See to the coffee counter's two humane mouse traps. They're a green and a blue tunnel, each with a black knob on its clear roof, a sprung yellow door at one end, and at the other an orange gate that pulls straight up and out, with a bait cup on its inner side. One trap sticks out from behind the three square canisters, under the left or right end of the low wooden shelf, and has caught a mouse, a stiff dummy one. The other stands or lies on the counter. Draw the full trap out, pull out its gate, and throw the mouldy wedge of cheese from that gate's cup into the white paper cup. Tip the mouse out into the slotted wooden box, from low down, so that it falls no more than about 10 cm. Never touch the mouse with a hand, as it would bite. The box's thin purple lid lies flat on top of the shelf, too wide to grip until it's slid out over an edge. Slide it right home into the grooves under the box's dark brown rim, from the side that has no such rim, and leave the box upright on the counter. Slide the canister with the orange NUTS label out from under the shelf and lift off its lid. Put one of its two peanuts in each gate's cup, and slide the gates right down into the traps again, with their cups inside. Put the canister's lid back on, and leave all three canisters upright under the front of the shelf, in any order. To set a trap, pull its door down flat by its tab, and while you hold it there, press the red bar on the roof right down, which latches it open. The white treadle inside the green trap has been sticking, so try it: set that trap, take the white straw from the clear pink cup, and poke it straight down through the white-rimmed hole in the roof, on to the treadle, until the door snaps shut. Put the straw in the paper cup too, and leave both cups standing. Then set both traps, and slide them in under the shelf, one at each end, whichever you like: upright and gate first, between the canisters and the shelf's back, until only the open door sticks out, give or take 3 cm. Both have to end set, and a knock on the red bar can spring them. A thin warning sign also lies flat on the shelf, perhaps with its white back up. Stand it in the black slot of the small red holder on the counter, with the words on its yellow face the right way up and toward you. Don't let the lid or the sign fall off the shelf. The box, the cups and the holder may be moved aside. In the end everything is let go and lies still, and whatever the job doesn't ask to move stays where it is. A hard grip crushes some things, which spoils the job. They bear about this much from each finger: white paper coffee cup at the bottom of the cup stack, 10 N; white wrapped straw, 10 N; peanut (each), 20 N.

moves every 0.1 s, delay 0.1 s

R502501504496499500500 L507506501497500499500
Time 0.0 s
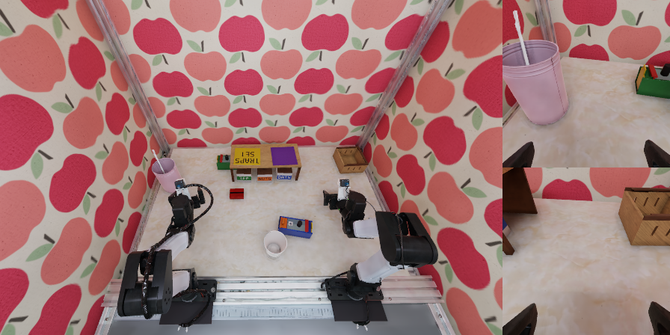C551 R597704379498540592600494505093 L427688374479530593598501522094

R503502508492499501500 L513512502494499498500
R509491522492499500500 L529520507490501497500
R513477536494498500500 L542523512487503496500
R520471550495498500500 L556523519486505495500
R523474557493498500500 L564523522485506495500
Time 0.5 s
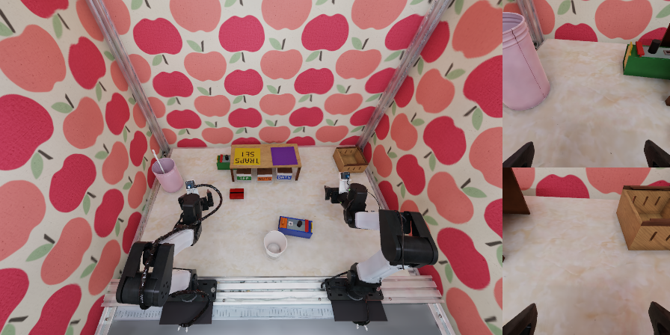C551 R600700387499545589600494504093 L439697375485542589599501516094

R525491560488497501500 L569526523483506496500
R525503560484497501500 L569528522482506496500
R525512560482497501460 L562524520484505497500
R525516560481497502460 L555521518486504498500
R522519554482497502460 L541516514490502499500
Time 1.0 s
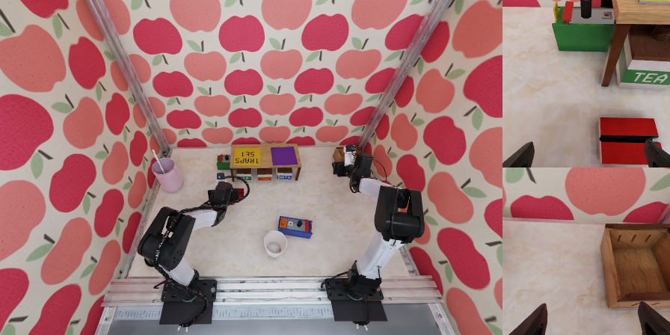C551 R611694415499554584600495505065 L469707384500561579600498501094

R520521546483497502478 L531511512492501499500
R514520532486498502487 L515506507495499500500
R510516523489498502500 L506502504497498500500
R505511509493498502500 L501499502
R503505502496498501500 L500498503
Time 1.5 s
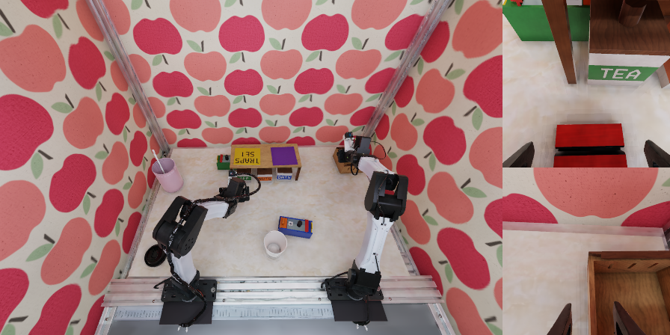C551 R619700434498566576600496506033 L478712387503567574600497498094

R502501498498498501500 L501497504
R501498500 L501496504
R501497501 L501497504
R501496502 L500499502
R502496502
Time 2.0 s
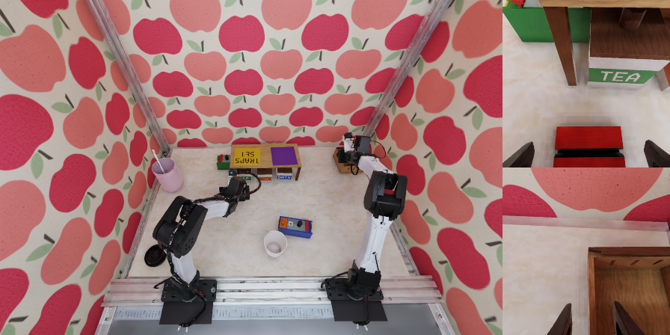C551 R619702434497568573600497507033 L479711388503567574600497499094

R501497502
hold
hold
hold
hold
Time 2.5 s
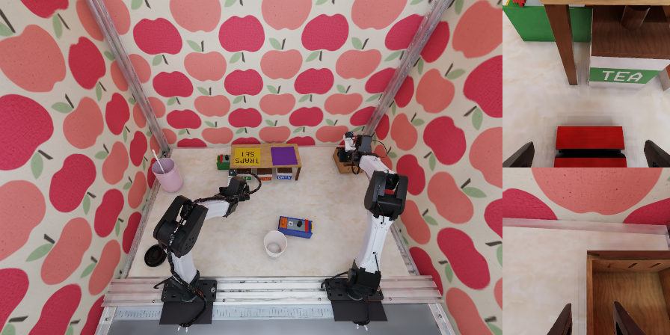C551 R619701434496567574600498508033 L478711388502568574600497500094

hold
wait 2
L501508500498500501500
L502517499496500502500
L502524498495500503500
L501527497494500503500
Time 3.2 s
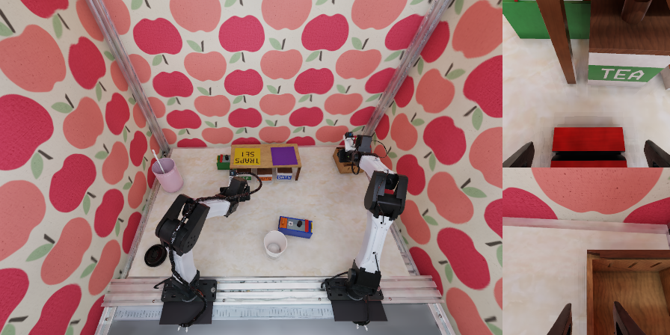C551 R619701434496567574600498508033 L479714388501569572600499500094

L500517498496500502500
L500506500
hold
hold
hold
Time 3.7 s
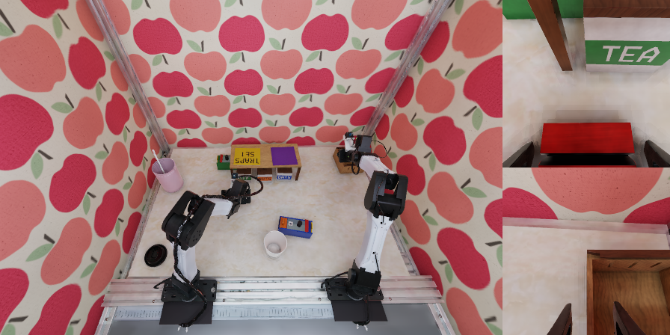C551 R619701434496567574600498508033 L479720387500572569600501499094

hold
L499500499500500500464
L499499499500500500464
L499499499500500500480
L499499499500500500488
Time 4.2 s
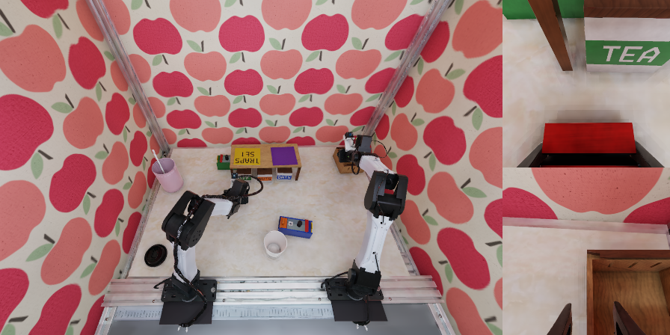C551 R619701434496567574600498508033 L479720387500572569600501499070

L499499499500500500488
L499500499500500500488
L498493500500502500490
L496486500501503500490
L479486496501505500490
L464487493501506499490
L441489490502505499490
L431490490504505499490
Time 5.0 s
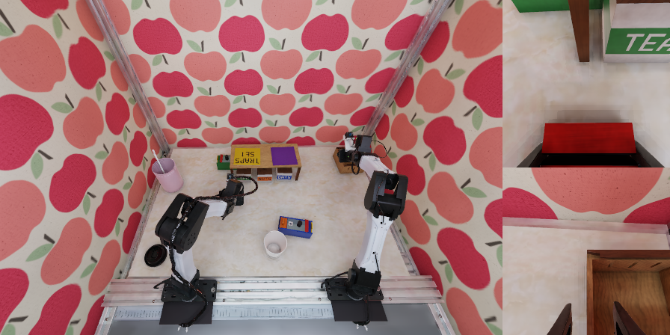C551 R619701434496567574600498508033 L471719384500575566600502498070

L429490490505505499490
L430490491506506500490
L440488496507506500490
L449486500509505500490
L471493502508506500490
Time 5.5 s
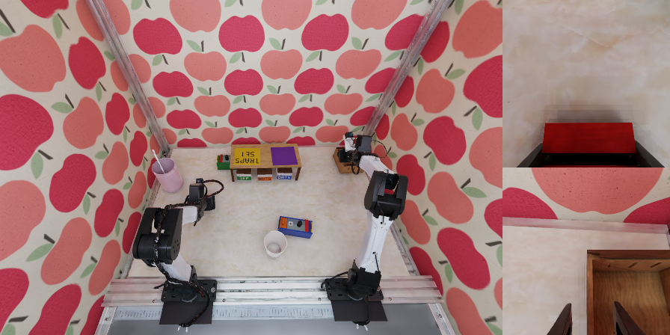C551 R619701434496567574600498508033 L438719378496576565600501505070

L487501502506507500490
L500500504506507500490
L504499505505506500490
L505499505504505499490
L504499504504505499490
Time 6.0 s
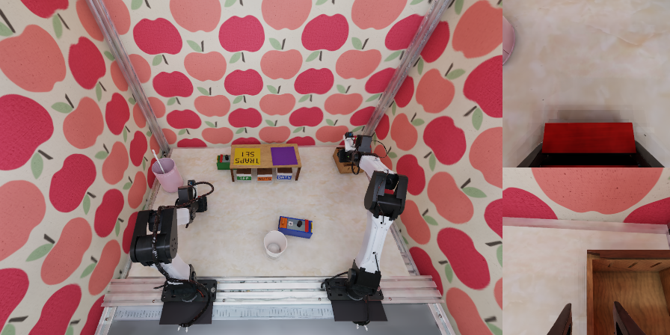C551 R619701434496567574600498508033 L431720377497574567600502503070

L504499504504504499490
L503499504504504499490
L502499504503503500490
L502499503502502500490
L501499502
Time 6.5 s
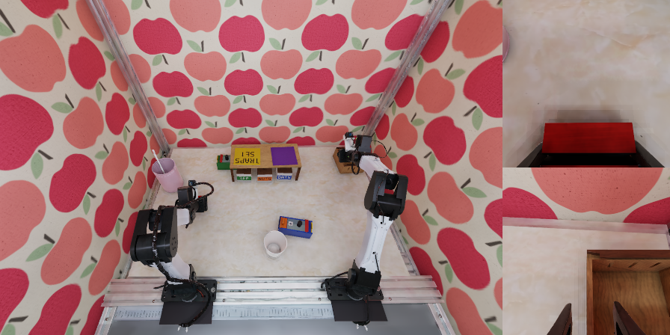C551 R619701434496568574600498508033 L432720377499573568600501500070

hold
hold
hold
hold
R500508500498500500500 L499499501501500500523
R499516500497500501500 L500499501501500500523
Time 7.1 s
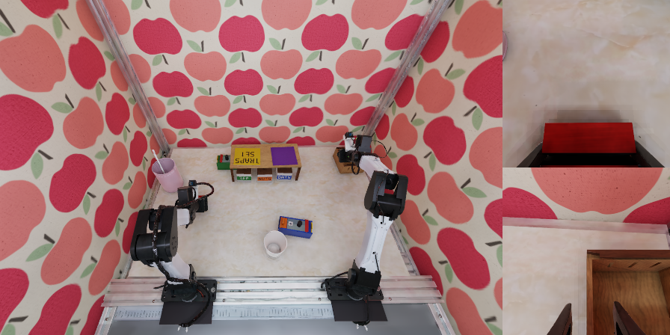C551 R619701434496568574600498508033 L432720378500572569600501499073

R499525500495500501500 L500500500500500500517
R499531499494500501500 L500504496
R499523499495500501500 L500496495500500500500
R500513499 L501487495502500500500
R500503500 L504476498505503500500
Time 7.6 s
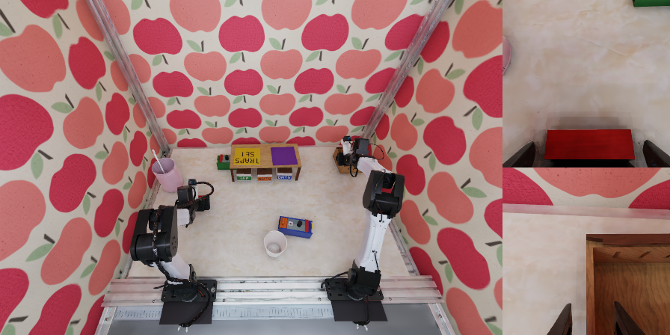C551 R620708434495571570600499508033 L432718379500570571600501499092

R500504499 L507467501508505501500
R499505498 L516473514504511500500
R499506498 L523484524500516500500
R499506498 L533489543497523500500
R500505498 L539489554496528500500
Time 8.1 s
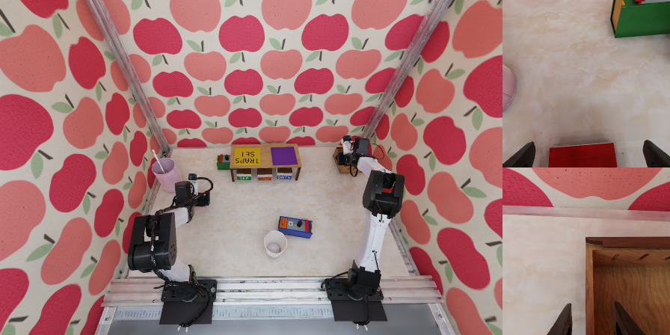C551 R620708434496571571600499508033 L435709384506564576599502490092

R500503498 L546490558495532500500
R500502498 L548489557494533500500
R499502499 L548489556494533500460
R499502499 L548490554494532500460
R500502499 L543491547494529500460
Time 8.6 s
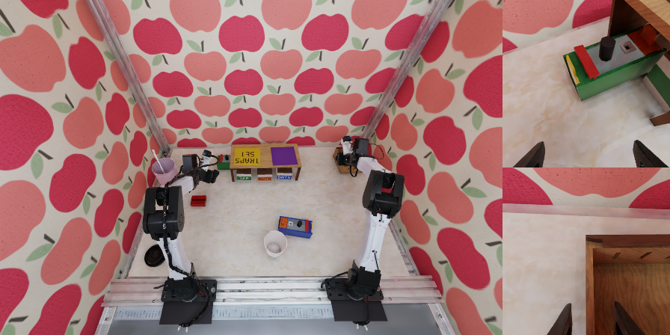C551 R620709434495571570600499508033 L449702414532564570589504456064

L539493541494526500478
R500502499 L532495528495521500487
R499502499 L526496520496517499500
L519502504494511499500
R500502499 L513504496494507499500
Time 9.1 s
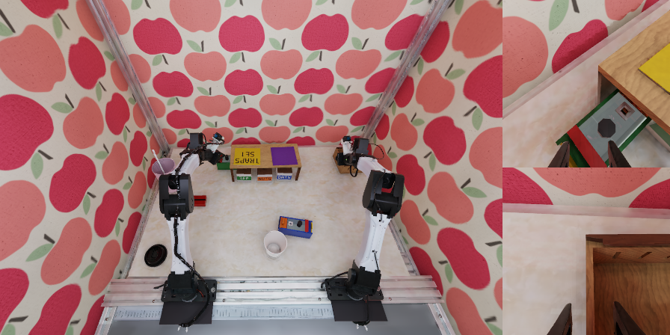C551 R620709434495571570600499508033 L459696434547563561575507435032

L510505490494505499500
L509503492495504499500
L509501494497503499500
L509500495497503498500
L508500496498502499500
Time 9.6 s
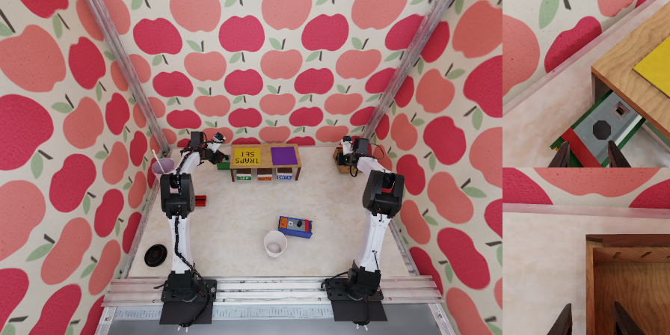C551 R620709434495571570600499508033 L460697433549565557573505432032

L505500498
L502501499
hold
hold
hold
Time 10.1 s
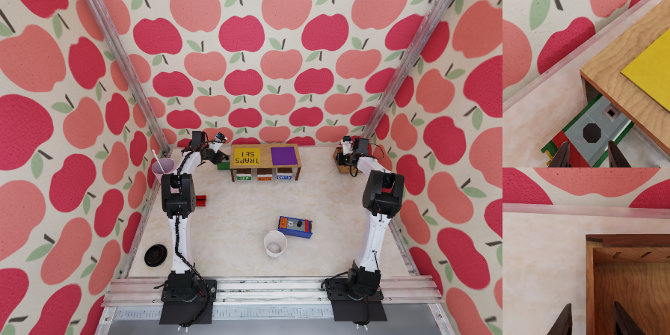C551 R620709434495571570600499508033 L462697432551566555572503430032

hold
R499501499500500500467
R500501499500500500467
R500502499500500500487
R501502499500501500495
R500501499500501500495
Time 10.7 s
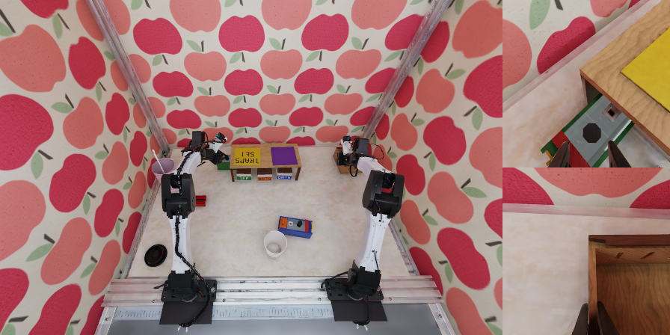C551 R619709434495571570600499508006 L462697432551566555572503430032

R500501499500501500495
R502491500502501499495
R502481501504501499495
R497465500508502498495
R492448498511502498495
R474437486512501498495
R456424480515500498495
R441418473518498498495
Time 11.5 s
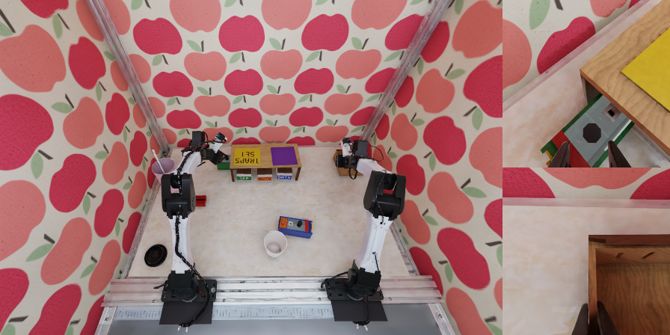C551 R616708428497573568600500505006 L462697432551566555572503430032

R436412473522497498495
R440419469522496499495
R445429465519496500495
R450445459515495500495
R454457454511494500495
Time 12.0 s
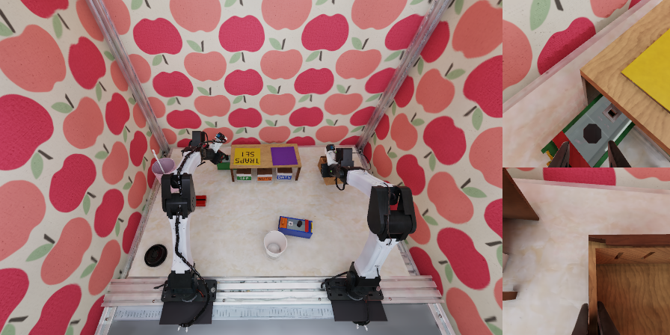C551 R588698406490572569599500515006 L462697432551566556572503430032

R468470449509492500495
R477479447507490500495
R504490449506492500495
R524496455506493500495
R539494471509496500495
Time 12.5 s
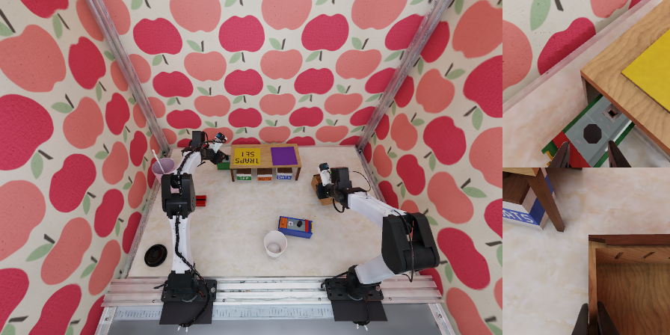C551 R579702379484576562597501524006 L462697432551566556572503430032

R544489485512498499495
R529486502515497499495
R515488510515495499495
R503496512512495499495
R499504510509495500495
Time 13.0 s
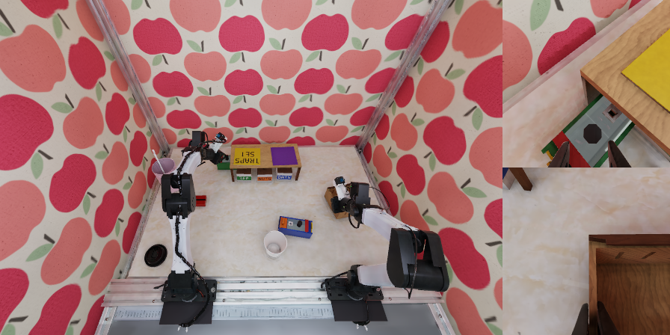C551 R593708368485576563598501522006 L462697432551566556572503430032

R499502509507496500495
R499500506504497499495
R499499503502498499495
R499499502
R499499502
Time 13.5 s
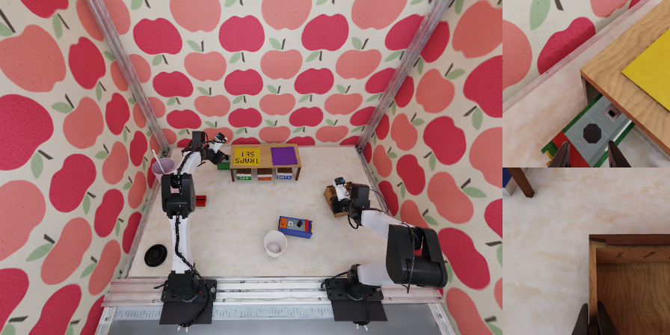C551 R593709370483572567597500524006 L462697432551566555572503430032

R500499502
R500499502
R499499502
R499499502
R499499502
R500499502
R500499502
R500499502
R499499502501498499527 L504507503499501500500
R499499502501498499527 L508515505498502500500
R500498502501499499520 L510520508498503500500
R500497500 L513518510499503500500
R500491500503501500500 L510504509
R500485501505501500500 L506497506
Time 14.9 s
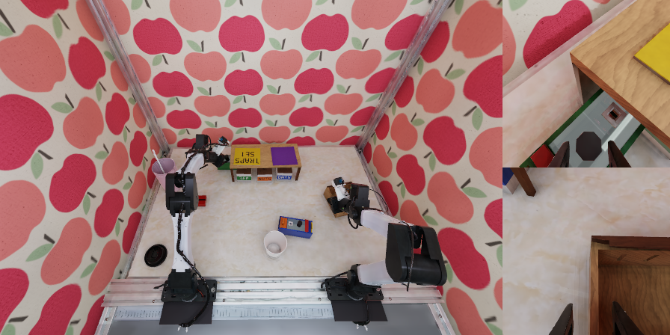C551 R593709371483572567597499526031 L465706434552568552570500429032

R500474501508501500500 L502496504
R501464502511501499500 L501496503
R501461503513501499500 L501496503
R500465503511500499500 L500496503
R500478502507500500500 L500496503
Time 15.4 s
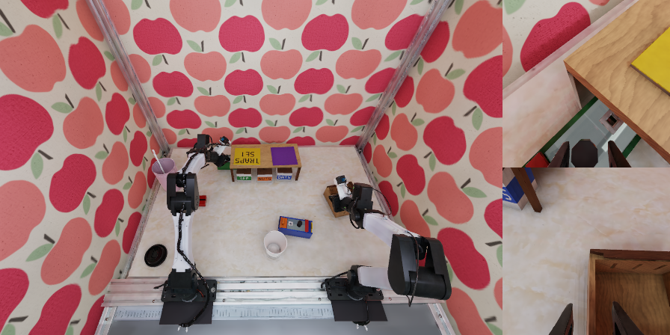C551 R593702371484566573597495526031 L466706434552567552570501429032

R500485502505501500500 L500496501
R500488502504501501500 L500497500
R500488502504501501500 L500497499
R501487503504501501500 L500497500
R501487503504501501500 L500497500
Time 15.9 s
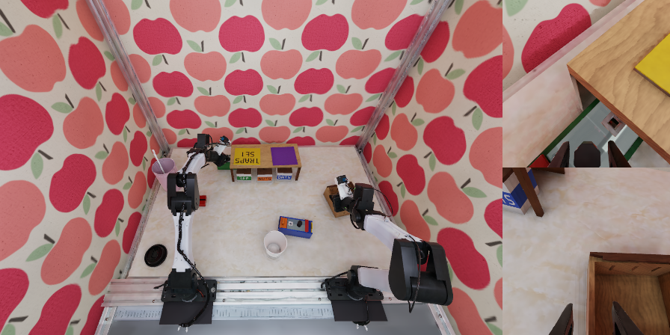C551 R593700370484565575596494526031 L466706435552567552570501429032

R501489503504501500500 L500497501
R500492503 L500498500
R500495503 L500498500
R500496502
R501497502
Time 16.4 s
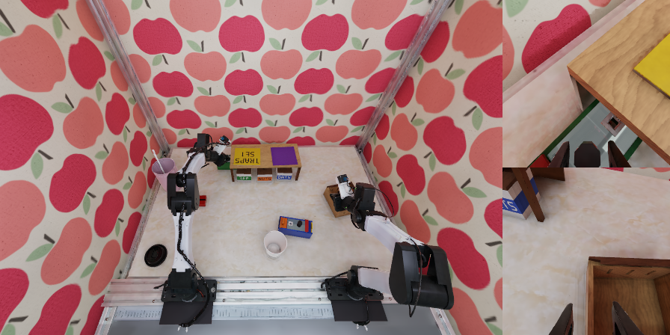C551 R593698371484563576597494525031 L466705435552567552570501428032

R501497502
R500497502
R500497502
R500498502
R501498502
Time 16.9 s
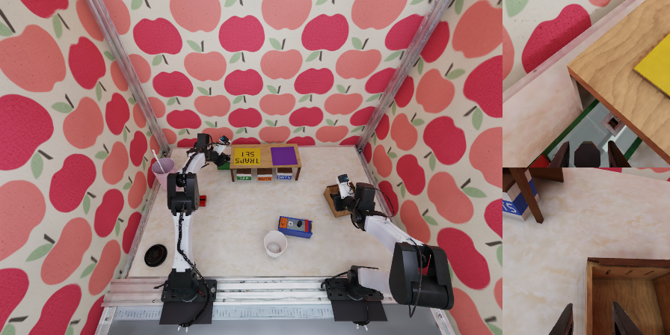C551 R593698371485562577597494525031 L466705435552567552570501428032

R500498501
hold
hold
L500499500500500500475
L500499500500500500475
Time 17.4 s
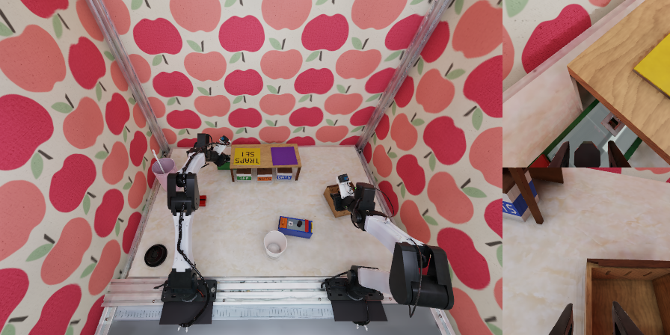C551 R593698371485562577597494524031 L466705435552567552570501428026

L500499500500500500487
L500499500500500499490
L500499500500500499490
L501499500500500499490
L496496498500501500490
L489493496499502500490
L477492496
L466492495
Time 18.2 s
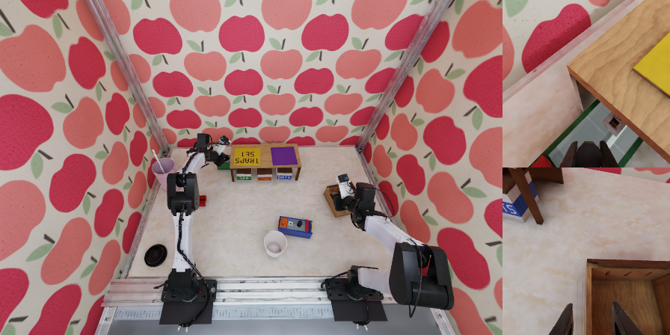C551 R593697371485562577597493524031 L465705434552568551569501428018

L454490500501501499490
L449488504504501499490
L458481500507503498490
L470478494508505497490
L487468474509507497490
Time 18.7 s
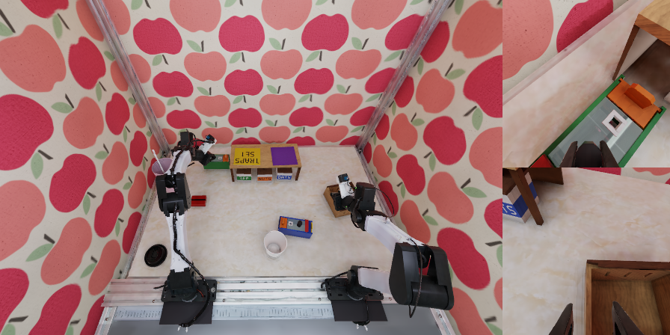C551 R593697371485562577597493524031 L446703434549569553572503430018

L497454457510509496490
L501433442513509497490
L500417440516509497490
L499417436515509497490
L500426431511509497490
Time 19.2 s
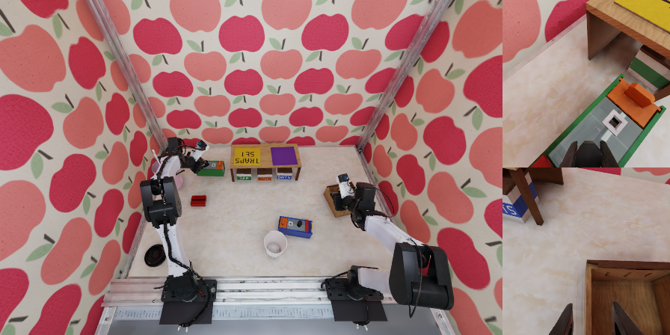C551 R593697371485562577597493524031 L442691414552567552568504427018

L504440423503509496490
L508451417495510495490
L512455417491510495490
L514456418489510495490
L519460416491510495490
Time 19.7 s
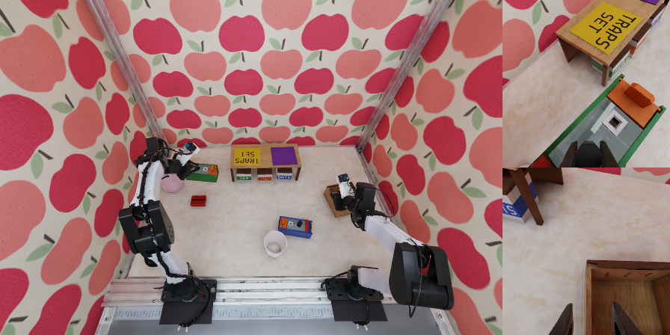C551 R593697371485562577597493524031 L440669387554567550563507423018

L523461416495510495490
L529469419499509495490
L535481421501508494490
L546504435500509493490
L554519451501509493490
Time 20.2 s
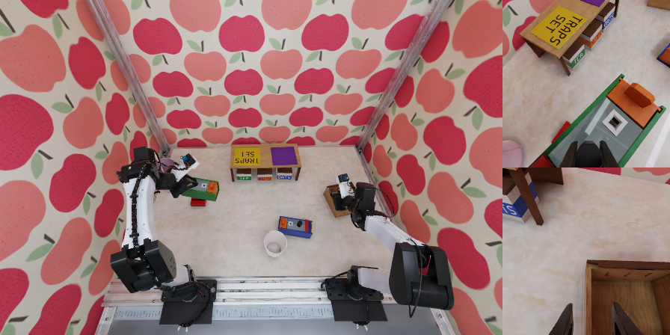C551 R593697371485562577597493524031 L447657357556570544557507418018

L563535477502511493490
L564544499503510493490
L557548525503507494490
L550550542503504495490
L543548555504502496490
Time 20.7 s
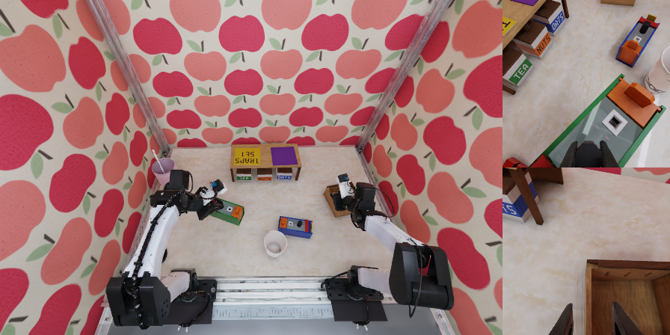C551 R593697371485562577597493524031 L472675346566569530540502408018

L540549560503501497490
L534542558504501497490
L530536554505501497490
L523524543506500496490
L517514536507500496490
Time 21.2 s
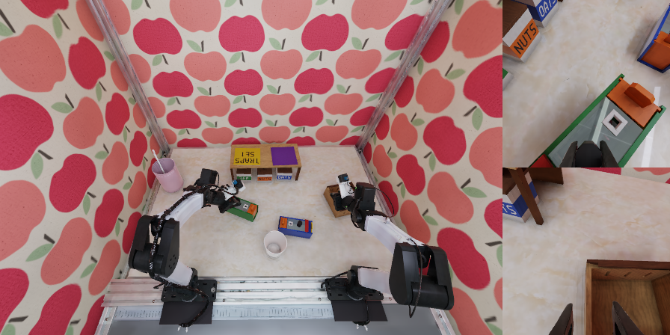C551 R593697371485562577597493524031 L485699362567571523535497406018

L511509525507500496490
L508510517505500497490
L506507511504500497490
L505504507502500497490
L504502504501500497490
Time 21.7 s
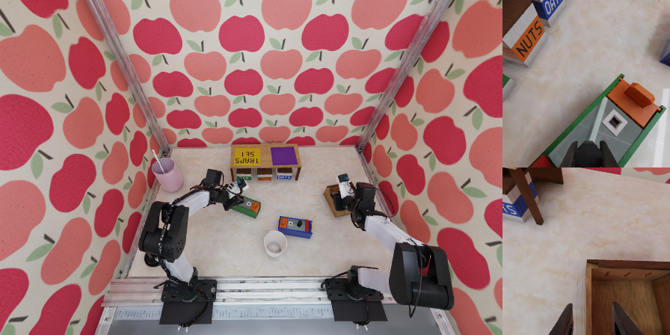C551 R593697371485562577597493524031 L488705368567569526535501406018

L503502502
L503503501
L503503500
L503503499
L502502498
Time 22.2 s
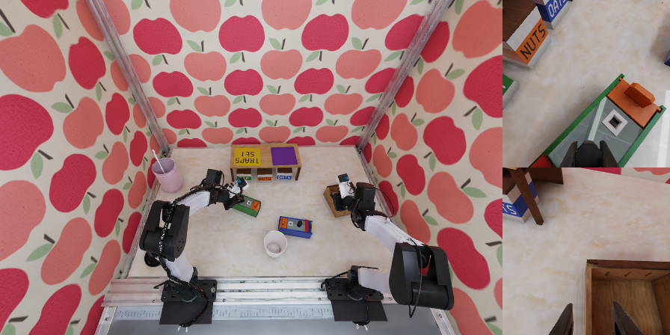C551 R593697371485562577597493524031 L488705369568568527536502407018

L502500498
L502500498
L502500498
L501499498
hold
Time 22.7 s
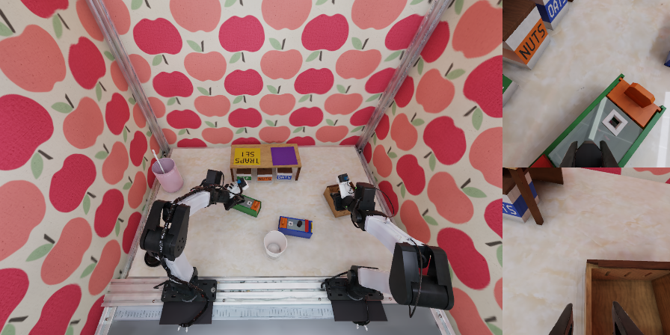C551 R593697371485562577597493524031 L488705369569568527536501407018

hold
hold
hold
hold
R495503497494504501500 L500500500500500501520
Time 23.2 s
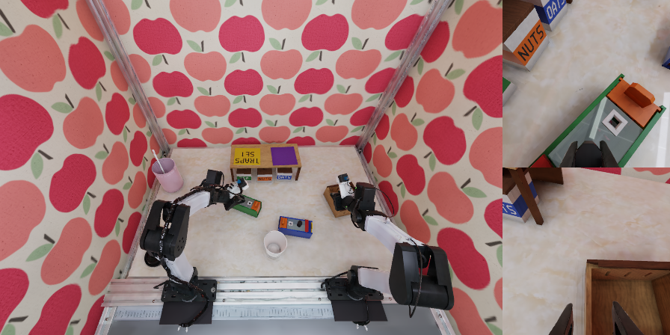C551 R593697371485562577597493524031 L489705369569567527535501406018

R489505495489509501500 L500500500500500501520
R469498495486511501507 L499500500500500501516
R455493495483512501507 L498501500
R441488496481513501500 L498493501503499501500
R437488496479515500500 L498485501505498500500
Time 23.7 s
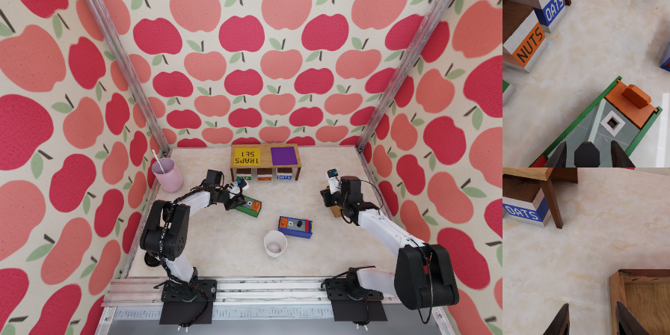C551 R578692372485568571597497523038 L489705369570566526535500406037

R434491496476516499500 L497471504508494500500
R435492495476516498500 L496460506511491499500
R442492497478515498500 L498464506507482500500
R448493497481514497500 L500476506502474501500
R464499497484512497500 L505488503497465501500
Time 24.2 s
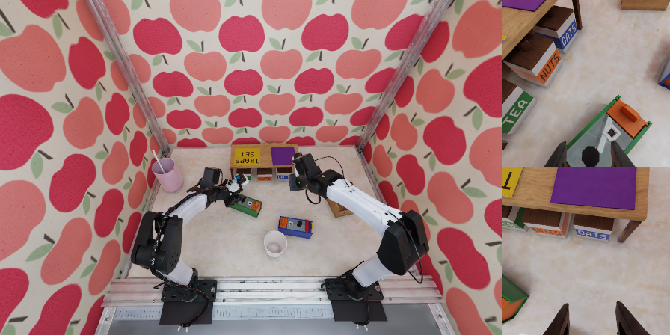C551 R543679377485580558598505518038 L490693369570561537541508409037

R475502497488510496500 L506493503495458500500
R494510494490508495500 L509497502495454498500
R504513493493506495500 L510499502496452496500
R510515494494504495500 L508505504497454496490
R508514496496503495500 L505510505498458497490
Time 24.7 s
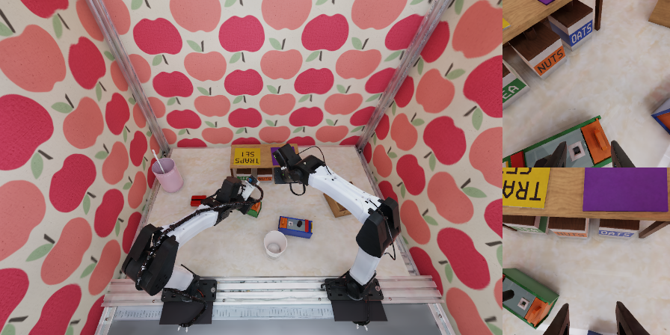C551 R532675377488585552599507511038 L501692363553566553570500429036

R507513497497503495500 L500510509500465498494
R506512498497503495500 L497513509500471499500
R505512498497502496500 L492507512502479500500
R503510499498501497500 L491500513504484500500
R502505499 L490496514505488500500
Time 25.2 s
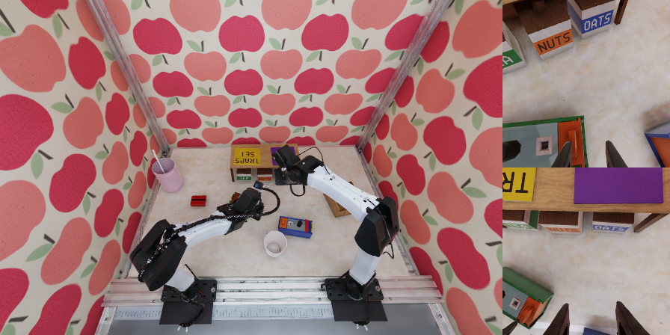C551 R533677377492587550600504508038 L506697360539569562587496450028

R501502499 L492496512504491501500
R501502499 L492497511504493501500
R500502499 L493497510504494502500
R500502499 L494496509504495501500
L496497507503496501500
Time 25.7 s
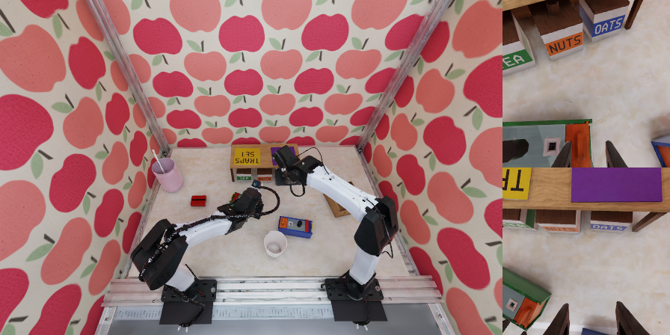C551 R534678377493587549600503508038 L505697362535567565590496456028

L497497505502497501500
L499498502
L500498501
L501498501
L501498500
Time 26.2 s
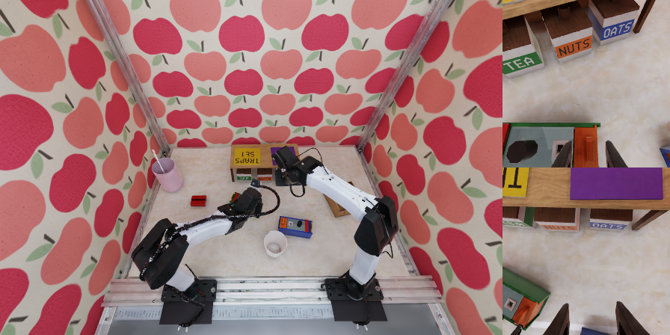C551 R534678376493587549600503508038 L504697363532566568591499459028

L502498500
L502498500
hold
hold
L499502498
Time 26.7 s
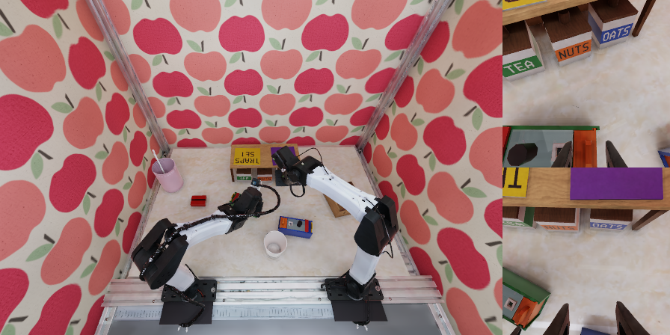C551 R534678376493587549600503508038 L504696364532566568591498459028

L499503498
L499512498497501502500
L499521498495501504500
L500528497494501505500
L501530496493502506500
L501519497496502503500
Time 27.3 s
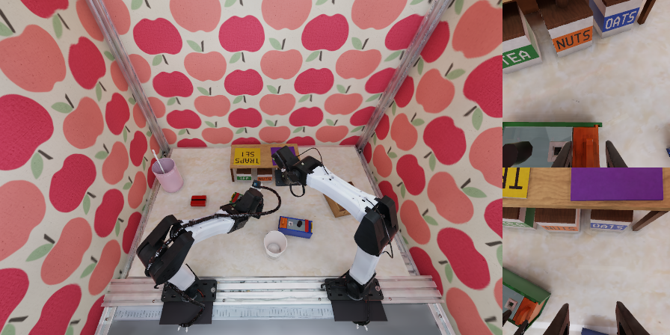C551 R534678377493587549600503508038 L504702364529570565591500459028

L501509498498501501500
L501501499
L501500499
L501500499
L502500498
L502500498
L501500499
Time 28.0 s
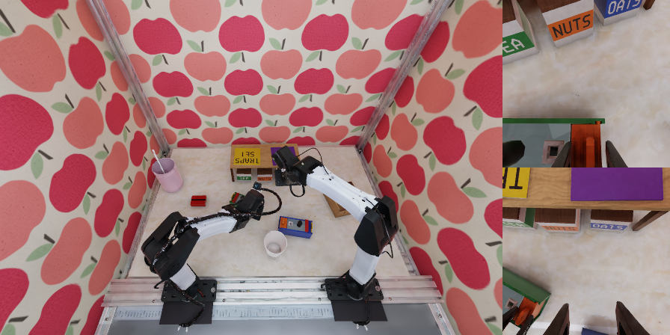C551 R534678377493587549600503508038 L504705363528572563591501459028

L500500499500501500471
L500500500500501500471
L500500500500501500489
L500500500500500500495
L500500499500501500495
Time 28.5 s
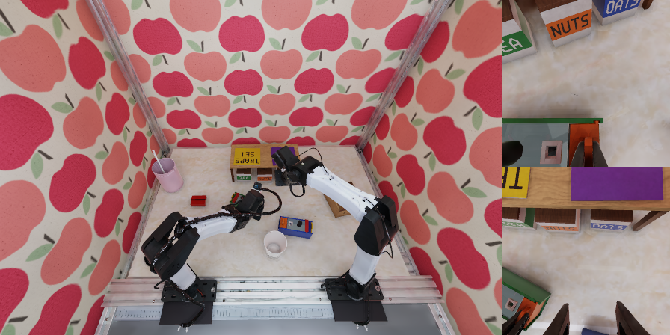C551 R534678377493587549600503508038 L504705363528572563591501458006

L500500499500501500495
L499496498499500501495
L498491497
L496485496498500502495
L495480496497500503495
L497467498499500502495
L499458499
L499454501502500499495
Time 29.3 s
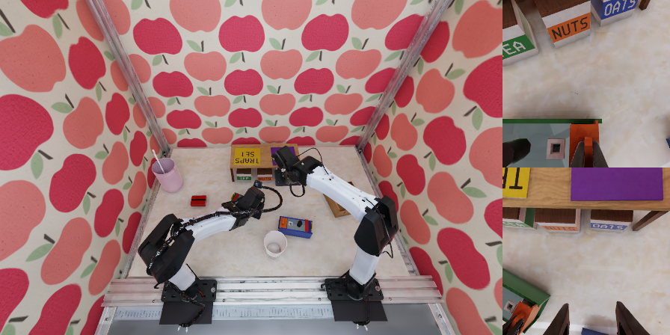C551 R534678377493587549600503508038 L504700362528574561591501458006

L499456502
L498470501
L498483499
L497493497
L496496497
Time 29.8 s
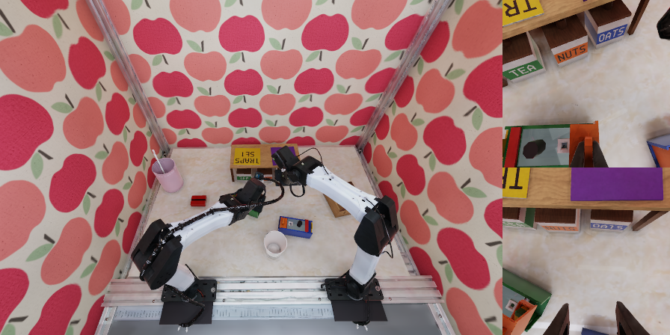C551 R534678377493587549600503508038 L505689363529572562590500457006

L497494499
L498493500
L499492500
L500492501
L500494501
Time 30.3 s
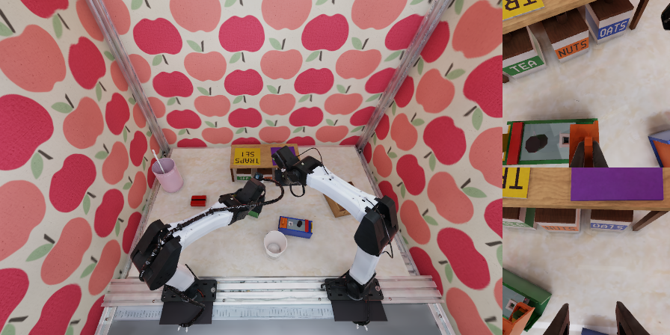C551 R534678377493587549600503508038 L504689363529573562590501457006

L500497501
hold
hold
hold
L505496492500508497495
L511492483499516494495
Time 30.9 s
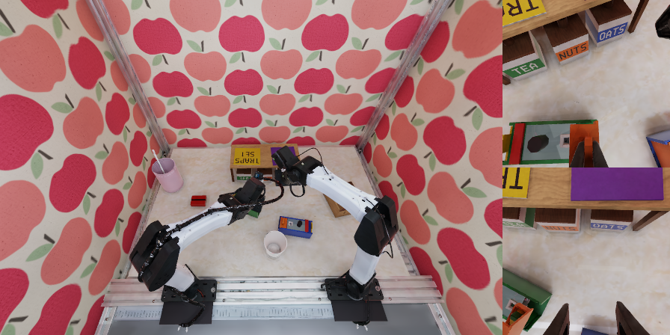C551 R534678377493587549600503508038 L504687363529573562590501457006

L515484468498527489495
L515483457496535487495
L515484447494542485495
L517484440492547484495
L516489434489551484495
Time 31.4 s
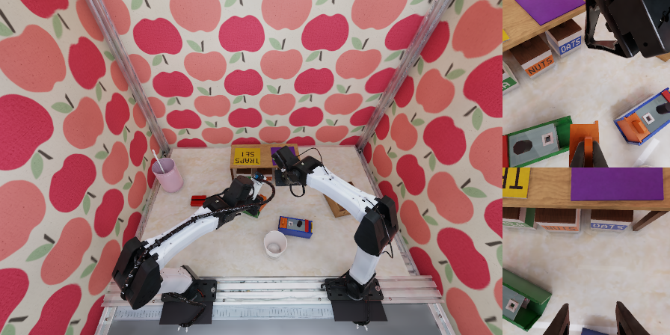C551 R534678377493587549600503508038 L508676353557566549572490431006

L515493430487553484495
L514497429484553485495
L514495430483552485495
L514494438482547486495
L513495446482542487495
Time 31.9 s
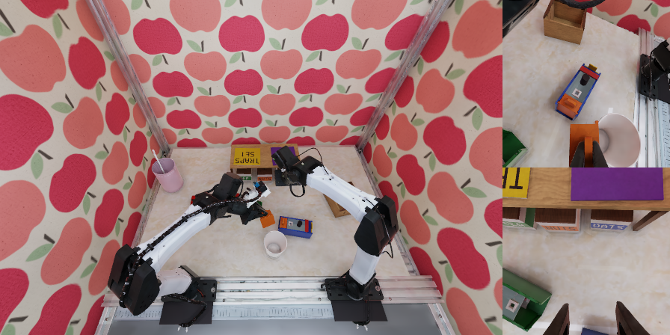C551 R534678377493587549600503508038 L513671333582558501521472406006

L509498457483533490495
L507499465485526492495
L504499473488517493495
L502499479490511495495
L501499483491507496495
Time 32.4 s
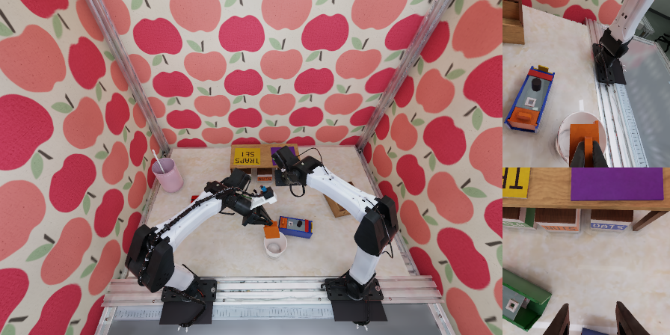C551 R534678377493587549600503508038 L516671324581551470490463408006

L501499486491505497495
L501500488491504497495
L501500489491504497495
L501500491492504497495
L500501493493503498495
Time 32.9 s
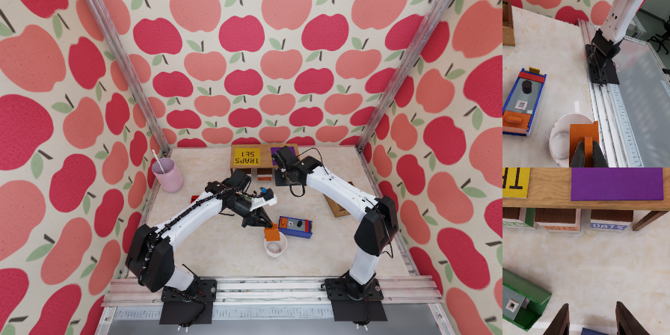C551 R534678377493587549600503508038 L516670321581548466486460409006

L500501495495502499495
L500500497
hold
hold
hold
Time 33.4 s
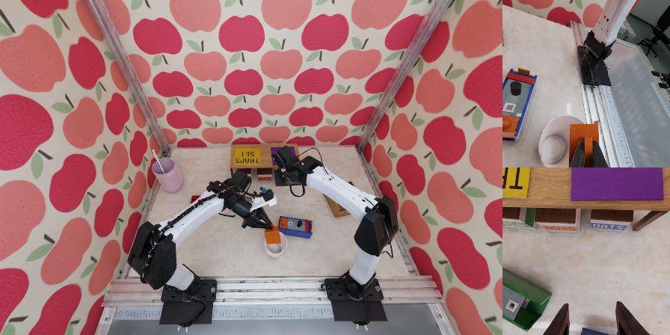C551 R534678377493587549600503508038 L516670320581545462483456412006

L499502500
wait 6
L500501502494497501495
L501500503487494502495
L501501506478490503495
L502501508471488504495
L501503512463486504495
L500503514458485505495
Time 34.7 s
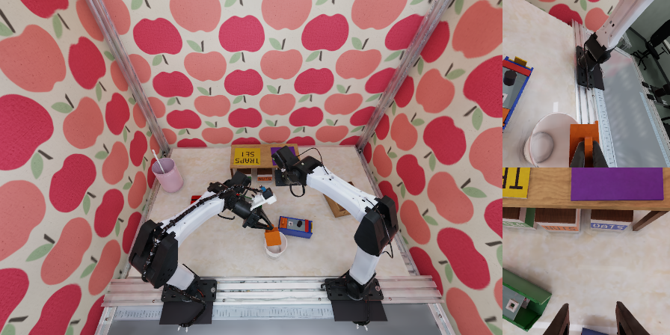C551 R534678377493587549600503508038 L516671320582541460492439421006

L500505514455485506495
L500504513454486506495
L499506511455488506495
L499508510455489506495
L498507507459491507495
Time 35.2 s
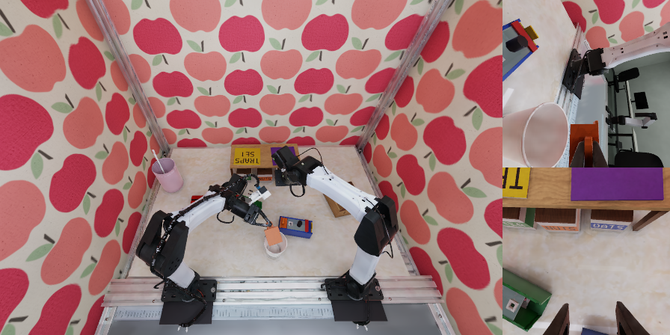C551 R534678377493587549600503508038 L516676324587527458511407464006

L498506505463492508495
L499502505468493508495
L499502505470493509495
L499502504470494510495
L499503504470494511495
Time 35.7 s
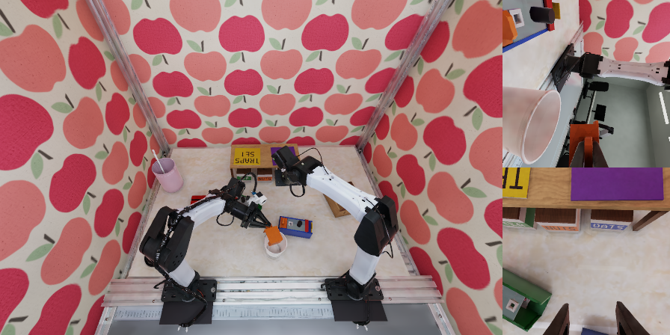C551 R534678377493587549600503508038 L515679325588519457524403506006

L498504503470494512495
L498505502471494512495
L497506501470494512495
L497507501470494512495
L496506501470494512495
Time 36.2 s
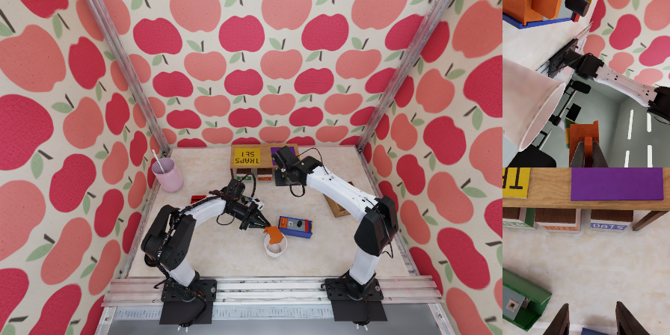C551 R534678377493587549600503508038 L515681326589518457536415538006

L496505500470494512495
L496505499471494512495
L496505498471494512495
L496504498476495510495
L496503499480496508495
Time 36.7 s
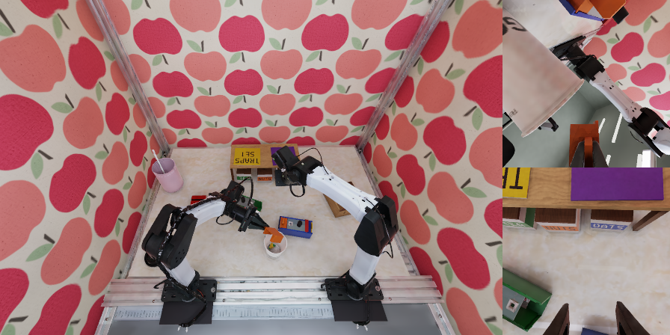C551 R534678377493587549600503508038 L514684325589517458543437565006

L497501500486497505495
L497500500490498503495
L498500500492498502495
L498500500494499501495
L498500500495499501495
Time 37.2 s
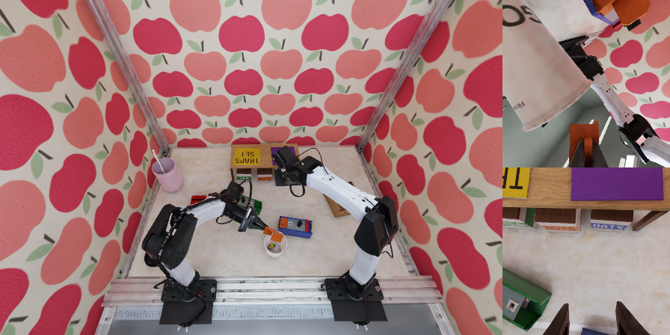C551 R534678377493587549600503508038 L514684325589517458544447572006

L498499501496499500495
L498499501496499501495
L499499500497499500495
hold
hold
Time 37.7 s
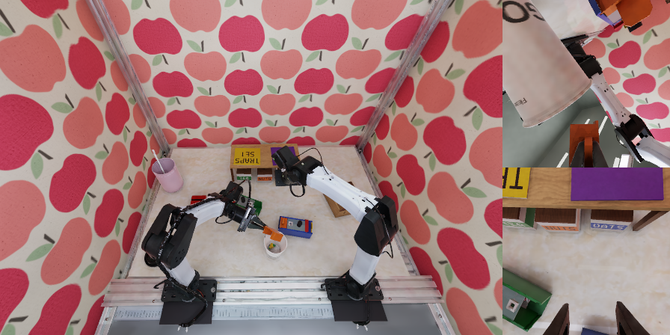C551 R534678377493587549600503508038 L513684325589516458544450575006

hold
hold
hold
hold
hold
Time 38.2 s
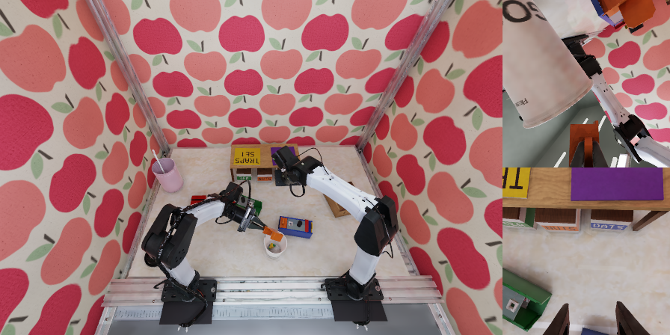C551 R534678377493587549600503508038 L513684325590516458544451575006

hold
L493502497505502505495
L485505495509504511495
L477502501518505516495
L471503507525506521495
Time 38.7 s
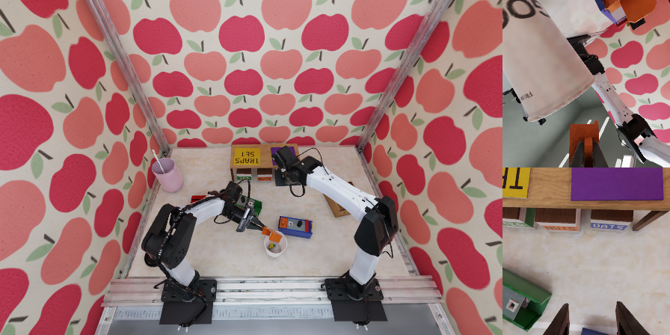C551 R534678377493587549600503508038 L512683325589520458546448572006

R492502499500499500500 L463503511532508525495
R484504499500497501500 L458501512537510528495
R469510497501494501500 L454498513541511528495
R457516497501492501500 L451497514544511529495
R442525496500489500500 L450500517544511529495
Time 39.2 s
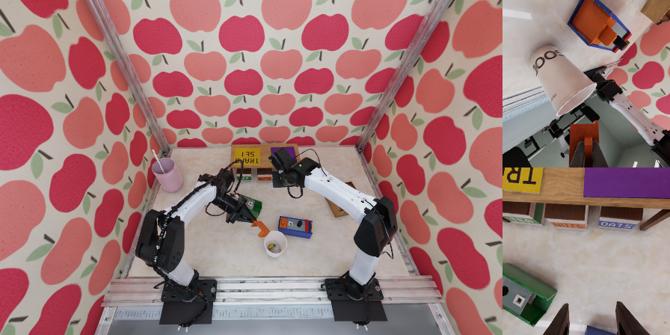C551 R529678375490586549599504513038 L501680331578554469562435544006

R433532496499488499500 L450501521545510529495
R429532497500487499500 L450501525546510528495
R428530496500487500500 L450499528548510527495
R436526498501488501500 L450499529549509526495
R443523499501490501500 L451501531550509525495
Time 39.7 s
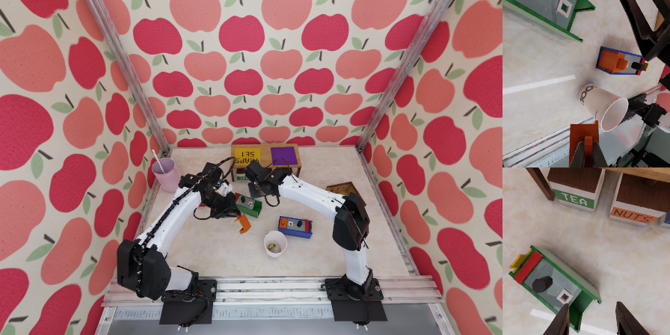C551 R503689370483587546595503530038 L485677337559581500581441503006

R457520500500492500500 L452502532551509524495
R465516502500493500500 L454498536552509523495
R479513502500496499500 L455497537553508521495
R489511503 L456494537553507520495
R495510503 L458495534548505519495
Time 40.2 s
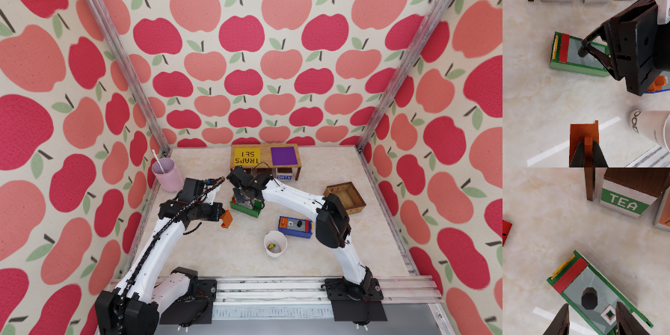C551 R489693369477586545592505538038 L469680341545580541589466469006

R496509503 L462493532544504517495
R496510503 L469492529535503515495
R496510503 L475492525528502512495
R498510502 L485487521521502509495
R499507501 L491485518516501507495
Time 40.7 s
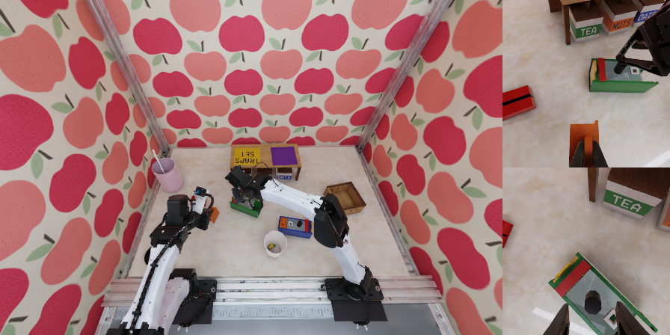C551 R488694370477587545592504539038 L457685346537566566591490459006

L495484515513501506495
L495486514510500505495
L495488512509499505495
L495489512508499505495
L494490510507498504495
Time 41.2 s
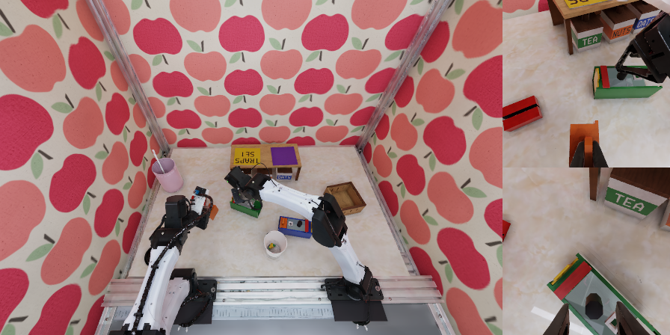C551 R488695370478587544592504539038 L456683348537561570590496456006

L495493508505498504495
L496496505503498503495
L497498503
L498499501
hold
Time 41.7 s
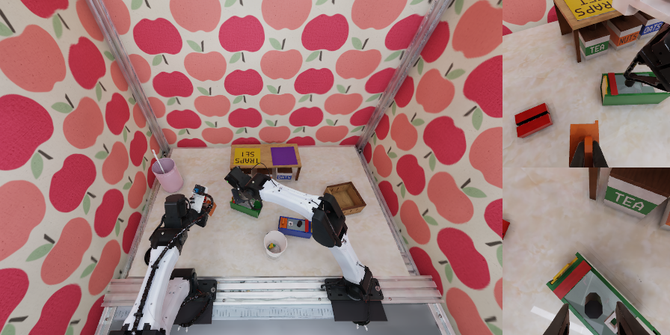C551 R488695370478587544592503539038 L455681350534559574590501457006

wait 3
R501506499
R501511499499500499500
R502518498498500497500
R502525498497500496500
R502529497497500496500
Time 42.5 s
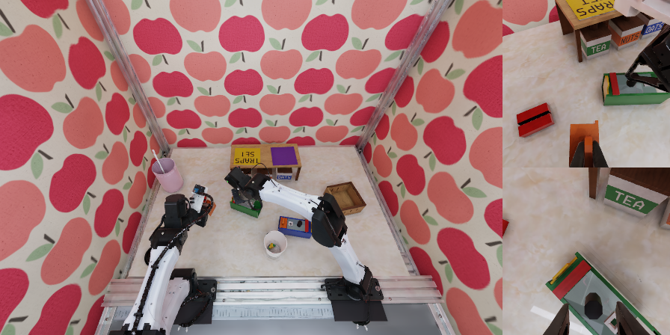C551 R488697370479587544592503539038 L454681350533559574591502458006

R503529496497500496500
R502520497498500497500
R501513498
R500508499
R500506499
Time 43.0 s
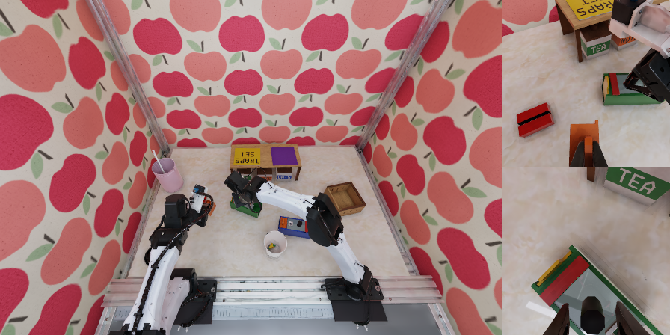C551 R489703369482589541592500539038 L454681350533559574591502458006

R500506499
R500505500
R501505500
R501506499
R502505499
R501503500
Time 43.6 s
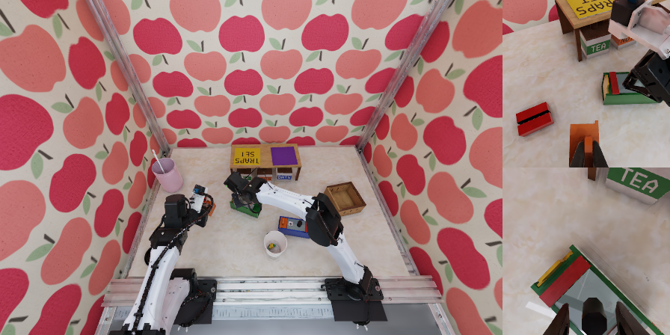C551 R489704369482589541592500539038 L454681350533559573591502458006

hold
hold
hold
hold
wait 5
R500499500500500501470
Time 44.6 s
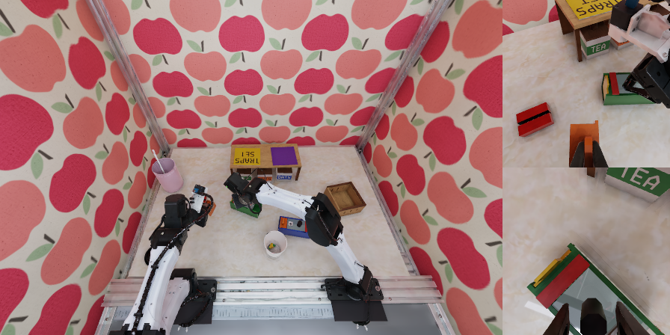C551 R489705369483590541592500539038 L455681350533559574591502458006

R500499500500500501470
R500499500500500500485
R500499500500500500491
R500499500500500500491
R500499500500500500491
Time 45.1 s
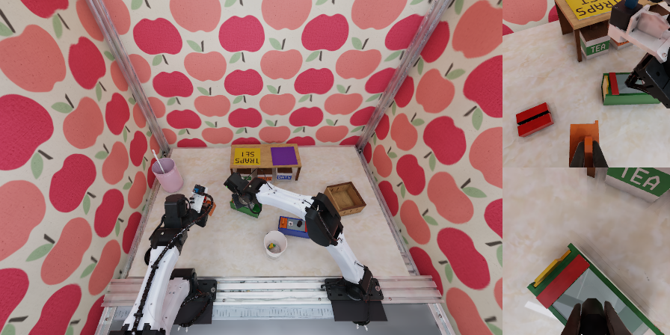C551 R489705369483590541592500539018 L455681350533559574591502458006

R499488500500499501490
R498478501500498501490
R513467502501496502490
R527458504503494503490
R551453503503492503490
R569441508505492505490
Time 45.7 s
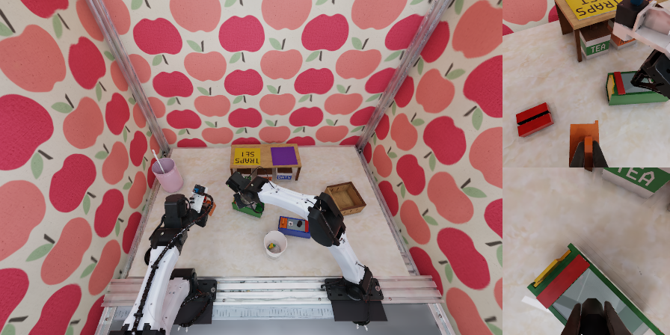C551 R494703367484591538591498542018 L455681350533559574591502458006

R576436512506492507490
R575440513507490507490
R573452510505488505490
R572464507503486503490
R574473506502485501490
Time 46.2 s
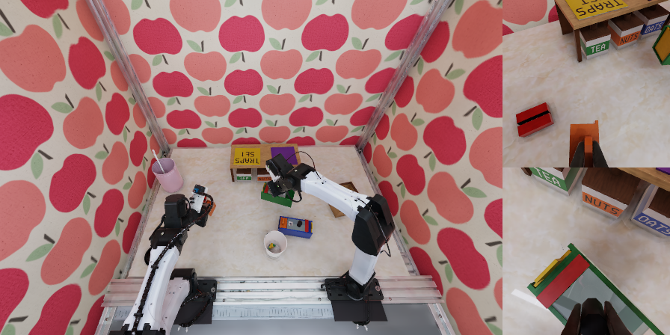C551 R528686372481590539589499545018 L455681350533559574591502458006

R576478504502485501490
R578484503502485501490
R577488503502486501490
R569493502502487502490
R561498502502488502490
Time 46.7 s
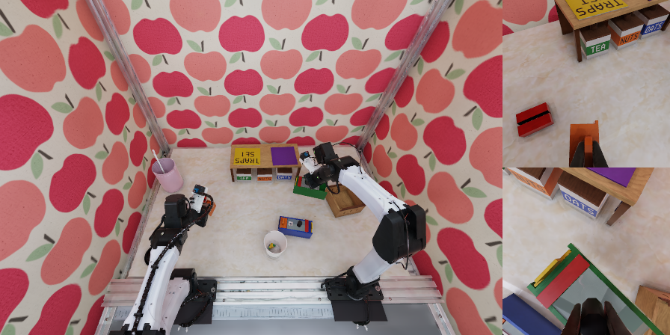C551 R564683378481591537587498549018 L455681350533559574591502458006

R543499499502489503490
R529497498502490503490
R510495497502491504490
R498495496501492504490
R491495496501493505490
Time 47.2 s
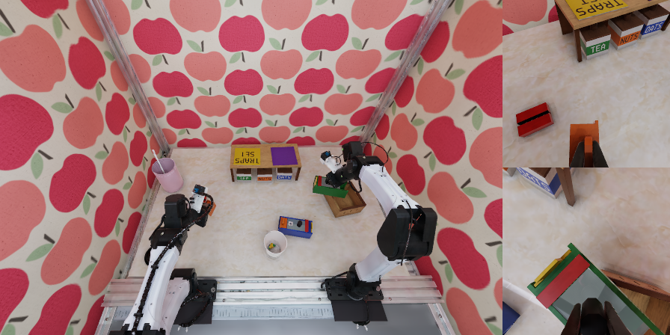C551 R584684379481591536585497553018 L455681350533559574591502458006

R491495496501495504490
R492495497501496504490
R492495497501496504490
R493495497501497504490
R495495498501498503490
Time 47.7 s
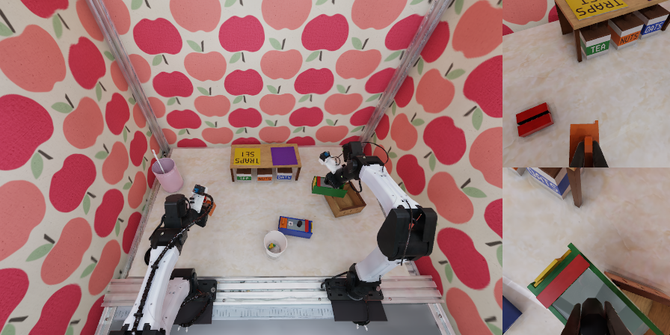C551 R582684379477591536583499556018 L455681350533559574591502458006

R498496498
R500496499
R501496499
R501496499
R501498500
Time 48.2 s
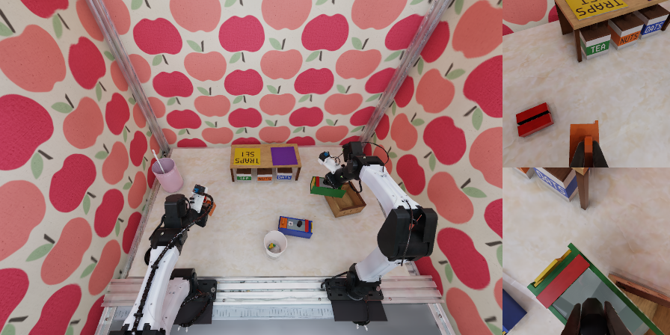C551 R581684378474590535582500558018 L455681350533559574591502458006

hold
hold
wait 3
R500498501501499506490
R499495501503497512490
R503493500504497517490
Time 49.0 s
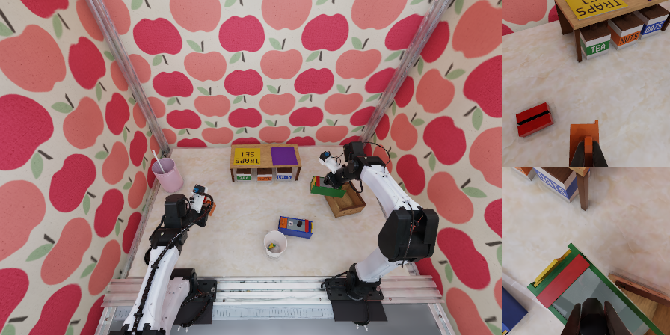C551 R582683378473589536582502557018 L455681350533559574591502458006

R505490499506496521490
R506487499508496523490
R505487499509495524490
R504487499509495525490
R503487499510494525490
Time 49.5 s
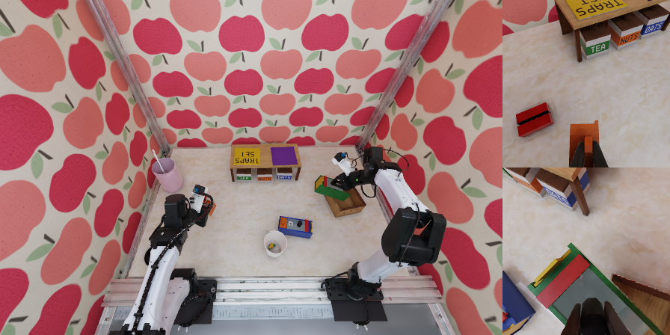C551 R589683376454579540581520555018 L455681350533559574591502458006

R505489499509494525490
R507492498508495525490
R506496499506496523490
R504501499503496520490
R497501499502496515490
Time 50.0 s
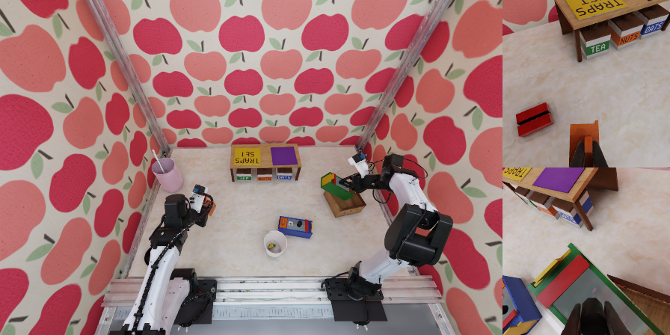C551 R596681376438563547576533556018 L455681350533559574591502458006

R492499499501495511490
R490498499501496509490
R490499499500496508490
R491500499499497508490
R492501499499497507490
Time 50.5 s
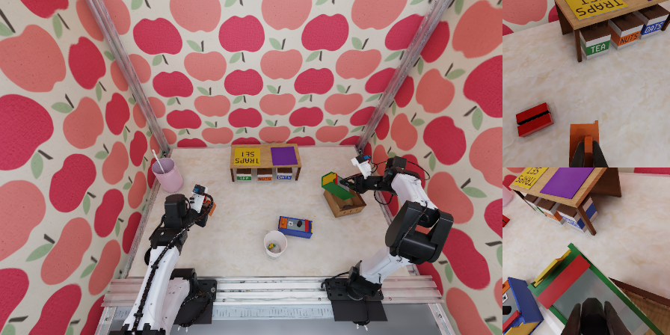C551 R597681376434558548573536559018 L455681350533559574591502458006

R493501499498498506490
R495501499499498504490
R496499499
R498499499
hold
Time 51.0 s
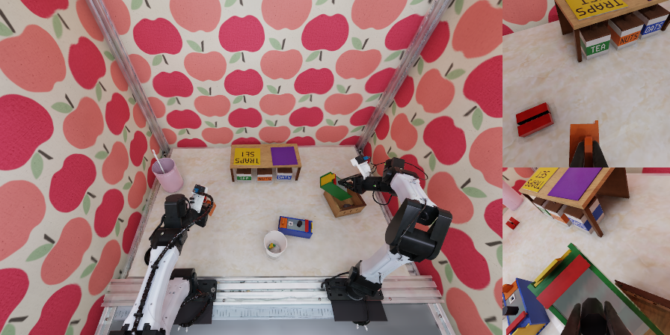C551 R595681376429554546569540560018 L455681350533559574591502458006

hold
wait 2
R499492502498502500490
R497483503496504500490
R488473505496506497490
R480465506497509493490
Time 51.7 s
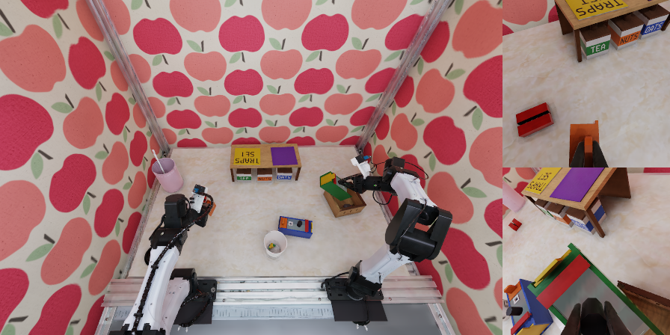C551 R594679376429554545569542559018 L455681350533559574591502458006

R460467501498510488490
R448468498499513485490
R438477497499515483490
R437487498498518483490
R438497503499520484490
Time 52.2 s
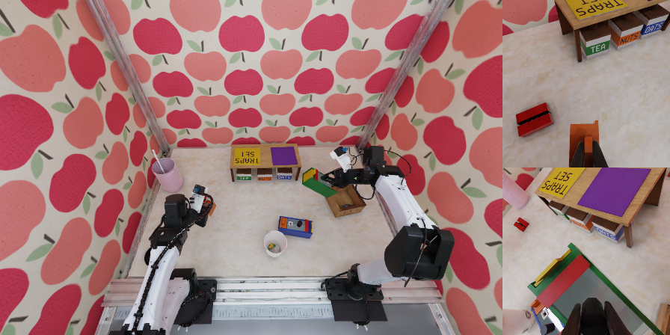C551 R569668372435563542573536558018 L455681350533559574591502458006

R440500507502522484490
R441505509504523486490
R440505512507523487490
R440511516507523488490
R438512519508522489490
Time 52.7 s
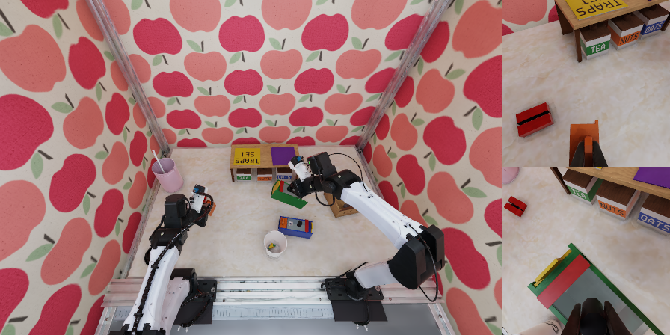C551 R535675362451579537581525554018 L455681350533559574591502458006

R438512520509522490490
R438513519509521490490
R439518518508519490490
R442524515506518488490
R447523516506516489490
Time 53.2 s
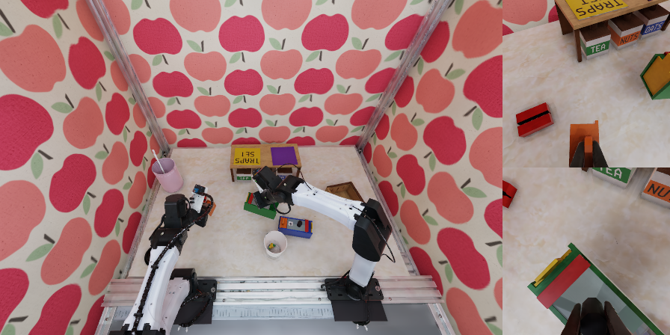C551 R504690358468588535587513547018 L455681350533559574591502458006

R451520517506515490490
R466513519508513493490
R479509520509512496490
R498509518510511496490
R506509517510509496490
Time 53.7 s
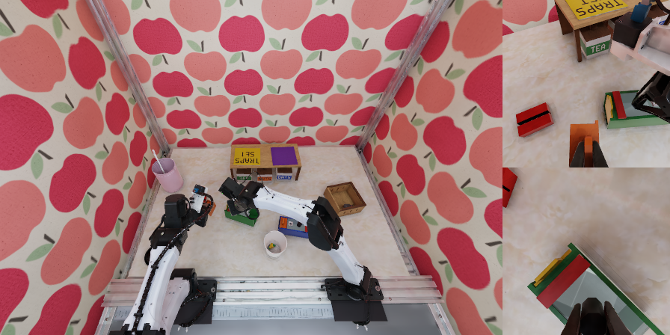C551 R484703357479593532590506543018 L455681350533559574591502458006

R508503518511508497490
R508503518510508497490
R509502517510508497490
R510502517509507496490
R510502516509507496490
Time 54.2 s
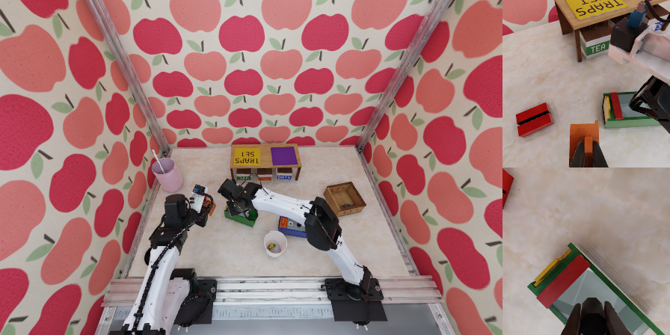C551 R483704358479592533591506541018 L455681350533559574591502458006

R510502516509507496490
R509502515509506496490
R509501513507505496490
R509501512506504496490
R509500511505504497490
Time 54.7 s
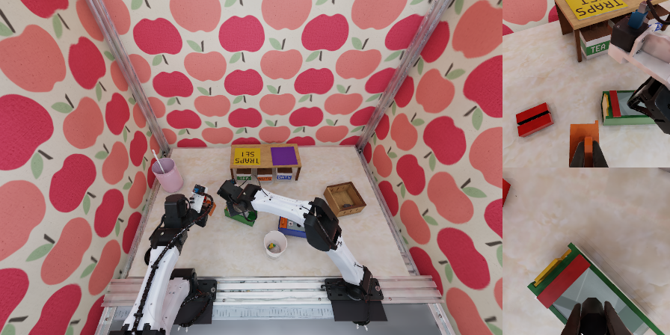C551 R483704359481591538592503539018 L455681350533559574591502458006

R507500508503503498490
R505500505
R503500503
hold
hold
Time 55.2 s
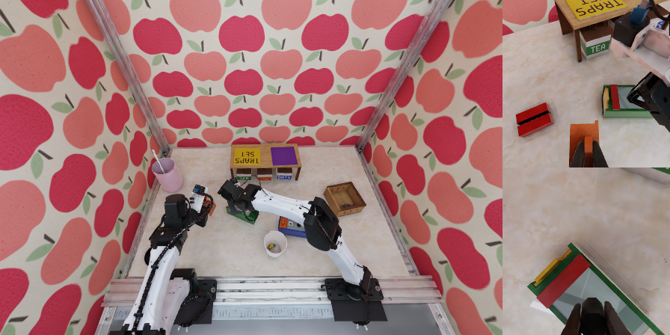C551 R485705361483590541593501536018 L455681350533559574591502458006

hold
R501499500500499499521
R501500500500499499521
R500499499500499499516
R497498497
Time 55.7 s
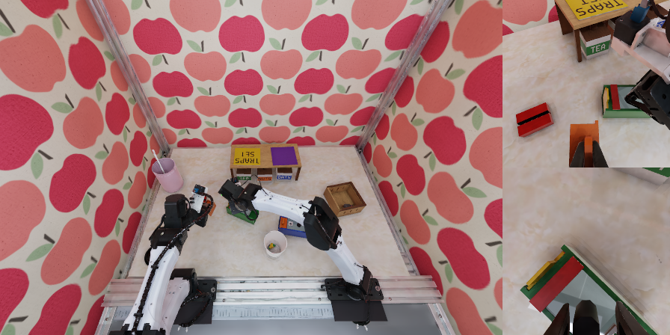C551 R486705362486590542594499535037 L455681350533559574591502458006

R494498495
R494497495
R494488497501498503500
R495479499502499505500
R494462504506500509500
R493444508510500514500
R503434522517503517540
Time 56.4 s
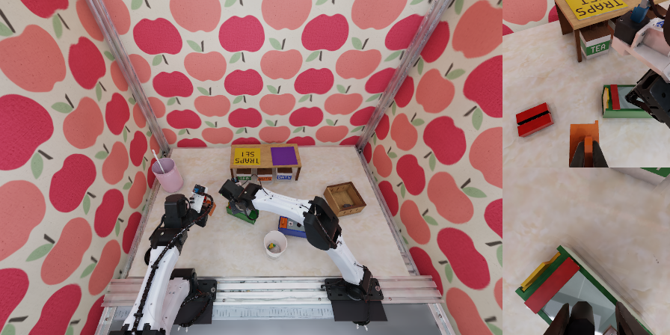C551 R487704363485589543594499535037 L455681350533559574591502458006

R514429534523506519540
R532443547527511516538
R544457560529515514517
R549481563527516509509
R548495561525516506500
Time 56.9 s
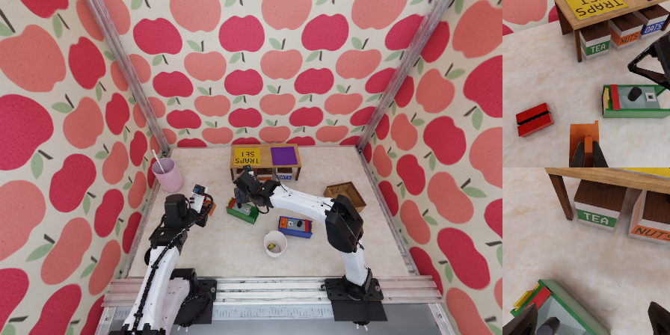C551 R498692374481576562596503526093 L455681350533559574591502458006

R538504552521513504500
R531507544518511503500
R519505534514508503500
R513510525510506502500
R507506515507503502500
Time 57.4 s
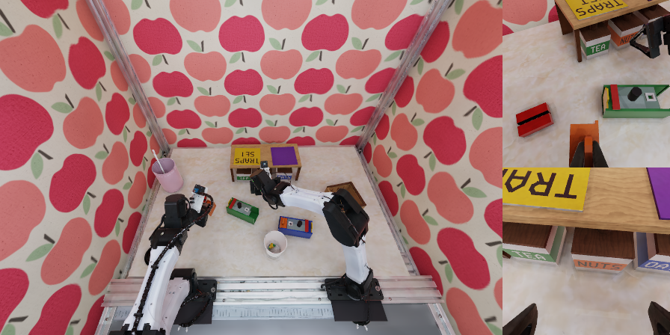C551 R514700390493565576599498512093 L455681350533559574591502458006

R503499509506502502500
R500493507506501503500
R499492506505501503500
R500494505504501503500
R500495504504501503500
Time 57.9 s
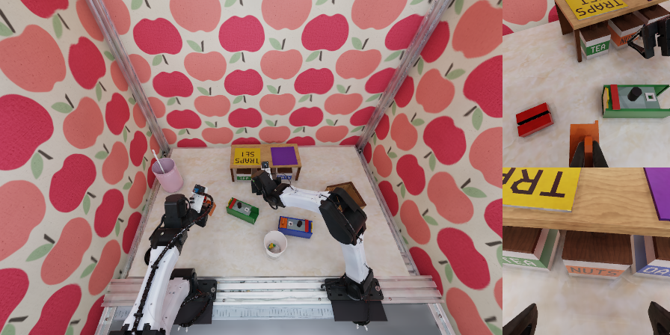C551 R515702392494563578599497510093 L455681350533559574591502458006

R501496503503501502500
R501496503502501502500
R500496502
R500497501
R500498500
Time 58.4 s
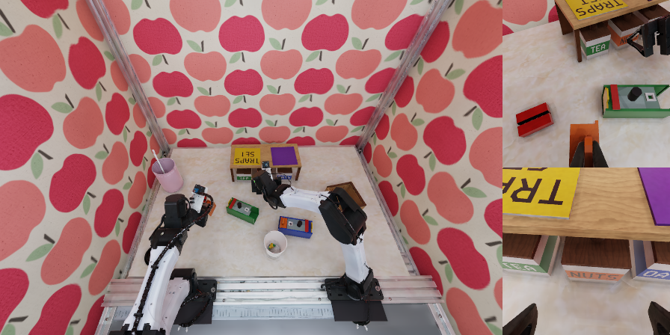C551 R515701393493561579600498510093 L455681350533559574591502458006

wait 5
R500498507501501501500
R501497514502502501500
R501497524502504502500
R499496533503505503500
R497498533503504503500
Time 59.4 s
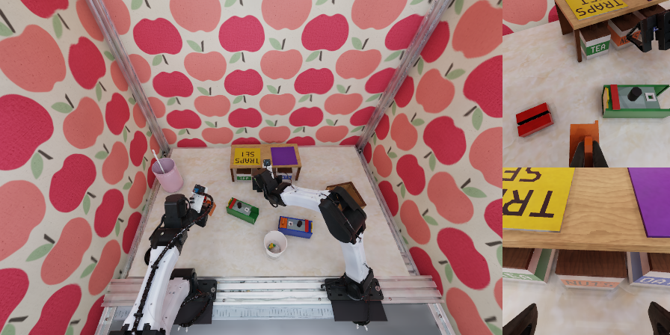C551 R516700397495559580600500507093 L455681350533559574591502458006

R499501529503504502500
R498502518
R496501511
R495507509500500500500
R495515511499501499500
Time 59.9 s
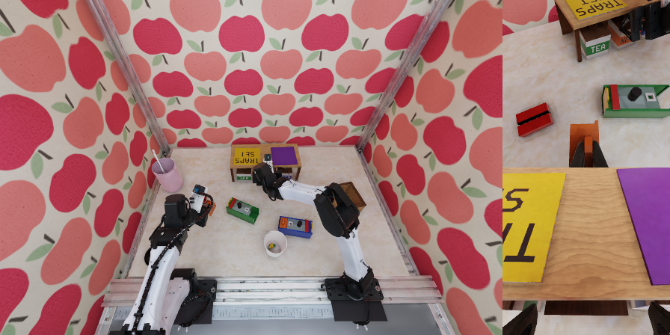C551 R517701404497558582600501503093 L455681350533559574591502458006

R496524511
R499529511497501498500
R500520508
R498508507
R497499504
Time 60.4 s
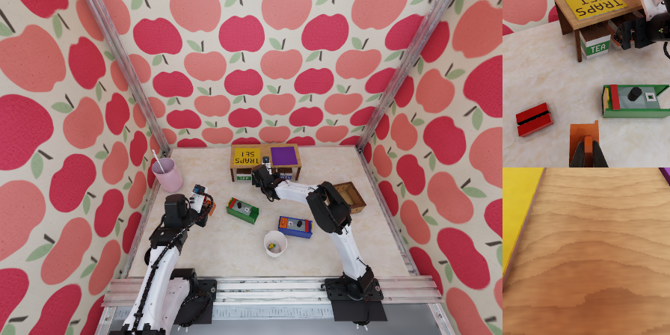C551 R517709407500560580600498502093 L455681350533559574591502458006

R496497504
R497498503
R497498503
R497500502
R498502501
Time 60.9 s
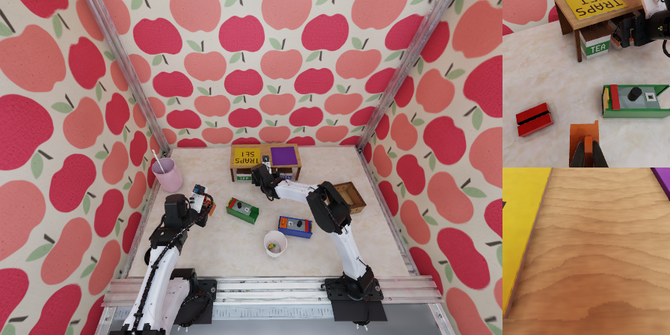C551 R516708408499559581600499502093 L455681350533559574591502458006

R499504500
R500504499
R500502499
hold
hold
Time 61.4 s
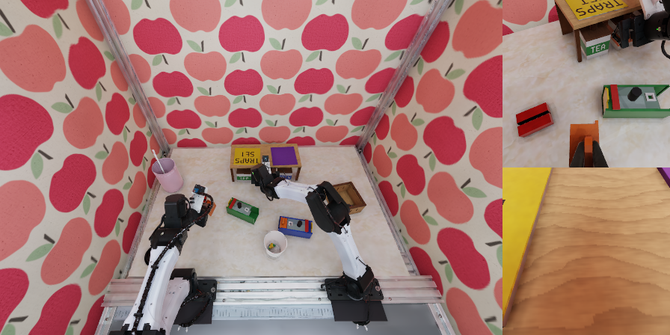C551 R516709408499559581600499502093 L455681350533559574591502458006

R500500499500500500469
R500500499500500500469
R500500499500500500483
R500501499500500500489
R500500499500500500489
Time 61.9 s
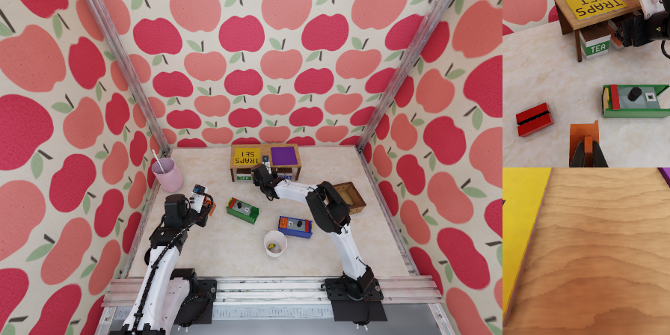C551 R516709408499559581600499502074 L455681350533559574591502458006

R500500499500500500489
R501498490
R501496482500501500490
R502494466
R504492453
R500488445499500500490
R495484445500498501490
R509483458502495502490
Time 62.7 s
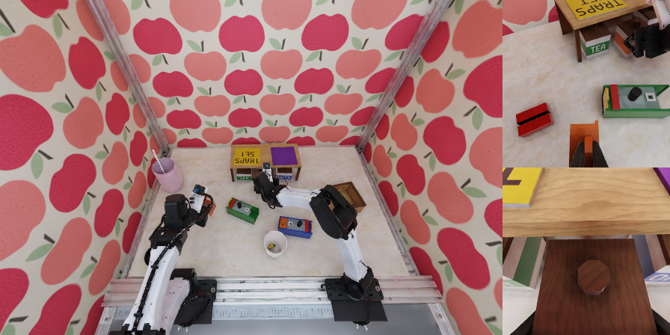C551 R516709396499560580600499502074 L455681350533559574591502458006

R525482471503494502490
R550483480503492502490
R567484485503491501490
R579485486504491500490
R581486486504491500490
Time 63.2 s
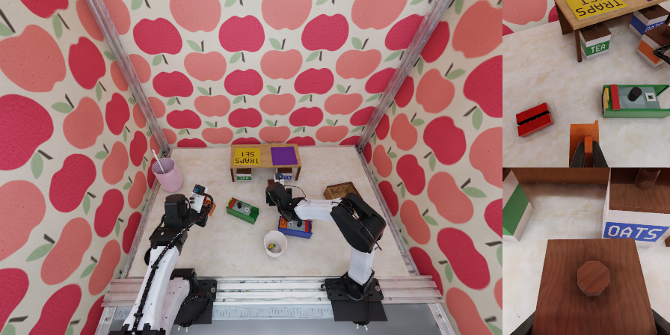C551 R533709381493562578600500510074 L455681350533559574591502458006

R567484490506491500490
R556482493508492500490
R532491497507493500490
R515500498506493500490
R501499501505494500490
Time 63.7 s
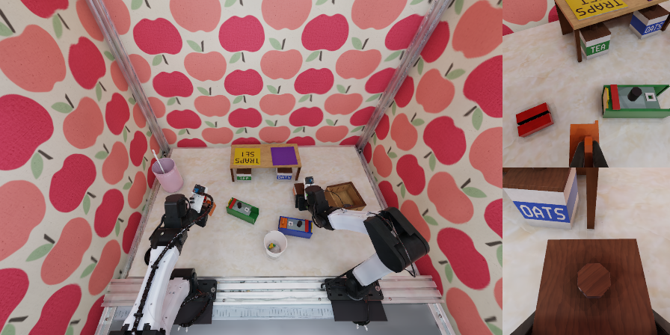C551 R561709376491563577599500512074 L455681350533559574591502458006

R498499501504495500490
R499499501502497500490
R499500501502497500490
R499500501502498500490
hold
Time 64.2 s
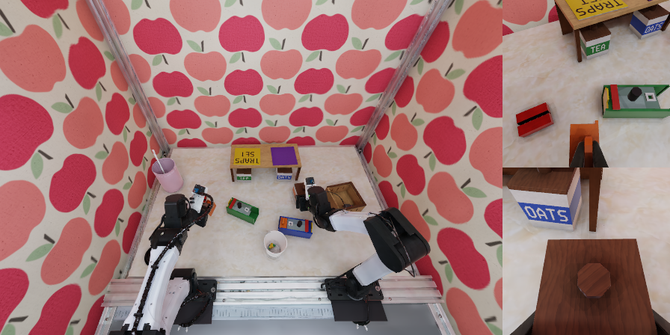C551 R561709376488561579599500515074 L455681350533559574591502458006

hold
hold
hold
hold
hold
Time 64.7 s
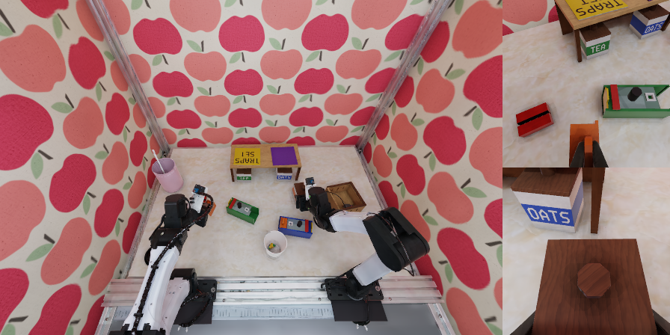C551 R561709376487559579599500517074 L455681350533559574591502458006

R500500499500500499520
R500500499500500499520
R500500499500500499515
hold
hold
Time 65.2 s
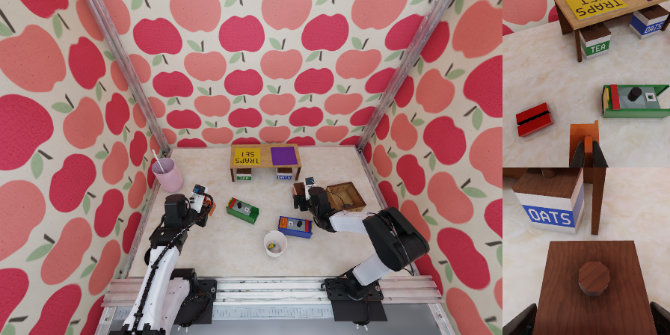C551 R561709377487559580599499517092 L455681350533559574591502458006

hold
R501493496501500501500
R502485493503500502500
R503477485505499503500
R503470479505499504500
R503479481496499501500
R502490485487499499500
R501500492475499496500
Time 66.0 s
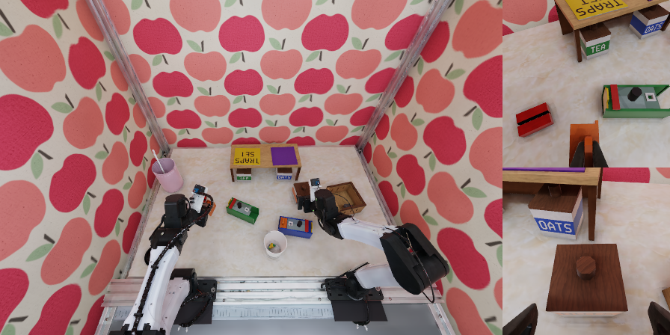C551 R563701371485555582598500517092 L455681350533559574591502458006

R499500496467500496500
R498494503462501496500
R501498504457502495500
R502503500458502495460
R503504496460502495460
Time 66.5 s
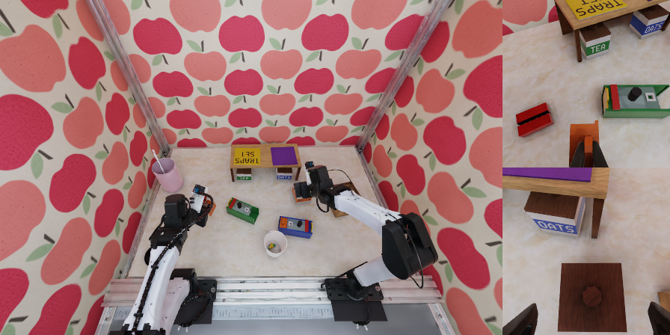C551 R560693380489578561598500517084 L455681350533559574591502458006

R503505491468501497464
R503503491474501498485
R504503485482501499492
R503502485487501499500
R503502485491501500500
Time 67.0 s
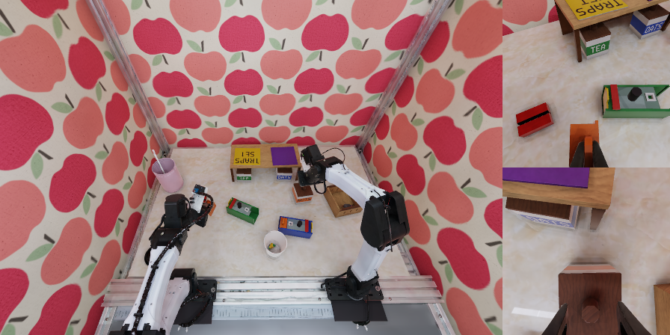C551 R560693384493592538599500516039 L455681350533559574591502458006

R502500489493501501500
R500498492495501501500
R500498494496502501500
R500498495497502501500
R501500496497501501500
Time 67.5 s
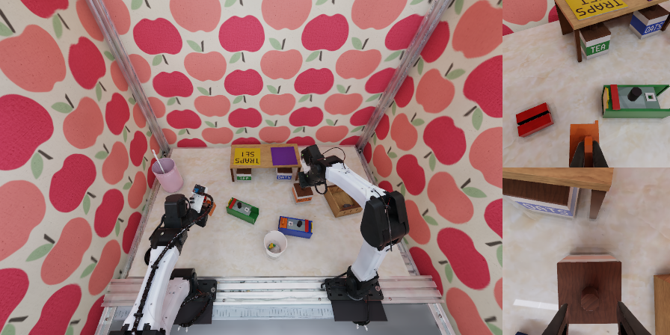C551 R560693382494594534599501516039 L455681350533559574591502458006

R501501497
hold
hold
hold
hold
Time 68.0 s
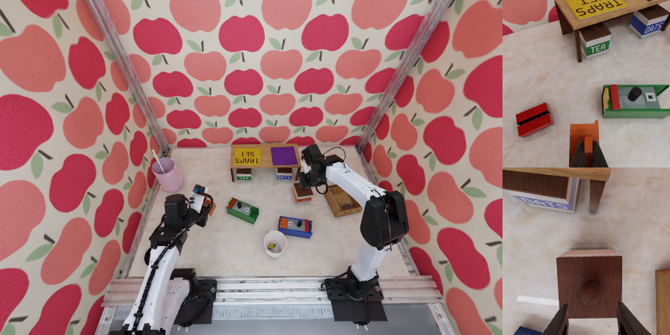C551 R561693380493595531599502515039 L455681350533559574591502458006

hold
R499507502499499499500
R498516502496499498500
R498523502495498498500
R498526501494498497500
R498516500496498498500
R498507501
R498500501
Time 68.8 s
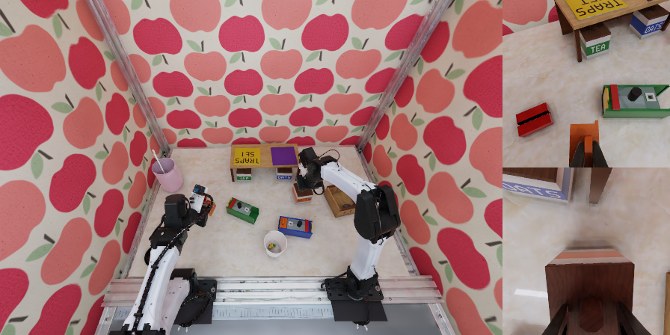C551 R560701381496597524599501515039 L455681350533559574591502458006

hold
R498501499
R498501499
R499501499
R499501500
hold
R499501500500499500469
R500501500500499500469
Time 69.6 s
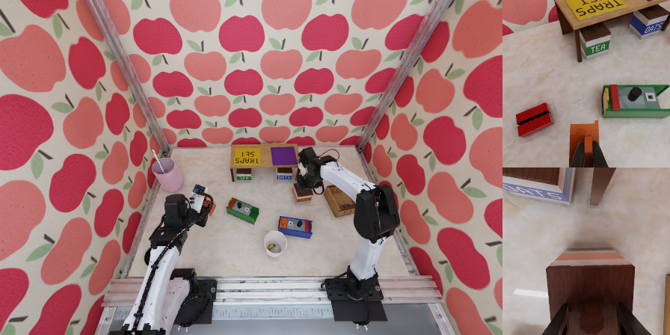C551 R560701381496597524599500516032 L455681350533559574591502458006

R500501500500500500485
R500500500500500500492
R500500500500500500492
R500501500500500500492
R501493496499500500490
R502485493497499499490
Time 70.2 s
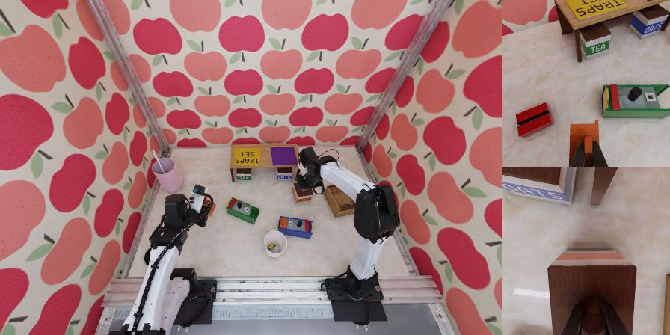C551 R560701381496597524599500516018 L455681350533559574591502458006

R498469496500497500490
R493456499502495501490
R474455502506487502490
R458458502508480503490
R439483497507473502490
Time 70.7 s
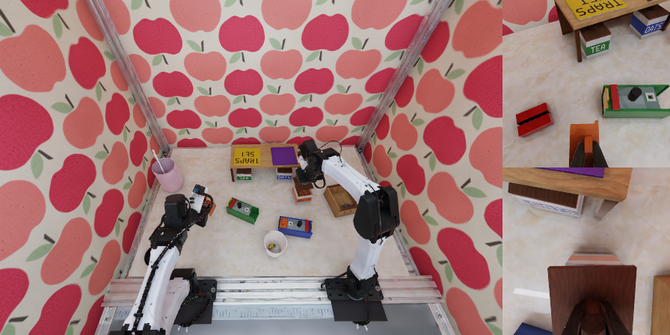C551 R557690384493596528597500523018 L455681350533559574591502458006

R431505496505469501490
R437534496500471499490
R444550500498475499490
R460551504498482499490
R471546506498488500490
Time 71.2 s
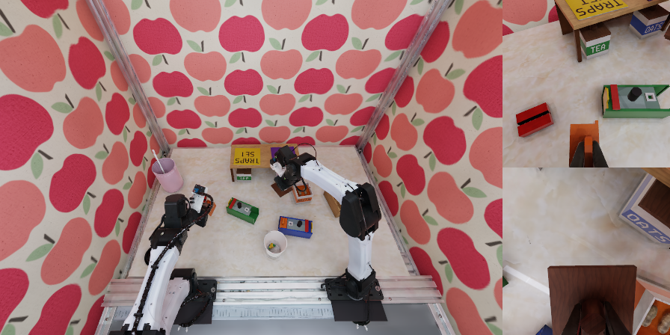C551 R532699381485596523583500556018 L455681350533559574591502458006

R483535506500493500490
R490529505500496501490
R495523502
R499523498500499501490
R500518497
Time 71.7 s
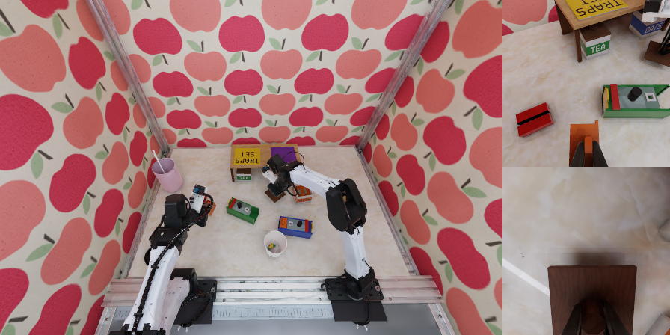C551 R528713383484597520578500563018 L455681350533559574591502458006

R499511498
R498505499
R499503499
R500503497
R500503497
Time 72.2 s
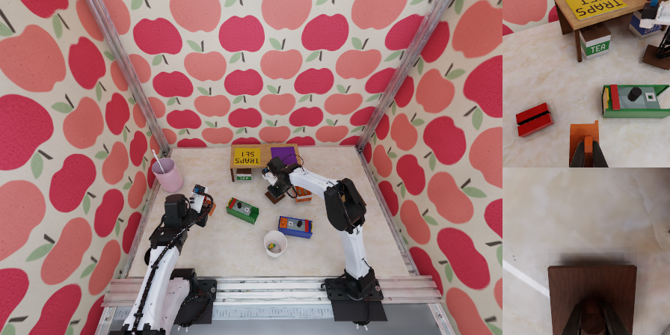C551 R527716383484597520578500563018 L455681350533559574591502458006

R500503497
hold
hold
hold
hold
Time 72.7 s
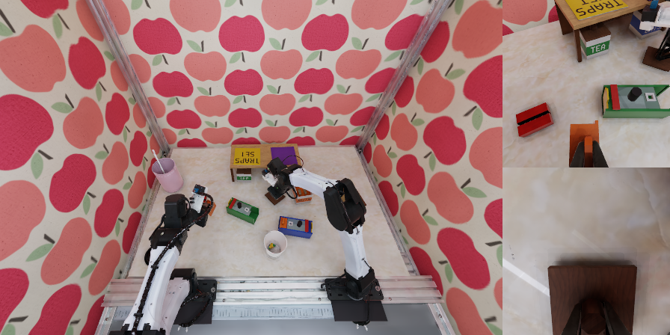C551 R528717382484597519578500563018 L455681350533559574591502458006

hold
R500499500500500500522
R500499499499500500522
R500499500500500500516
hold
hold
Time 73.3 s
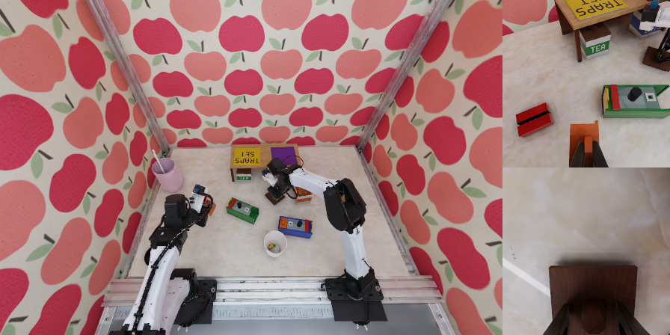C551 R527717382484597519577501563038 L455681350533559574591502458006

hold
R501490499501501500500
R501481499503501501500
R504464498505503503500
R507446498508505505500
R526435496509514505500
R544434494508522505500
R564451491504529503500
R578466493502535501500
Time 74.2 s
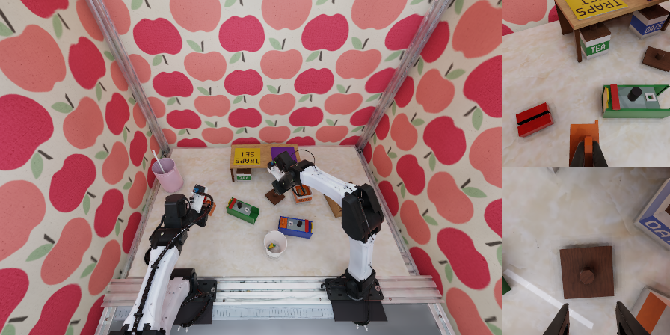C551 R533698380479594529583501555038 L455681350533559574591502458006

R575489493499533500483
R566504493498530499483
R545515492498521498491
R530519494499515498500
R514509500502509499500
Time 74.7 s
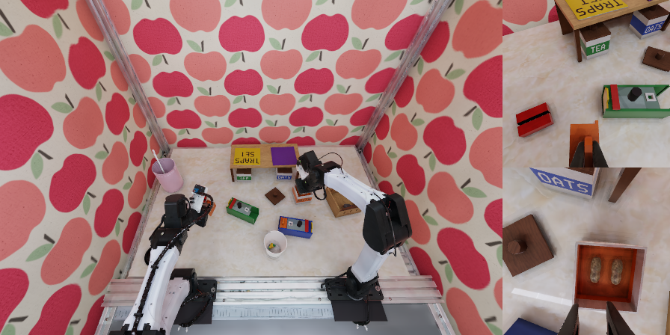C551 R558698375491595530597502524022 L455681350533559574591502458006

R507498505504506500500
R506491509505504500500
R506491508505504500500
R506491507504504500500
R506491506504503500500
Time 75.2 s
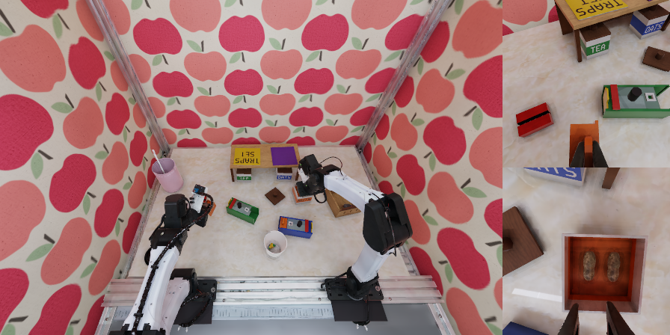C551 R559701374492595529598502520022 L455681350533559574591502458006

R505492505504503500500
R503493504503502500500
R501496502
hold
hold
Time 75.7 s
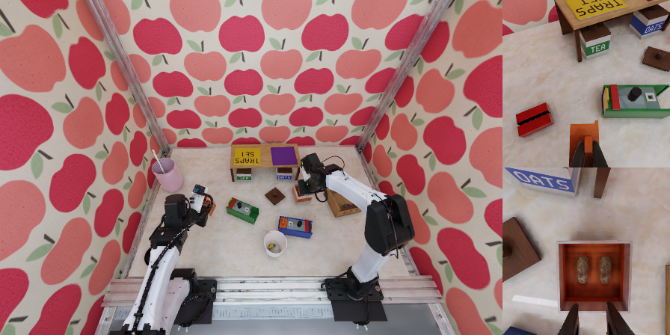C551 R560699376493594532598501518022 L455681350533559574591502458006

hold
R495504505500500505500
R490507511500500510500
R490512513499501512500
R490518513498501512500
R491518508497500509500
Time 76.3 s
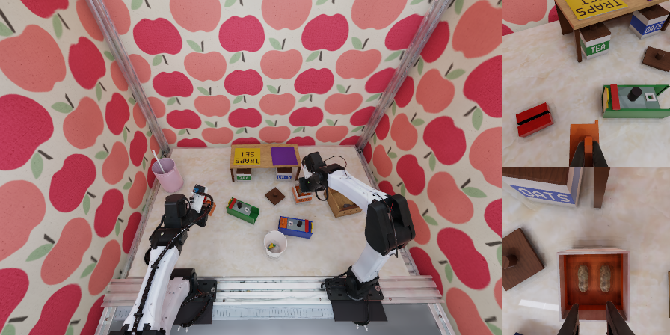C551 R560699379488593535599507515022 L455681350533559574591502458006

R492516503496499506500
R492519499495499503500
R492525498493498502500
R492530497492498501500
R492532497491498500500
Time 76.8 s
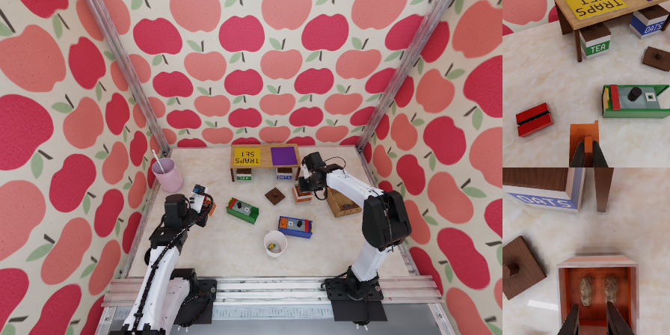C551 R559703381485593533598511514022 L455681350533559574591502458006

R493523497493498500500
R493516498495498501500
R493509499497498502500
R493508499497498501500
R493508499497498501500
R493508499497498501500
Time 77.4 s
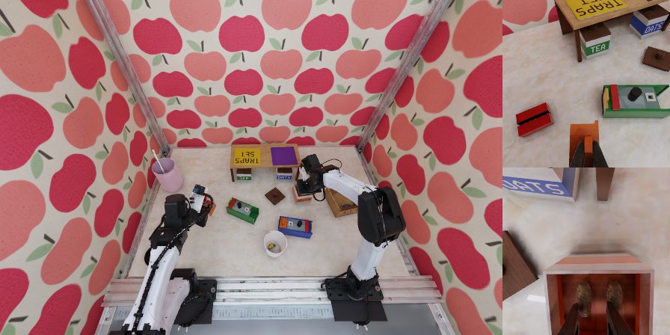C551 R559708380485595529598511514022 L455681350533559574591502458006

R495507499498499501500
R497506498
R498502499
R498500499
R498500499
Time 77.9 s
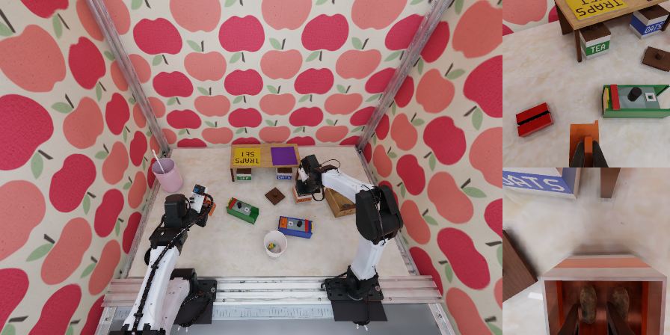C551 R558710380485595527598512514022 L455681350533559574591502458006

hold
R499500499500499500495
R500500499500500500495
R501500499500500500494
R501501499500500500494
R501501499499500500495
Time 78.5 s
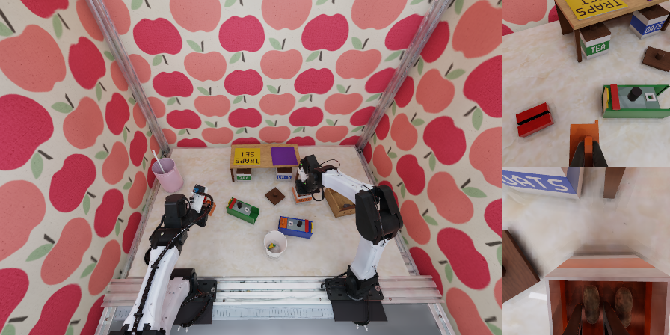C551 R558709380484595527598512514015 L455681350533559574591502458006

hold
hold
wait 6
R501491499502500500500 L506498500501506503495
R502482499505500501500 L513496500502511506495
R502467498508499503500 L526491502505520510495
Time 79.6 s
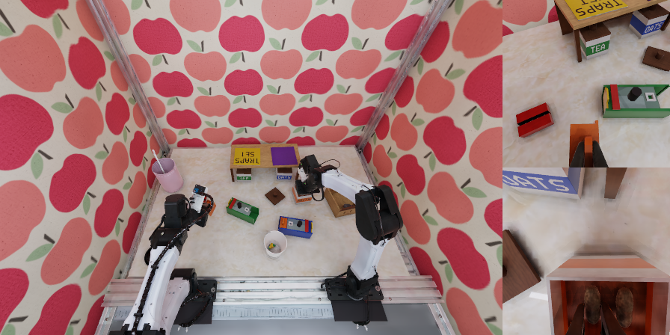C551 R558709380484595527598513514013 L455681350534559573590503456006

R502451497512498505500 L536484503507527513495
R494452493510491508500 L546482505511534516495
R487461489506484509500 L552483504513539517495
R477478481498475510500 L556488503516542517495
R470487475494468511500 L557488504519543515495
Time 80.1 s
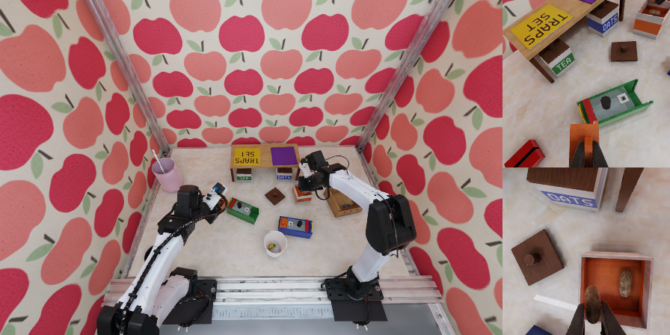C551 R555697378474591532595519523013 L471678351550561562566520427006

R462483474491461513500 L558492505523543513495
R457484472489457514500 L559495506525544511495
R454486471486455513500 L559499506527544508495
R454487467484455512500 L560501506528545505495
R455487468485458511500 L559507505528544502495
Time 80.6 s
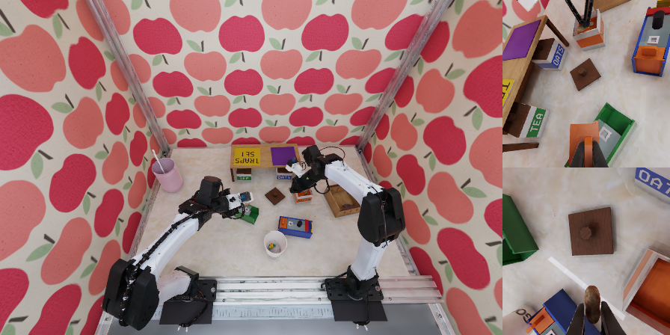C551 R542693372454589504574536557013 L493681352568561542515544411006

R460487470486462510500 L559512504527544500495
R470489475489471507500 L554515503524540498495
R478490481491478506500 L549516503521536497495
R488492483493486504500 L538511502517528496495
R495493486495491503500 L530508501512522496495
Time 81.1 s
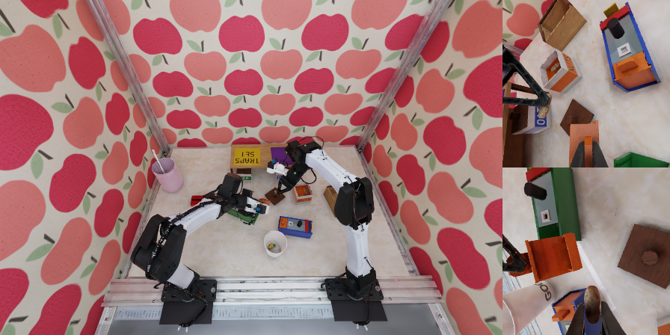C551 R528691369451584476545548576013 L512692355580557519473562426006

R499495487496495502500 L519500499508515496495
R498495490497497502500 L512496498505510496495
R497495493497498503500 L506495496502506497495
R497495494498498503500 L505496496501505497495
R497496495498498502500 L504498495500504498495
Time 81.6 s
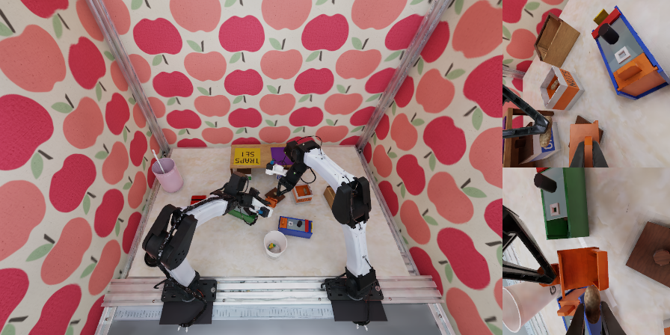C551 R528691367452583471541550576013 L517694356583554513465569437006

R498497497 L504498495499503498495
R498498498 L503499496499503499495
L502500497
hold
hold
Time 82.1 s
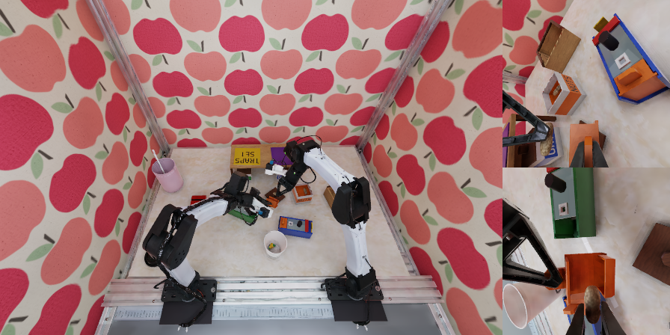C551 R527689366451582469539552576013 L519692355585552511465571439006

L499502499
L499502500
hold
hold
hold
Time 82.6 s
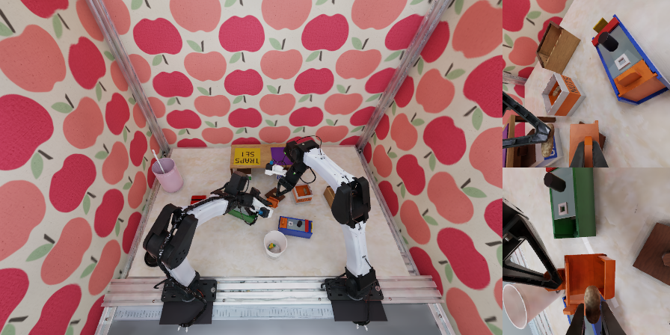C551 R527690365451581469539552576013 L519693355585552510464570438006

hold
hold
hold
R496507500502501501500
R491514499503502501500
R489520492502502501500
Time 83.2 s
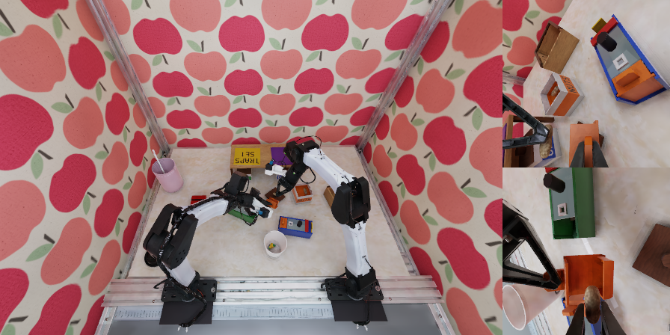C551 R527691365451581469539552576013 L519693354585552510464570438006

R488516487501502501500
R492503493503502502500
R495493499505502502500 L501497501
R498488503505502502500 L501497501
R500488502504502502500 L501497501
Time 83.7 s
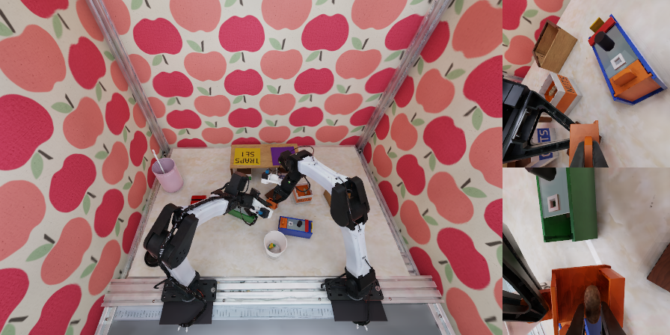C551 R523700361452581467539554575013 L518694354584553509464569437006

R501489501503502502500 L501497501
R501489500503502501500 L500498501
R501490500502501501500
R501494500
hold
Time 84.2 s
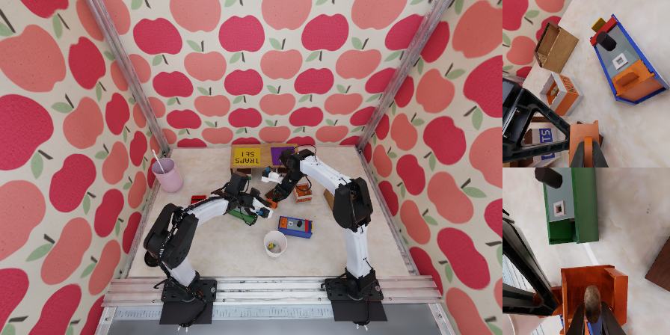C551 R523697362450582470539552576013 L519693354585553510464569438006

hold
hold
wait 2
R500501499500500500508
R500501500500500500508
R500501500500500500506
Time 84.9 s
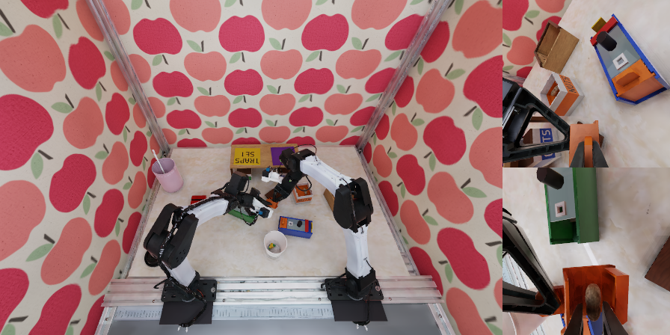C551 R523696362450582470539552576017 L519693354585552510464570438006

hold
hold
hold
R505494499499499500500
R510489497497499499500
R514480502498499499500
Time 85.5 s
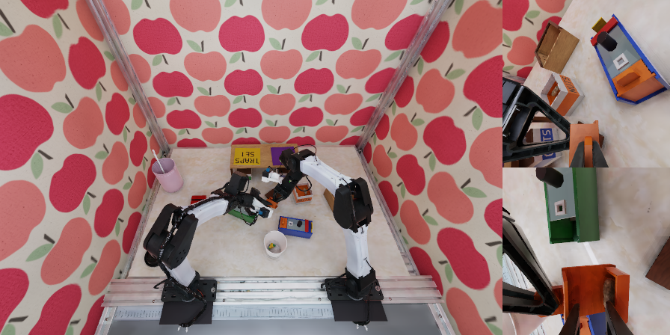C551 R523696361451582469540552575020 L519693354585552510464570438006

R517471508
R516473511501499501500
R515481509500499500500
R511495502
R506501500497498499500
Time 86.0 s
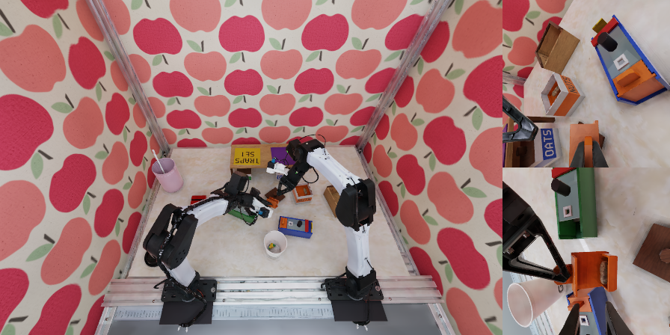C551 R528685365449582473540550577020 L519693354585552510464570438006

R503506499497498499500
R502507501498498499500
R502507502
R502507502
R502506502
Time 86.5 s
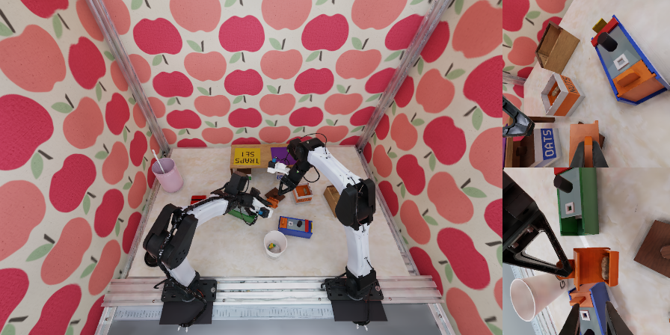C551 R529685365450581471539551576020 L519693354585552510464570438006

R502503502
R501500501
hold
hold
hold
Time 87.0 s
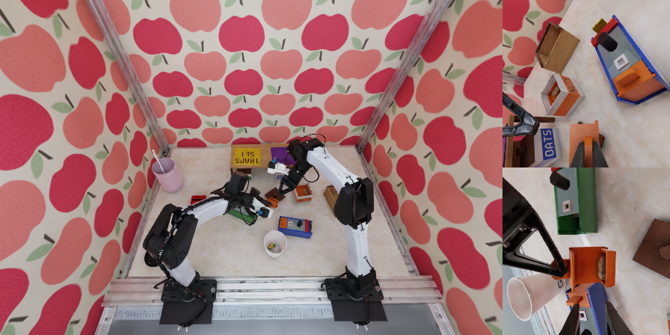C551 R529686365450581470539552576020 L519693354585552510464570438006

R504500509504507498500 L496501503495491502495
R508500518509514497500 L492500505491482504495
R521500523514524493500 L488495505486472505495
R532495525519532490500 L486489504483465504495
R542492529523539487500 L483486504480458503495
R547494532525544485500 L479488503477453502495
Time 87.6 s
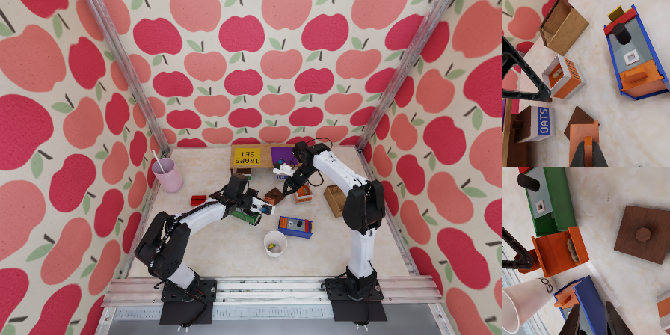C551 R536689367453587485557543570020 L516690355578557524478562424006

R549505534523546483500 L477492504474450500495
R550514534521547482500 L476495505473449498495
R546520532518543482500 L475498506473448495495
R542521530516540483500 L476497506475447493495
R533514526514532486500 L477494507478447489495
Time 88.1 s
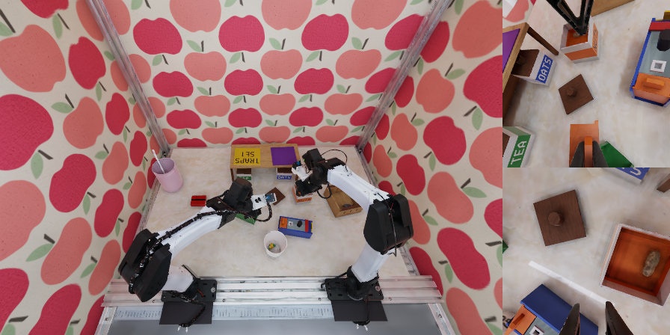C551 R553696370476596518590515540020 L509686353559567545525537411006

R525509522512525489500 L479490509481447487495
R515501518511516493500 L481489510485449484495
R509499514509511496500 L483489510488451483495
R505498511507507498500 L487490510492459484495
R504498509506506499500 L490490510495465485495
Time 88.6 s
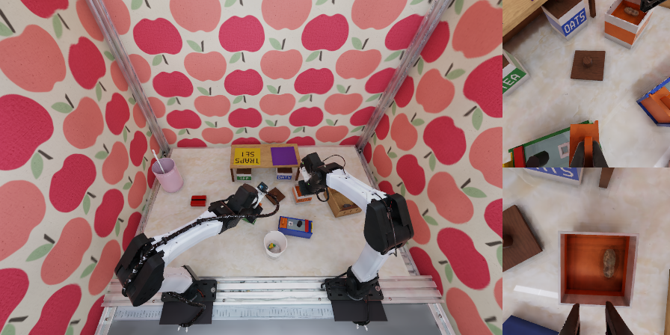C551 R560699374492596527598503521020 L504687353539573556574511433006

R503498508506505499500 L492499509497475490495
R502498508506504499500 L493509506498483494495
R501498507505503499500 L494509505500489497495
R501496506504502500500 L496508504500493499495
R500496503503501500500 L499502506502496499495
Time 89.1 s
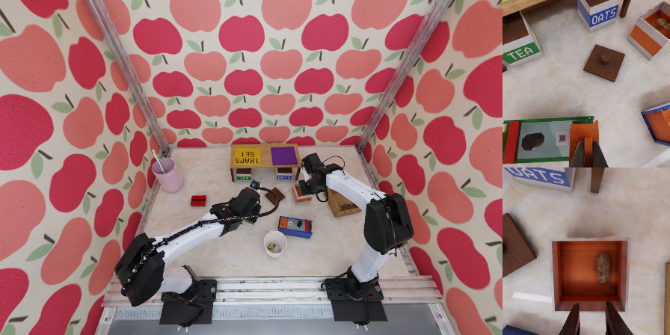C551 R561700376494595530599501517020 L501689353532573560588501453006

R500497501 L500499507502497499495
R499497499 L500499506502497500495
R499496499 L500500505502497500495
R499497499 L500500505502498500495
R499498499 L500501504
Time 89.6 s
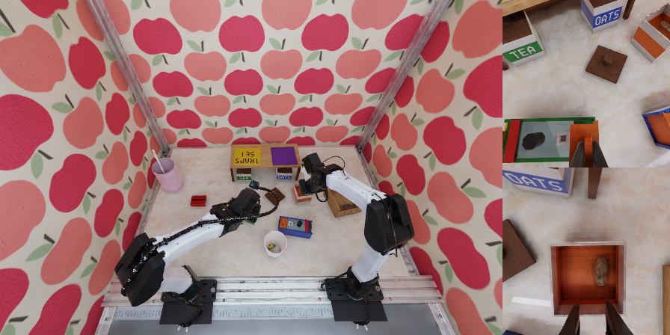C551 R562699376494594533599500516020 L501689354531572561589500455006

L500502502
L500502501
L499502500
hold
hold
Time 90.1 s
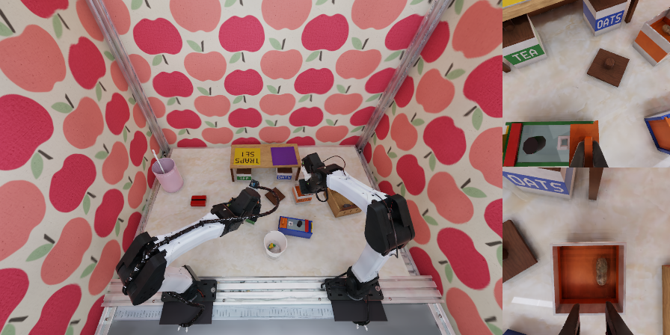C551 R561699376494594533599500516020 L501689355531572563590500456006

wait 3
L500504500
L500508501501500500495
L500512501
L500514500500500500495
L501508501
L501503501
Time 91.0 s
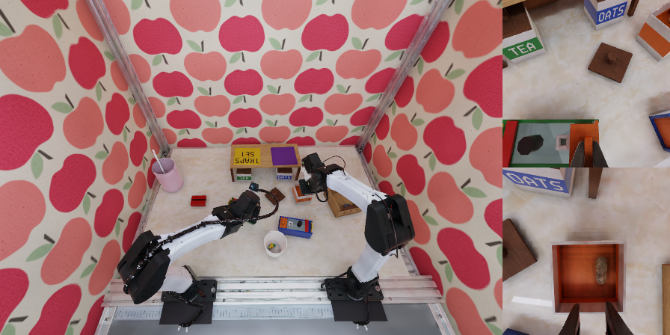C551 R562699376494594532599500516020 L500693354530572562590501456006

hold
hold
hold
L503504502501500499495
L504509504502501498495
L503518503
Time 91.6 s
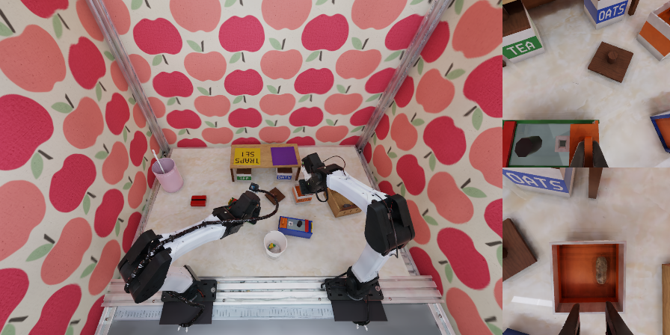C551 R562699376494594532599500516020 L500695355530572563590501456006

L502524502
L502524500501501499495
L501523500500501500495
L502513501
L502505501
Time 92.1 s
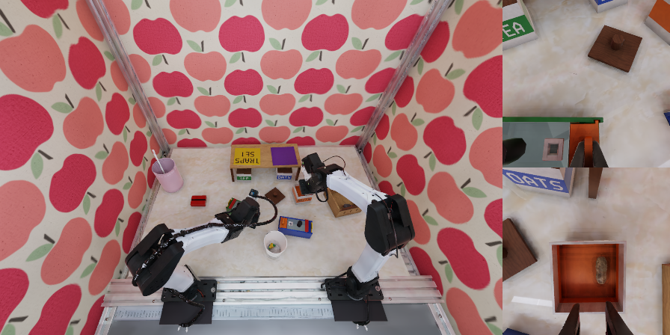C551 R562699376494594532599500516020 L500705354530572562590501456006

L502502500
hold
hold
L500502499
L500502499
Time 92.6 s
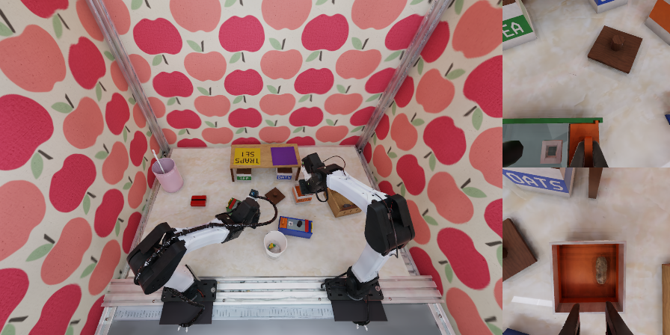C551 R562699376494594532599500516020 L500705355531572563590501456006

L500502499
L500502499
L500502499
L500502499
L499502499
L499502499
L500502499499501501523
L500502498499501501523
L500501498499501500517
hold
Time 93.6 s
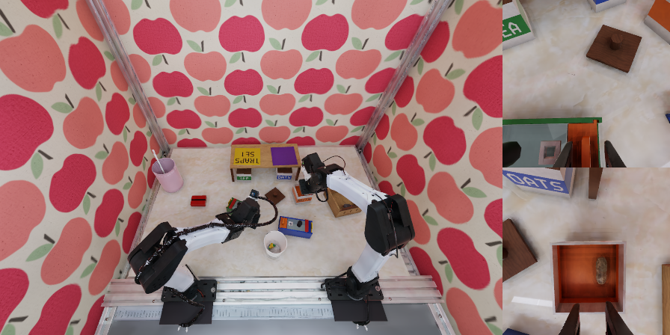C551 R562699376494594533599500516020 L501706355531572562589501455027

hold
hold
L498491499501499498500
L496483499503498497500
L496476496503496495500
L497469496503493494500
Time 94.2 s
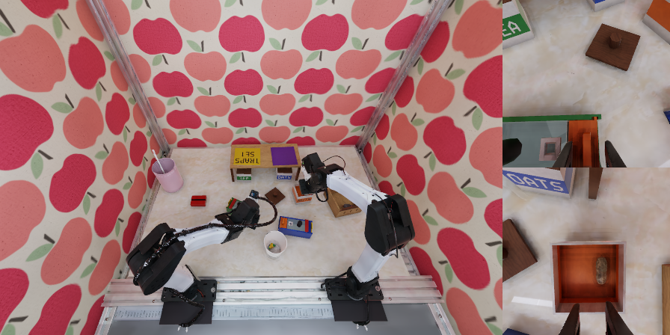C551 R562699376494594533599500516020 L500705354532572562589501454027

L509478490496489498500
L520489486489486502500
L541490483484484504500
L551493482481482506500
L552494481481481506500
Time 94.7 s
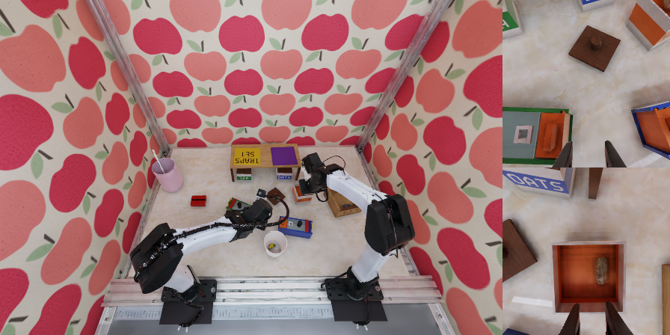C551 R562699376494594533599500516020 L511699348528578557592496461027

L547495482482481506500
L532495487486483505500
L523495492489486504500
L507497495493489503500
L499498497496492503500
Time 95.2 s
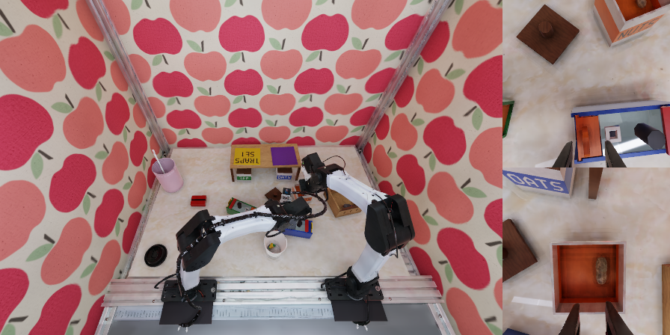C551 R562699376494594533599500516020 L532698343518588544596493475027

L494498497498495502500
L497497499499497501500
L500496500
L500495500
L501495501
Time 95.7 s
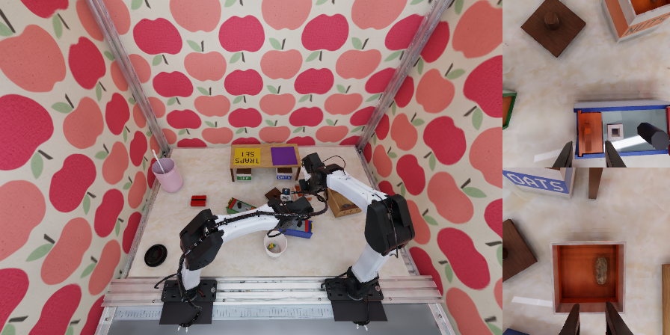C551 R562699376494594533599500516020 L531698342514590542598494479027

L501496501
hold
hold
hold
hold
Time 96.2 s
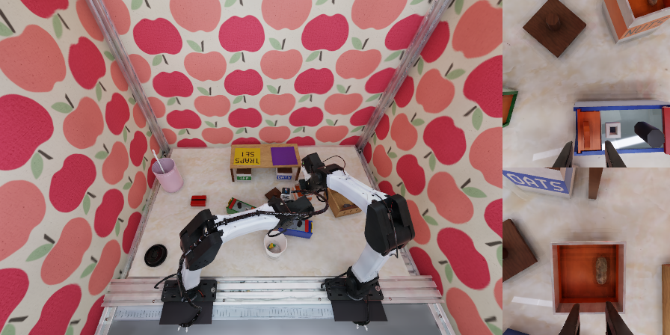C551 R562699376494594533599500516020 L531697342514590542598494480027

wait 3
L500508501500500502500
L500517501499500504500
L500524501498500506500
L501527501497500507500
L501516501499500504500
L501506501
hold
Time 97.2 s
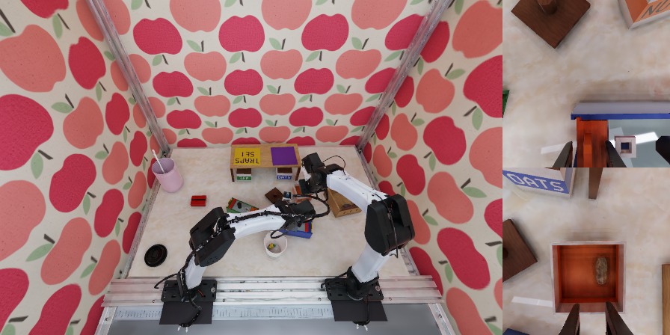C551 R562699376494594533599500516020 L532706342507592539598501480027

L499498501
L499498501
L499498501
L499498500
L499498500
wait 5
L499499499500500500473
L499499499500500500473
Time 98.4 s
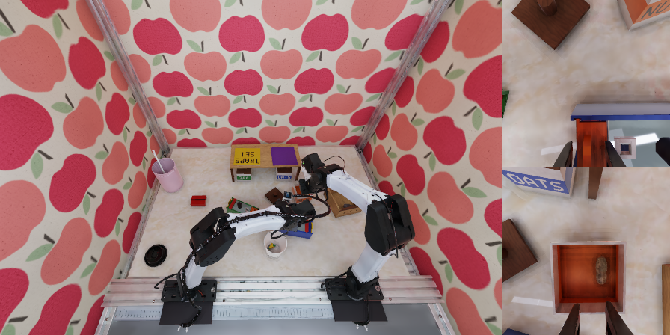C551 R562699376494594533599500516020 L532706342507591540598501480019

L499499499500500500489
L499499499499500500495
L499499499499500500495
L500499499500500500495
L498494498499500501495
L496488498
L495482497498500502495
L495476497498500503495
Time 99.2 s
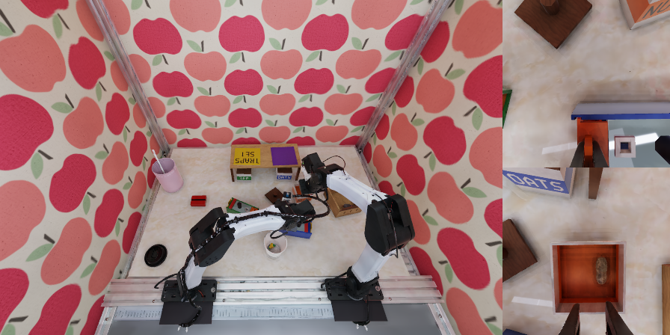C551 R562699376494594533599500516020 L531705342506592539598502480006

L498466499
L500459500500500500495
L502457501500500498495
L503459502501500497495
L503472501
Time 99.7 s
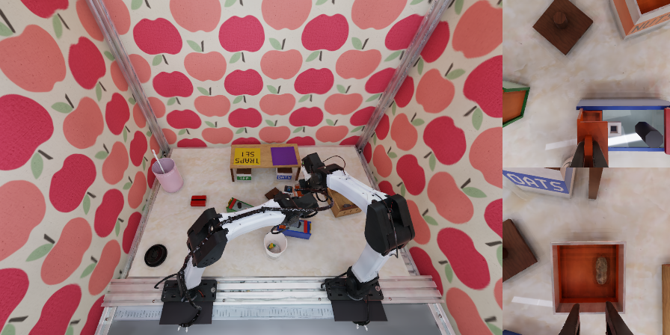C551 R562699376494594533599500516020 L531693342506592539598502480006

L501485500
L499495500
L501497500
L502496501
L503496501
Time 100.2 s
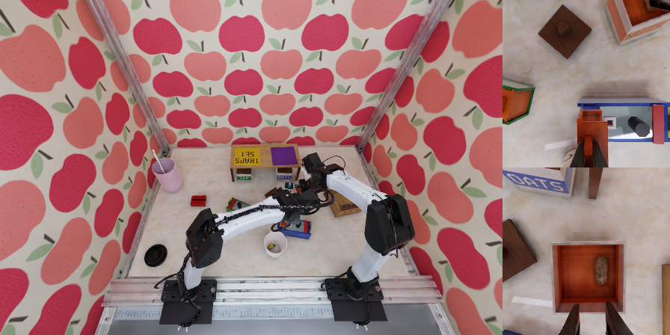C551 R562699376494594533599500516020 L531689342507592540598501480006

L503497501
L503498501
hold
L501502500
L500504500
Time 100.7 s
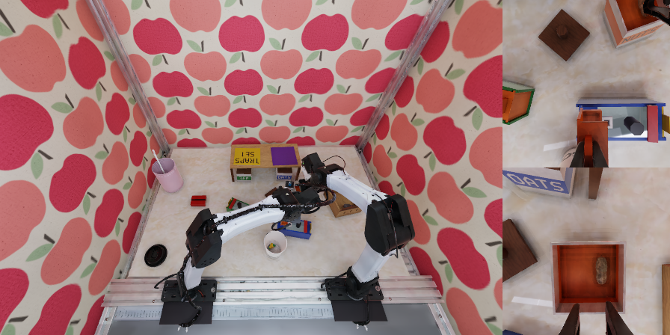C551 R562699376494594533599500516020 L531687342508591540598500480006

L500504500
L500504500
R503502504501501495500 L501504499
R507504508502501490500 L500504500
R506507512503501485500 L500504500
R507511514503501482500 L500504500
R506511513503501483500 L501504499
R506509512503501485500 L501503499
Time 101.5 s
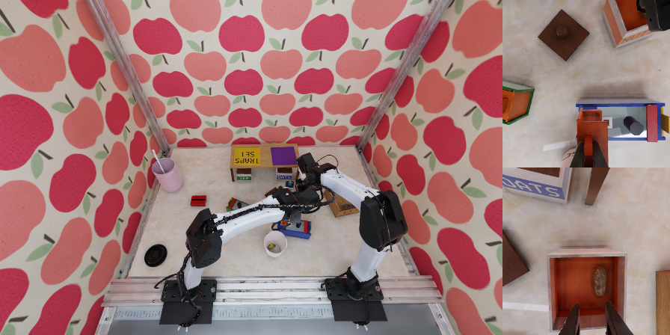C551 R561701379504594534598489517020 L531687342508591540598500480006

R507504508502501489500 L500503500
R507500506502501493500
R509505504500502494500
R510512502498502495500
R511518502496502494500
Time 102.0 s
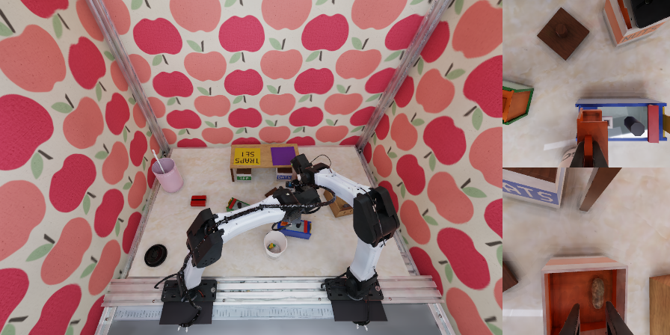C551 R561703381512593535597481517020 L532688342508591540598500480006

R511521501495502494500
R509514501497502495500
R508507501499501496500
R508506500499501497500
R508506500499501497500
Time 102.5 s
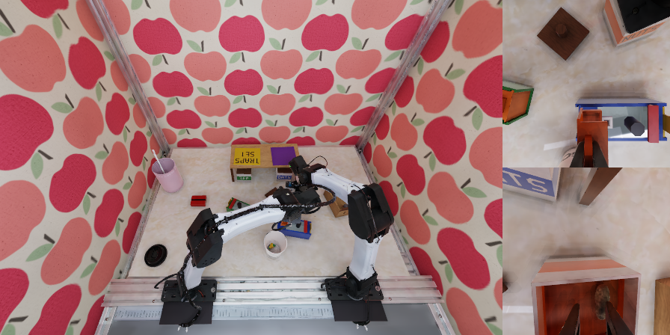C551 R561707382515594532596479517020 L532688342508591540598500480006

R508506500499501497500
R508506500499501497500
R508505499499501497500
R507505499
R506505499
R504505498
R501504497
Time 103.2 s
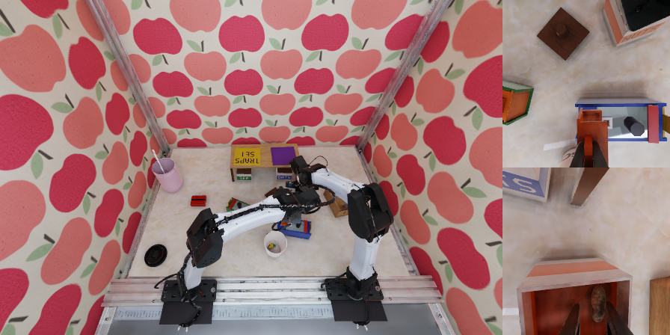C551 R563708382518593532596476516020 L532688342508591540598500480006

R498501497
R498500497
R498500497
R498500497
R498500497
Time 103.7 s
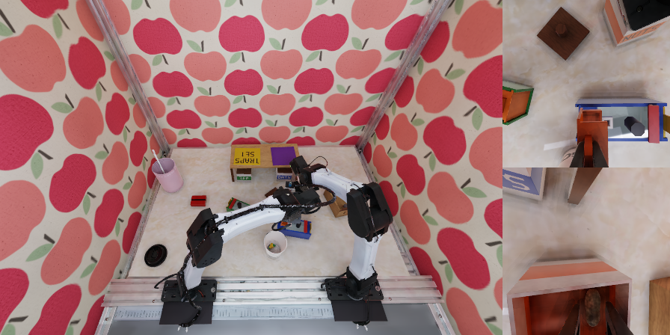C551 R564709382518593531596476516020 L532688342508591540598500480006

R499500497
R499500497
R499500497
R500500498
R500500498
R500500498
R500500498
R500500498
R500500498
R500500498
R500500498
R500500498499500500495
R500500498499500500495
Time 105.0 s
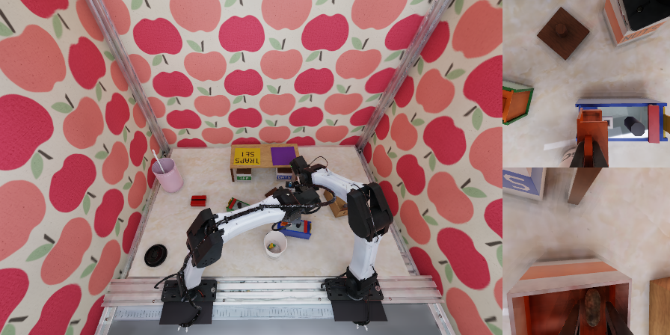C551 R564709382518593532596476516020 L532688342508591540598500480006

R501500498499500500494
R502500499500500499495
hold
hold
hold
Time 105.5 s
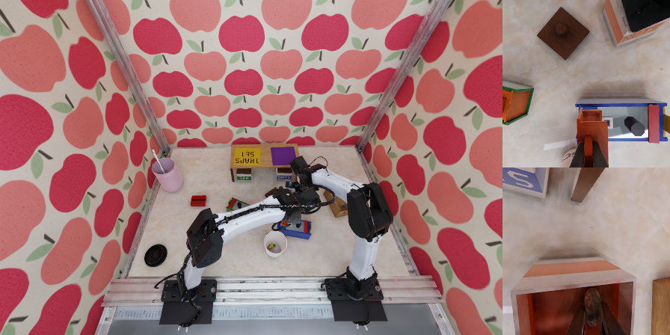C551 R563709382517594531596477517013 L532688342508591540598500480006

R502499500
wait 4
R499490500503500501500
R496480499505499502500
R490465498508499506500
R482452500512499510500
R477451498510502518500 L508493502499502495495
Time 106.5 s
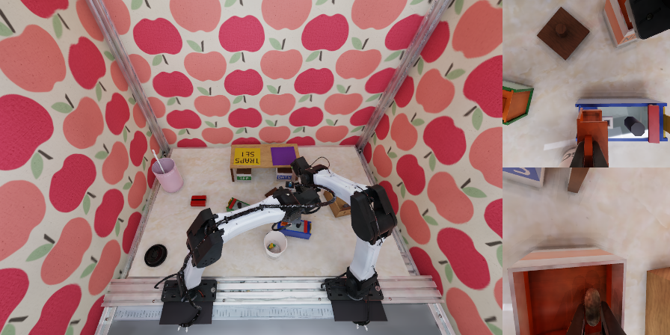C551 R564705379517593532596477517013 L532688342508591540598500480006

R475457495506506524500 L516485505498504489495
R475462490501511533500 L519481517496505479495
R473462486498515540500 L519476530495505470495
R475455484499518546500 L515472546495504462495
R476451481499519549500 L516468553495504457495
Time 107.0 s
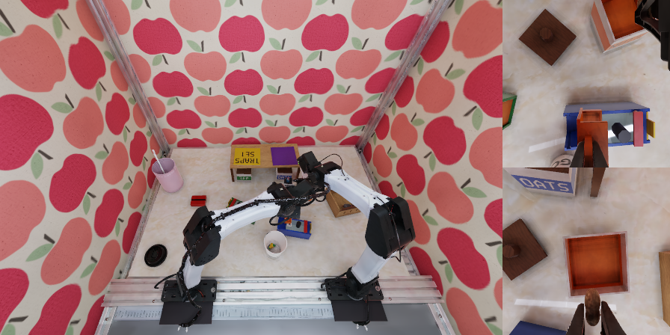C551 R558692372495594533600503508013 L534687347522591534597484480006

R477454480500517547500 L524470551497505457495
R478457483502515544500 L531473545498506460495
R479465490503511535500 L532477532500506468495
R481469498505508529500 L530482525500506474495
R482473507507505521500 L524490515500505483495
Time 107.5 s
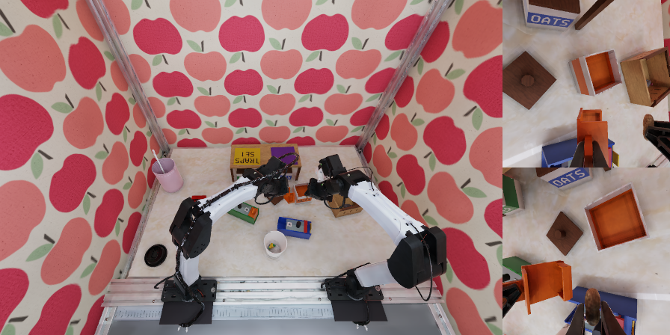C551 R557683360463587533589544485013 L535682367556577530583446485006

R485477512507503515500 L518495507500504489495
R487478516508501511500 L512495505500503493495
R488479517509500509500 L509493505501502494495
R489479516509500508500 L508493505501502494495
R490480516509500508500 L507494506501501495495
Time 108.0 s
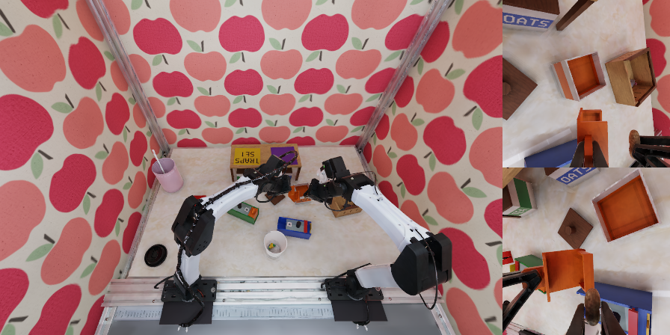C551 R555681358457584534584551480013 L539682368563573527578439483006

R492481515508500507500 L506495506501501496495
R494483513507499505500 L505497504501500497495
R496487510506500503500 L503496502
R497489507505500502500 L502495501
R499493504 L501496501
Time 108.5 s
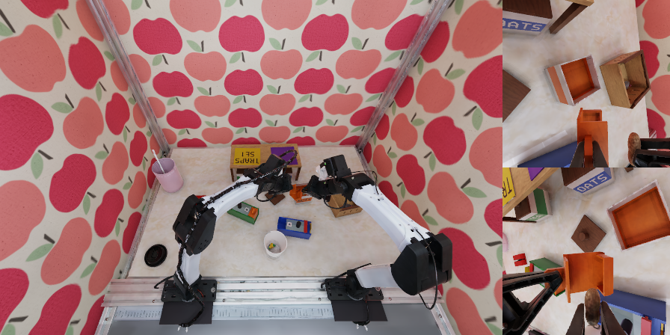C551 R553678362452579538580557483013 L541681369566570527575436483006

R499496502 L500497500
L500497500
L500497500
L500497500
R500502499 L500498500
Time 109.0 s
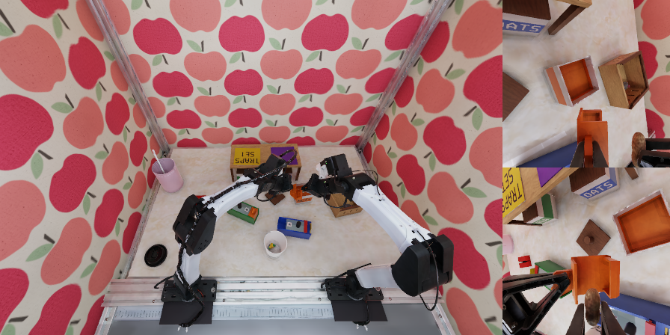C551 R552676363451577541580558485013 L541681369566570527575436482006

L500498500
R500502499 L500498500
L500498500
R501502499 L500498500
L500498500
L500498500
R496508504 L500498500
R492515509502500500500 L499498500
R489524509500499499500
R487535506498499498500
R491531503496499498500
R496522501497500499500
R500512502
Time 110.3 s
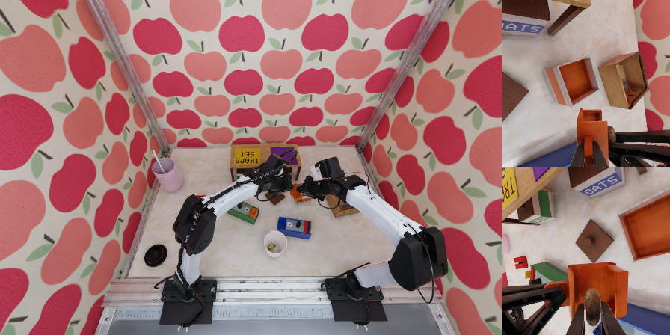C551 R549682365451577540580558486013 L541681369566570527575436482006

R501511501
R501512499
R501512498
R501511498
R501508499
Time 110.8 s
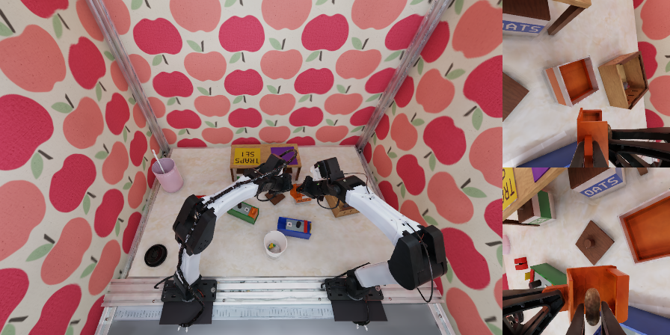C551 R549683365451577540580559486013 L541681369566570527575436482006

R501504500
hold
hold
hold
R500500500500500499508
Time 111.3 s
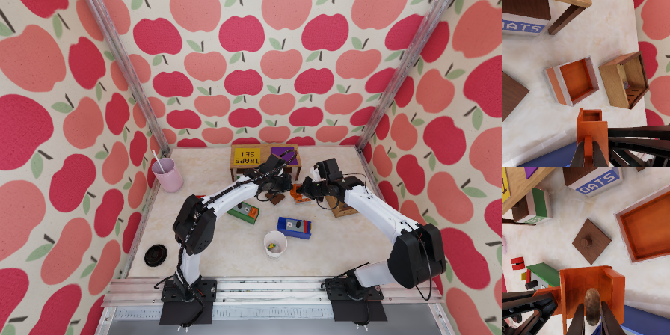C551 R549685365451578540580558485013 L541681369566570527575436483006

R500500500500500499508
R500500500500500500506
hold
hold
hold
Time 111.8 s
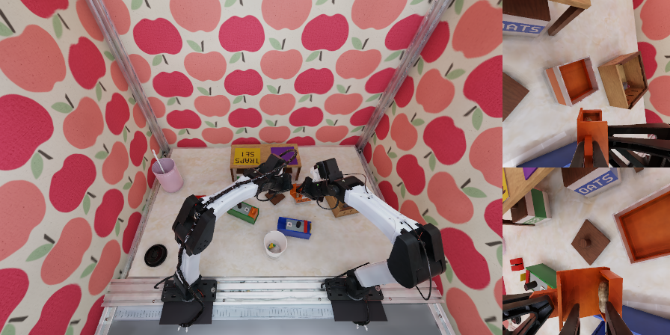C551 R549685365452578540580557485020 L541681369566570528575436482006

R503496494499499500500
R507493488497499499500
R512483485
R515473481499499499500
R517468484
R514467488503499501500
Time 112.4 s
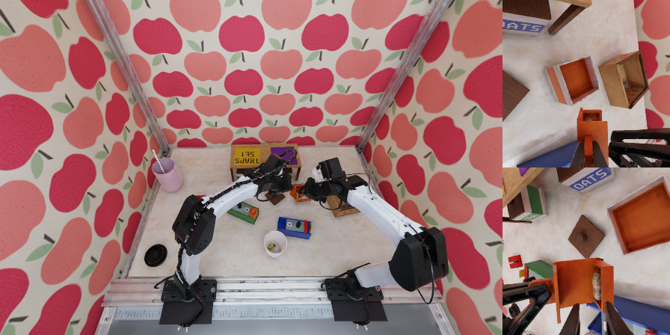C551 R552682362453580538581556483020 L541681369566570527575436483006

R508476492503498501500
R504485493502498501500
R500489494501497501500
R500489496501497501500
R500489497502497501500
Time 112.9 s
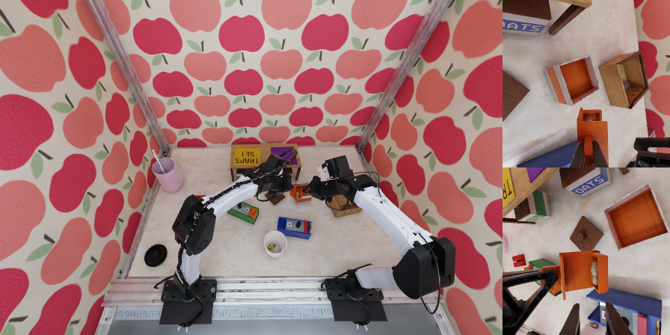C551 R554678360453579539581556483020 L541681369566570527575436483006

R500488498502498501500
R500489499502498501500
R500491499
R500496499
hold
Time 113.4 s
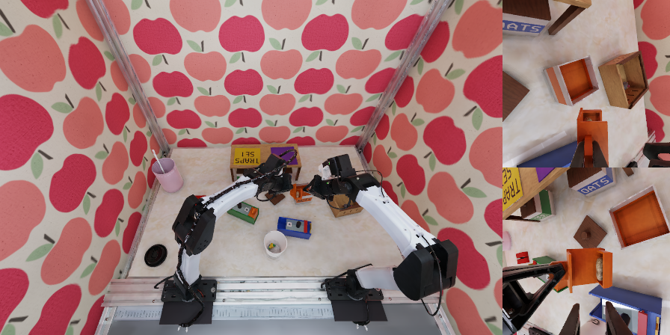C551 R554675360452578539581557486020 L541681369566570527575436482006

hold
hold
hold
L491507493501498509495
L482513487502496518495
L474516470503495529495
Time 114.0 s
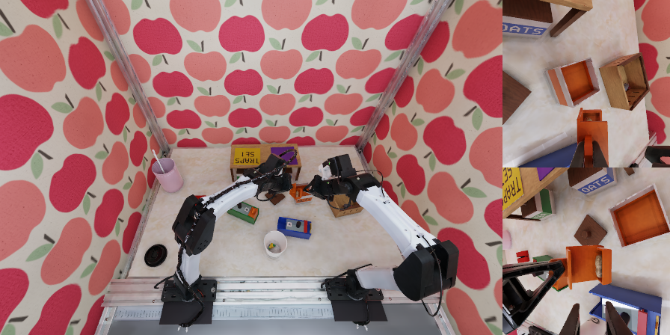C551 R554675360451578539581557486020 L540681370564571530577438483006

L471518456504496537495
R500499499498496495500 L473515444505498542495
R500497497496491490500 L472512441507498544495
R494485512498483483518 L476509450507498539495
R490480524501476478518 L479511460507497533495
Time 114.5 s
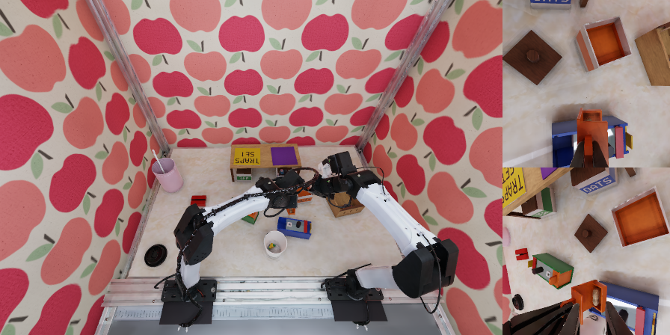C551 R554672361452580537583555489024 L536684350534587535594473478006

R482489538506470473510 L479521477504496526495
R479501543510466469500 L477534490501495522495
R477531540510465467500 L479535498499495517495
R478552539509466466500 L482531498498496514495
R484567530505471469500 L485526497498497512495
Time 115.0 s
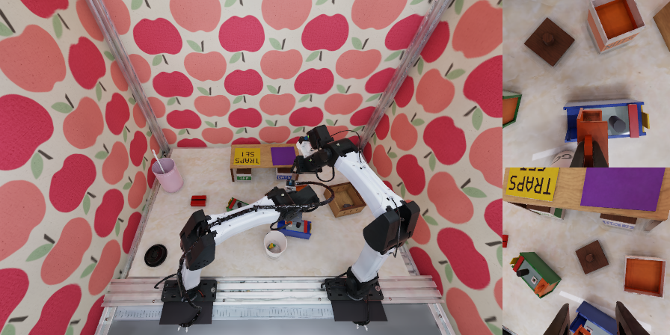C551 R544667379464588532592528528037 L534684342518589541597491477006

R487567528504475473500 L487523497498497511495
R491553523504482480500 L487523497498497511495
R493539519504487486500 L487524496497498511495
R495521513504492491500 L488521497497498510495
R497511509503496495500 L491514497498499507495
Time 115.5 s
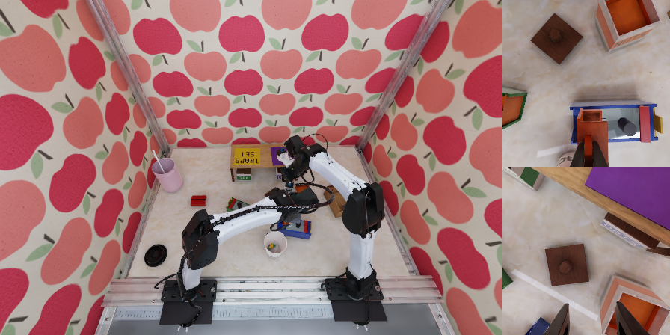C551 R539689386480595524585504553037 L532688342512590541598496479006

R498506506502498496500 L495505498499499504495
R498506504501499497500 L498500499
R498507503501499497500
R498508502 L502498500
R498508501 L503498500
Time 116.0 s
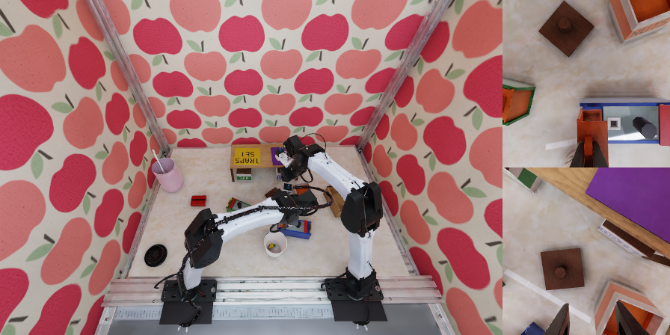C551 R539689388481595527583501556037 L530691342506592540598502480006

R499506501 L503498500
R501503501 L503498500
L503498501
L502498501
L502497501
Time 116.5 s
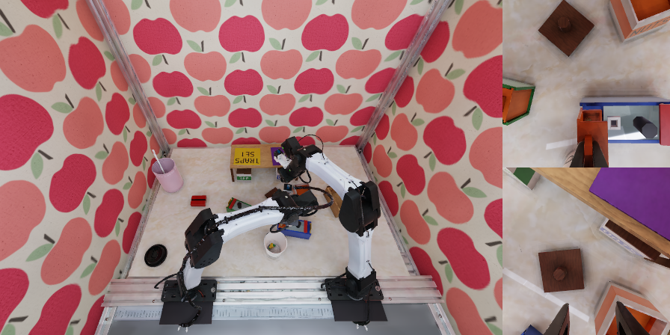C551 R538691388483595526583500556037 L530691342506592539598502480006

L502497501
L502497501
L501498501
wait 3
L501501500
L503501500
L503501500
L502501500
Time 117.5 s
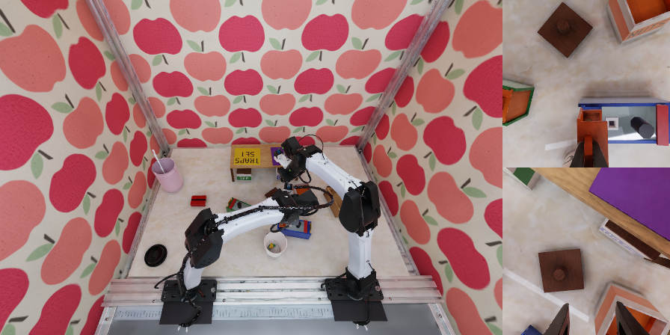C551 R538691388483595526583500556038 L530690342507591540598501480006

L501502500
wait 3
L501505500500500499495
L502508500
L500512499
L496517498
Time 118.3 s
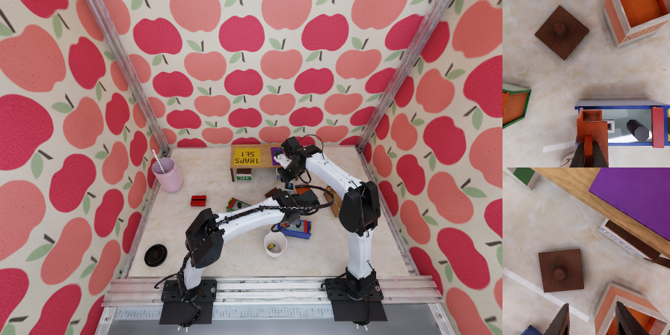C551 R538691388483595526583500556038 L532691343509591541598500480006

L495515497
L496510498
L497509497
L496509497
L496509497
L496509497
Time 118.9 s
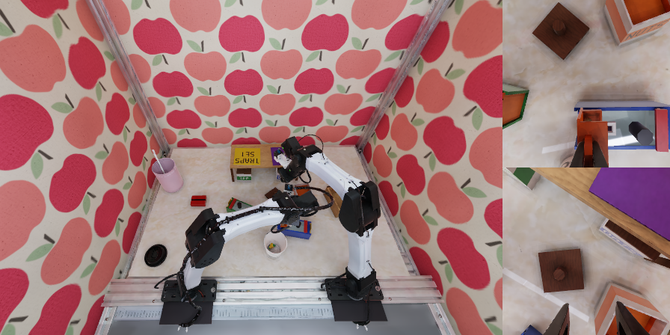C551 R538691388483595526583500556038 L531692342509591541598500480006

L497509498
L497508498
L497508498
L497508498
L497508498
L497508498
L497508498
L497501498
L496495498
L496495498
L496495498
L496495498
L496495498
L498495498
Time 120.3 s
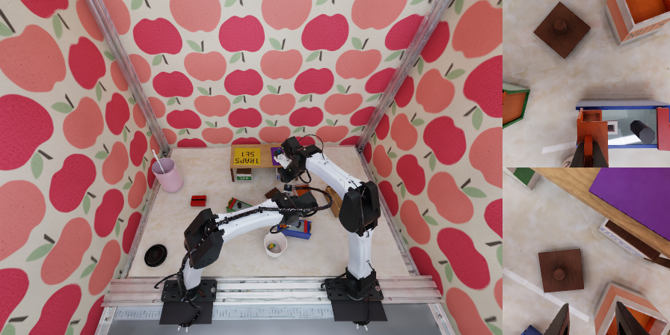C551 R538691388483595526583500556038 L530692342508591540598500480006

L501495500
L503496500
L503497501
L503498500
L502499501
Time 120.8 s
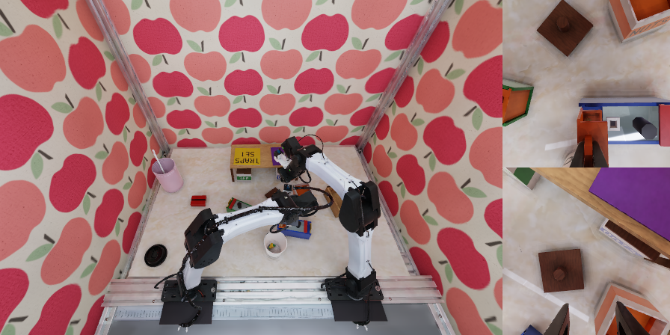C551 R538691388483595526583500556038 L530691342507592540598501480006

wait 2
L503502501
L504505501
L503508501
L501511501
L500510500
L498510499
L497508499
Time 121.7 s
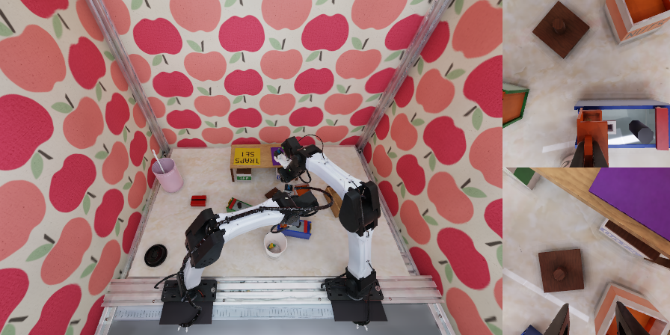C551 R538691388483595526583500556038 L531692342509591540598500480006

L497508499
L496508499
L496508498
L497508498
L497507498
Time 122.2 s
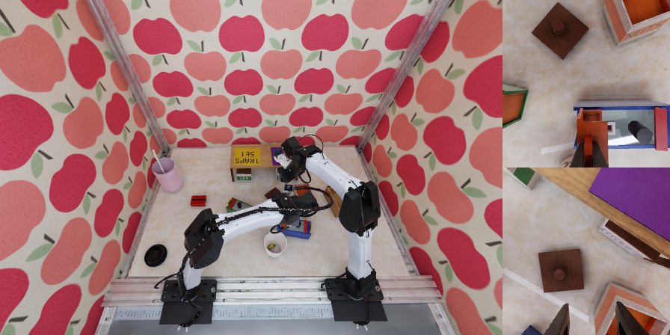C551 R538691388483595526583500556038 L531692342509591541598499480006

L497507498
L497507498
L497507499
L497507499
L497507498
L497501498
L496495499
L496495499
L496495498
L496495498
L496495498
L496495498
L497495497
L498495498
L501495500
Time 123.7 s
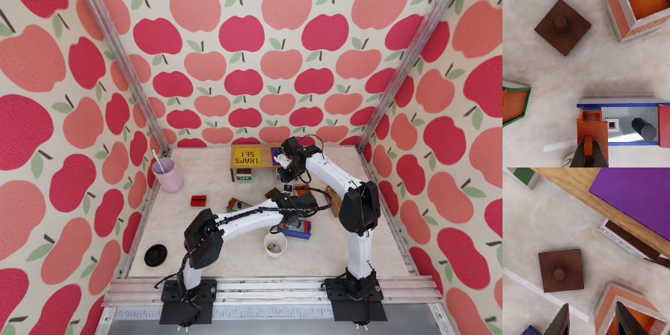C551 R538691388483595526583500556038 L530692341508592540598501480006

L502495502
L503496502
L503498502
L503498502
L503498502
L503498502
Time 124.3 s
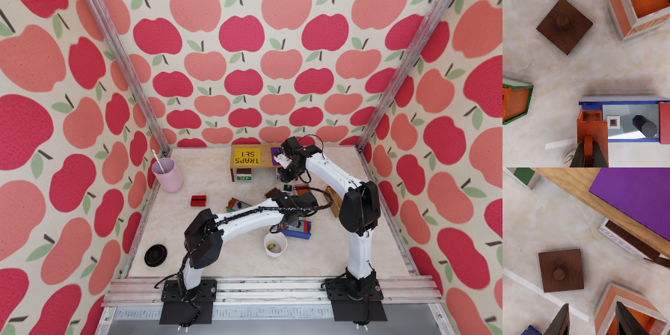C551 R538691388483595526583500556038 L530692341507592539598501480006

L502499501
L502500501
hold
hold
hold
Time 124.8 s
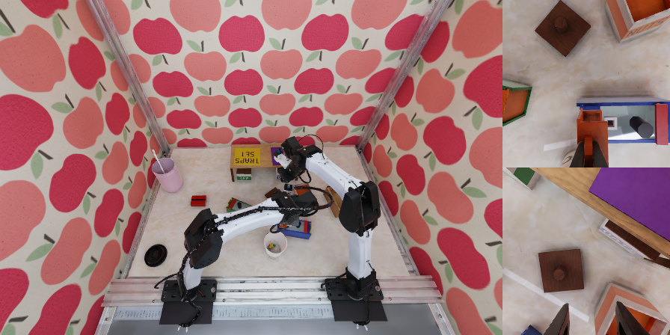C551 R538691388483595526583500556038 L531691341508591540598500480006

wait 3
L499504501
L500507502
L499511501
L497514500
L495513499
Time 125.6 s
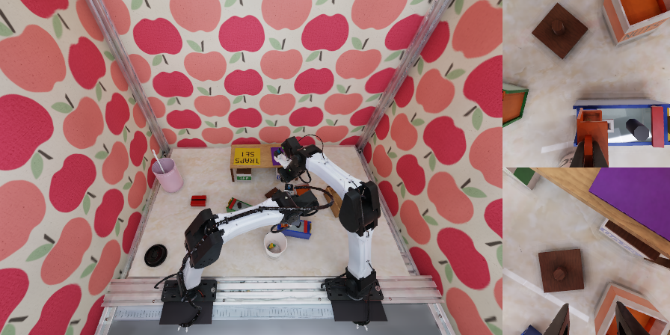C551 R538691388483595526583500556038 L532692342510591540598499480006

L496510499
L495509499
L495509498
L495509498
L494508498
L495508498
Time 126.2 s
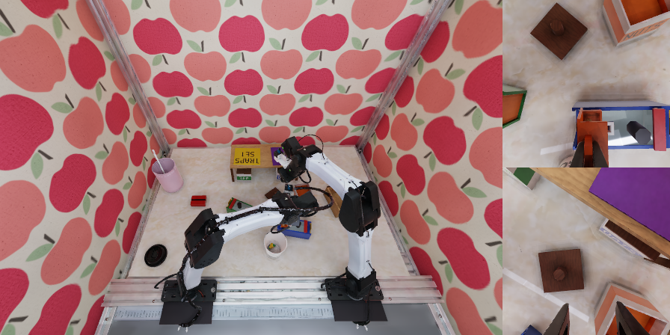C551 R538691388483595526583500556038 L532692342510591541598498480006

L495508498499500503495
L495508498499500503495
L495508498499500503495
L495508498498500503495
L495508498498500503495
L495508498498500503495
L495501498498500503495
L494495499498500503495
L494495499498500503495
L494495498498500503495
L496495499
L496495499
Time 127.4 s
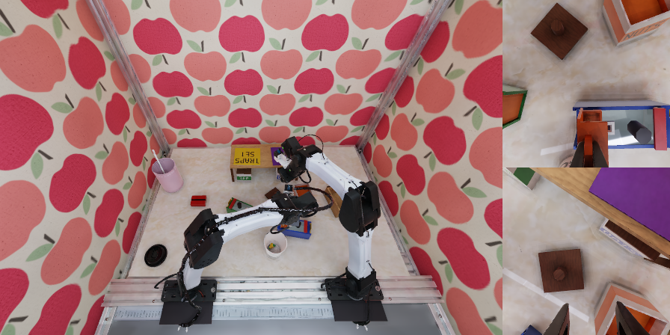C551 R538691388483595526583500556038 L532692342510591541598499479006

L496495500
L497495500
L497495500
L501494501
L502493501
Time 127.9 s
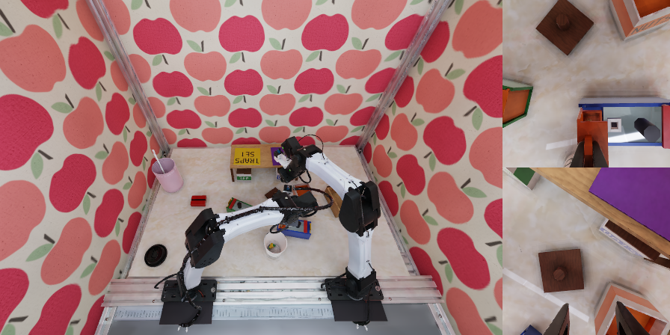C551 R538691388483595526583500556038 L530693342506592539598502480006

L502494501
L504495501
L504496501
L503496501
L503496501
L503497501
L503497501
L502497501
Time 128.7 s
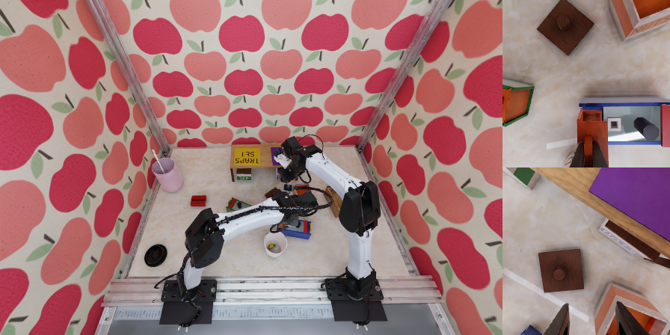C551 R538691388483595526583500556038 L530692342506592539598502480006

L501497500
L501498500
L500498500
L500498500
L500498500
L500498500
L500498499
L500498499
L500498500
L500498500
L501501500
L502504499501500499495
L501507499
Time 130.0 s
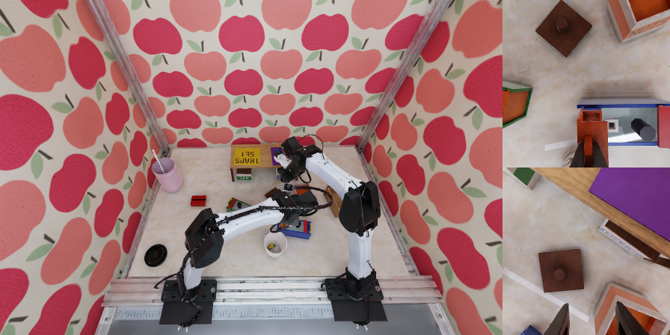C551 R538691388483595526583500556038 L530692342507592539598501480006

L499511498
L496512498
L496512498
L497509498
L497509498
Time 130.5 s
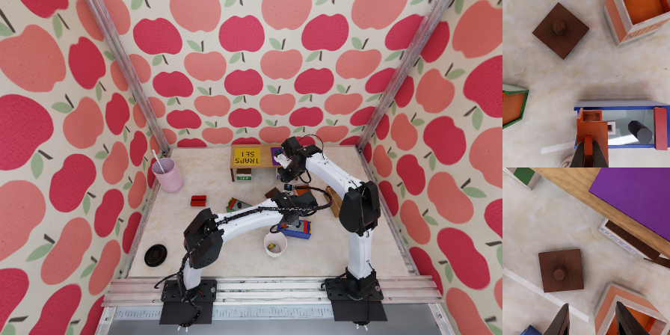C551 R538691388483595526583500556038 L531692342510591541598499480006

L496509498499500503495
L496509497499500503495
L496509498499500503495
L496508498
L496508499
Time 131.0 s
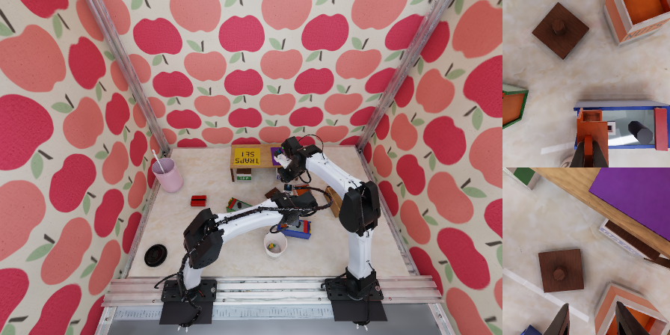C551 R538691388483595526583500556038 L531692342510591541598498480006

L496508499499500503495
L496507499499500503495
L496507499499500503495
L497507498499500503495
L497507498
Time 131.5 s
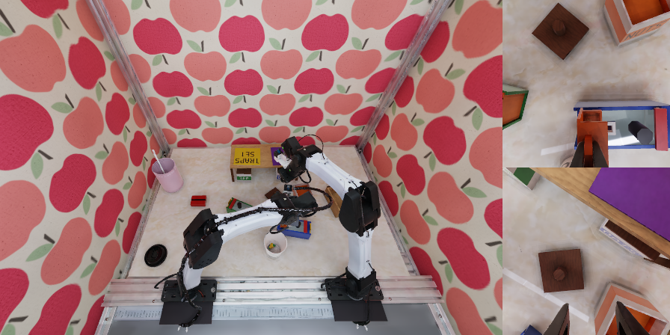C551 R538691388483595526583500556038 L531692342510591541598499479006

L497507498
L497507499
L497507498
L497507499
L497506499
L497506499
L497506498
L498506499
L498506499
L498506499
L498506499
L498506499
L498506499
L498506499
L498506499
L498502499499500501495
L498498499499500500495
L498494499500500499495
L499490498500500498495
L499490498
L498490498
L499490498
L499490498
L499490498
L498490498
L499491498
L499491499
L501491500501500497495
L505489502502500495495
L506489503502500495495
L506490503502500495495
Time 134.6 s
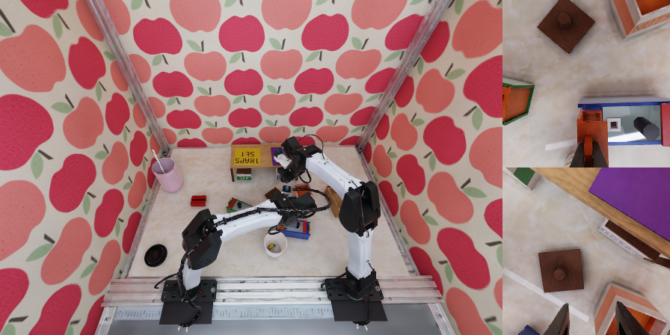C551 R538691388483595526583500556038 L529692341508592540598501479006

L506493504502500496495
L506495504502500497495
L506497504502500497495
L505497503
L504498502
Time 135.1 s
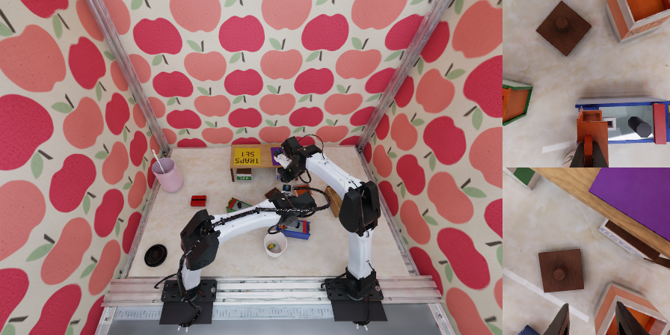C551 R538691388483595526583500556038 L530691341510591541598498479006

L502498502
hold
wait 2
L496500499
L493500498500500501495
L493501498
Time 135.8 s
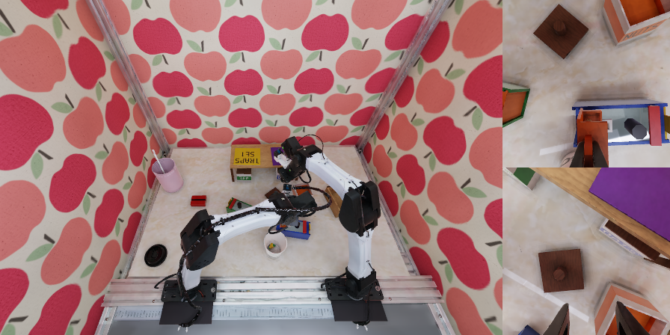C551 R538691388483595526583500556038 L530690341512590541598497479006

L494502499
L495505499
L495506499499500503495
L495506499499500503495
L495506499499500503495
L495506499499500503495
L495506499
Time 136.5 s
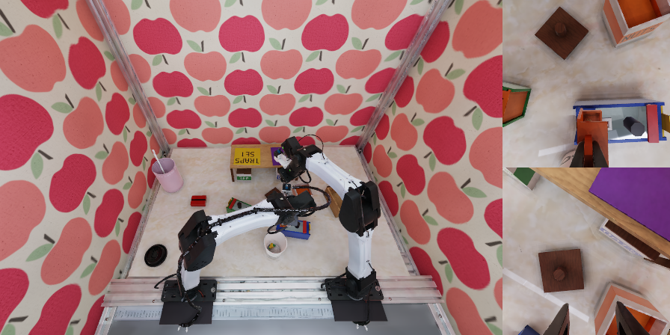C551 R538691388483595526583500556038 L530689341512590542598496479006

L496505499
L497503500
L499502500
hold
hold
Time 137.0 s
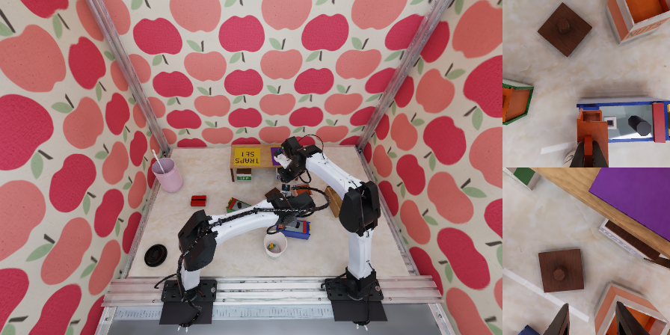C551 R538691388483595526583500556038 L529690341511591541598498479006

hold
L500504501
L500507501499500502495
L500510501
L501512501499500503495
L501515501499500504495
L501517500498500504495
L501514500499500503495
L501509500
L501508500
L501507500
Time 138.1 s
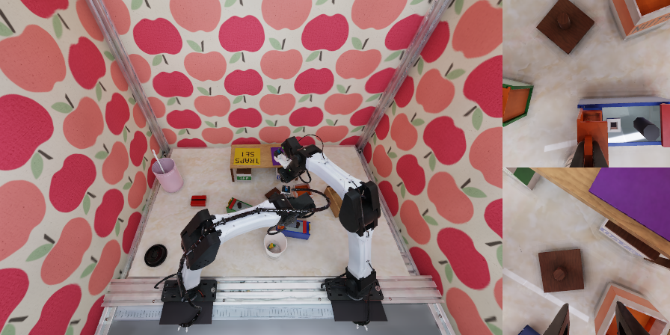C551 R538691388483595526583500556038 L529693341508591540598500479006

L501507500
L501507500
L501507500
L500505500
L500503500
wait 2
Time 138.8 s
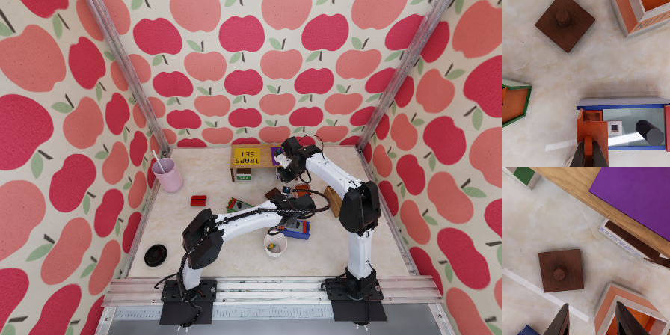C551 R538691388483595526583500556038 L529695341507592539598501479006

hold
L502506501500499499495
L505513502501499498495
L504520502
L504524502501499497495
L503523501501498498495
L502522501
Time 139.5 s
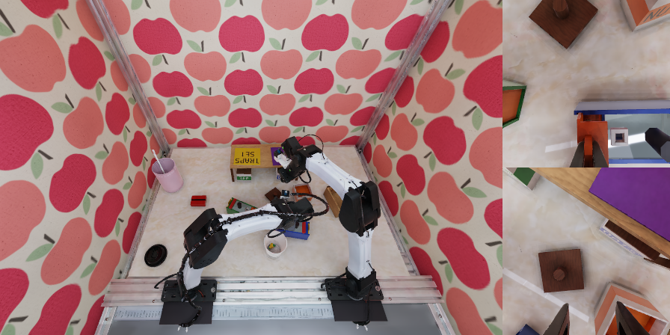C551 R538691388483595526583500556038 L528702341506592540598502479006

L503513501
L503506502
L503502500
L503501500
L503501500
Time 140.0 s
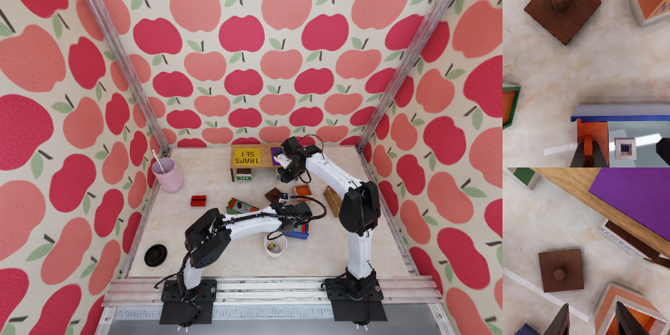C551 R538691388483595526583500556038 L528706342506591541598502480006

L502501500
L503501500
L502501500
L502501500
L502501500
L502501499
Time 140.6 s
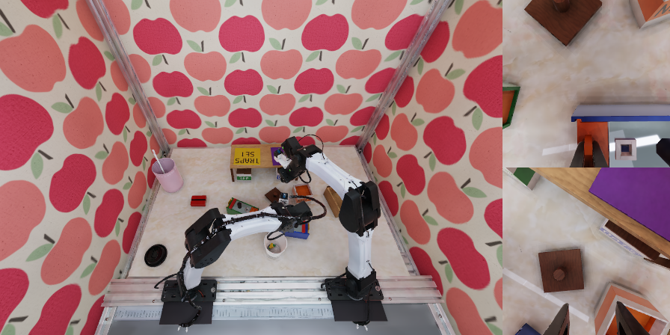C551 R538691388483595526583500556038 L528706342507591541598501481006

L502501499
L502501499
hold
L502501500499500500519
L501501500499500500519
L501501499499501500515
L498501498
L498501498
L498501498
L498501497
L498501497
L498492498499501500500
L498483499500501498500
R494504501501499501500 L497467500501504494500
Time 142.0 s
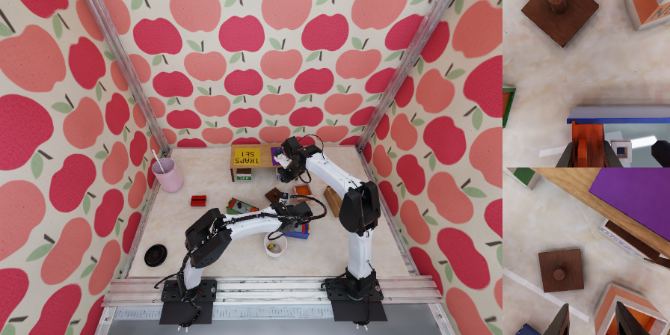C551 R538691388483595526583500556038 L529706342508591541598500482023

R489508502503499502500 L497451500502506491500
R483520498503497502500 L480443509501509490500
R477531492502495501500 L463442518501511491500
R475536488501494501500 L442456527499513494500
R474535489502494501500 L432469529497516496500
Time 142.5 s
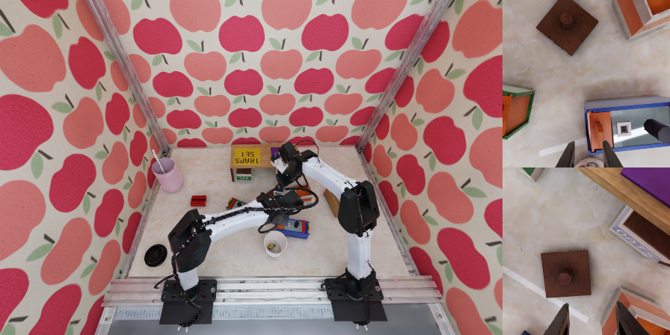C551 R535698386482595525581500559038 L522694345517591537597492475023

R479530492501495501500 L430482529497518498500
R483525495501496501500 L432487528497520497500
R489517499 L434493529499519497500
R495516500 L435496530500518496500
R498514500 L443502528501516496500
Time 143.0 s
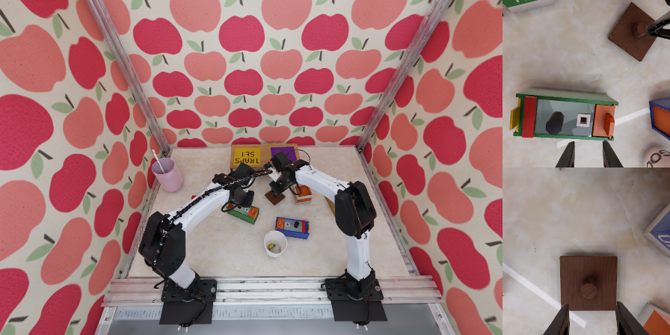C551 R528705382480595525577499564038 L489692359521594526594488467023

R498514499 L452507525502514497500
R499514499 L470514515501512498500
R499514498 L482520508500510499500
R499513498 L495511505502508498500
R499510499 L501500507504505498500
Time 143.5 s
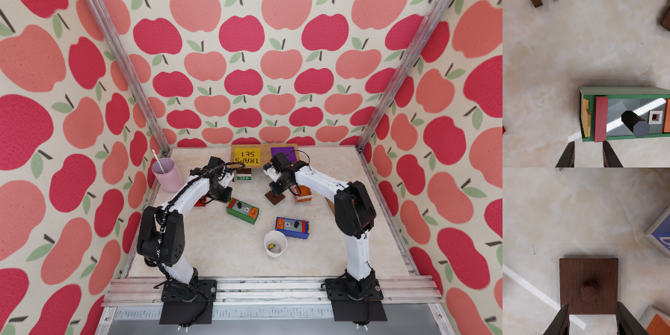C551 R528706382480595526577499564038 L471699365525595518590485459023

R499507499 L503493509506503498500
R499502499 L502492509506502498500
L502492509506501498500
L502492508505501498500
L501493507504500498500
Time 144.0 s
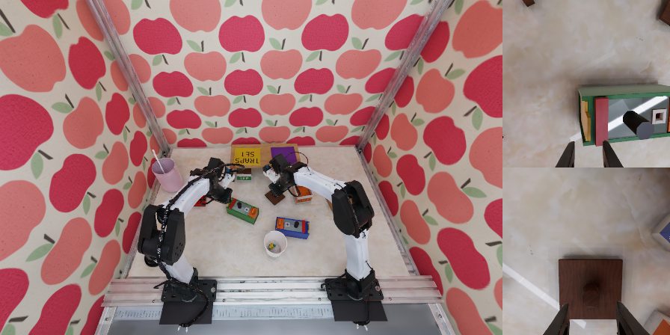C551 R528708382480595524577499564038 L471700365526595518588484456023

L500494505503500499500
L500494504503500499500
L500495502
L500495501
L500496500
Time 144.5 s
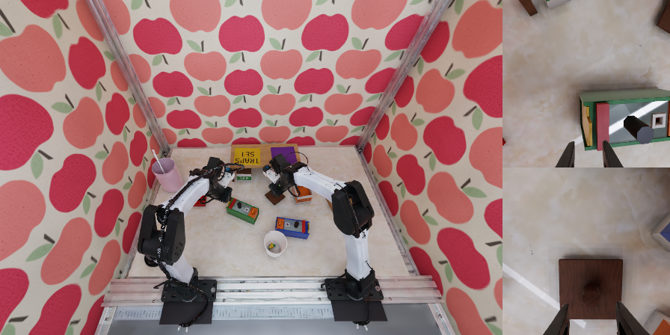C551 R527708382480595524577499564038 L471699367527594521588484455023

L500496500
L500498500
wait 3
R501508500498501499500
R501517499496501498500
R500526499495501497500
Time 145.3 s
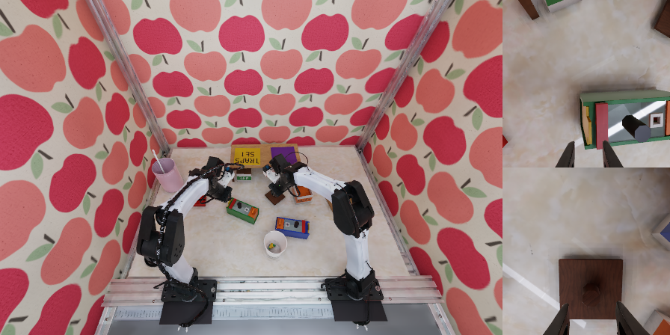C551 R528709382480595524577500564038 L471698367527594522588485455023

R500531499494501496500
R499522500496501497500
R498509502
R498500504
R498500504
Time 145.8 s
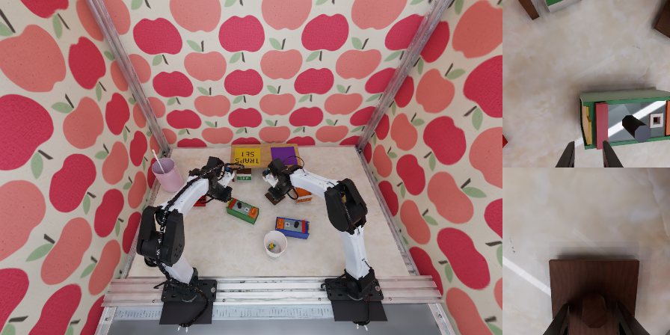C551 R528717381484597518577501564038 L471698367527594522588485455023

R498501504
R498501504
R498500504
R499500503
hold
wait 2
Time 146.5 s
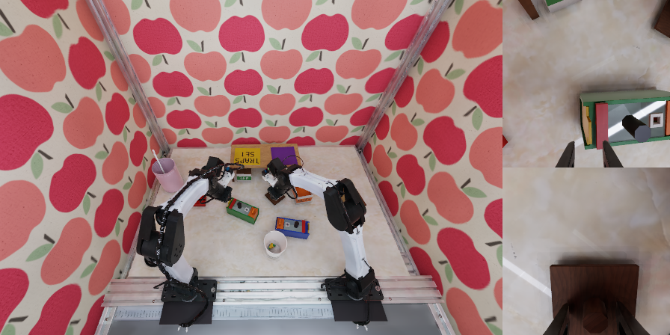C551 R527717382484597519577501564038 L471698367527594522588485455023

R500501500500500500471
R500500500500500500471
R501501500500500500484
R501501500500500500492
R501501500500500500492
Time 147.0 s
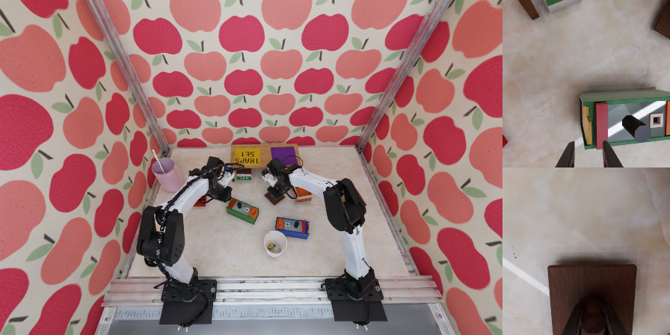C551 R527717382484597519577500564018 L471698367527594522588485455023

R501501500500500500492
R503491498499501500490
R504481497
R512460496501505501490
R518440496503508503490
R527416497507513505490
R535397501511517508490
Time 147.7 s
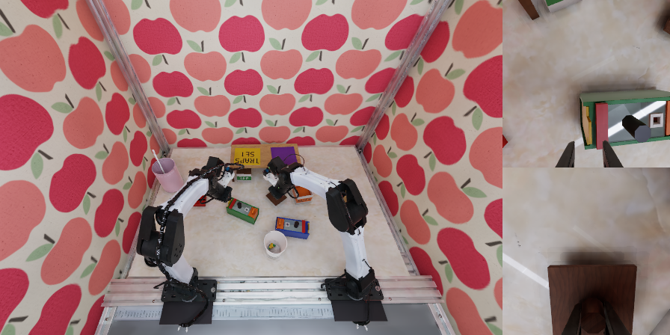C551 R530712379485597517579501561018 L471698367527594522588485455023

R545399508513523509490
R551411510512526508490
R557457506506527504490
R559496501500527501490
R550525493495522499490
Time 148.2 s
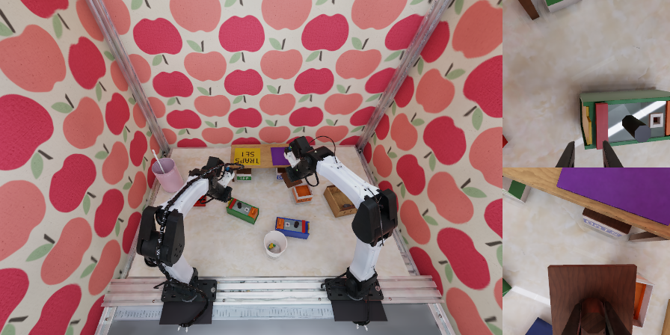C551 R547684384485593534593502536018 L471698367527594522588485455023

R539536492495517498490
R522527497498510499490
R510518502500506500490
R504505506502503501490
R503502505
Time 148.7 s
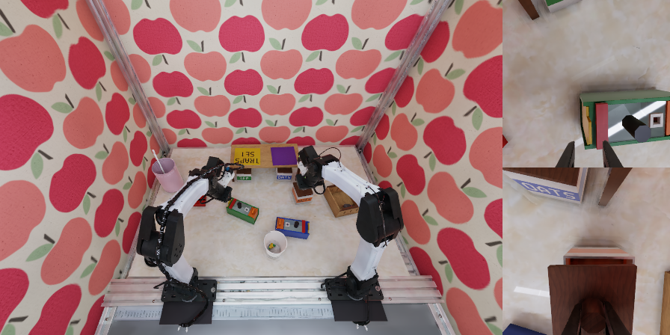C551 R558697380493596526598501520018 L471698367527594522588485455023

R504500503
R504499502
R504499501
R504499501
R503499500
R502499500
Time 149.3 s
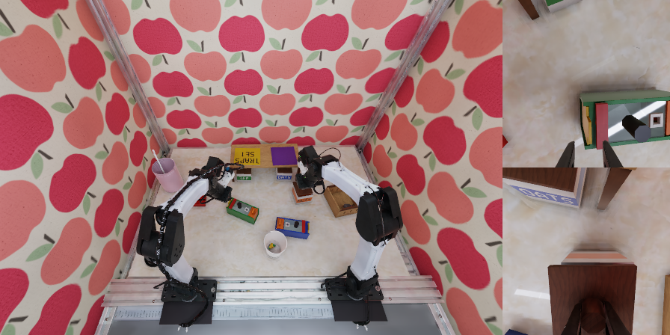C551 R559698381493596527598502519018 L471698367527594522588485455023

R501497500
R500497500
R500497500
R500497500
R500496500
R500496500
R502496500
R505496499501501500490
R504496499
R503496499
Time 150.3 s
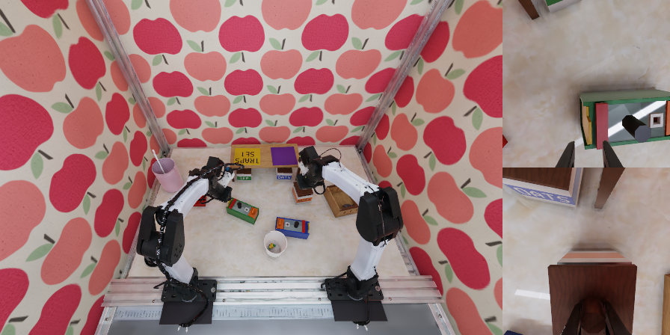C551 R560698381494596527598502518018 L471698367527594522588485455023

R501496500
R500497500
R500497500
R500497500
R500498500
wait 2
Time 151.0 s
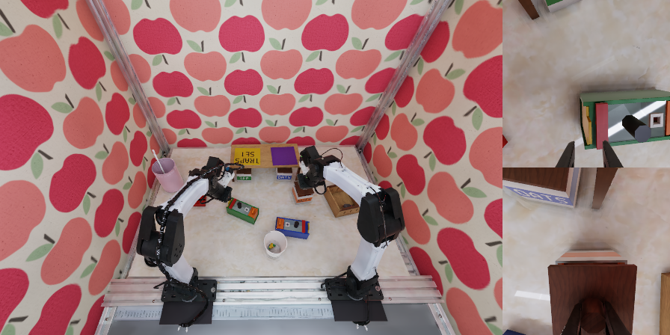C551 R560697381494596528598502517018 L471698367527594522588485455023

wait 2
R500504500498500499490
R500508499
R500512499496500499490
R500516499495500498490
R500516499495500498490
R500515499495500498490
R500513499496500499490
R500511499496500499490
R500511499497500499490
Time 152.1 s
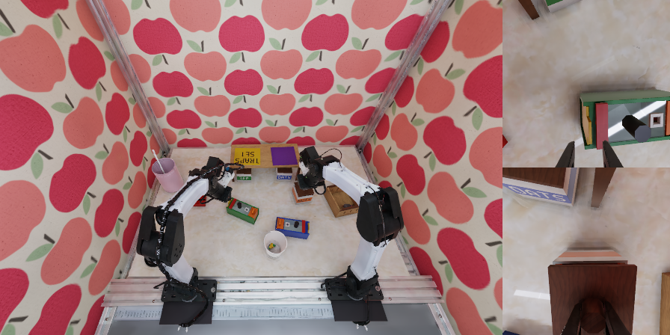C551 R560698381494596527598501517018 L471698367527594522588485455023

R500511499497500499490
R500510500497500499490
R500507500
R499503500
hold
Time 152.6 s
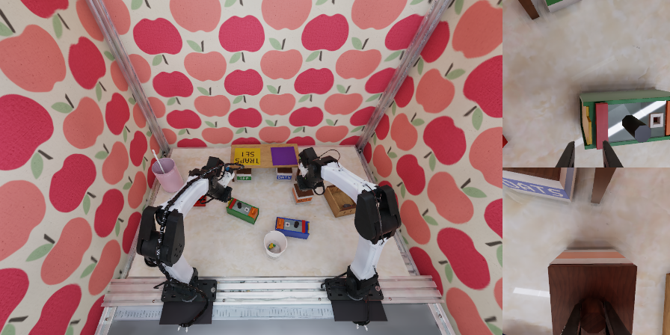C551 R560701380495597524599501517018 L471698367527594522588485455023

hold
R500500500500500500523
R500500500500500500523
R500500500500500500518
hold
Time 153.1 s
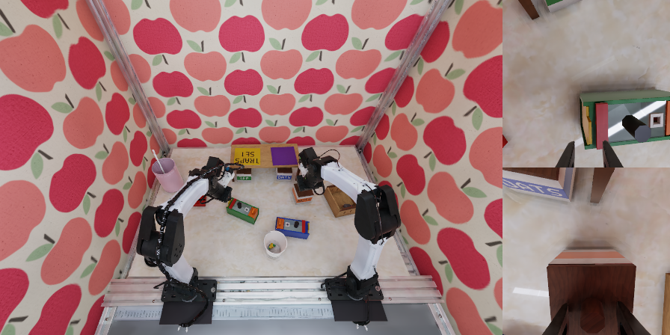C551 R561701380496597524599500517039 L471698367527594522588485455023

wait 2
R497486509508500502500
R494472518516500504500
R494462517529500507540
R495453513540501509540
R498457499548501510536
R496459498553501512515
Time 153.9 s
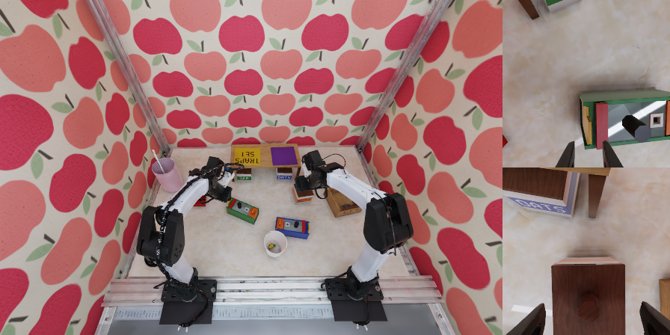C551 R561697380492590542599501516082 L471698367527594522588485455023

R495475496550500511508
R496483498546500510500
R496489503536501508500
R496492505528501506500
R495481512523500505500
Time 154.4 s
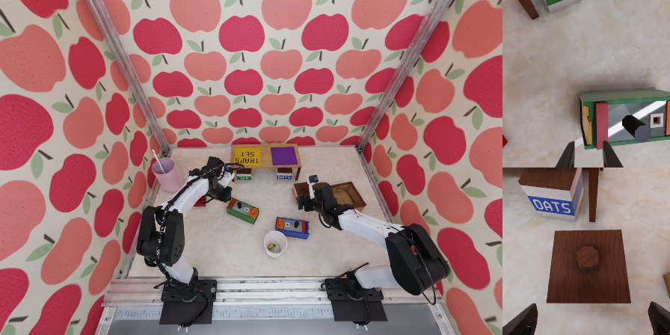C551 R563703370486567573598501518093 L471698367527594522588485455023

R495477512518500505500
R496478511514500503500
R497483508510500502500
R498487505508500501500
R498489503507500501500
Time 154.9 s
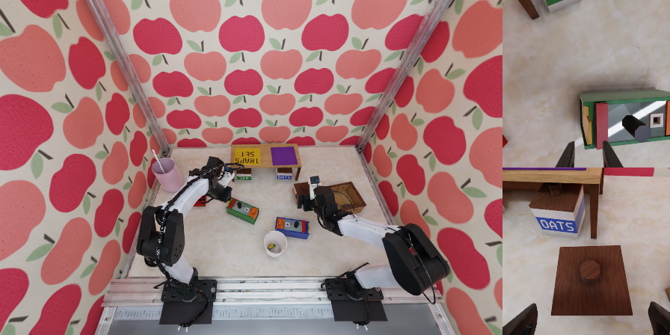C551 R562700372484557581598503517093 L471698367527594522588485455023

R498491503506499500500
R499492502505499500500
R499492502504500501500
R500494501
R500496500
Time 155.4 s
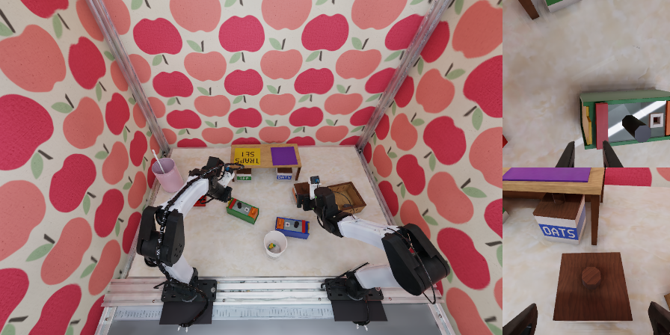C551 R562698373484553583598502518093 L471698367527594522588485455023

R500497500
hold
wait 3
R500509501497500499500
R499516503495500498500
R499525505493500497500
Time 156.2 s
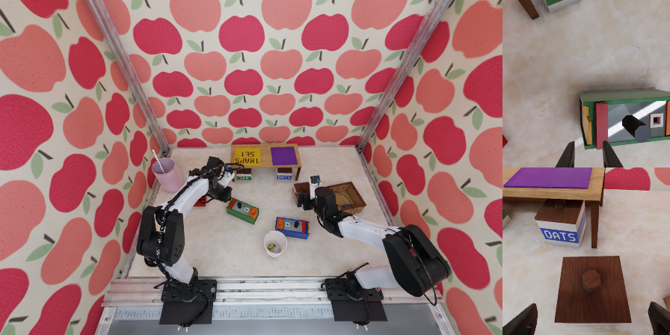C551 R562698373484552584598502518093 L471698367527594522588485455023

R498530507491500496500
R498526510492500497500
R497519512494500498500
R497510511497500499500
R497505508
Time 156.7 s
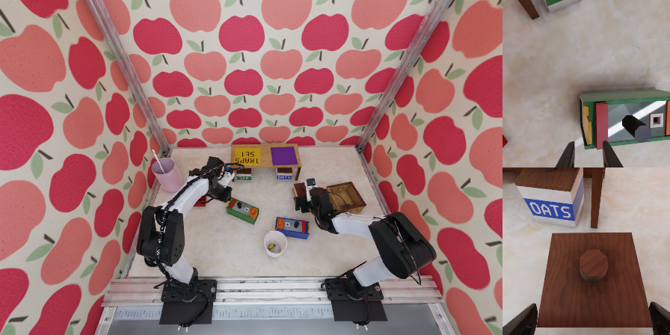C551 R561708374487562578598499518093 L471698367527594522588485455023

R497500507
R497499507
R497499507
R497499507
R498499505
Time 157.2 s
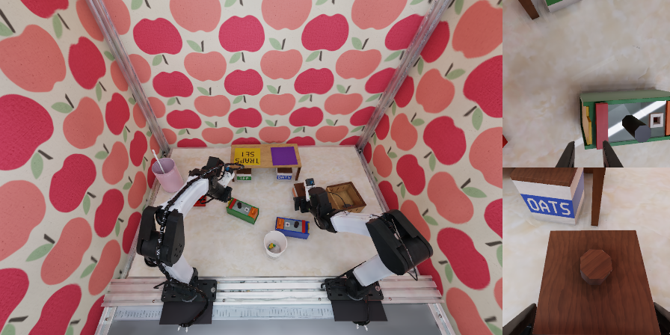C551 R561709375487562577598499518093 L471698367527594522588485455023

R499499503
hold
hold
hold
hold
hold
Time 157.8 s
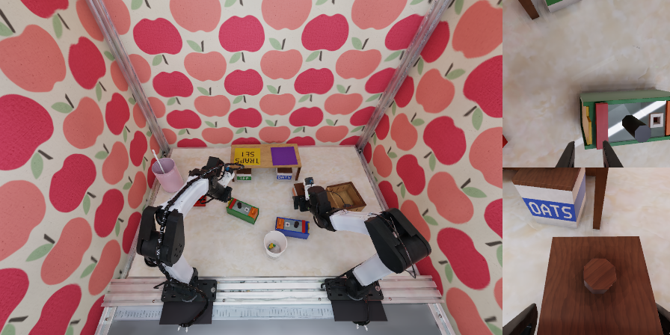C551 R560709376486562577598500518093 L471698367527594522588485455023

hold
hold
R500500500500500500469
R500500500500500500469
R500500500500500500483
R499500500500500500489
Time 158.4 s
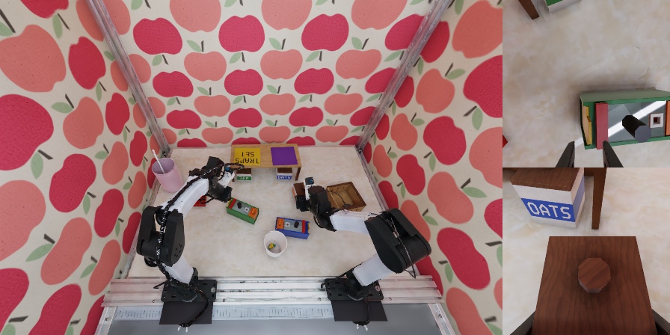C551 R561709376487562577598499518074 L471698367527594522588485455023

R499500500500500500489
R499500500499500500489
R499494500499502500490
R499489501499505500490
R486491502499507500490
R474493504500509500490
R453494508501509500490
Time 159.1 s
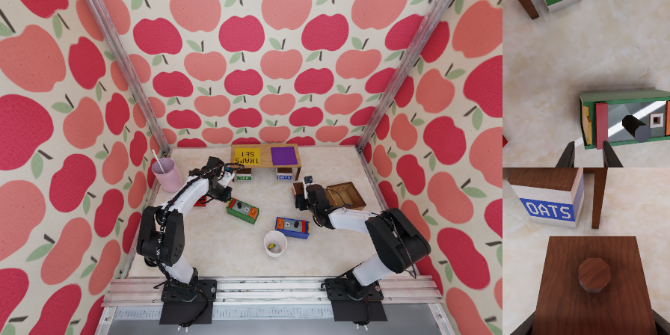C551 R559708376489565576599498516074 L471698367527594522588485455023

R441496511502510501490
R435496512502511501490
R435496512502512501490
R444495511502513501490
R453494510502512500490
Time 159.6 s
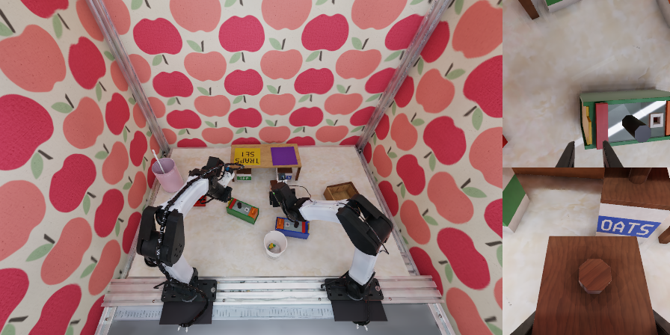C551 R529709381491564576599499513074 L471698367527594522588485455023

R468493508503511500490
R478492507503510500490
R492492504503508500490
R500492502503507500490
R505492500503506500490
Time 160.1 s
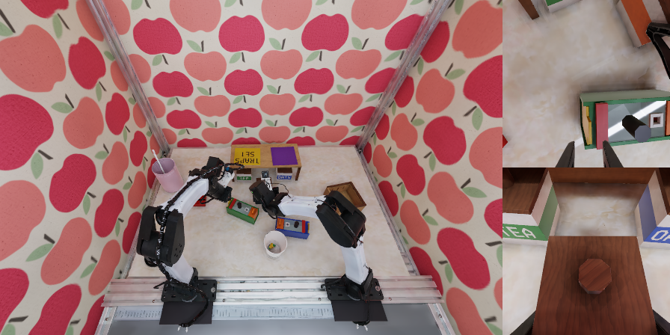C551 R514709384494564576600499508074 L471698367527594522588485455023

R505492500503506500490
R505493500503505499490
R505493500503505499490
R505493501503504499490
R503492502503503500490
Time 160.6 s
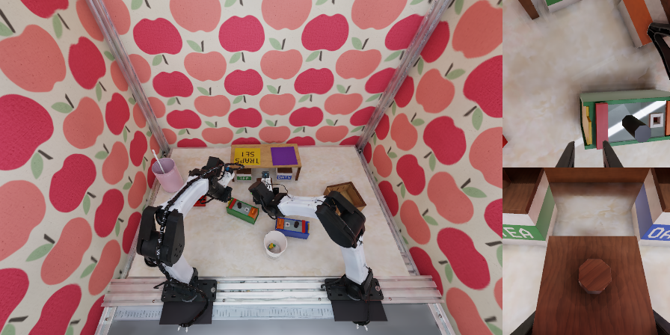C551 R515709383497564577600499505074 L471698367527594522588485455023

R502492503503502500490
R501493503
R499493503
R498493503
R497494502
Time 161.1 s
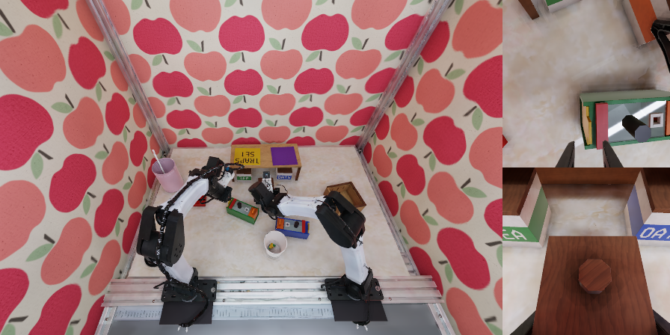C551 R516709383500563577600497502074 L471698367527594522588485455023

R497494502
R497494502
R497495502
R497495502
R498496501
R499497501
R499497500
R500498500
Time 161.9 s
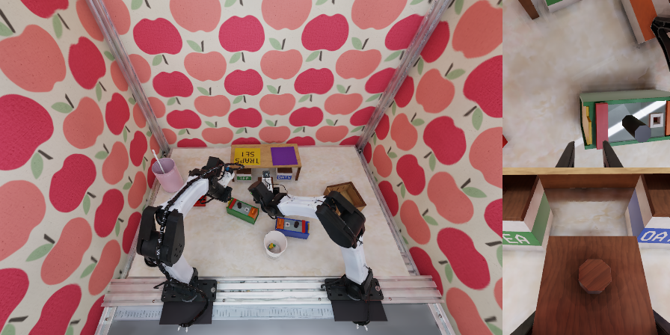C551 R516708384499562578600499502074 L471698367527594522588485455023

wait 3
R500499507
R499499514499499500490
R499500525
R500505533
R504516536496499497490
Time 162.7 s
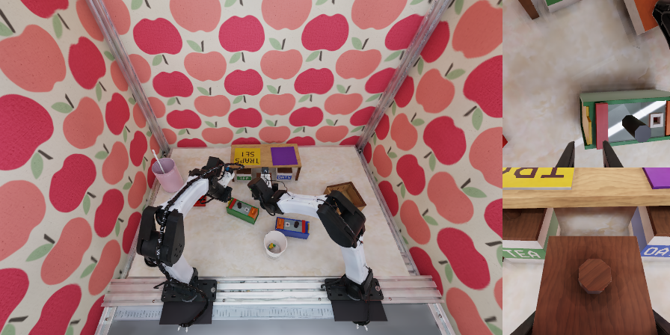C551 R514702388497559581600501503074 L471698367527594522588485455023

R505527534494498496490
R504526536495499497490
R503514542
R503505541
R502500537502500502490
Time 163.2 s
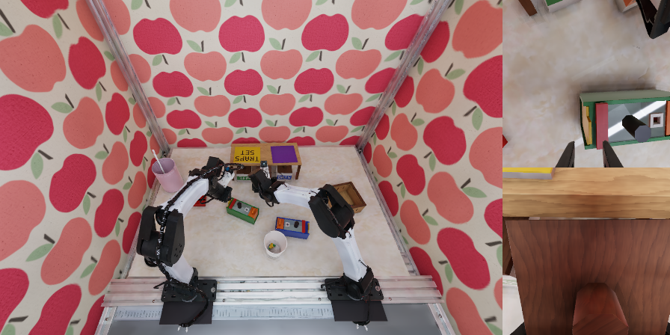C551 R514708400499564577600497503074 L471698367527594522588485455023

R503503524
R503508515
R503511509
R502512506
R500514504
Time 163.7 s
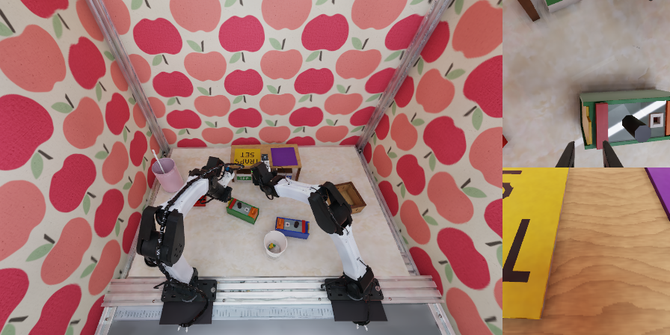C551 R515705407499561579600499503074 L471698367527594522588485455023

R500514504
R500513503
R500511502
R499506500
R498501500
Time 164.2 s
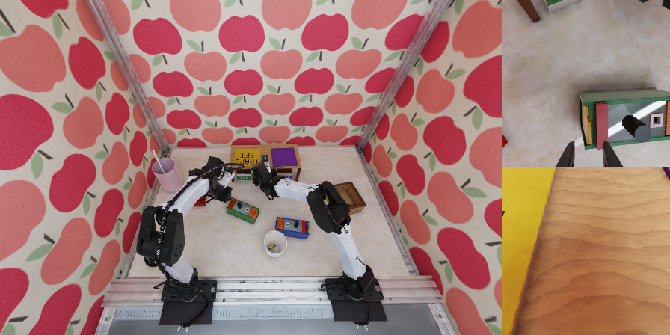C551 R516709408499562578600498503074 L471698367527594522588485455023

R498500499
hold
hold
hold
hold
R500500500500500500514
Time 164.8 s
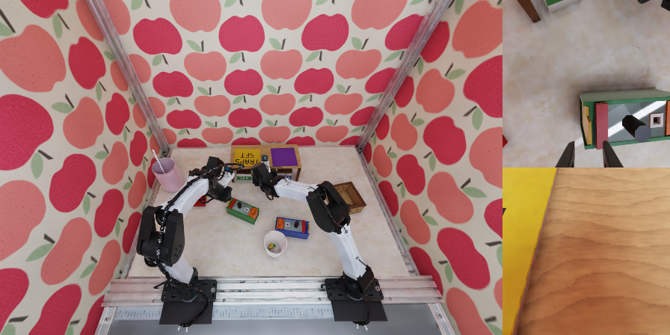C551 R515709408498562578600499503074 L471698367527594522588485455023

R500500500500500500513
R500500499500500500510
R504509495497500497500
R505511484495499496500
R505509475494498496500
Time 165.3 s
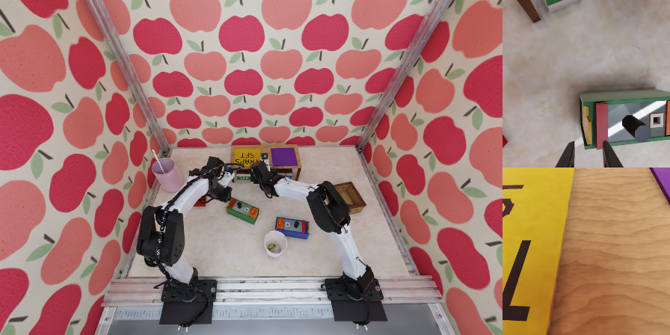C551 R514706410496559581600502503086 L471698367527594522588485455023

R503508457489495497500
R499500443486493500500
R483487432481490507500
R471481427476489513500
R466481423471488517500
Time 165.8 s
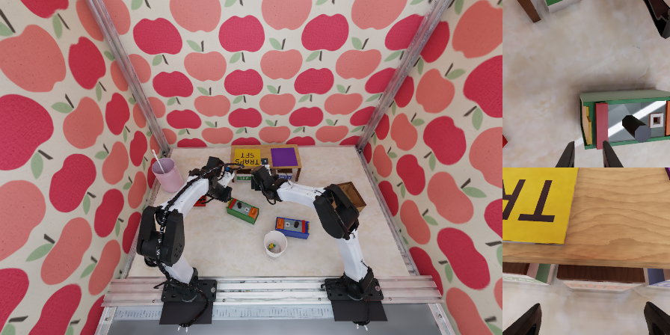C551 R512703396490567574599504510086 L471698367527594522588485455023

R466486419466488517500
R466484420465488516460
R465479421465488516460
R469479427468489513460
R474482432471490511460
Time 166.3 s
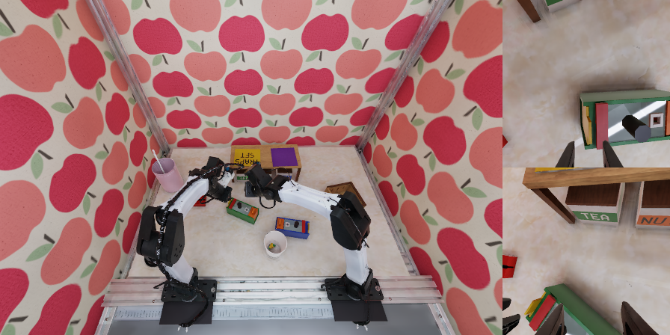C551 R496692373463579548593531520043 L471698367527594522588485455023

R483488445476492507462
R489492455480494505483
R496496468485496502500
R501498477489497500500
R503500482492498499500
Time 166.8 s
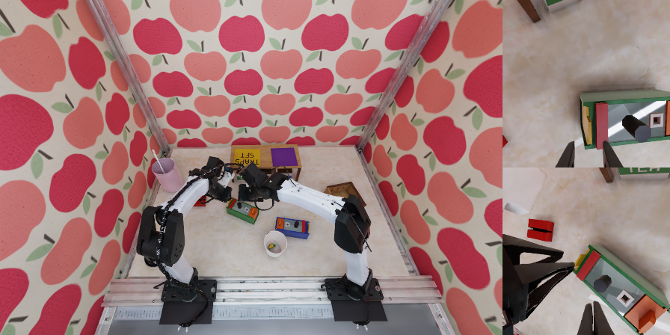C551 R488686361452582530588544520000 L471698367527594522588485455023

R504502484493498499500
R504501485494499499500
R504501485494499499500
R504501487495499499500
R503500491497499499500
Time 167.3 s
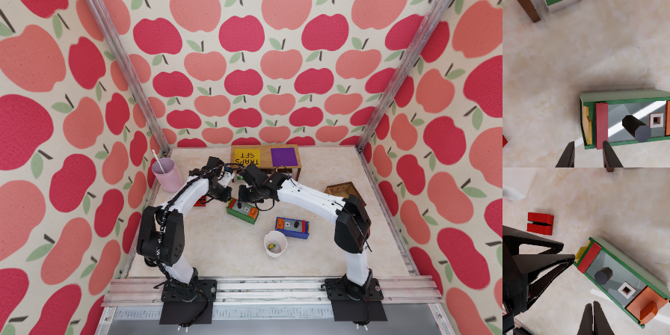C551 R489686358452583526587545519000 L471698367527594522588485455023

R502501495
R502502498
R501503499
R501503500
R500502500
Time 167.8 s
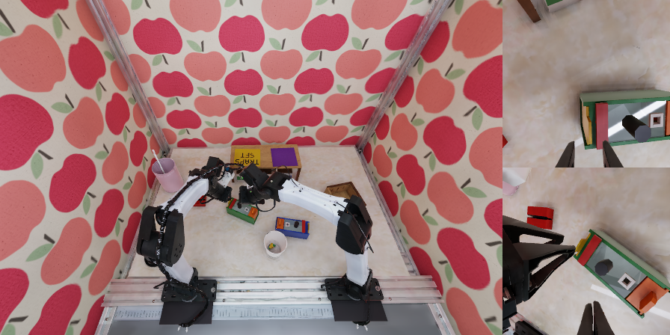C551 R489686356452584524588545518000 L471698367527594522588485455023

R500502500
R500502500
R501502500
R501502501
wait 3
L500507501497500501500
L501514503493500502500
L501520501492500502500
L500522500493500502500
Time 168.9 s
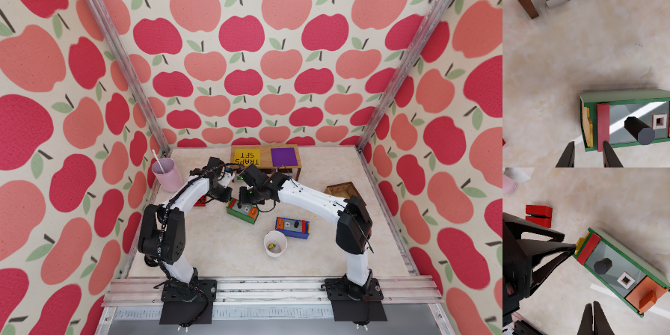C551 R489687356452585524588544518000 L471701367527595519588484456023

L500513498496500501500
L500506499
L500505499
L500505499
L494506503499501500500
L487507507500502500500
R494504503 L480510511
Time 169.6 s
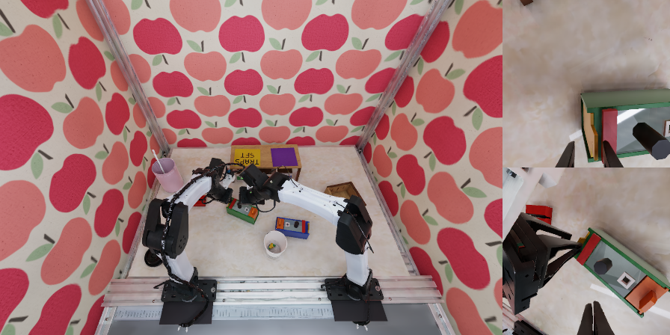C551 R489687356452585524588544518000 L471705367526596515588483456023

R489509506 L477511514
R481518510499499500500 L479514514501502500500
R474528513 L482516515502503499500
R469536515498498498500 L486519513502503499500
R469539513497498497500 L488523511502502499500
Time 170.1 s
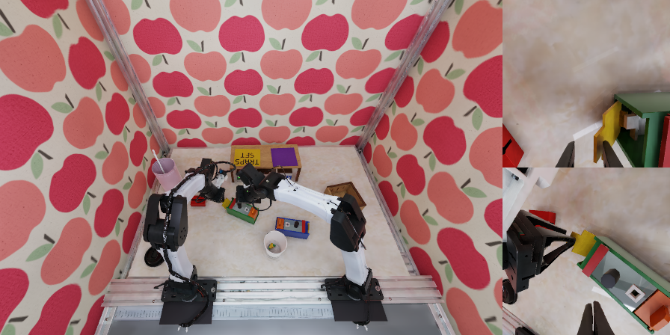C551 R485690359451584524587545518000 L461710371524596515589484458023

R472532511498498498500 L492527505500502499500
R477525508 L496529500
R486518503 L499520499
R491512501 L501512499
R495510500 L501504500
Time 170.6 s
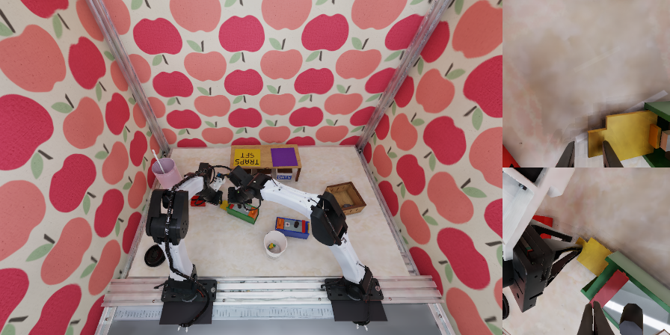C551 R477698363452585523588544519000 L458718373524596515589484457023

R495509500 L501503499
R495509500 L501504498
R496509499 L501504497
R499508498 L500503497
R500504498 L500503498
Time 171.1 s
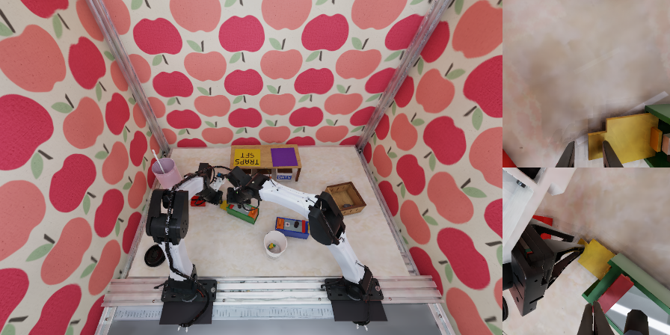C551 R476700363453585522588544519000 L458719373525595516589484456023

L500503498
L500502498
hold
hold
hold
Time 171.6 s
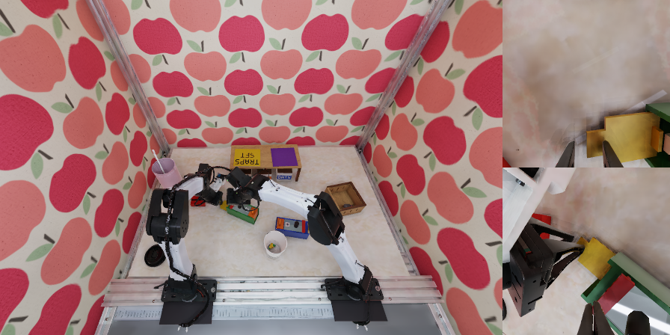C551 R476700363453585522588544519000 L458720373526595515588483456023

R499505498
R498510496
R498514496
R499519497
R501518498
R502514500
R502510501
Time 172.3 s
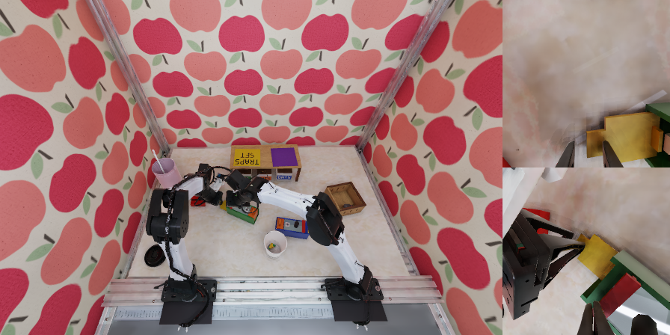C551 R475703362452585521588544520000 L458720373526595515588483456023

R502509500
R502509500
R503510500
R503508500
R502506500
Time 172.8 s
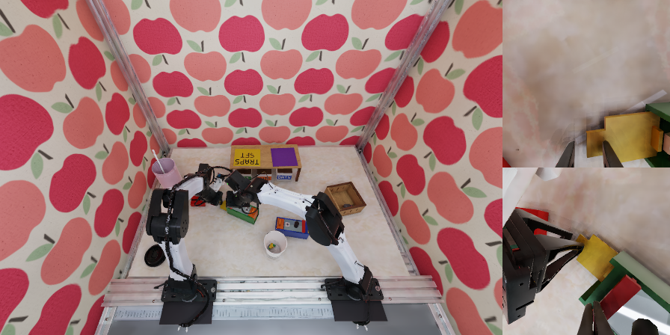C551 R475704362452585522587544520000 L458720373526595515588483456023

R501503500
R501502500
R501502500
R501502500
R501502500
R501502500
R501502500
R501502500
hold
R501502500
hold
L500495498498500500500
L500490495497500500500
L500480497
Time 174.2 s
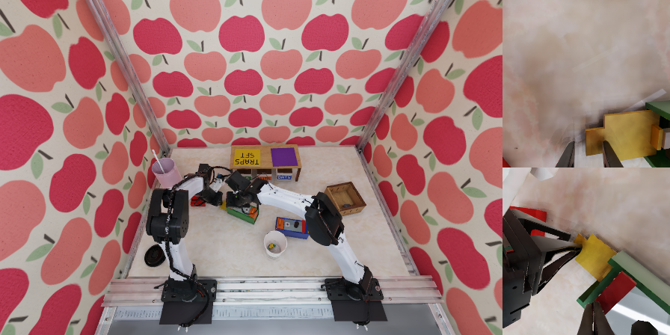C551 R475705362452585522588544520000 L458720372526596513588482456023

L500470502
R503497497499500498500 L501462509504500500500
R506492496498500497500 L501460511506500500500
R505480497498500497500 L501468509506500500500
R504467498 L501478508504500500500
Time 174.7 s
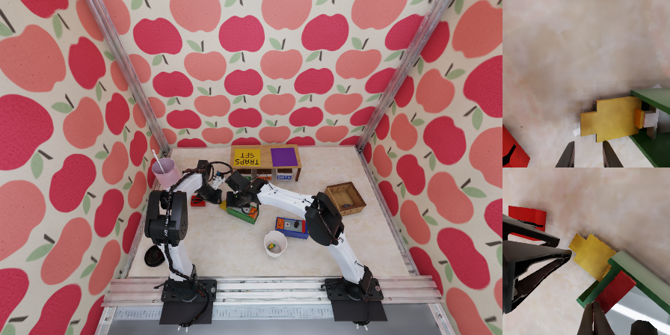C551 R475705362453586521588543519000 L458713371525596511588481457023

R500460500500500500500 L501486506503500500500
R498457502502500503500 L501487507503500500500
R499468500502500502500 L501488509504500500500
R500476499 L501487510505500500500
R500478500502500502500 L501489509504500500500
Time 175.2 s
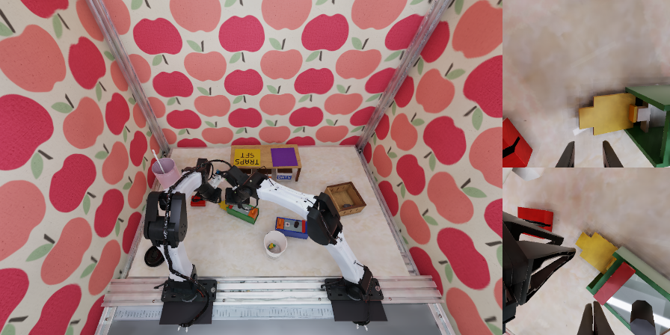C551 R475698362455587520589542519000 L458711371525596511588481457023

R499479501502500503500 L500492505503500500500
R498479502503500503500 L500495503
R497479502503500503500 L500497501
R497480502503500503500
R498482502502500503500
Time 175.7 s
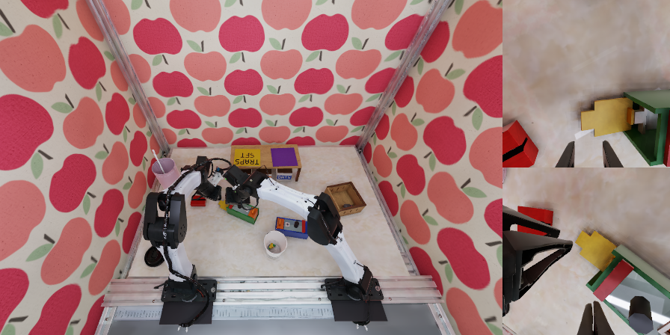C551 R475697361455587519589542519000 L458708373526596514588483456023

R500488501
R501490500
R500491500
R500491500
R500491500
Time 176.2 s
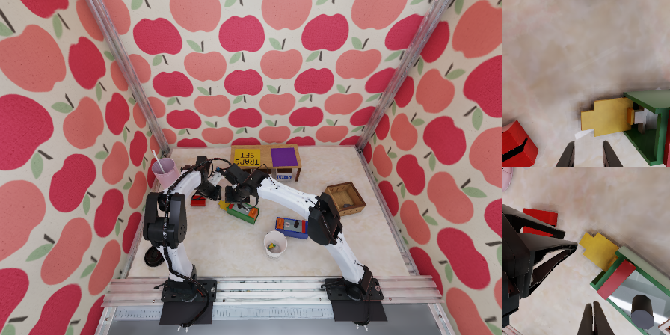C551 R475695362454587520589542519000 L458708373526596514588483456023

R499494501
R499498501
R499501500
R500503500
R500503500
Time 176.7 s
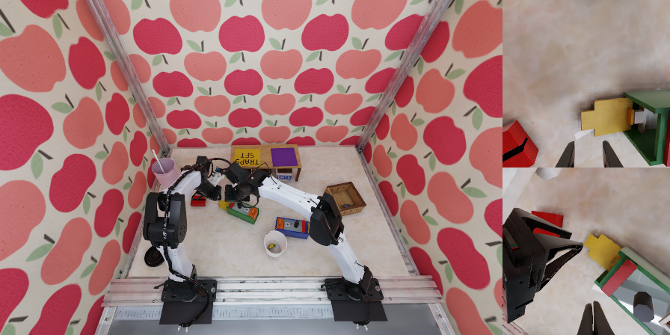C551 R475692362453586521588544519000 L458708373526596514588483456023

R500503500
R500503500
R500503500
R500503500
R500503500
R500503500
R505500500504493497500 L494493502501497500500
R511497499508487494500 L488485504502494499500
R520491499514479491500 L475468513507488499500
R527485499518474489500 L464454520510483499500
R536481500524469487500 L451442528516478500500
R541480503527465486500 L444437532519475500500
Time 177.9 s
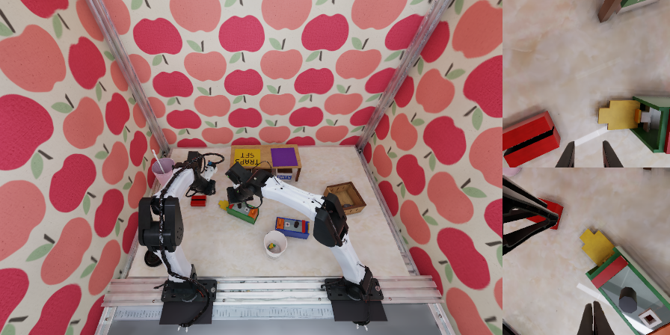C551 R479690360455587521585534540000 L450698378524594525593486465023

R544488504530463485500 L435440535521471501500
R540492506532461485500 L431443539524469503500
R538500505534460486500 L425450542526467505500
R535504505535459488500 L421453544527465507500
R536511505534460490500 L417464545525464509500
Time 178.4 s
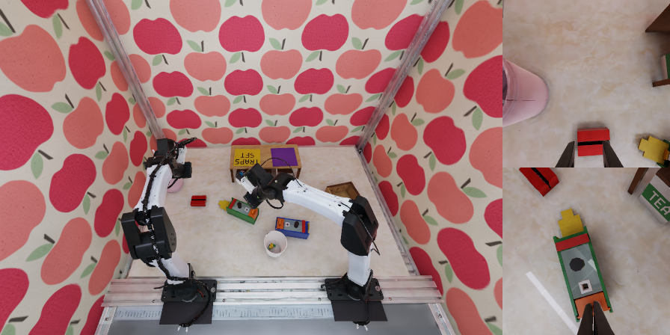C551 R497687359458586529561503579000 L424677390505583555600495499023

R536515506534460493500 L414471546524463510500
R534520506530464495500 L420489546518466510500
R530523504526467497500 L425505544512469509500
R519519503520474500500 L440512537508476507500
R513517501515479501500 L452509529506481506500
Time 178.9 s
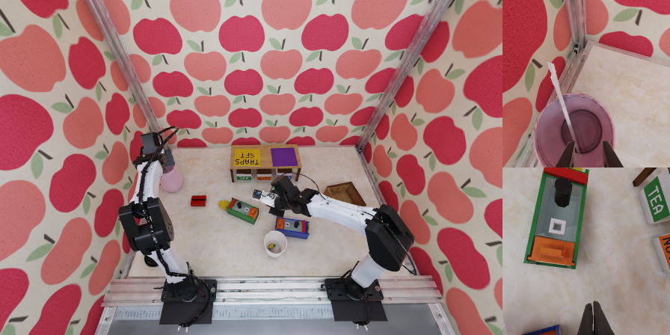C551 R516698358455581537524472593000 L397672404472570565593502538023

R503506502510486502500 L469501519506487504500
R497500502507490503500 L480496514506492504500
R494496502505494503500 L487496510505495503500
R496498500503495503500 L489498509504497502500
R498501499501497502500 L491499509504497502500
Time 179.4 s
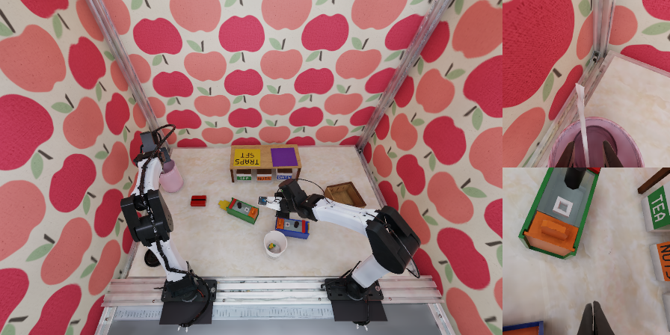C551 R519700359450577539513462592000 L389674408462568563588504548023

R499502498500497501500 L491500509504498501500
R500503498 L492501507503498501500
R500502499 L494502505
R501502499 L497500503
L499498502
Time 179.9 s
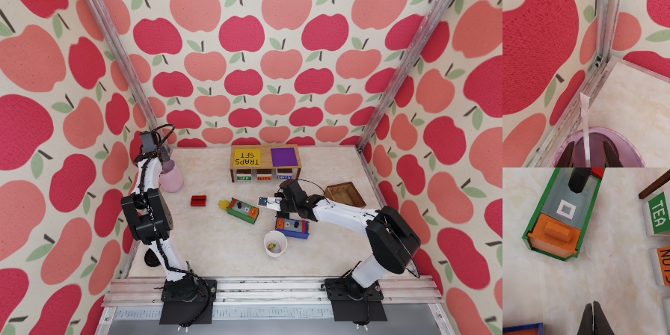C551 R518700359448576538510462592000 L387674410460566564586504550023

L500498501
L501500500
L501502499
L501502499
L501502499
L501502499
L501502499
L501502499
L501502499
L498507502
L496511506498500499500
L492515510497500498500
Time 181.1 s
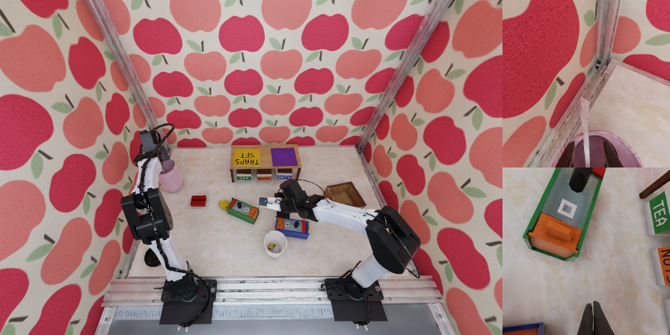C551 R518700359447576537510462592000 L387673411460565564586504550023

L489516514497500498500
L488513513498500498500
L490511511
L495507506
L499504503
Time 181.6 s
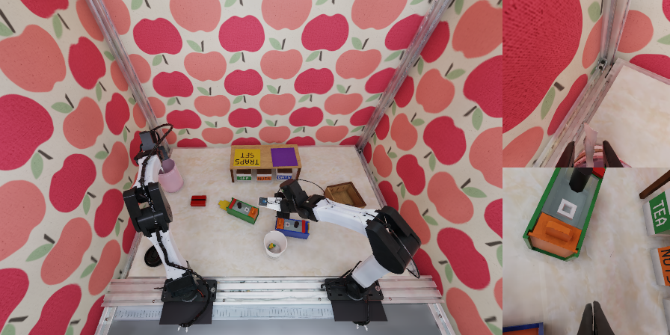C551 R518700359447576537510462592000 L382679416459567562585504552023

hold
L502499500
L502500500
L502500500
hold
hold
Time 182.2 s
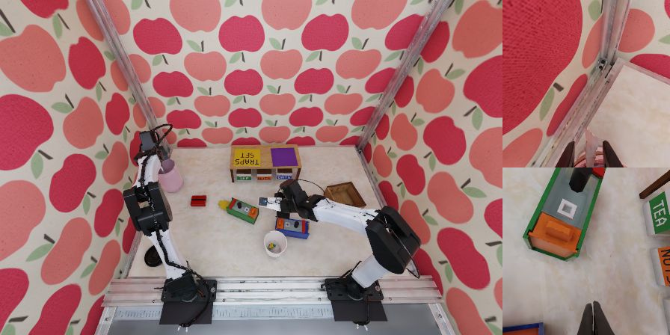C551 R518700359447576537510462592000 L382680416460567562586504551023

hold
hold
hold
hold
hold
L500500500499499500483
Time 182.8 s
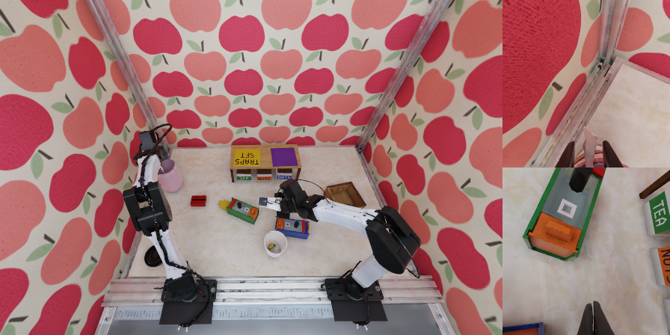C551 R518700359447576537510462592000 L382680416461568562586503551023

L500500500499499500483
L500500500500500500491
hold
L501502500
L501502500
L500502500
L500502500
hold
L500502500
hold
L500502500
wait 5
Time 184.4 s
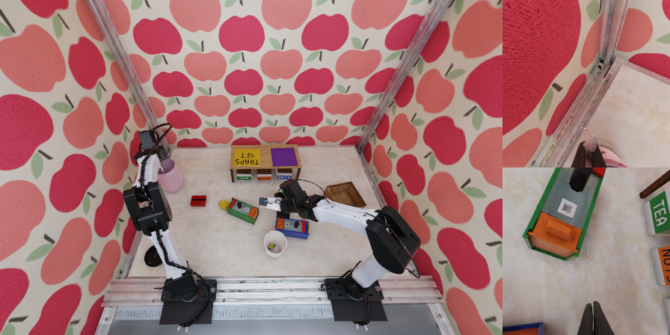C551 R518700359448577537510462592000 L382679416461568562586503551004

L500489498503497502500
L500477496506495505500
L504459491510493508500
L506441485514491511500
L509421482518489513500
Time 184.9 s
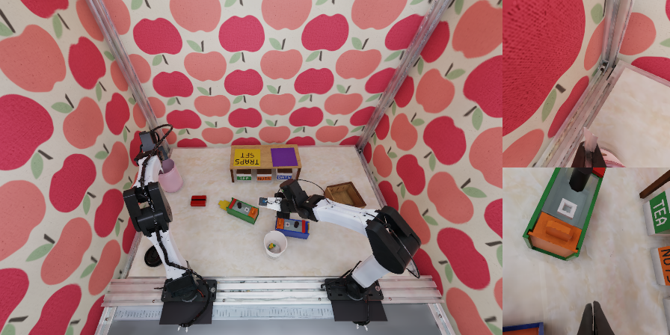C551 R518700359448577537510462592000 L382679415457565562584505553004

L511404482523489515500
L511398482525488516500
L510402480525487516500
L510408479523488514500
L511413478522488513500
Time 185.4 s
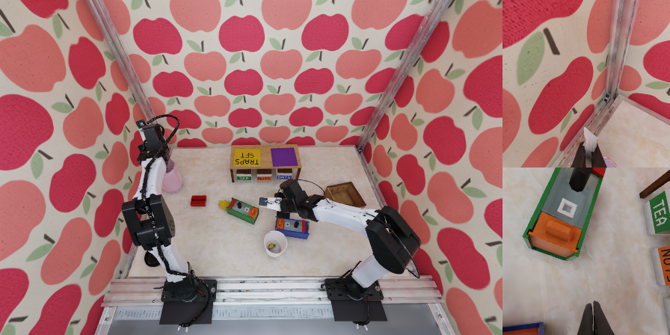C551 R518700359448577537510462592000 L387652411442542569578506562004

L512417480521492511500
L513418483521495510500
L527432479517504508500
L541443474514512506500
L561459464510521504500
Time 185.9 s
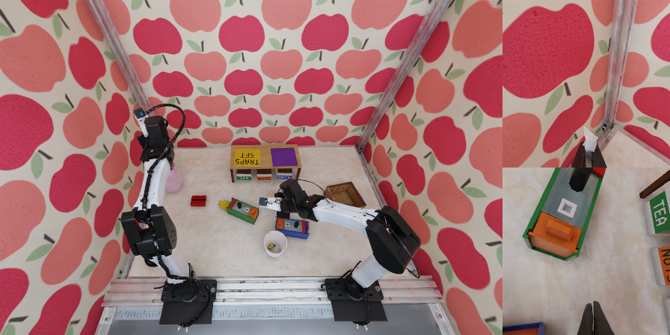C551 R518700359448577537510462592000 L394631407436522573576503565004

L574470460507528502500
L581481459504532501500
L583488461503534501500
L584496462501534501500
L584502462499534501500
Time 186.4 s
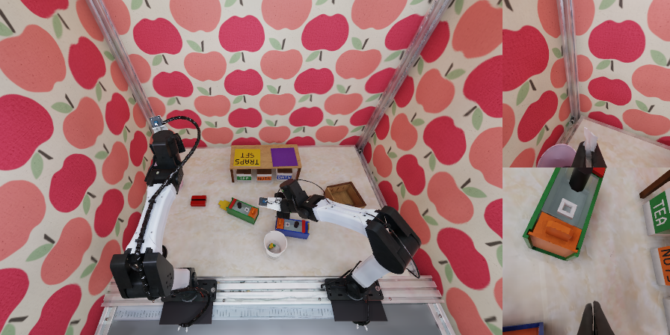C551 R518700359448577537510462592000 L422625392464517592593501536004

L583504462499534501500
L582505461499534501500
L581506460500534501500
L581506459501533501500
L580507459502533500500
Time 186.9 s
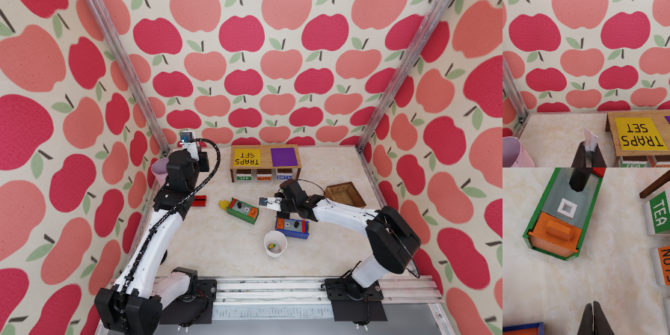C551 R518700359448577537510462592000 L455629378506519598600501493004

L578506459502533500500
L575506461504531499500
L573504462506530498500
L556511469506524498500
L539516477506517497500
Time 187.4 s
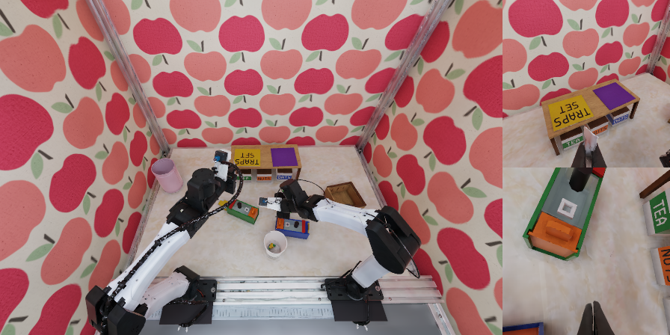C551 R518700359448577537510462592000 L487639364546522586588501453004

L520518486506510497500
L509515492507505496500
L504509494507503496500
L503506495506502496500
L503494495506502496500
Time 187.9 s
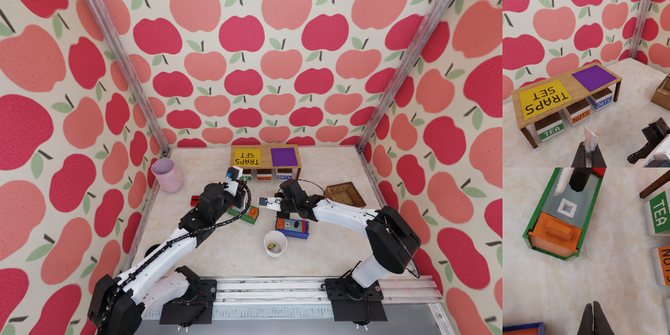C551 R518700359448577537510462592000 L493656360553525581583501445004

L504487496506502496500
L503487496505502497500
L503487496504502498500
L503487496504502498500
L503488496504502498500
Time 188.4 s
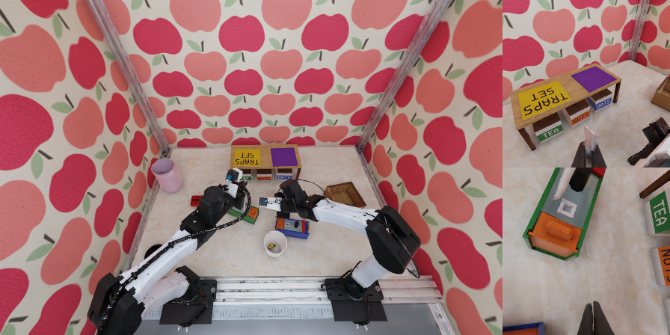C551 R518700359448577537510462592000 L493657360554523581583501445004

L502488496504502498500
L501489497503501498500
L501493498
L501498499
L500499500
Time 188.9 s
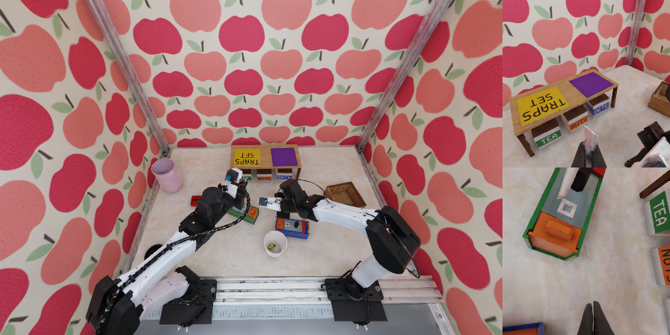C551 R518700359448577537510462592000 L494654359556519581582502443004

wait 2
L502501508499500501500
L505502514498499501500
L506502513
L504497509
L501493505
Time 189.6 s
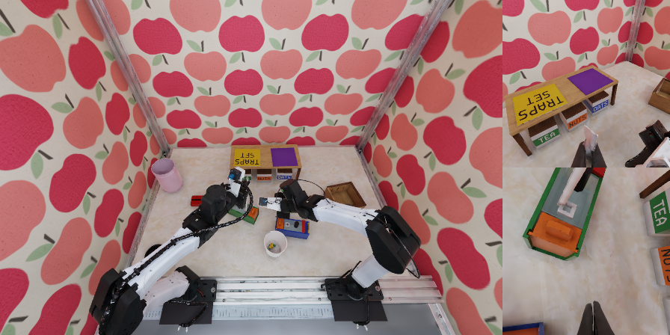C551 R518700359448577537510462592000 L495656361556522580582502443004

L501493504
L501493504
L501493504
L500494503
L499496502
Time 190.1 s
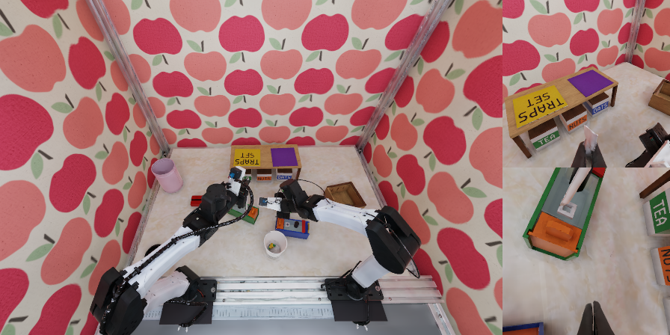C551 R518700359448577537510462592000 L496655362556521580582502443004

L499498501
hold
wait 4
L500505503498500501500
L501508506498500502500
L502511506497500502500
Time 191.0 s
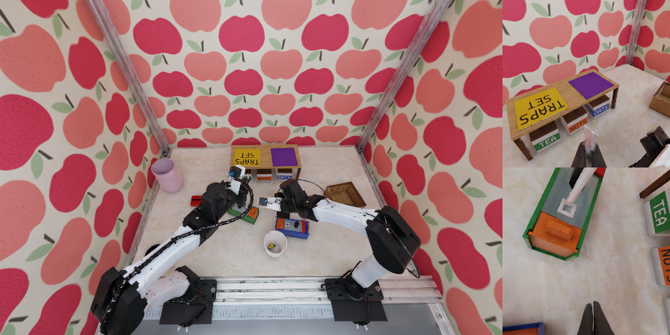C551 R518700359448577537510462592000 L496654363555521581582502443004

L504513505496500503500
L505512504497501502500
L505511504497501502500
L505513503496501502500
L505512503497501502500
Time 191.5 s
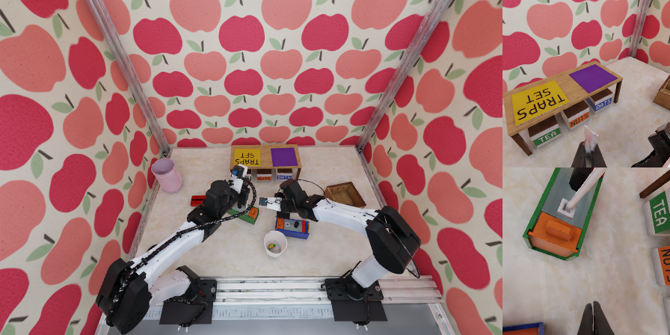C551 R518700359448577537510462592000 L497659365554526580583502444004

L504507502
L502504500
L502501499
L502500499
L502500498
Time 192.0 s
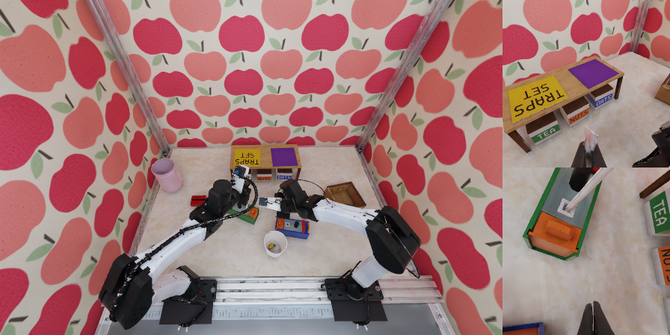C551 R518700359448577537510462592000 L497662366554529579583501444004

L502499499
L501500499
L501500499
L501500499
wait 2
L499499496503500498500
L497497494507500495500
L493502489509500494500
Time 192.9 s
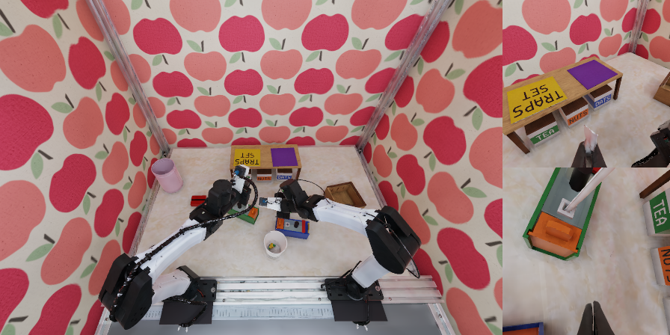C551 R518700359448577537510462592000 L498661366554528579582501443004

L490508485509500494500
L490511485508500495500
L491511486508500495500
L494512490506500496500
L496512493504500498500
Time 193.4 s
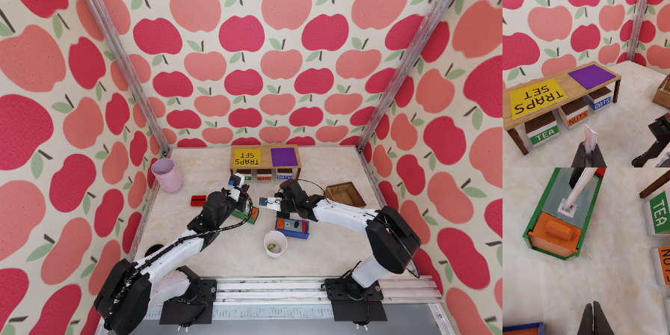C551 R518700359448577537510462592000 L495665362556518581582501443004

L497514496
L498518497500499500500
L498520497
L498516497
L497512497
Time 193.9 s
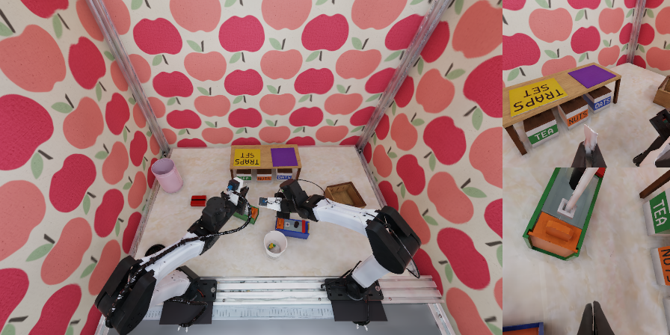C551 R518700359448577537510462592000 L494668361556515582582501443004

L496512497
L496512497
L497513497
L497511498
L498511498
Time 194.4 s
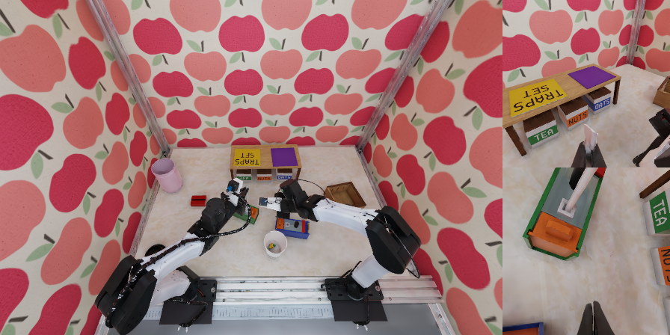C551 R518700359448577537510462592000 L494668361556513582582501443004

L498510499498500502500
L499510499497500502500
L499507499498500502500
L499507500498500502500
L499507500498500502500
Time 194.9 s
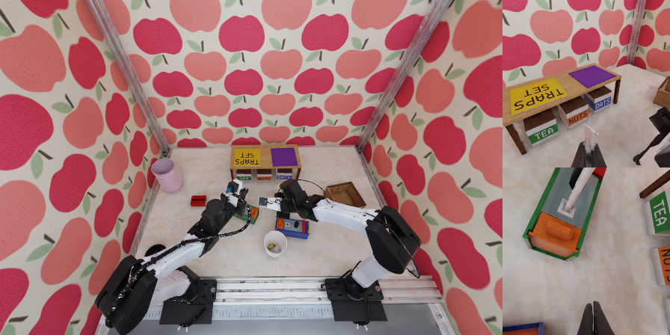C551 R518700359448577537510462592000 L494669360556513582582502443004

L499507500498500502500
L500507499498500502500
L500507499
L500507499
L499507500
L499507500
L499507500
L500506499
L500506499
L500506499
L499506500
L499503499497500502500
L499499499495500503500
L499491499495500503500
L500482500496500502500
L501474501
L502466501
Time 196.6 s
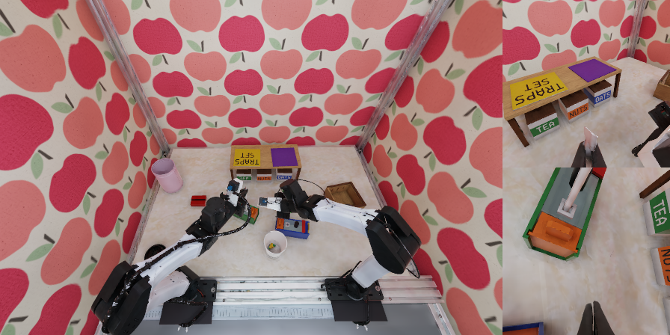C551 R518700359448577537510462592000 L493669360555520581582502443004

L502457502504500497500
L502448503507500495500
L502440503510500493500
L503431504513500491500
L504431504514501490500
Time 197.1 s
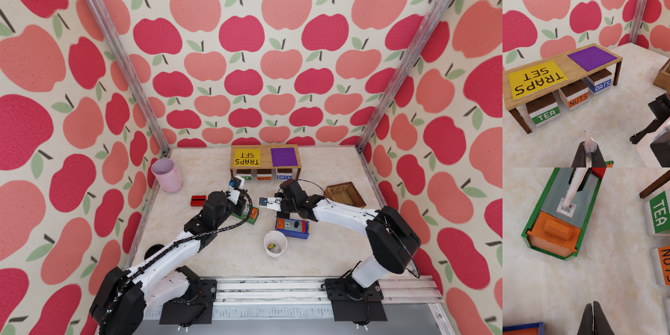C551 R518700359448577537510462592000 L493669359553532579582502443004

L504434505515501489500
L504440504515501489500
L504443505516500489500
L505438504514501490500
L505433503513501491500
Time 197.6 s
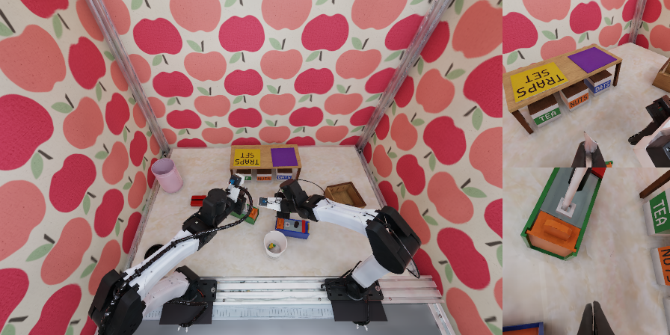C551 R518700359448577537510462592000 L493666359553532578582502443004

L506425495513505492500
L507426487512509493500
L506438466511517495500
L505452449511524496500
L506461431512531498500
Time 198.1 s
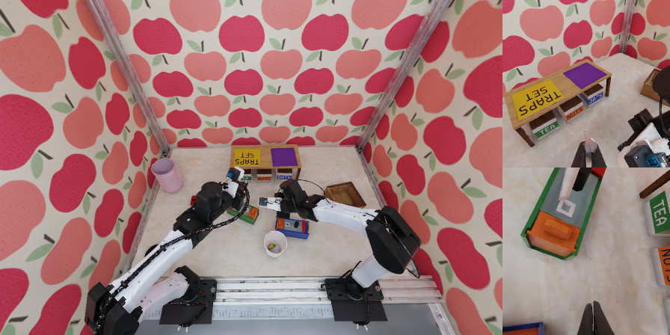C551 R518700359448577537510462592000 L494651354560529575577504437004

L510464421513536499500
L522469418515541500500
L531471418516544500500
L546469421517547498500
L554466426517547497500
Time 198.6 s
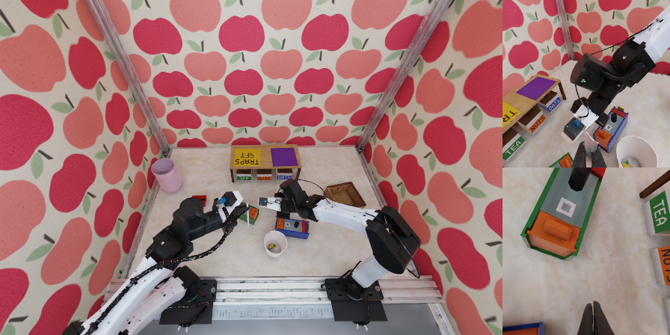C551 R518700359448577537510462592000 L498645325586525545543513410004

L557463440516542494500
L555462454515536493500
L545463471513526490500
L536459480513520488500
L522458489511512486500
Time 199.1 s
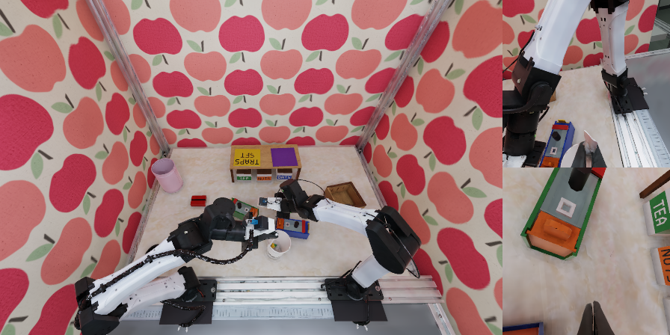C551 R518700359448577537510462592000 L519648305594534500494516401004

L512452492511508483500
L507454495510506483500
L506458496509505484500
L506464497512503484500
L507470497514502483500
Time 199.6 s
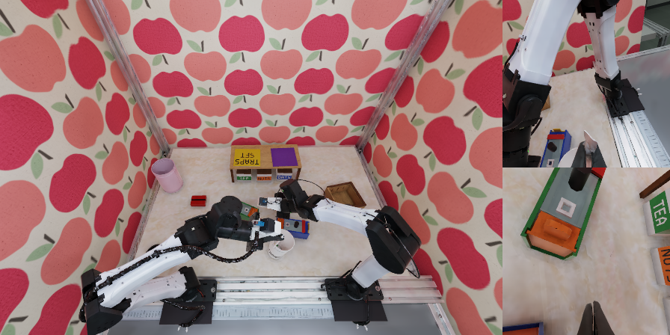C551 R518700359448577537510462592000 L522647303594533495488519403004

L506487496515502484500
L505506496515500487500
L505518497514499489500
L505518498515499489500
L505515498515498488500
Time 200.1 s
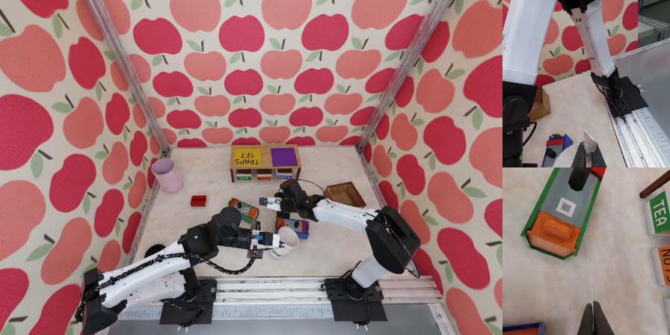C551 R518700359448577537510462592000 L522655299595529494485529405004

L505514498514498488500
L505510498513499489500
L505507500511499490500
L505493502509499489500
L505484503507499488500
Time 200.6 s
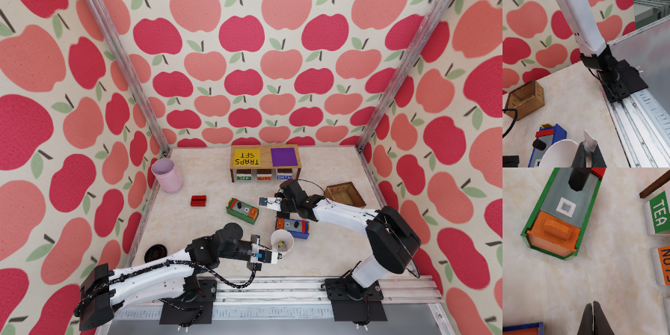C551 R518700359448577537510462592000 L522671296595532495483537408004

L506479504506498488500
L505479504505498489500
L505481503505499490500
L504481503504499491500
L504482503504499491500
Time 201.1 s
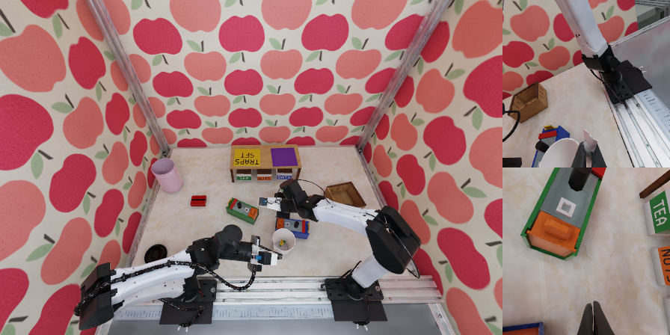C551 R518700359448577537510462592000 L522670297596529497485540409004

L503484502503499493500
L502487501503500494500
L502490501502500496500
L501494500
L501498500
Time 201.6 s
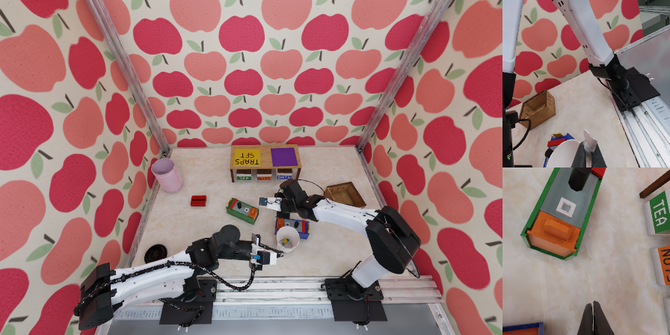C551 R518700359448577537510462592000 L523667297597523498488543411004

hold
hold
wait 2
L492500497498500503500
L484499495497501505500
L476490494495500505500
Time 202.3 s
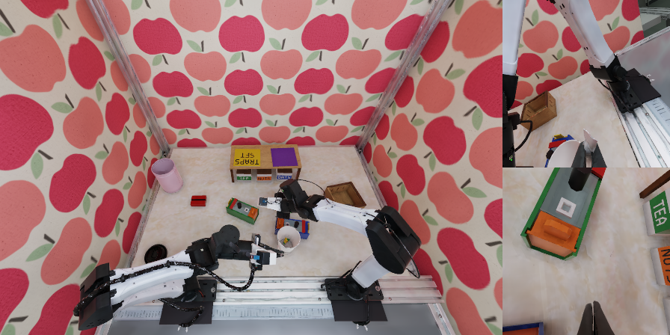C551 R518700359448577537510462592000 L522666297597522498488544411004

L474481493494500505500
L476455500494496501500
L477434505493493498500
L495427514491490495500
L513430520489489495500
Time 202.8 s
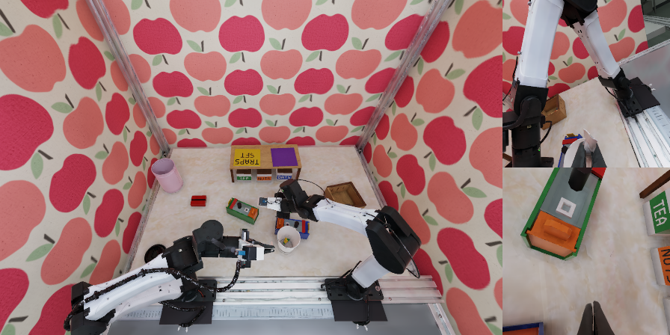C551 R518700359448577537510462592000 L514647297599517503495543410004

L536464523487491499500
L553496527486492503500
L549514522489494504500
L537507517493494501500
L518489511497495496500
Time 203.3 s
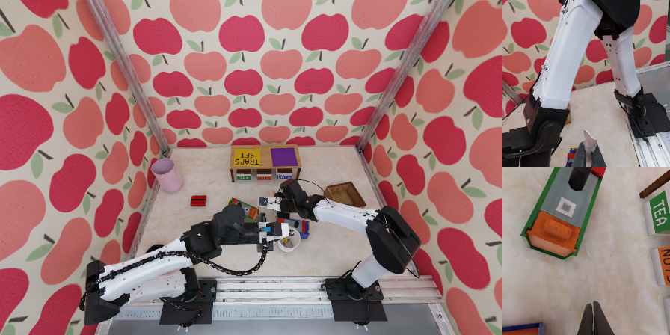C551 R518700359448577537510462592000 L529643305597523509501531405004

L507475506500497492500
L502476504501498493500
L501481503500499495500
L501484502500499496500
L501484502500499496500
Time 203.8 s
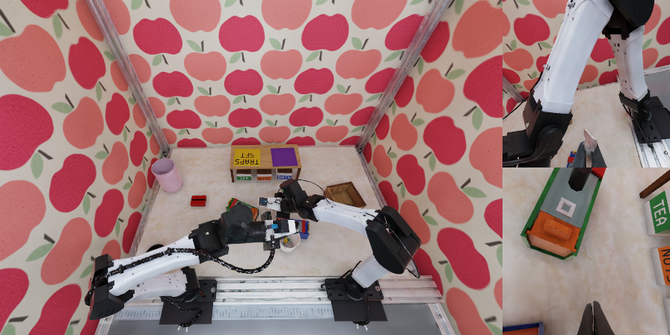C551 R518700359448577537510462592000 L532642306597521511505530405004

L501488501500499497500
L500494501
hold
hold
hold
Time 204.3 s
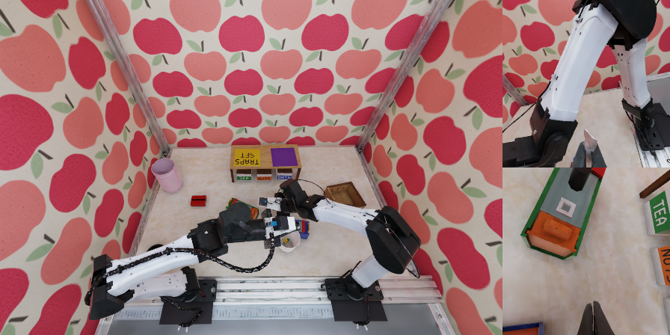C551 R518700359448577537510462592000 L533638307598517512507529405004

L501505500502500498500
L501510499505500496500
L500523498506500496500
L499539495506500498500
L498542494507500498500
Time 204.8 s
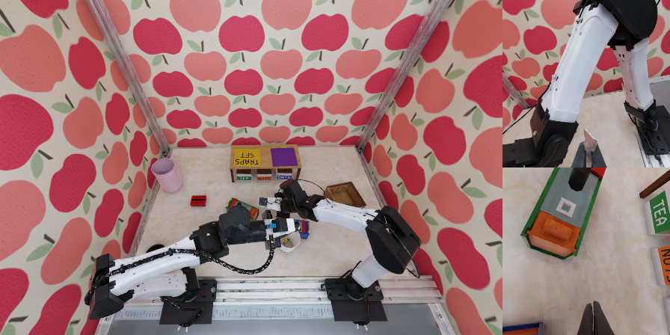C551 R518700359448577537510462592000 L533641307598514513508531405004

L497538494508500497500
L497536495508500496500
L496537494508500496500
L497538494507500499500
L497540494506500501500
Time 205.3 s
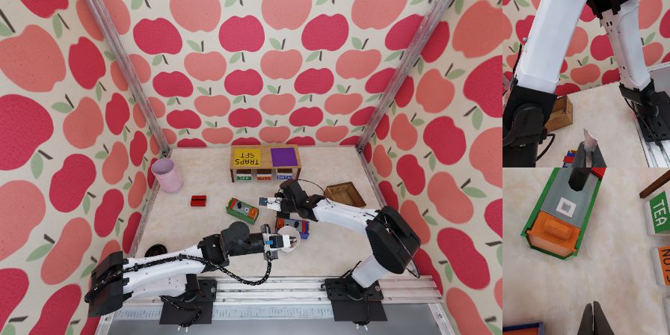C551 R518700359448577537510462592000 L532658305598513513508536407004

L498528497504500501500
L497518498503500501500
L498509499
L497509499
L497511498
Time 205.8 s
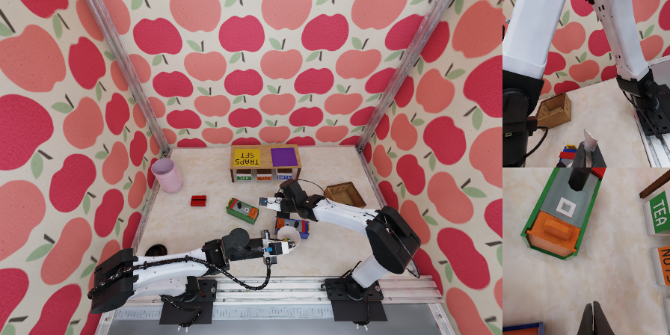C551 R518700359448577537510462592000 L532663304598512514508538408004

L497513498
L497512498
L498509499
L499504499
hold
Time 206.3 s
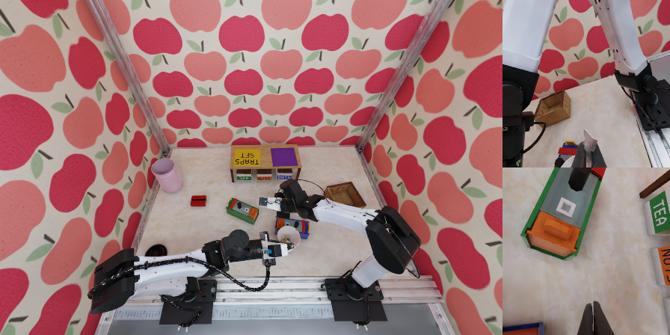C551 R518700359448577537510462592000 L532666304598513514508540409004

hold
hold
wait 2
R501494495498498499500 L500500500500500500520
R503489490496497497500 L500500500500500500520
R509481483495490495500 L500500500500500500512
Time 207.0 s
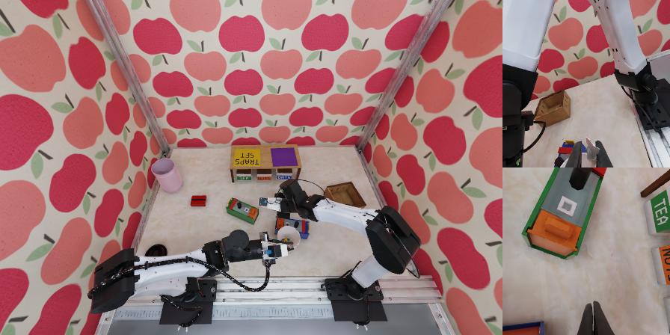C551 R519701358448578536510463592000 L532666303598513514507540409017

R513473479494485494500
R525475471492476491536 L491503499
R535482463490470488536 L482506498500498500500
R544494457488465484524 L470512503498494503500
R548500453488461482500 L463516509496491507500
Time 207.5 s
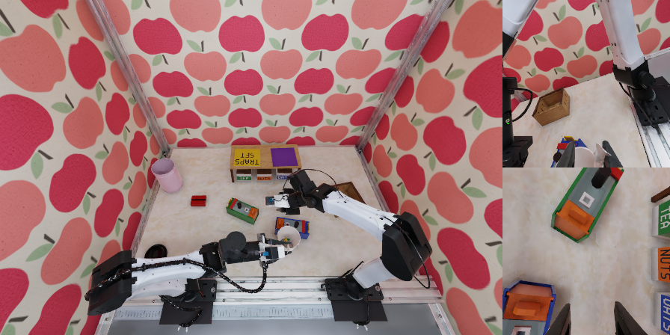C551 R526691354450584523489467594035 L528668302598513514508540409023

R545509453488462482500 L460523525491485515500
R542515453489464483500 L460532538486479522500
R533519458489471486500 L458539548480475527500
R526519464490478489500 L457536552477473528500
R517515474491486493500 L454531554474471526500
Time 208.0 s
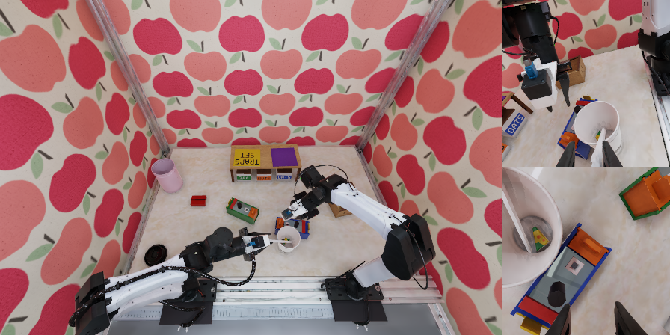C551 R541692344463593501450479584035 L513673315589530534523534409023

R512513480492491495500 L453531551472471525500
R509511483492495496500 L452534549468471523500
R507511485492497496500 L452537547466471521500
R507511485492498496500 L451535545464471518500
R507510486492499496500 L452532542464471515500
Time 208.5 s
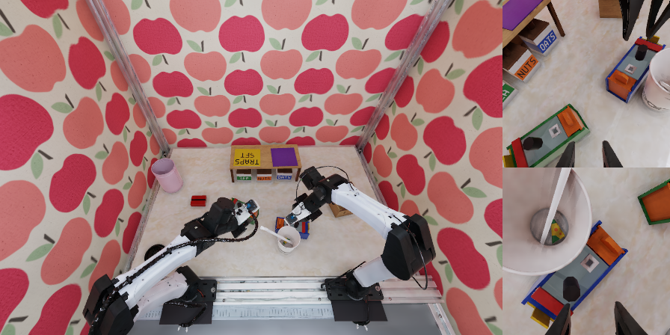C551 R542693341465594497442481579036 L496685339558565549552516416023

R506509487493499497500 L455526542464472510500
R504506491495500498500 L457525541464472507500
R502503495 L461523535467475504500
L466520529470477502500
L475514519475483500500
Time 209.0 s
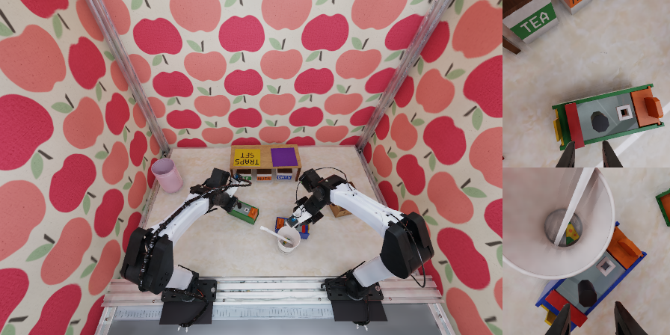C551 R544696338469595491441488579036 L478695362531588536580496440023

L481509513480487499500
L489505501485492498500
L494502493489495498500
L498500489491497498500
L499500490492498499500
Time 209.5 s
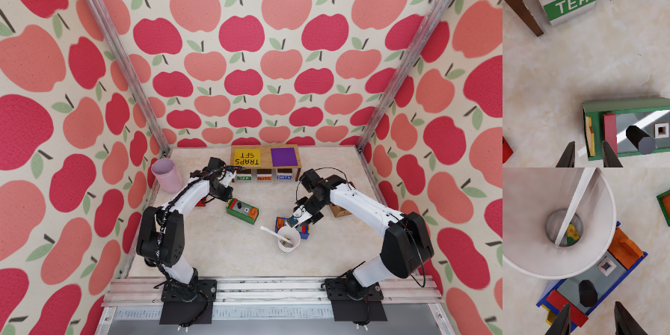C551 R544696338469595491441488580036 L472699369527592527587489452023

L499499491493498499500
L499499492493498499500
L499500492494499499500
L498502493495499499500
L498503494496499500500
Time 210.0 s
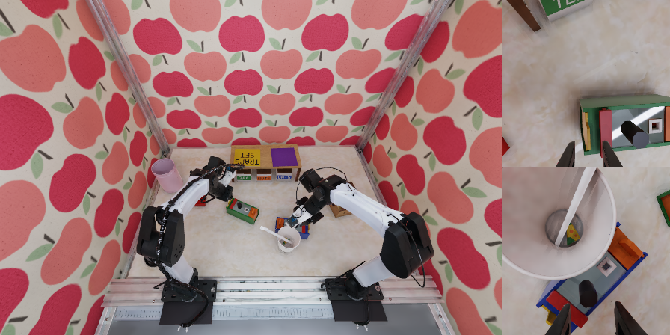C551 R544696338468594491441488580036 L472698368528593524587486453023

L499502497
hold
hold
L500499502
L500499502
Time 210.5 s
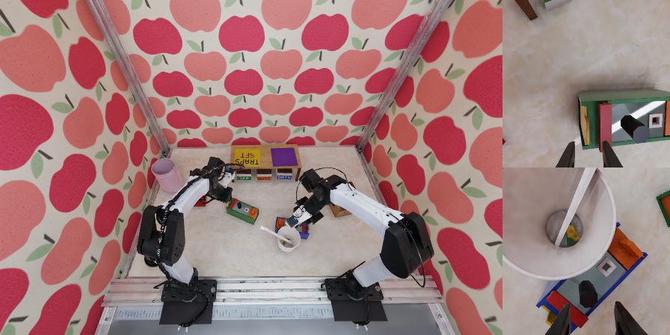C551 R544696338468594491441488580036 L472699366527594521588484455023

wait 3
R500509500496500498500
R499518500493500497500
R499525499491501495500
R499525500491501495500
R499515500494501497500
R499506500497500498500
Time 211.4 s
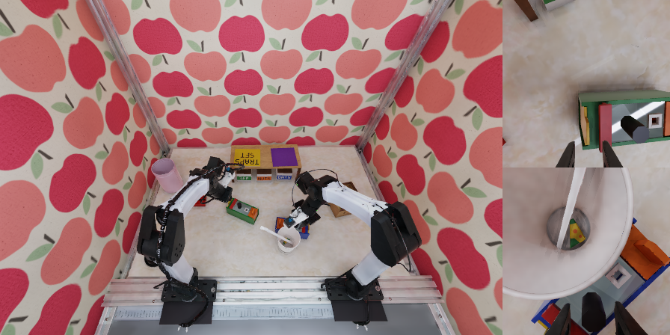C551 R544704338473594481441499581036 L472699367527594521588484455023

R499499501
R498496501
R498496501
R498496501
R499496501
R499497501
R500498500
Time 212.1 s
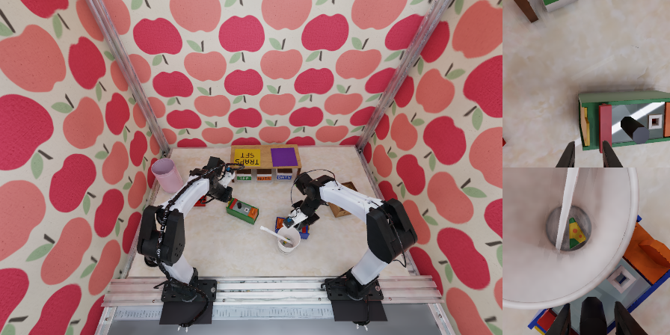C551 R544705338474594480441501581036 L472699367527594521588484455023

hold
hold
hold
hold
hold
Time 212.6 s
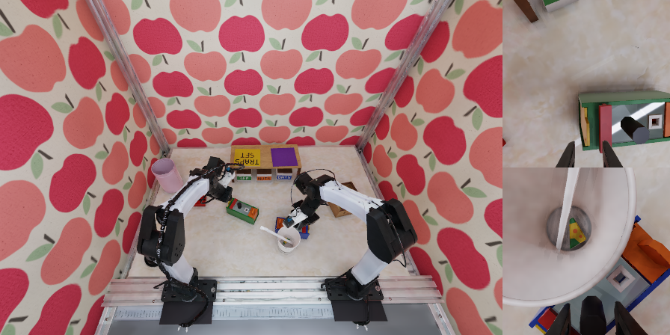C551 R544705338474594480441501581036 L472699367527594521588484455023

hold
R500499501501500500473
R500499501501500500473
R500499501501500500485
R500499501501500500491
R500499501501500500491
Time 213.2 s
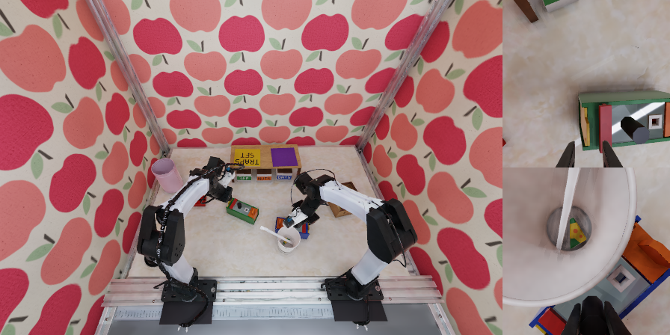C551 R544705338474594480441501581018 L472699367527594521588484455023

R500499501501500500491
R504495505500498500490
R507491510500495500490
R511491526500494500490
R516495540501494501490
R516506534499495500490
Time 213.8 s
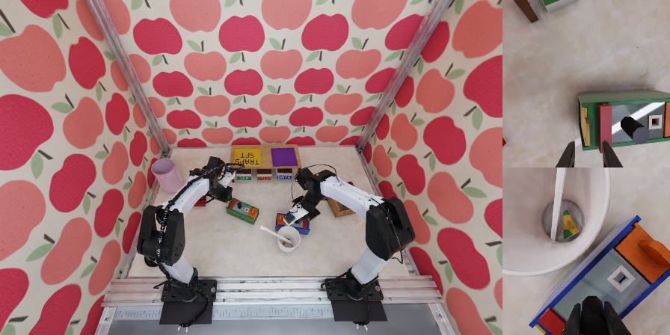C551 R545702344474595481440500580018 L472699367527594521588484455023

R513512520498494500490
R507510503497494500490
R503506498498495500490
R500501497499496500490
R500500497499497501490
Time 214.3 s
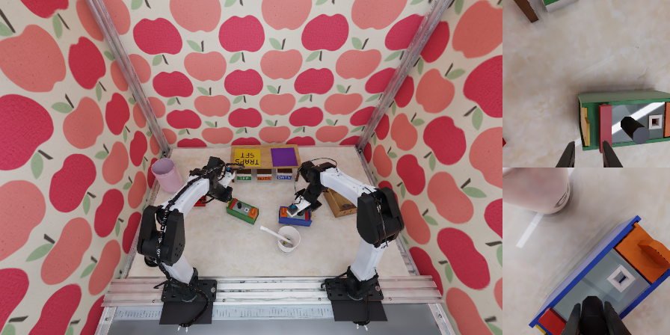C551 R549705352475595480438501579018 L472699367527594521588484455023

R500500497499497501490
R500501498
R499501497
R499500498
hold
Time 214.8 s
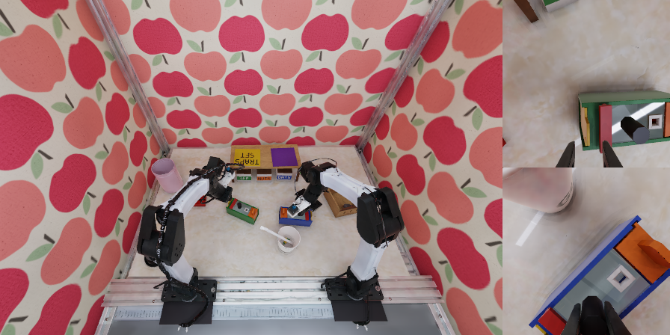C551 R549705351475595479436500577018 L472699367527594521588484455023

hold
hold
hold
hold
R499500500499501500519
R499500500499501500519
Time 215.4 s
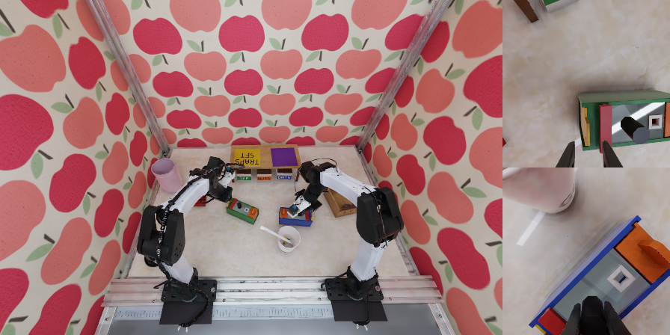C551 R549705351476595478436501577019 L472699367527594521588484455023

R499500500500501500515
R501503499
R501493499503501500500
R501483499506501502500
R495470502511504505500
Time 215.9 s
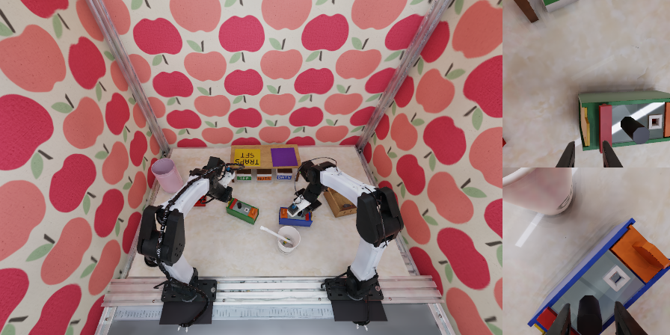C551 R549704352474594479436500577035 L472699367527594521588484455023

R490459505514507507500
R470465510511510510500
R452477516507513511500
R430484523504515513500
R417485530503518515500
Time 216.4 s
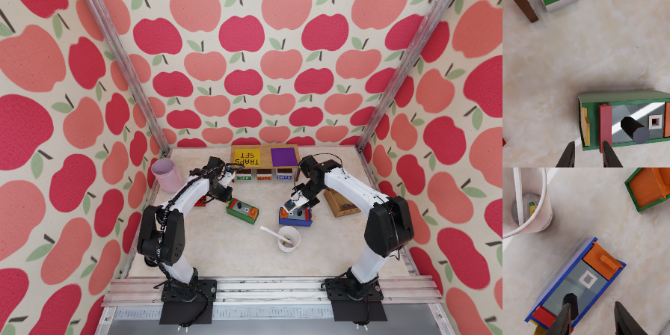C551 R540693353465593491442486581035 L472699367527594521588484455023

R410485532503519517465
R409484533503520518465
R415483530504518517485
R421482529504517517500
R438483525505514514500
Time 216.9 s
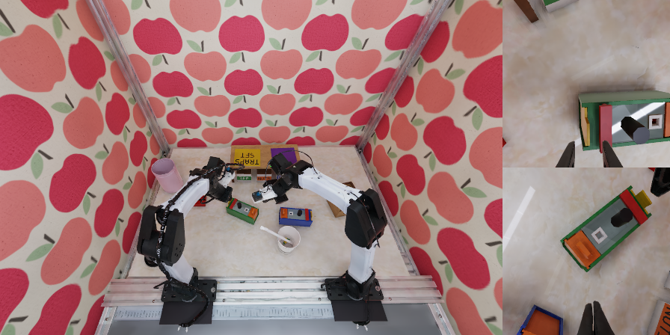C551 R508691360451587498458479588000 L472699367527594521588485455023

R451484522505511512500
R470486519505508509500
R482487518506506507500
R489489515506505505500
R491489514506504505500
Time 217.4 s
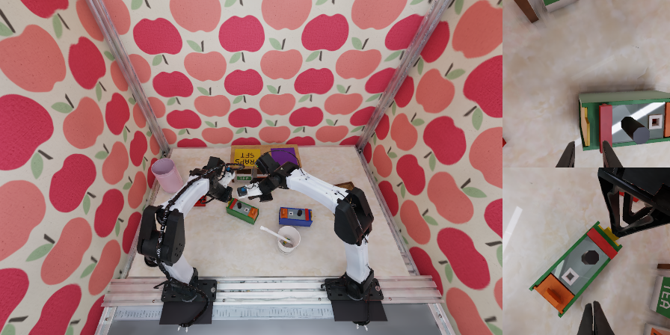C551 R496689362445583502468477592000 L472699367527594521588485455023

R491490513506503504500
R491490513506503504500
R492491512506502504500
R494493510505502503500
R496495506503501502500
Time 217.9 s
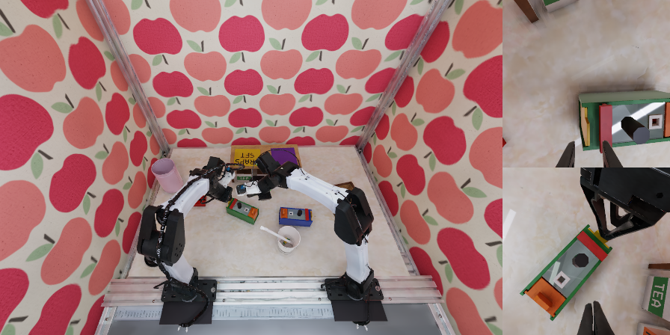C551 R494688365442582506471473592000 L472699367527594521588485455023

R498497503
hold
hold
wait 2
L499506501497501501500
L499513503493501502500
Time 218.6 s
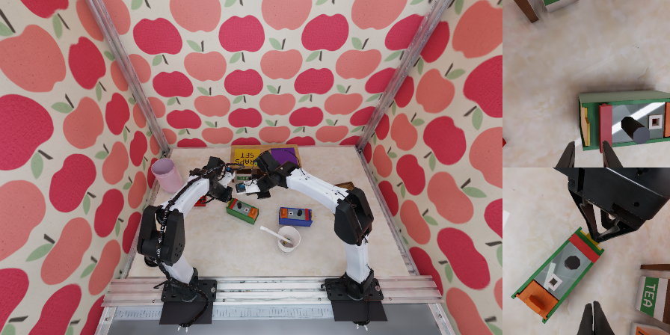C551 R493687366441581508472471591000 L472699367527594521588485455023

L498519501493501502500
L498522496493500502500
L498514493496500501500
L498510493497500500500
L498508493
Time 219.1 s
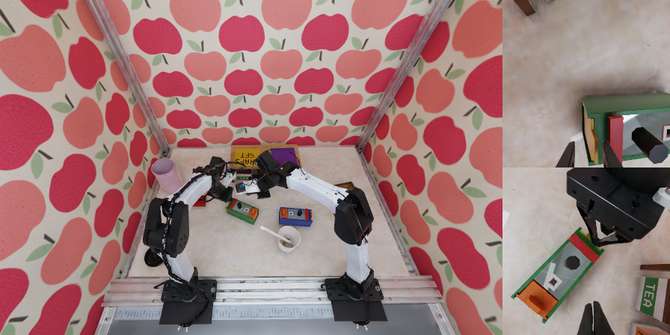C551 R493686366441581508472471591000 L472703369526595516588484455023

L498508492497500500500
L492509496497501500500
L486510500498502500500
R495505501 L480512505
R489510502500499499500 L479513508
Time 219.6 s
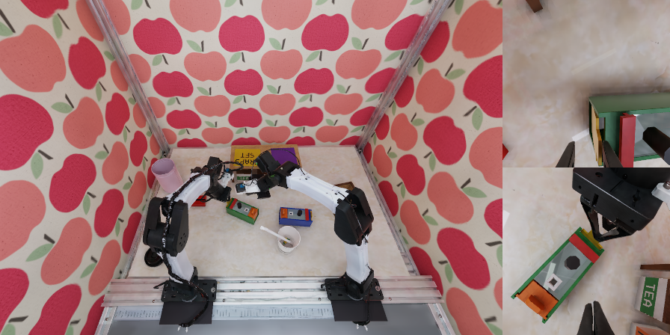C551 R493686366441581508472471591000 L468705370525595516588484455023

R479518504500498499500 L481516509
R473525505499497499500 L484518510500502499500
R469528507500497499500 L489520509
R468527510500497500500 L492522507
R473520510 L495526501500501498500
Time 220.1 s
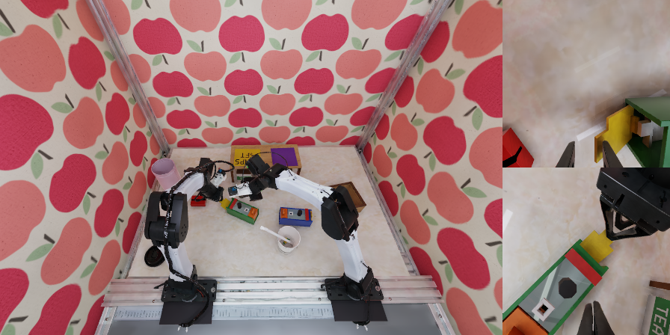C551 R484695367443582504468473591000 L459712374524596515588485456023

R477514509501499501500 L497528496498501498500
R487507506 L501520495498501498500
R493502504 L503511496498501497500
R498500502 L504505497499501497500
R499500502 L503503496499501497500
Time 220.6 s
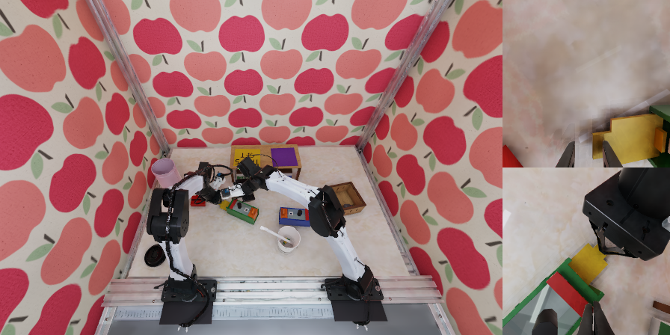C551 R478700369442582503466473590000 L457719374524596515588485455023

R499500502 L503504495498501498500
R499500502 L503504494498500498500
R499500502 L503504494498500498500
R499500502 L502503495
L502501497
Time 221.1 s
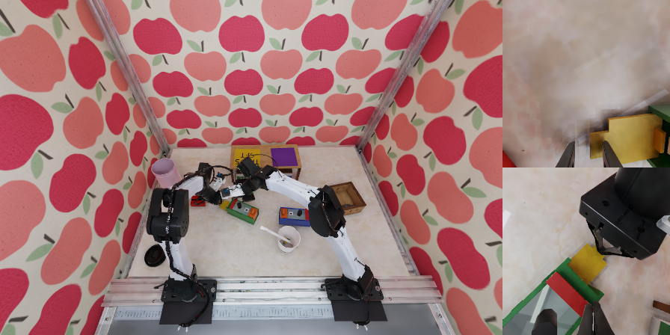C551 R478700369442582503466473590000 L458719374525596515588484455023

hold
hold
hold
hold
R499506498
R498510496501499500500
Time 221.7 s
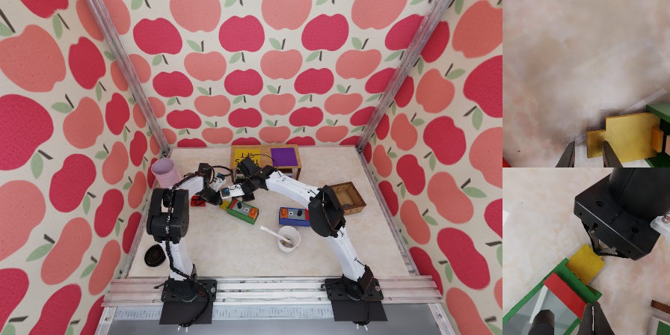C551 R477700370442581504467472590000 L458719373526596514588483455023

R498515496
R500521495
R502517497
R503513498
R504510498
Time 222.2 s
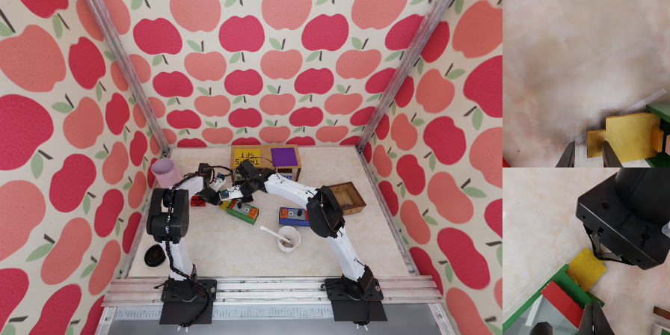C551 R476702369441581505466470589000 L458720373526596514588483455023

R505510497
R505510496498500498500
R505510496498500498500
R505508496497500498500
R506508496497500497500
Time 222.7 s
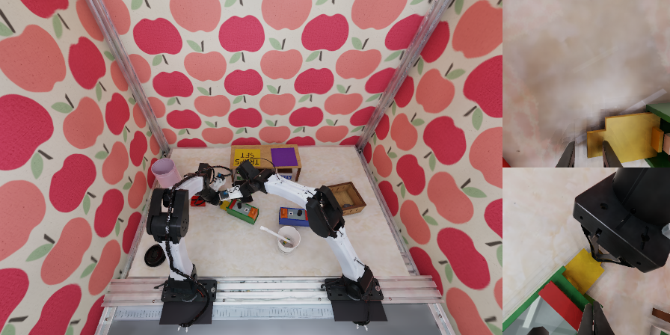C551 R475703370440580506467469589000 L458720373526596514588483455023

R506507495497500497500
R506507495497500497500
R506507495497500497500
R505505496497500497500
R504504496498500498500
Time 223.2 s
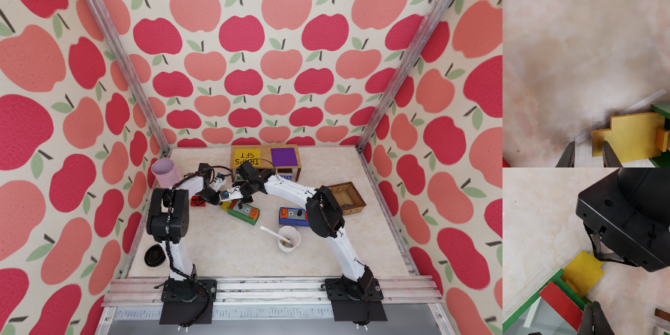C551 R475704369440580505466469589000 L458720373526596514588483455023

R504504496498500498500
R503503497
R503503497
R503503497
R503503497
R503503497
R503503497
R503503497
R503503497
R503503497
R503503497
R502503498
R502503498
R502503499
R502503499
R501503499
R501502498
R501503498
R501502499
R501502499
R501502500
R501502499
R501502500
R500502499
R500502499
R500502499
R501502500
R501502500
R501502500 L499495498499500500500
R500502499 L499490495497500500500
R502497497498500498500 L500481496
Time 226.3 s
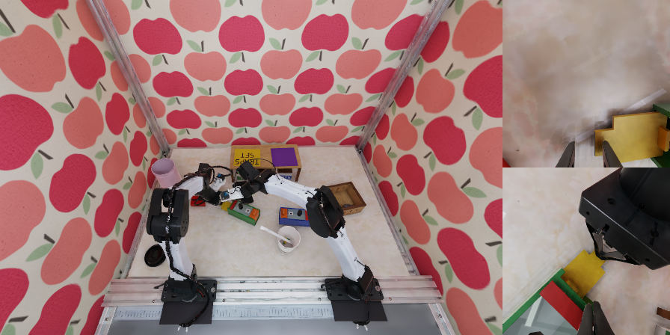C551 R476704369441581505466470589000 L458720372526596513588482456023

R505492495497500497500 L500471499
R504480496498500498500 L501463507503500500500
R501468500 L501460509505500500500
R495461505503500503500 L500469508505500500500
R488454512507500507500 L500479505504500500500
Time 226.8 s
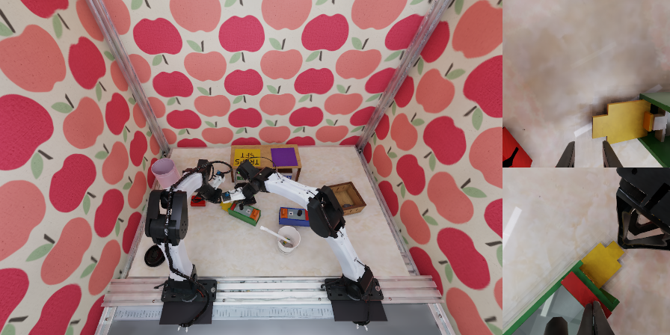C551 R480703364449586497464482591000 L458713372526596511588482456023

R480456520511500511500 L500487504
R477460522513500513500 L500489504
R476464524513500513500 L500489505
R475466525514500514500 L500488505
R474466525514500514500 L501489505
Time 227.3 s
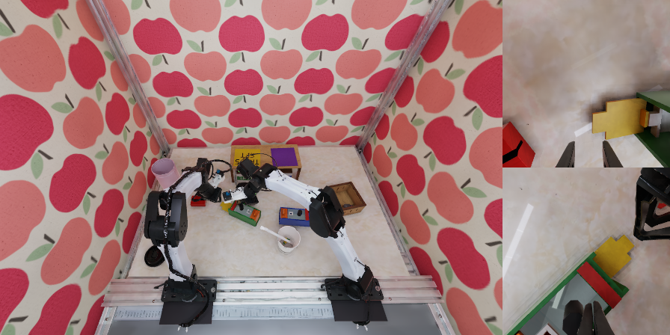C551 R483701362453588493463487592000 L458711372525596511588482456023

R474466525514500514500 L501491505
R475468524514500514500 L501494504
R478474522512500512500 L500498502
R482482517510500510500
R485484514508500508500
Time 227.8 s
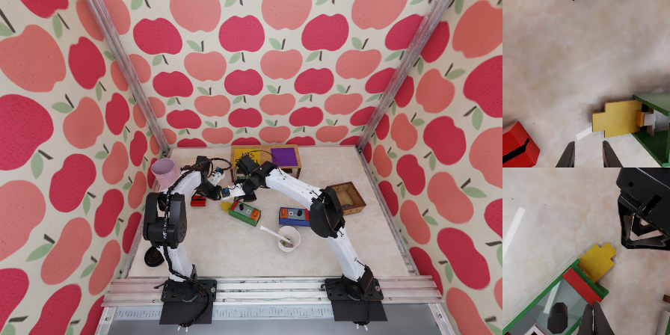C551 R480696365448585498464480591000 L458708373526596514588483455023

R488488512507500507500
R492491509505500505500
R494494506504500504500
R497496503
R499498501
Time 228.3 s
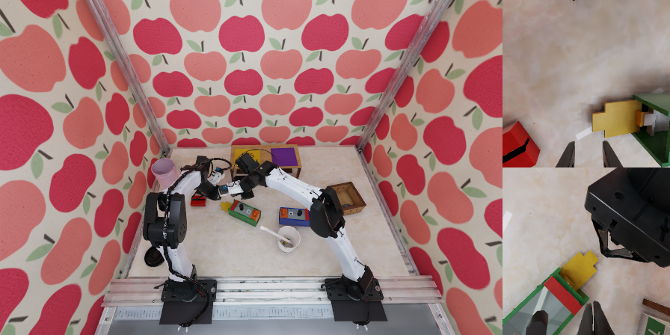C551 R476693368442582503466472590000 L458708373526596514588483455023

hold
R502500498
R502501497
R502501497
R502500498
R502497499
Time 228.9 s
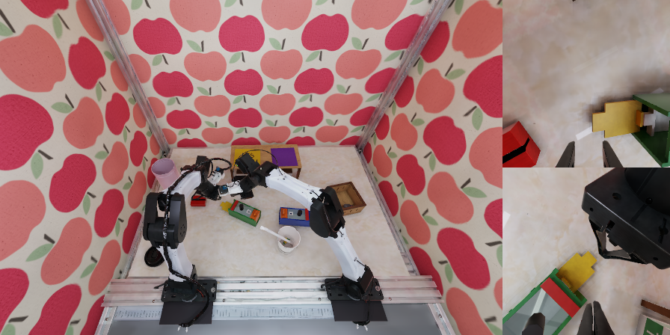C551 R476693369442582503466472590000 L458708373526596514588483455023

R501496500
R501496499
R500496499
R506488499500505501500
R511482500500510503500
R526478498497520504522
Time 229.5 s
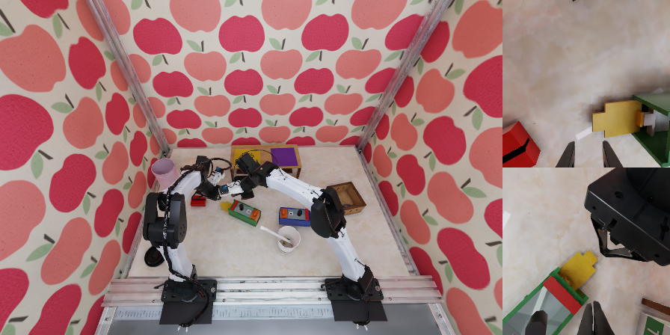C551 R478693368443582504467472590000 L458708373526596514588483455023

R536477497495529506522
R549481496492538506516 L507496497499500499500
R557484499490545507500 L514492495498499498500
R560490502488549507500 L529482490498498497500
R561495502487551507500 L541474486498497496500
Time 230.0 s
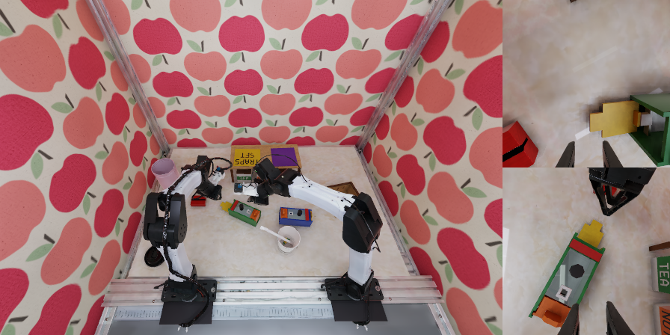C551 R497686360445582518502480598021 L460707373526596514588483456023

R561499502486552508500 L556464482499497494500
R563503500486552508500 L563457481500496493500
R564505500487553509500 L568457479500494492500
R564506499488553510500 L570461478499493491500
R564508499490553511500 L571467476499492491477
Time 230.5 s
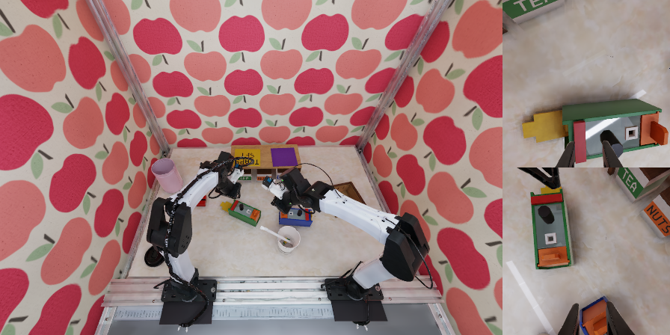C551 R524685355456583535559497580022 L485695367532594514586478454023

R565510498491553512500 L571471478499492490477
R566513498494552513500 L572476479499492490491
R566515498496552514500 L574479482500492490500
R561519498498547513500 L576487485500492490500
R555520500500543513500 L578497486499492491500
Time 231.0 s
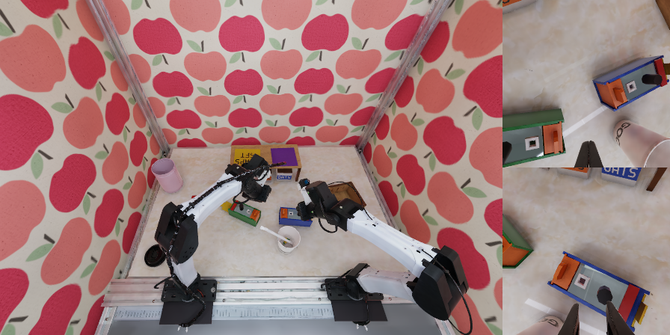C551 R551690349472582550594513530022 L516684356542590514584468455000

R540522503501533509500 L570505489497492493500
R528522505501525507500 L564507492498492495500
R513514508501516504500 L549505497499493496500
R506506510502510503500 L538504499500494496500
R502499511503506502500 L521502503500495497500
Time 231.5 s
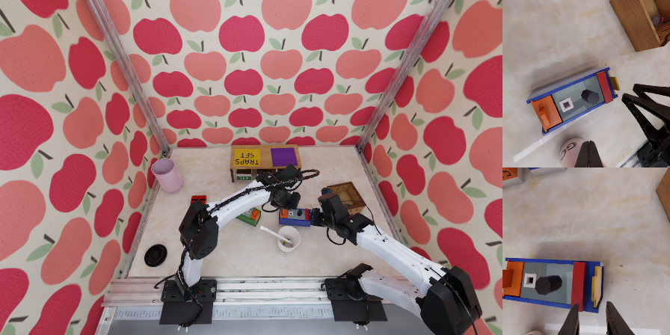C551 R564698345483581556597522497022 L542686348546588512583462459000

R502499510502504501500 L512501506500496498500
R503501508501504500500 L507500507501497498500
R502502507501503499500 L505501506
R501502506 L503503505
R501502504 L503503505
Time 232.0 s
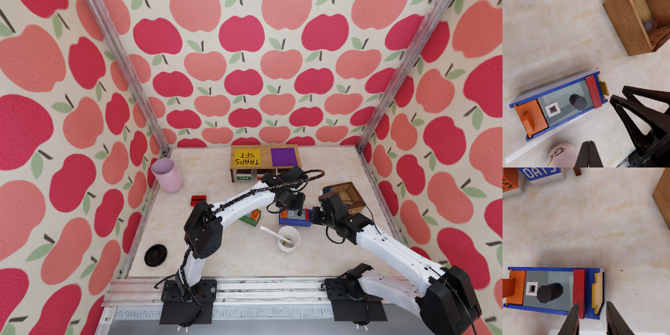C551 R565698347484580558597524494022 L545685348547587513583460462000

R501500502 L503503504
L503503503
L501503502
L500502501
hold
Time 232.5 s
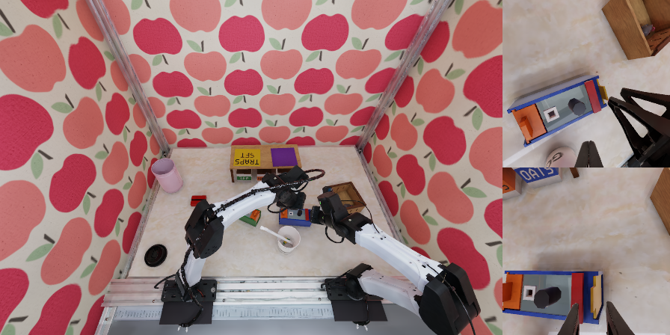C551 R565698348485579559597523494022 L546686349548587514583460462000

L499502500
L499502499
L498502499
L498502499
L498502499
L498502499
L499502499
L499502500
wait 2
R499504500497500499500
R500508500494500497500
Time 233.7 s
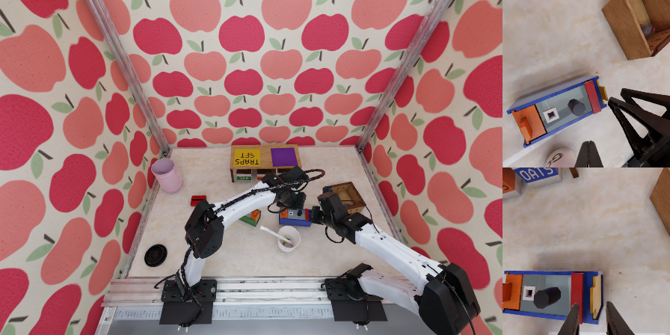C551 R565698348485580559597523493022 L546686349548587514583460462000

R500512501492500496500
R500513501492499496500
R500514499494499497500
R500515498496499498500
R499510497
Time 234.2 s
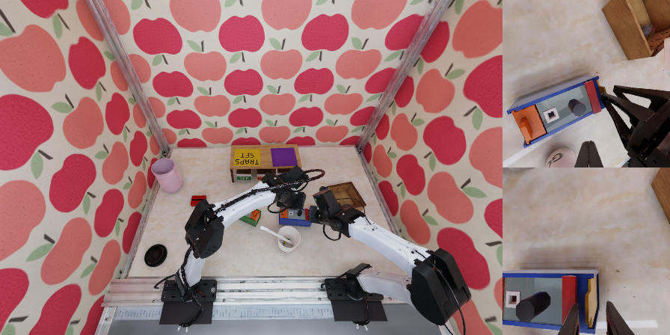C551 R565703349489585552598518491022 L546686349548587514583460462000

R499507498
R500505497
R500506497
R507507496
R515508495500498500500
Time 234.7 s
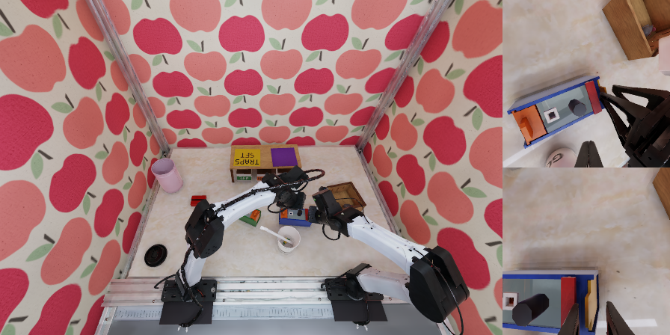C551 R565704349490585551598518491022 L546686349548587514583460462000

R522510494 L504505500
R523509495501497501500 L509510500499501501500
R520513496501496501500 L519519501499502501500
R517517497501495500500 L527522501499503501500
R513522497501495500500 L535518502501504499500
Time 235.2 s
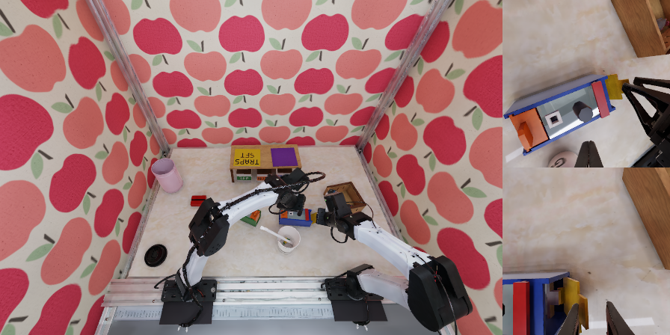C551 R576708348492586551598517487022 L547693349544589511585462463000

R509523498502495501500 L539513502502504497500
R505525498501495501500 L536506501503504496500
R501526498500495501500 L531506501502503497500
R498517499501496501500 L520504500501502498500
R496508500502496501500 L514495500502502497500
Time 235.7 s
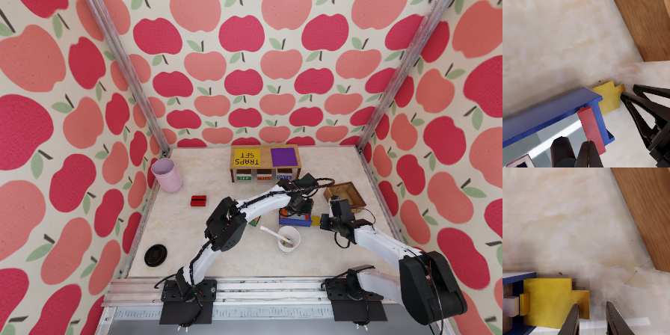C551 R581718346492586550598516488022 L557703350543590509585464461000

R496501502502497501500 L510486500502501496500
R497501501501497501500 L510484500502501496500
R497502499 L510485501502501496500
R497503498 L509485501503501496500
R497503497 L507489500502501497500
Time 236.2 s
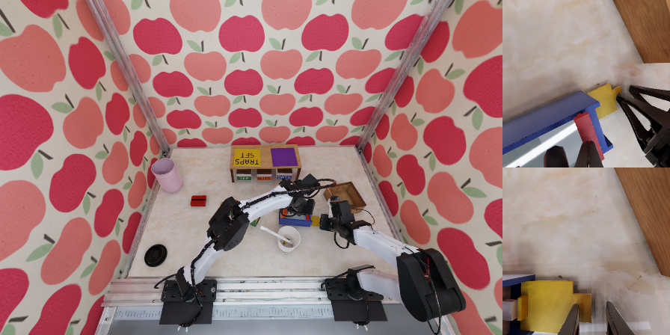C551 R580718347491585551598517490022 L558703351543590509584463460000

R498503497 L504494499
R499503497 L504494499
R499502498 L503494500
R500501498 L502495501
L501497501
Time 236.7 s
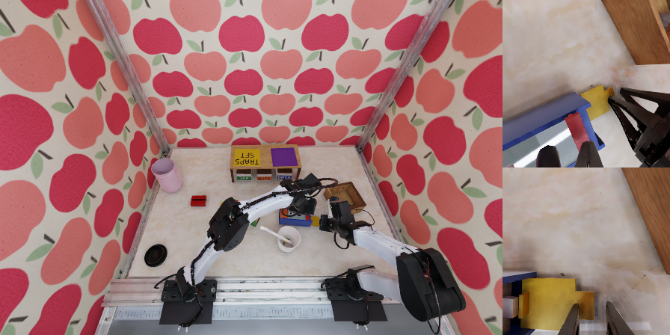C551 R580719347489585551598517492022 L559702350545589509583462459000

L500498500
L500498500
L500498500
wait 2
L500503499
L500508499
L501512498
L500517497
L499515497
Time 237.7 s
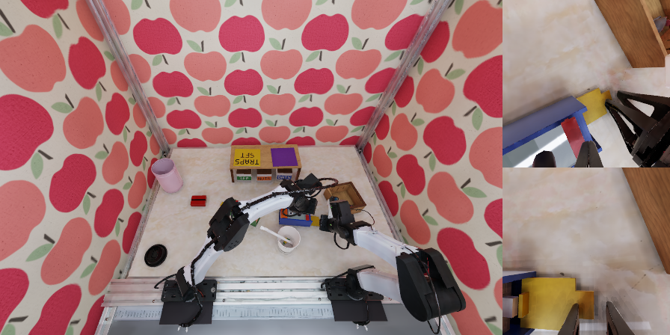C551 R580719347489585551598517492022 L561702351546588510582461459000

L498513498
L497511498
L496511498
L496510498
L498506499
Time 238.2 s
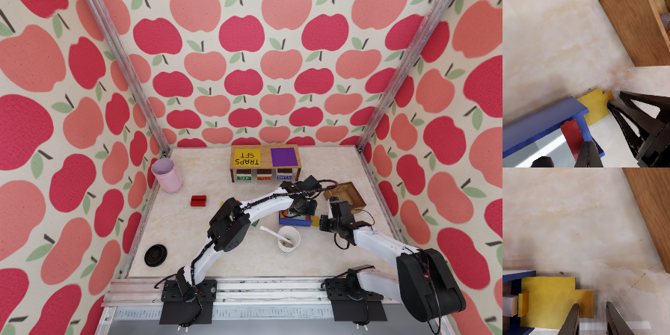C551 R580719346489586551598517492022 L561704350546588510582461459000

L499505499
L499505499
L499505499
L499504499
L499503499
L499503499
L499503499
L499503499
L499502500
L500502500
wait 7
R500495499
R500491498499500500500
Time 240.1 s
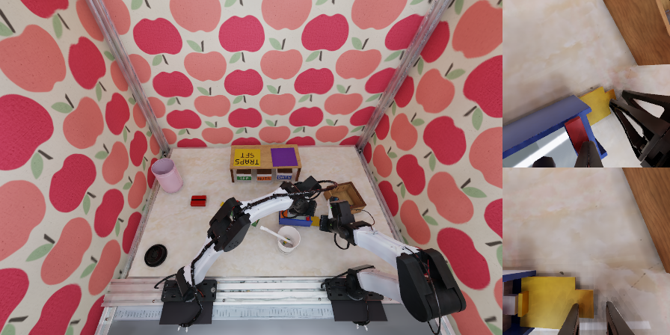C551 R580719346489586551598517492022 L560705350546588510583462459000

R500482499
R500474501
R499468505 L499495499500501500500
R499467506502500500500 L499488500501501498500
R499478503 L500476500503500496500
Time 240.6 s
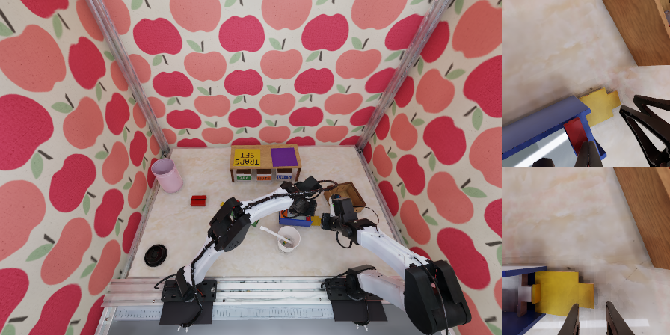C551 R580712346489586551598517492022 L561705350546588510583462459000

R500488501 L500465500504500494500
R500493502 L500459500505500493500
R500493504 L500452500505500492500
R499491506 L501453500505500492500
R498491507 L502455501505501492500
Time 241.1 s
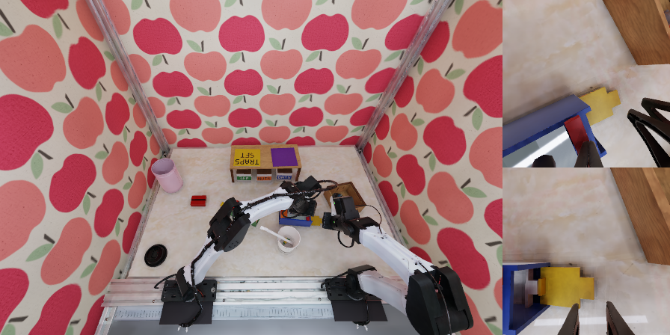C551 R580710345490586549598517491022 L560704350546588510583462459000

R498491507 L502458501505501492500
R499494505 L503460502505500492500
R500498503 L503459502506500492500
L503459502506500492500
L503462502505500492500
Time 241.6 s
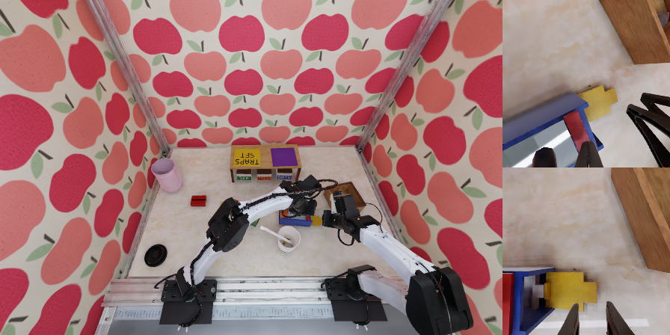C551 R580708346489585551598517492022 L560701350547588510582461459000

L503472502504500494500
L502486502502500497500
L502499502
L502503502
L502503501
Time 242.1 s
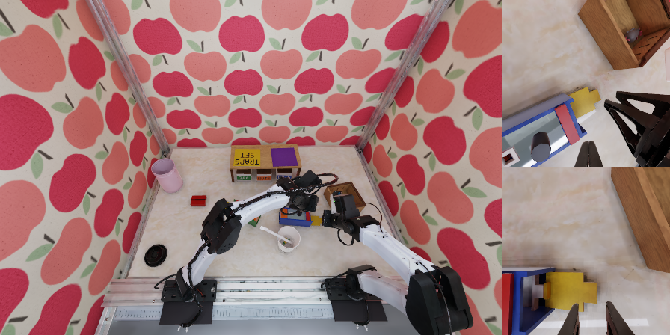C551 R580708346489586551598517492022 L560692350552584514580458457000

L502503502
L502503501
L502503501
L501505501
L501506500
L500506500
L500506500
L500506500
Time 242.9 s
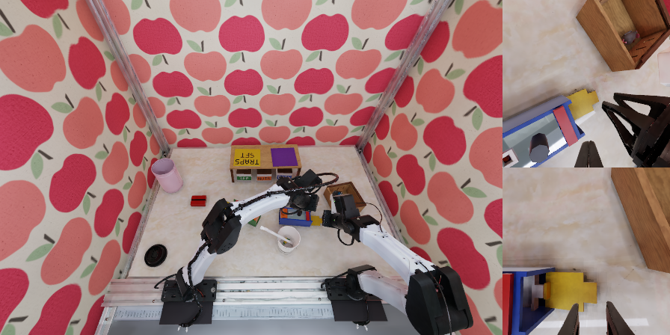C551 R580708346489586551598517492022 L561691350552584514580457457000

L500504500
L500502500
hold
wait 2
R496493500501497499500 L493496501504503499500
R492486500503493498500 L486492503507506499500
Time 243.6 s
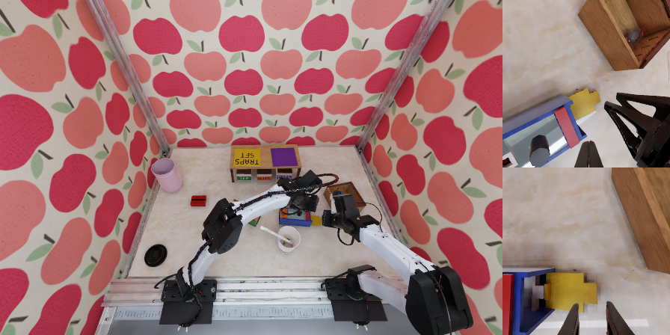C551 R580708347489585551598517492022 L561693350552584514580458457000

R482473502508487496515 L469486504513510499500
R474464502511481495515 L455475504517513498500
R465461503516474494508 L439462509523517496536
R462462505519471493500 L432457513528520495536
R459475504521468493500 L427466513530523496524
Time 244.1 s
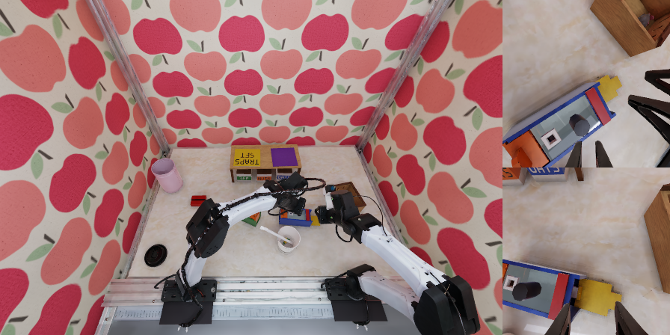C551 R570696349480578560598514516036 L546692351552584518574467442023

R456481507524467495500 L427478510530525498500
R459494508523469498500 L428491508529527498500
R462508505520472500500 L429499506528529498500
R470514503516477501500 L432507505527529497500
R474512502513481502500 L435510503526529496500
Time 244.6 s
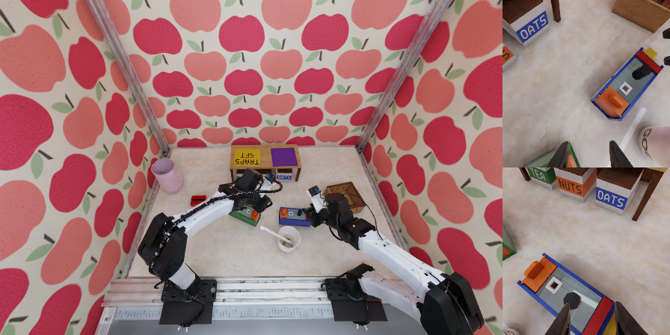C551 R556694352460565565585500552036 L512688357557576530558488420035

R482503502511488503500 L447513500524527494500
R488498501508492503500 L456513498522525493500
R493497500505495502500 L472508495518522493500
R496500498502497501500 L482504494515519493500
R498504497 L495498492511515494500
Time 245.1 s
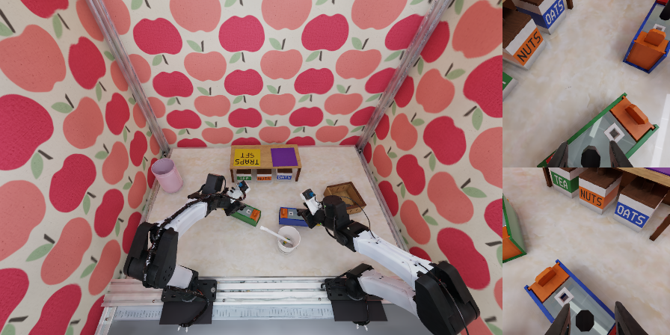C551 R551695353451558565578496562036 L489697360565569533541505409035

R499504496 L501498490506511495500
R499505496 L504499489502508496500
R499505497 L503500489500506496500
R499502498 L502501489499504496500
L502502490499503496500
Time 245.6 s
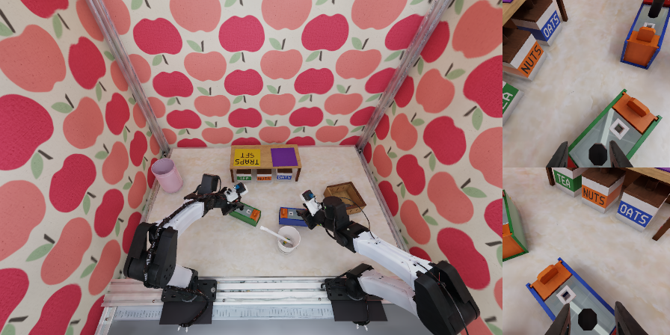C551 R551696353450558565577496563036 L488696360570564532533512406035

L501502491499502497500
L501499495
L500496498
L500496500
L500497499
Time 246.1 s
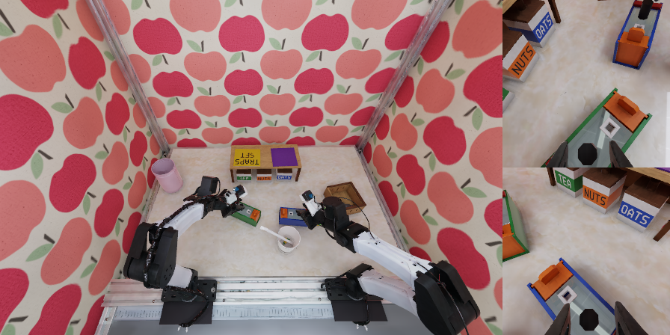C551 R550696353450557565577496564036 L488696358572563530531510405035

hold
hold
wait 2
R500509500497500499500
R500519499494500497500
R499527499491499496500
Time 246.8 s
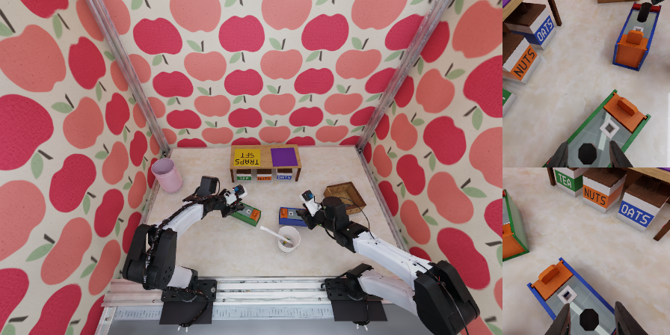C551 R550697353450558564577496564036 L488696358572562530531510405035

R499529498490499496500
R499519499494499497500
R499508500
hold
R499499501
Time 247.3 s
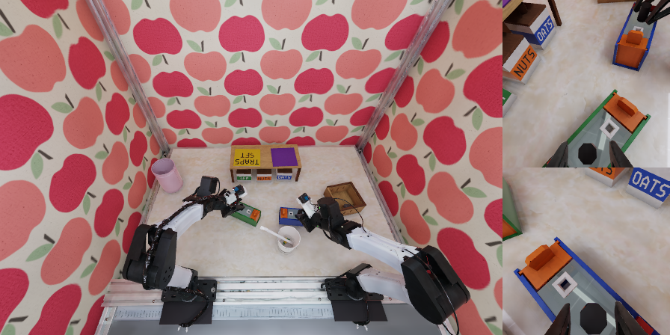C551 R551705352453567558577499564036 L488696358572562530531510405035

hold
hold
R499500501500500500472
R499500501500500500472
R499500501500500500486
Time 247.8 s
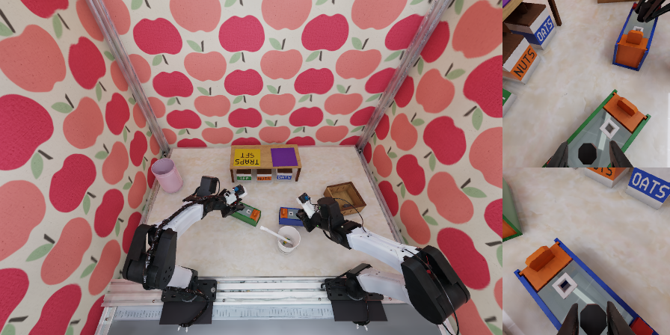C551 R550705352452566558577499564020 L488696358572562530531510405035

R499500501500500500491
R499500500500500500491
R500500500500500500491
R501493499498500500490
R502486497497500499490
R503467491497500499490
R503450486
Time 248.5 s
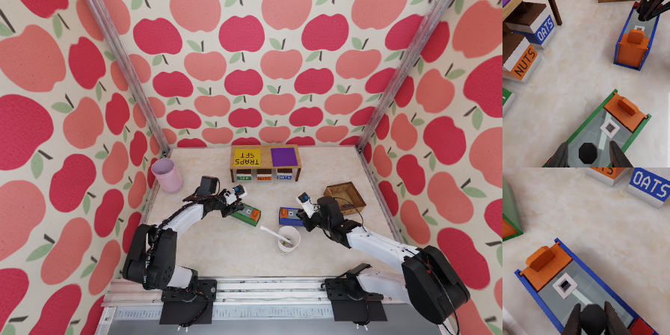C551 R551704351453568556577500564018 L488696358572562530531510405035

R505427485502499501490
R507416486503498502490
R519425503502498501490
R528438518
R539459540499497498490
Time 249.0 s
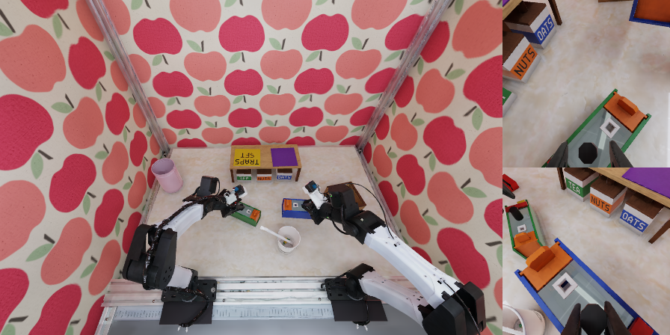C551 R553677350451565558576499565018 L488696358572562530531510405035

R538469551499495498490
R534475559503491500490
R531474563507490501490
R529474565513489502490
R529474567517489502490
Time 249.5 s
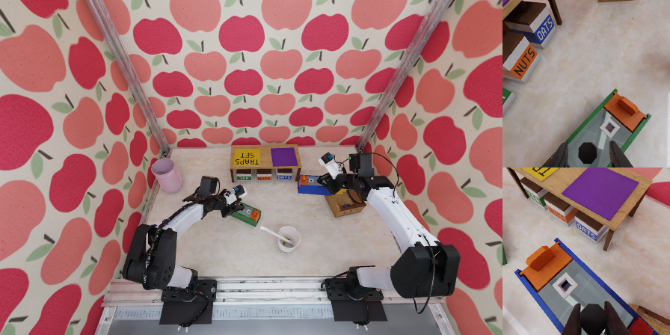C551 R571671375454569556577500564018 L488696358572562530531510405035

R528477569519490502490
R529478572520491502490
R528482574518491501490
R528485574516492500490
R525495572510493500490
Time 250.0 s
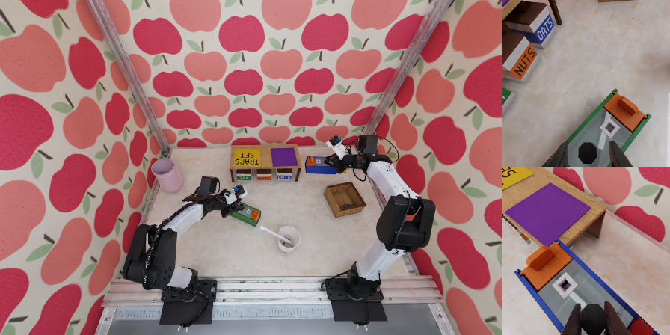C551 R585674404450563560573494568018 L488696358572562530531510405035

R522504569504494500490
R513521556498495501490
R506536542493495502490
R500540523490496503490
R496535516491497503490
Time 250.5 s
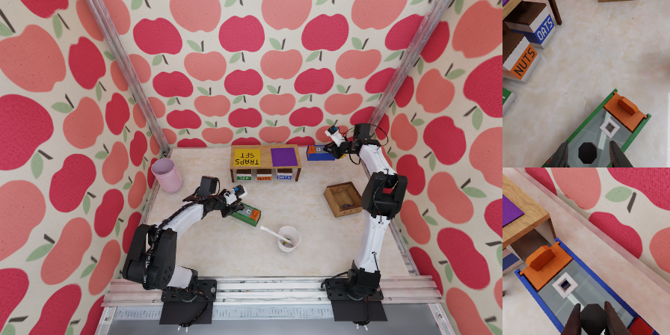C551 R593687432449564558571492570018 L488696358572562530531510405035

R492521506495498502490
R490509502
R486502500501498501490
R486505500
R491500500
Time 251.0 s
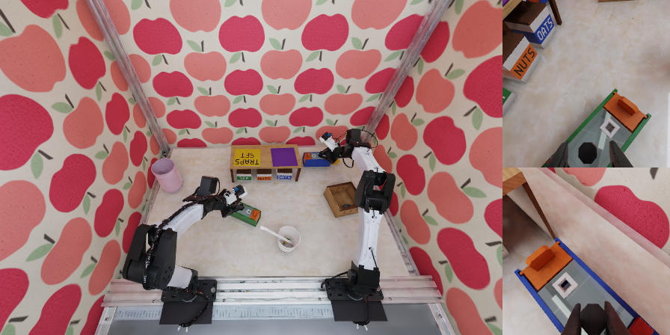C551 R590701434447568551569499572018 L488696358572562530531510405035

R497495501
R501488502
R502486502503501501490
R502487501
R502487500
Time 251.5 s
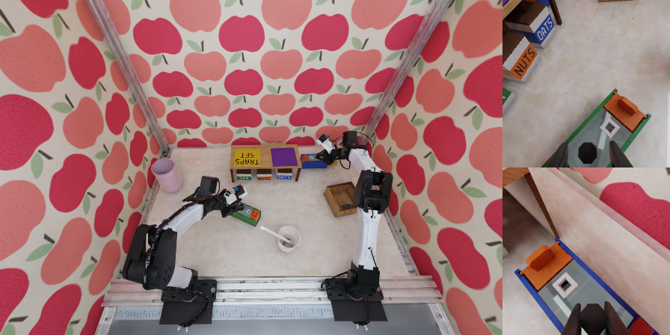C551 R588704434447568551568499573018 L488696358572562530531510405035

R501488500
R500488499
R500488499
R499488500
R499487500
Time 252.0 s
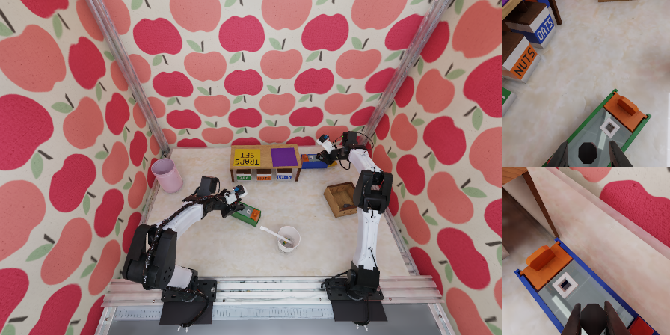C551 R588704434447568551569500572018 L488696358572562530531510405035

R499487500
R499490500
R499495500
hold
R499503500
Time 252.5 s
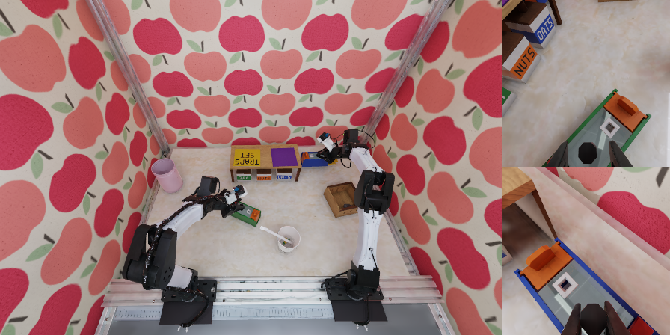C551 R588700434447567553569498572018 L488696358572562530531510405035

R499503500
R499503500
R499503500
R500503500
R500503500
R500503500
R500503500
R500503500
R493505500
R486507500
R478510499499501501490
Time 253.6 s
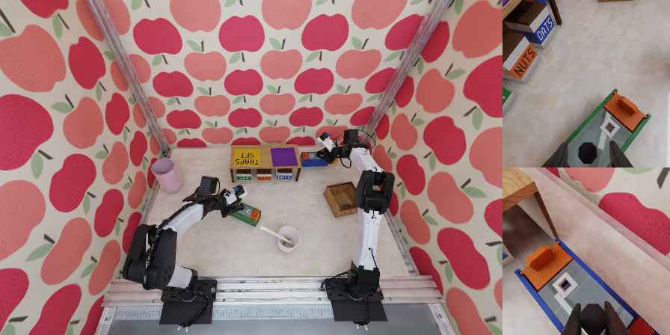C551 R587700434446566552569498573018 L488696358572562530531510405035

R472512497
R470508498
R474497503502502499490
R477495503501503498490
R479496504501504498490
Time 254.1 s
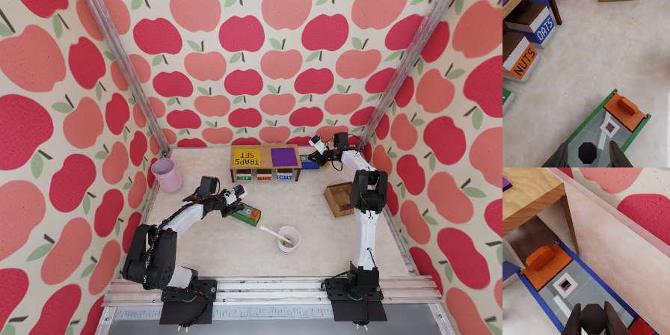C551 R576704433443566550567502574018 L488696358572562530531510405035

R481496504502504497490
R481496503502504497490
R485500502501504497490
R489503501501504498490
R496503501501504498490
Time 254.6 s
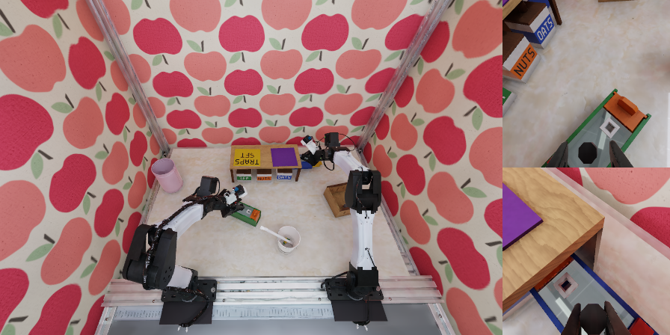C551 R567705434444566550567501574018 L488696358572562530531510405035

R501502500500504498490
R503503500500503498490
R503503500500503497490
R503502500500503497490
R503503500500503497490
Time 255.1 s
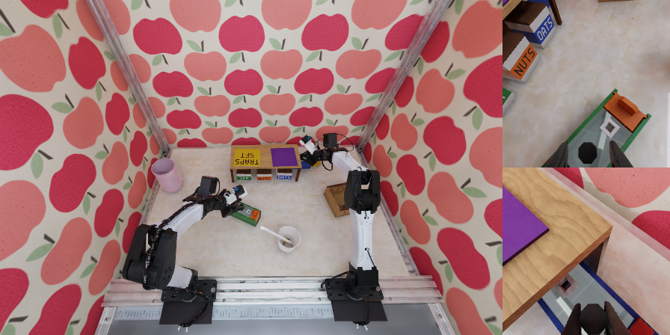C551 R566705434444565551567500574018 L488696358572562530531510405035

R503502499499503498490
R503502499499502498490
R503502500
R503502500
R503502500
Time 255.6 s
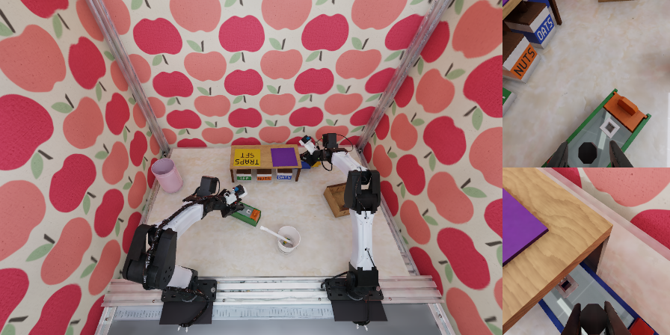C551 R566705434445565552568500573018 L488696358572562530531510405035

R503502500
R503502499
R503502499499501499519
R503502499499501499519
R500502499499500500515
R498501498
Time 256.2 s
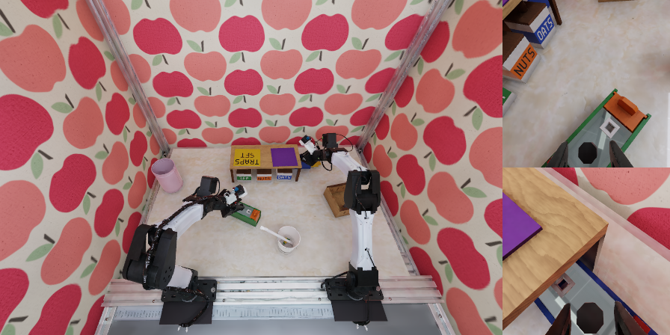C551 R566705435447567553570498572035 L488696358572562530531510405035

R498501498
R498501498
R502495494500500501500
R507488489
R515478484501503501500
R522468484502505500500
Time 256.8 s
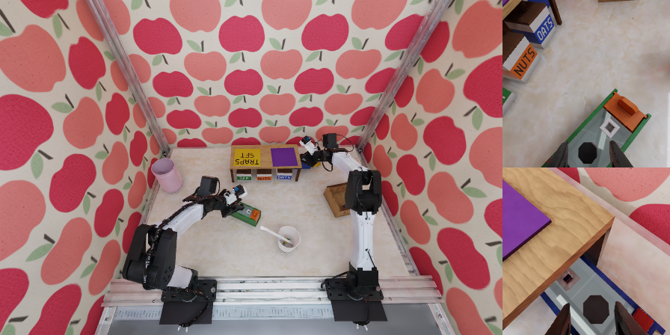C551 R567704432448568552570499572036 L488696358572562530531510405035

R534475493501512499500
R541486502499519497500
R552512508493528496500
R561531510488534495500
R565544512485536495465
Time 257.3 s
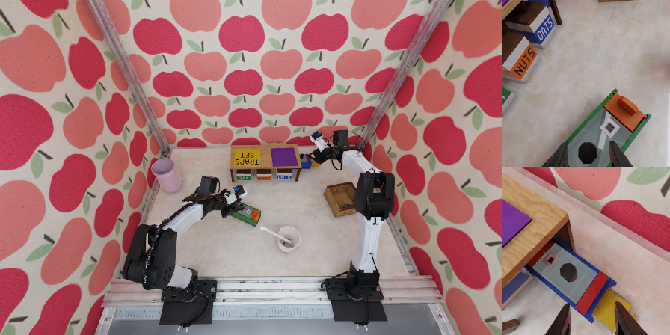C551 R579695430460569560581497558036 L488696358572562530531510405035

R567555513483537496465
R555560513485531497484
R542560510486525498500
R525552505490516499500
R514543505495509499500
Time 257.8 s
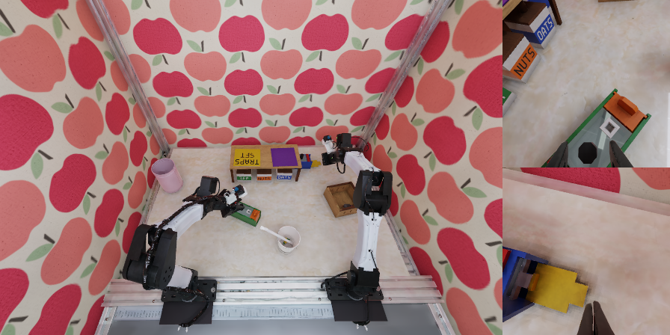C551 R598710433485581557596499526000 L488696358572562530531510405035

R509530503498506500500
R507523504499504500500
R506522504499503500500
R505521503
R505521503
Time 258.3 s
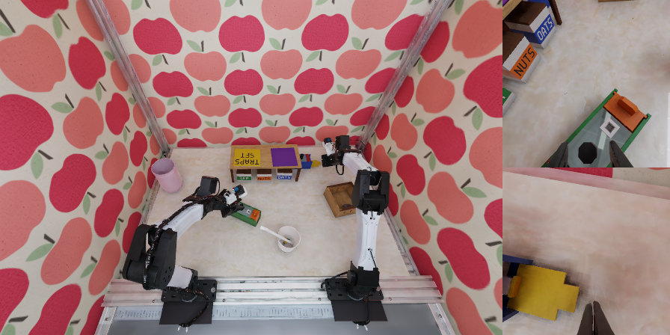C551 R599714433488582556598500522000 L488696358572562530531510405035

R505521503
R505519502
R504513501
R503504501
R502499501
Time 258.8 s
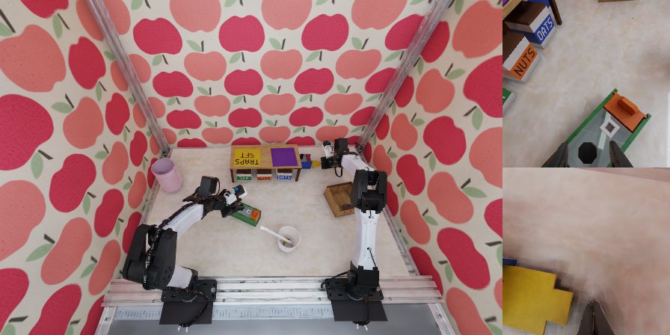C551 R600719433489583555598500520000 L488696358572562530531510405035

hold
hold
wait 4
R493498500
R486499500
R479499500
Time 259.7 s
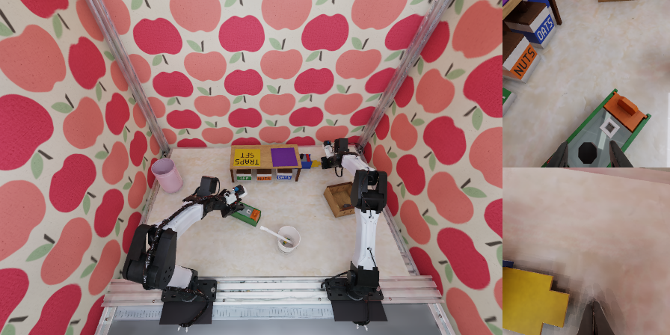C551 R601720433489583555598500520000 L488696358572562530531510405035

R475498500
R464498499
R457498498
R454498497
R451498495
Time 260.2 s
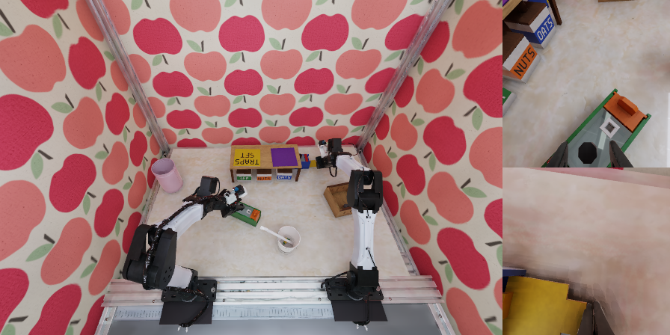C551 R593719434491582557598498518000 L488696358572562530531510405035

R454498495
R459498495
R471498495
R483498496
R492498496
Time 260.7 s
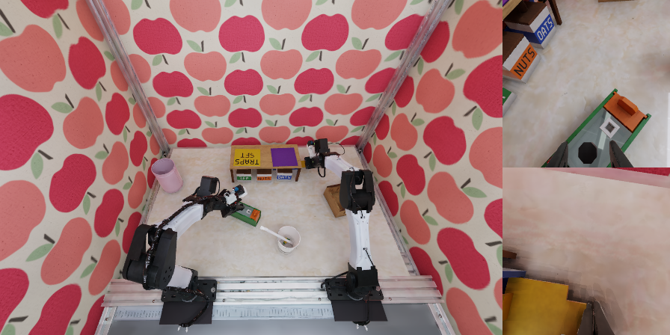C551 R579719434490582556598499520000 L488696358572562530531510405035

R495498497
R495498497
R495498497
R495498497
R495498497
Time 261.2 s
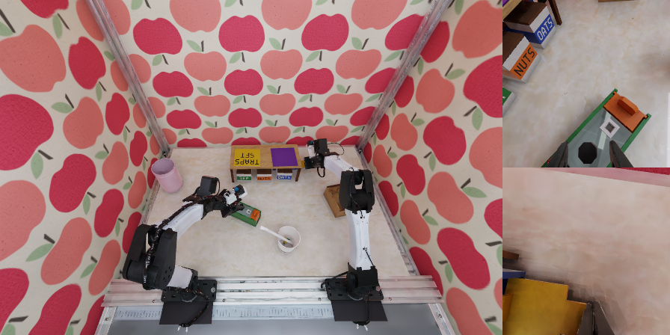C551 R579719434490582557598499519000 L488696358572562530531510405035

R496498497
R496498497
R496498497
R496498498
R497498499
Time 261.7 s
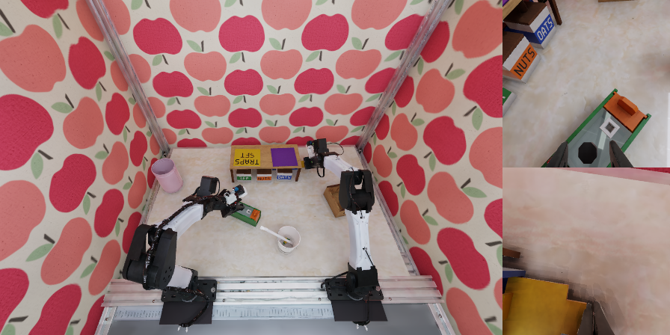C551 R579719433491583556598499519000 L488696358572562530531510405035

R498498500
R499498501
R499498501
R499498501
R499498501
R500498501
R500498501
R500498502
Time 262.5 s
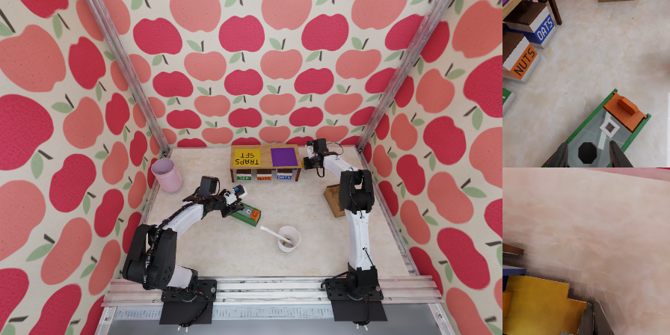C551 R578720433490583555598499519000 L488696358572562530531510405035

R500498502
R501498502
R501498502
R505492498 L500509501497500501500
R510485495 L500518502494500502500
R516480491 L500527503491500502500
R521475490 L500532503489500503500
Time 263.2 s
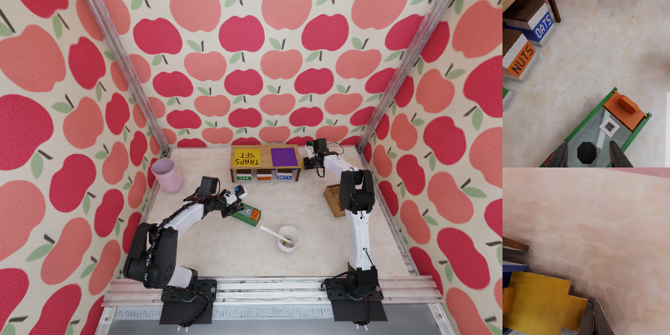C551 R577718431488584554598501520000 L488698358572564528531508405035

R519480495 L500520504493500502500
R518489499502501498500 L501508505
R515498501502501498500 L501499506
R512502500 L501498506
R512502501501502497500 L501498506
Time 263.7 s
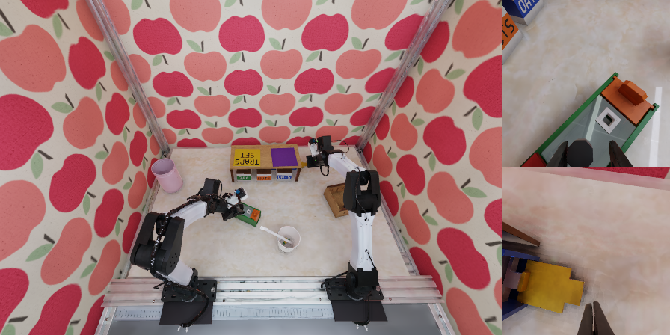C551 R579713429486583554598503521000 L488706357570567523531500405035

R513500502502502497500 L501498506
R512498503502502497500 L501499505
R510498503502502497500 L501501502
R507495504503501498500
R502495504
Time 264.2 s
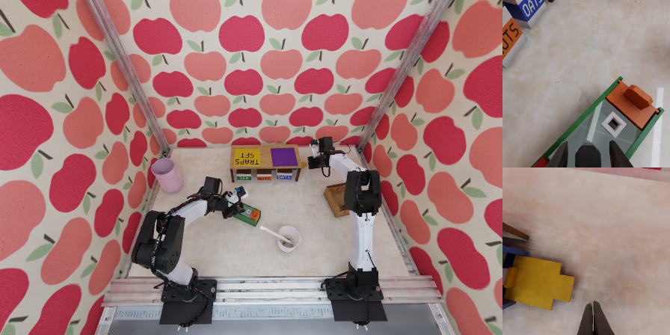C551 R581714429488583554598501520000 L488705359570567523531501405035

R500496503
R500497502
hold
hold
hold
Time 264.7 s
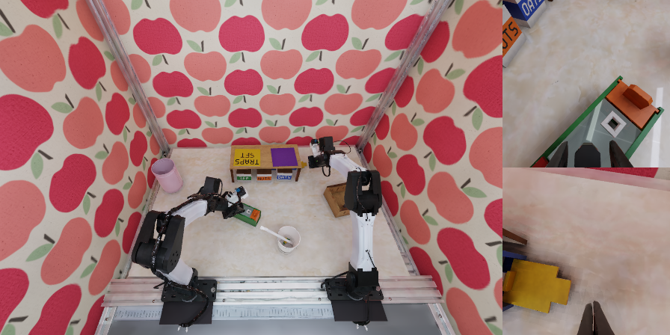C551 R582713430489582555598500520000 L488705359570567523531501405035

L499500500500500500473
L499500500500500500473
L500500500500500500485
L500500500500500500490
L500500500500500500490
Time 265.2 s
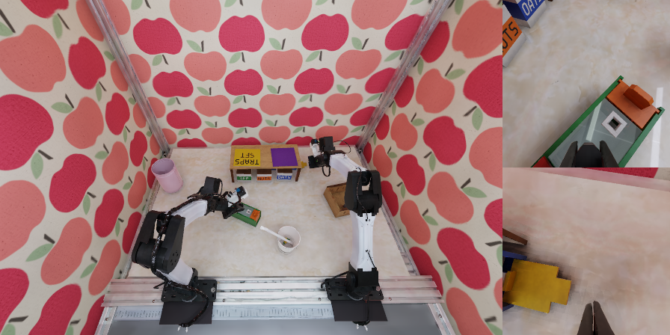C551 R582713430489582556598500520000 L488705359570567523531501405018

L500500500500500500490
L500491498
L499482496498500500490
L498462490
L497443485
L493422484503500498490
L489413485504499498490
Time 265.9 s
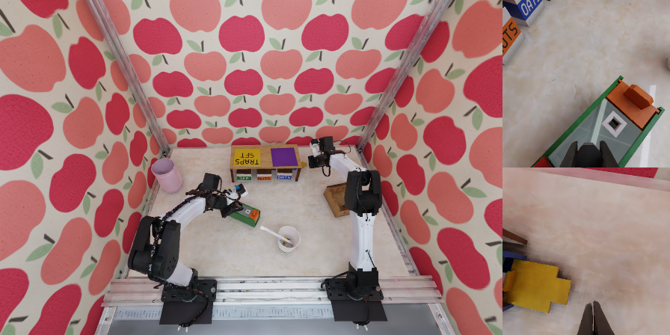C551 R582713430489582556598500520000 L487697356569570521532498405018

L475423504502495498490
L464437521500492498490
L456457542500490497490
L456471553501490496490
L458482559504491495490
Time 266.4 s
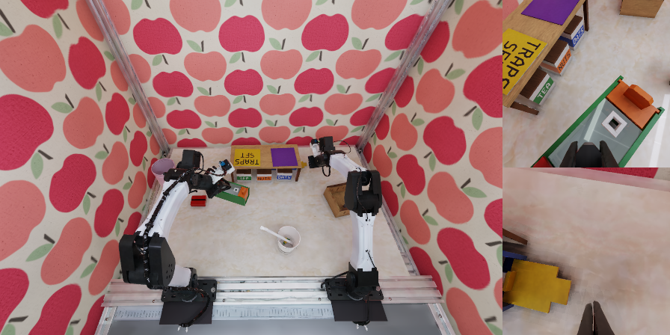C551 R582713430489582556598500520000 L473670368564569534544504410018

L460483563510491494490
L462482567514491493490
L463480573518491494490
L464483578517491494490
L463486580516491495490
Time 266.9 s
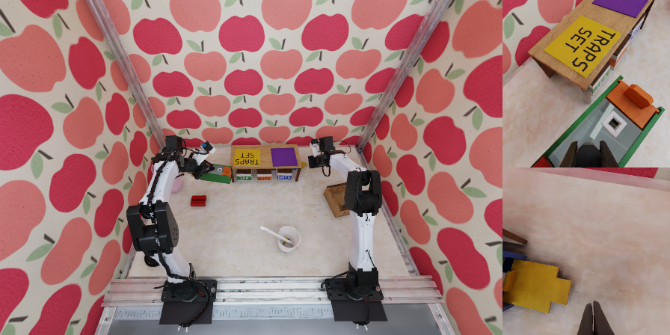C551 R582713430489582556598500520000 L454671393558566548559507419018

L466496579511491495490
L469504578506491496490
L479520569500493497490
L487535559496494498490
L495541540493496498490
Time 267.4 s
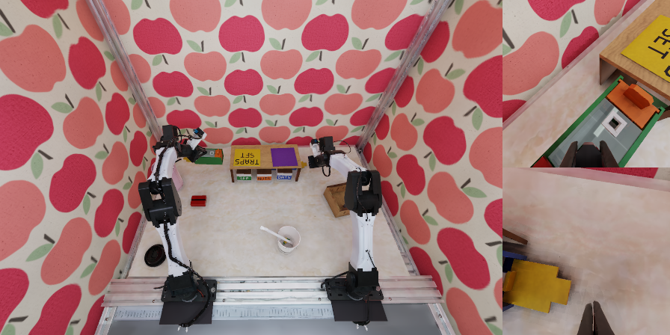C551 R582713430489582556598500520000 L441681424553563557568508427018

L501539529492497498490
L506526518496498498490
L511514511
L515506506
L516506505504500499490
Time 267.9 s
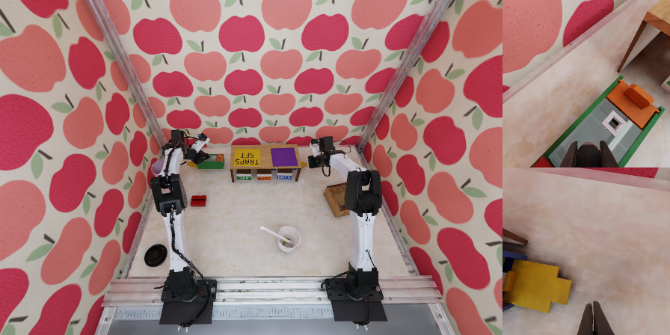C551 R582713430489582556598500520000 L441700432552569550570499429018

L510499505505500499490
L505488508506500499490
L502484507506500499490
L502484506506499499490
L502484506506500499490
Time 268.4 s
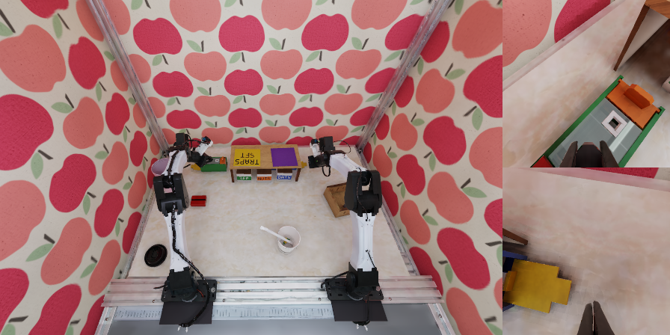C551 R582713430489582556598500520000 L444705432552570549570498429018

L502484506506500499490
L502484504505500499490
L502486503504500499490
L502486501503500499490
L502486501
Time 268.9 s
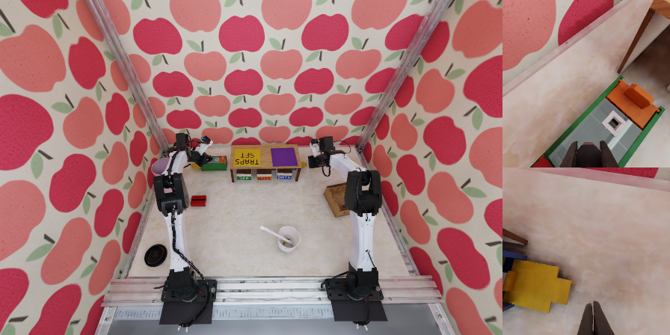C551 R582713430489582556598500520000 L443705433552569551571499429018

L502486500
L502489500
L502494500
hold
L501503499
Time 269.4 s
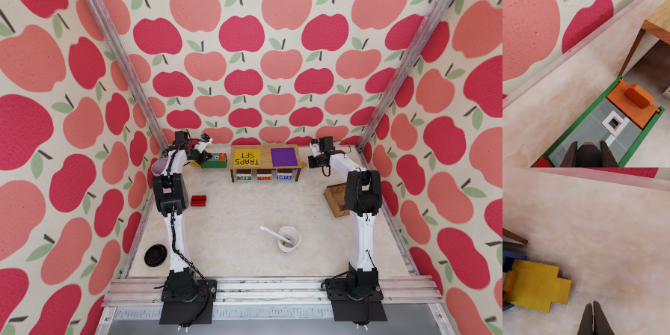C551 R582713430489582555598500520000 L444700434552567553571501429018

L501504499
L501504499
L501504499
L500504499
L500504499
L500504499
L500504499
L500504499
L509507499
L517510499
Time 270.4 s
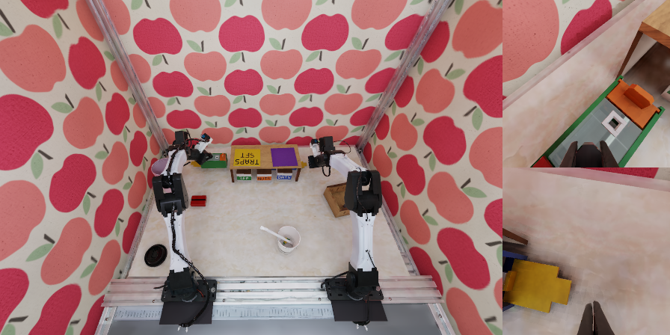C551 R582713430489582556598500520000 L444700434552567553570501429018

L527510499
L531504502
L529496505503498502490
L527496506502497502490
L525496506502496503490
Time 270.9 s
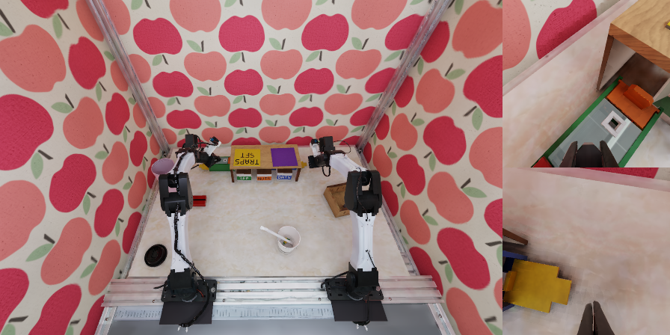C551 R582713430489582556598500520000 L456705432555567550568498427018

L523496506501496503490
L517500505501496503490
L515503503501497502490
L510503502501497502490
L505502501500497502490
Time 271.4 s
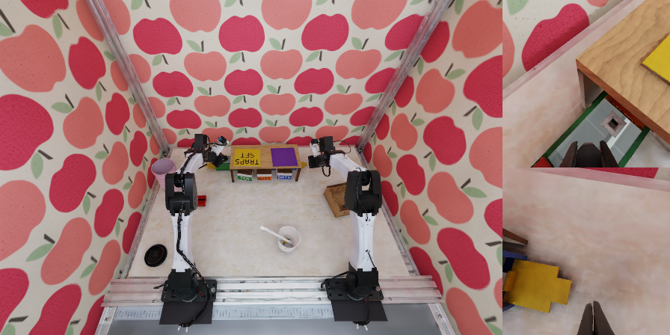C551 R582713430489582556598500520000 L465705434555566551569500427018

L500502501500497502490
L497502501499497502490
L496502501499497502490
L496502501499497503490
L496502501499497503490
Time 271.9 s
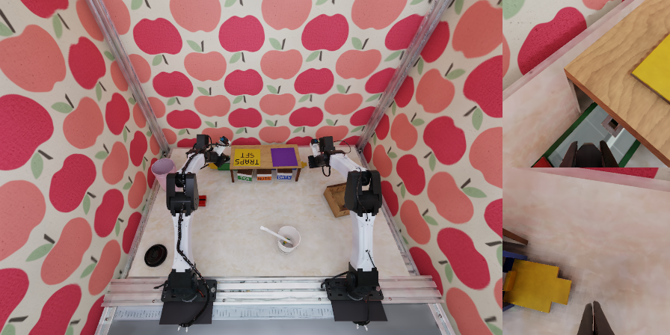C551 R582713430489582556598500520000 L466705434555566551569500427018

L496502501500497502490
L496502501500498502490
L496502501
L496502501
L496502501
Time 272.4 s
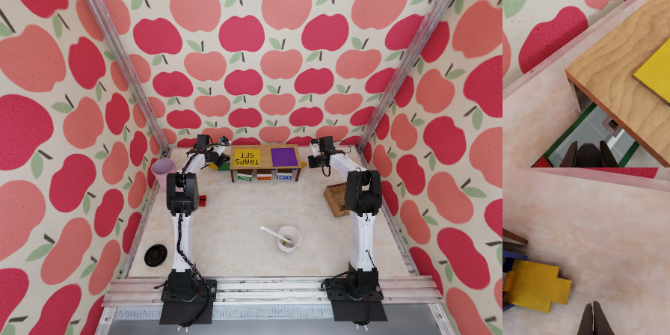C551 R582713430489582556598500520000 L467705434554566552570499428018

L497502501
L497502501
L498502500
L499502500
L500502500
L500502500
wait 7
L500502500500500500518
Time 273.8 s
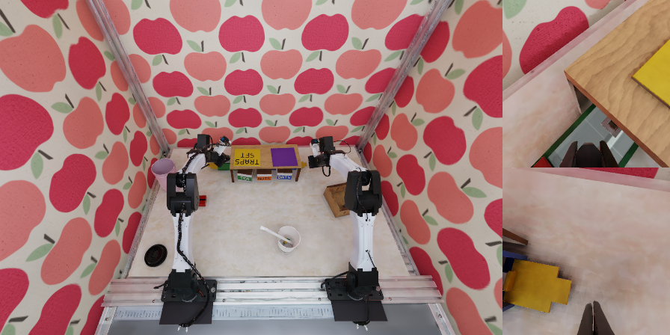C551 R582713430489582556598500520000 L467705434553567552570500428018

L500501500500500500518
L501501499499500500514
L503500498
L503500498
L503499499
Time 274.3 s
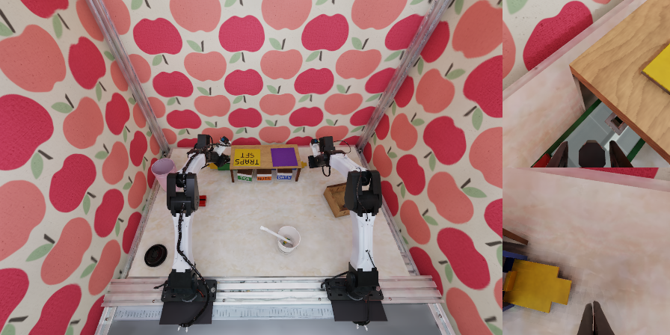C551 R582713430489582556598500520000 L465706434550568553571502429035

L499492495500500498500
L494486491
L485476486501496498500
L475466483501492499500
L463469490500484501500
L455476500499478503500
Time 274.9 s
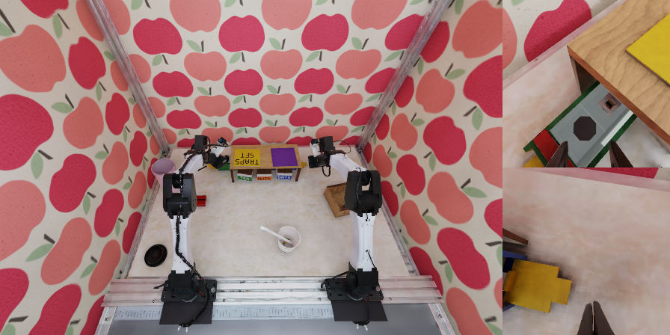C551 R582713430489582556598500520000 L462702429549569553573501432035

L445500505494470505500
L436522506488465505500
L434538506485464504465
L434547509484464504465
L447551511487471502484
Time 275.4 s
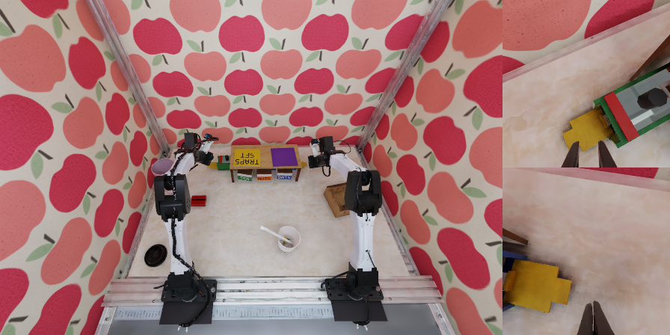C551 R582713430489582556598500520000 L443701431525575561591502459008

L460550511489477502500
L476544504492485501500
L487537502495491501500
L491524501497494500500
L493518502499496500500
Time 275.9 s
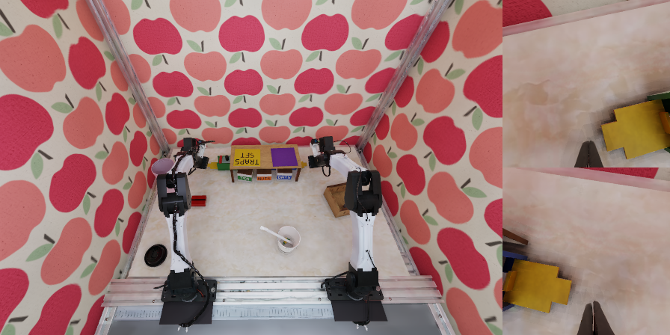C551 R582713430489582556598500520000 L432715433512582556598501478000

L494517501498496500500
L494517501498496500500
L494517500498497500500
L494517500498497500500
L495515500498497500500
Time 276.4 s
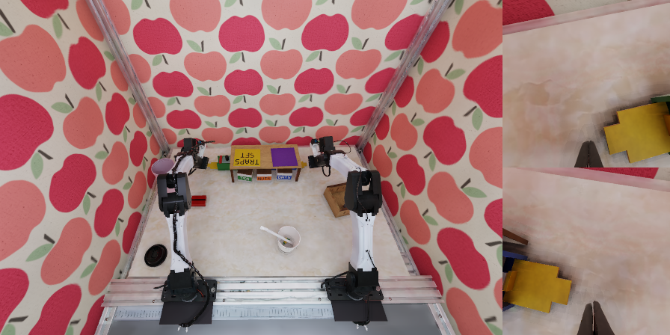C551 R582713430489582556598500520000 L432717433511582556598501480000

L495509500
L496503500
L498499501
L499498501
hold
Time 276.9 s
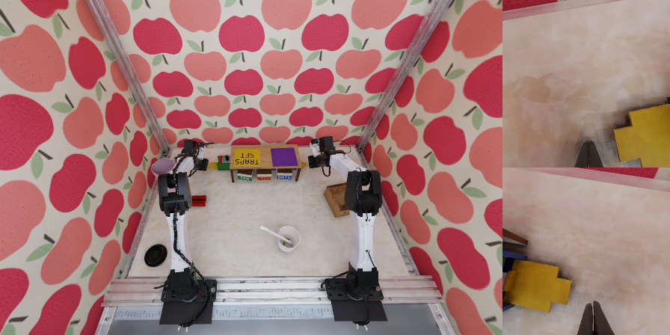C551 R582713430489582556598500520000 L430720433510583555598500482000

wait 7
L507499501
L513499502
L519498502
L522498502
L528498501
L530498501
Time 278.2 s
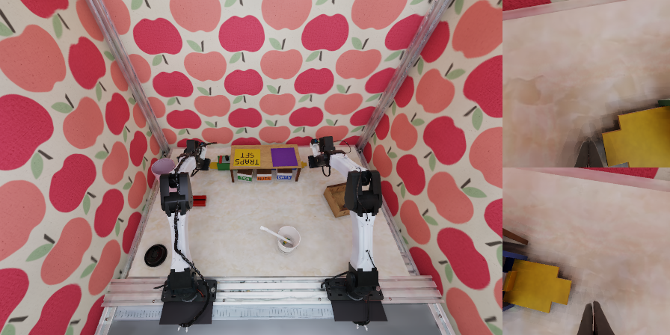C551 R582713430489582556598500520000 L434720433509583554598501482000

L530498500
L533498500
L536499499
L537499498
L535499498
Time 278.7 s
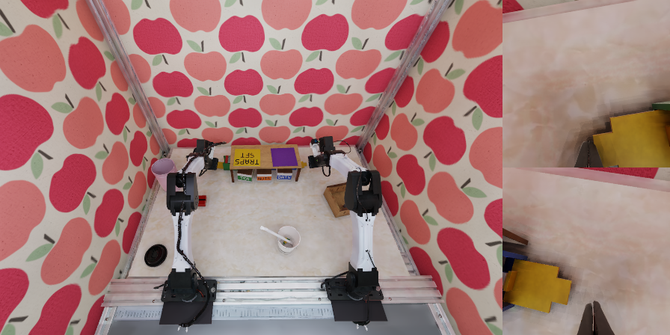C551 R582713430489582556598500520000 L444720434508583555598501483000

L532499498
L522499498
L513499499
L507499499
L505498500
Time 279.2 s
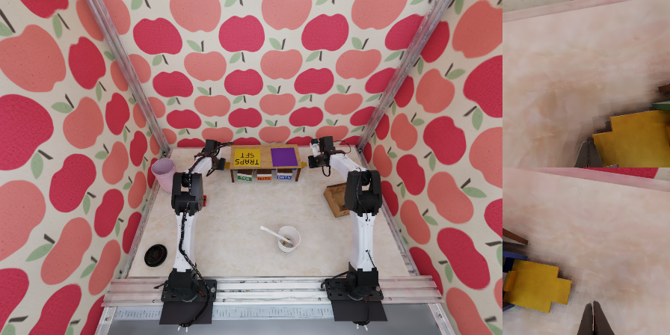C551 R582713430489582556598500520000 L453720434509583555598501483000

L505498500
L505498500
L505499499
L504499499
L504498500
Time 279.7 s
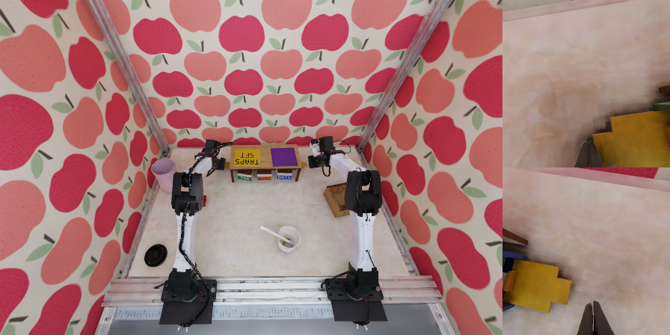C551 R582713430489582556598500520000 L453720434508583555599501483000

L503499499
L502499499
L502499499
hold
hold
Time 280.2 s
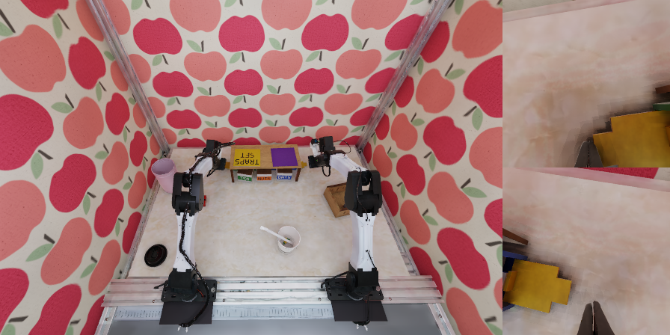C551 R582713430489582556598500520000 L454720434508583555599501483000

hold
L501498500
L500498500
L500498500
L500498500
L500498500
L495491495500501500500
L490485491
L484466489503501500500
L481449491506500501500
L483426498511499503500
L486412504515497504500
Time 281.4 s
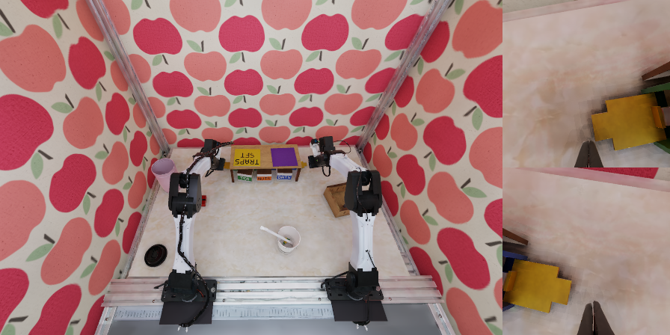C551 R582713430489582556598500520000 L453713430510582556598500482000

L499411504516496505540
L509413504516495506540
L530425502514494506532
L549434498513494506507
L562457492508494506500
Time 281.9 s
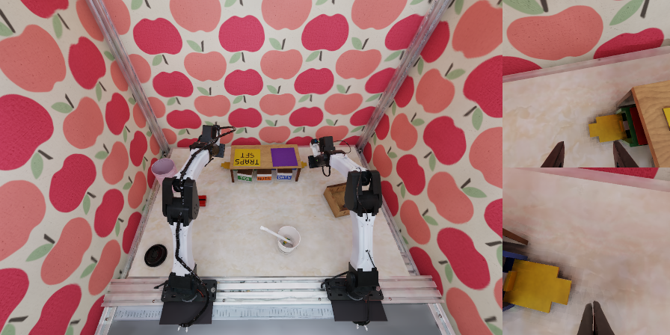C551 R582713430489582556598500520000 L460684431507571570598507483043

L564475489504493506500
L560493489501492506500
L558509491499492507500
L550529494496492508500
L543541496494492509500
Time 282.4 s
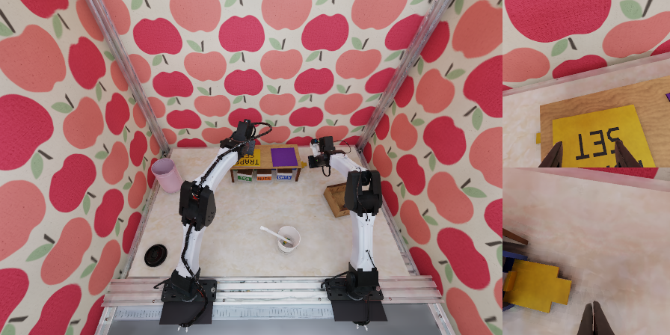C551 R582713430489582556598500520000 L495673425508567574597511480044

L528535499495492508500
L518523502498493506500
L500511505500492505500
L490505507501492504500
L486505508501493504500
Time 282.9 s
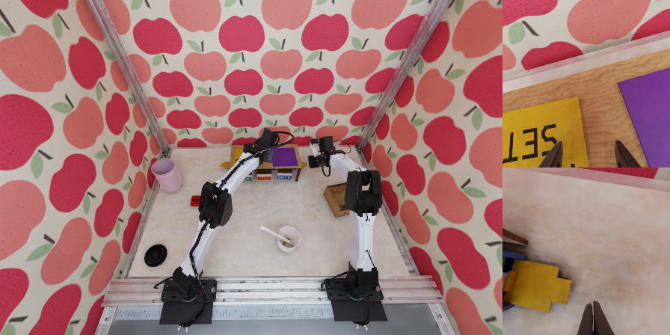C551 R582713430489582556598500520000 L511682422505571571597514479044

L487507508500494504500
L488507508500495504500
L489507508500495504500
L489509506500496504500
L491507504500497503500
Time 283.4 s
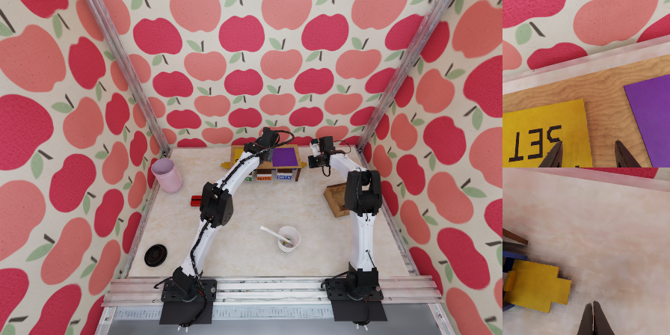C551 R582713430489582556598500520000 L510682422501570571597516482044

L493503503
L496502502
L499502501
L501502500
L502502499
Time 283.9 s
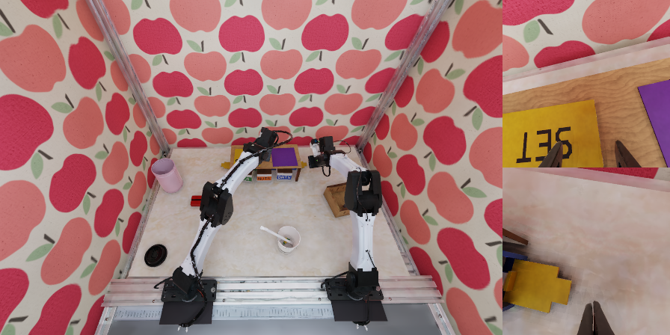C551 R582713430489582556598500520000 L507683424498570571597518485044

L502502499
L502502500
L502501500
L502501500
L502501500
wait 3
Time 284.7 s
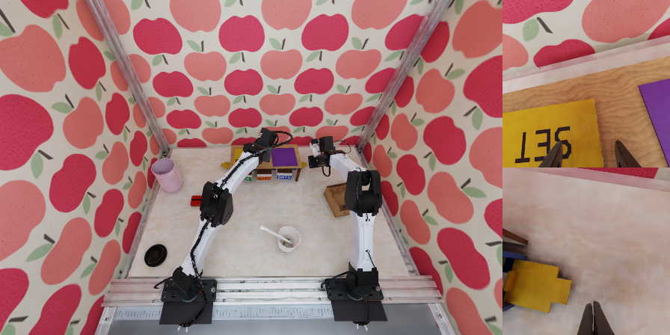C551 R582713430489582556598500520000 L507684424498570571597518485044

L502501500
L502503500
L502506500
L501508500
L500508500
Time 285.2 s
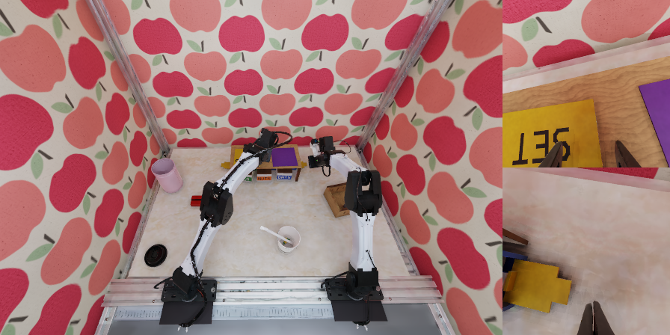C551 R582713430489582556598500520000 L507685424498570571597518485044

L500505500
L501502500
L501499500502500498500
L499502497
L497505495
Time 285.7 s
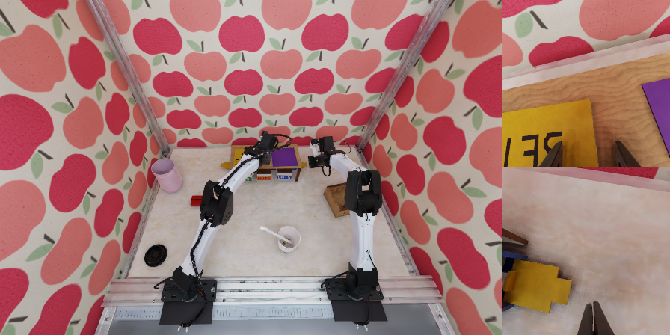C551 R582713430489582556598500520000 L508689425498569572597518485044

L497505495
L497504495497501501500
L492504495497501501500
L487503496497501501500
L480503495497501501500
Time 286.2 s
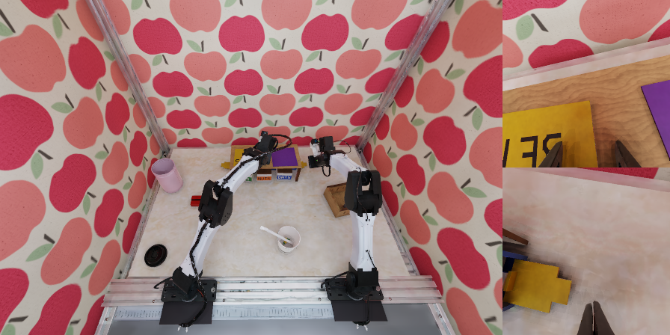C551 R582713430489582556598500520000 L508689425499568574598517486044

L473503495496501502500
L467503495496501503500
L463503495495500504500
L462503495495500504500
L463503494495500504500
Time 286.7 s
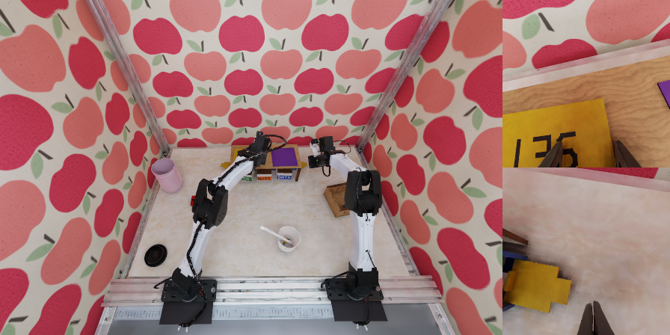C551 R582713430489582556598500520000 L503689425502567574598515484044

L463503494495500504500
L462504493495499504500
L464504493495499504500
L465504492495498505500
L472504492495499505500
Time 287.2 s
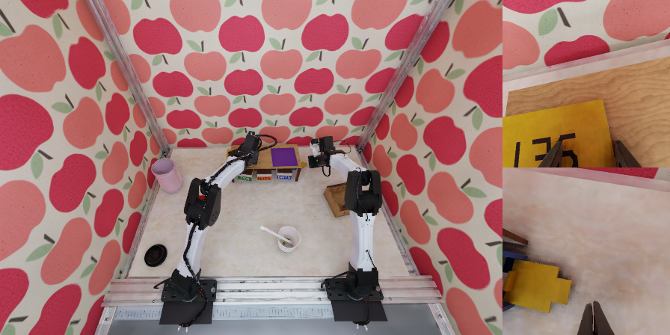C551 R582713430489582556598500520000 L494689425502567574598515484044

L479504492495499504500
L483504492495499504500
L484504492495499504500
L488501490494498505500
L492499488492498505500
L496490488493498505500
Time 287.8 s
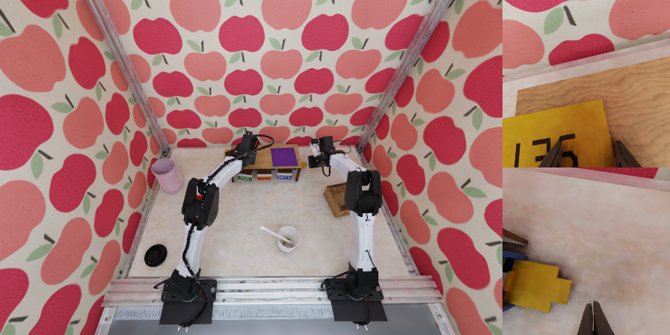C551 R582713430489582556598500520000 L491689425501568574598515484044

L501481489494499504500
L505470496498499502500
L507464501501499500500
L506474502
L505487499
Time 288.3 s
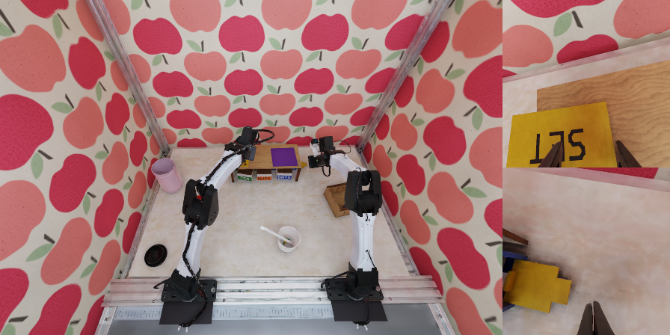C551 R582713430489582556598500520000 L490680424498570571597518485044

L505498498
L505499499
L506496501
L507493502
L506492502503500498500
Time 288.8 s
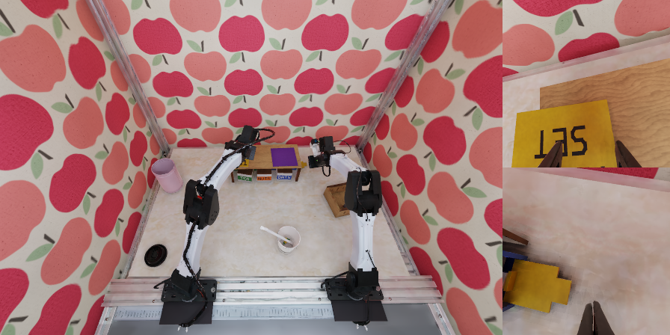C551 R582713430489582556598500520000 L490680423497572570597519485044

L504494502
L501496501
L500496502
L500496502
L500497501
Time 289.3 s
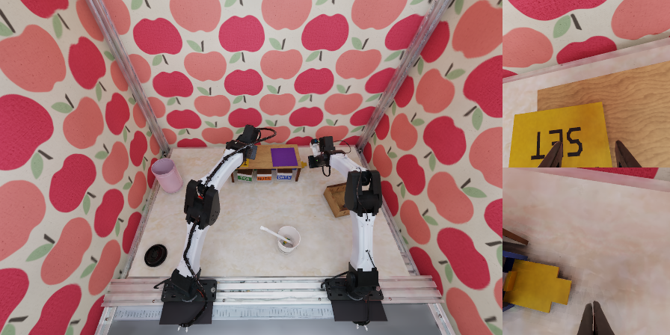C551 R582713430489582556598500520000 L491679423498571570597518485044

L500498501
hold
hold
L499500498
L499500498
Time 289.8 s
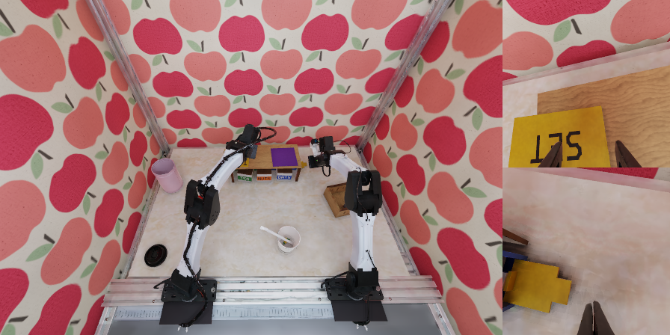C551 R582713430489582556598500520000 L491679424498570571597518485044

L499499498
L499497499
L500497499
L500496499
L500496499
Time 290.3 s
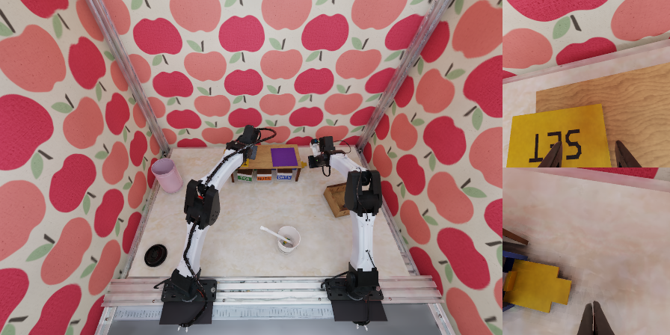C551 R582713430489582556598500520000 L491680424498571571597518485044

L500487499501500499500
L501477498503500497500
L503457499506500490500
L505437501510500483500
L500432500511499472500
L493436499510498464500
L482455499506497457500
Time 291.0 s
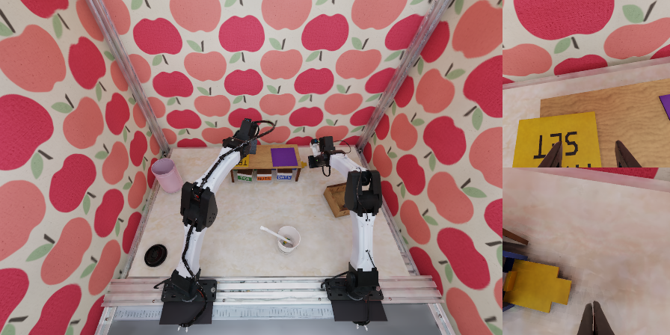C551 R582713430489582556598500520000 L492666423507565576599504487044

L479473501503497452500
L481488501502499450500
L485491501503501448500
L487487500507502447500
L486479500510502447500
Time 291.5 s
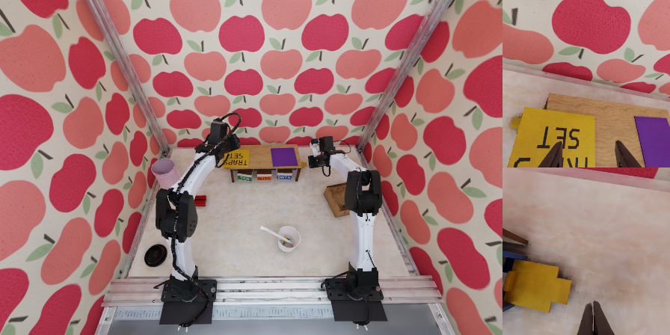C551 R582713430489582556598500520000 L478663421530554579588453499044

L485475499513503447500
L483473498516503447500
L481478496517503448500
L479482494517502450500
L479501494514501454500
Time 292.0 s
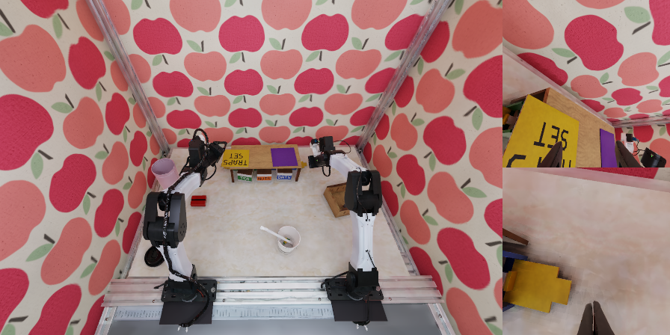C551 R582713430489582556598500520000 L465667419546524585544410501044

L479525495509501459500
L486550498501502470500
L491559498496502480500
L498540499498503489500
L502526499500503495500
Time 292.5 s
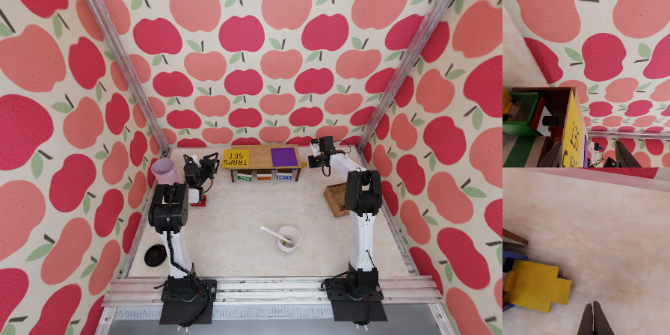C551 R582713430489582556598500520000 L457684417546506588505400504044

L502514500501503498500
L502511499501503499500
L502511499
L502512499
L502514499
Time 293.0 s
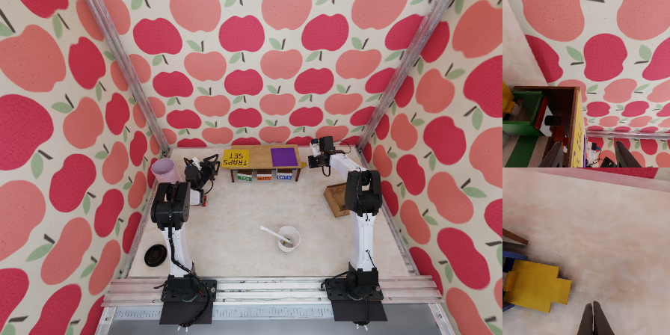C551 R582713430489582556598500520000 L457686417547503588501400502044

L502515499499503500500
L501513499
L500506499
hold
L500498500
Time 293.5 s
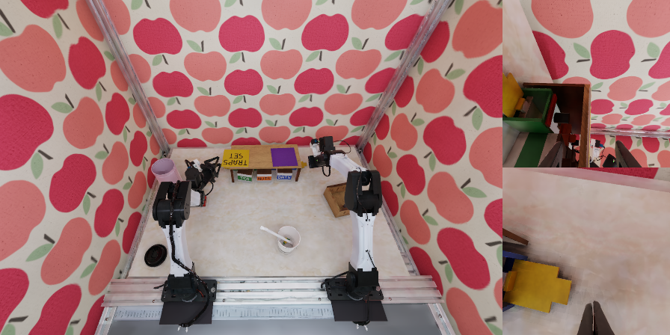C551 R582713430489582556598500520000 L458690417549504587501400504044

hold
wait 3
L504501503
L508501506500501500500
L513501509501502500500
L515500512502503500500
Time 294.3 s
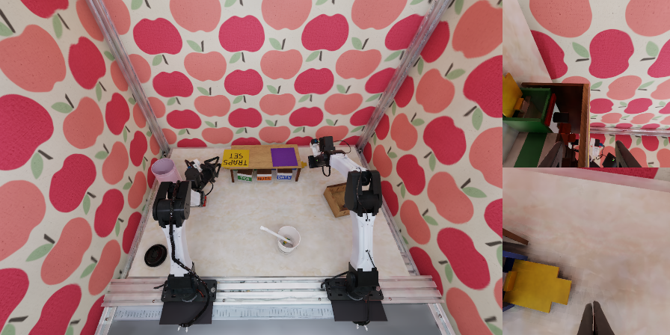C551 R582713430489582556598500520000 L458690417549504587501400504044

L518495514503503500500
L520492514504504500500
L519491513504504500500
L518493513504503500500
L513494509503502500500
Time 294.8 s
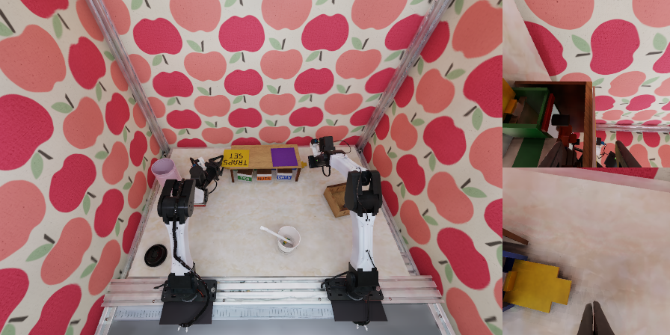C551 R582713430489582556598500520000 L463691421553502585501400502044

L509494506
L505492505
L504491505
L504491505
L504491505
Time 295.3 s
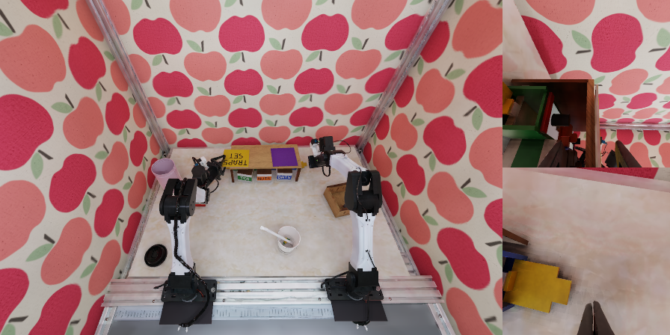C551 R582713430489582556598500520000 L465692422554502584501400501044

L504493504
L502497502
hold
hold
hold
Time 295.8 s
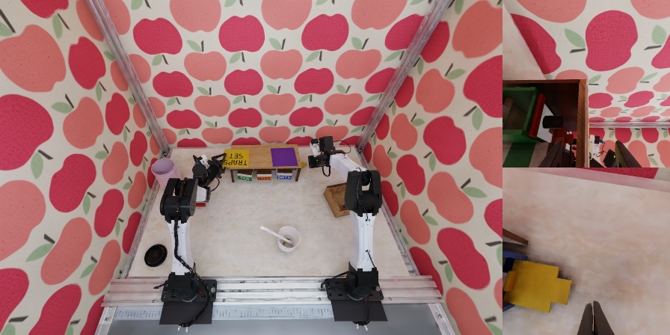C551 R582713430489582556598500520000 L467690423555500584501400499044

R498492499 L499500501500500500460
R496485498501501501500 L500501500500500500460
R492467497504500502500 L500501500500500500475
R489449497506500502500
R484430496509500503540
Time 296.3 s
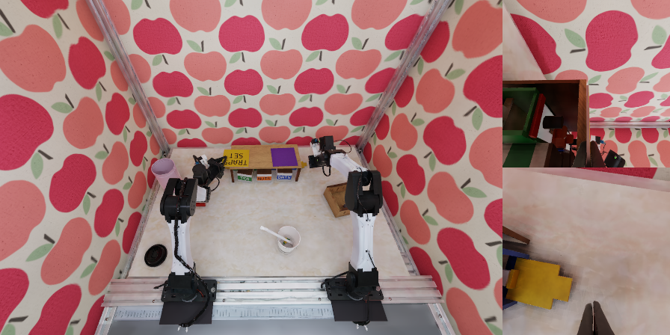C551 R582710429489582556598500520000 L467690423555500584501400499003

R478420495510500504540
R471418494510499505540 L500490499502500500498
R468419493508499506521 L500481498503500500498
R464431492505499506514 L498468498506500501498
R461442492502499506500 L496456499508500502498
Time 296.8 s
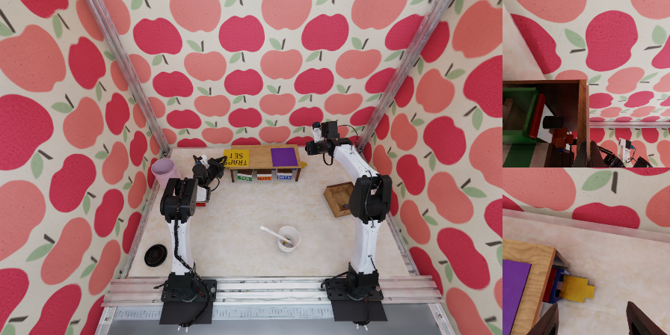C551 R573680429484572567598501522058 L467690423555500584501400499003

R457475491495498505500 L486438503512498506498
R455504491490498504500 L478423507516496511498
R462542494484499502500 L468414514518492522498
R469572496479499500500 L462414517518488531498
R480573497480500498500 L467433514513487541498
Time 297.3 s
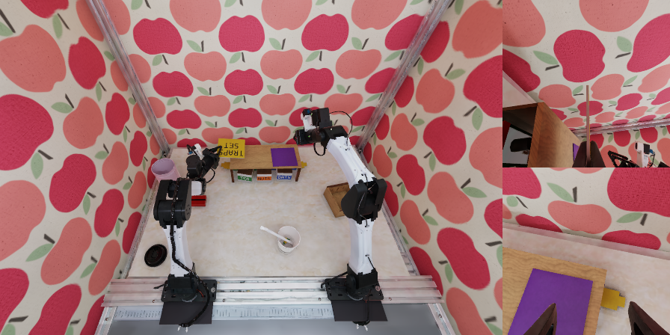C551 R556666428476571567596507527059 L460671427551495586513402486003

R486557498485501498500 L472454510508486547498
R492531499492501499500 L477479502501487551498
R495514501496501500500 L479495497497487553498
R496509501 L479503490494490554498
R496510502 L480502484493492555498
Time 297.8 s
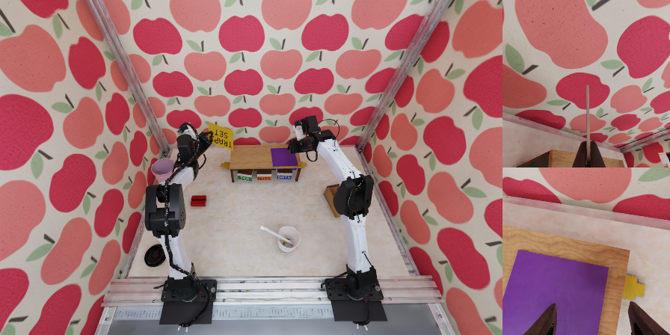C551 R552680427477579556596510526059 L451658432537511592564425483003

R497515501497501499500 L483500478492496555498
R497515501497501499500 L484498473491499555498
R497515500497501499500 L486498468489503555498
R498510500 L486499464488505554498
R499504500 L486501459485508553498
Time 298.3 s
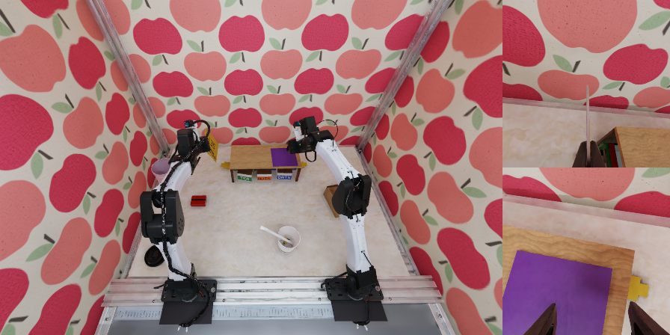C551 R551683427477581554596510525059 L445663426517541590597476492003

L485502456483509552498
R501497501 L485501453480512550498
R501498501 L485501450477514549498
L485500448474516546498
L485500447471517544498
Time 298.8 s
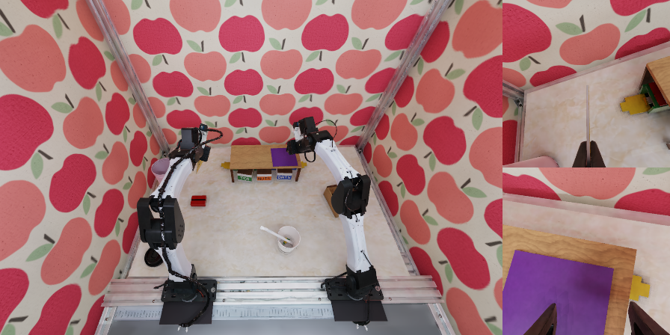C551 R551683427477581554596510525059 L442667414498565576592530477002

L486500446469519541498
L486503446466520539498
L486511447463521537498
L486520447459522536498
L487525447458523534498
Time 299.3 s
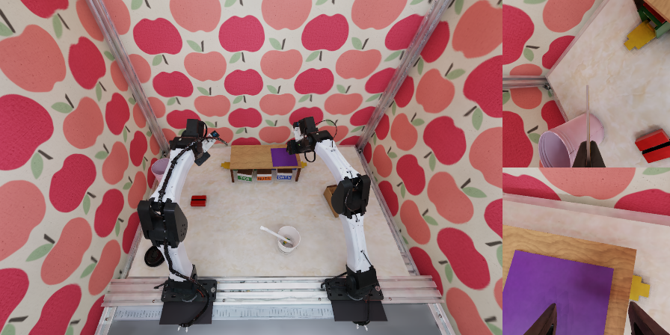C551 R551683427477581554596510525059 L439664401480580556562555444002

L488523446458524532498
L491523449460524530498
L493524453462525528498
L500538456463524525498
L504550457465522523498
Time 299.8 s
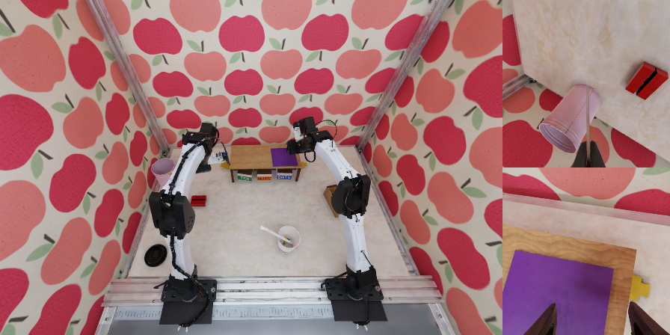C551 R551683427477581554596510525059 L440673389463588530523540411002

L506560458469517518498
L506562461474512514498
L501548472481507510498
L497535480486503508498
L493527484487501508498
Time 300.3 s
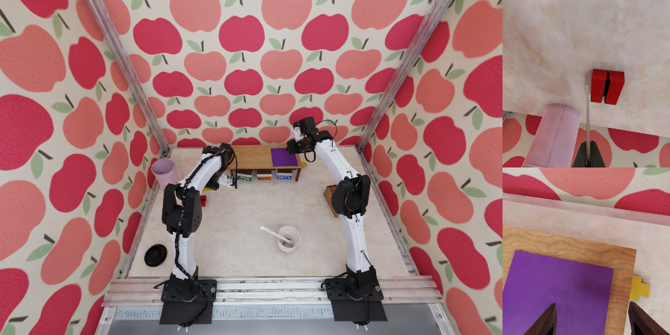C551 R551683427477581554596510525059 L446694380455588513500515401002

L491525483487501508498
L490518480487500507498
L489510479489500507498
L489504480490500506498
L490502480491500506498
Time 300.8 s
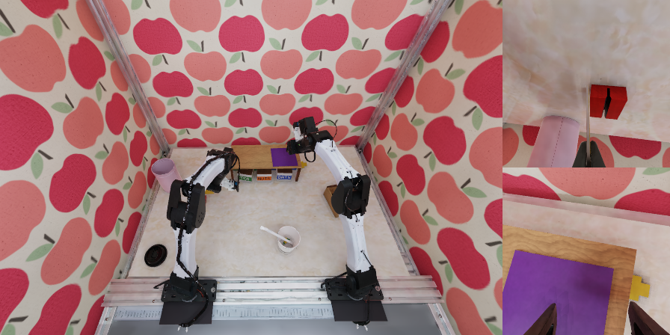C551 R551683427477581554596510525059 L446701381453588510499511401002

L489502479491500506498
L490502479491500506498
L490501480491500505498
L493499484493500504498
L495498489495500502498
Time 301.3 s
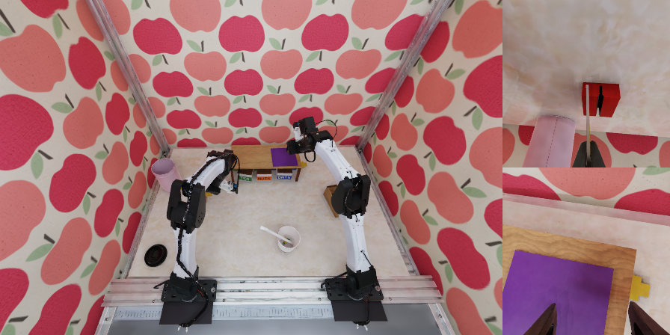C551 R551683427477581554596510525059 L444702378450586506499507400002

L497498492496500501498
L498498496
L500498498
hold
L501499502
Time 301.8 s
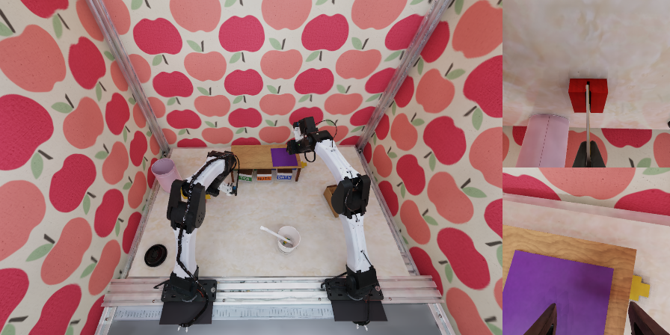C551 R551683427477581554596510525059 L443701375448586502499502400002

L501499502
L501499502
L502499502
L502499502
L501499502
L501499502
L501499502
L502503502500500500498
L501507501499500500498
L501511501498500501498
L500515501496499501498
L500520500495500502498
L500522499494499502498
L500516499496500501498
L499511498497499501498
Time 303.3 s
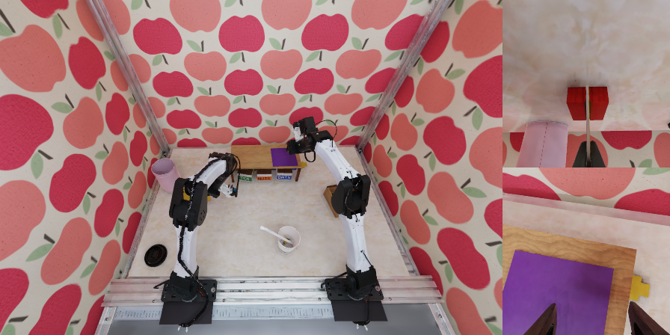C551 R551683427477581554596510525059 L443706375447585499498498400002

L500507498
L500507498
L500507499
L500507498
L499506499
L499503499
L500501499
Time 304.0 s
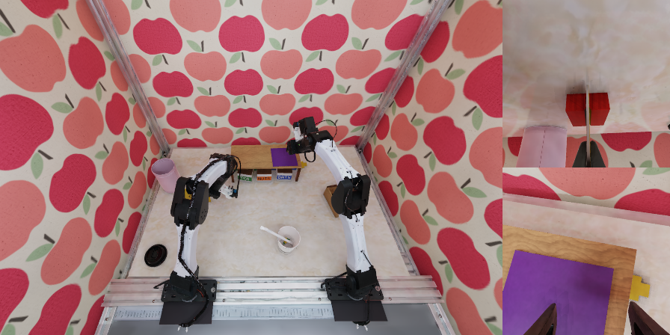C551 R551683427477581554596510525059 L443708375447585497498496400002

hold
hold
hold
R499502500 L500500499499500500532
R499504501501500501500 L500500499499500500532
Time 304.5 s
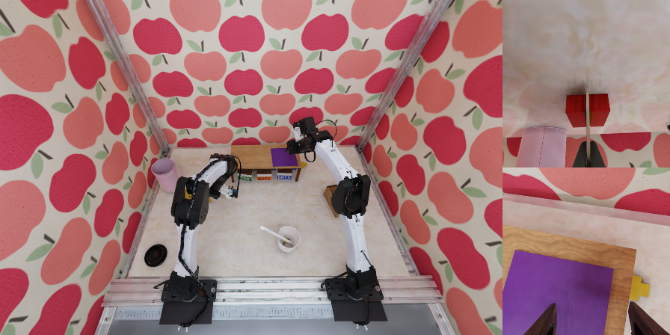C551 R551683427477581554596510525059 L443708375447584497499496400007

R499506501 L500500499500500500522
R499506501
R499498502503500501500 L509495501502503499500
R498494503504500501500 L518489501504505498500
R499497501503500501500 L534480507510509497500
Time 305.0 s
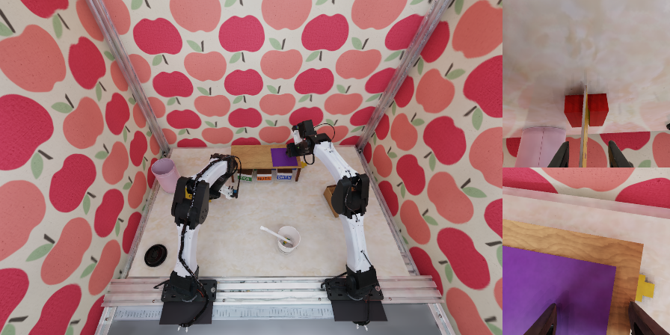C551 R551688427478582553596510525059 L444708375446584497498495400033

R499499499 L546471513517512495500
R500501498 L549468521528511494500
R500504497 L547466527537510492500
R500507496 L547469528545509491511
R500509495 L552472529550509490511
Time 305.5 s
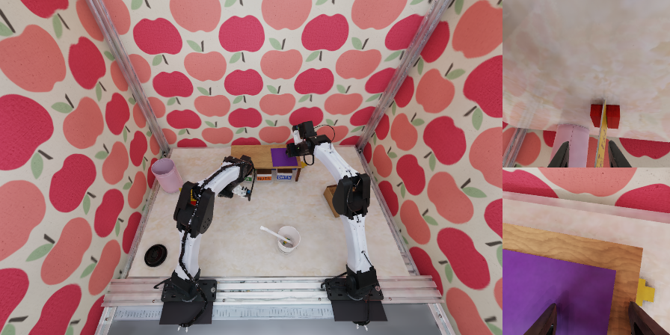C551 R551688427477580556596510525059 L461702377452585522483516403035

R500509495 L559469532555509486506
R500509495497499499500 L565463534559510483500
R493508493496498499500 L566456535561509478500
R487507490496497499500 L567448535563509475500
R479506488496496499500 L564446531561509473500
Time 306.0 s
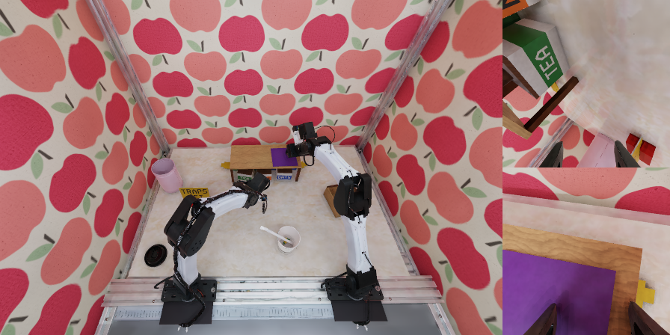C551 R551688427477579557596510525059 L483701381469565569472563428043

R472505486496494500500 L563445526560509472500
R468504484496493500500 L559452520556509473500
R467504484497492501500 L556462515552509474500
R468504485497493501500 L548474510544508478500
R469504485497493501500 L539477507538507480500
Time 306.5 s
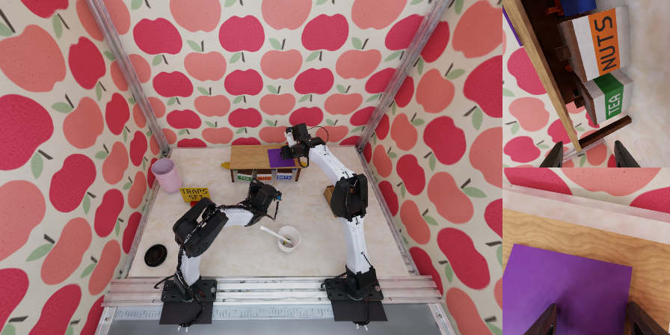C551 R543688424476580555595508530059 L501697387489532594479592466043

R470504485497493501500 L526471505531504482500
R471503486497493502500 L514465503524502484500
R479503489497495502500 L504460501518500486500
R485503491497496502500 L499463500514499488500
R491503494497497502500 L498471499511499490500
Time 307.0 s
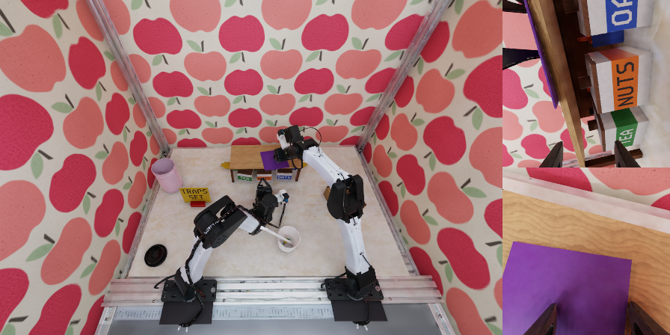C551 R535688421473580554593508536059 L510697389497513599486598487043

R492503494497498502500 L498476499509499492500
R492504494497498502500 L498478498508500492500
R493503495497498502500 L498480498507500493500
R493503495497498502500 L499482499506500494500
R493504495497498501500 L501482500505500494500
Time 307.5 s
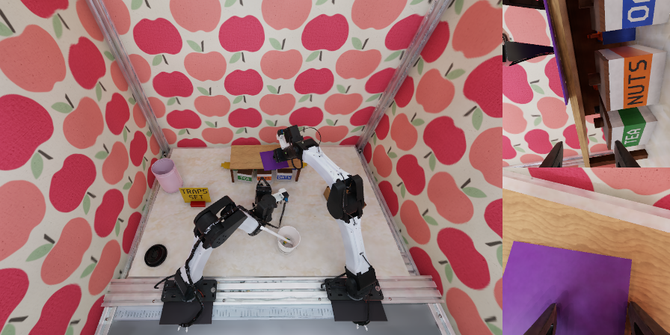C551 R534688421472580553593508536059 L509695389496508600489599491043

R495503496 L501484500504500495500
R497504497 L501487500503500496500
R500504499 L501491500502500497500
R501504499 L501496500
R501503499
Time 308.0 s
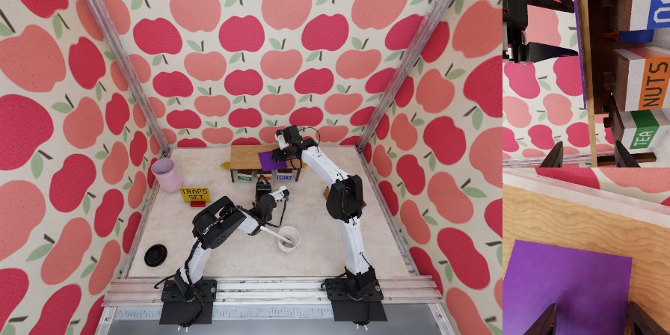C551 R533688420470580552592510537059 L509690389496504600493600496043

R501504499
R501504499
R501504499
R501503499
R501503499
R501504499
R501503499
R494504496500499500500
R487504493500497500500
R480504490499496500500
R473504486499494500500
R470504484499493501500
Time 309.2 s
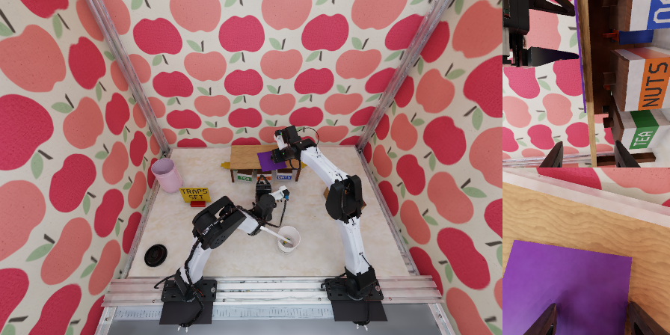C551 R531688419471580552592509538060 L509691389496504600494600495043

R470504483499493501500
R480504488498495501500
R488504491498497501500
R494503494498498502500
R495503495498498502500
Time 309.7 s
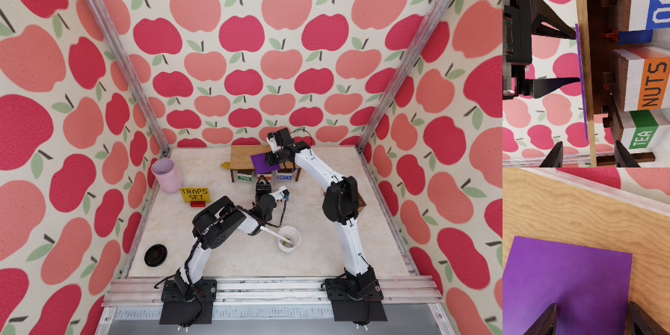C551 R523688416469580551590508543060 L509691389496505600493600495043

R500501494496499501500
R506499493495500500500
R507488494495500500500
R508478496496501500500
R507469501499502501500
R507460506504502502500
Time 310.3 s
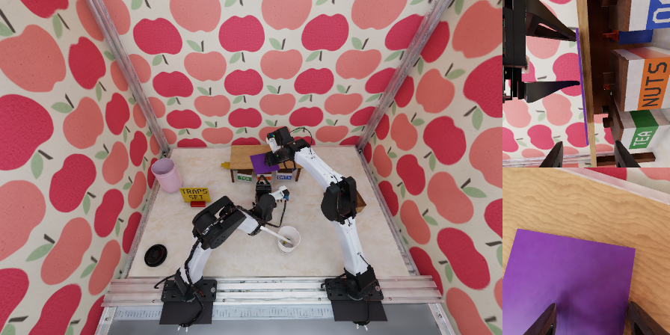C551 R523688414468583545589510544060 L509691389496505600493600495043

R507462509506503502500
R507468510507503502500
R507475509506503501500
R508480510506503501500
R507478511507503501500
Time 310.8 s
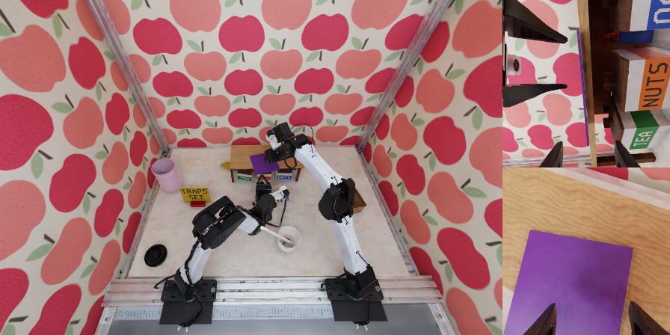C551 R523684413468584543589512544060 L510690389496504600494600495043

R507475512508503502500
R505475511508502502500
R504480509507502501500
R504483508506502501500
R504486506505502501500
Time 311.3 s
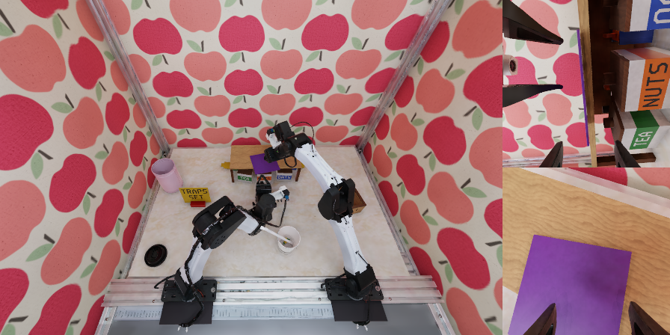C551 R523682414467583545589511544060 L510690389496504600494600495043

R503487504504501501500
R503489502503501501500
R502491500
R501493499
R500498498
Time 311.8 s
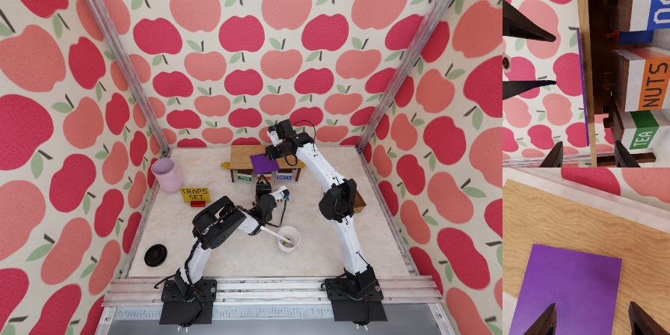C551 R523678416467581549590510543060 L510690389496504600494600495043

R500504498
R500506499
R500506499
R500505499
R500505499
R500505499
R500505499
R500505499
R500505499
R500504499
R500503499
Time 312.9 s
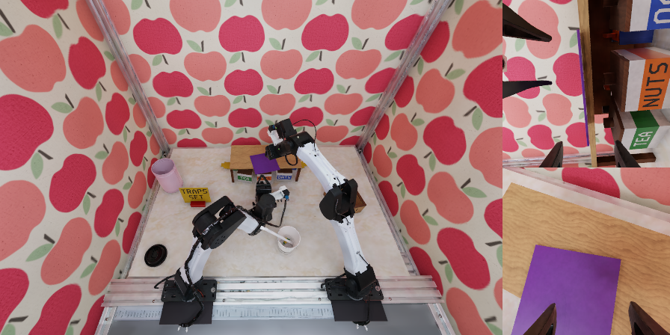C551 R524678416467580549590510543060 L510690389496504600494600495043

R500503499
R502499494 L500500505
R505495489500499500500 L499500509501499499500
R510486479 L498500514502498499500
R513468474504500502500 L497504516501497499500
R511456479507500503500 L495509519500496500500
R508457485508500504500 L493512520500496501500
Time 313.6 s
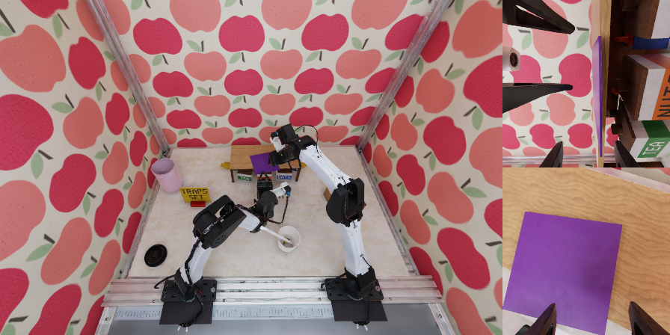C551 R528680407470585543590510543060 L511687392495501600497600499043

R504472494506500503500 L493513519500496501500
R502489498503500501500 L494513518500496501500
R500495502 L494512518500496501500
R500496502 L494510517500496500500
R500496502 L494511512499497501500
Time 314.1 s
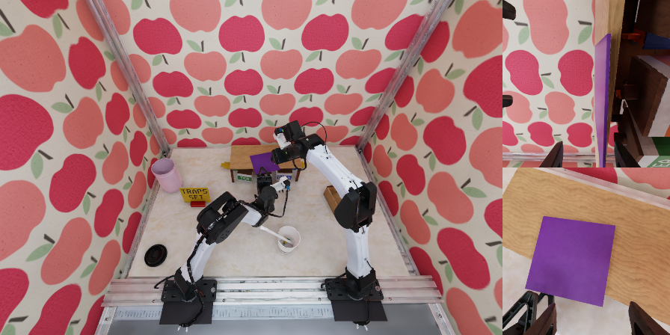C551 R529672404468582547590510543060 L510687399491499600500600501043

R500496502 L494513508499498502500
R500495503 L495515504498498502500
R499494502 L495515504498498502500
R500495502 L495514504498498502500
R500496501 L495513504498499502500
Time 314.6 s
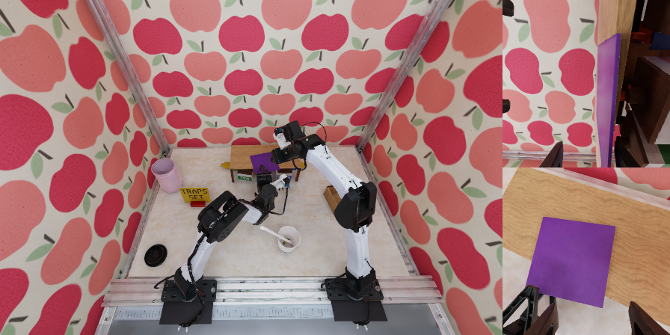C551 R529672404468582548590510543060 L510687400490499600500600501043

R500496501 L495512503
R500496500 L497508502
R500497500 L499504500
R500497500 L500502499
R500497500
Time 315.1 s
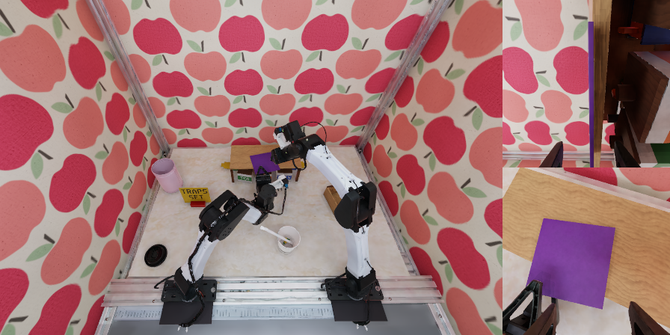C551 R529672404468581548590510543060 L509690401489500599499600500043

R500497500
R500498500
R500498500
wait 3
R509498500500502500500 L500500499500500500460
R518497499499504499500 L500501499500500500460
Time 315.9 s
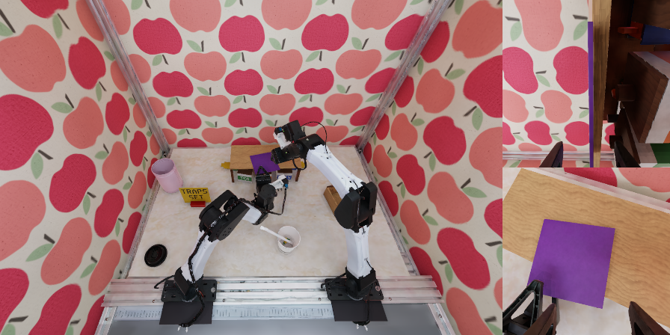C551 R529672404467581548590510543060 L509690401489500599499600500033

R536497497498508499500 L500501499500500500477
R550500494496510497500
R565505489494514496500
R573506486493516496500
R577509477491518496500 L501490499502501499498
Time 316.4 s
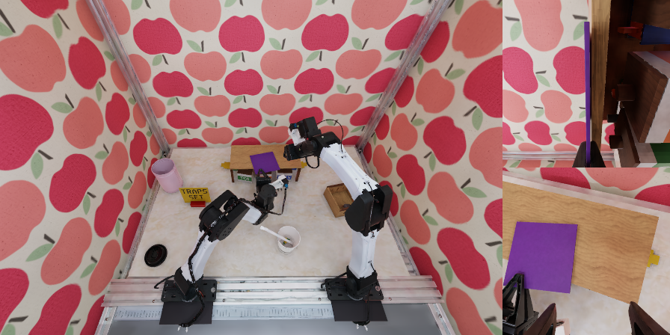C551 R546667404474581553594509532060 L509690401489500599499600500003

R578510473490518496500 L503480499503502497498
R575512466489519496500 L511471496505508495498
R573515462489519497500 L519462493506514494498
R569518455488519497500 L534462486506526494498
R567520451488519497500 L546463480506535494498
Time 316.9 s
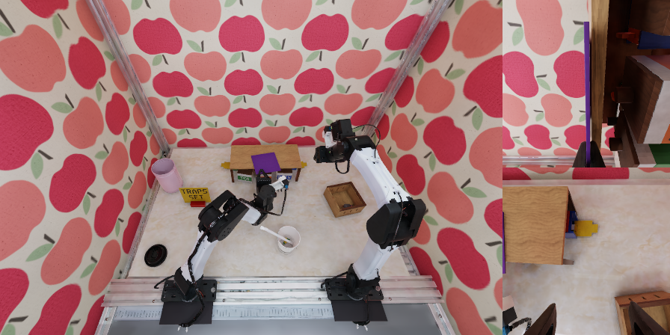C551 R579665394491585553600507506060 L510689401495500600499600500003

R563521446488520498500 L559470472505544495498
R561522442488520498500 L568476466504550497498
R556524438487520499500 L571481462503554498498
R552526436487520499500 L572481459503555498498
R541527439487519500500 L570485457502556499498
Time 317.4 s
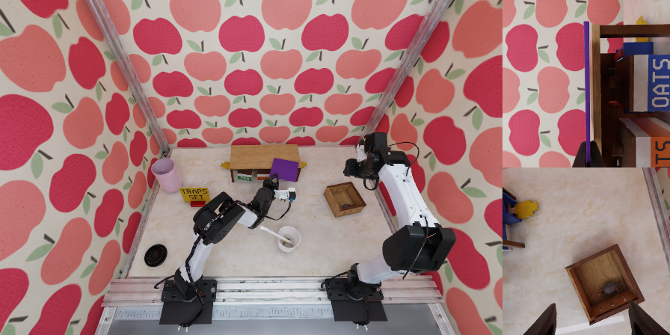C551 R605667373507588547597504478060 L530689392544502590499600498003

R533528442487517501500 L569490456501556500498
R522526454489513501500 L566497460501555501498
R516524463490510502500 L564506464501553503498
R507521476491506502500 L557515467501548504498
R502519486491503502500 L550517470501544505498
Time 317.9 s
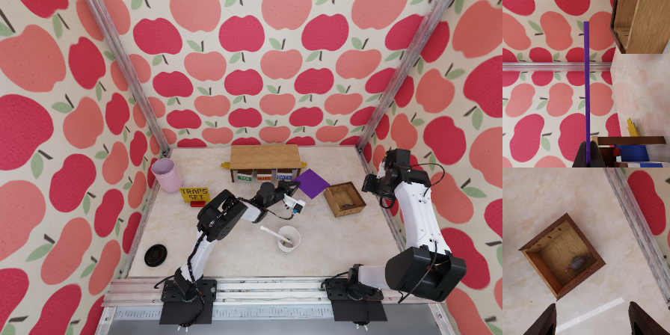C551 R617670355516590540591502459060 L555690379589502546498600499003

R498518491492501502500 L538513476502534503498
R498518492492501502500 L527510483503526502498
R498517492492501502500 L515515488501516501498
R498517492492501502500 L508519493501510502498
R498515493493501502500 L504514495500506501498
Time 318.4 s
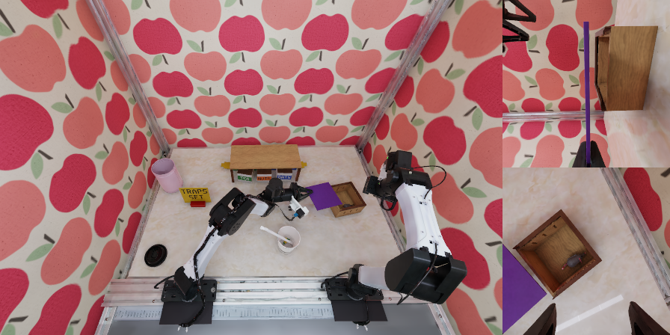C551 R618671354516591539591502458060 L567698373599505514495600499003

R498512496494500502500 L503503498502504500498
R499508498496500501500 L503494499502503499498
R499503500 L503494500502503499498
R500500500 L503494500502503499498
L503494501502503499498
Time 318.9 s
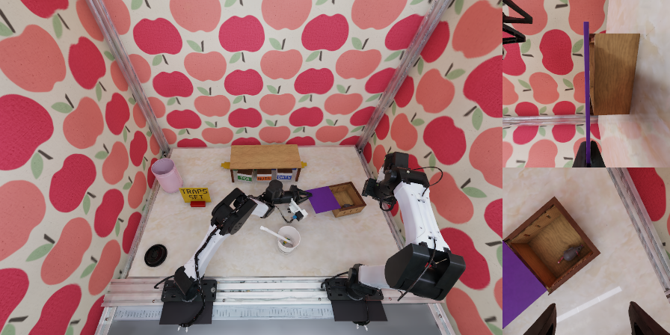C551 R618674352515593533590500457060 L567701372599506512494600499003

L502495501
L501497501
hold
L499501502
L499501502
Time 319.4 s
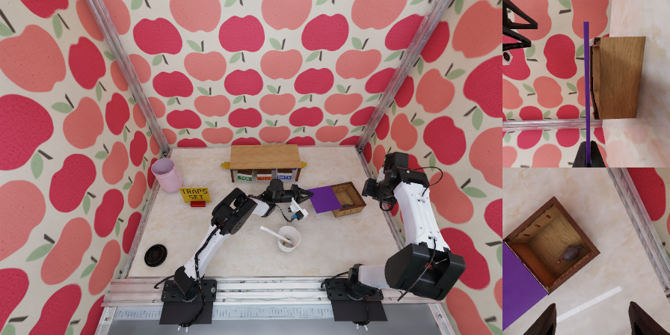C551 R618675352515593533590500457060 L568700371599505509495600501002

L499501502
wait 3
L499502500
L499505500
L499508500
L499509500
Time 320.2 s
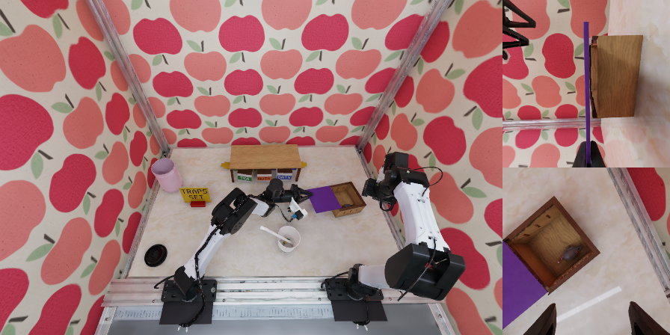C551 R618675352515593533590500457060 L568701372599506509494600500002

L499509500
L499507500
L499504500
L499503500
L499502500
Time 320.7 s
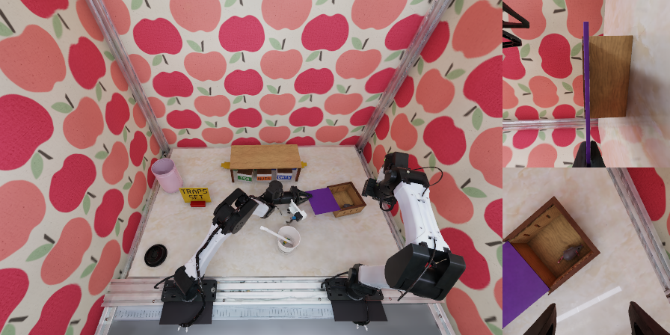C551 R618675352515593533590500457060 L568704371599505509495600501002

L499502500
L499502500
L499502500
L499502500
L500502500
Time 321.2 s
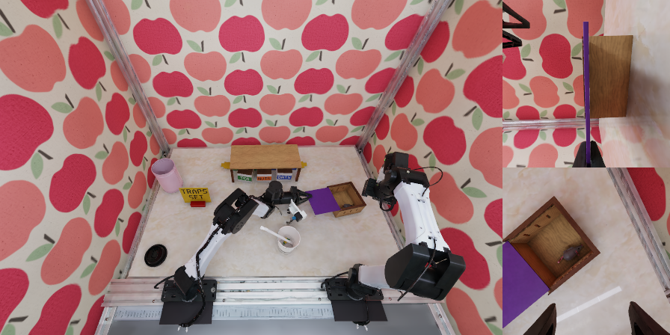C551 R618675352515593533590500457060 L568704371599505509495600501002

L499502500
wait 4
L504502501
L508503502
L512503503499500499498
L515503503
L519503502499500499498
L522503503
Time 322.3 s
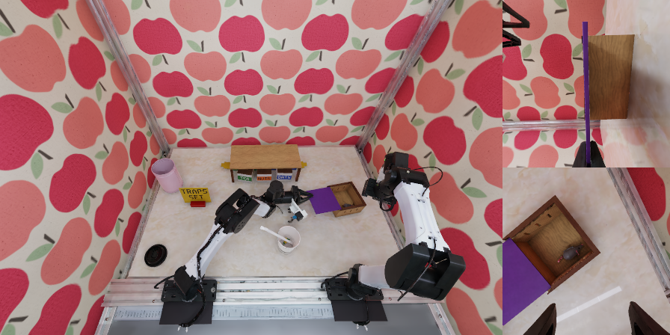C551 R618675352515593533590500457060 L570705373600503508497600502002

L524502505499498499498
L526502504
L527500504498498500498
L527498504499499500498
L520499503
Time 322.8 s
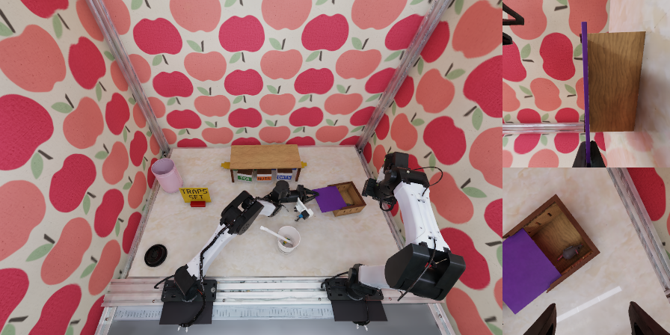C551 R618675352515593533590500457060 L577705375600500508499600503002

L512499501
L507499500
L506499499
L506499499
L506499499
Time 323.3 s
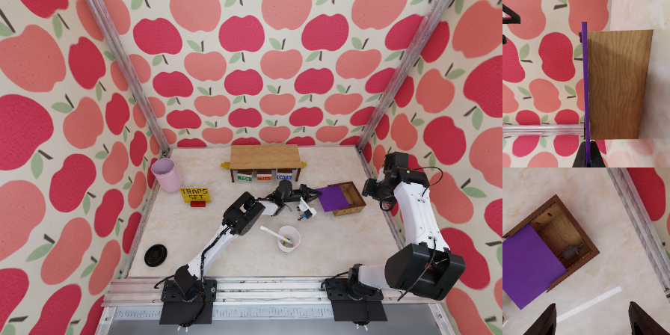C551 R618674352515593533590500457060 L580705375600500508500600503002

L505499499
L504499500
L502499500
hold
hold
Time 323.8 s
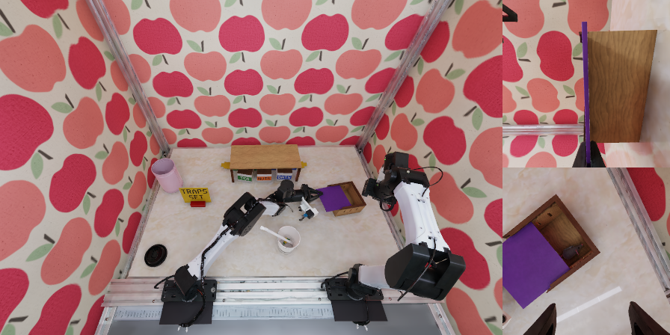C551 R618674352515593533590500457060 L581705375600501509499600502002

hold
L500499500500500499540
L500499500500500499540
L500499499500500499529
L500498498
L500498498
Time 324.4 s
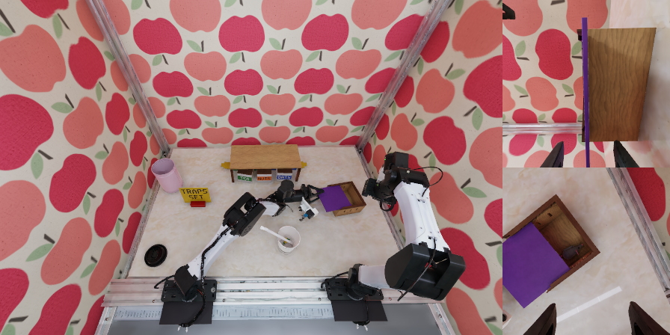C551 R618674352515593533590500457060 L581705376599501510498600502042

L500498499
L500498499
L499498499
L499497500
L499498500
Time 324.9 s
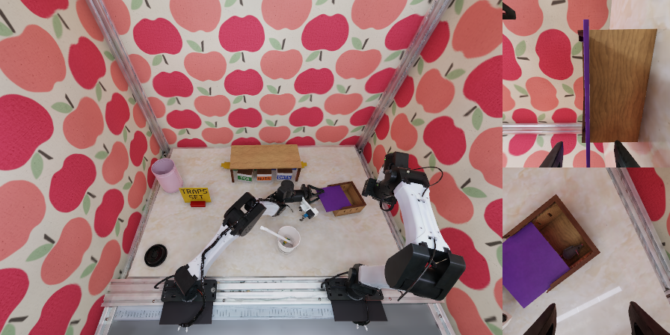C551 R618674352515593533590500457060 L582705376600501510499600501043

hold
hold
L499496500
L499492500501500500500
L492492499499499501500
L484492499498498502500
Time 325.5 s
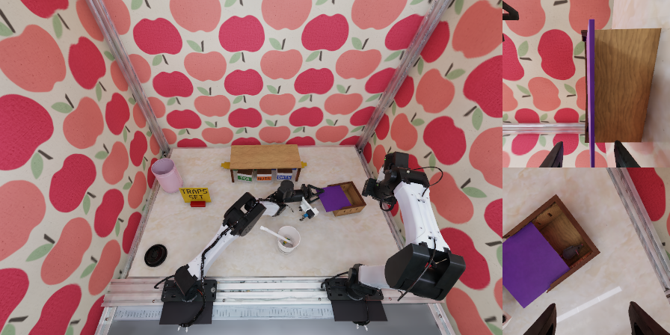C551 R618674352515593533590500457060 L581705376600500510500600502043

L477490498497497503500
L475476499498497502500
R493504503500497500500 L477463503500497500500
R487507507500495499500 L479457506502497498500
R474515512499489498500 L486447505505498496500
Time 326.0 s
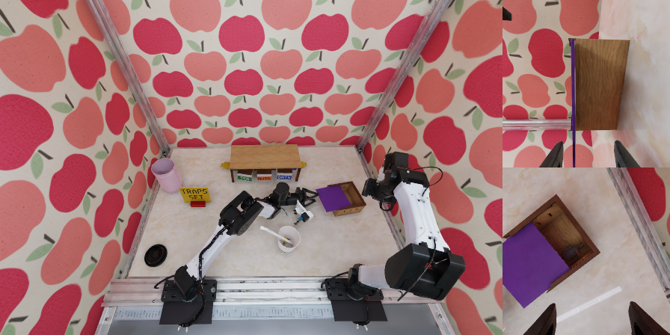C551 R617674353515593534591500458060 L574707373599507512494600496043

R464524514497485497500 L490441502506500494500
R452536515494481497500 L480445501506500495500
R445542516493478496500 L467454502504500497500
R440544517493476495460 L452461504503499498500
R439545517494475494460 L445463507503498498500
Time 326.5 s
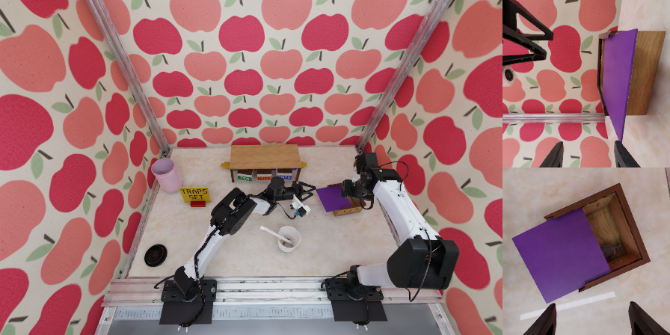C551 R598683359509594533598497483051 L567695374599503514497600499043

R443542516495476494460 L453465504503498498500
R446541516496477494480 L463466500504500498500
R458537513497482494492 L480471496504501498500
R468535510498486495500 L490478494503502498500
R486532503498492496500 L495483494503502498500
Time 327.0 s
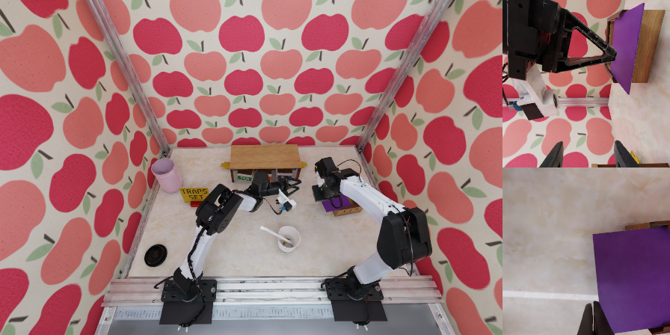C551 R574698366504596528599492515000 L552688378598503519497600499043

R498532497498496496500 L496485495502502499500
R504525493497498497500 L496486495502502499500
R505518494498499497500 L496486496
R504510496 L496487497
R504509494498499498500 L497490499
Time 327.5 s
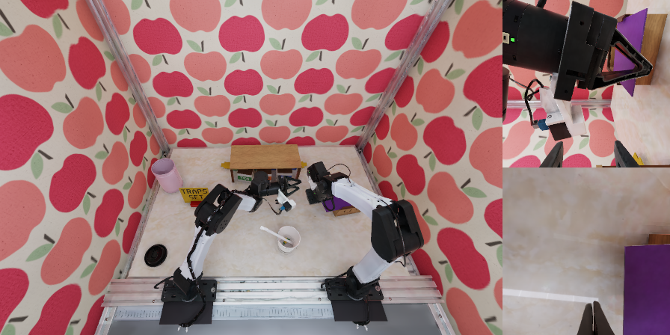C551 R571705368504596528598491520000 L552686376598502517498600500043

R505510492497499497500 L498496500
R505510491497499497500 L499502500
R504508493497499498500 L500505500
R503505496 L500504500
R501502498 L500503501
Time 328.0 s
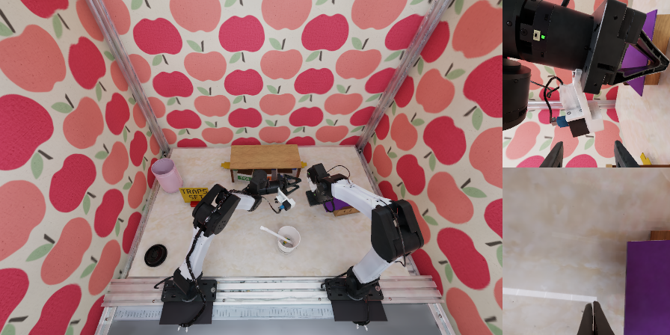C551 R572707366505596527597489521000 L551684376599501517499600501043

R501502498 L500503501
R501501499 L500502501
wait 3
R506500501
R511500502
R518500504
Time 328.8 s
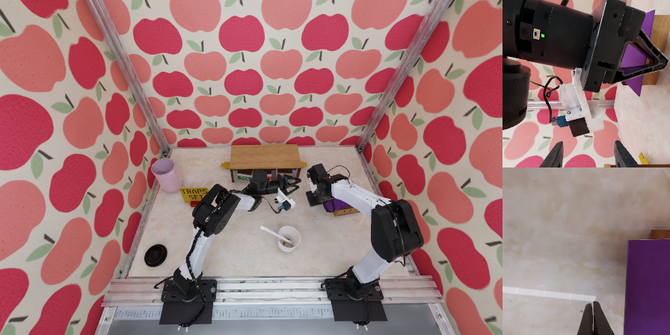C551 R573707366505596526597489521000 L551684376599501517499600501043

R521500504
R521499504
R520499504
R520498505
R519498505
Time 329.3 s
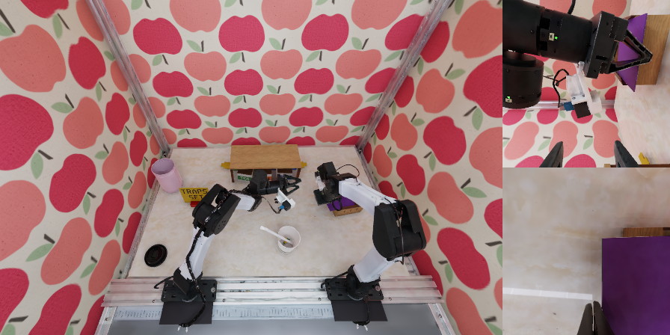C551 R582707368507597525597488519000 L551684376599501517499600501043

R519498506502498501500
R519498506
R518498506502499501500
R516498505501500502500
R509498504
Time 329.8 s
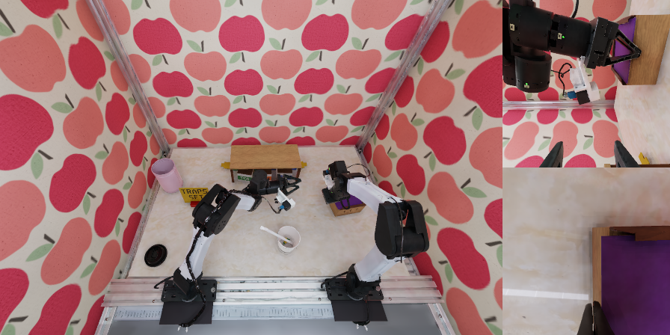C551 R591707369508596525597487518000 L551684376599501517499600501043

R503498504
R501497504
R500497504
R500497504
R501497504
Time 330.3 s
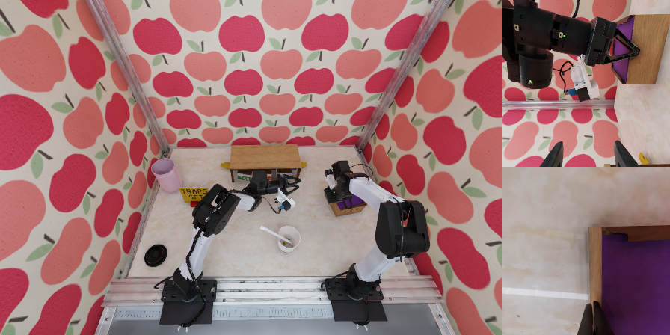C551 R593708369506597525598489519000 L551684376599501517499600501043

R501497504
R501497504
R500497503
R500497503
R500498502
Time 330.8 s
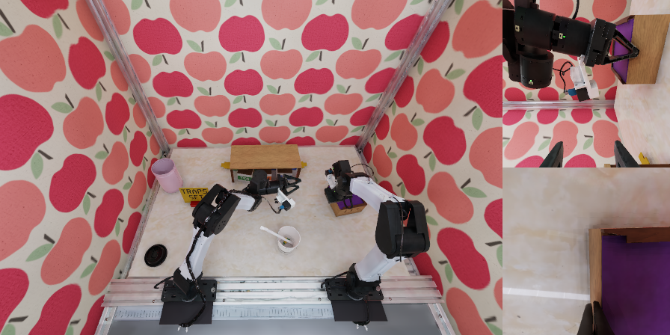C551 R593707370505597525598490519000 L551684376599501517499600501043

R500499502
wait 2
R495494495499500499500
R491489489496500499500
R487474487496499499540
R484460486497499500540
R488449489499499500536
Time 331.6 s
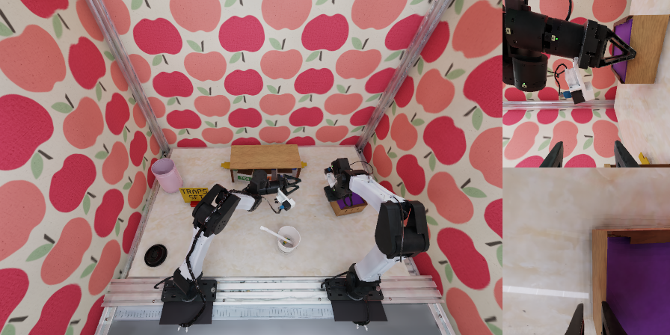C551 R591704370506597524597489521026 L551684376599501517499600501043

R494442492500501500511
R497451492500501500506
R497464490499501500500
R497482485497501501500
R497491485496501501500
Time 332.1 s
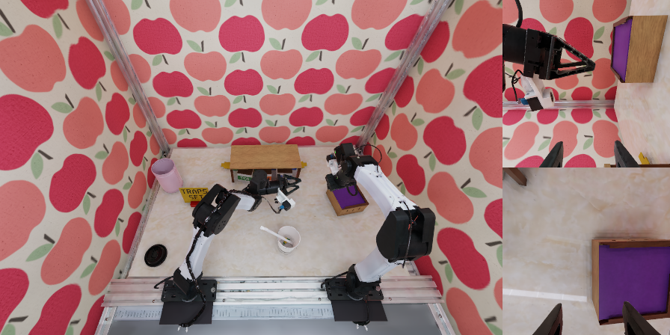C551 R589685373506596529597488521049 L551684376599501517499600501043

R497495487497501501500
R496495490
R496495492
R496495493
R496495494
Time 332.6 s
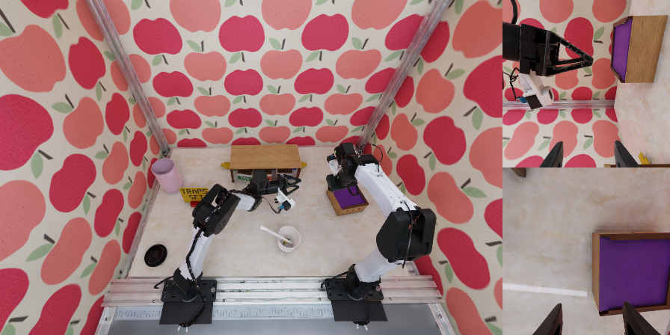C551 R589685371506596526597488521049 L551684376599501517499600501043

R497495496
R498497498
hold
hold
hold
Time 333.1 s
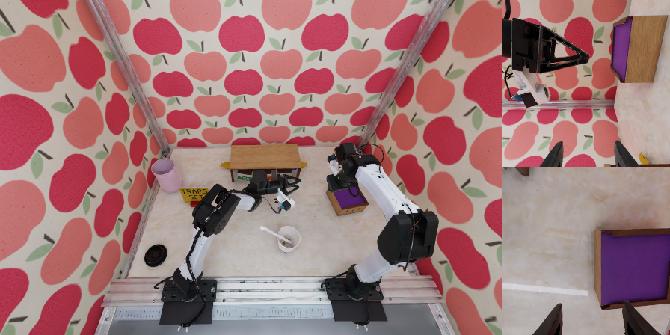C551 R589683369506596526597489520049 L551684376599501517499600501043

hold
hold
hold
hold
hold
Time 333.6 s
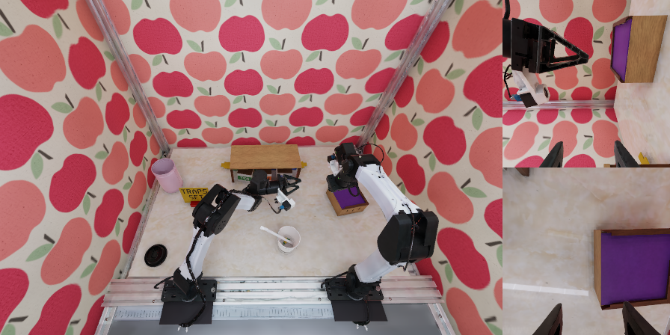C551 R589683369506596526597489520049 L551684376599501517498600501043

hold
hold
hold
hold
hold
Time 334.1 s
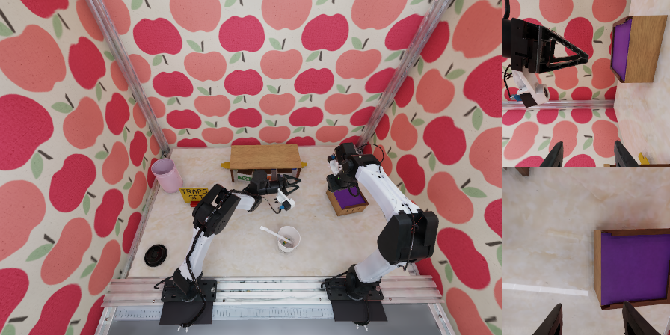C551 R589683369506596526597489520049 L551684376599501517498600501043

done
